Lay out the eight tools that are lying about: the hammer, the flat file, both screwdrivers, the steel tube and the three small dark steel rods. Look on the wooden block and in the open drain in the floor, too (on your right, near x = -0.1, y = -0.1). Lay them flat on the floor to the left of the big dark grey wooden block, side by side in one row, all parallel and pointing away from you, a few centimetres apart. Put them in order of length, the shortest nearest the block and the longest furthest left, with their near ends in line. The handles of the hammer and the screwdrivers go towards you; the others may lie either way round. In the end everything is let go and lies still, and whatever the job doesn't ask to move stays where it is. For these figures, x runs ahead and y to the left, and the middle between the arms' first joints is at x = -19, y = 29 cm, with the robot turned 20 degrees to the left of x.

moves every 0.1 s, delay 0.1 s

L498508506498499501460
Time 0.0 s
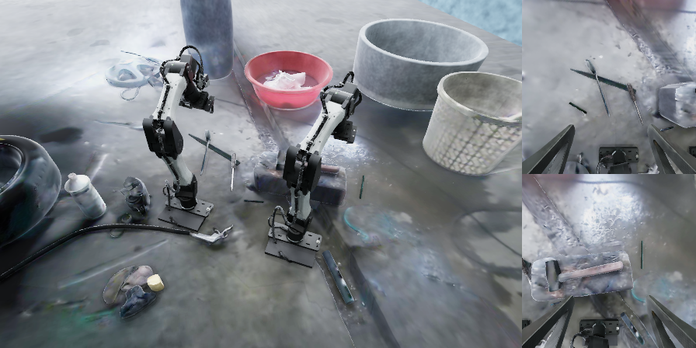C546 R568672463516589542595498468094 L438670506516588544594500466094

L496517513497498501460
L492533525492495503460
L489545535488492504479
L486555542484488505490
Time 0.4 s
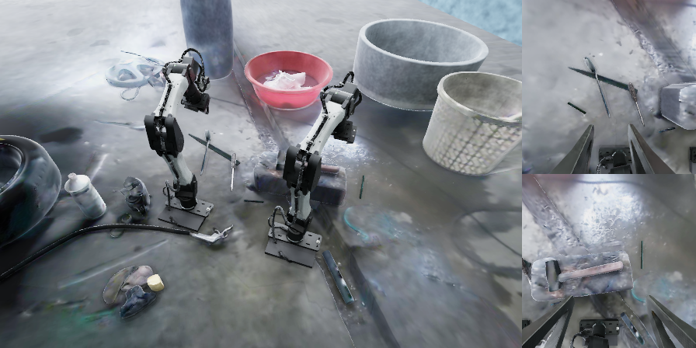C546 R568672463516589542595498468094 L437676510514591540595499467040

L484559543482485505500
L485563536480484505500
L486563531480483505500
L489559523483484504500
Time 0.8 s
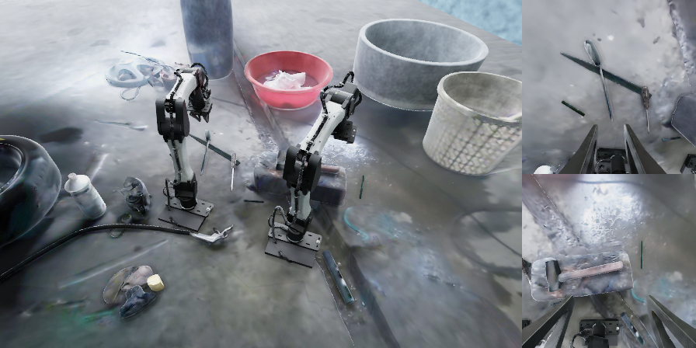C546 R568672463516589542595498468094 L434698522506598518598498480034

L491556518486485504500
L493548510491489503500
L495545505494492502500
L496537500496494502500
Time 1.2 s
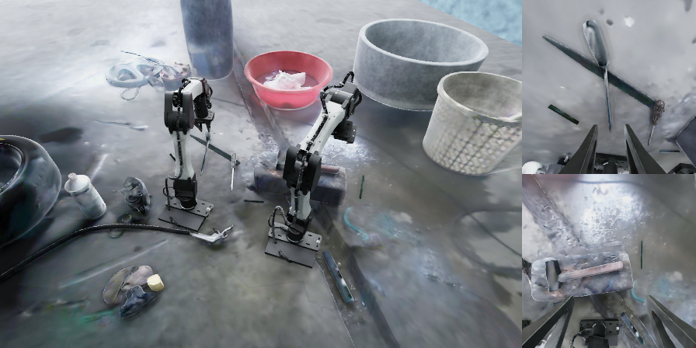C546 R568672463516589542595498468094 L432716528502600505600499491034

L496530499497496501500
L496519500498497501500
L497512499498498501500
L497508497497498501500
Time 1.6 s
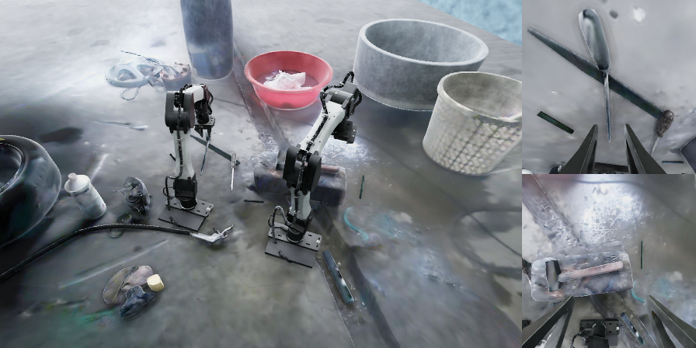C546 R568672463516589542595498468094 L432723529501600504600499494034

L497508495496498501500
L497508493495498501500
L497508492495498501500
L497507493495499501500
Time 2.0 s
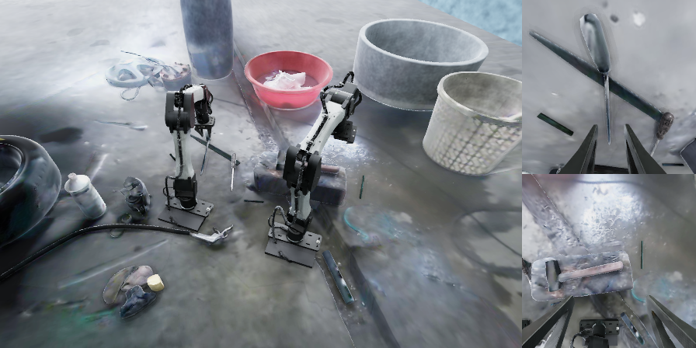C546 R568672463516589542595498468094 L432724529501600505600499495034

L498505494496499501500
L498502496
L499500496
L499499496
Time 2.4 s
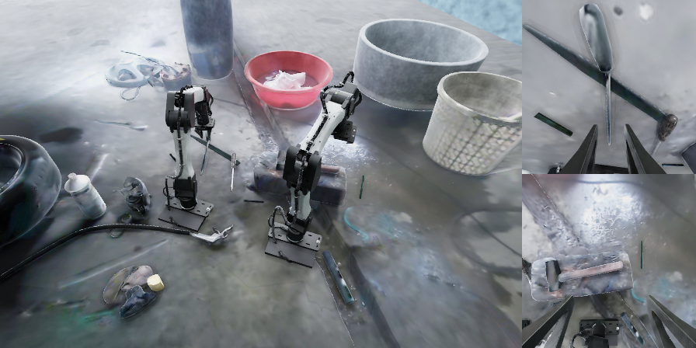C546 R568672463516589542595498468094 L431726529501600503600500496034

L500499496
L500499497
L500499498
hold
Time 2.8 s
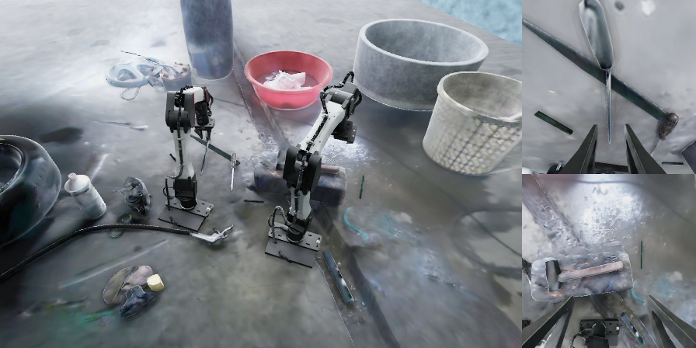C546 R568672463516589542595498468094 L431726528500600501600500496034

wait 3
L500499502
L500499502
L500499502
hold
L500499502
L499510499
L498521497
L497534496
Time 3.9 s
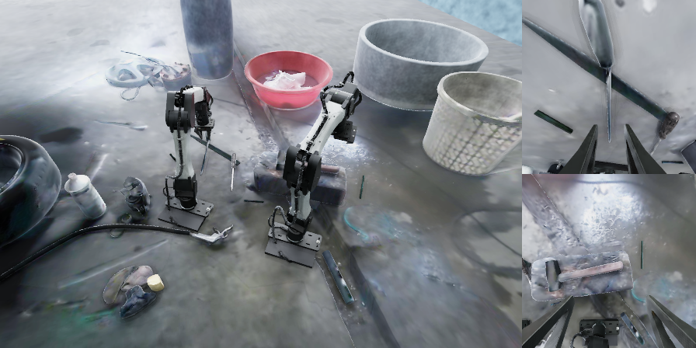C546 R568672463516589542595498468094 L431726527500600500600500496034

L498542498
L499538505504500500500
L500533508505501500500
L501524510505501500500
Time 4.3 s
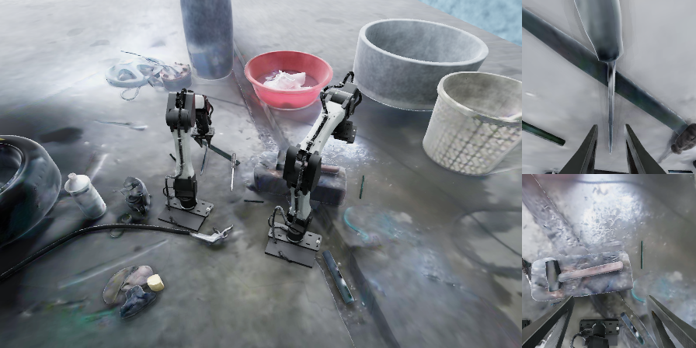C546 R568672463516589542595498468094 L430737524500600497600500497034

L501518509505501500500
L501512507504501500500
L500509504503501500500
L500507503
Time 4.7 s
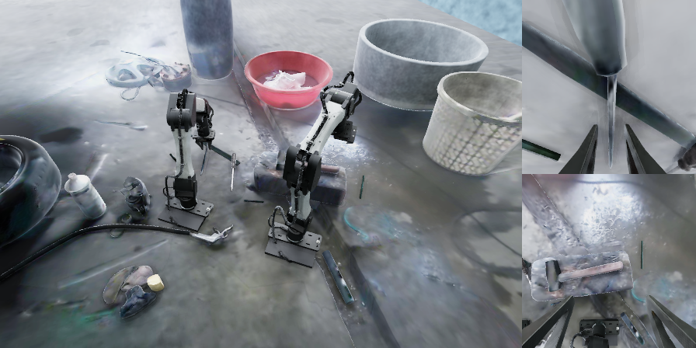C546 R568672463516589542595498468094 L430741526500600499600500497034

L500506501
L500506501
L500506500
L500505500
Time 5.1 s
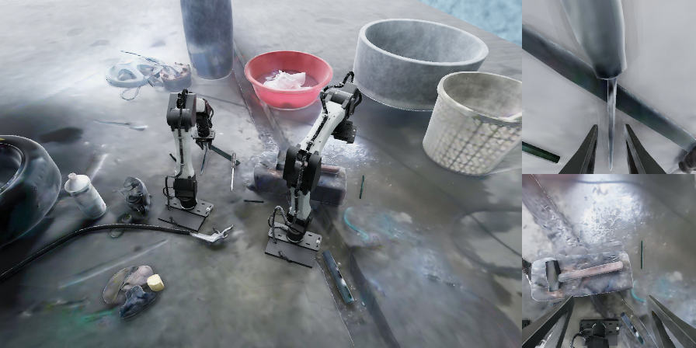C546 R568672463516589542595498468094 L430742526500600500600500497034

L500503501
L501501502
hold
hold
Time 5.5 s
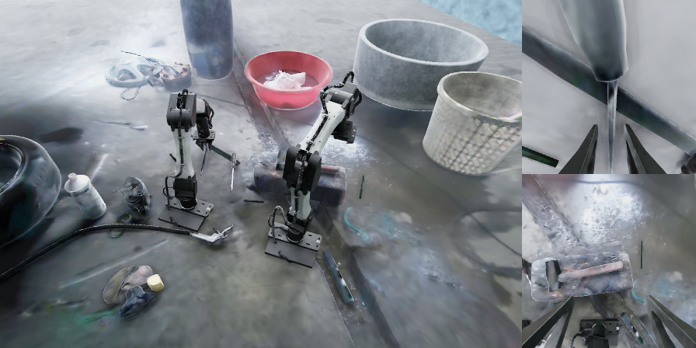C546 R568672463516589542595498468094 L430743526500600501600500497034

hold
L500500499500500500466
L500500499500500500465
L500500499500500500487
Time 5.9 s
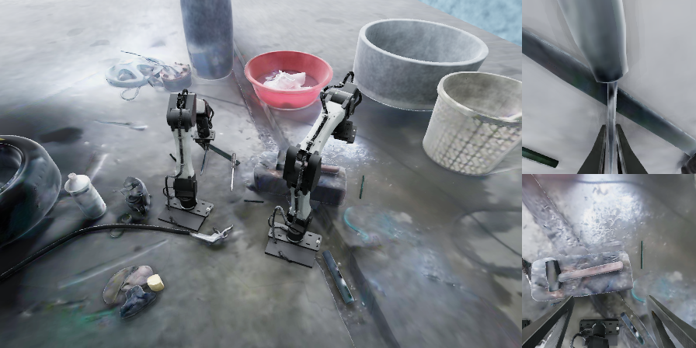C546 R568672463516589542595498468094 L430743526500600501600500497010

L500500499500500500493
L500500499500500500493
L500500499500500500493
L500493499
L500485499
L500472499
L500458499
L500453499
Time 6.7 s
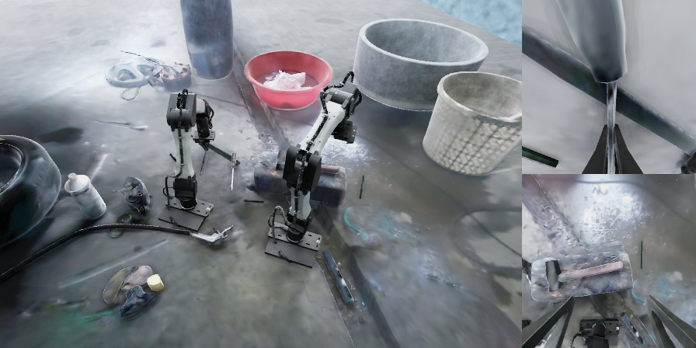C546 R568672463516589542595498468094 L430742526500600500600500497008

L500450504
L500457506505500500493
L500463506506500500493
L500468506506500500493
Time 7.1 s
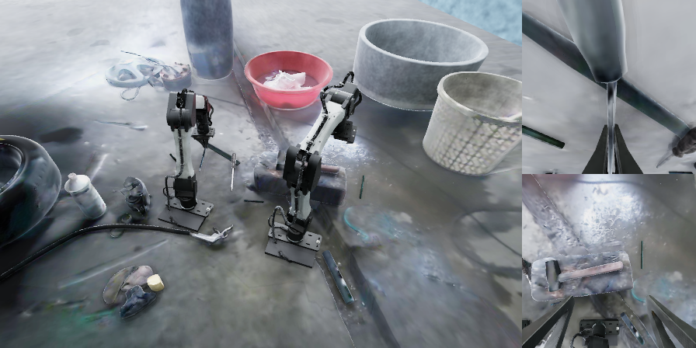C546 R568672463516589542595498468094 L430737524500600495600500497008

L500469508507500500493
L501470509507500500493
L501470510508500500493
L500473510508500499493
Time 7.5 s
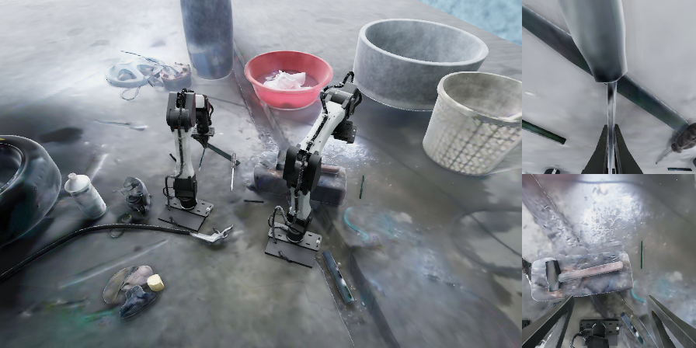C546 R568672463516589542595498468094 L430735524499600495600500497007

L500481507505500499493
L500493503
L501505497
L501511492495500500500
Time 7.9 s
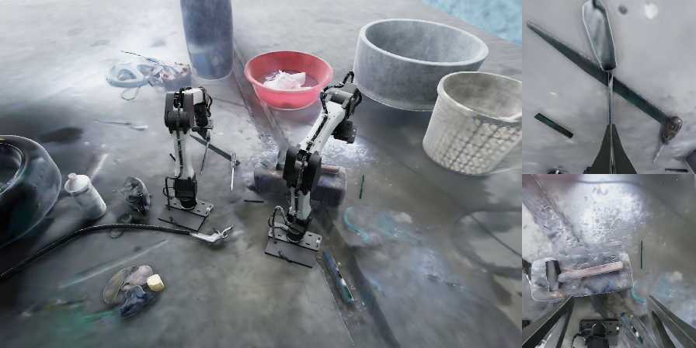C546 R568672463516589542595498468094 L430727528500600505600500496000

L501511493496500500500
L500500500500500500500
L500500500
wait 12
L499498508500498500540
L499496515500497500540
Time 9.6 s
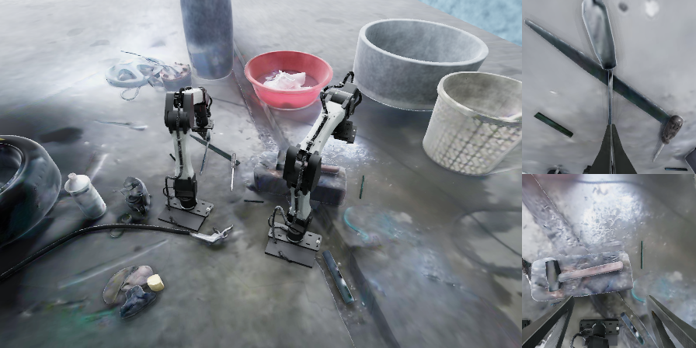C546 R568672463516589542595498468094 L430727528500600505600500496008

L498491529499492500536
L497491539498488500513
L495493542496483499506
L493495537494481499500
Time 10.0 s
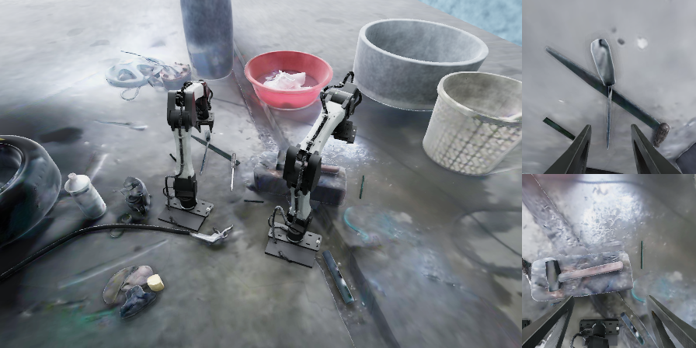C546 R568672463516589542595498468094 L430722539500600508600500501052

L493498530493482499500
L495501523492484499500
L497509512492488499500
L498517506492490499500
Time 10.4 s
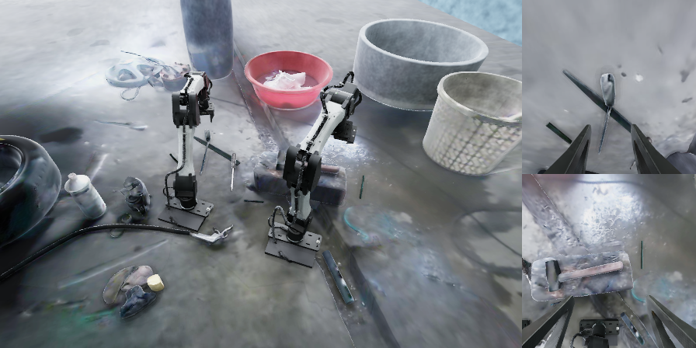C546 R568672463516589542595498468094 L429718552500600508599499516052

L498522498492493499500
L498524499494495500500
L499519499496496500500
L499516500497497500500
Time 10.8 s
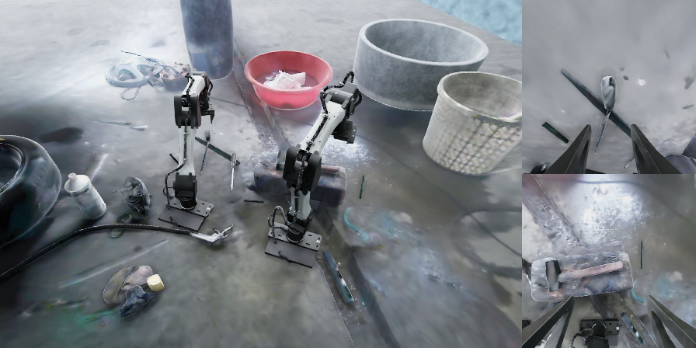C546 R568672463516589542595498468094 L429721553500600504598500520052

L499516500497497500500
L499515501498497500500
L499515501498497500500
L499514501498498500500
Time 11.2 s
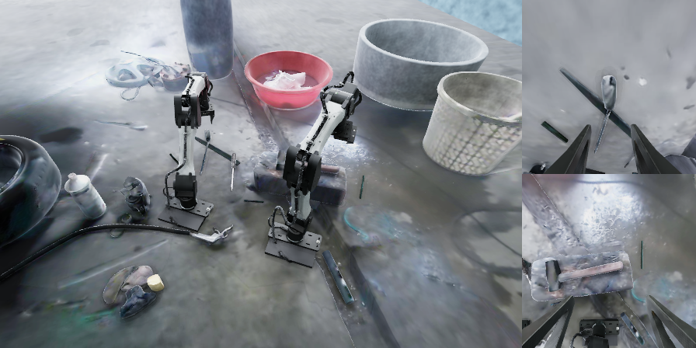C546 R568672463516589542595498468094 L429722552500600502598500521052

L499511503
L499509503
L499507502
L499503501
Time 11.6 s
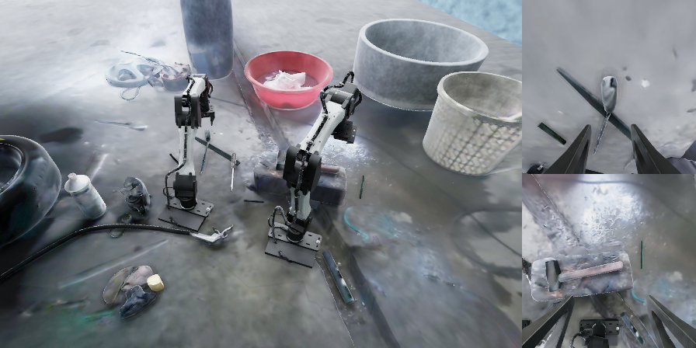C546 R568672463516589542595498468094 L428724553500600501597500522052

hold
hold
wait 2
L499509502
L498519503
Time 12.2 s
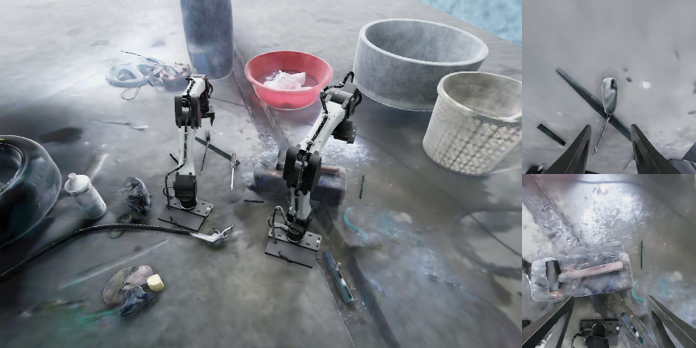C546 R568672463516589542595498468094 L428725553500600501597500523052

L498532502
L498539503500500499500
L499535505
L500528508503500499500
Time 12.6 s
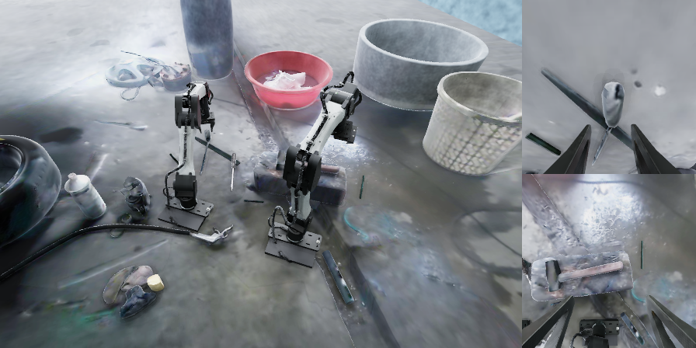C546 R568672463516589542595498468094 L427735551499600498597501523052

L502518509504501499500
L502513508504501499500
L502507506
L502503504
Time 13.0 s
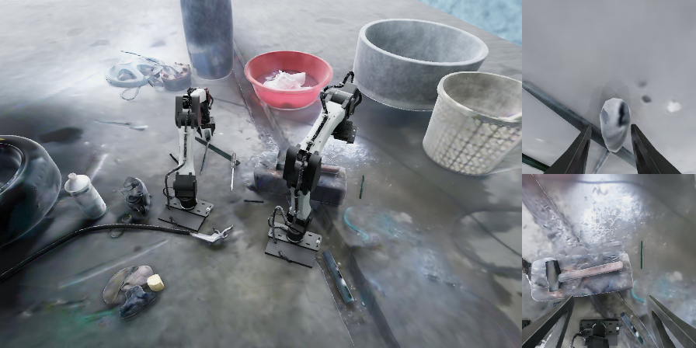C546 R568672463516589542595498468094 L427742553500600500597501524052

L502500503
L502500501
L502500500
L502500500
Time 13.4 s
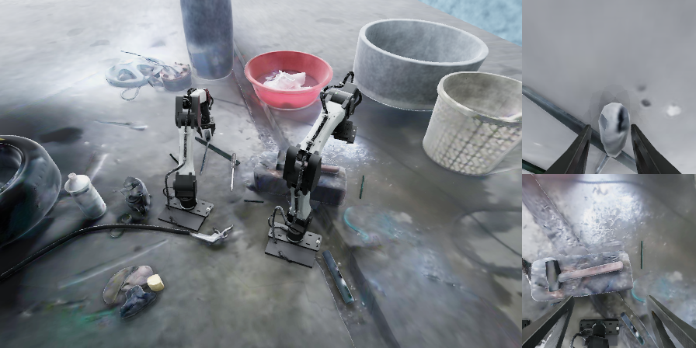C546 R568672463516589542595498468094 L427743553500600501597500524052

L502499500
L502499500
L502499500
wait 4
L501498500500500500460
L500499500500500500460
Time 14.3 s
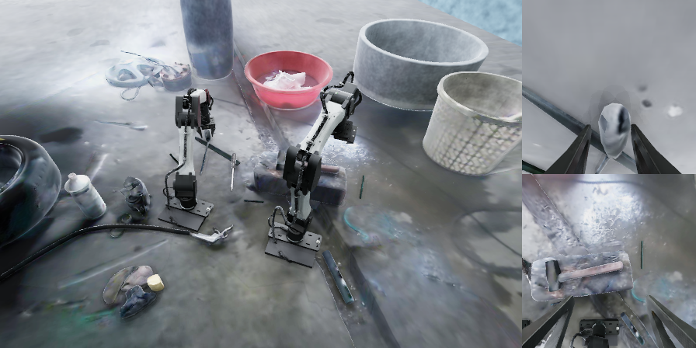C546 R568672463516589542595498468094 L427743553500600501597500524042

L500498500500500500469
L499498500500500500470
L499498500500500501470
L499498500500500501470
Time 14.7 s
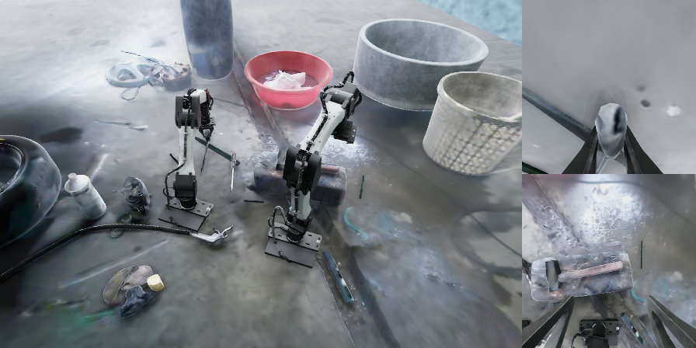C546 R568672463516589542595498468094 L427743553500600501597499524030

L499491500
L499484500
L499470500
L500457500
L500456500
L499462496
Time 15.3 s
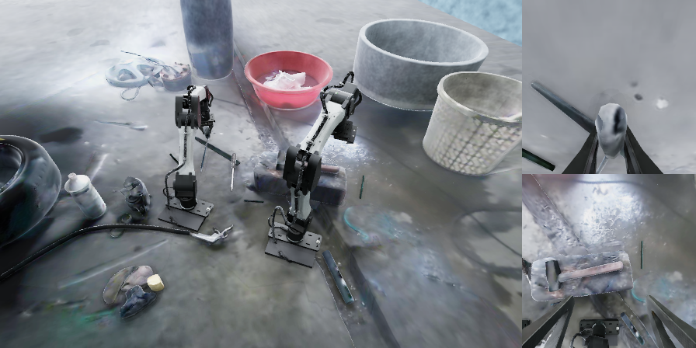C546 R568672463516589542595498468094 L427737555500600503597499524030

L499475492
L499484492497500500490
L499489494
L500490496
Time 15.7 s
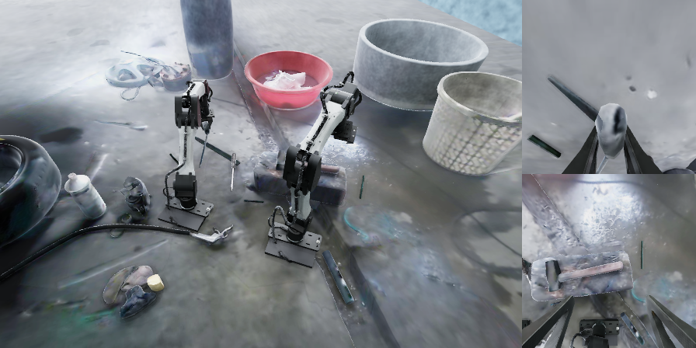C546 R568672463516589542595498468094 L427731554500600502597499524030

L500490498
L500490499
L500492499
L500495499
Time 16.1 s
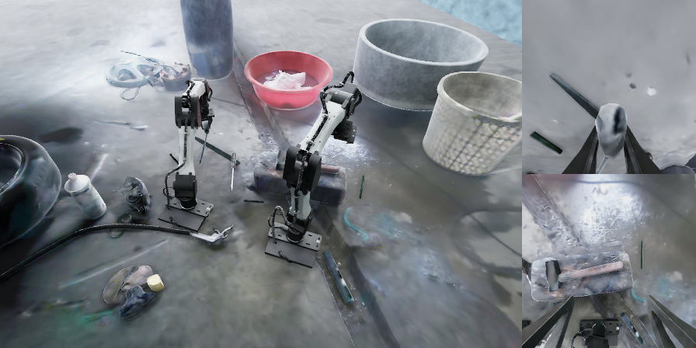C546 R568672463516589542595498468094 L427730554500600501597499524030

L500497499
L500497500
L500498501
hold
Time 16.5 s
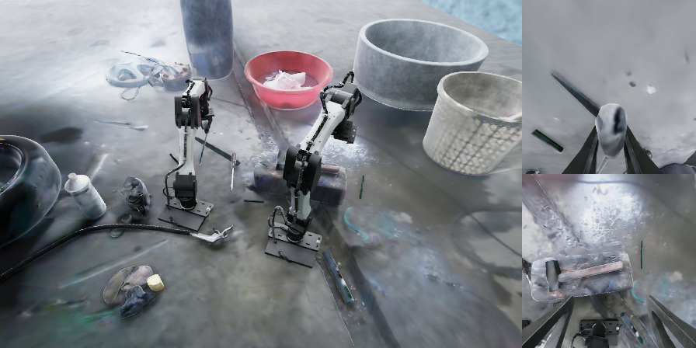C546 R568672463516589542595498468094 L427729553500600500597500524030

hold
L501498502500495500490
L503497504501490500490
L504498506500479500490
L504503505499469500490
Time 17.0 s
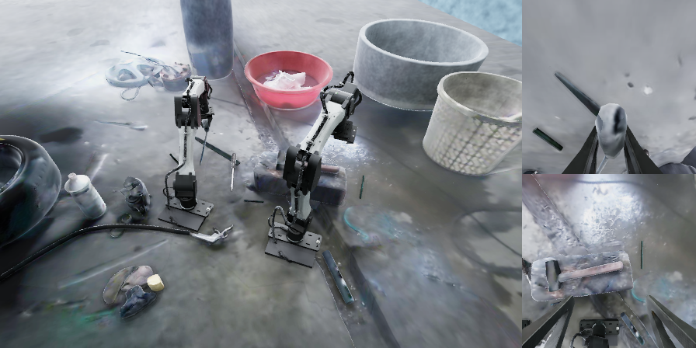C546 R568672463516589542595498468094 L427727555500600503596499527030

L505508505497461499490
L506512502496457499490
L507516501496455499490
L507517499496454499490
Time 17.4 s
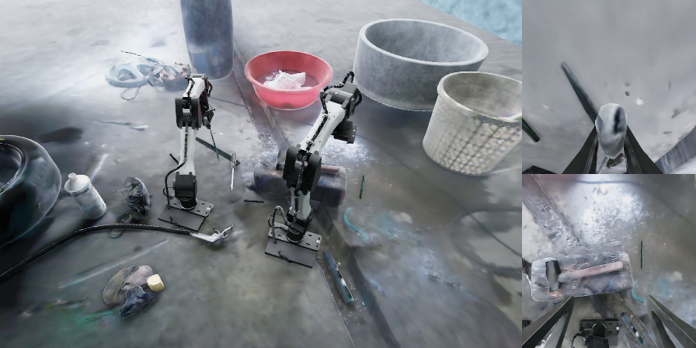C546 R568672463516589542595498468094 L428726557500600504582498557030

L507517500497454499490
L506517501497453499490
L505519501498455499490
L504520502498458499490
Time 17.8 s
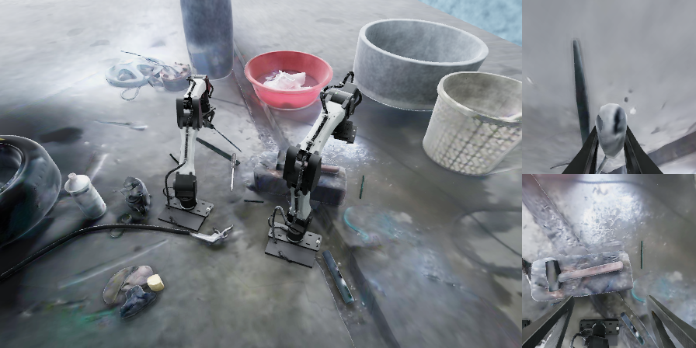C546 R568672463517589542595498468094 L429728557500600502552498586030

L504520502498463499490
L504522502499466500490
L504531502498475500490
L504539502498483500490
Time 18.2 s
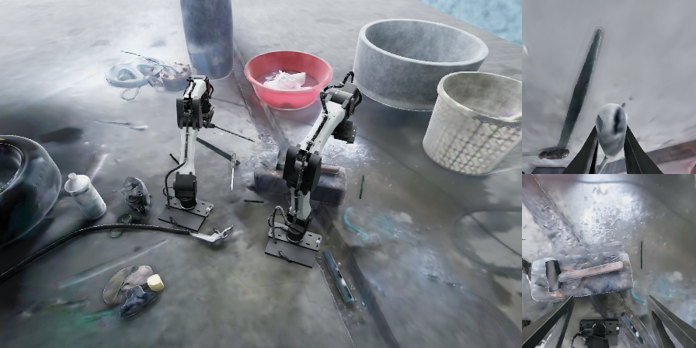C546 R568672463517589542595498468094 L429729557500600501521499598030

L504536503500490500490
L505533504500494500490
L504527505501496500490
L504521507502497500490
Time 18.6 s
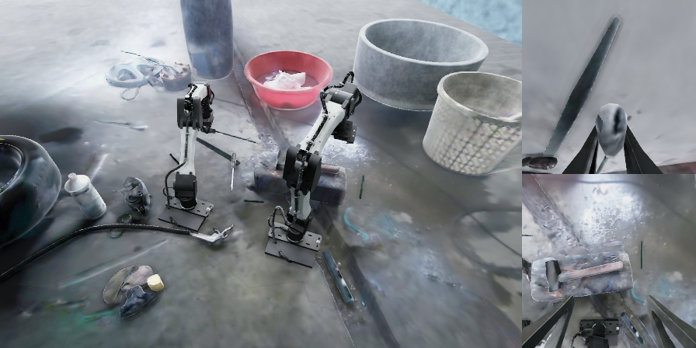C546 R568672463517589542595498468094 L429736556500600499512501599030

L504523504501497500490
L504524501
L504521500
L504517501
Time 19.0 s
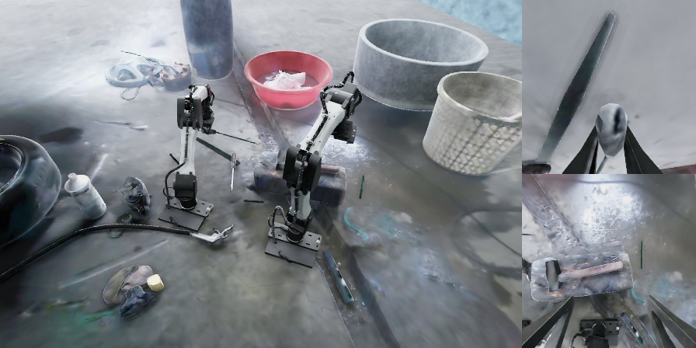C546 R568672463517589542595498468094 L429739557500600501511499599030

L504513502
L504513501
L504513501
L504513500
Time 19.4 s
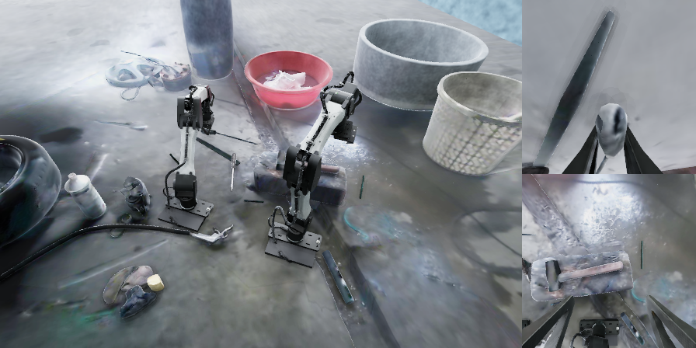C546 R568672463517589542595498468094 L429740558500600501511499599030

L504511500
L503509499
L501506500
L500505499
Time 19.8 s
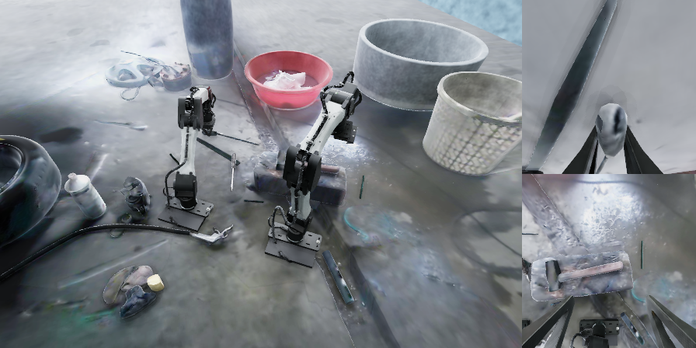C546 R568672463517589542595498468094 L430742558500600501509499600030

L499503499
L499502499
hold
hold
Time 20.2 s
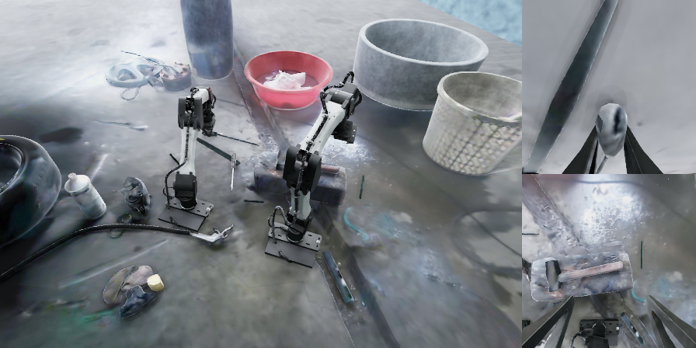C546 R568672463517589542595498468094 L430743558500600501509499600030

R490504504499499501460 L499499499499500500520
R480508509499499501460 L499498499499500500520
R460517517497498503480 L499498499499500500518
R448521522496498503500 L499498499
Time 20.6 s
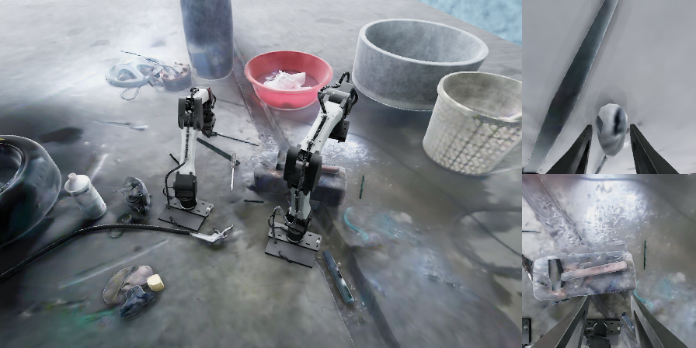C546 R564674465514591540596498471055 L430743558500600501509499600049

R440523526496499504500 L499487502502500500500
R438524529495500504500 L499476504504500500500
R438528532493501505500 L499459505506500500500
R436532534491501505500 L499444504508500500500
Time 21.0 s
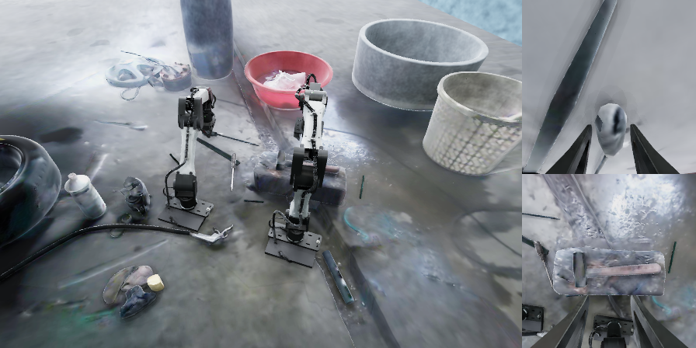C546 R541681472505593535598501482055 L431742558500600502509498600050

R435532533491500505500 L498429501508500500500
R434528534492499506500 L498417496507500500500
R433522535493498506500 L483411485510498501506
R431521536493497507500 L468414470510496502506
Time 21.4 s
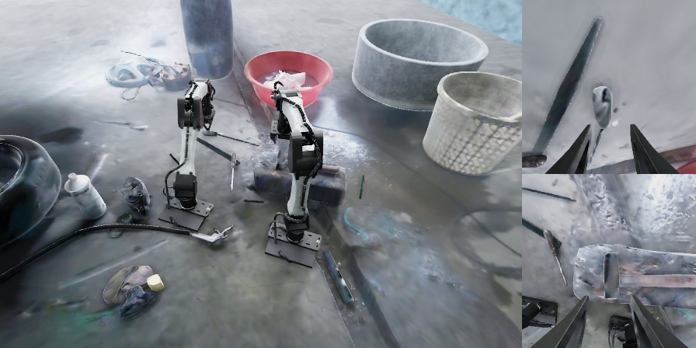C546 R519693482499597522599503489055 L431729561501600508509492599051

R427523534493496507500 L452435452508494503500
R425526531493495508500 L437451452509492504500
R425528528493495508500 L433470455510493505500
R426529527492494508500 L435479464513495506500
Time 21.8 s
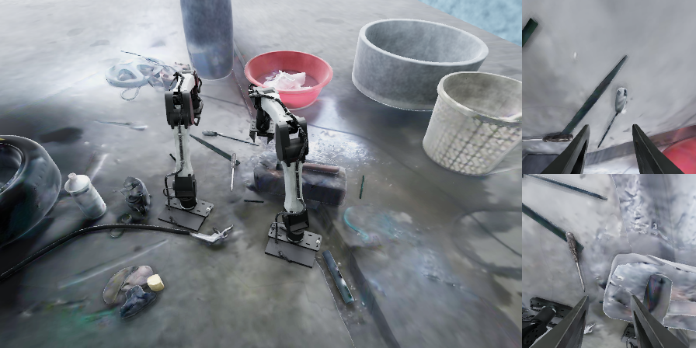C546 R496702494494599515600507496055 L417714545499599510499490599055

R432531524492495507500 L445483472514498507500
R437534520491496506500 L452482478514500507500
R455538507488497502500 L463481487513502507500
R470540498487499500500 L471482492511503506500
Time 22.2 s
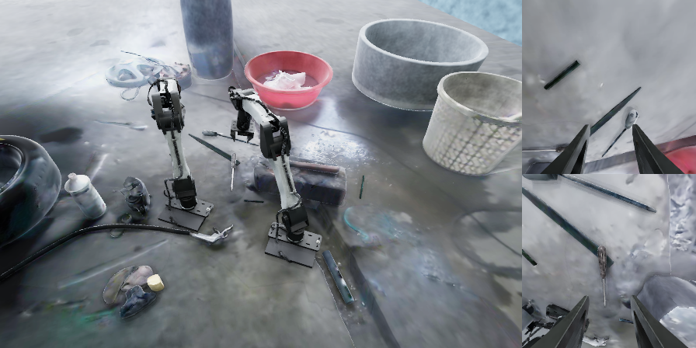C546 R474712506485598513599514503055 L400714532496599514491486599055

R486537489487500498500 L482483498510504505500
R494531487489501498500 L490483501508504505500
R496519488492501498500 L495482503508504504500
R497514489493500499500 L497482503507504504500
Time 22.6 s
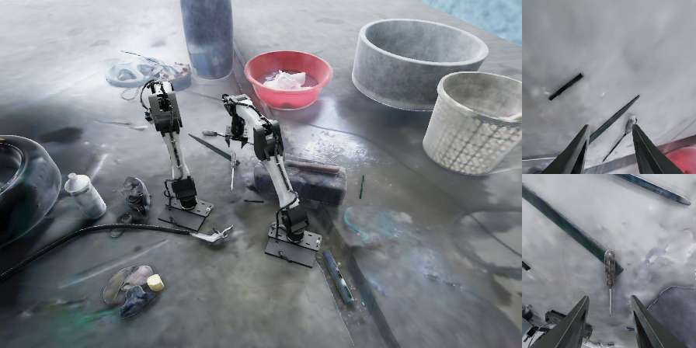C546 R469721507486599506599514503055 L395714531495598517491483598055

R497513489493500499500 L496482502507503504500
R497513489494500499500 L497482502507503503500
R497513489494500499500 L497484502506502503500
R497513489494500499500 L498489502504502502500
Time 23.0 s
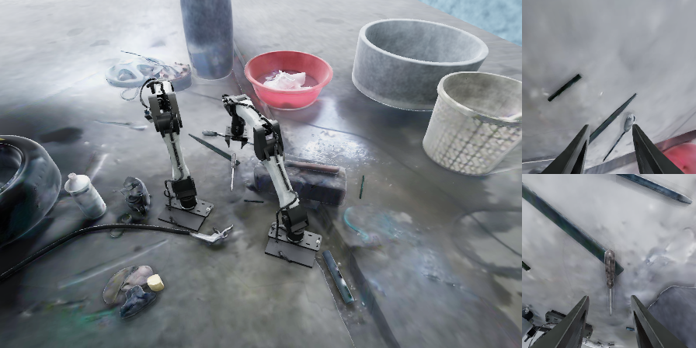C546 R469721507486599506599514502055 L394711531493598521493479598055

R497510492495500499500 L499497501
R498508494496500499500
R500505495497500499500 L499502500
R501500497 L499502499
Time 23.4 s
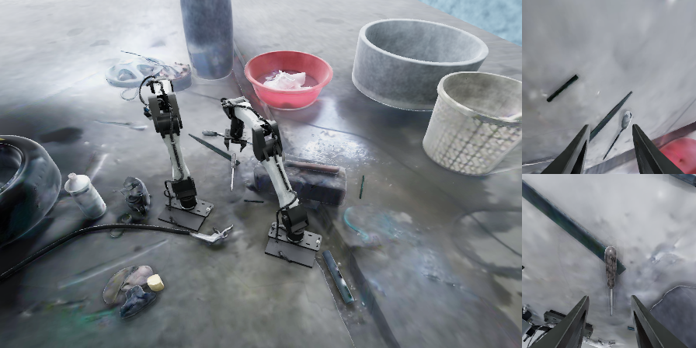C546 R468725505487599502599513502055 L394709531492597524496476597055

R501496498 L499502500
R501496499 L499502500
R501496500 L500502500
R500496500
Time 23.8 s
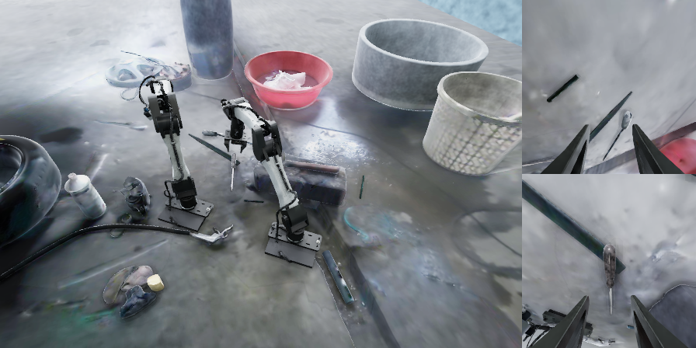C546 R468725504487599500599513502055 L394709531492597524496476597055

R500496501
R500496501
R500496501
R500496501
R500496501
R497503501503500498500
R494510500505500496500
R492521501509500492500
R491525504513500489500
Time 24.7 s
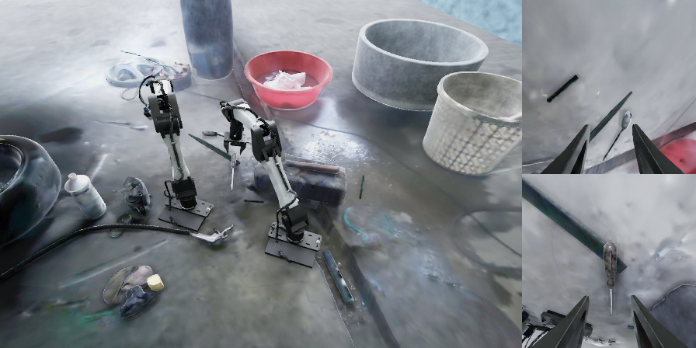C546 R467729502490599498599510502055 L394709531492597524496476597055

R494520511516500491500
R497514518517501494500
R501508521515502497500
R502505522512503499500
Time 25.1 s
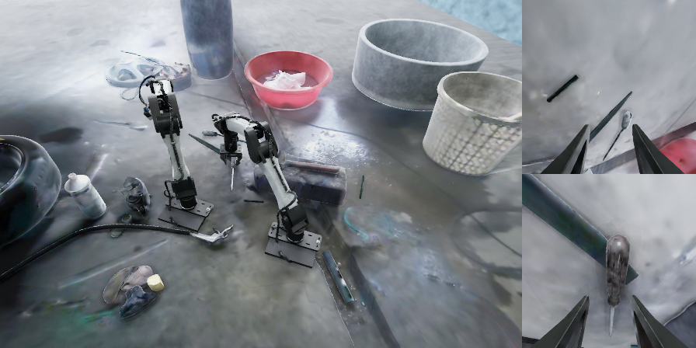C546 R465740499500600502600500505055 L394709531492597524496476597055

R501501519510502500500
R501501515508502500500
R503501512507502500500
R504500510506501499500
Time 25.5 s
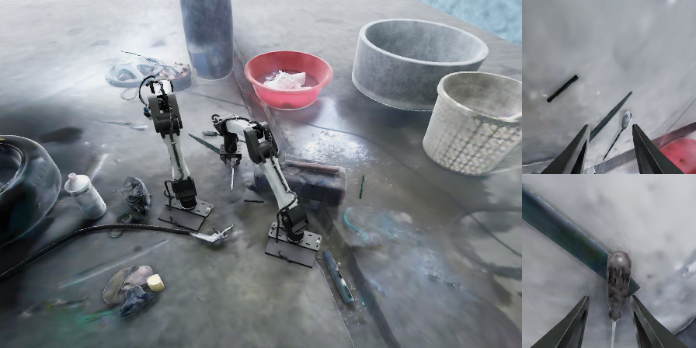C546 R464742502499600508600500505055 L394709531492597524496476597055

R504498509505501499500
R504495510505501499500
R504495509505501499500
R504495510506501499500
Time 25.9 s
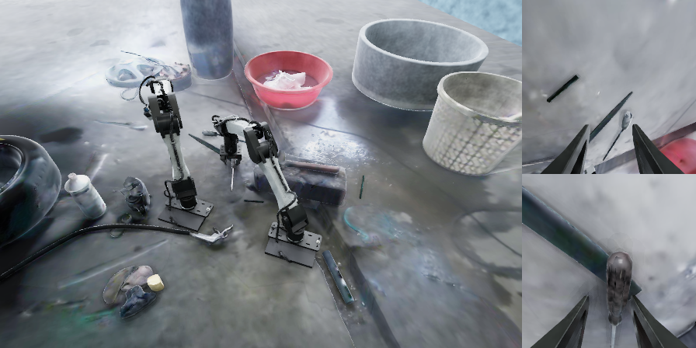C546 R464743502499600508600500504055 L394709531492597524496476597055

R504495509505501499500
R504495507504501499500
R503496505
R502496502
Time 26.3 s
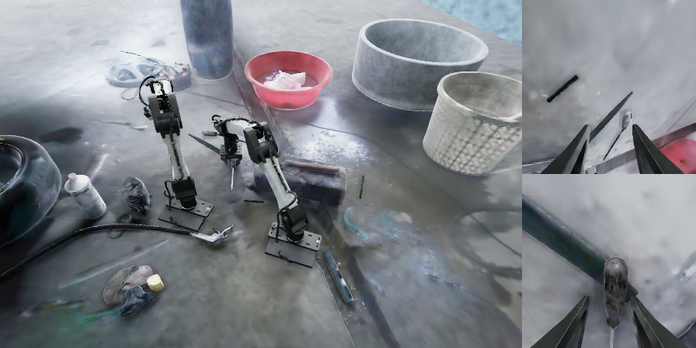C546 R465743503501599511600499504055 L394709531492597523496476597055

R501496500
R500497499
hold
hold
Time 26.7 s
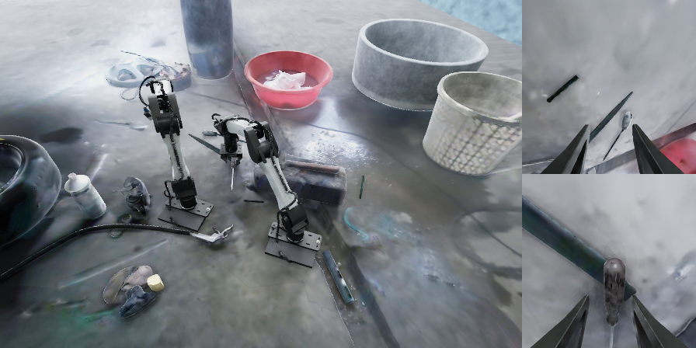C546 R465742504501599513600499504055 L394709531492597523496476597055

hold
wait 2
R499501499500500501460
R499501500500500501460
R499501500500500501466
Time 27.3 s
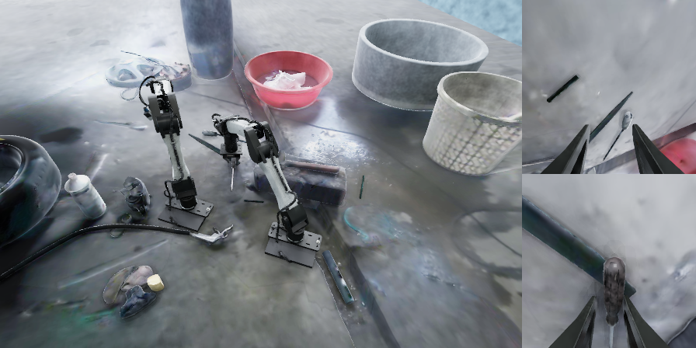C546 R465742504501599512600498504027 L394709531492597523495476597055

R498500500500500501481
R498500500500500501482
R498500500500500501482
R499492500
R499485499
R499472499
R498458499
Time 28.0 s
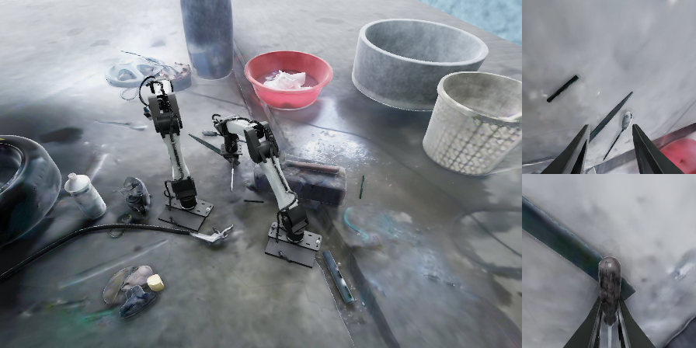C546 R466742503501599512600498504019 L394709531492597523495476597055

R499454499
R501459496
R504474493
R504486492497500499490
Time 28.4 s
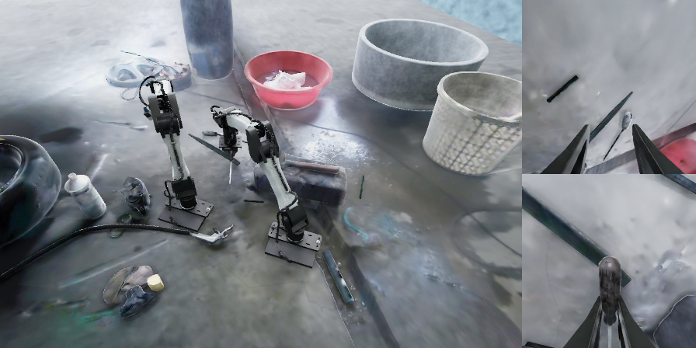C546 R464731505499599515600501504019 L394709531492597523495476597055

R504492493497500499490
R502492495
R501492497
R500492497
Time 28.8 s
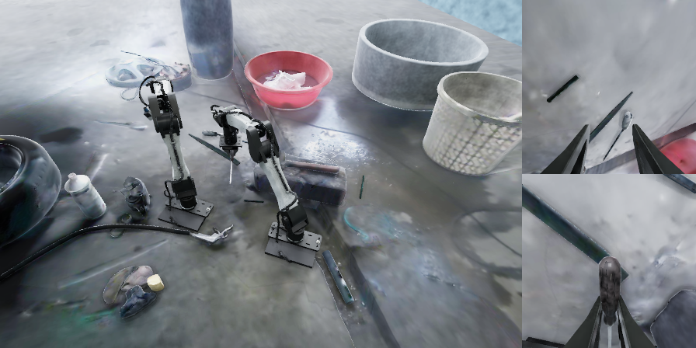C546 R465730504500599513600499504019 L394709531492597523495476597055

R500493499
R500496499
R501498499
hold
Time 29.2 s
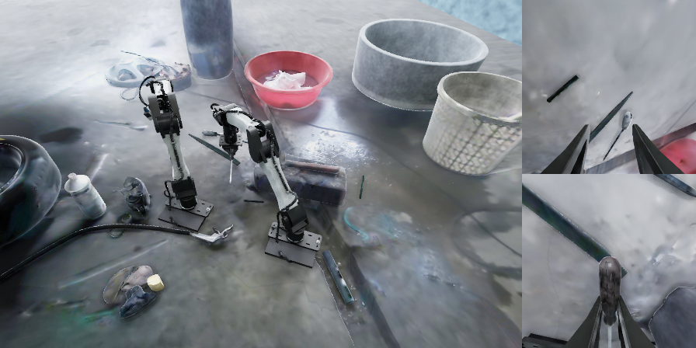C546 R465728504500599513600499504019 L394709531492597523495476597055

hold
hold
R500490500
R500481500
R505470496500490499490
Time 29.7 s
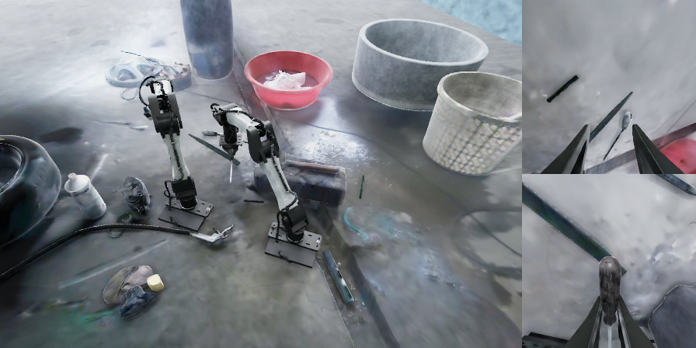C546 R465727503500599513600499504019 L394709531492597523495476597055

R510468492499481497490
R518475483496470494490
R523475481497464494490
R525477481498460494490
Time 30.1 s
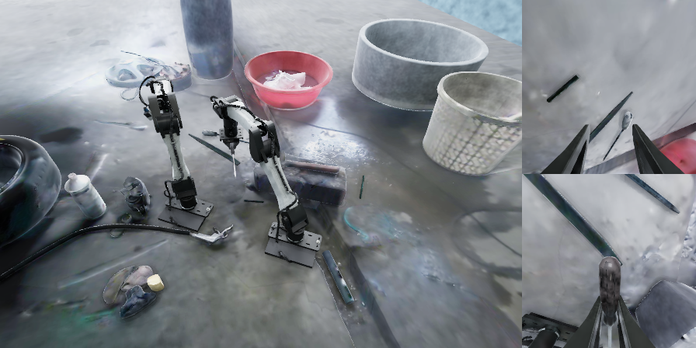C546 R467717501499599513598498520019 L394709531492597523495476597055

R526481481498458494490
R523488482498456493490
R522495483497455493490
R521498483497455493490
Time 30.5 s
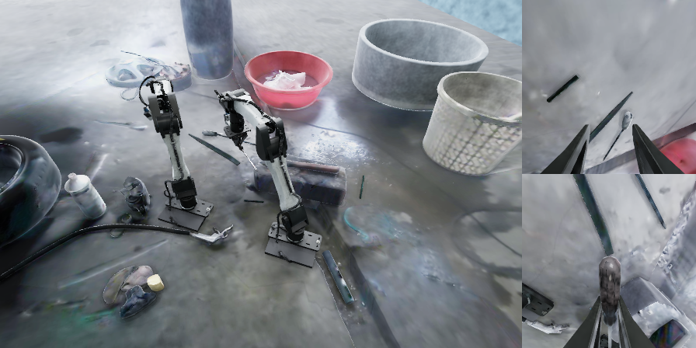C546 R474708496498599513584494554019 L394709531492597523495476597055

R521497483498455493490
R521495484499455494490
R520494484500455495490
R520494485501455495490 L510502498499502502500
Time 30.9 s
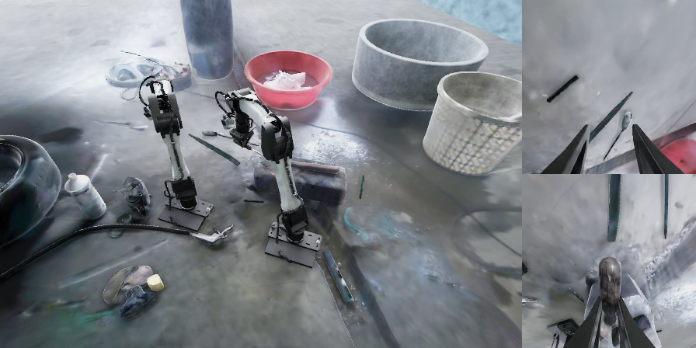C546 R481704490499599511555491583019 L394709531492597523495476597055

R520495486501455495490 L520504497498504503500
R519495487502455496490 L537508495496510508500
R519496488502455496490 L551507495496516512500
R520496487502457497490 L558504495497521518500
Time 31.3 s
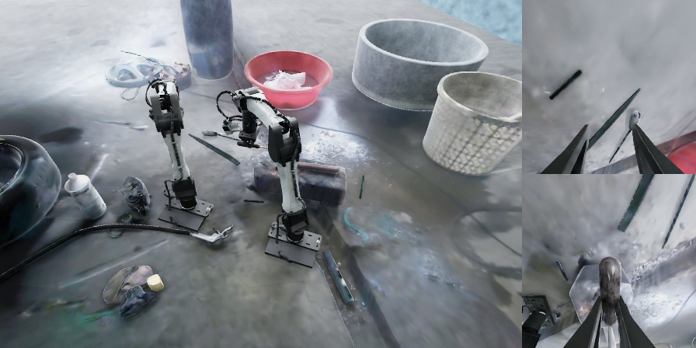C546 R489700483499599512518489598019 L402714530491598517503483598055

R519495488503459497490 L557498495500524521500
R517496489502463498490 L554495496503526524500
R514497490502467498490 L551495496504527525500
R511500492501474499490 L548497497505525524500
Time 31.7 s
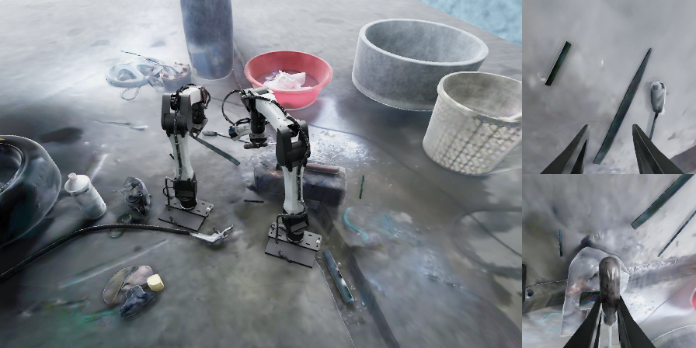C546 R497695478497599514483486598019 L424720527478596515533493594055

R508503494500479499490 L545498499507524523500
R503506498499486500490 L535502501507518518500
R500509501498491500490 L528507502506514515500
R498510501498494500490 L511512505505507510500
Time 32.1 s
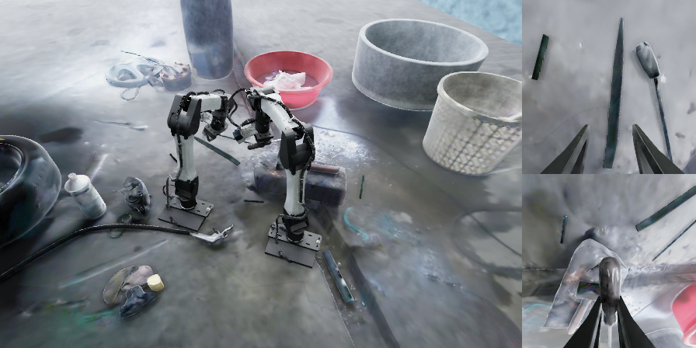C546 R500692476496599516467484593019 L442722525466590526557498582055

R498511502498495500490 L500517506503503507500
R498511502498496501490 L494512505502501505500
R498510502498497501490 L496504505502501504500
R498508502 L497499504502501503500
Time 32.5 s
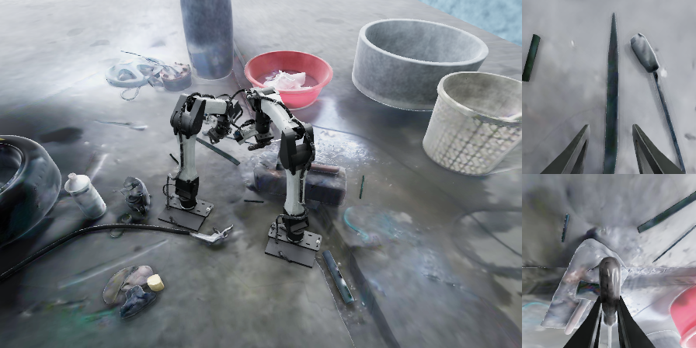C546 R501693475496599514464485592019 L444727526463588529560499580055

R497505503 L497499502501501503500
R498504503 L496499502501501503500
R499503502 L496499501501501503500
R499504501 L497500501
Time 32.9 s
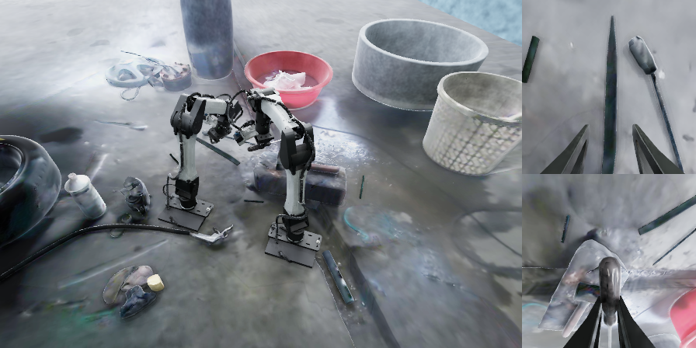C546 R500694475494599514462485591019 L444726526462588530560499580055

R500504500 L498500500
R500503500
R500502500
hold
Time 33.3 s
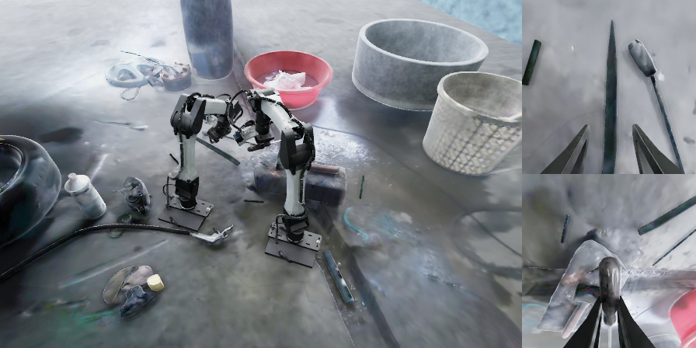C546 R500694475494599514462485591019 L443726527461587531561499580055

hold
hold
hold
hold
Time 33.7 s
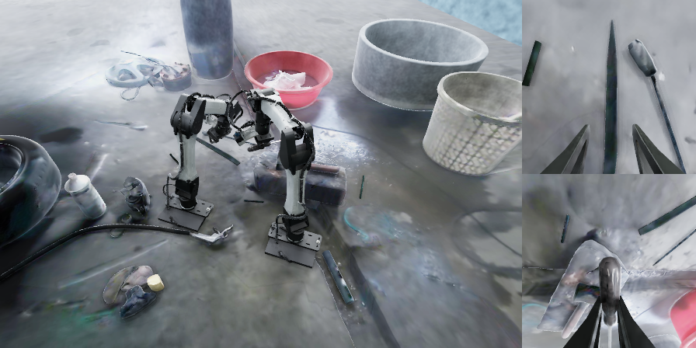C546 R500695475494599514462485591019 L443726527460587531561500579055

hold
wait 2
L498510503
L496520506499501500500
L496533506
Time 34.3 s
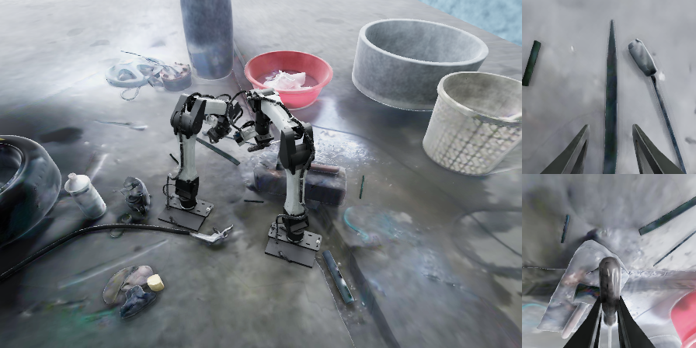C546 R500695476494599513462486592019 L443728527460587531561500579055

L496539507
L497535508
L499528510503501498500
L502518511504501497500
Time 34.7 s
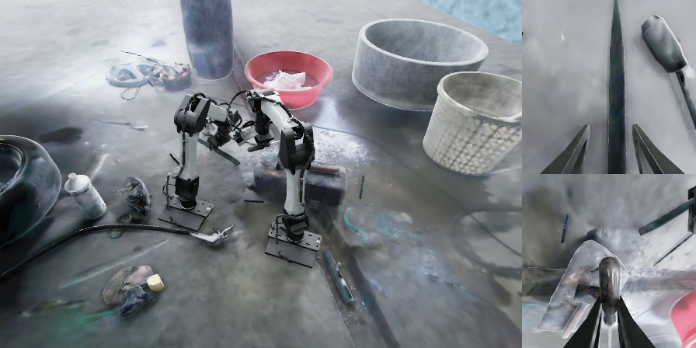C546 R500695476494599513462486592019 L441740527459587528562504578055

L502513509503501498500
L503510508502501498500
L502510505
L501507503
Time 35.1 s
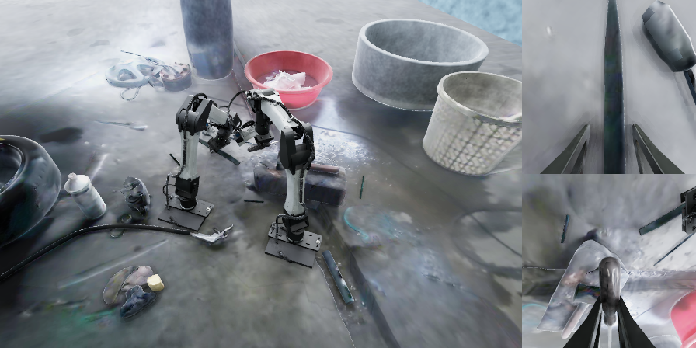C546 R500695476494599513462486592019 L441744528460586530563502578055

L501506501
L500506500
L500506499
L500506499
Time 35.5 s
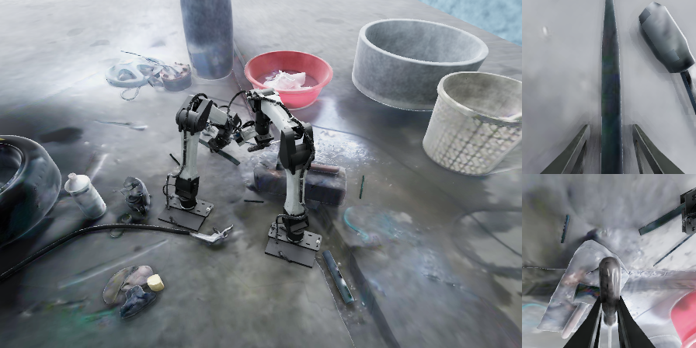C546 R500695476494599513462486591019 L441744529460586532563501578055

L500506499
L500506499
L500506499
L500506499
L500505499
L500505498
L500505498
L500505498
L500504498499499499460
L500503498499499499460
L501503497499499498465
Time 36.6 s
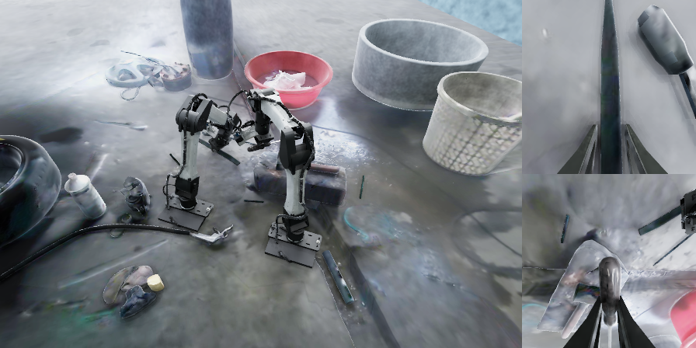C546 R500695476494599513462485591019 L441744529460586532563501578030

L503500497499499498476
L504492496499500498476
L505485495499500498476
L508472493
L511458492
L510452491
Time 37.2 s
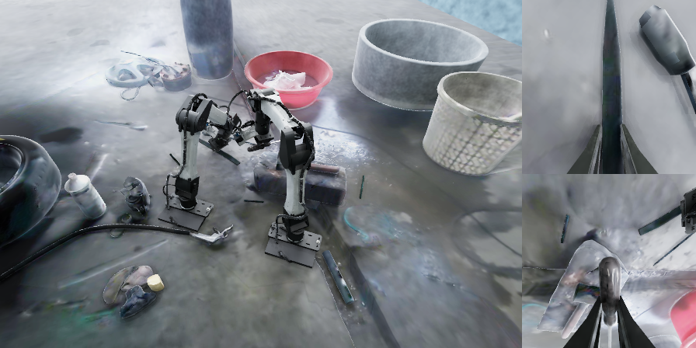C546 R500695476494599513462485591019 L440744529459586531563502578025

L511447494501499497490
L510450499505499497490
L509454503507498498490
L507459505508498498490
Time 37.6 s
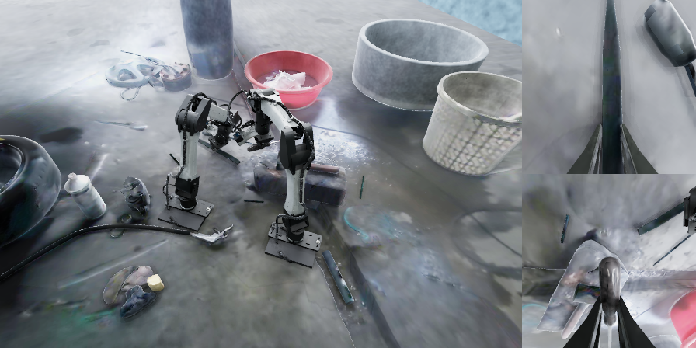C546 R500695476494599513462485592019 L441740526460588525563507577025

L507461506508499498490
L507461508509499498490
L507461509509499498490
L506464508509499498490
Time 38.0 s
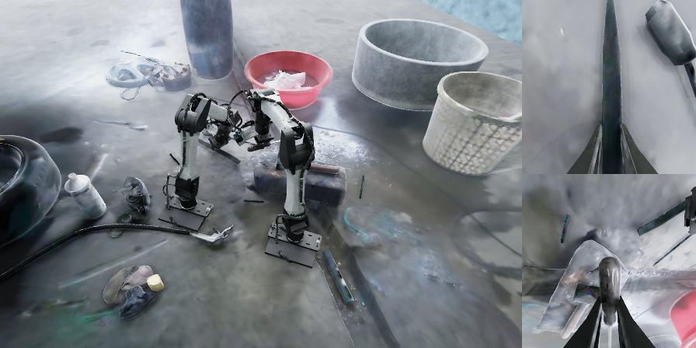C546 R500695476494599513462485592019 L442738525460588524563507577025

L503473506507499499490
L499486502504499500490
L497496500
L497500500
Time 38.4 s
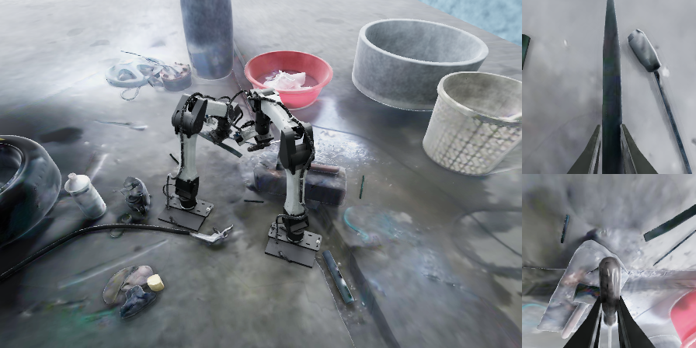C546 R500695476494599513462485592019 L444730527462588530563500578025

L498500501
L498501501
hold
hold
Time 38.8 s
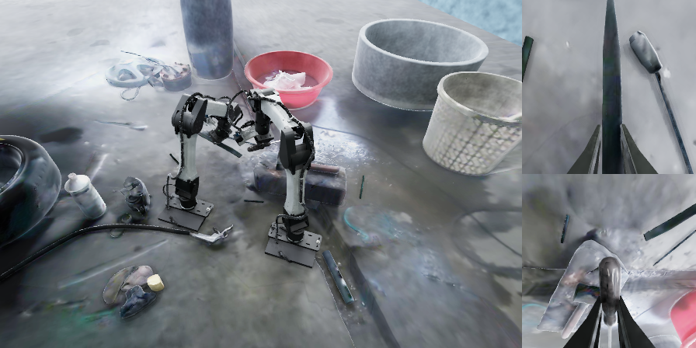C546 R500695476494599513462485592019 L443730527461587530562501578025

hold
L498492503500501500490
L496482505500503500490
L487480519501511500490
L479479532501519500490
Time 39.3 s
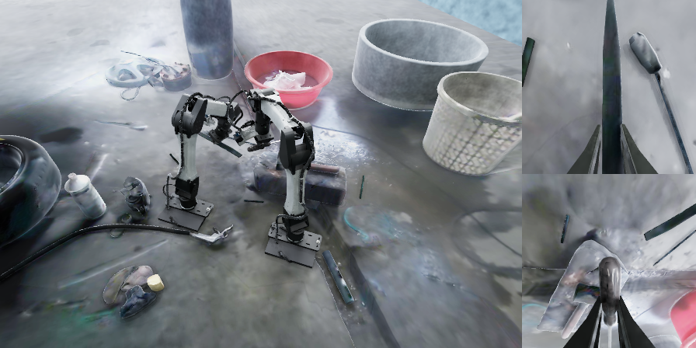C546 R500695476494599513462485592019 L443729527461587530563501577025

L472483542501527500490
L475488549502534498490
L483489552503541497490
L488489554504545496490
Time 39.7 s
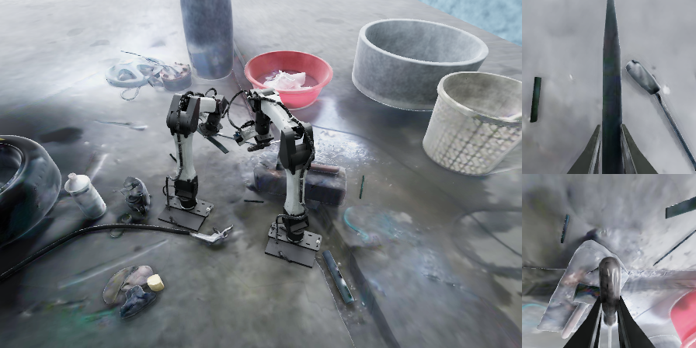C546 R500695476494599513462485592019 L430726535465587534576506565025

L490488555505547496490
L492487557506549496490
L492490559506550496490
L493497559505551496490
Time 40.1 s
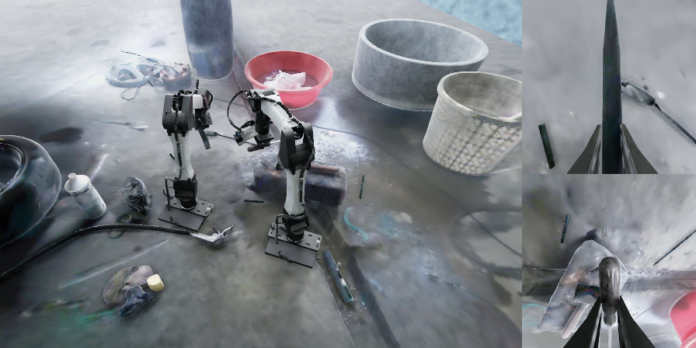C546 R500695476494599513462485592019 L421723546480588543594505534025

L493506556504552496490
L493509553504552495490
L493510549503552495490
L492512546503551495490
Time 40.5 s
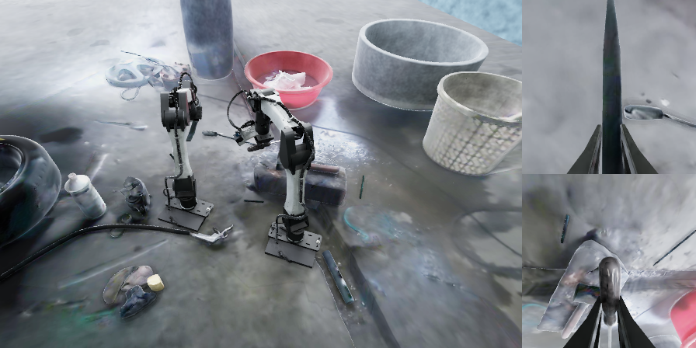C546 R500695476494599513462485592019 L411722561498588547600505495025

L495518540502547494490
L498524532501543494490
L504533522500537493490
L508539514499533492490
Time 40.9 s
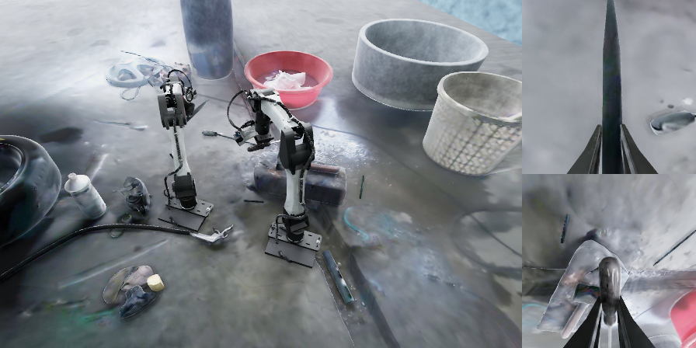C546 R500695476494599513462485592019 L403725575513588545591507459025

L513542507499526491490
L515542504500519491490
L516535501501513491490
L515529503503510491490
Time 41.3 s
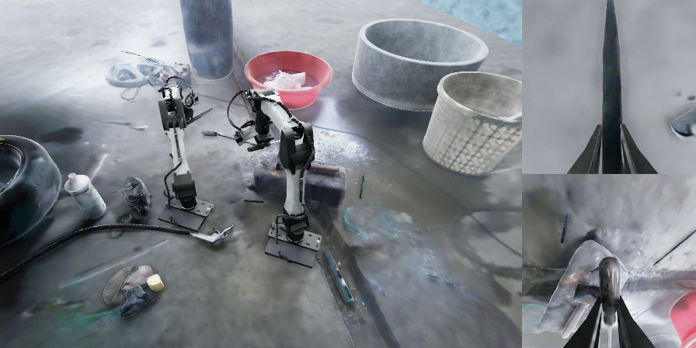C546 R500695476494599513462485592019 L402735577521590538582505443025

L514527505503508490490
L513525507504507491490
L512523510505506491490
L512525508505506491490
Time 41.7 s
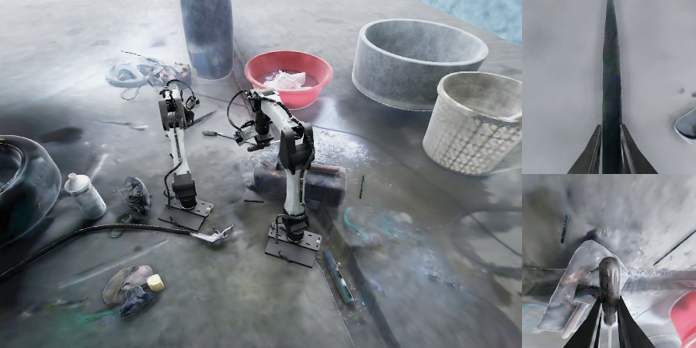C546 R500695476494599513462485592019 L403738576522590537580505441025

L512524507504506491490
L512521507504506490490
L512517507504506491490
L512518507503506491490
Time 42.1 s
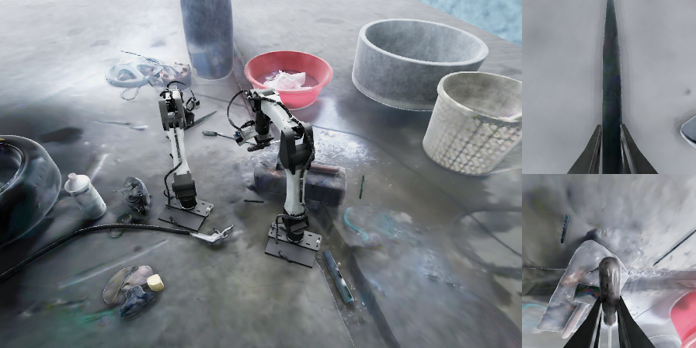C546 R500695476494599513462485592019 L403740576522590537580505440025

L512518507503506491490
L512518507503505491490
L511515506503505491490
L509509503502504493490
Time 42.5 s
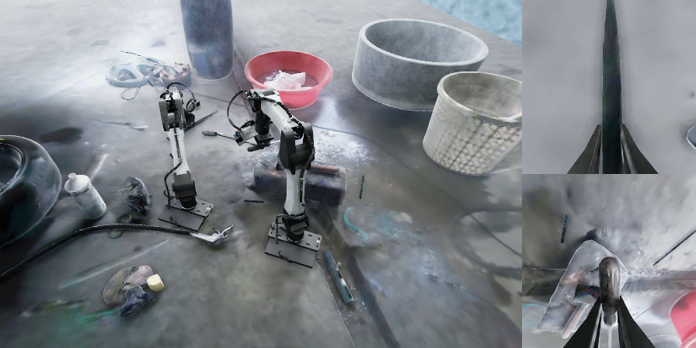C546 R500695476494599513462485592019 L403742578525589539579504439025

L508505500501503495490
L507501499500502497490
L505500498
L504500498
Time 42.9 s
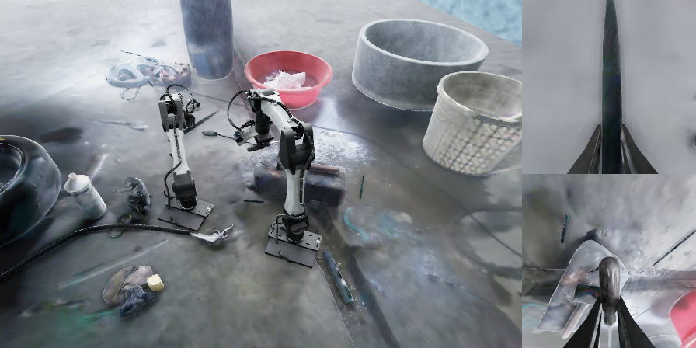C546 R500695476494599513462485592019 L404744578529587539578502438025

L503500498
L503501498
L502501498
L501501498
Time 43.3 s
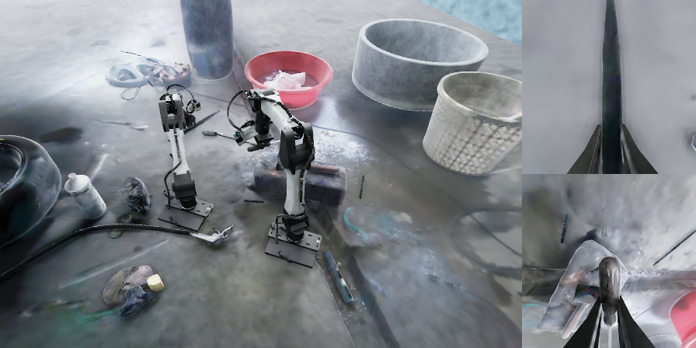C546 R500695476494599513462485592019 L405744578530587539577502437025

hold
L500499499499499499520
L500498499499499499520
L500498499499499499517
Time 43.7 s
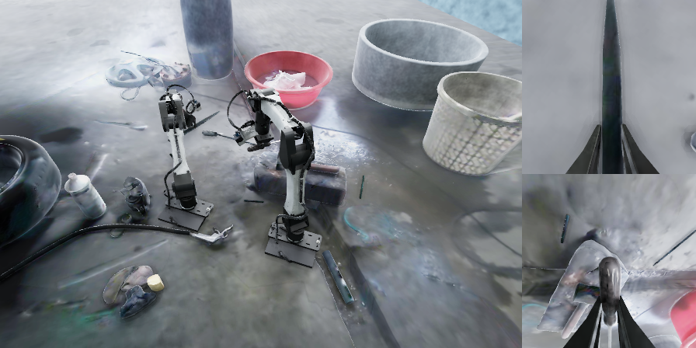C546 R500695476494599513462485592019 L405744578532586539577501436035

L498499499
L495489500500498502500
L493479501501498503500
L491464499503498504500
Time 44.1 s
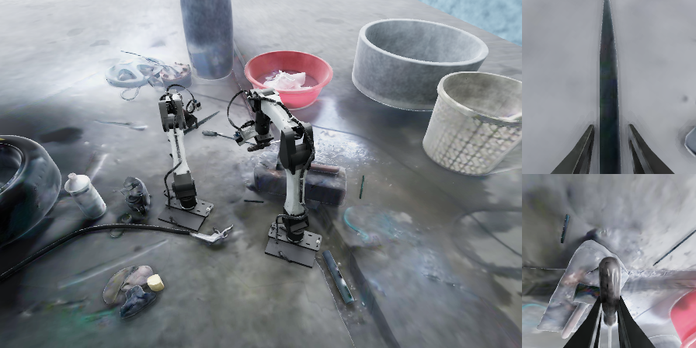C546 R500695476494599513462485592019 L406743578534585540576500436043

L490448498504498504500
L489431494505502507500
L488415490506506509500
L500415483504516515515
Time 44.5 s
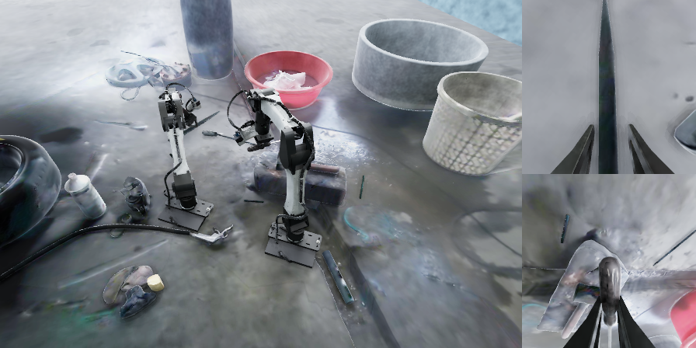C546 R500695476494599513462485592019 L406739577534586539576499435043

L512426473500525520516
L524451463495532525508
L533472456490537529500
L537484454490539531500
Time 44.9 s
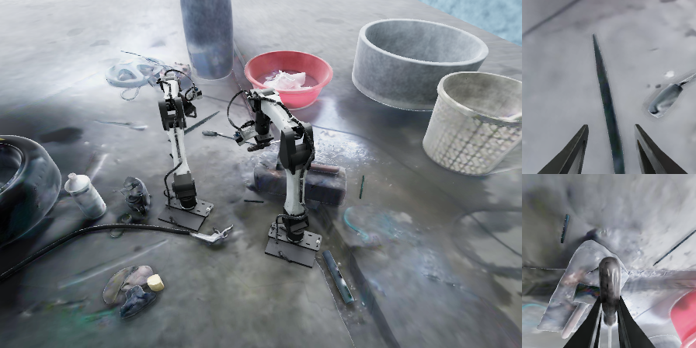C546 R500695476494599513462485592019 L410722574531588535559511420059

L533484457494540533500
L526483459497538532500
L522483462499535531500
L516488470501529527500
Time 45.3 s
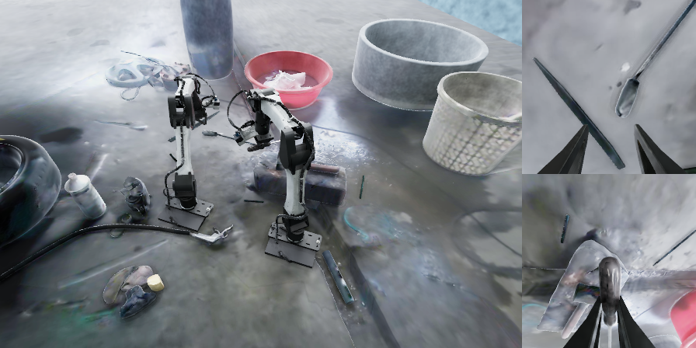C546 R500695476494599513462485592019 L426724563520597516520512403059

L512495477502523524500
L500499490504515518500
L491500500505508514500
L485492506506504511500
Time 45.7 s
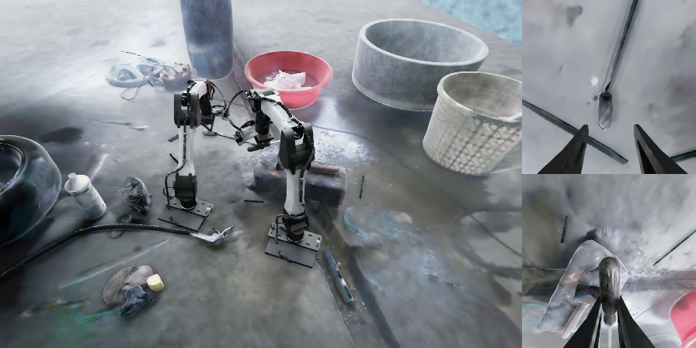C546 R500695476494599513462485592019 L435728554510599509495510401059

L485486505506502510500
L486485503504501509500
L487485501503501508500
L487485500503501508500
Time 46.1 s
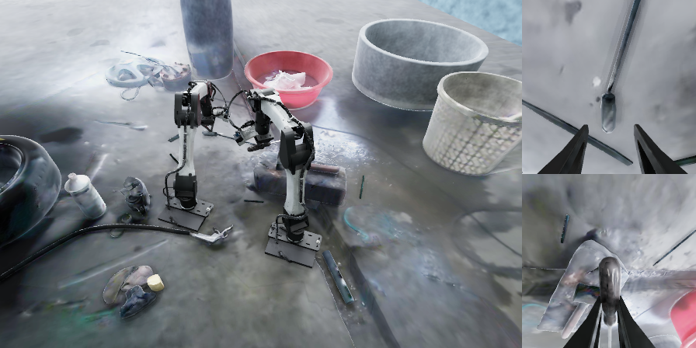C546 R500695476494599513462485592019 L435729556508599512492512401059

L487485500503501508500
L489485499503500507500
L491486499502500506500
L494488499502500504500
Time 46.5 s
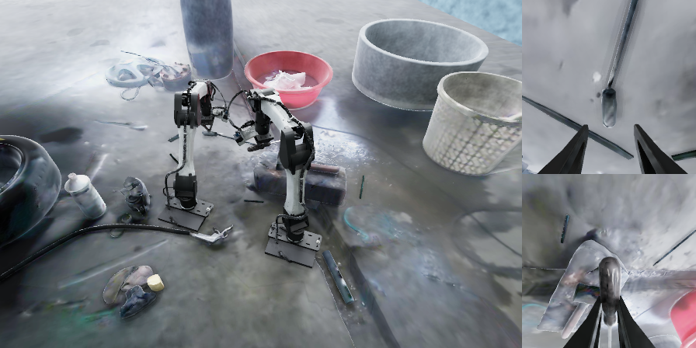C546 R500695476494599513462485592019 L433728556504599513491514401059

L496494498
L499499497
L500501497
L501501497
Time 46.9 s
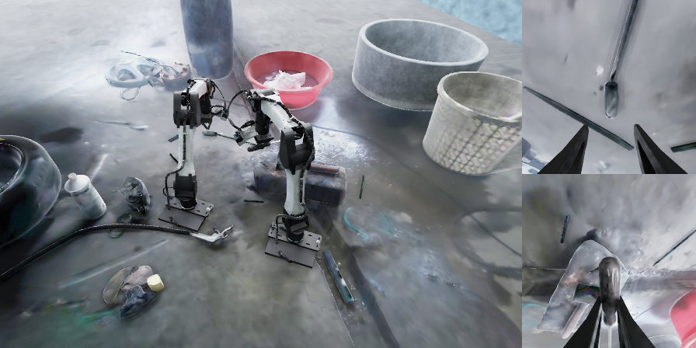C546 R500695476494599513462485592019 L431725556501599515490515402059

L501501498
L501501498
hold
hold
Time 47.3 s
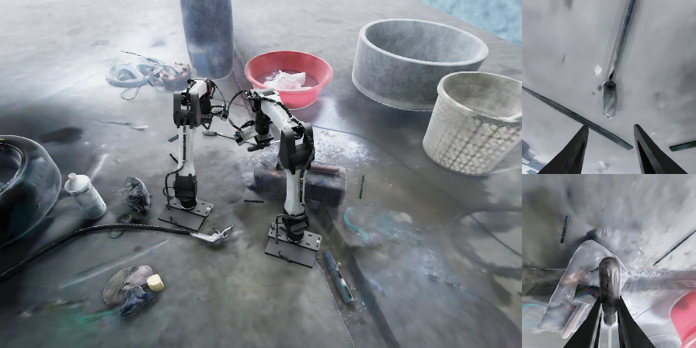C546 R500695476494599513462485592019 L431725556501599515490515402059

hold
L499508502497500499500
L496515505495499500500
L496525507491500500500
L495541507486500500500
L495555500484500500500
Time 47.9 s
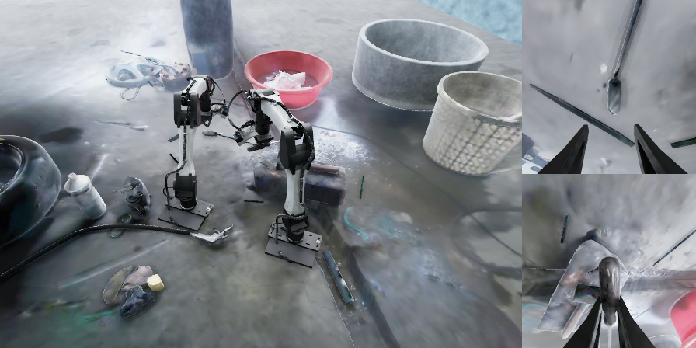C546 R500695476494599513462485592019 L431723559501599515491515402059

L496559493484500500500
L498548491488500500500
L499540495492500500500
L500537496494500500500
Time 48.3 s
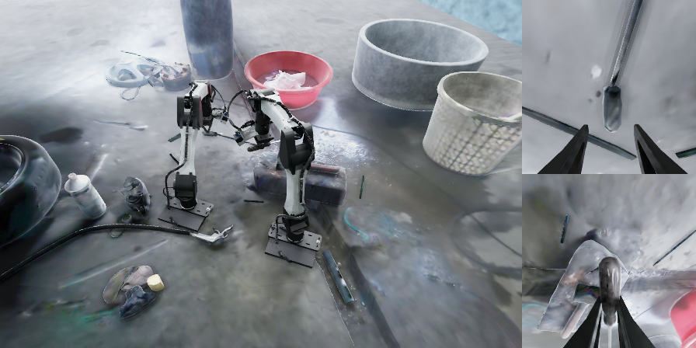C546 R500695476494599513462485592019 L430733559500600506491506401059

L500538496494500500500
L500536497495500500500
L500532500496500500500
L500530501496500500500
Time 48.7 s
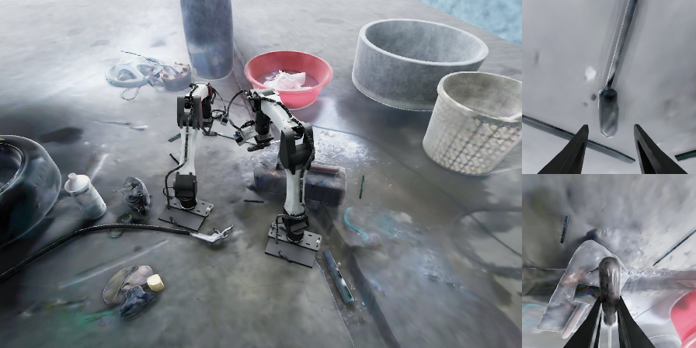C546 R500695476494599513462485592019 L430736557500600503491503400059

L500529501496500500500
L500529501496500500500
L500528501496500500500
L500524501497500500500
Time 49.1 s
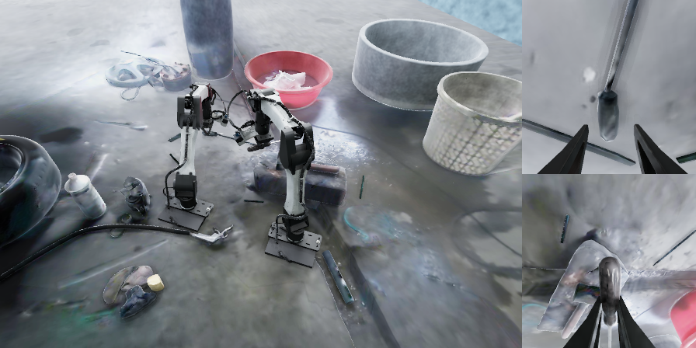C546 R500695476494599513462485592019 L430738557500600502491502400059

L500515501
L500504502
hold
hold
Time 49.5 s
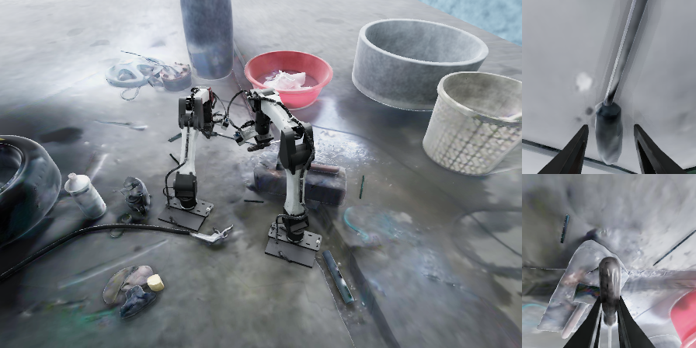C546 R500695476494599513462485592019 L430743558500600501491501400059

hold
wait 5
L500500499499500500460
L500500499500500500460
L500500499500500500461
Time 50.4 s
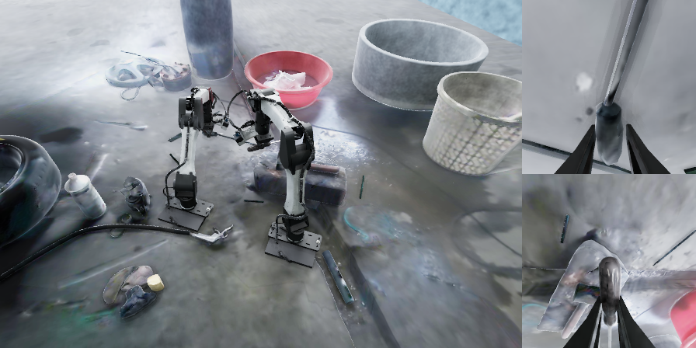C546 R500695476494599513462485592019 L430743558500600501491501400035

L500500498499500500470
L500500498499500500470
L500500498499500500470
L500492498
L500484498
L499471498
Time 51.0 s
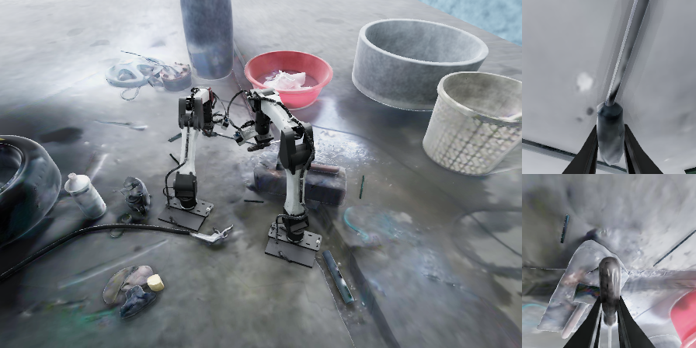C546 R500695476494599513462485592019 L430743558500600501491501400030

L499457499
L500457501
L500465498
L499481493
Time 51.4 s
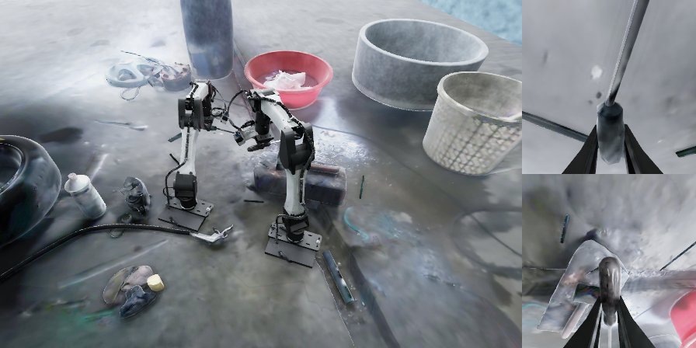C546 R500695476494599513462485592019 L430733560500600503491503400030

L499491493497500500490
L499496494
L499495498
L500495499
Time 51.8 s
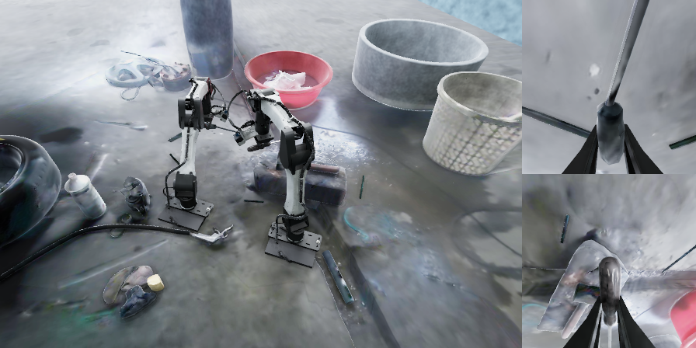C546 R500695476494599513462485592019 L430730558500600501491501400030

L500495498
L500495499
L500495500
L500495501
L500495502
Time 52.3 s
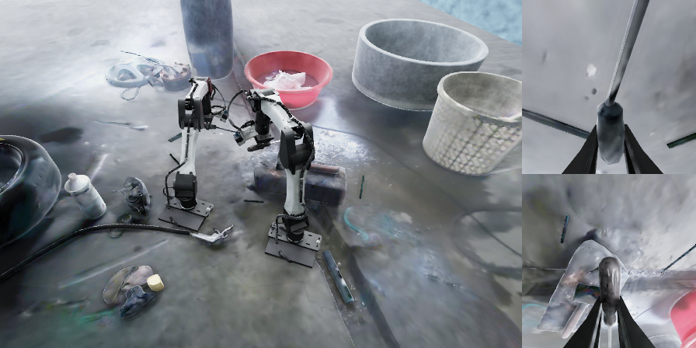C546 R500695476494599513462485592019 L430730557500600499491499400030

L500495503
L500496502
hold
hold
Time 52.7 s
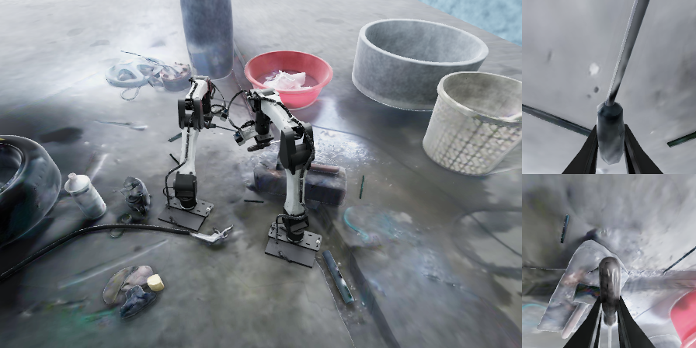C546 R500695476494599513462485592019 L430729558500600501491501400030

hold
L493500497500496500490
L486500494500491500490
L475500489500480500490
L467492490503471500490
L465481494507463501490
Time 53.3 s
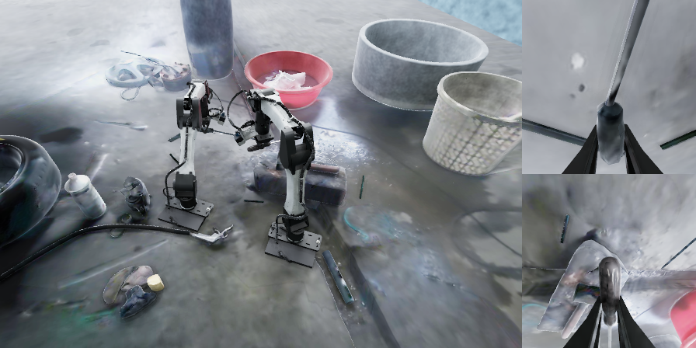C546 R500695476494599513462485592019 L425735553500600492500492400030

L466474498510459502490
L469476498510457502490
L472481497508456502490
L472486496507455502490
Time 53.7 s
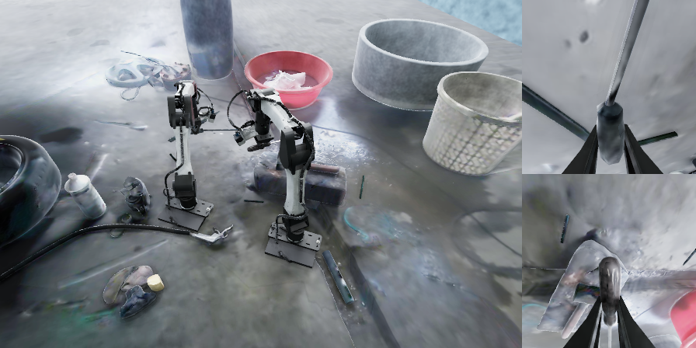C546 R500695476494599513462485592019 L412732548501600493537494407030

L471488496507455502490
L471490495507457502490
L471490496508460503490
L475496499509465503490
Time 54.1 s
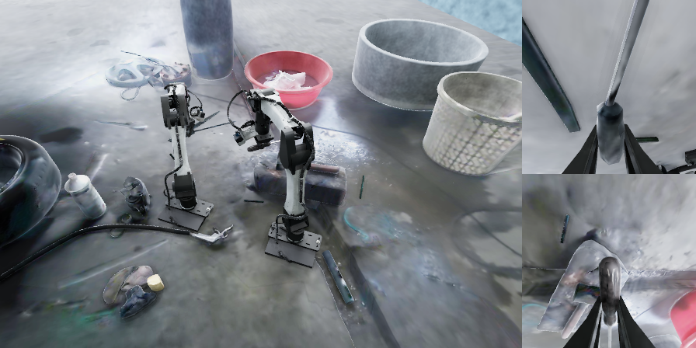C546 R500695476494599513462485592019 L402734543501600492571493430030

L480502502509469503490
L488508507509479503490
L494512511509487503490
L498508513509492503490
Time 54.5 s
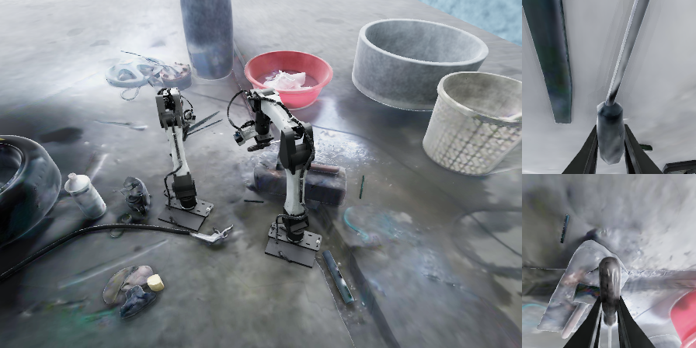C546 R500695476494599513462485592019 L396739540502600492587495451030

L498505513509494502490
L498503512508495502490
L499503511507496502490
L500503510506496502490
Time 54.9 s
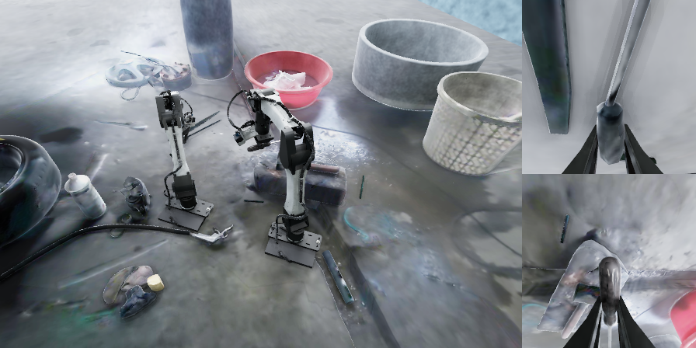C546 R500695476494599513462485592019 L396743541502600495588496453030

L500504508505497502490
L499503507505497502490
L499503507505497502490
L499503507505497502490
L500503507505497502490
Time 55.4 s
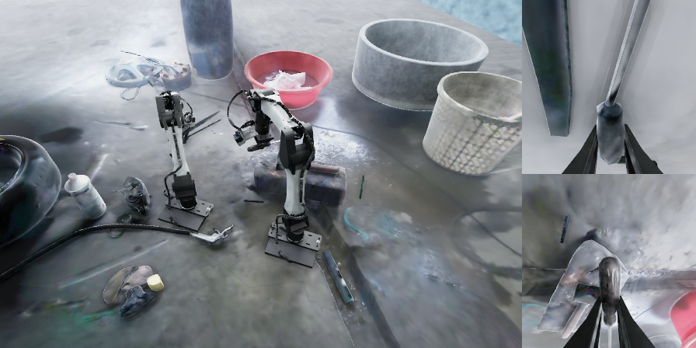C546 R500695476494599513462485592019 L396743541502600496588497453030

L499503506504497502490
L499503506504497502490
L498503506503498501490
L498503506503498501490
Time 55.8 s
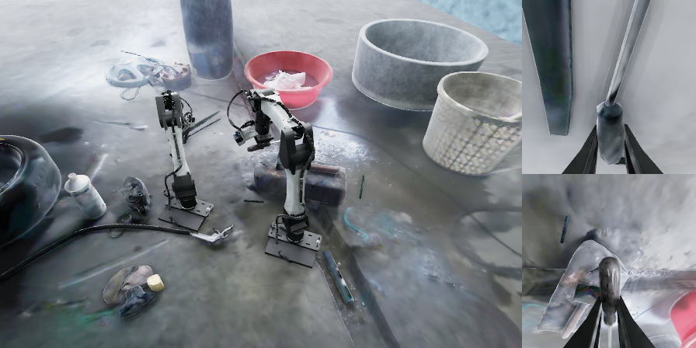C546 R500695476494599513462485592019 L396743541501600497589498455030

L498503506
L498503506
L498503505
L498503505
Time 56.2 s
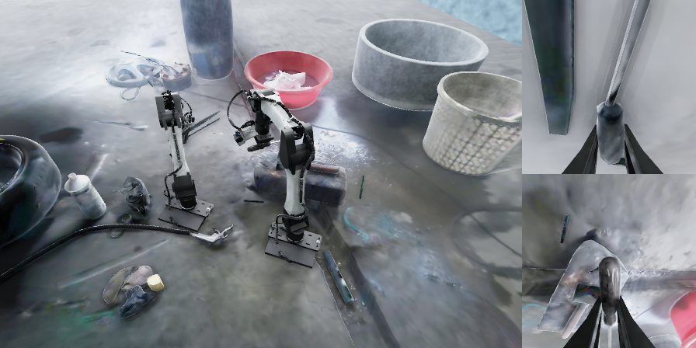C546 R500695476494599513462485592019 L396743541501600498590498456030

L498503505
L498503506
R491505506500499500490 L498502506502501501520
R482509512501497500490 L498501506502501501520
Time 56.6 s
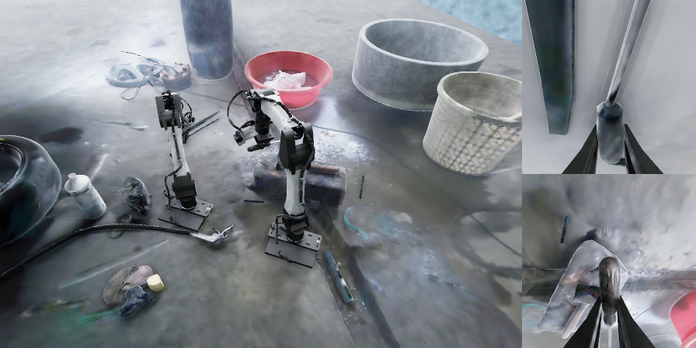C546 R500695476494599513462485592019 L396743541501600498590498456031

R465517523503494502490 L498500505501501501518
R449522531506491503490 L500499496
R437525538509488505490 L501490494497501500500
R432526542511486507490 L501480496
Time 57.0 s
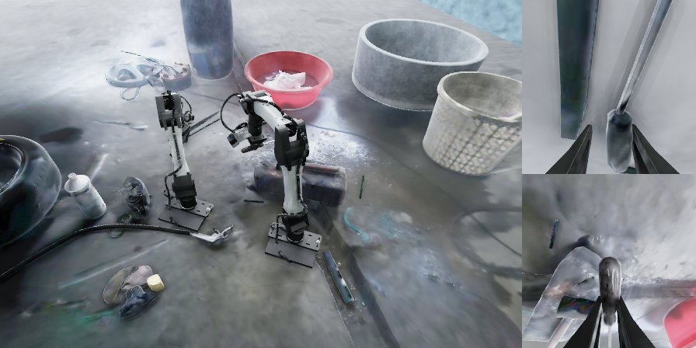C546 R490701482493599514456485589019 L395743545499600504590502456049

R431526545512484509490 L501465497498501500500
R429524546513482510490 L501450497499501500500
R427524545513480511490 L502439492498500500500
R424524544513479512490 L503431487497499499500
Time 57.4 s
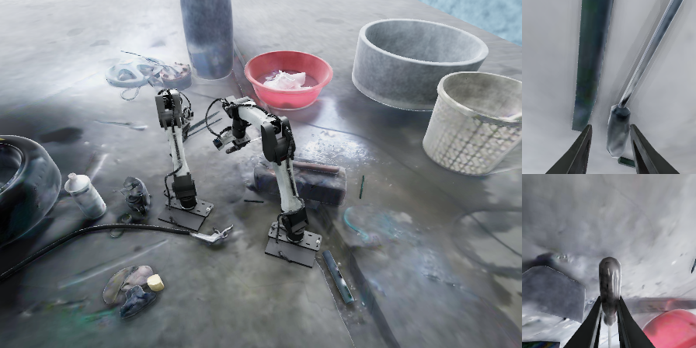C546 R472712495486597521446475580019 L394737548499600507590504457049

R424524541511479513490 L504428479501487497511
R425525540510479513490 L504428471504475496511
R432525534509481512490 L504438461507467495506
R438525529507483510490 L503451456508463494500
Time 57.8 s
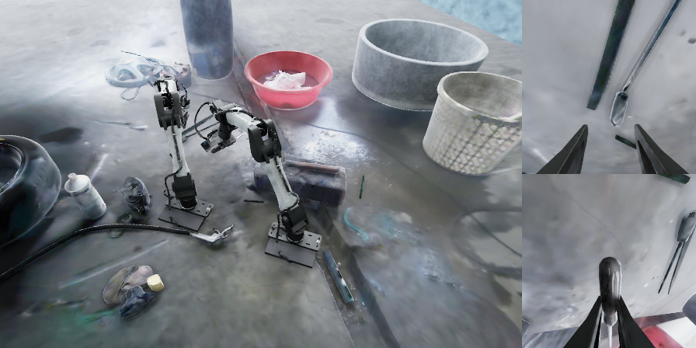C546 R452723509474593526436463567019 L394720548497599515595508469060

R451526519505486508490 L501469457507467495500
R459527513504488507490 L498480466508471497500
R474529502502491505490 L498486475507478498500
R480527501502493505490 L497488479505484499500
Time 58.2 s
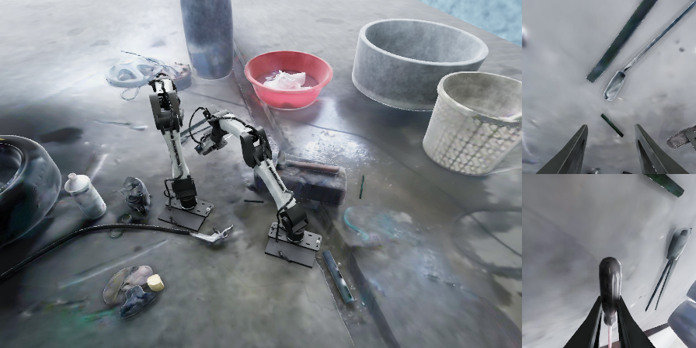C546 R440734516467590527431457559019 L394713535494598520600506501060

R484520499502495505490 L497487487504490500500
R485518498501495505490 L499487491502495500500
R486513498501496504490 L500487494
R486511498501496504490 L501487493
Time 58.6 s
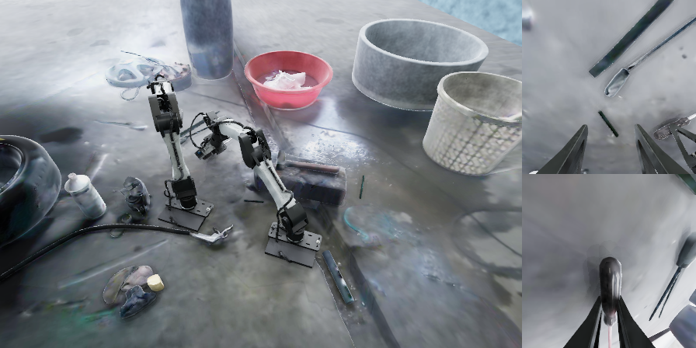C546 R439740517465590528431456557019 L393713532493597523599504512060

R487510497501496504490 L501488493
R489511495500496503490 L501488492
R490509494499496502490 L501488493
R489505495499496503490 L501490493
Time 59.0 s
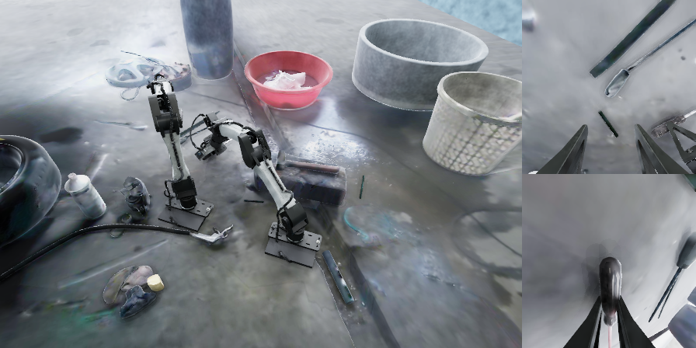C546 R438742517465589528431454557019 L393712532492597524599505512060

R489504495500496503490 L501494494
R489504495500496503490 L501497497
R490505495500496502490 L500498499
R493504496499497501490 L500498501
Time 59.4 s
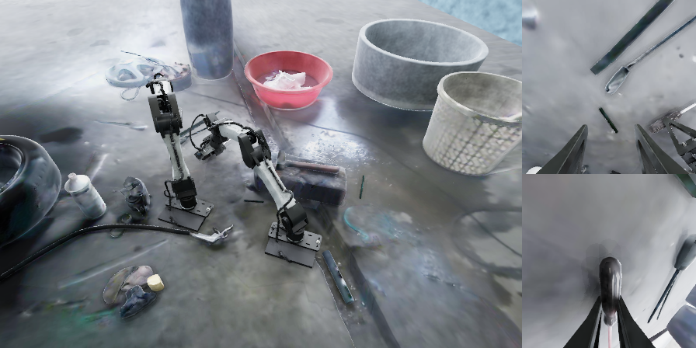C546 R437742517463588528431453555019 L393710531493597523599504513060

R496504497
R500504499
hold
R501497502
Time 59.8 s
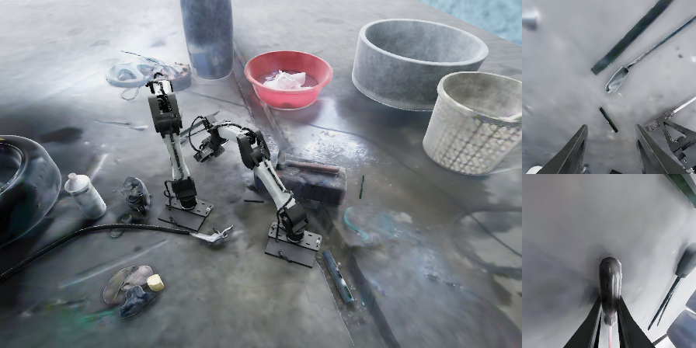C546 R435743515461588526430453554019 L393710531493597523599504513060

R501497502
R501497502
R501497502
R501497502
R501497502
R501498501
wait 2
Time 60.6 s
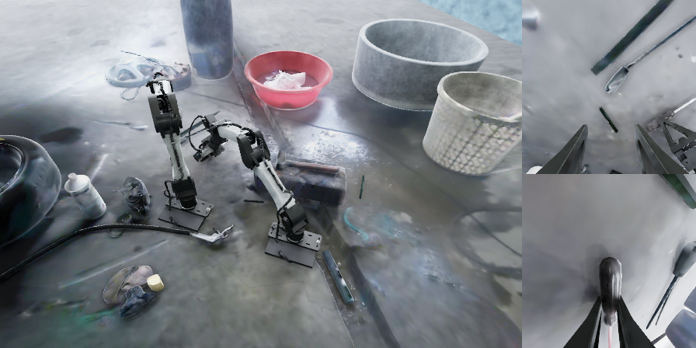C546 R435743516461588527430453554019 L393710531493597523599504513060

hold
R502499500500500500517
R501498500500500500517
R501498500500500500514
R501498499
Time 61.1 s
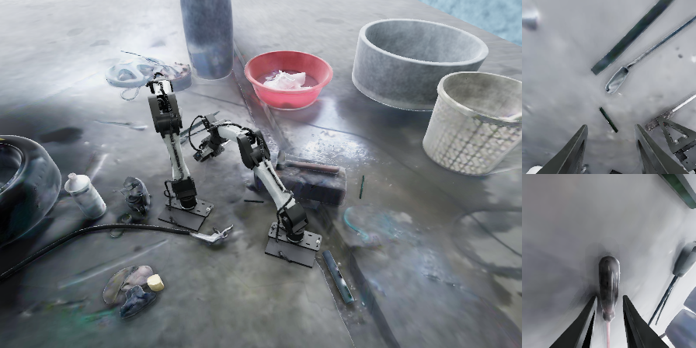C546 R435743516461588527430453554034 L393710531493597523599504513060

R504492497
R507486494
R513475489
R517462485
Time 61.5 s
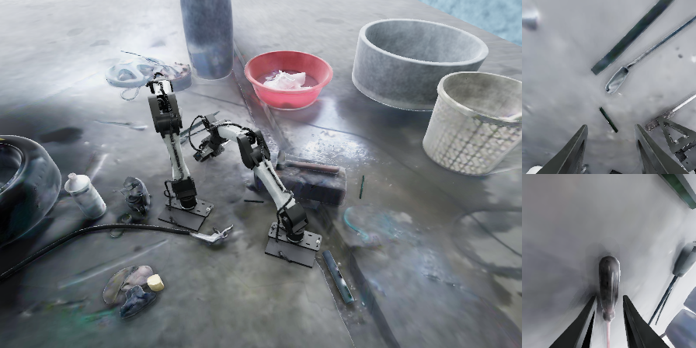C546 R435743515461588526430453554035 L393710531493597523599504513060

R523446482500501500500
R527433481501502501500
R544434475498507499527
R559442470495511497527
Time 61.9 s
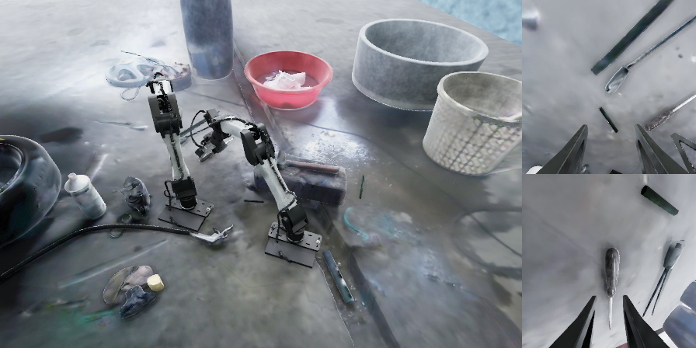C546 R441730511461588527430453554041 L393710531493597523599504513060

R571457467491516495513
R577468466489520494500
R580476466487524493500
R581480465486526493500
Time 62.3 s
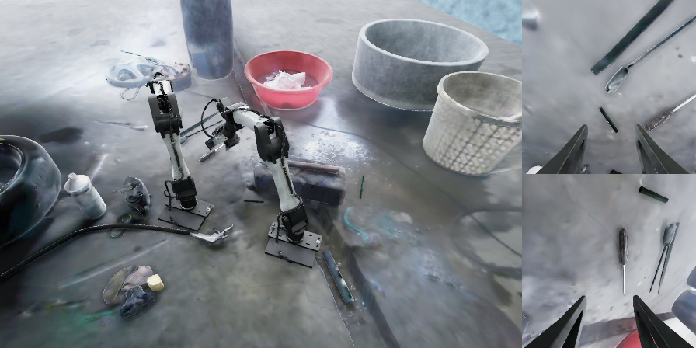C546 R459715503466591526437458565061 L393710531493597523599504513060

R581481464486527493500
R582482463485528494500
R582483461484529494500
R582484460483529495500
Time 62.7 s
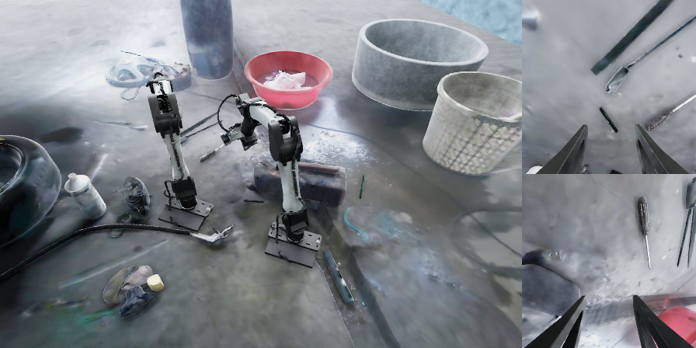C546 R482709496475594522455469583061 L393710531493597523599504513060

R582485457483528496500
R581485453482527497500
R578485450482526499500
R574484449482524500500
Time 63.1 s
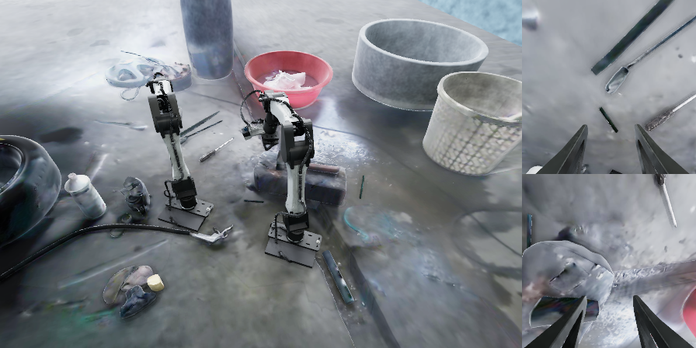C546 R508703489483597517480480596061 L393710531493597523599504513060

R568487448483520502500
R563488449484517503500
R551493453487511503500
R540497457489507503500
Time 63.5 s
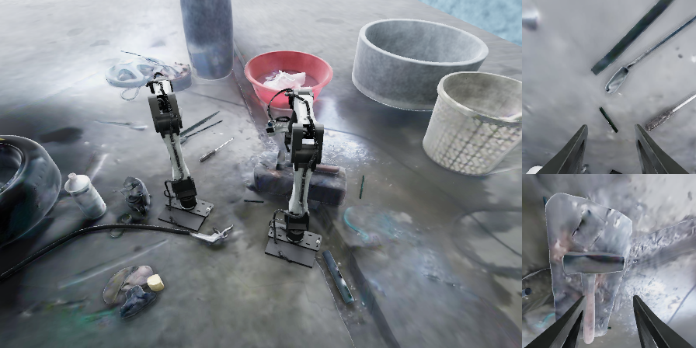C546 R532699481485598510506491599061 L393710531493597523599504513060

R519505465492502502500
R504512472493499502500
R495510478494497502500
R495504484497498502500
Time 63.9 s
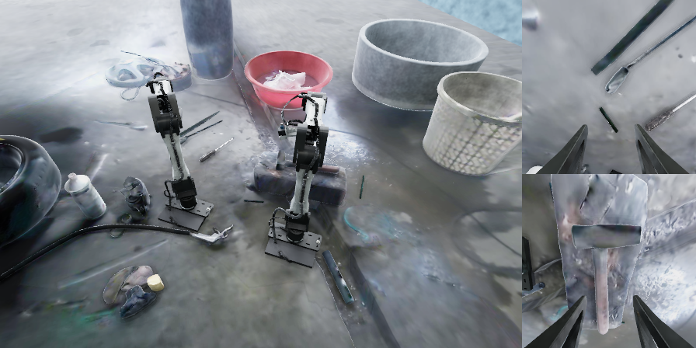C546 R541700474484599504512498599061 L393710531493597523599504513060

R495499488
R496499488
R496499488
R496499488
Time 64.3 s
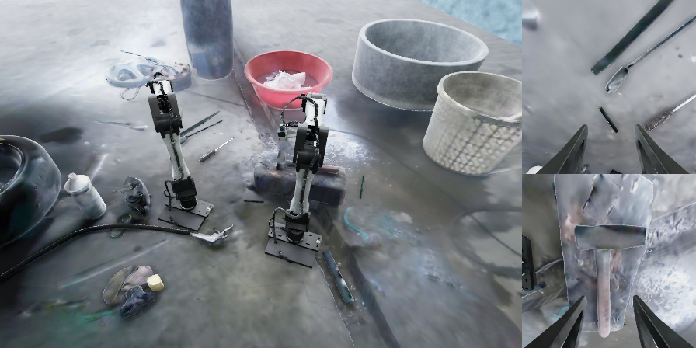C546 R541701474483599503511499599061 L393710531493597523599504513060

R497498490
R498498493
R499500495
R499502496
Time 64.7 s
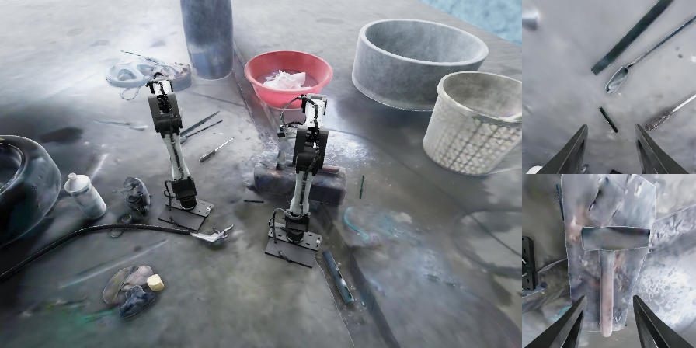C546 R540700472483598504510498599061 L393710531493597523599504513060

R499501496
R499501497
R500500497
R500500498
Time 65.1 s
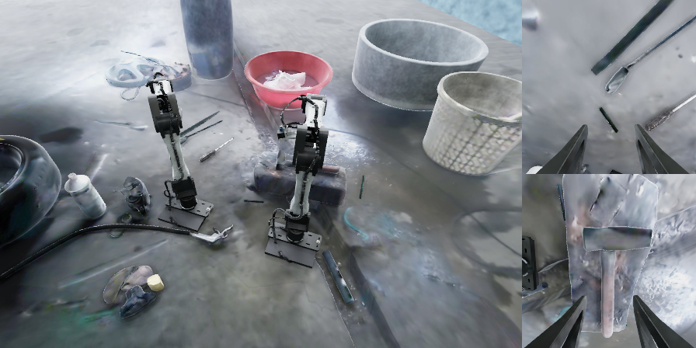C546 R540701471483598503510498599061 L393710531493597523599504513060

hold
hold
hold
hold
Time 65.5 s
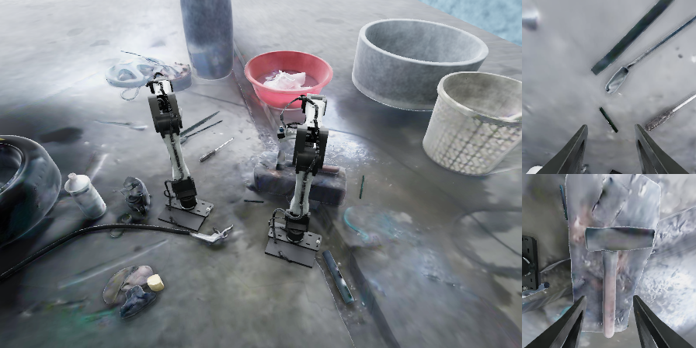C546 R540701471482598502510499599061 L393710531493597523599504513060

hold
R499510501
R498521500
R498533501
R499536507503500499500
R500530513506500498500
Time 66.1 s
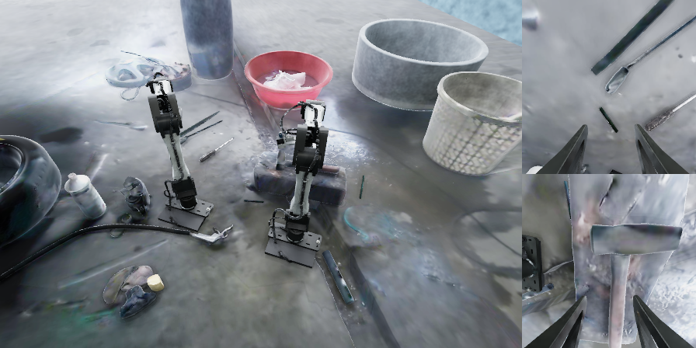C546 R539708467481598496510506599061 L393710531493597523599504513060

R500524516508500498500
R500517516508500498500
R499513514507500498500
R499507513506500498500
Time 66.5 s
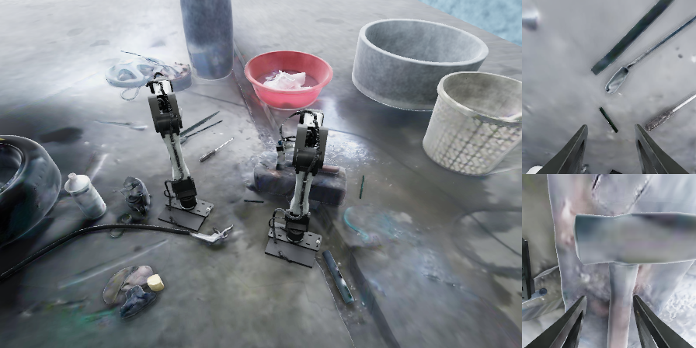C546 R539716468481598497510505599061 L393710531493597523599504513060

R499503511505500498500
R500501510505500498500
R500501508504501499500
R500501508504501499500
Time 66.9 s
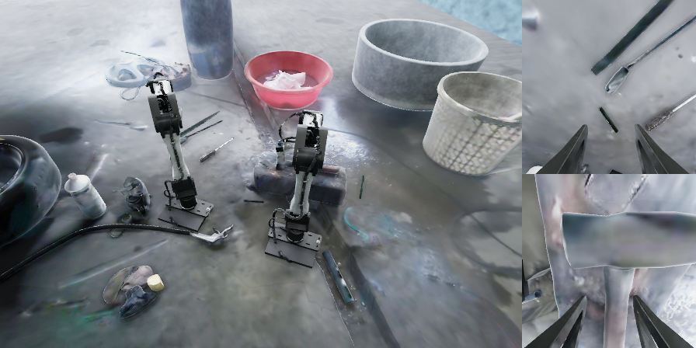C546 R539717469482598499510503599061 L393710531493597523599504513060

R500501507503500499500
R500500506503501499500
R499500504
R500500502
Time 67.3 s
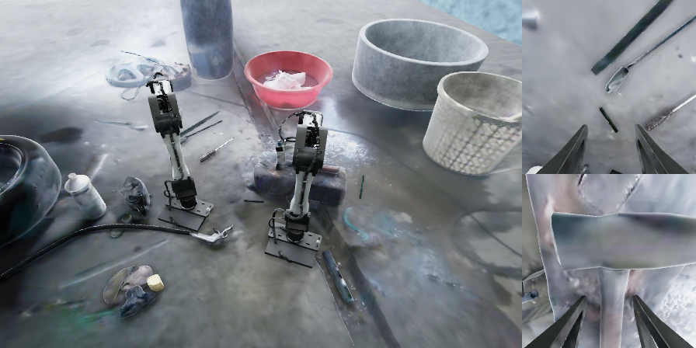C546 R539718470482598501510500600061 L393710531493597523599504513060

hold
hold
R501499500500500499460
R501500499500500500460
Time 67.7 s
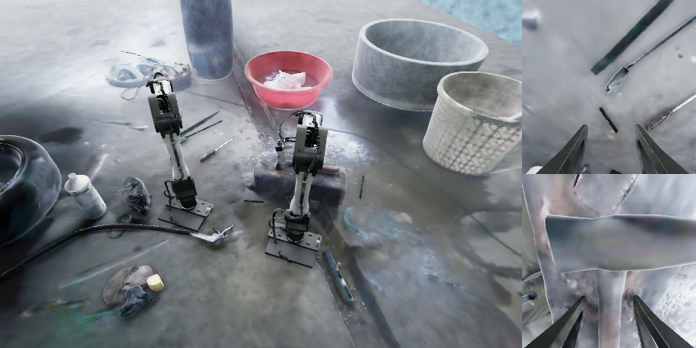C546 R539718471483598503510499599051 L393710531493597523599504513060

R501500499500500500460
R501500499500500499471
R500500499499500500471
R501500500499500500471
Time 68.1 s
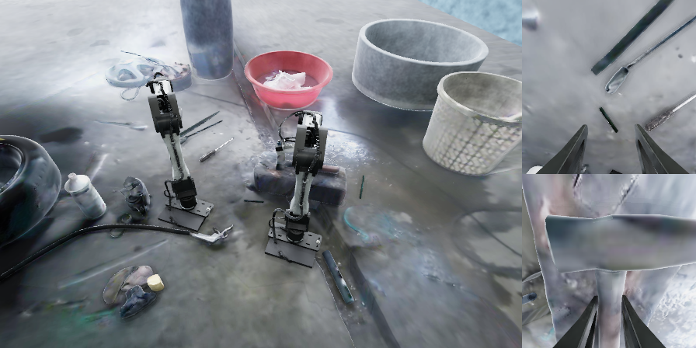C546 R539718471483598503511499599030 L393710531493597523599504513060

R501492499
R502485499
R502472499
R503458499
R503454501
R503457504
R502471501
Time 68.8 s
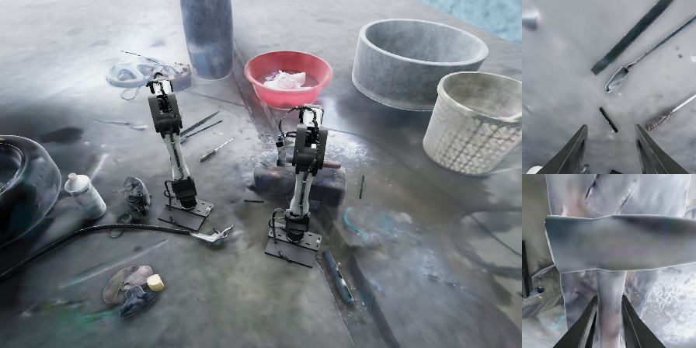C546 R539710471484599501511500599030 L393710531493597523599504513060

R501480498
R500486499
R501486502
R501486504
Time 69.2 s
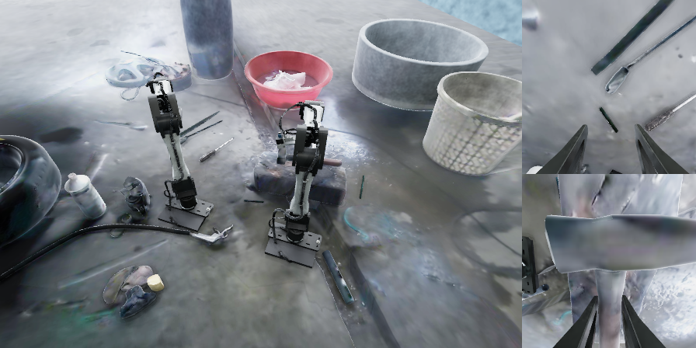C546 R539708469483599500511502599030 L393710531493597523599504513060

R501486505503499500490
R501487505503499500490
R501491503
R501495501
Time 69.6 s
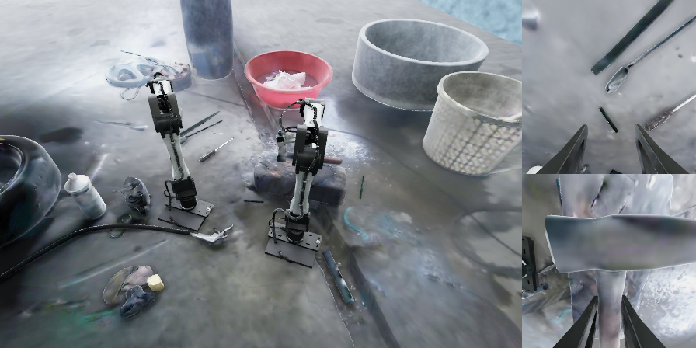C546 R539705471484599501510501599030 L393710531493597523599504513060

hold
hold
hold
R499499502
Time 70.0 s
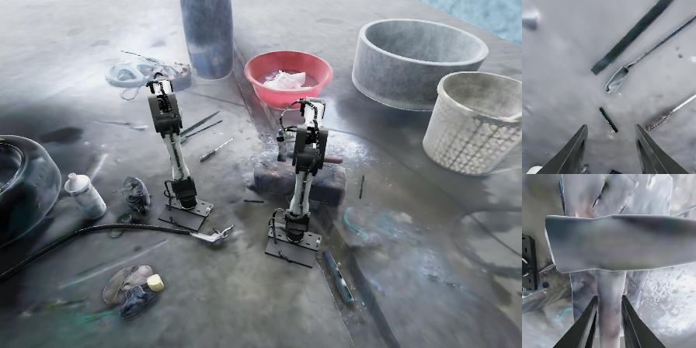C546 R539704470484599501510501600030 L393710531493597523599504513060

R499500502
R499500502
R499500502
R499500502
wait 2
R491499507501503501490
R482498512501506501490
R467497520501513501490
R453497527501519501490
R447497532501526501490
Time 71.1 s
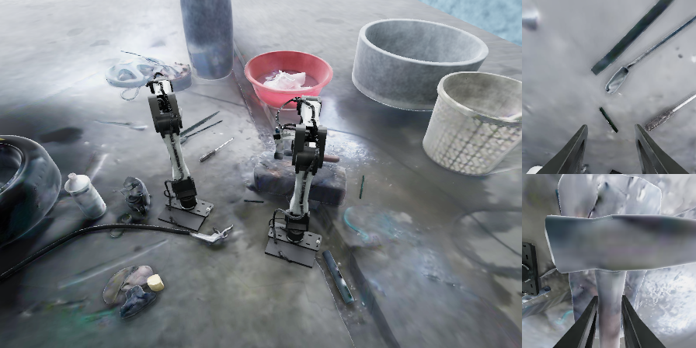C546 R534703473484599502514501599030 L393710531493597523599504513060

R447496535502532501490
R450496536502537501490
R453495536502540500490
R455495536503542500490
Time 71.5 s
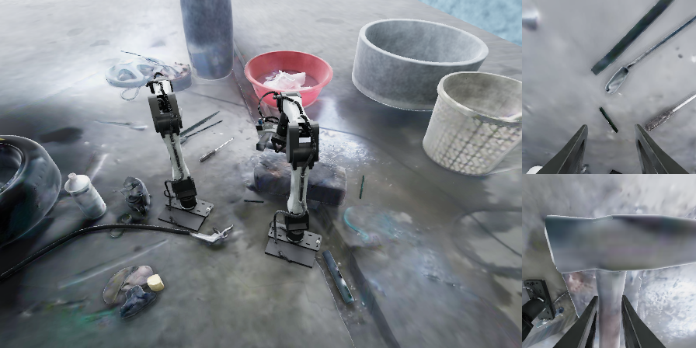C546 R516702481484599504537502593030 L393710531493597523599504513060

R457496535503543499490
R458497535503544498490
R458498536503544498490
R459502535503544498490
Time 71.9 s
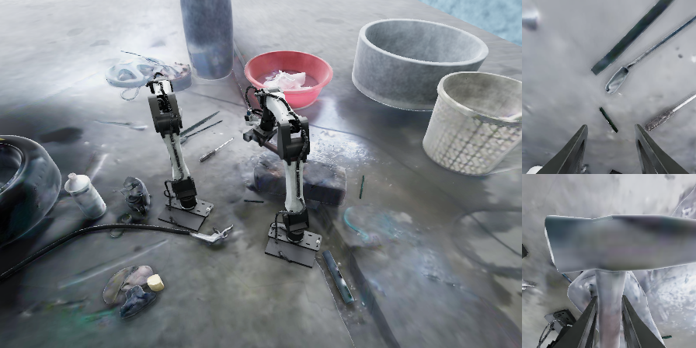C546 R499702491486599508567503574030 L393710531493597523599504513060

R460506532503545498490
R462513530503545497490
R463519529503545497490
R467529527503545497490
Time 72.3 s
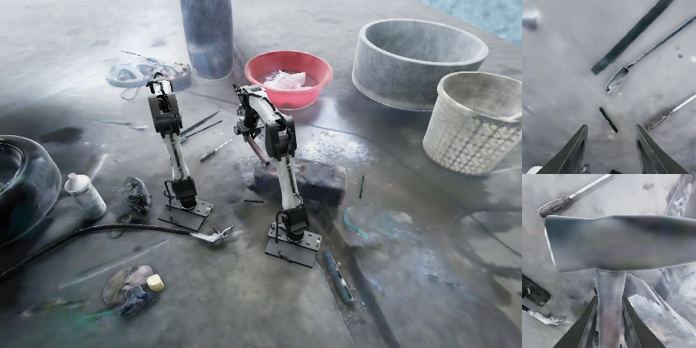C546 R484705500491599511590504544030 L393710531493597523599504513060

R470537527504544497490
R479545524505542496490
R484550524507540496490
R491547522509534496490
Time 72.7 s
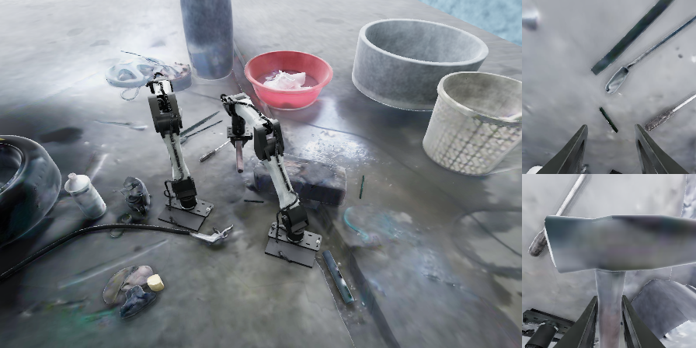C546 R473720504497600508600502508030 L393710531493597523599504513060

R496545520510529497490
R500537517509521496490
R501529516509514496490
R501516514509508496490
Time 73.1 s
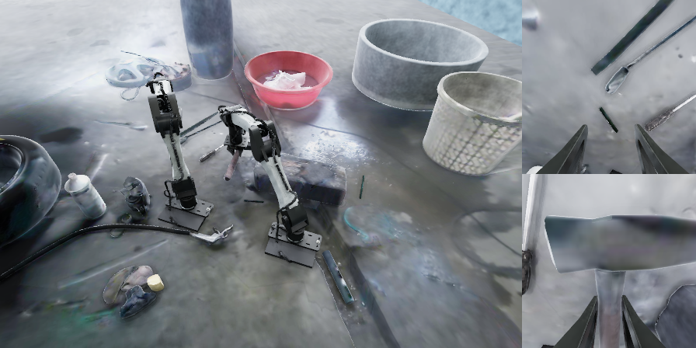C546 R471734506501600508599500483030 L393710531493597523599504513060

R501506513509505496490
R502501511509504496490
R502500509508503495490
R503500508507503495490
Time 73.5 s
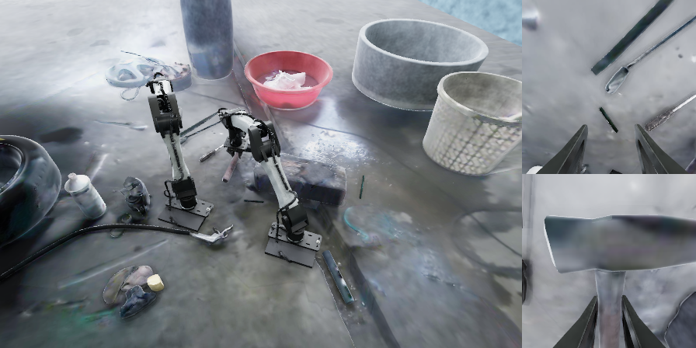C546 R470737508501600510598502479030 L393710531493597523599504513060

R504500507507502495490
R503500506506502496490
R503498505505501496490
R503493506504501498490
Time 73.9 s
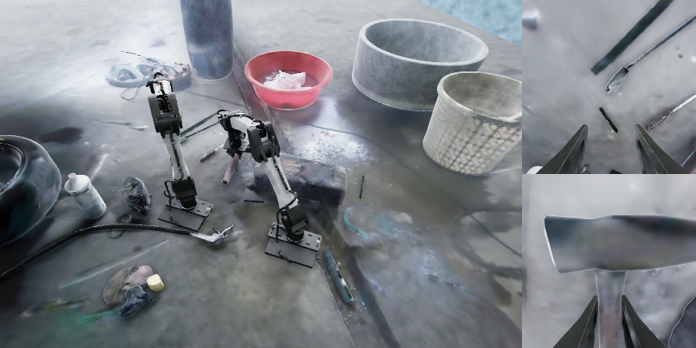C546 R471739508504599512598499478030 L393710531493597523599504513061

R502492506504500499490
R501492505503500500490
R501493503
R500493502
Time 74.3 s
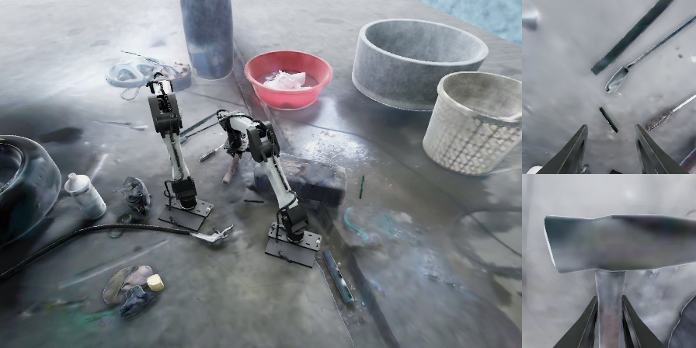C546 R471739509506599515597498478030 L393710531493597523599504513060

R500493501
R500493501
R500501501
R500509501
R500514501
R500515500
R500512501
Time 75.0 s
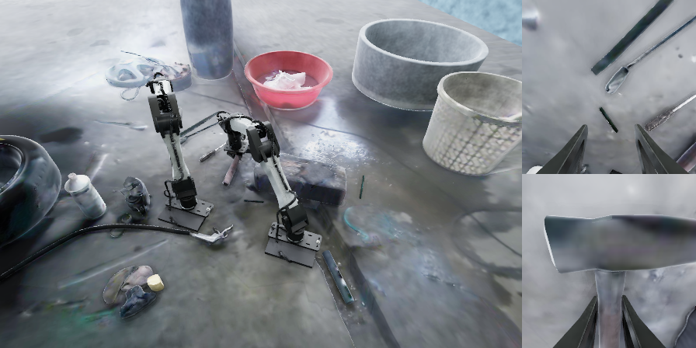C546 R471742509506599515597498478030 L393710531493597523599504513060

R499510502
R500508502
R500506502
R500506501
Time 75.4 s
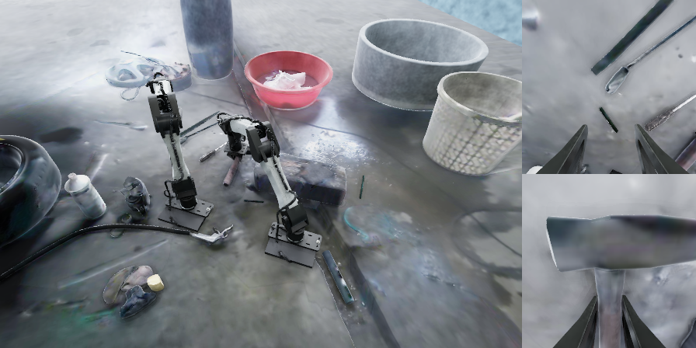C546 R471744509505599515597498477030 L393710531493597523599504513061

R500506501
R500506502
R500506501
R500506501
R500506501
R500506501
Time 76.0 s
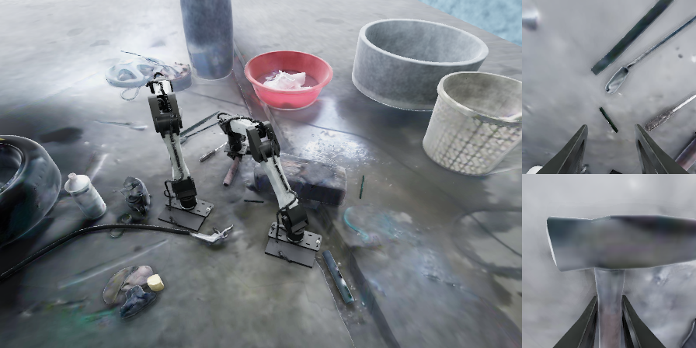C546 R471744509505599516597499477030 L393710531493597523599504513060

R500506501
R500506501
R500506501
R500506501
R500504501500500500520
R500503501500500500520
R500503501500500500518
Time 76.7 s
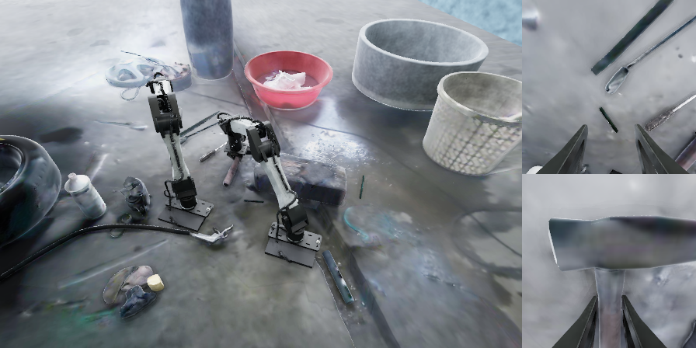C546 R471743511504598518597500477040 L393710531493597523599504513061

R504506491495500498500
R505499488494500498500
R504489489494500498500
R503474488495500499500
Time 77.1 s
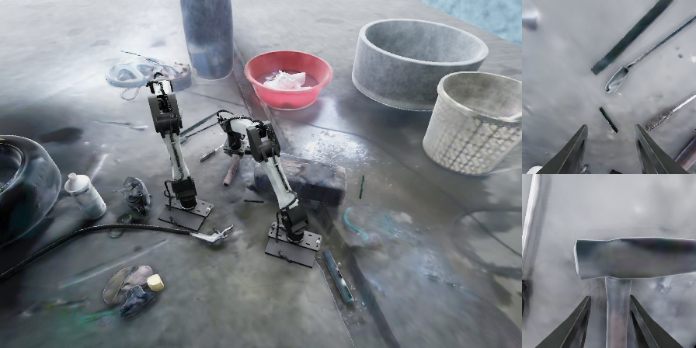C546 R470742513503597523597503477049 L393710531493597523599504513061

R503460487495499499500
R503451483494499499500
R507450476491499498500
R521453466487500495500
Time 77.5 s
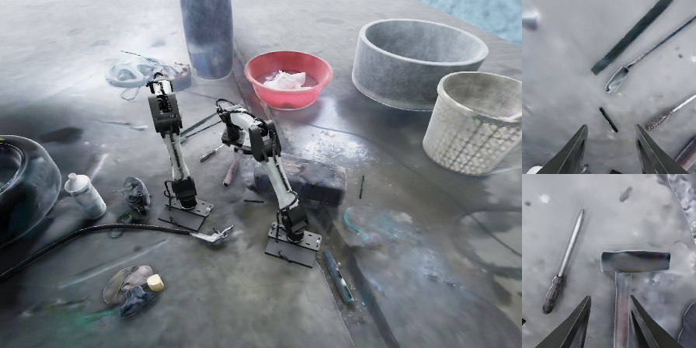C546 R467726518499595531597509477050 L393710531493597523599504513061

R533456457483500494500
R554468451481500493500 L510501497
R570477449481500493500 L519502494500501500500
R584492449480501494500 L538505487499503499500
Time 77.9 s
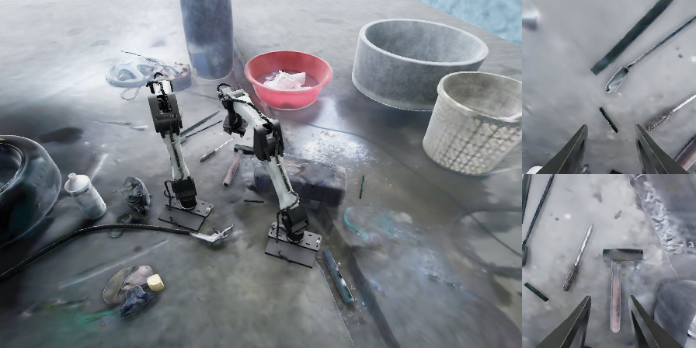C546 R474707513499595532597509477050 L394710531493597523599504512061

R584504453481500495500 L554505482500504500500
R579517455481499497500 L566498481503506500500
R573523457481497499500 L568493482506506500500
R570523461483497501500 L567494483506506500500
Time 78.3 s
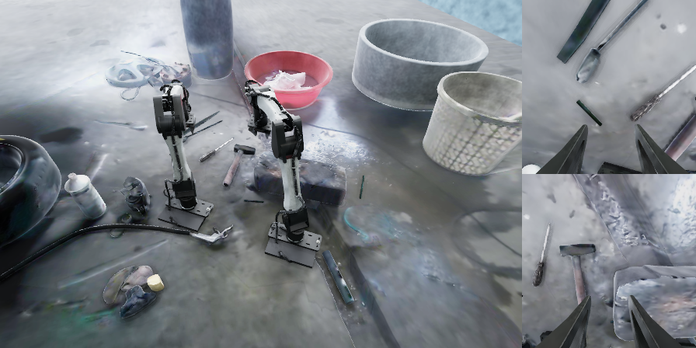C546 R504702503506597524596501471050 L412715524497599516600503501061

R569520463484496502500 L566499482505505499500
R569518463485496503500 L567502482503505499500
R567516462485496504500 L566503482503505499500
R566516462485496505500 L567502482504505499500
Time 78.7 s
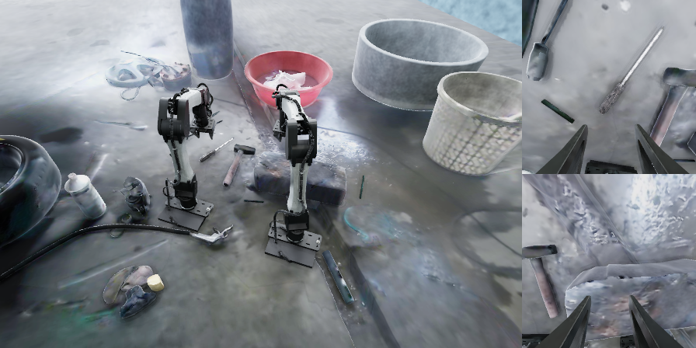C546 R531704496509598519595497468050 L436717517500599515599502486061

R564515462485495506500 L566502481504504498500
R562516461485495507500 L562503482504502498500
R560516460485494508500 L558505484503500498500
R558516459485494510500 L546510488503498498500
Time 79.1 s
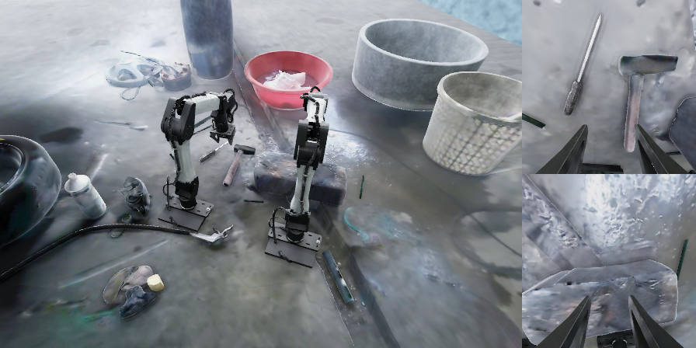C546 R559704489512598515593494465050 L460719510504599515596500474061

R557516460485494511500 L537516492502497499500
R557516464486494512500 L521519500502495499500
R556521467486494513500 L510521503502495500500
R553530466485494515500 L501516504502495500500
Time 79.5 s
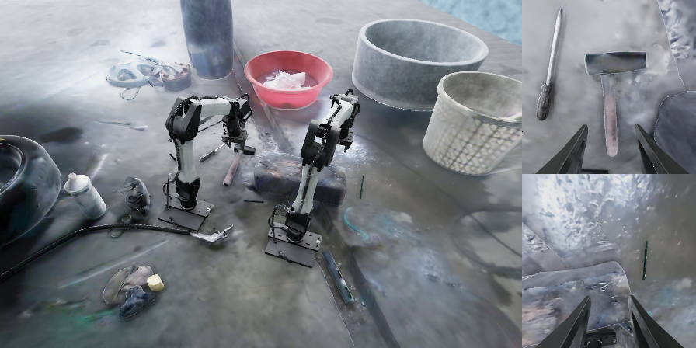C546 R586702481516598514592490463050 L471723507505599514596499471061

R551534466485494516500 L500511503502496500500
R545543469486494517500 L500506502503496500500
R539550472488495517500 L499505502502496500500
R518560478489495518500 L498505500502497501500
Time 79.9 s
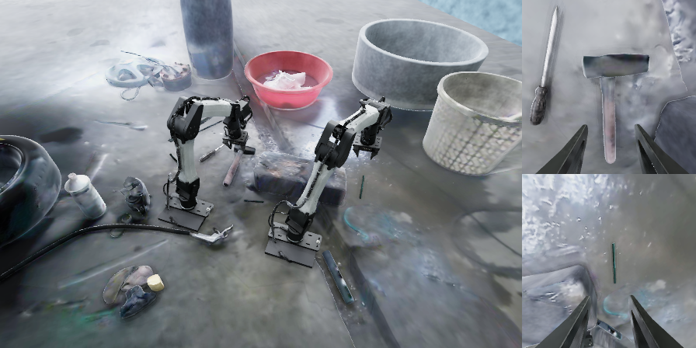C546 R612706473517598508592487463050 L472725507505599515596499473061

R502565485491495518500 L499504500502497501500
R489559492493496516500 L499503500
R483556496494496516500
R482546496495498515500
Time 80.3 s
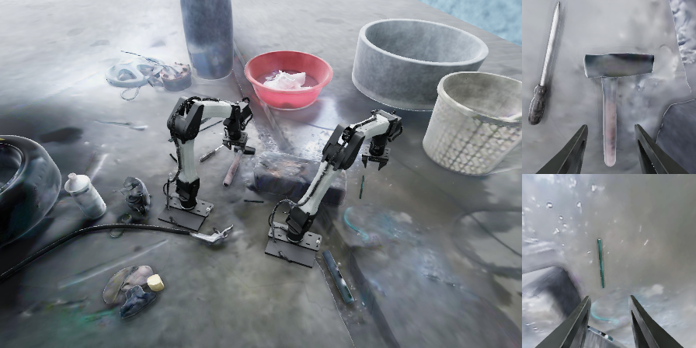C546 R619716468514599504593488465050 L471726507504599516597500475061

R482538496495499515500
R480534495495499515500
R479532494494499516500
R478532493494499517500
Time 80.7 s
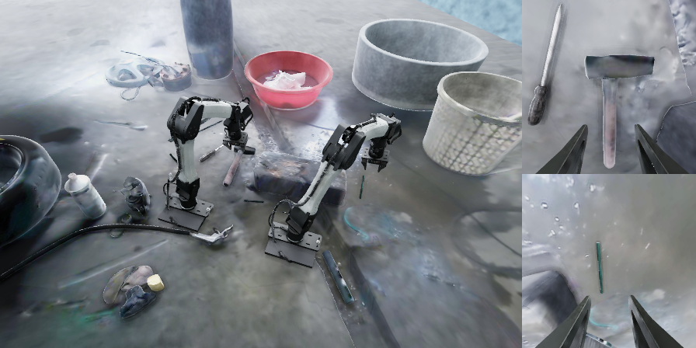C546 R620719469515599505593488466050 L472726507504599517597500476061

R477531493494499517500
R479529493494499515500
R481521493494500513500
R484511492495500510500
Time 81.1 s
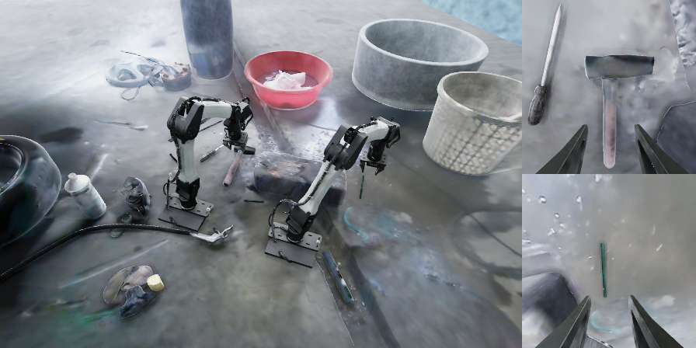C546 R618725470508600503594494467050 L472726507504599517597500476061

R488504493497500506500
R494499495498500503500
R497498497
R499498498
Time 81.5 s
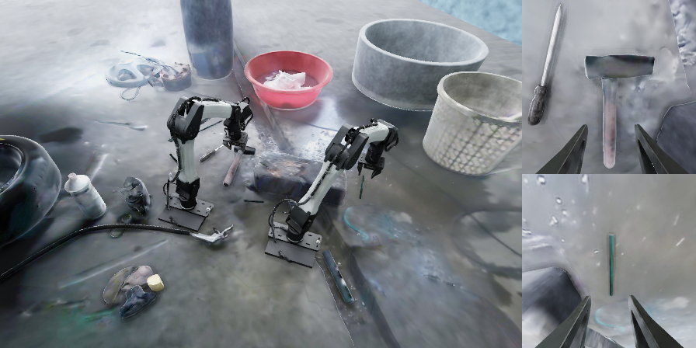C546 R615727468501600500594499467050 L472726507504599517597500476061

R501498500
R502498500
R502498501
R502498501
R502498501
R502498501
R502498501
R502498501
R502498501
R502498501 L500510500
R502498501 L500522500500501500500
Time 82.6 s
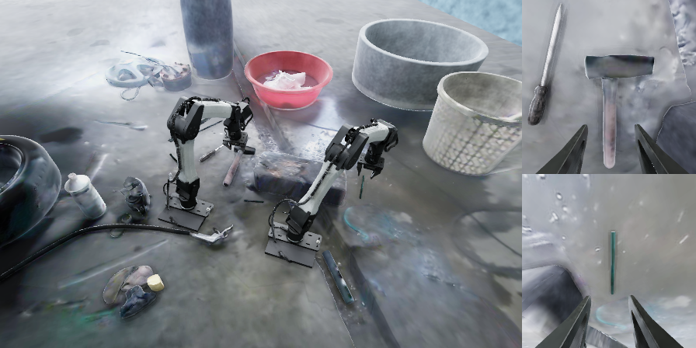C546 R614727467500600499594500467050 L471727507504599517597500476061

R502498501 L500533502
R502499500 L503539506501502499500
L505537509
L506537510
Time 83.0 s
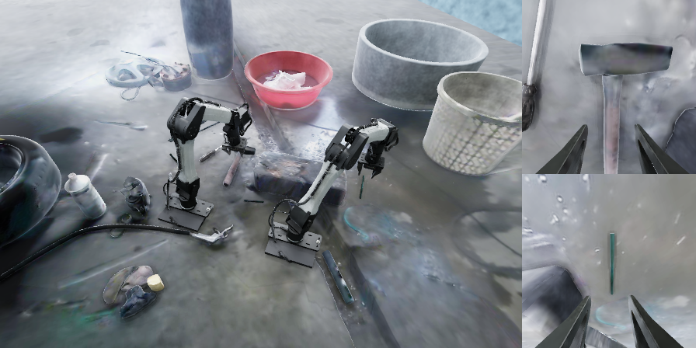C546 R614727468500600500594500467050 L470734506504599516597501476061

L505530509
L504524508
L503518506
L502515505
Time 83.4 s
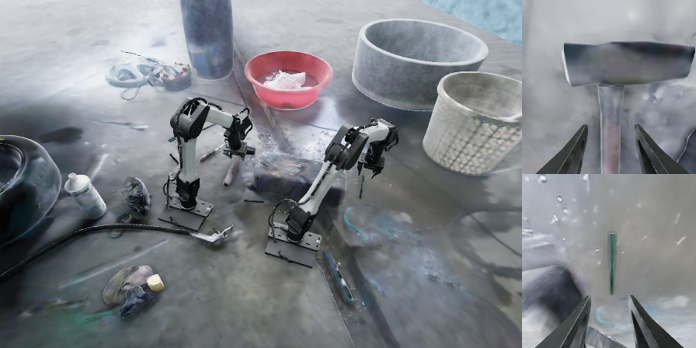C546 R614727468500600500594500467050 L471740507505598518597500475061

L501514503
L500514502498501501500
L499514501497501501500
L499514501497501501500
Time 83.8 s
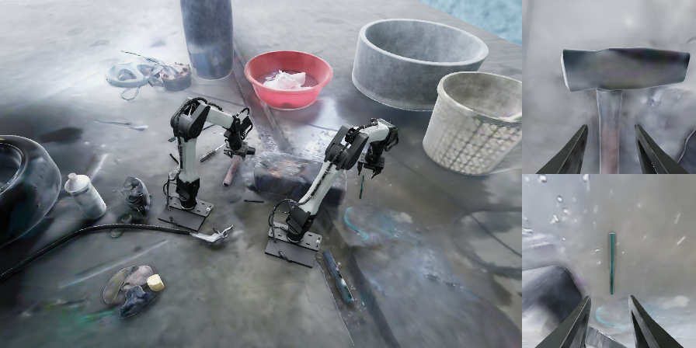C546 R614727468500600500594500467050 L472740508505598519597499475061

L499512500497501501500
L501506500
hold
hold
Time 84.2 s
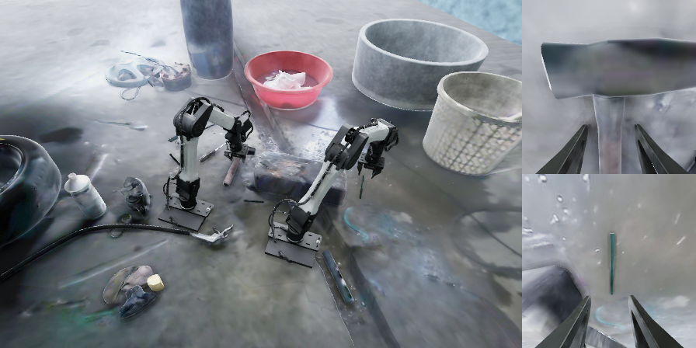C546 R614727468500600500594500467050 L472744508504599517597501474061

hold
L500499500500500500460
L500499500500500500460
L500499500500500500460
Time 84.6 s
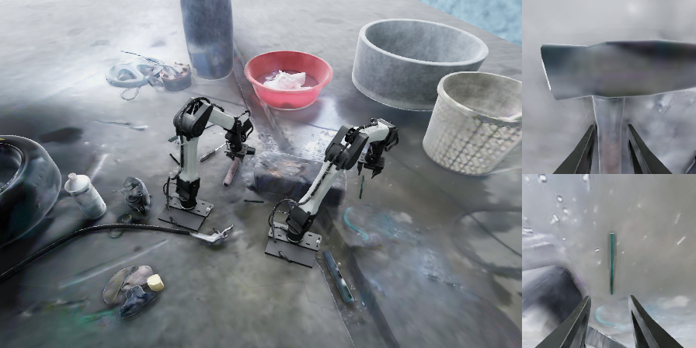C546 R614727468500600500594500467050 L472744508504598517597501474036

L501499500500500499470
L501499500500500500470
L501499500500500500470
L501492500
L500485500
L500471499
L500458499
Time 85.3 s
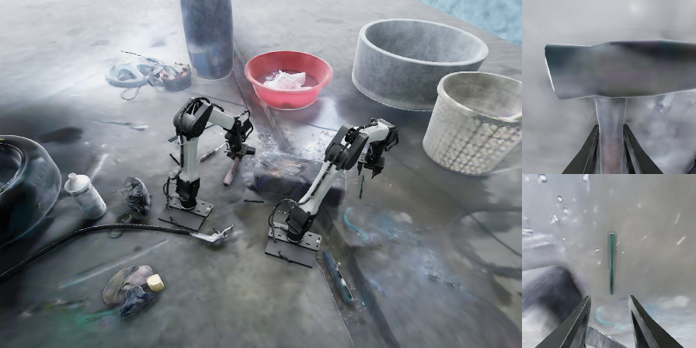C546 R614727468500600500594500467050 L471744508504599517597501474031

L500452499
L502447503503500498490
L506450509506500495490
L508453513509500494490
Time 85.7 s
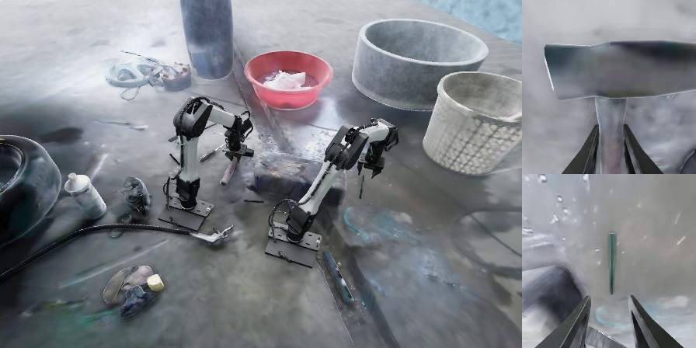C546 R614727468500600500594500467050 L469742504499600509596504474031

L510456514510500493490
L510456515511500493490
L510456515511500493490
L510456516511500493490
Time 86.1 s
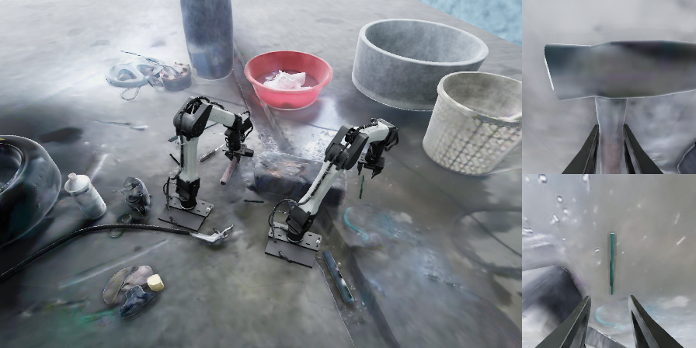C546 R614727468501600500594499467050 L469741503498600507596504474031

L510460515511500493490
L508468513509500494490
L505481508506500496490
L502493503
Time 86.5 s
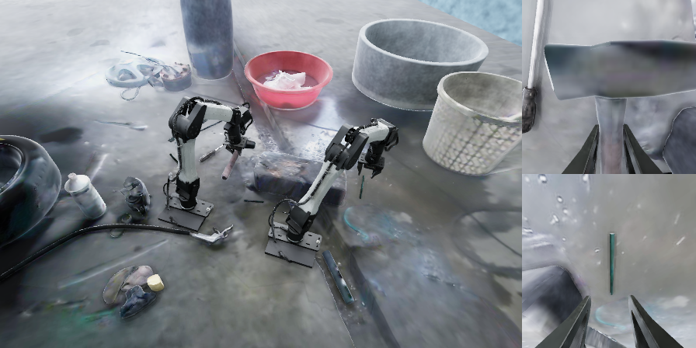C546 R615727468501600500594499467050 L471731507504599515596500474031

hold
hold
L501501502
L501501503
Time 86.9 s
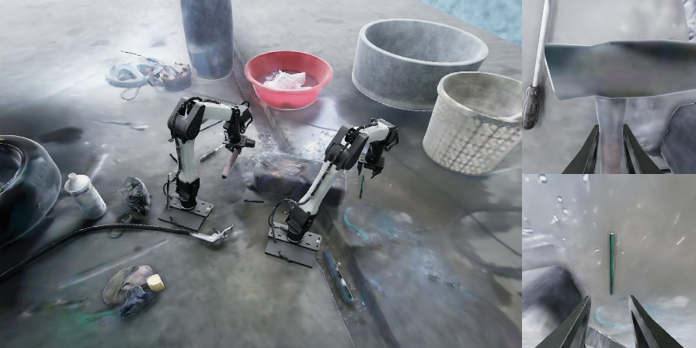C546 R615727468501600500594499467050 L471730506504599515596500474031

L501501503
L502501502
L502501502
L502501502
L501501503
L501501502
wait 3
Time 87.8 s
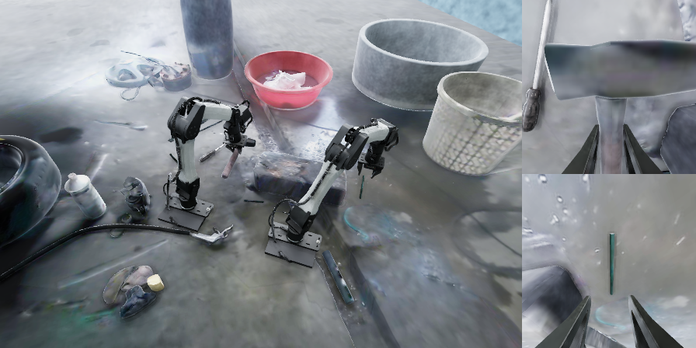C546 R615727468501600500594499467050 L471730507505599516596500474031

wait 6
L493501508500501501490
L486501517500502501490
L473500534500506501490
L463500550500510501490
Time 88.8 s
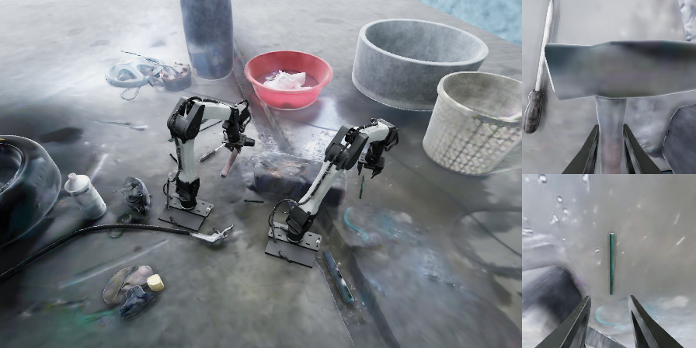C546 R615727468501600500594499467050 L469730509505599516596499472031

L459499563501516501490
L458500567500521501490
L460501563499525501490
L461503558497527501490
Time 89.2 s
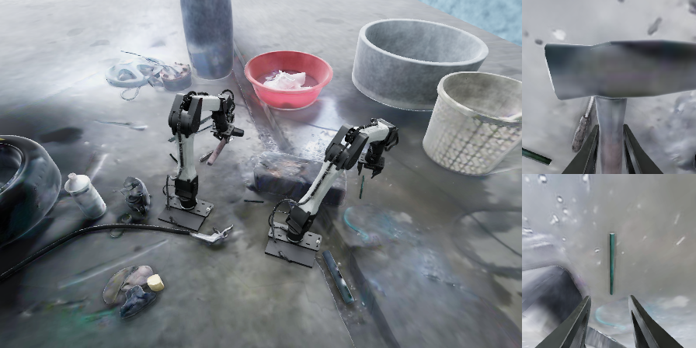C546 R615727468501600500594499467050 L453729529506598519594502465031

L465507550496526500490
L468509544495524500490
L475516534494520499490
L480521527494517498490
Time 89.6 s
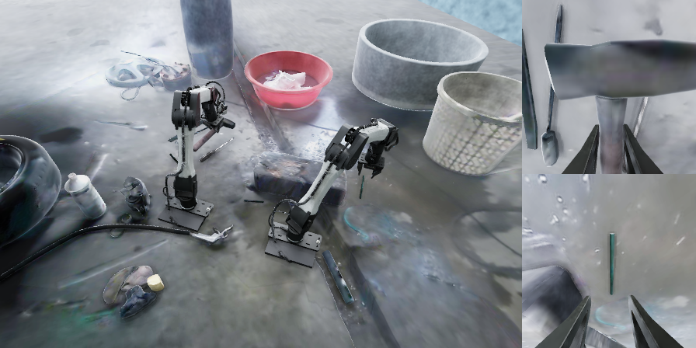C546 R615727468501600500594499467050 L439730550507598520585505447031

L492528512494512497490
L500533501494509497490
L506529495494506497490
L510526496496504496490
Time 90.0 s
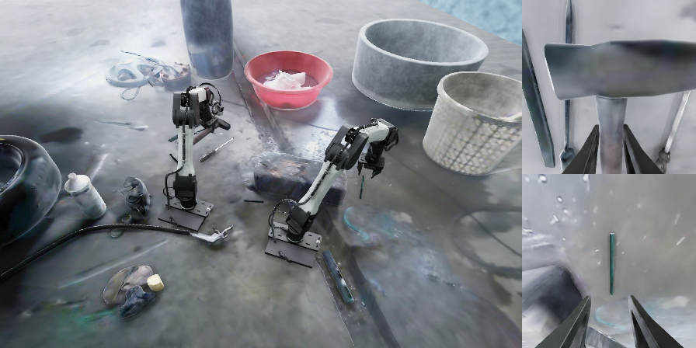C546 R614727468501600500594499467050 L432736556507598517579505439031

L509525497496503496490
L509526496496502496490
L508525496496501497490
L508525496496501497490
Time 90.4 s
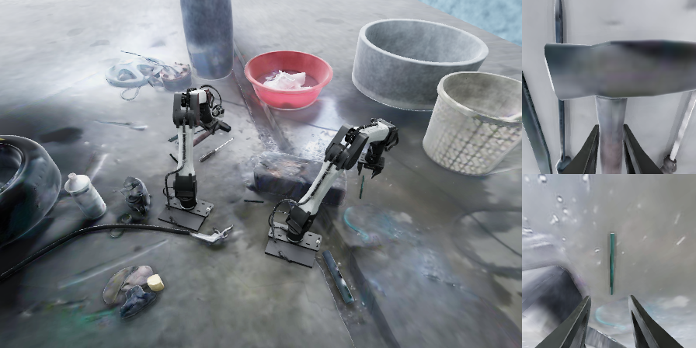C546 R614727468501600500594499467050 L432739556508598517578504438031

L508522496496501497490
L508519496496501497490
L508517495496501497490
L508516495496501497490
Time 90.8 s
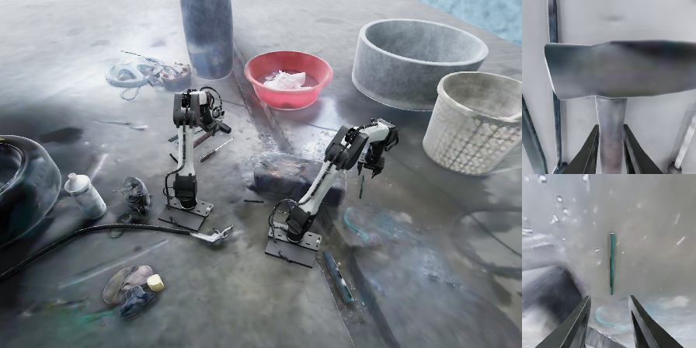C546 R614727468501600500594499467050 L432741556508598517578504438031

L508516494496501497490
L508516494495501497490
L507514494496501497490
L506510495496501498490
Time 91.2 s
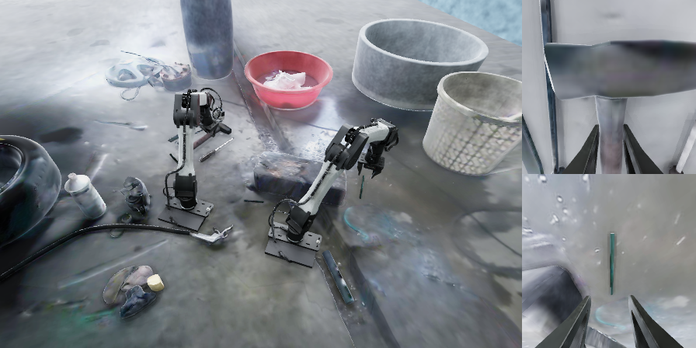C546 R614727468501600500594499467050 L433743556509598515578503438031

L504504497
L504504497
L504503497
L504503497
L504503497
L504503497
L504503497
L504503497
L503503497
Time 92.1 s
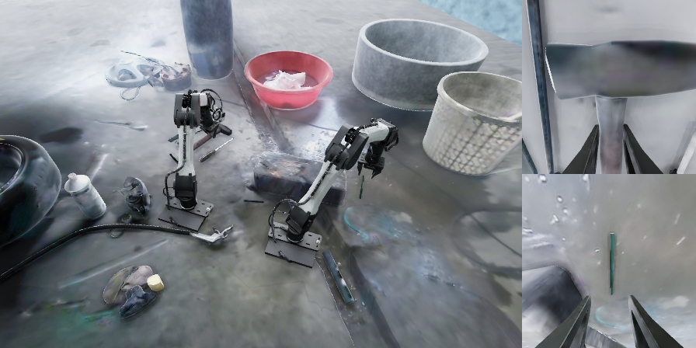C546 R614727468501600500594499467050 L433744556509599515578502438031

L503503497
L503503498
L503503498
L503503499
L502503499
L502503498
L502503498
L502503498
L502503498
L502502498
L502503498
L502501498500500499520
L502500498500500499520
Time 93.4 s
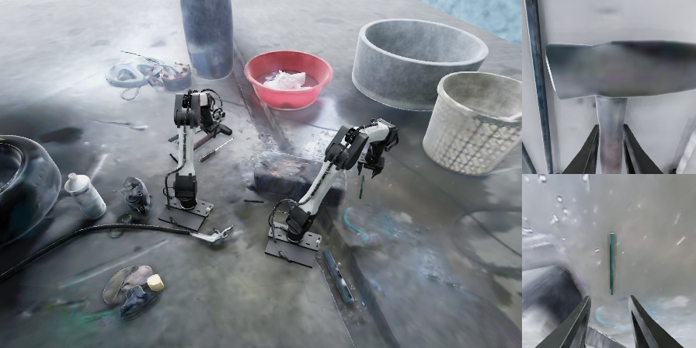C546 R614727468501600500594499467050 L434744556510598514578501437031

L501500498499500500518
L490501498499498503500
L489491501501498503500
L489481504503498503500
L488465504503498503500
L487450503504498503500
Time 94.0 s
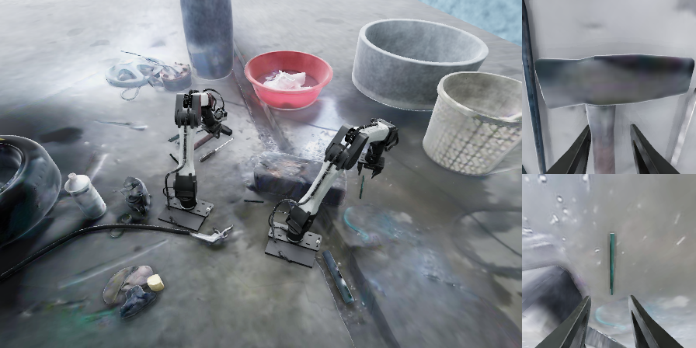C546 R614727468501600500594499467050 L437743556514598514577498436050

L484440499503498505500
L478436492501497506500
L464430479499486508500
L453425467498476509500
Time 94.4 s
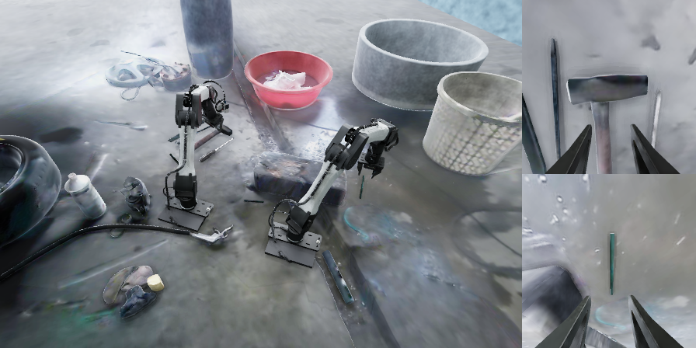C546 R614727468501600500594499467050 L441732558519597516575496434050

L440439453496464510500
L430456446494456511500
L422480440490450512500
L422497440488447512500
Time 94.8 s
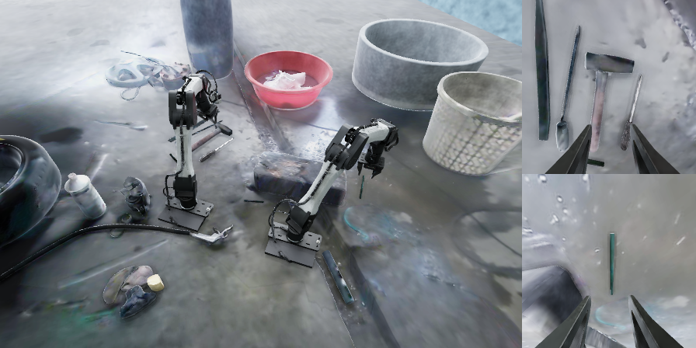C546 R614727468501600500594499467050 L434716548517597517589493454050

L426504442488446512500
L429503443489445512500
L430500445491446512500
L429499445492446512500
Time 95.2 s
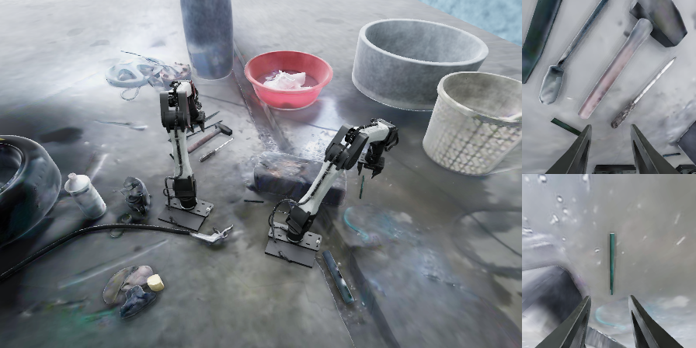C546 R614727468501600500594499467050 L421720531512599507599488500050

L430500444493449512500
L431501444494453512500
L438504450495461512500
L444506456496469512500
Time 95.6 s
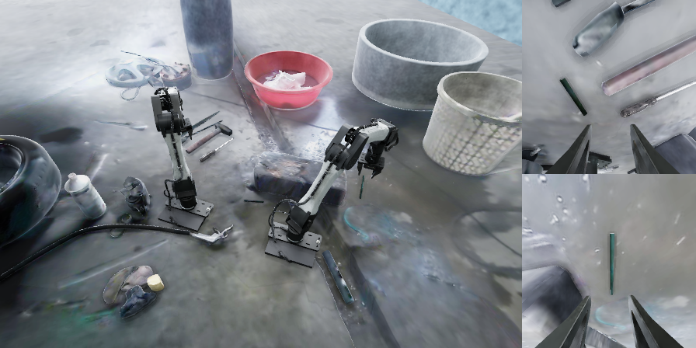C546 R614727468501600500594499467050 L407722516511599501589489544050

L456510469497479513500
L466512478498487513500
L471506485499491514500
L473500487499493514500
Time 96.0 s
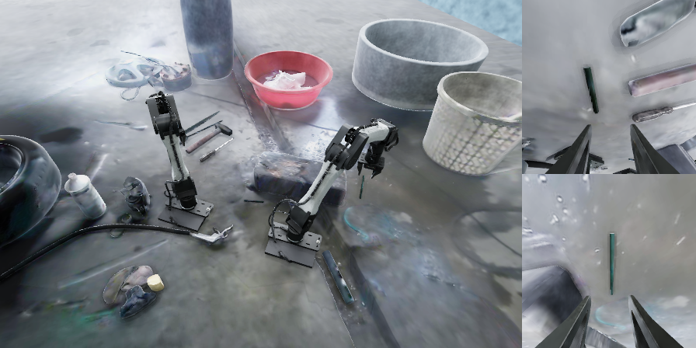C546 R614727468501600500594499467050 L401727510512599501580490559050

L473496487498493513500
L473495484498493513500
L474495483497494513500
L474495483497494513500
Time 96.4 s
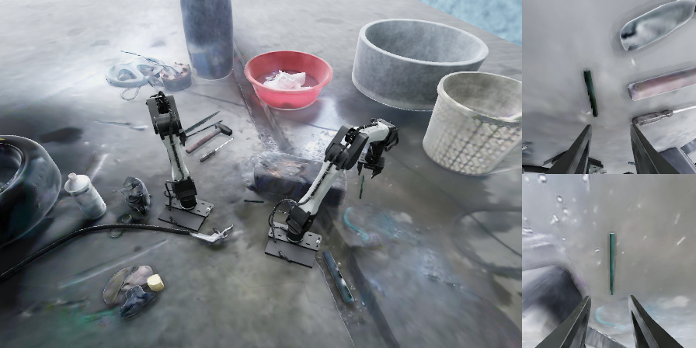C546 R614727468501600500594499467050 L401728511511599502580490559050

L476495485497495512500
L479496488497496511500
L484498491497498509500
L490501494497499506500
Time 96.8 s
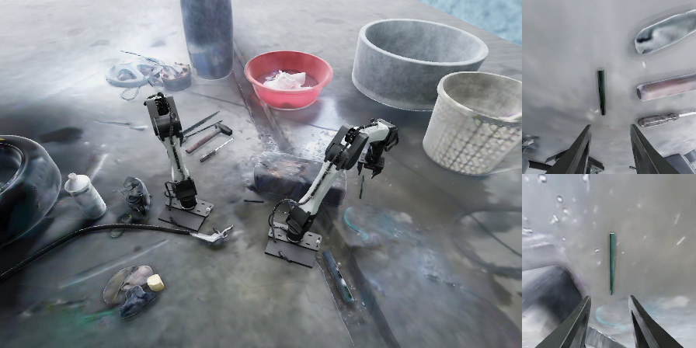C546 R614727468501600500594499467050 L397727508505600502578495563050

L493501496498500504500
L496500498
L498500499
hold
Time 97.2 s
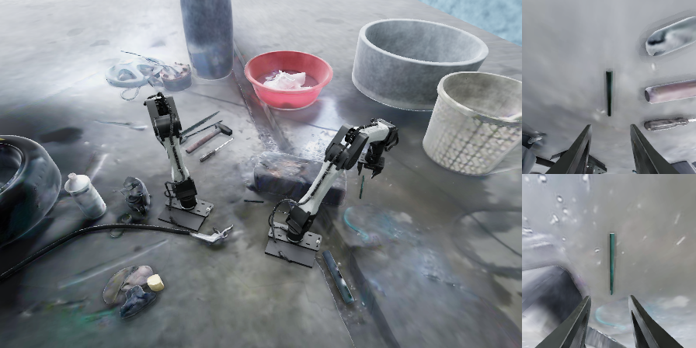C546 R614727468501600500594499467050 L395727507500600500577500563050

hold
hold
L501510499
L500521498500499499500
L500532498
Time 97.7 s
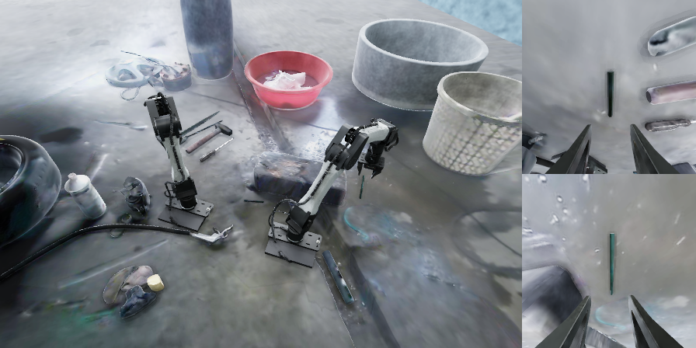C546 R614727468501600500594499467050 L395728506500600500577500563050

L499538502
L499537506
L499537507
L499531507
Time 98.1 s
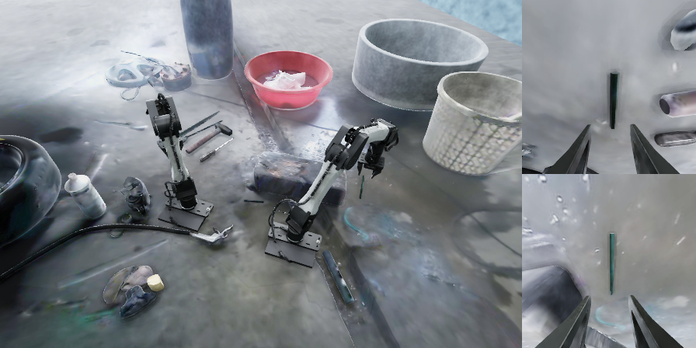C546 R614727468501600500594499467050 L395737505500600500577500564050

L500525505
L500521504
L501520502
L502518500
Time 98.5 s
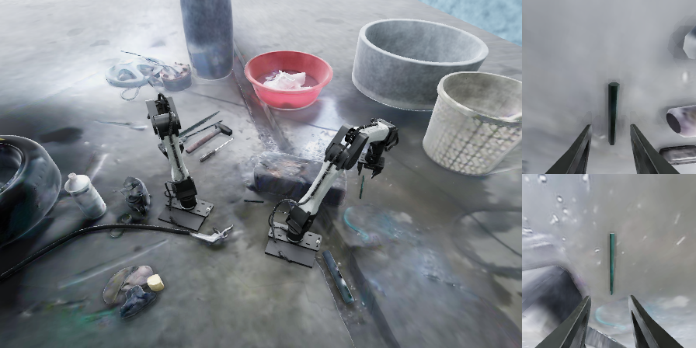C546 R614727468501600500594499467050 L394741506499600502577500564050

L503516499497499498500
L503513499497499498500
L503512499497499498500
L503512498497500498500
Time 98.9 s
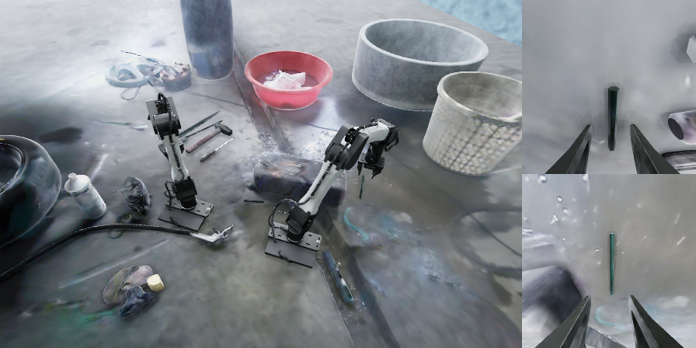C546 R614727468501600500594499467050 L394743507498600503577499564050

L503512498497500498500
L503510498497500498500
L502506499
L502504499
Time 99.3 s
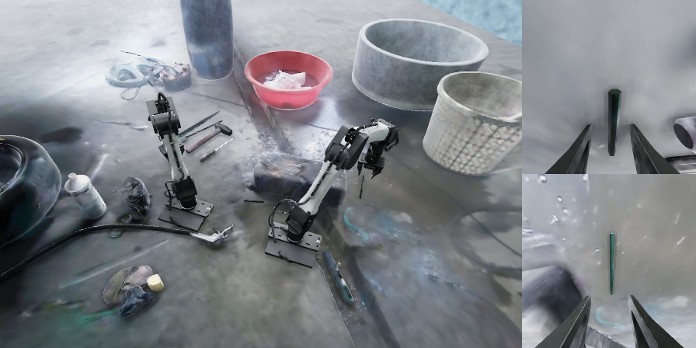C546 R614727468501600500594499467050 L394745507499600501576500564050

L502504499
L502504499
L502504499
L501504499
L501504499
L501504499
L502504499
L502504499
L502504499
L502503499499500499460
L502502499499500499460
L502502499499500498470
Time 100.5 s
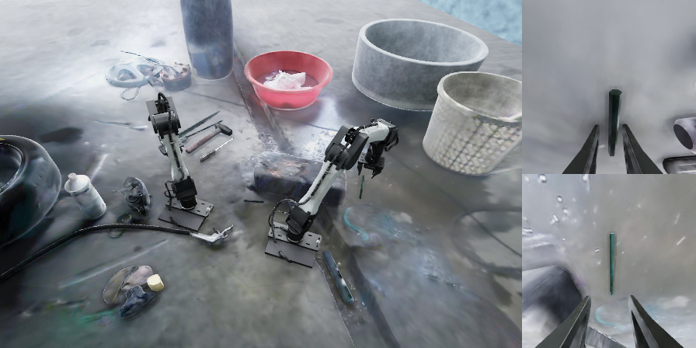C546 R614727468501600500594499467050 L394745507499600501576500565021

L502502498499500498488
L502494498499500498489
L503487499499500499489
L503474499
L503460499
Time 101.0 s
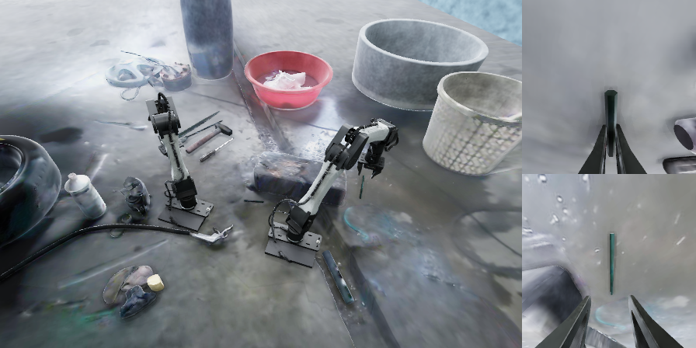C546 R614727468501600500594499467050 L394744506499600501576500565012

L501455500
L500454501
L501463499
L502472498
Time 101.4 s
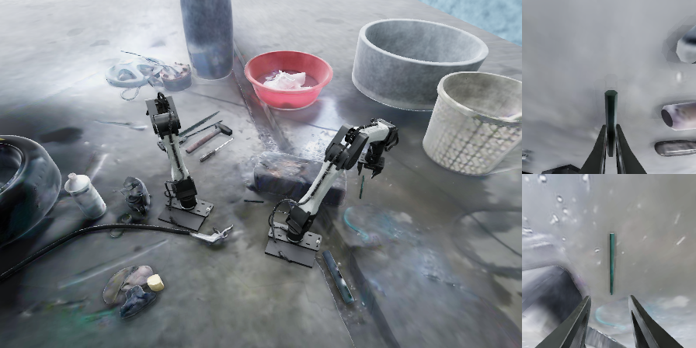C546 R614727468501600500594499467050 L394738507500600499576501565012

L502478499
L502479501
L501479502
L500479503503500500490
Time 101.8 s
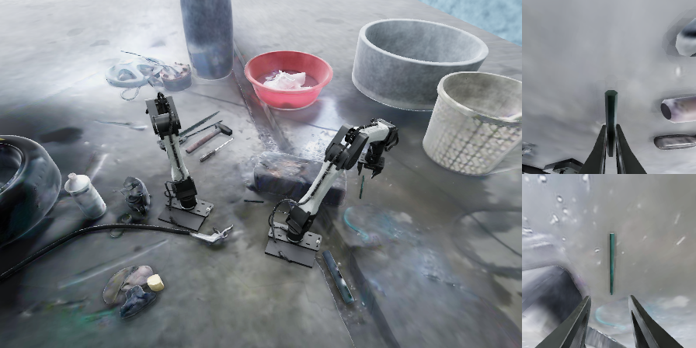C546 R614727468501600500594499467050 L394736505501600497576501565012

L499482503503500500490
L500488503
L502496500
L502500499
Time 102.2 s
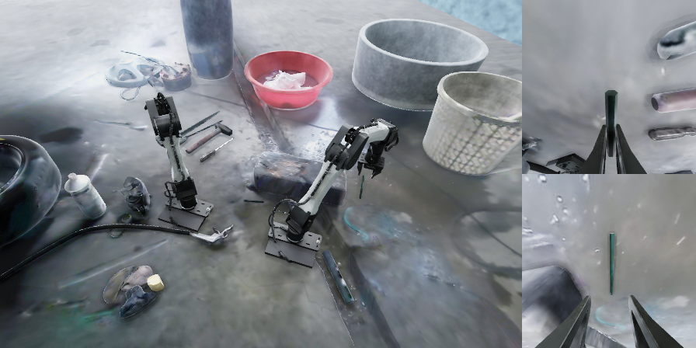C546 R614727468501600500594499467050 L394731506499600500576501565012

hold
hold
hold
hold
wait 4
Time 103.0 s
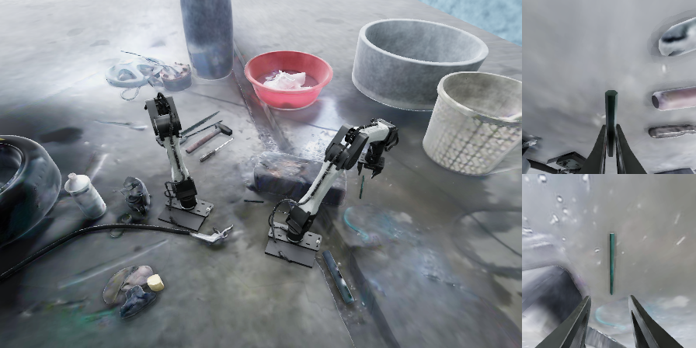C546 R614727468501600500594499467050 L394731506500600499576500565012

hold
L502492500500501501490
L505483500500502500490
L525483494500510500490
L545486488500519500490
L561493481499529500490
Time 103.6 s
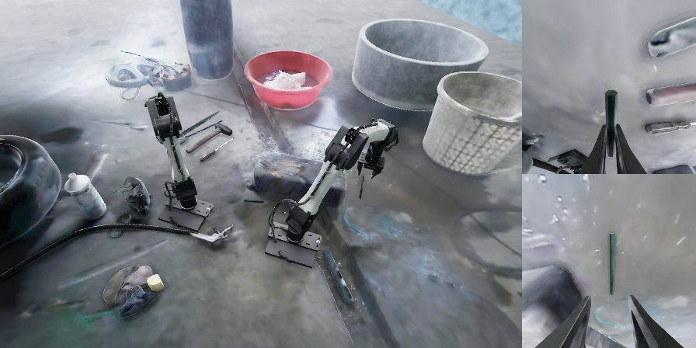C546 R614727468501600500594499467050 L397727507499600502578500562012

L565502475496534499490
L559508474495536500490
L555510476495538500490
L552510476496539500490
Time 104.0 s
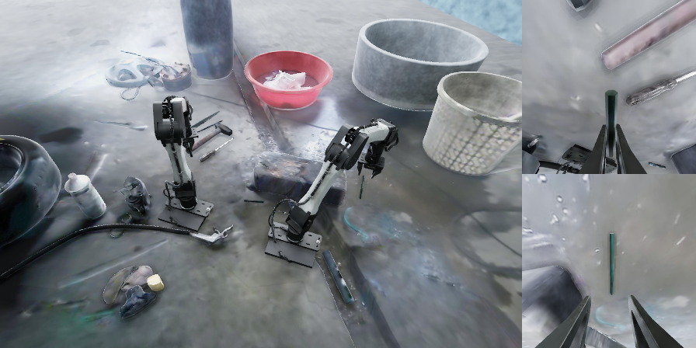C546 R614727468501600500594499467050 L418725504500600503595499531012

L551509478497540500490
L550509478498540501490
L550510480498540501490
L550512480499539501490
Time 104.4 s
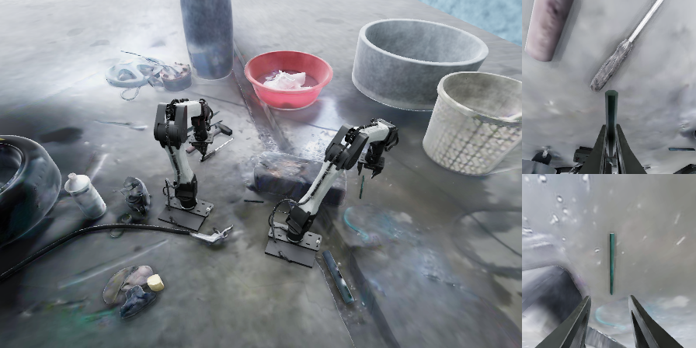C546 R614727468501600500594499467050 L436726499500600501600500490012

L550513482499537501490
L548517484499533501490
L546520487500530500490
L536530490499523501490
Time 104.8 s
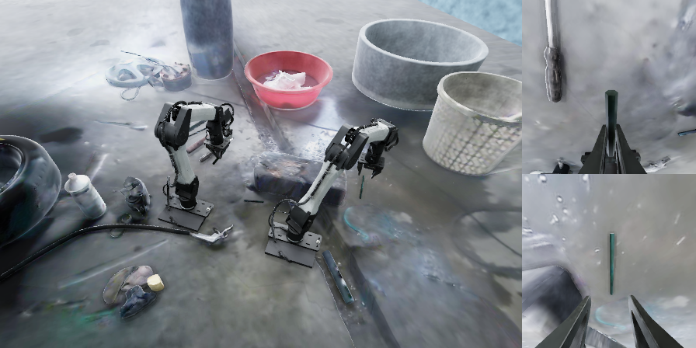C546 R614727468501600500594499467050 L453727493501600501589500453012

L528538493499518501490
L515542495498511501490
L506542497499507501490
L502536499499504501490
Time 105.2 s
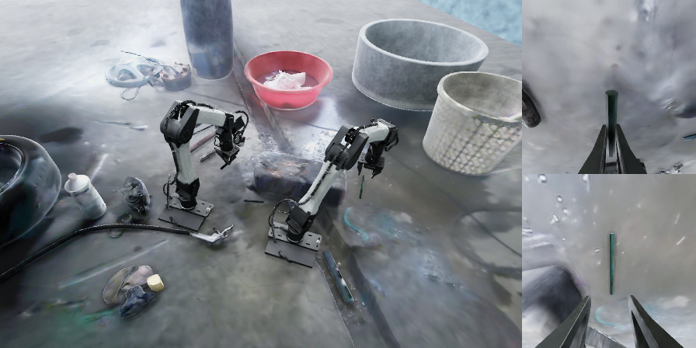C546 R614727468501600500594499467050 L462734491501600501580500440012

L501530499500503500490
L501525499500503500490
L500523497499503501490
L499520496498503501490
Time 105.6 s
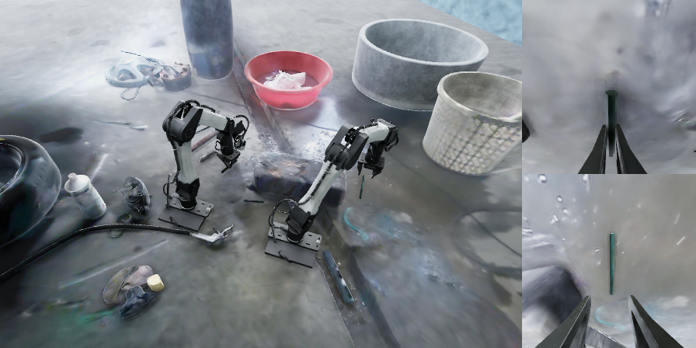C546 R614727468501600500594499467050 L462740492501600502579500439012

L498518495498503502490
L497516493498503502490
L497515493498503502490
L497515493497503502490
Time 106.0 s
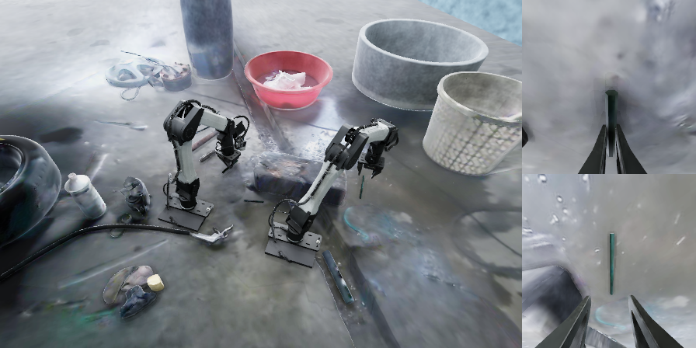C546 R614727468501600500594499467050 L463741493502600503579500439012

L497515493497503502490
L497512494498503502490
L499507496
L500502499
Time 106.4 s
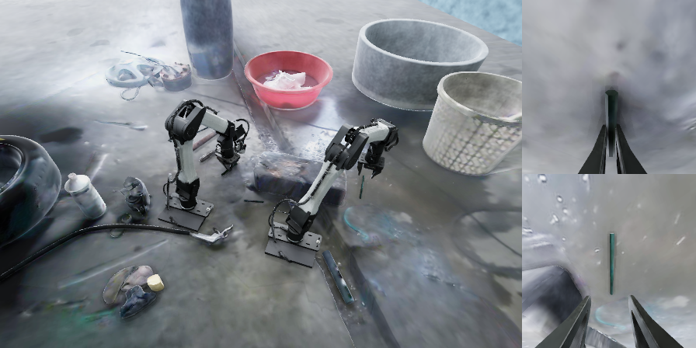C546 R614727468501600500594499467050 L462744491500600500578500438012

hold
hold
hold
hold
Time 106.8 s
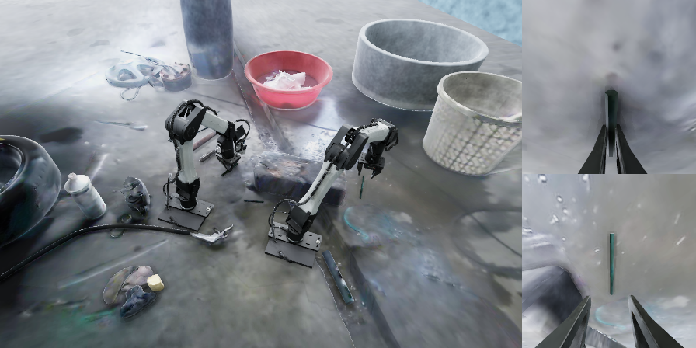C546 R614727468501600500594499467050 L462744491501600501577500437012

L499500499499499501520
L499499499499499501520
L499498499499499501516
L499498500
L501489502501499500500
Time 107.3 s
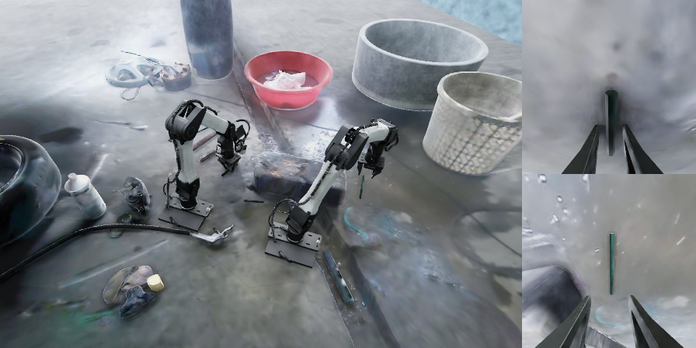C546 R614727468501600500594499467050 L462744491501600501577500437031

L502481505502499499500
L503465505
L504450507503499498500
L508433499506504495516
L510425488507509494516
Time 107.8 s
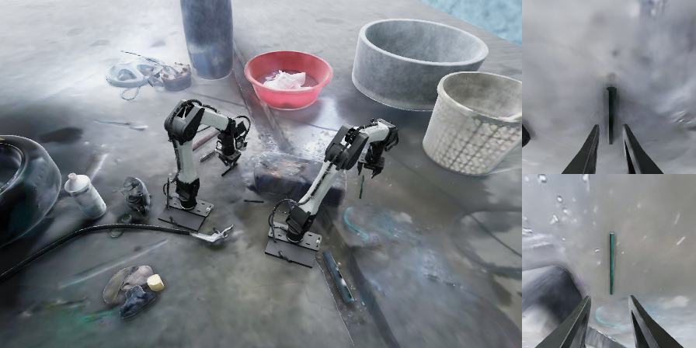C546 R614727468501600500594499467050 L464738493501600502577500436035

L519437466508520492508
L528453451509528490500
L531473440509534487500
L529488437508536485500
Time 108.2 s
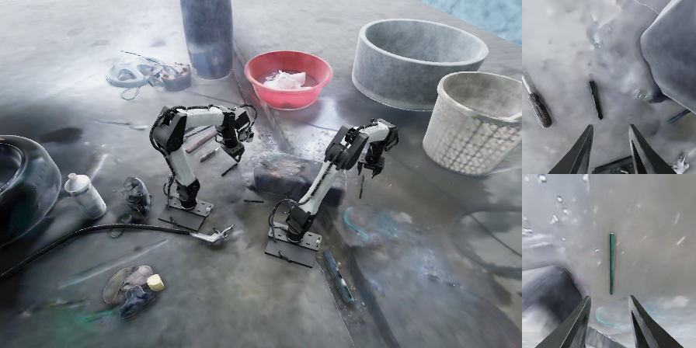C546 R614727468501600500594499467050 L472720484513598512561502421047

L528496440507536482500
L534495444507537478500
L537494445506535476500
L538493445504533475500
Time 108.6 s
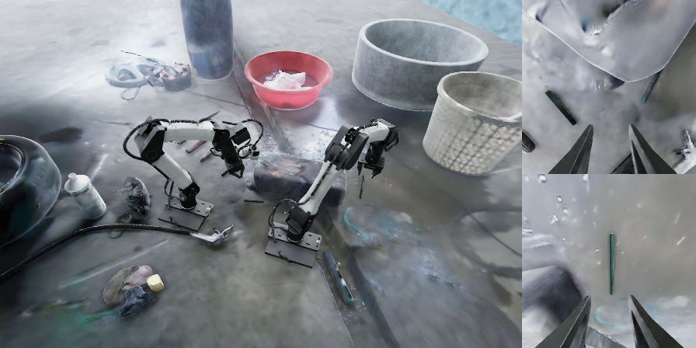C546 R614727468501600500594499467050 L478722462528596508525501403047

L534497452502526478500
L531500458500520480500
L526503476500511484500
L524503489500504487500
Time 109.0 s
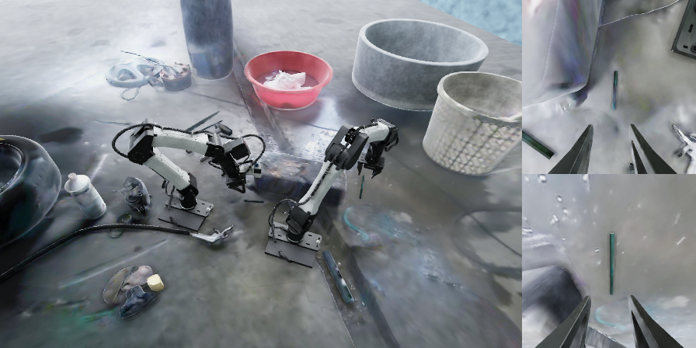C546 R614727468501600500594499467050 L484726446540592498495500400047

L521496499500500488500
L518492501499499490500
L515491501499499491500
L512492500499499493500
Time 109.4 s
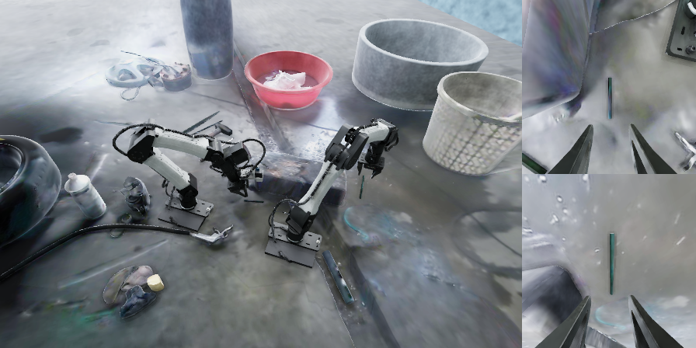C546 R614727468501600500594499467050 L486728444545589498492502400047

L510493500498499494500
L510493500498499494500
L508494500498499495500
L506495499499499496500
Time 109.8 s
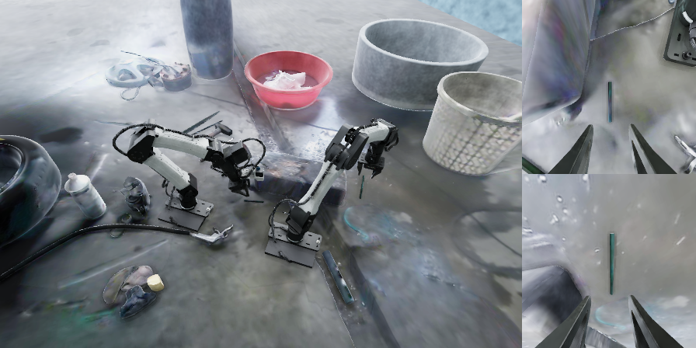C546 R614727468501600500594499467050 L488727444548588497492501400047

L503496500
L501498500
hold
hold
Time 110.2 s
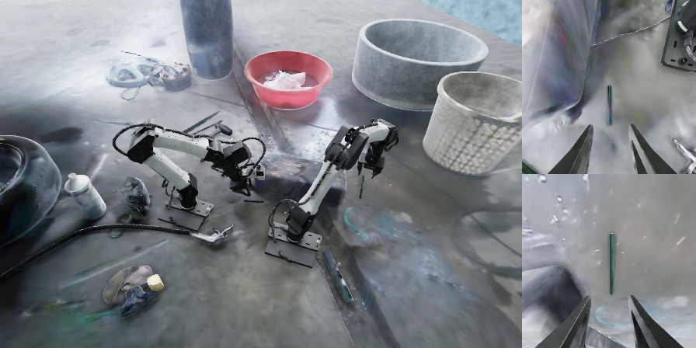C546 R614727468501600500594499467050 L489727444550587497492501400047

L500498500
hold
hold
hold
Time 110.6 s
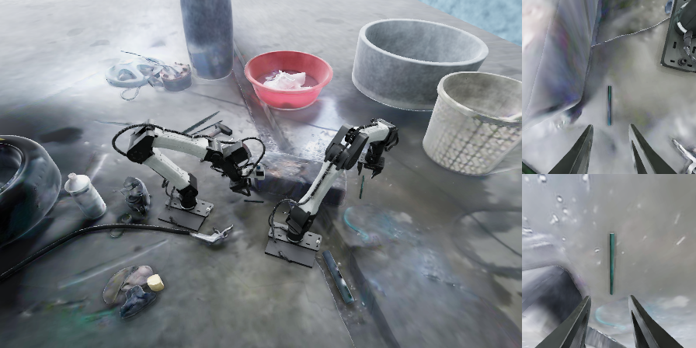C546 R614727468501600500594499467050 L489727444550586497493501400047

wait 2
L503506500
L507513500500499500500
L509526500
L509536500500498502500
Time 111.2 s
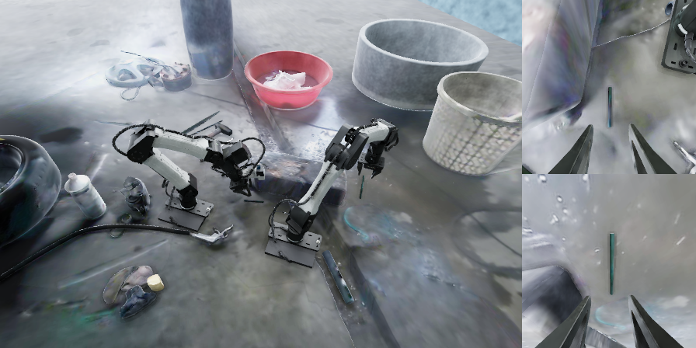C546 R614727468501600500594499467050 L490728444551586497493500400047

L509536500
L511530502
L512521503503499497500
L511517503503499497500
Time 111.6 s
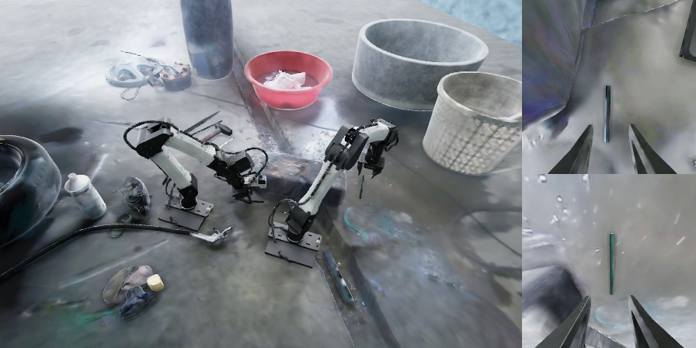C546 R614727468501600500594499467050 L491739443548588496494498400047

L509513503503499498500
L507511504503499499500
L504510503
L502511502
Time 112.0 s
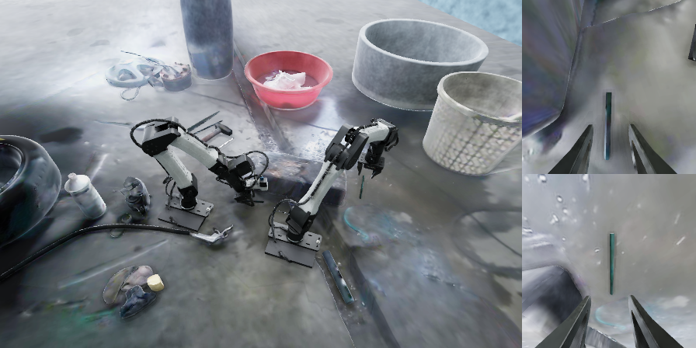C546 R614727468501600500594499467050 L493743443551586496495499400047

L500510502
L500508502
L500506502
L499506502
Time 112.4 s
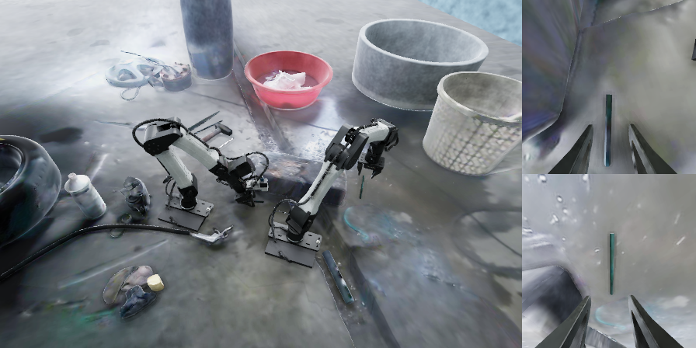C546 R614727468501600500594499467050 L493744443552586496495499400047

L498507502
L498507502
L498506502
L497505501
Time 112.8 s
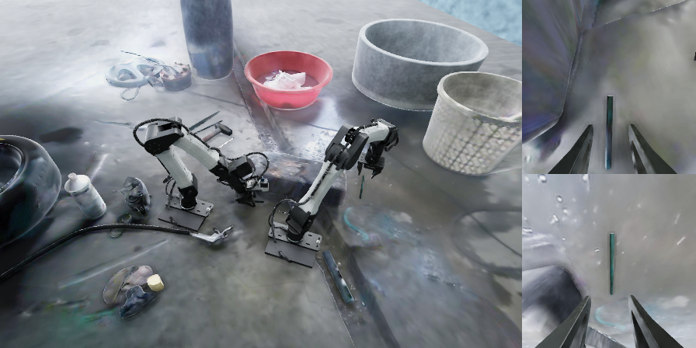C546 R614727468501600500594499467050 L494744443552585497495500400047

L496505501
L495505500
L495505500
L495505500
L495505500
L495502500500500503460
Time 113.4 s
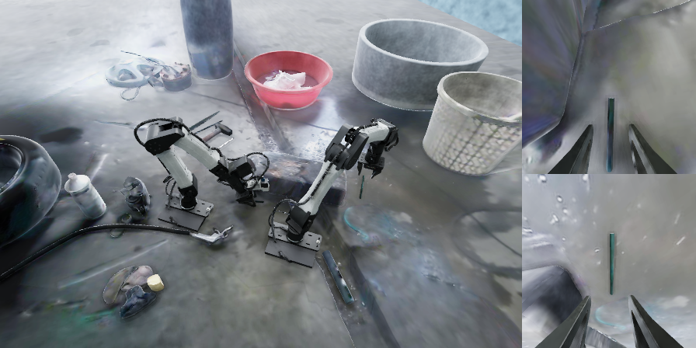C546 R614727468501600500594499467050 L495744444552585498495501400047

L495500500500500503460
L494500499499500503475
L494500499499500503492
L492493498499501503493
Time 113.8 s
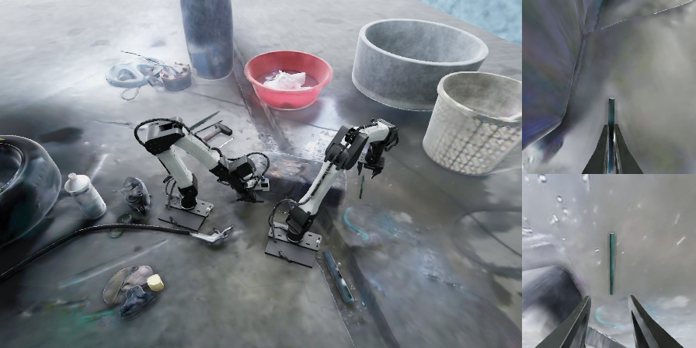C546 R614727468501600500594499467050 L495744444552585499495502400008

L491486498499501503493
L489472499
L489459500
L495455501
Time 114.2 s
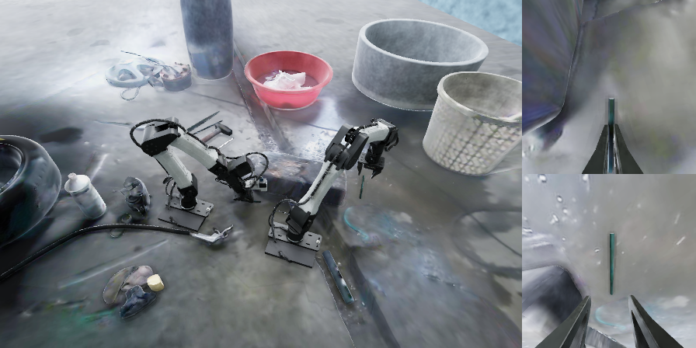C546 R614727468501600500594499467050 L491742443549587498495501400008

L497458501
L496474500
L496483501
L499486501
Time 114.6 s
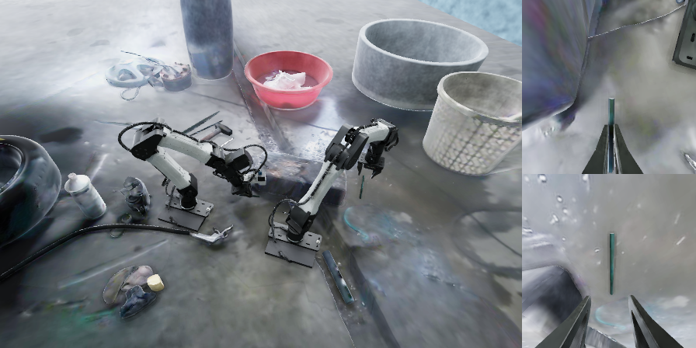C546 R614727468501600500594499467050 L490734443548588498495500400008

L504484502500501496493
L506483502501501495493
L507482502501501495493
L507483502501501495493
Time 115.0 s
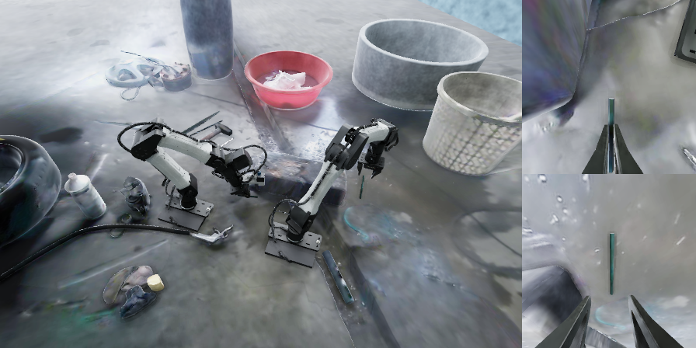C546 R614727468501600500594499467050 L488734443547588498496500400008

L505489501500501496493
L502496500
hold
L500501497
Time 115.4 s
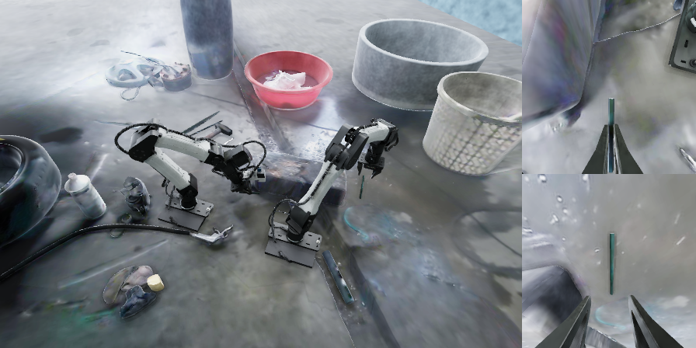C546 R614727468501600500594499467050 L490730444550586499496502400007

L500500498
hold
hold
hold
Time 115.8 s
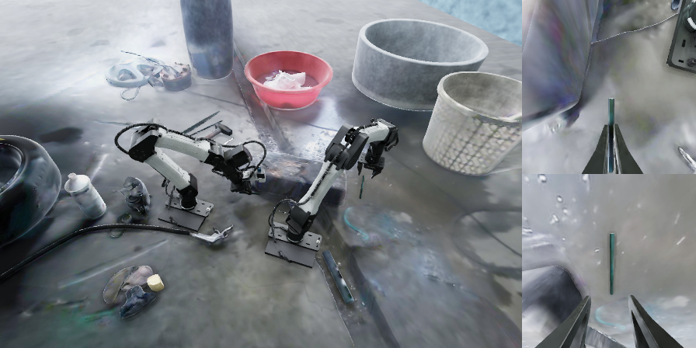C546 R614727468501600500594499467050 L490730444550586498495501400007

hold
hold
L500490500
L500479500
L499458504500494500493
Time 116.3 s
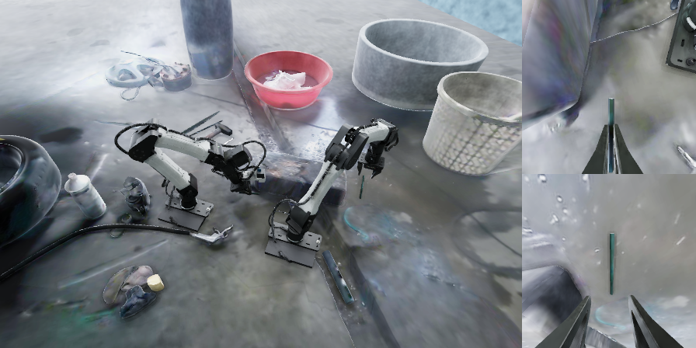C546 R614727468501600500594499467050 L490729444550587498495500400007

L497442507500488500493
L486444523500479502493
L474454539499471504493
L462484555499465507493
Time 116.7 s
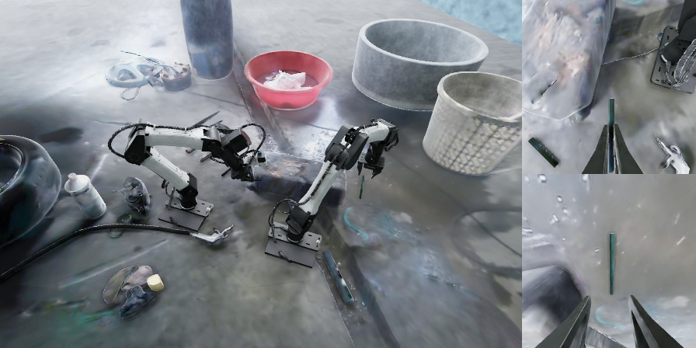C546 R614727468501600500594499467050 L492709447556583502504500400007

L458504560498464508493
L459522559498465507493
L463531558499465505493
L467545552499467504493
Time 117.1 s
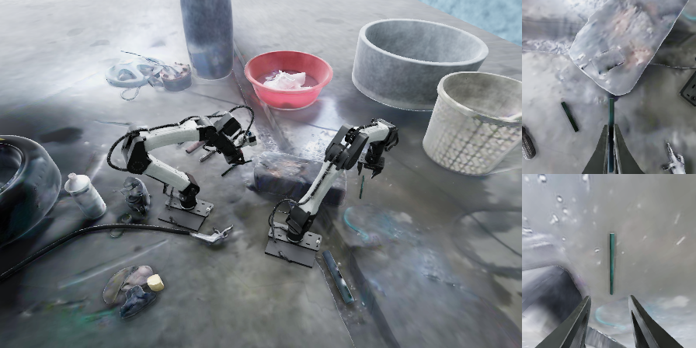C546 R615727468501600500594499467050 L480707467548585520540499409007

L474550551500468502493
L484554543502472500493
L491555537503475499493
L498550526505480498493
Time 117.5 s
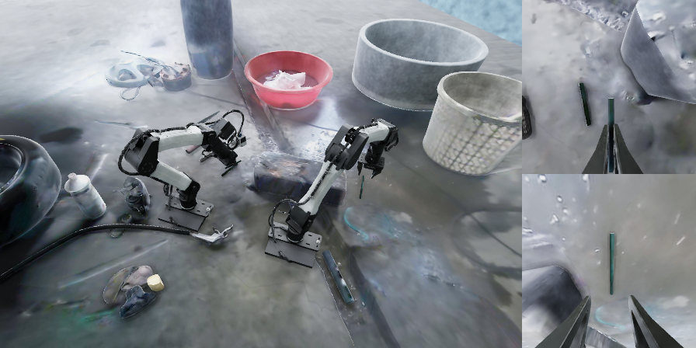C546 R615727468501600500594499467050 L470724479536589529566498425007

L502544522506484498493
L504535518506488497493
L504529516506491497493
L503521512506494497493
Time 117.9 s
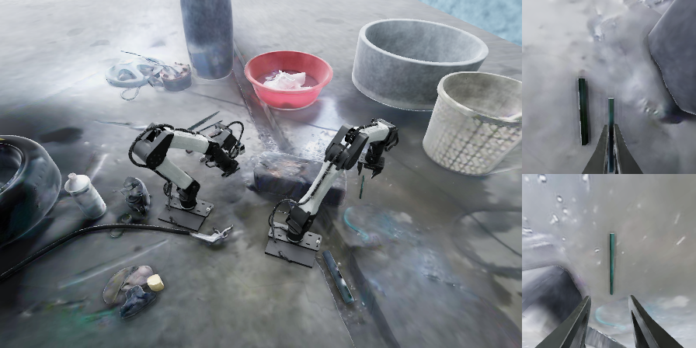C546 R615727468501600500594499467050 L469738482531589533574499433007

L502517510505495498493
L500514508504495499493
L499514506503495500493
L497512504503495501493
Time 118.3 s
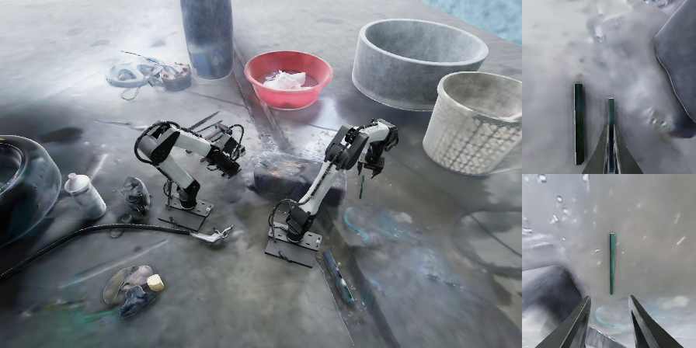C546 R615727468501600500594499467050 L471742484534587536575498434008

L496510503502496501493
L496509502502496501493
L496509502501496502493
L495509501501496502493
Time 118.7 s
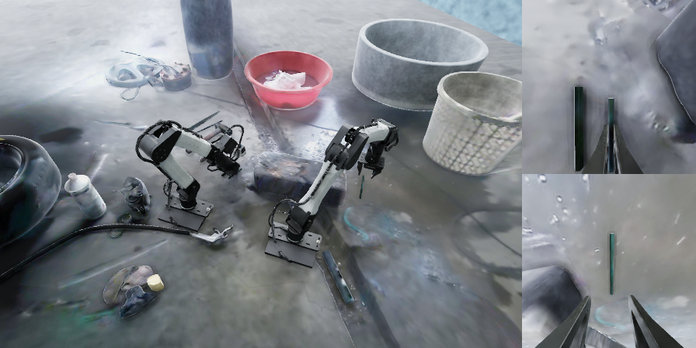C546 R615727468501600500594499467050 L471742485534586537575498434008

L494509500501496502493
L495507500501497502493
L497504501
L499502501
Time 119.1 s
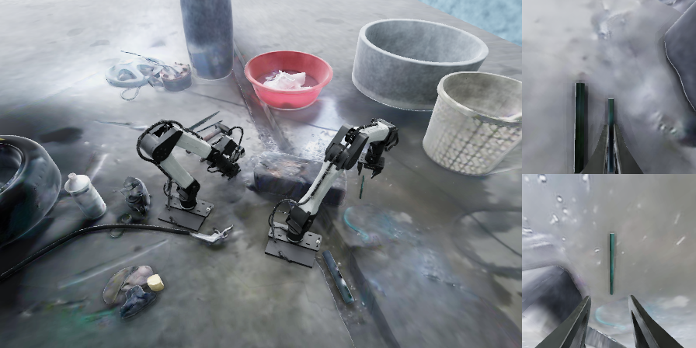C546 R615727468501600500594499467050 L470744485532586539577500436008

L499502500
L499502499
L499502498
L499502498
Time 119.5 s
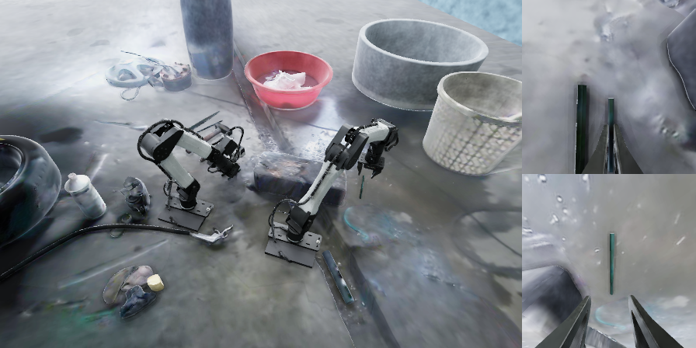C546 R615727468501600500594499467050 L470744485532586540578501437008

L499502498
L499501498
L499501498
L499501498
L499501498
L499500498499500500520
L499499498499500500520
L499499498499500500515
L499499498
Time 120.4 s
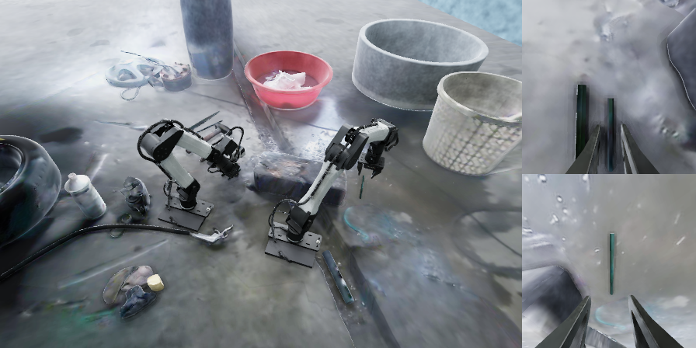C546 R615727468501600500594499467050 L470744485532586540578501437026

L500492499
L501485500500500499500
L500470499501500498500
L501457500503500497500
L499440501503499496500
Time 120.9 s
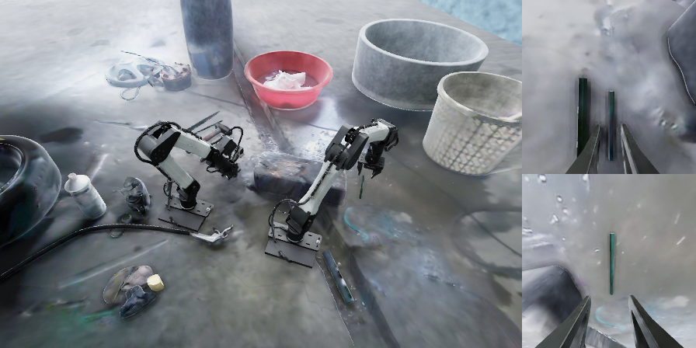C546 R615727468501600500594499467050 L468742484531587539578501437026

L494433498501497497500
L472439503497488501540
L452448509493480504540
L436465516488472506523
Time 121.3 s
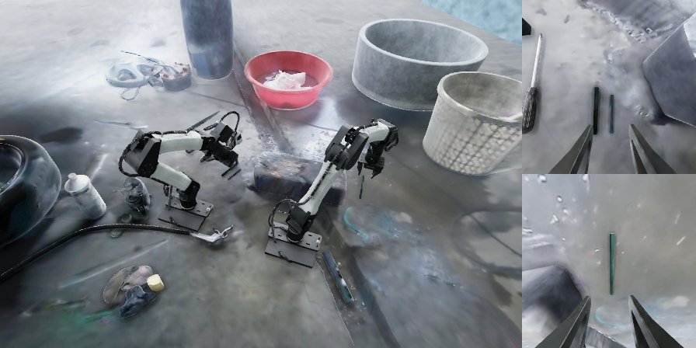C546 R615727468501600500594499467050 L466722486531584544581500442056

L433474517486469506500
L435481517484469504500
L438485519484469503500
L442486520485471500500
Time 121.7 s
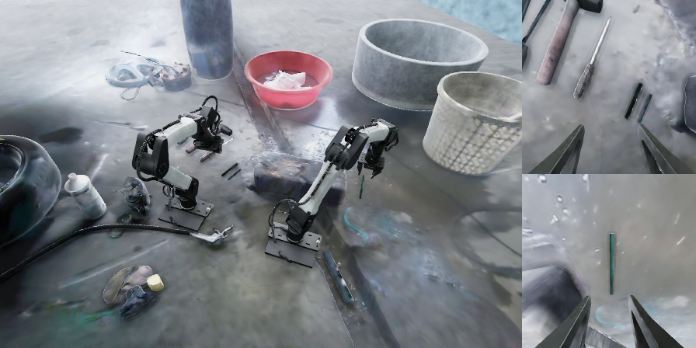C546 R615727468501600500594499467050 L443715495509591540597501476069

L445485521487473498500
L454485519490478497500
L461486517493483497500
L473488512495490497500
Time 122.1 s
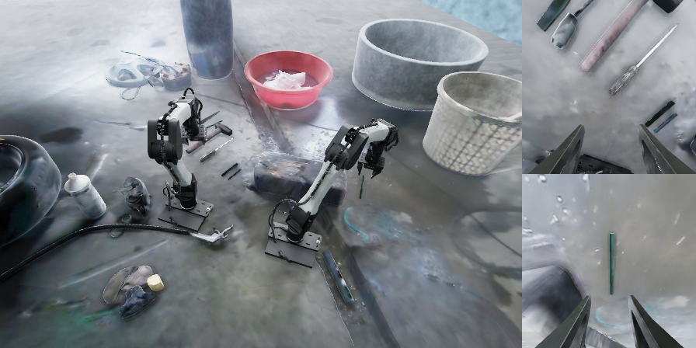C546 R615727468501600500594499467050 L424713503496596528600501509069

L480488510497494497500
L490489506499498497500
L496490503
L501491501500503498500
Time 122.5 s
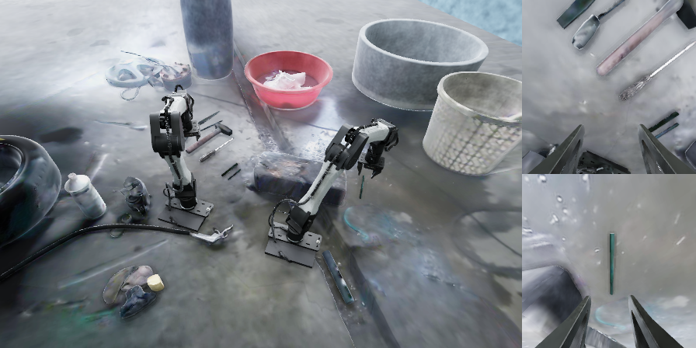C546 R615727468501600500594499467050 L417712505495597525598501518069

L502491502500503498500
L501491502501503498500
L501491503501502498500
L501493502
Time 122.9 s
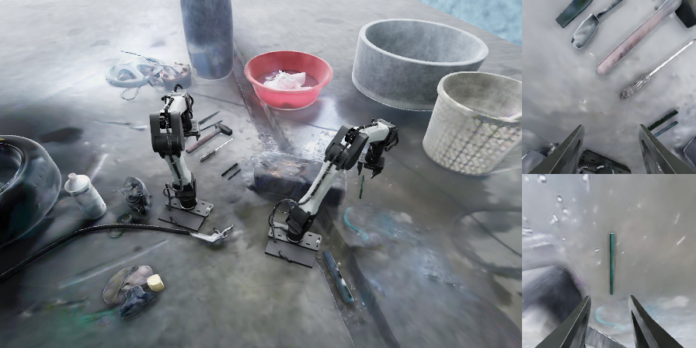C546 R615727468501600500594499467050 L417711505496597524598500517069

L501496501
hold
hold
hold
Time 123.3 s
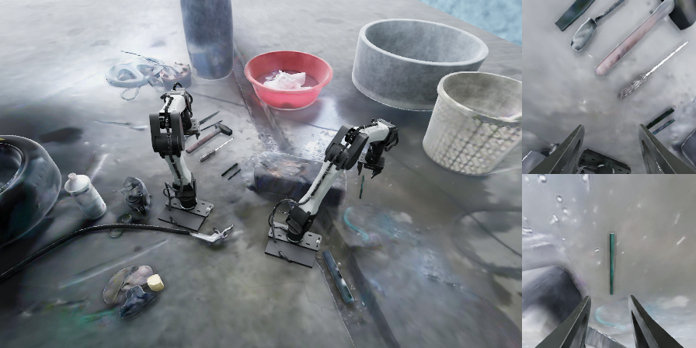C546 R615727468501600500594499467050 L418709506497597525599499516069

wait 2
R502510499
R504521498
R505533498500499499500
R506540499
R507539501
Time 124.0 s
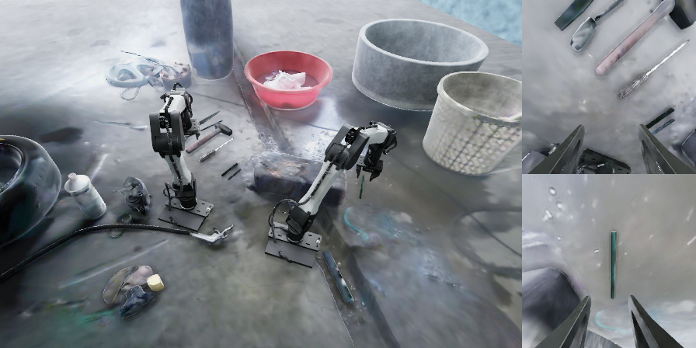C546 R614732467500600499594500467050 L418710506497597525599499516069

R509536503
R508530503
R507526502
R505522501
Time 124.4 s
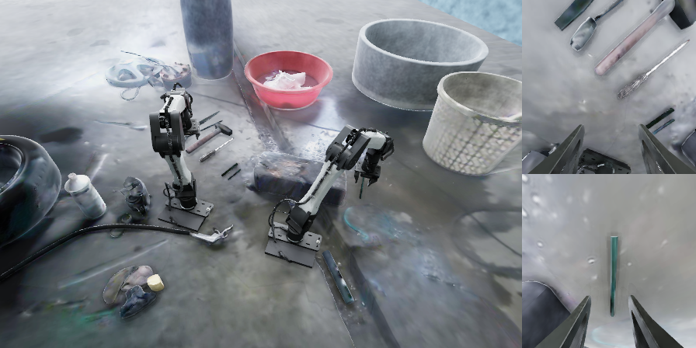C546 R614740467501600500595499467050 L418710506497597524599499516069

R504520500
R503518499
R502515498
R502513498
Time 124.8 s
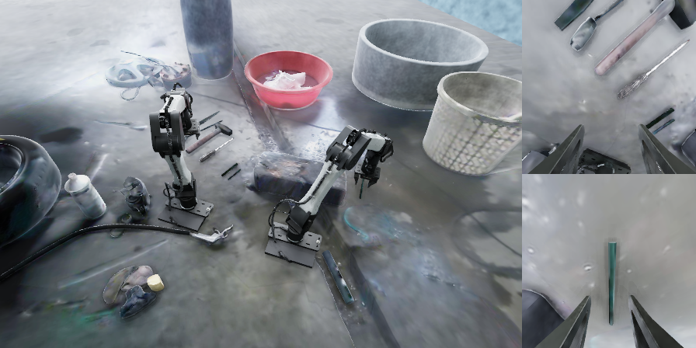C546 R615742468502600501595498467050 L418710506497597524599499516069

R501513497
R501513497
R501512497
R500511497
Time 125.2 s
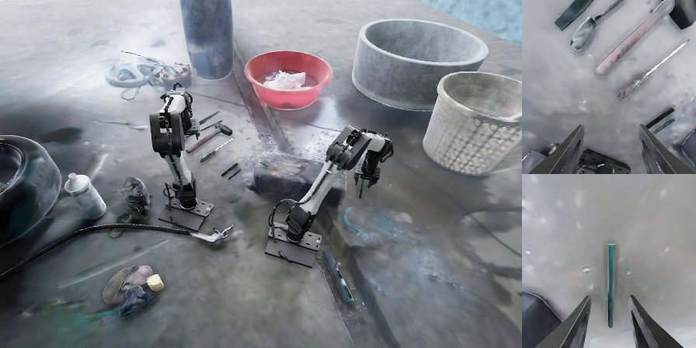C546 R615743468502600501595498468050 L418710506497597524599499516069

R500506498
R500504499
R500504499
R500504499
R500504499
R500504499
R500504498
R500504498
R500504498
R500504498
R499504498
R500502498500500501460
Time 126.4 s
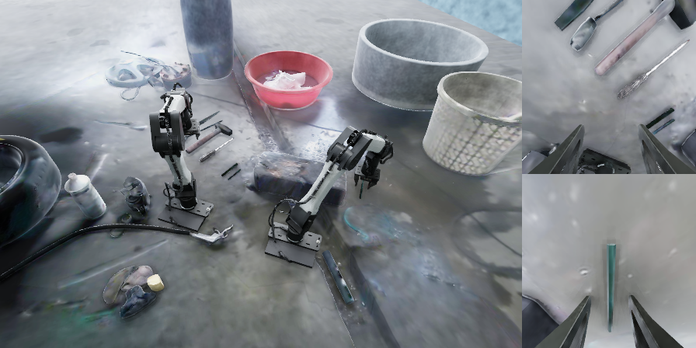C546 R615744468501600501595499468050 L418710506497597524599499516069

R499501498500499501460
R500501498499500500470
R499501498499500500490
R499493498499500500494
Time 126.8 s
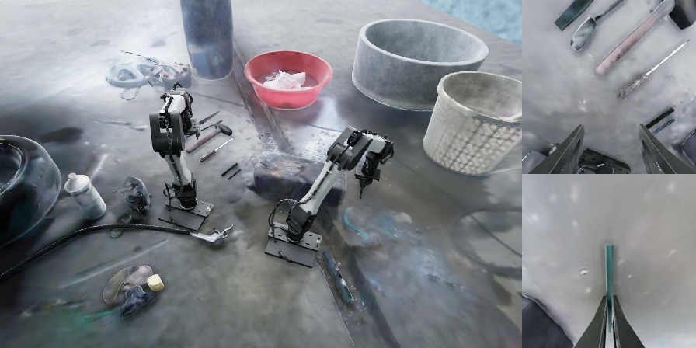C546 R616744468501600501595499469007 L418710506497597524599499516069

R499486498499500500494
R499473498499500500494
R498459498
R499454499
R499454499
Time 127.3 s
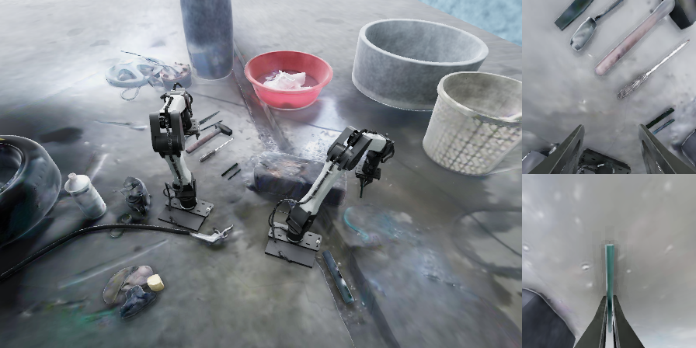C546 R616741468501600500595499469007 L418710506497597524599499516069

R497463498
R496469498
R498472499
R500472500
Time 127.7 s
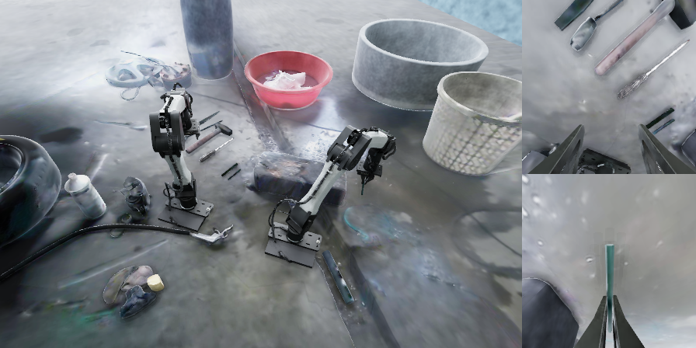C546 R615738467499600498595501469007 L418710506497597524599499516069

R501472501503500497494
R501472502503500497494
R501474502503500497494
R501480502502500498494
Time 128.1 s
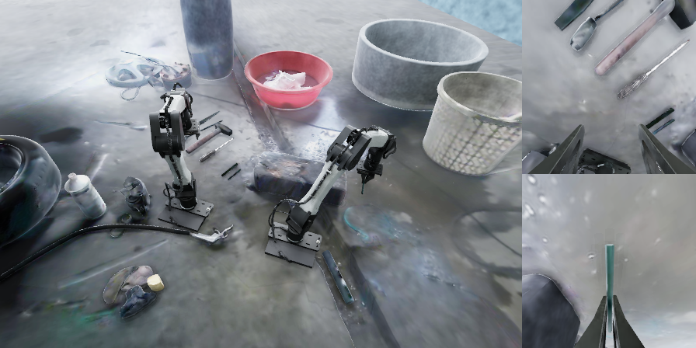C546 R615735467499600499595500469007 L418710506497597524599499516069

R500489501
hold
R498505499
R499505500
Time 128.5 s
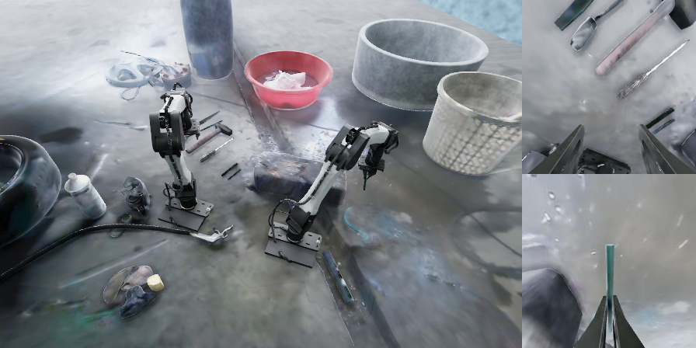C546 R616730467501600501595499469007 L418710506497597524599499516069

R500505500
R500504500
R500504500
R500504500
R500504500
R500504500
R500504500
R499493500
R499482500
R493460501500494500494
R487443502500488499494
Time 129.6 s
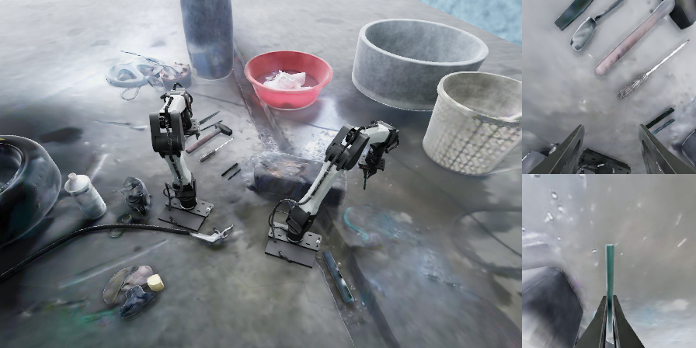C546 R616727467501600500595499469007 L418710506497597524599499516069

R466439504499481500494
R447439506498476500494
R427448510498470500494
R421457513499468499494
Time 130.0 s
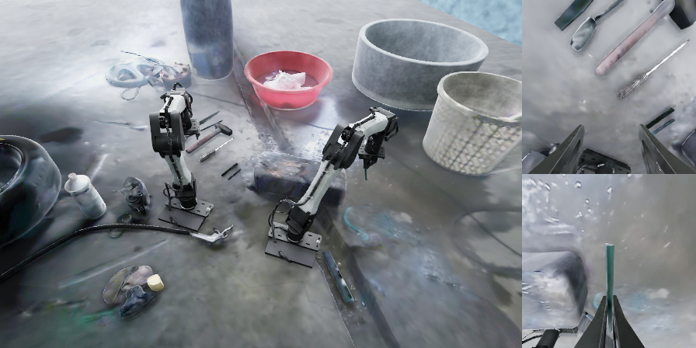C546 R609712469502600500599498485007 L418710506497597524599499516069

R420473510499467499494
R423486509499467499494
R427495510499466499494
R431498513501465498494
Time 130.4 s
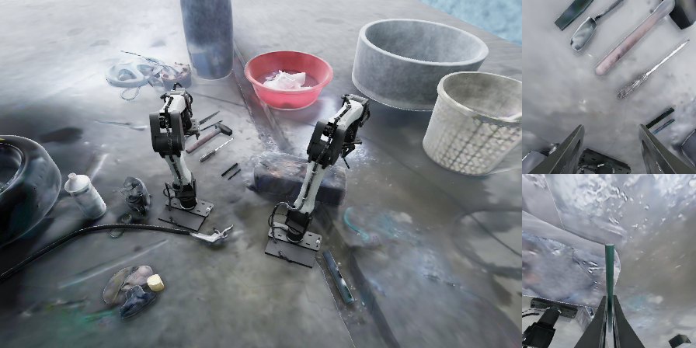C546 R583704474502600500598498520007 L418710506497597524599499516069

R435498515503465497494
R437497517505465496494
R438497518506464496494
R438497519506464497494
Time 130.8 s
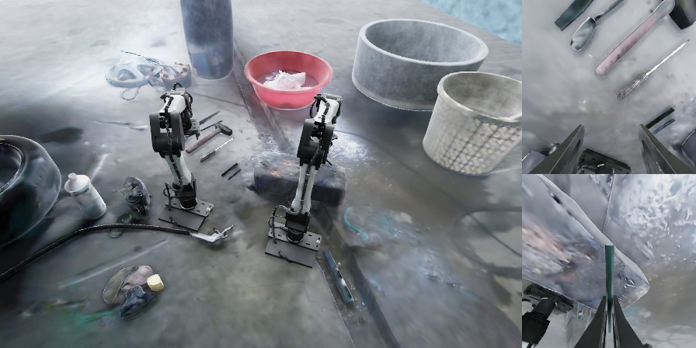C546 R560705477502600499583499555007 L418710506497597524599499516069

R438498518506464497494
R438498518506464498494
R438498517506464498494
R438498517506463499494
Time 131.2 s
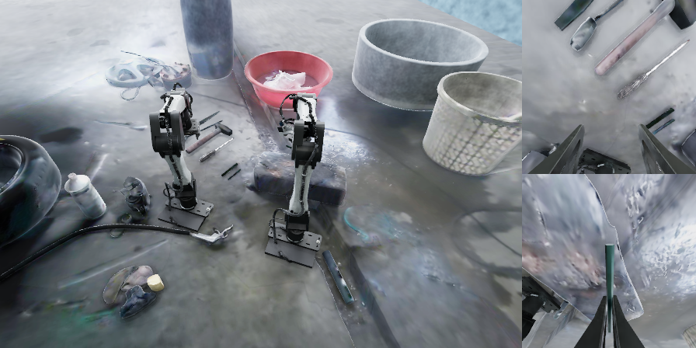C546 R539706482503600502556496583007 L418710506497597524599499516070

R437499518506463499494
R437500520506463499494
R435501524505463500494
R433503525505463500494
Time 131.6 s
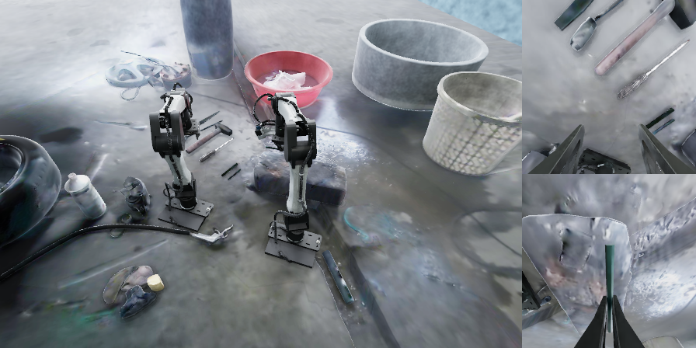C546 R519706484502600507520493598007 L418710506497597524599499516069

R432504524504464500494
R430504521504464501494
R429506520504464501494
R428508517503464501494
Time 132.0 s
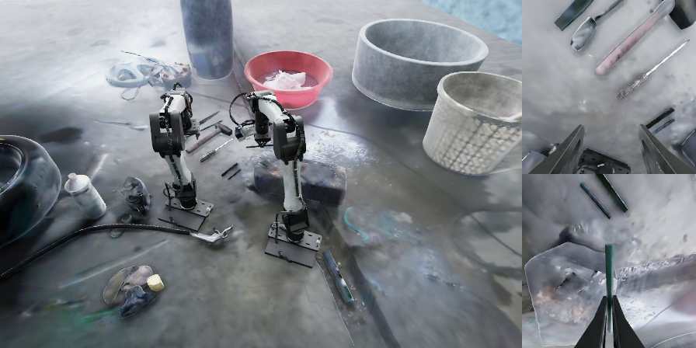C546 R498707491500599511483489598007 L418710506497597524599499516069

R428514516501465501494
R427519514500466501494
R432532509499467501494
R436541505498468501494
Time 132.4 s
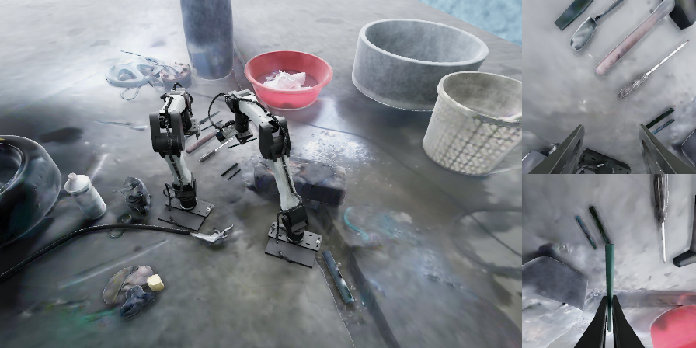C546 R476711499495599515451485586007 L418710506497597524599499516070

R448550502497472501494
R455553506499475503494
R468552505500480504494
R475550505501484505494
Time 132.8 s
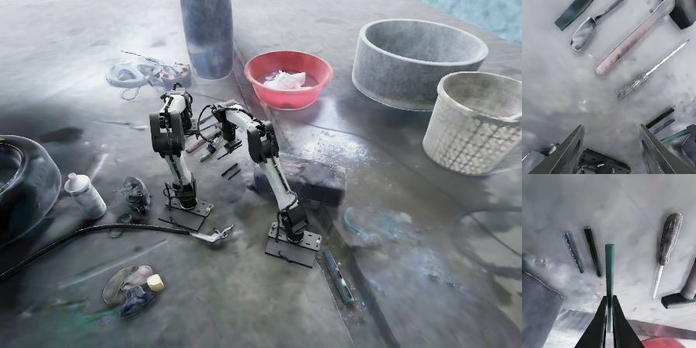C546 R464725500494599510430489570007 L418710506497597524599499516069

R481546502501489504494
R482542502501492505494
R482534502501495505494
R483528501500496505494
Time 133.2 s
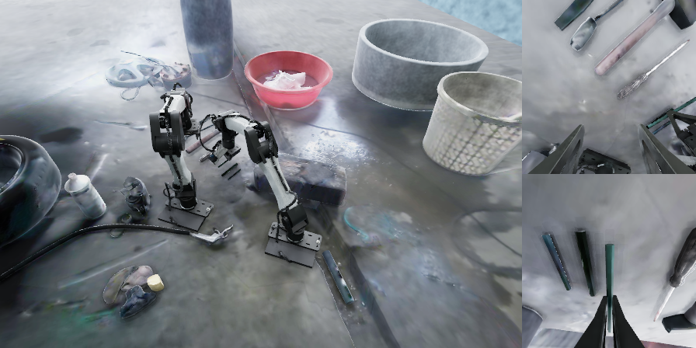C546 R463737501493599510424489564007 L418710506497597524599499516069

R484523500500497504494
R486522497499497503494
R488519495498497503494
R489517494498497502494
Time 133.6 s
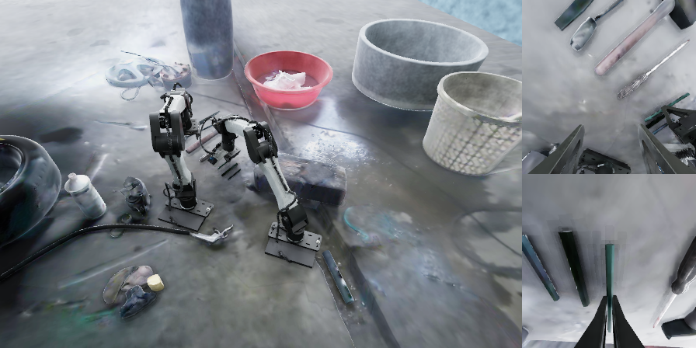C546 R461741502491599512423486563007 L418710506497597524599499516070

R489515494497497502494
R489514494497498502494
R489514493497498502494
R489512493498498503494
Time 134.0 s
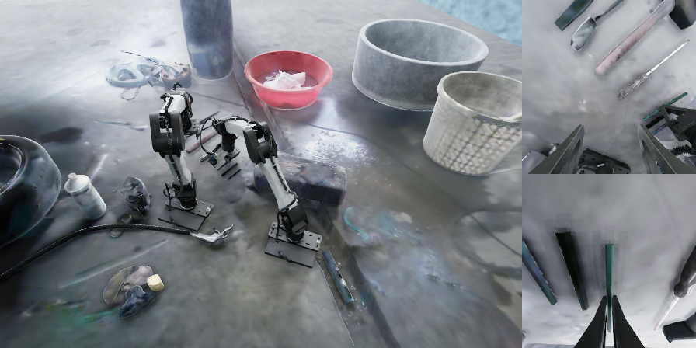C546 R461742502491599511423486562007 L418710506497597524599499516070

R490509494498498502494
R493506496
R496503499
R498501501
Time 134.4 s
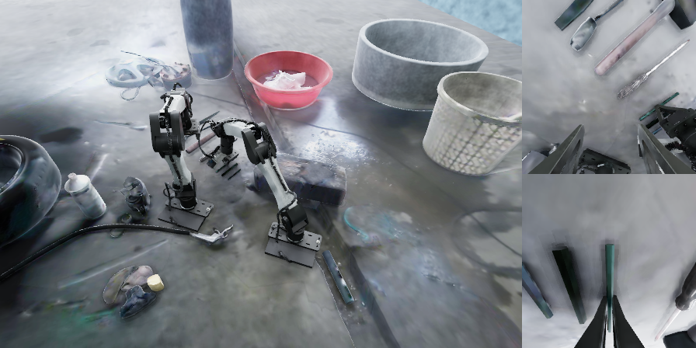C546 R459744500490599509422486561007 L418710506497597524599499516070

hold
hold
hold
hold
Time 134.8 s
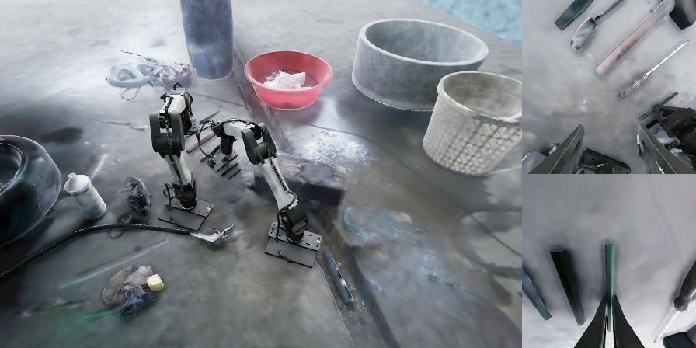C546 R458744501489599509422486561007 L418710506497597524599499516070

R501499500500500500520
R501498500500500500520
R502498500500500500515
R504499498
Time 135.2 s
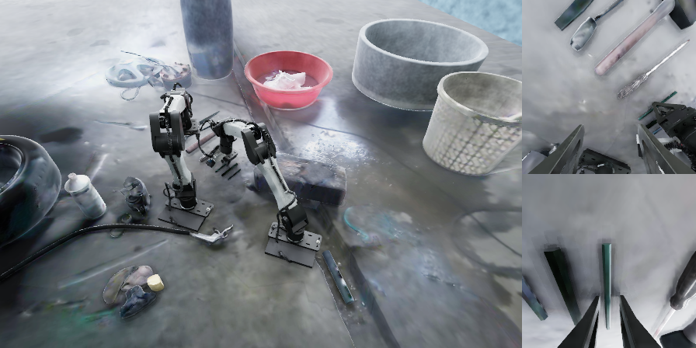C546 R458744501488599510422484561026 L418710506497597524599499516070

R504488500500500500500
R503477502502500501500
R506460503
R510446502
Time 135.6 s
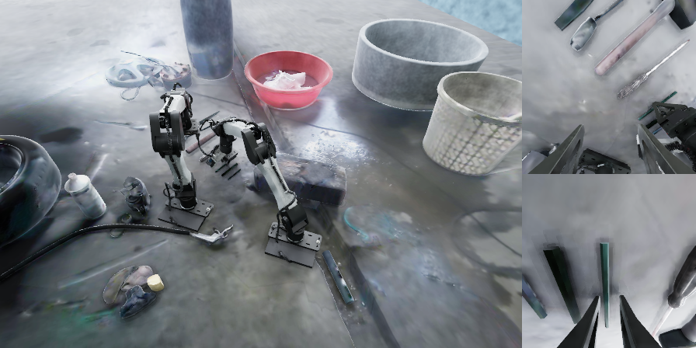C546 R457743502488599511422484561026 L418710506497597524599499516070

R520430502501506500532
R531421500500512500532
R551422498498522499516
R568423500497531499500
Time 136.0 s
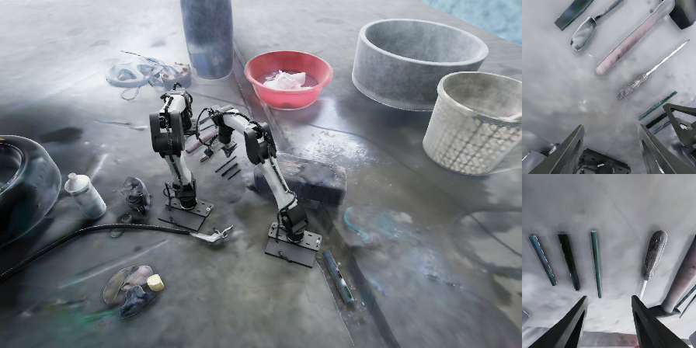C546 R458728504486598513424480562057 L418710506497597524599499516070

R583433499497538498500
R588439498498542498500
R590450493498545498500
R588460489497546498500
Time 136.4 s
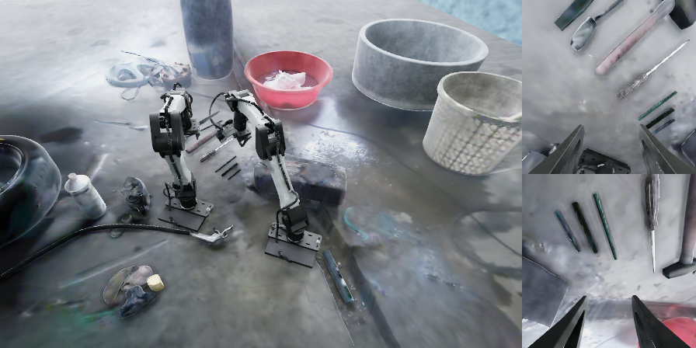C546 R478713508490599514450483585057 L418710506497597524599499516070

R586471486497547498500
R584475485498548498500
R581478481499549498500
R578477480500550498500
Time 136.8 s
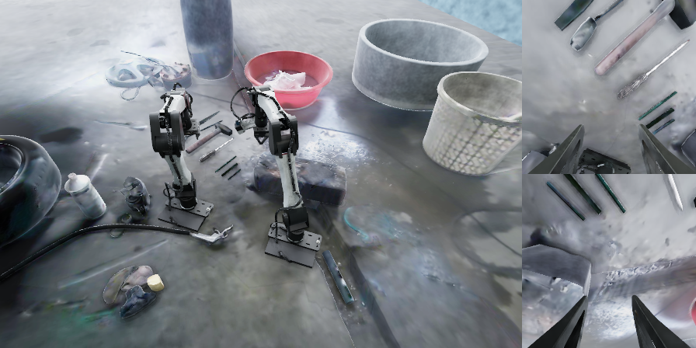C546 R502709506497599510492490599057 L418710506497597524599499516070

R575478477502551498500
R573478476503551498500
R571480473503551498500
R569480474505552498500
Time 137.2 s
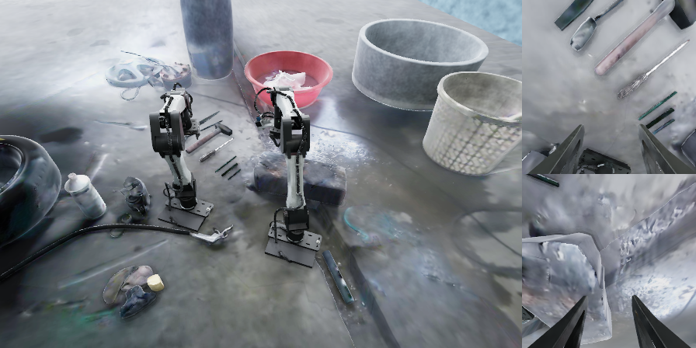C546 R524708500503600505539494592057 L418710506497597524599499516070

R566483471505552497500
R564485468505552497500
R561485465505552497500
R559486463505553497500
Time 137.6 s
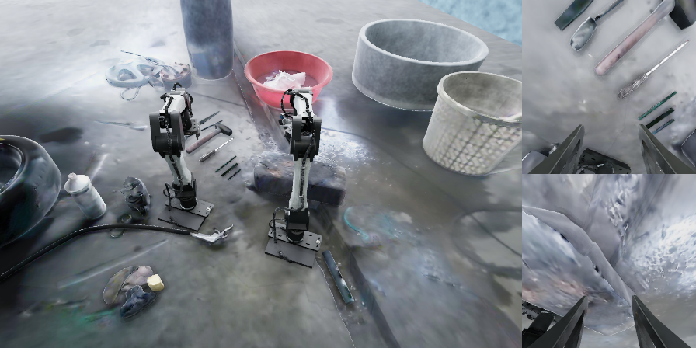C546 R542708492504600501579496562057 L418710506497597524599499516070

R557486461505553497500
R554487458504553496500
R551488455504553496500
R549489452504553496500
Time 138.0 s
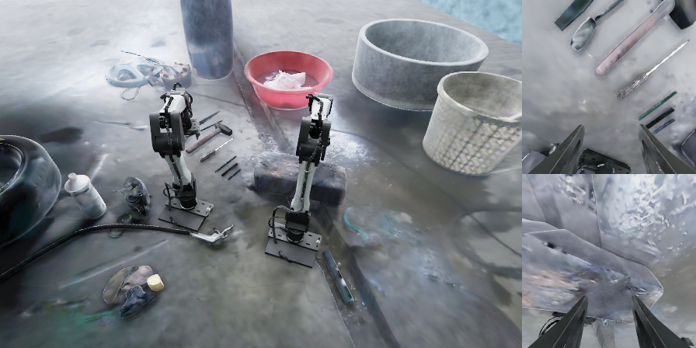C546 R559709482504600497599497515057 L418710506497597524599499516070

R546490449504552496500
R543490447504552496500
R538491445504552496500
R535491443503552496500
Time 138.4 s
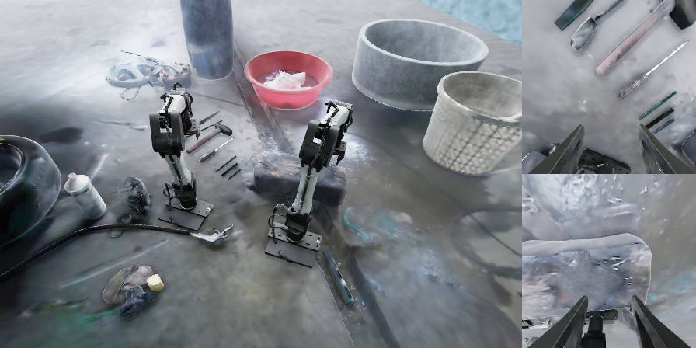C546 R574709468502600495593496464057 L418710506497597524599499516070

R531492441503552495500
R528493439503552495500
R523494437503551495500
R520494436503551495500
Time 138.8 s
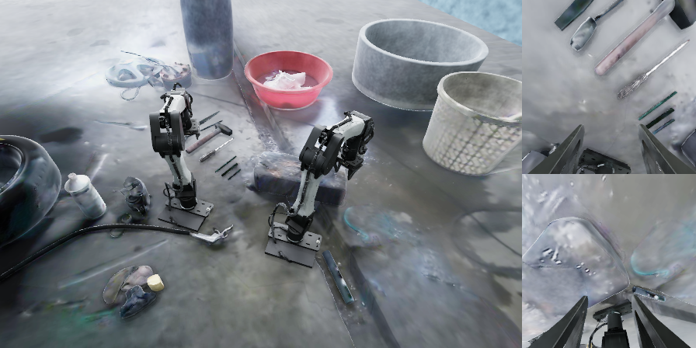C546 R585710450500600493563495422057 L418710506497597524599499516070

R515495435503550496500
R511496435503550496500
R505497434503549496500
R500498433502548495500
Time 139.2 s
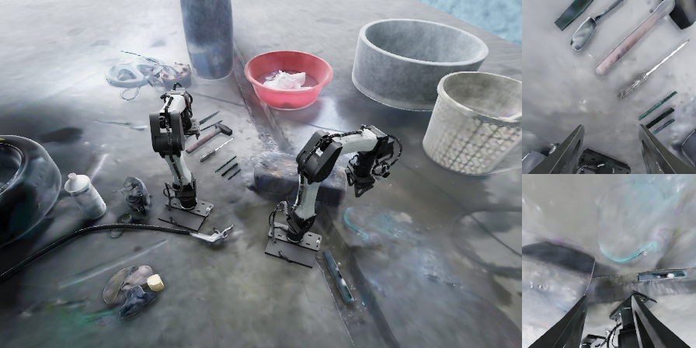C546 R592711430497600494516495401057 L418710506497597524599499516070

R495498433501547495500
R491499433501546495500
R485500433501545495500
R480502433500544496500
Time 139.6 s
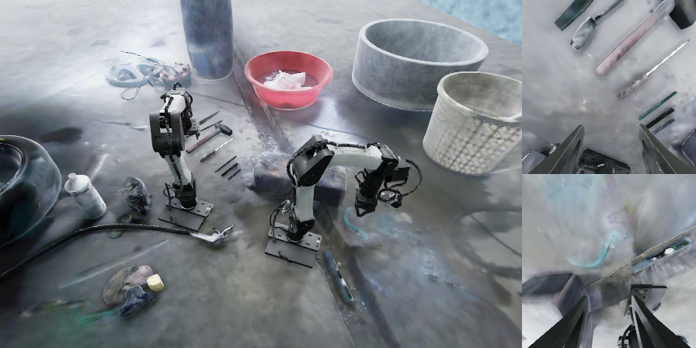C546 R592712407496600497466496406057 L418710506497597524599499516070

R474505434500542496500
R471508436499540496500
R466517441499537496500
R464523445498535495500
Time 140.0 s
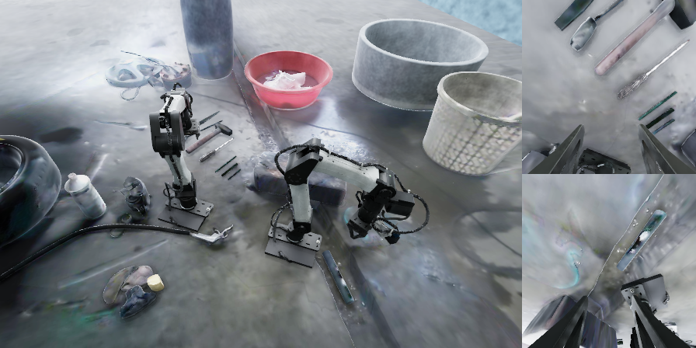C546 R585716385495600500427497431057 L418710506497597524599499516070

R467536455497531495500
R473545463496528495500
R485547475496521494500
R496545482495516494500
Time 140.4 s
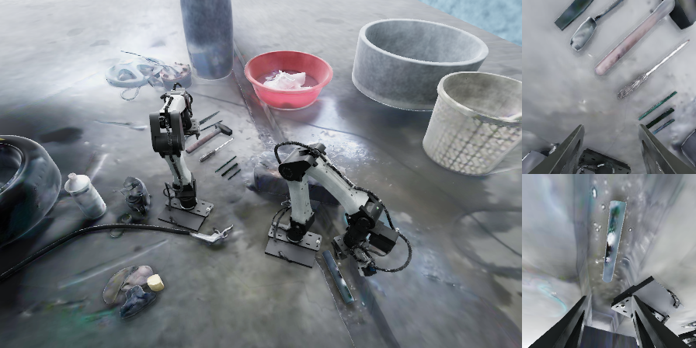C546 R573729372494600504408496460057 L418710506497597524599499516070

R503536487495510494500
R505528490495507495500
R504514490495505495500
R502506492495505496500
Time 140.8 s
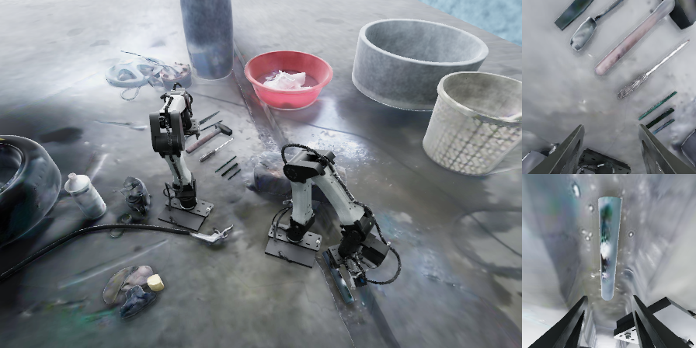C546 R573741370496600503406498467057 L418710506497597524599499516070

R499501494496504497500
R495501497497504499500
R493500498498504500500
R493500499498504500500
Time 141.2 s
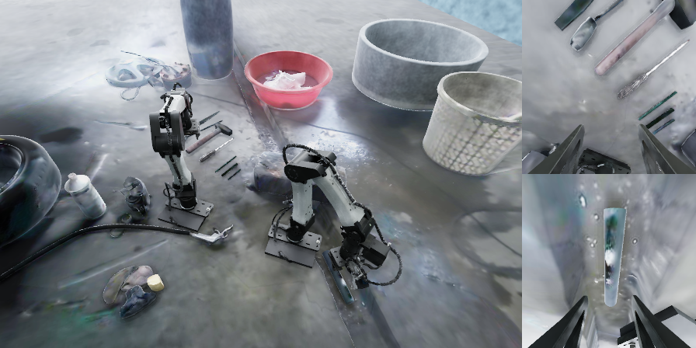C546 R574742368499600501405500468057 L418710506497597524599499516070

R494499498498503500500
R497498498498502499500
R499497497
R500498498
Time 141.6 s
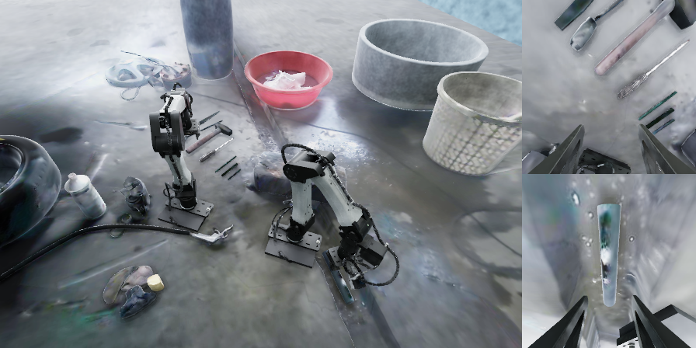C546 R573742368499600501404500471057 L418710506497597524599499516070

hold
hold
hold
R501511498
R503522496
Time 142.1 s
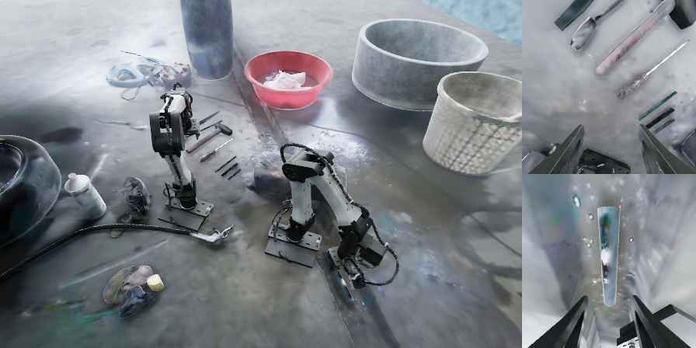C546 R573742368500600500404500471057 L418710506497597524599499516070

R503534496
R503541496
R504537495
R506531494
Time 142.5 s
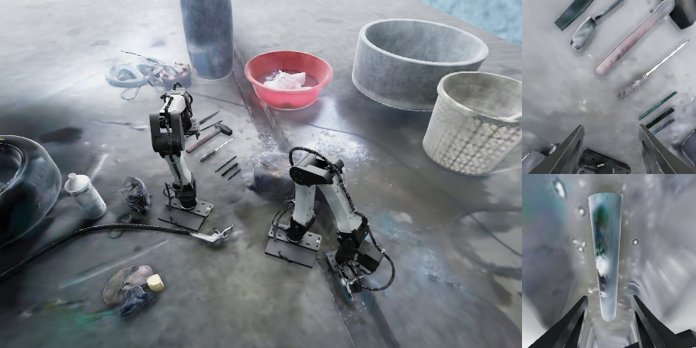C546 R572752369498600502404499471057 L418710506497597524599499516070

R507521493497500498500
R506516494
R504510496
R502508498
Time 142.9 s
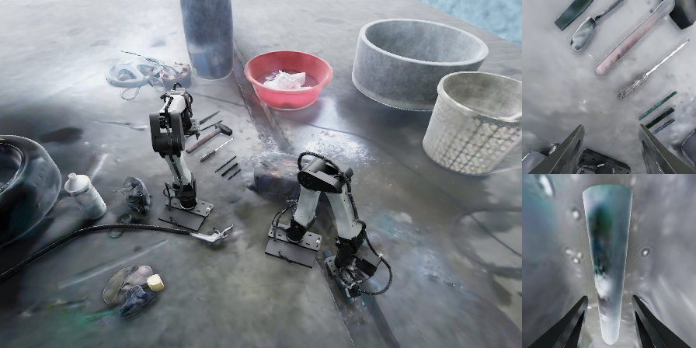C546 R574758367500600500404500472057 L418710506497597524599499516070

R499506500
R498505501
R497505502
R496505502
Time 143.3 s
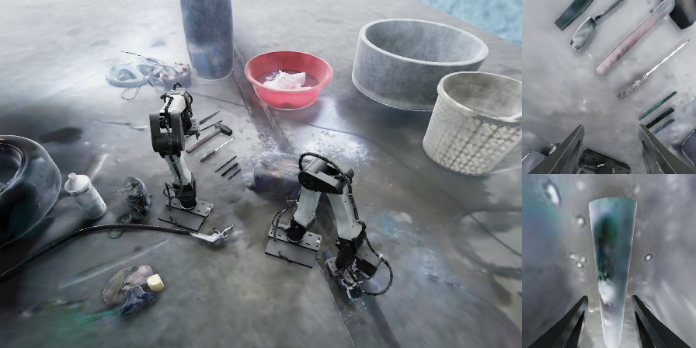C546 R574758367502600499404501472057 L418710506497597524599499516070

R497504501
R498502500
hold
hold
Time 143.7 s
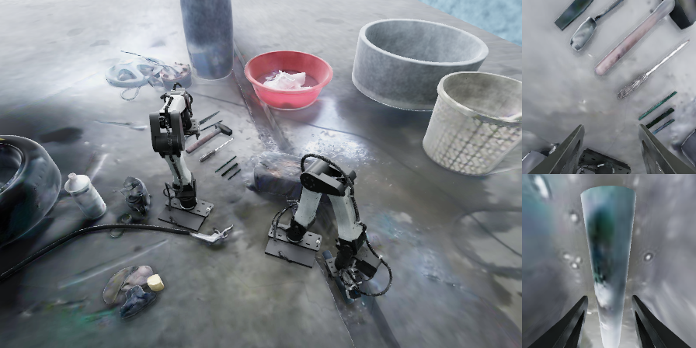C546 R574759367500600500404500472057 L418710506497597524599499516070

R500500500500499500460
R500500500500499500460
R500500500500499500462
R500500500500499500469
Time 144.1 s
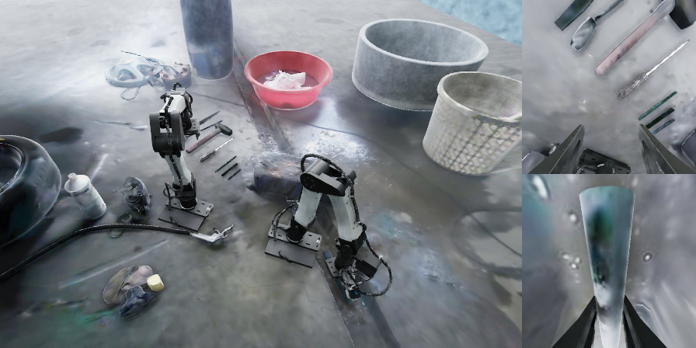C546 R574759367500600500404500472031 L418710506497597524599499516070

R500500500500499500469
R500500500500499500469
R500495501
R500489500
R500476500
R500463500
R502450499
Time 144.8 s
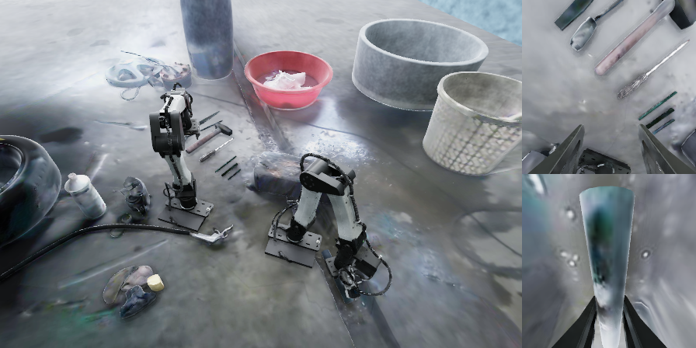C546 R573758368498600501404499472031 L418710506497597524599499516070

R504444497
R501447499
R497451502
R495460504
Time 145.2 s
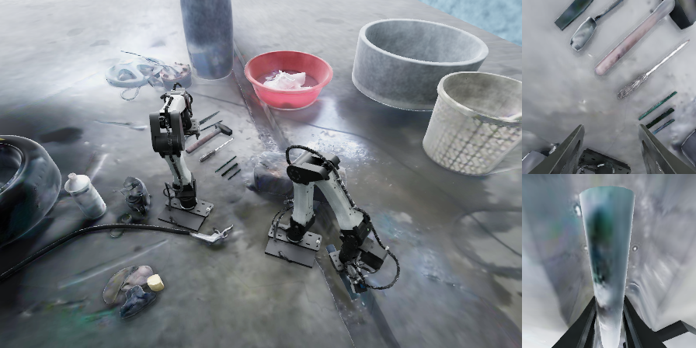C546 R575744366501600498404501472031 L418710506497597524599499516070

R495466504
R497475503
R499480502
R501483500
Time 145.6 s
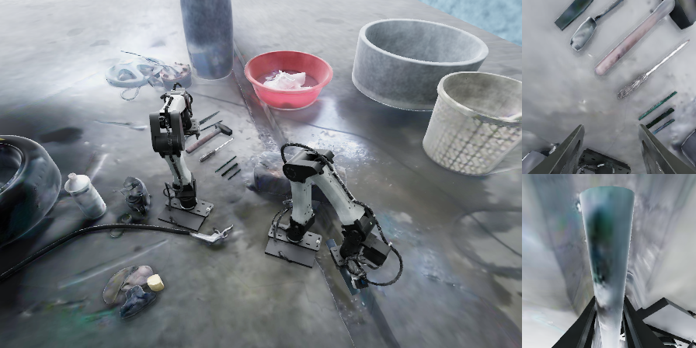C546 R573738367498600501404498472031 L418710506497597524599499516070

R503484498
R504484497498500497490
R505484496498500497490
R504486497498499497490
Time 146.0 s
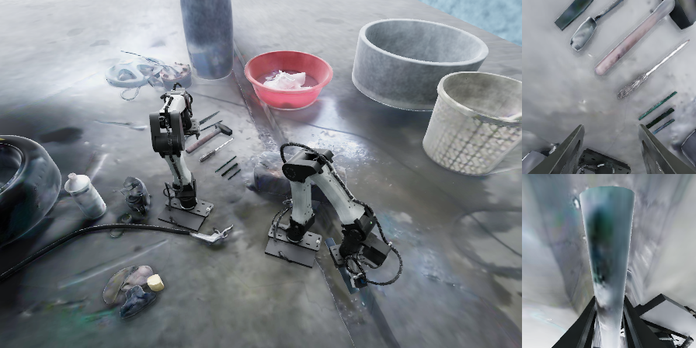C546 R573737367497600501404498472031 L418710506497597524599499516070

R502492499
R500498501
hold
hold
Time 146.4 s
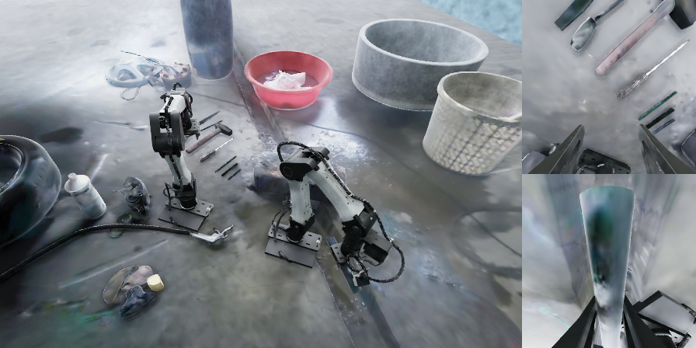C546 R573734367499600500404499472031 L418710506497597524599499516070

hold
hold
R501489500
R501478500
R505457504500497499490
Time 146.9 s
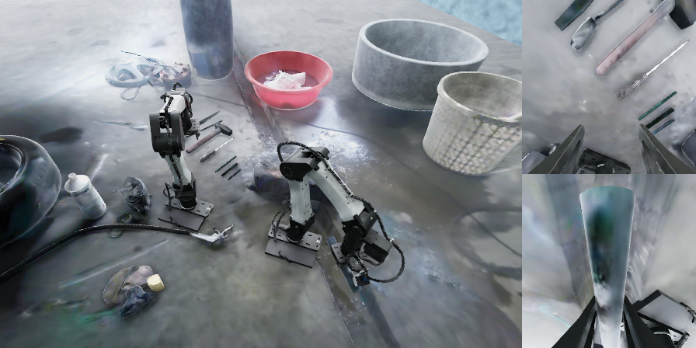C546 R574733367499600500404499472031 L418710506497597524599499516070

R507442509500494499490
R516437525501490499490
R522442541503488501490
R526460558505488503490
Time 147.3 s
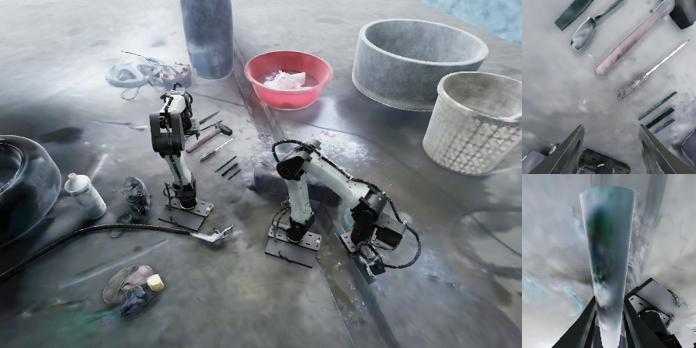C546 R581714368504600496407503463031 L418710506497597524599499516070

R527474565505490504490
R526491570505491504490
R526499571505493504490
R523503574504493502490
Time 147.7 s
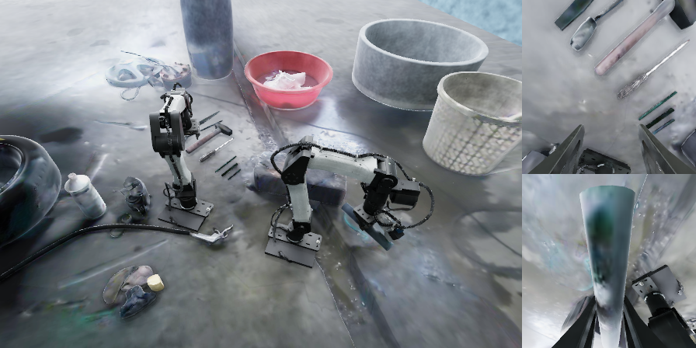C546 R591704389505600499417503444031 L418710506497597524599499516070

R522503575504492500490
R516503578504491499490
R514503579504490498490
R509504581505489497490
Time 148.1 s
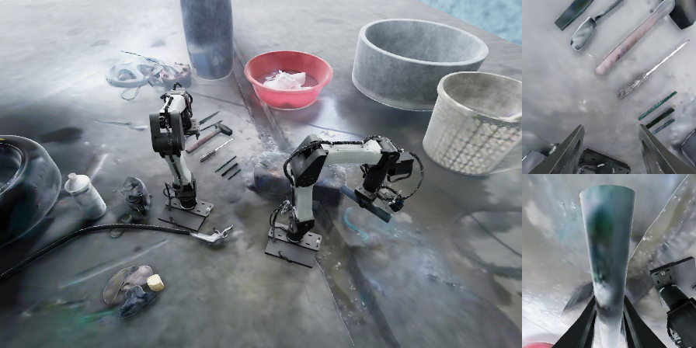C546 R595704414503600500429502429031 L418710506497597524599499516070

R506504583505488497490
R498504583506487497490
R493503584506486498490
R484503583506485498490
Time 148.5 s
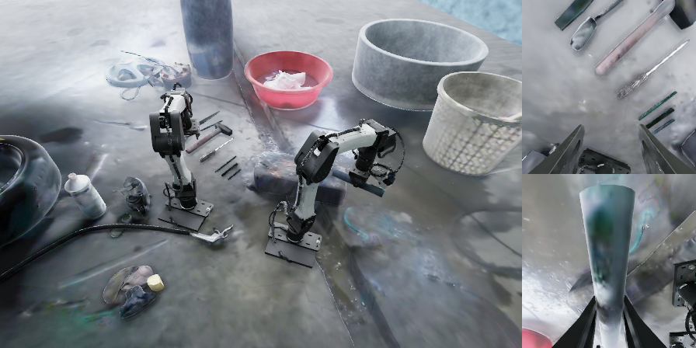C546 R594705439504600503446504416031 L418710506497597524599499516070

R479503582506485498490
R471504579506484499490
R467504577507483499490
R461504575507483499490
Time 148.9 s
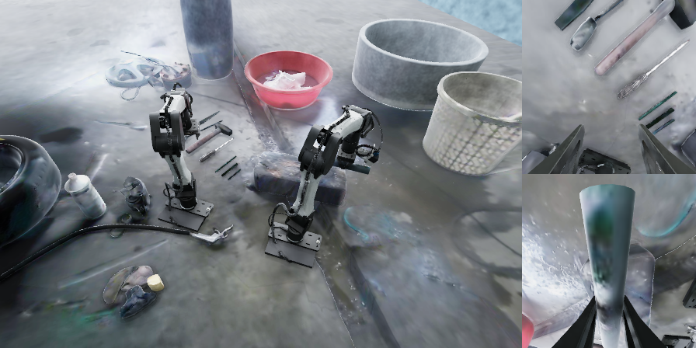C546 R585705464505600506467507406031 L418710506497597524599499516070

R456504573507482500490
R451504571507482500490
R447504568507481501490
R442505563507481501490
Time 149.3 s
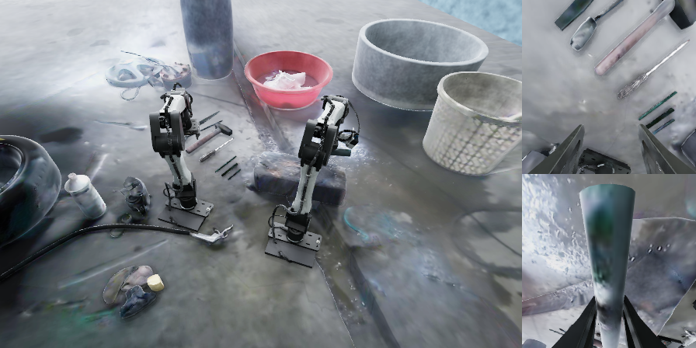C546 R569705485504599510491511401031 L418710506497597524599499516070

R438504560508481502490
R433504555508481502490
R430504553508481503490
R426504549508481503490
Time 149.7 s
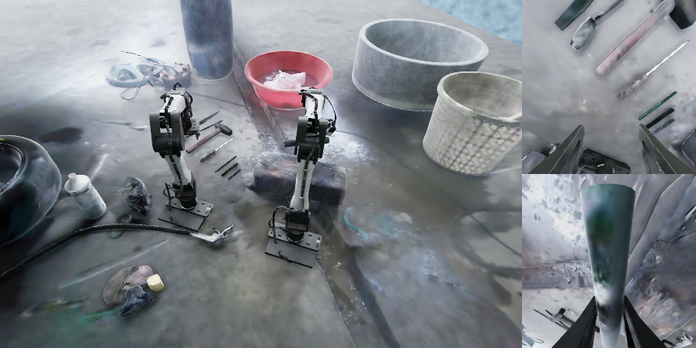C546 R548705500501599515515514402031 L418710506497597524599499516070

R423505546508481503490
R420506540507481504490
R419507536507481504490
R417508530507481504490
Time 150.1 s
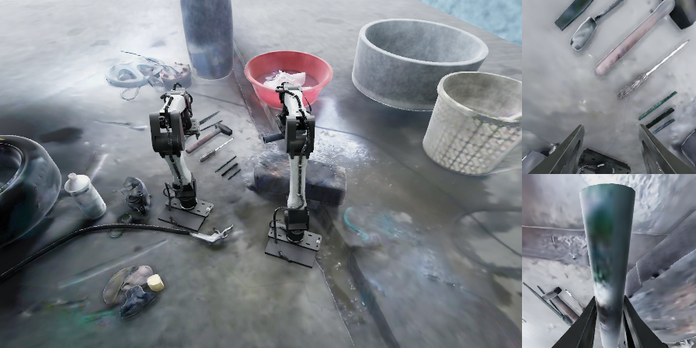C546 R524706512496598519536519409031 L418710506497597524599499516070

R416510525506481505490
R414513520506481505490
R412515517505481505490
R412519511504482505490
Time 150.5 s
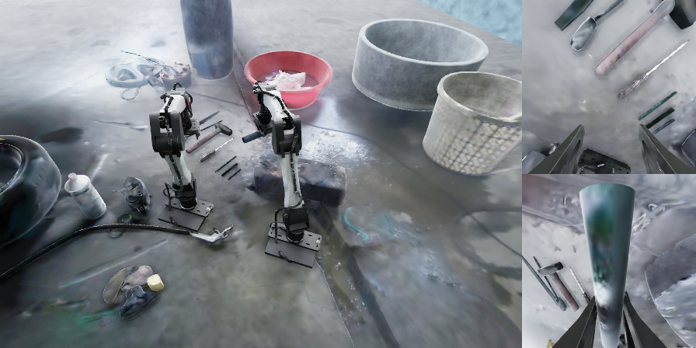C546 R498708517490597522554524419031 L418710506497597524599499516070

R412522508504483505490
R416529501503485505490
R420534499502486504490
R431540499501488504490
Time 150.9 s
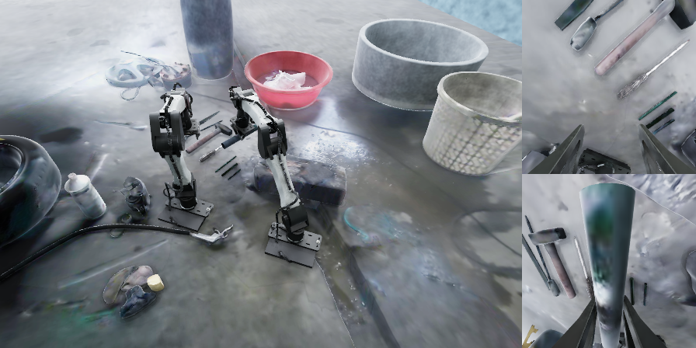C546 R472715517485597521568526431031 L418710506497597524599499516070

R440543502501490504490
R458545503500493504490
R469544508501495504490
R478538511503497505490
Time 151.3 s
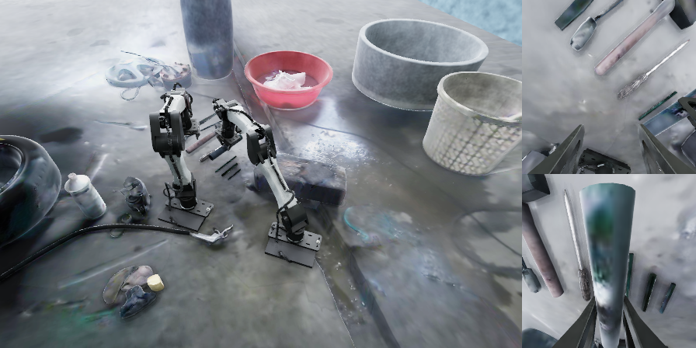C546 R457728514484597516575522438031 L418710506497597524599499516070

R483536510503497504490
R485532508503498504490
R484523508503498504490
R484519509504498505490
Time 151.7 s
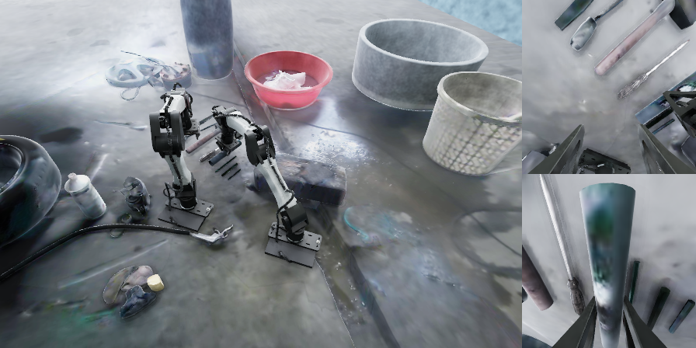C546 R456737514484598514576521438031 L418710506497597524599499516070

R485518507503498505490
R486520506503498504490
R487520504502498504490
R487516505502498504490
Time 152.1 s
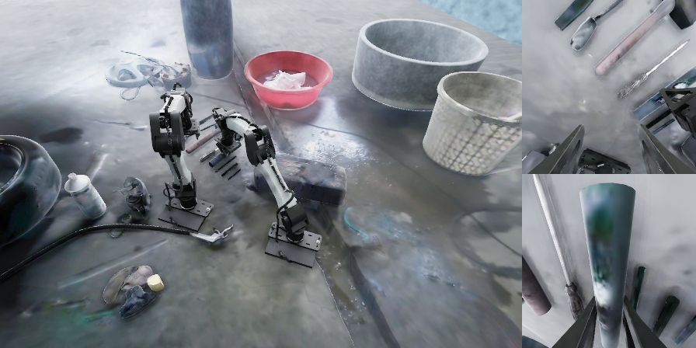C546 R456739515484597516576522439031 L418710506497597524599499516070

R487513504502498504490
R487511504502498504490
R487511504502498504490
R487511504502498504490
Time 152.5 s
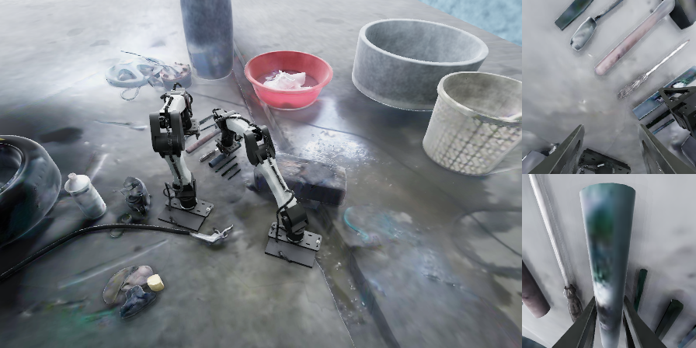C546 R455740515483597516576523439031 L418710506497597524599499516070

R488511503502498503490
R489510502501498503490
R491509501
R493506501
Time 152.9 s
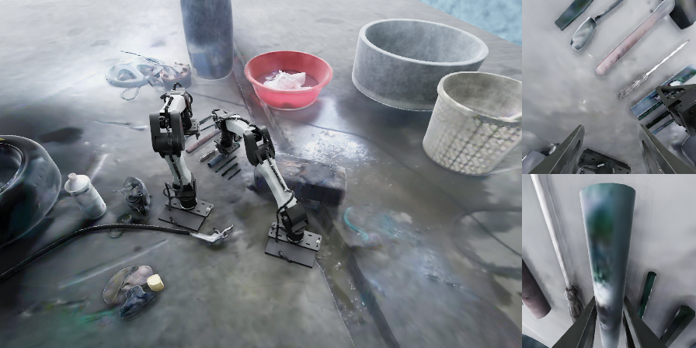C546 R454742516481597517576525440031 L418710506497597524599499516070

R497503501
R497503501
R498503501
R499503500
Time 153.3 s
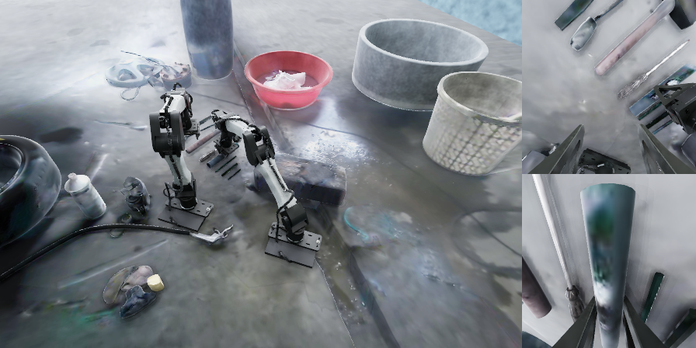C546 R453742516480596517576526440031 L418710506497597524599499516070

R499503500
R499503500
R499503500
R499503500
R499503500
R499503500
R500503500
R501503499
R501502499500500499514
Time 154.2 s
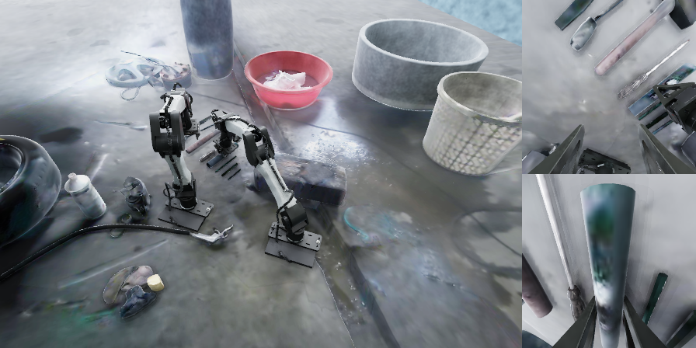C546 R452742517479596517576527441031 L418710506497597524599499516070

R501502499500500499508
R501501499500501499507
R505500497
R506500497
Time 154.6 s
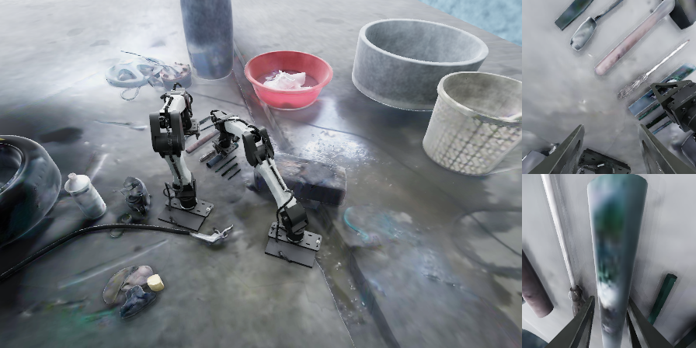C546 R451743517479596519576528442039 L418710506497597524599499516070

R506500497
R506499497498501499515
R506498497498501499515
R507489496499501499509
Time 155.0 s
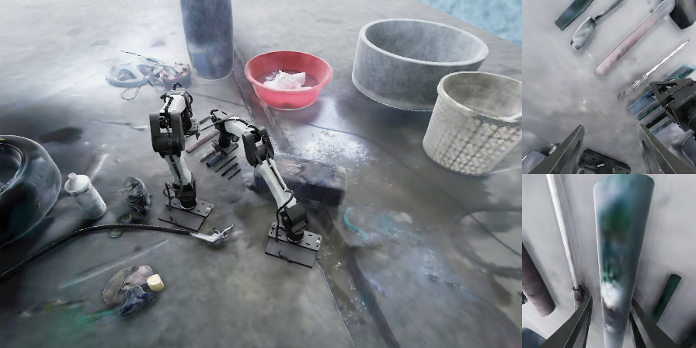C546 R450742518477595520576530442050 L418710506497597524599499516070

R509481495499501499500
R512466493
R515451491500501499500
R519435487
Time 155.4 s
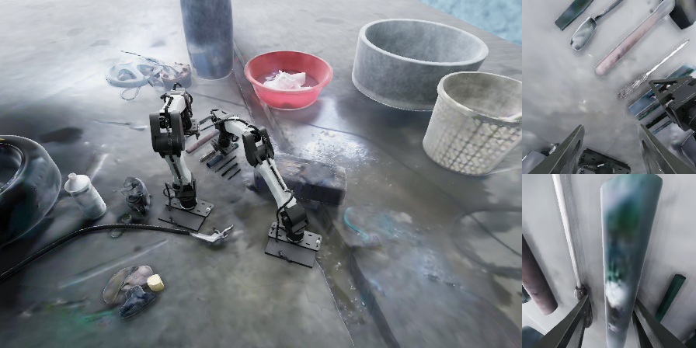C546 R450742517477595519576530442054 L418710506497597524599499516070

R520420488
R526405481504501501516
R533401472505502501516
R542412458504502499508
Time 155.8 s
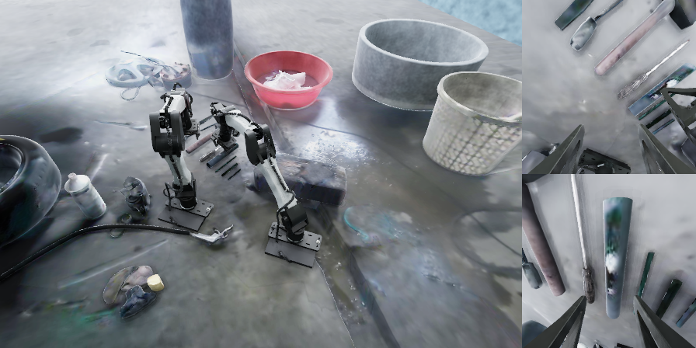C546 R452728513477596519576529442066 L418710506497597524599499516070

R547429449503502497500
R550446444502502495500
R549456444503502495500
R546461445504502495500
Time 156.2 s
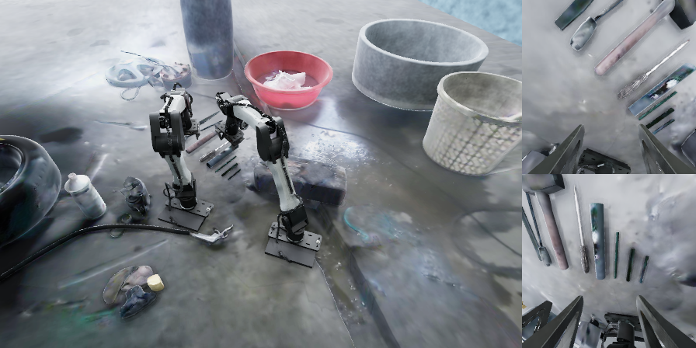C546 R464709498479596519576529442070 L418710506497597524599499516070

R543461447505502496500
R537463455505502497500
R534468460504503497500
R530476468502503497500
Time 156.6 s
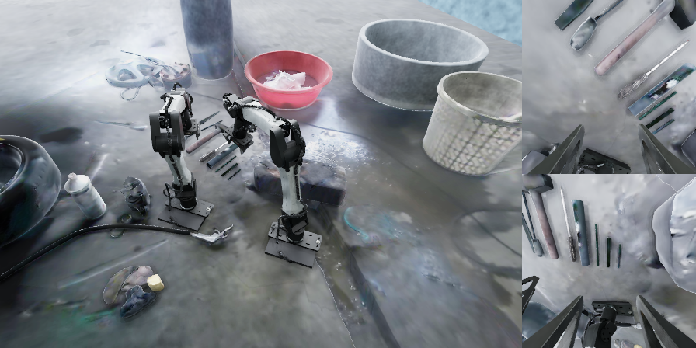C546 R474700483480596522577529443070 L418710506497597524599499516070

R527481471501503496500
R522486479501503496500
R519488484501503497500
R517489488501503497500
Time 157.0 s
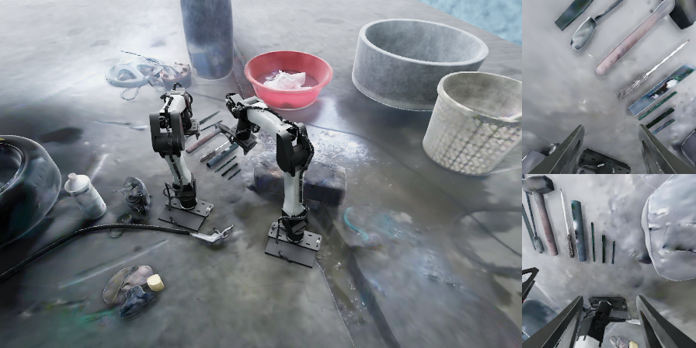C546 R477697477481595523578529444070 L418710506497597524599499516070

R516489490501504498500
R515489490501504498500
R515489490501503498500
R513489491501503498500
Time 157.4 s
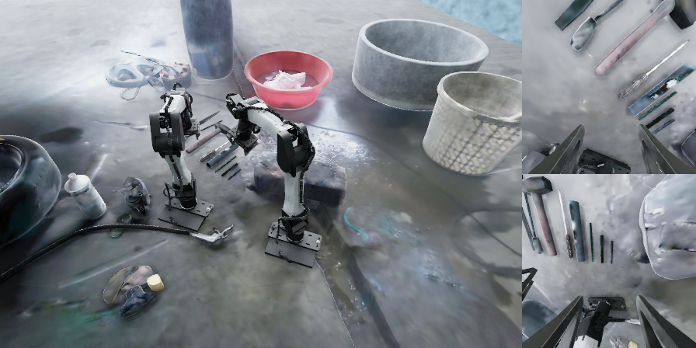C546 R478697476482596523577528443070 L418710506497597524599499516070

R510493495
R506498498
R502502500
R501502501
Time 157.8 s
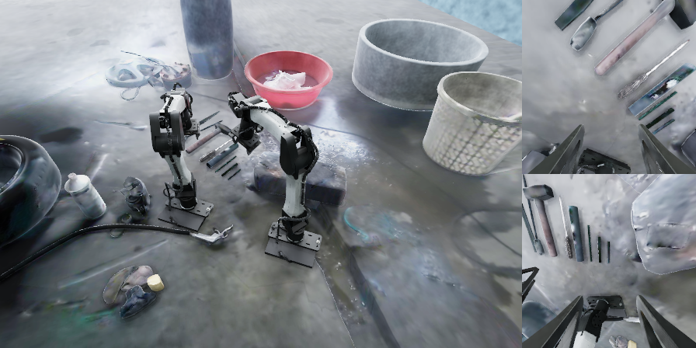C546 R481694474484596525577528442070 L418710506497597524599499516070

R500502502
R500502502
R499502501
R499502501
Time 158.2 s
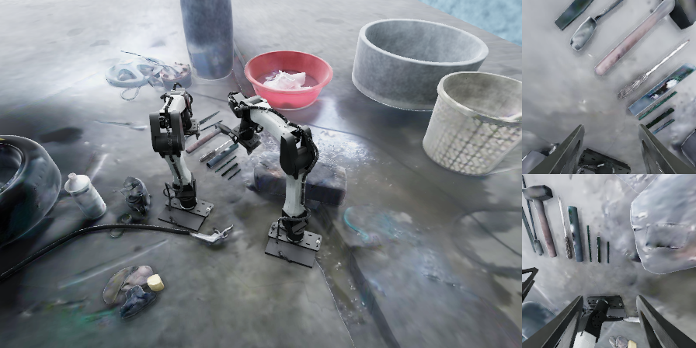C546 R481694474484596525577528442070 L418710506497597524599499516070

R499501501
hold
hold
hold
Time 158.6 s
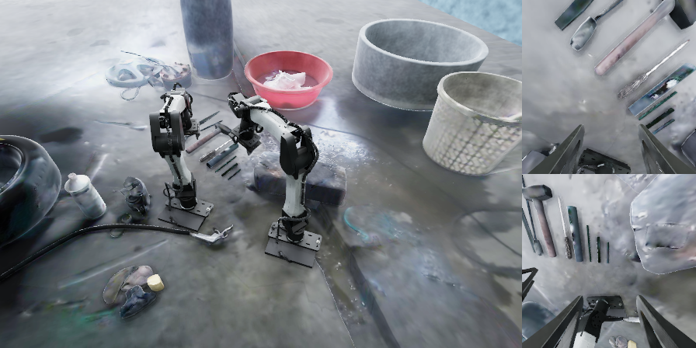C546 R481694474484596524577528442070 L418710506497597524599499516070

hold
hold
hold
hold
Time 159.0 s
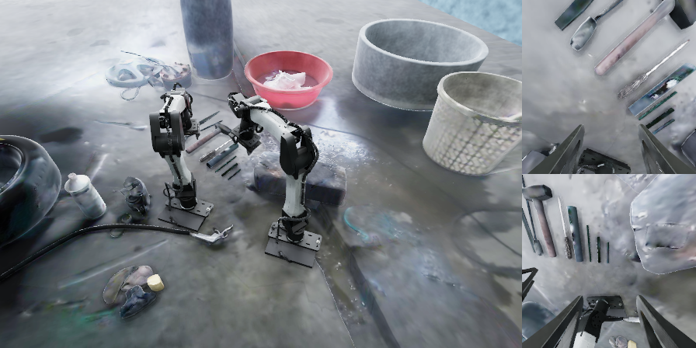C546 R481694474484596524577528442070 L418710506497597524599499516070

done
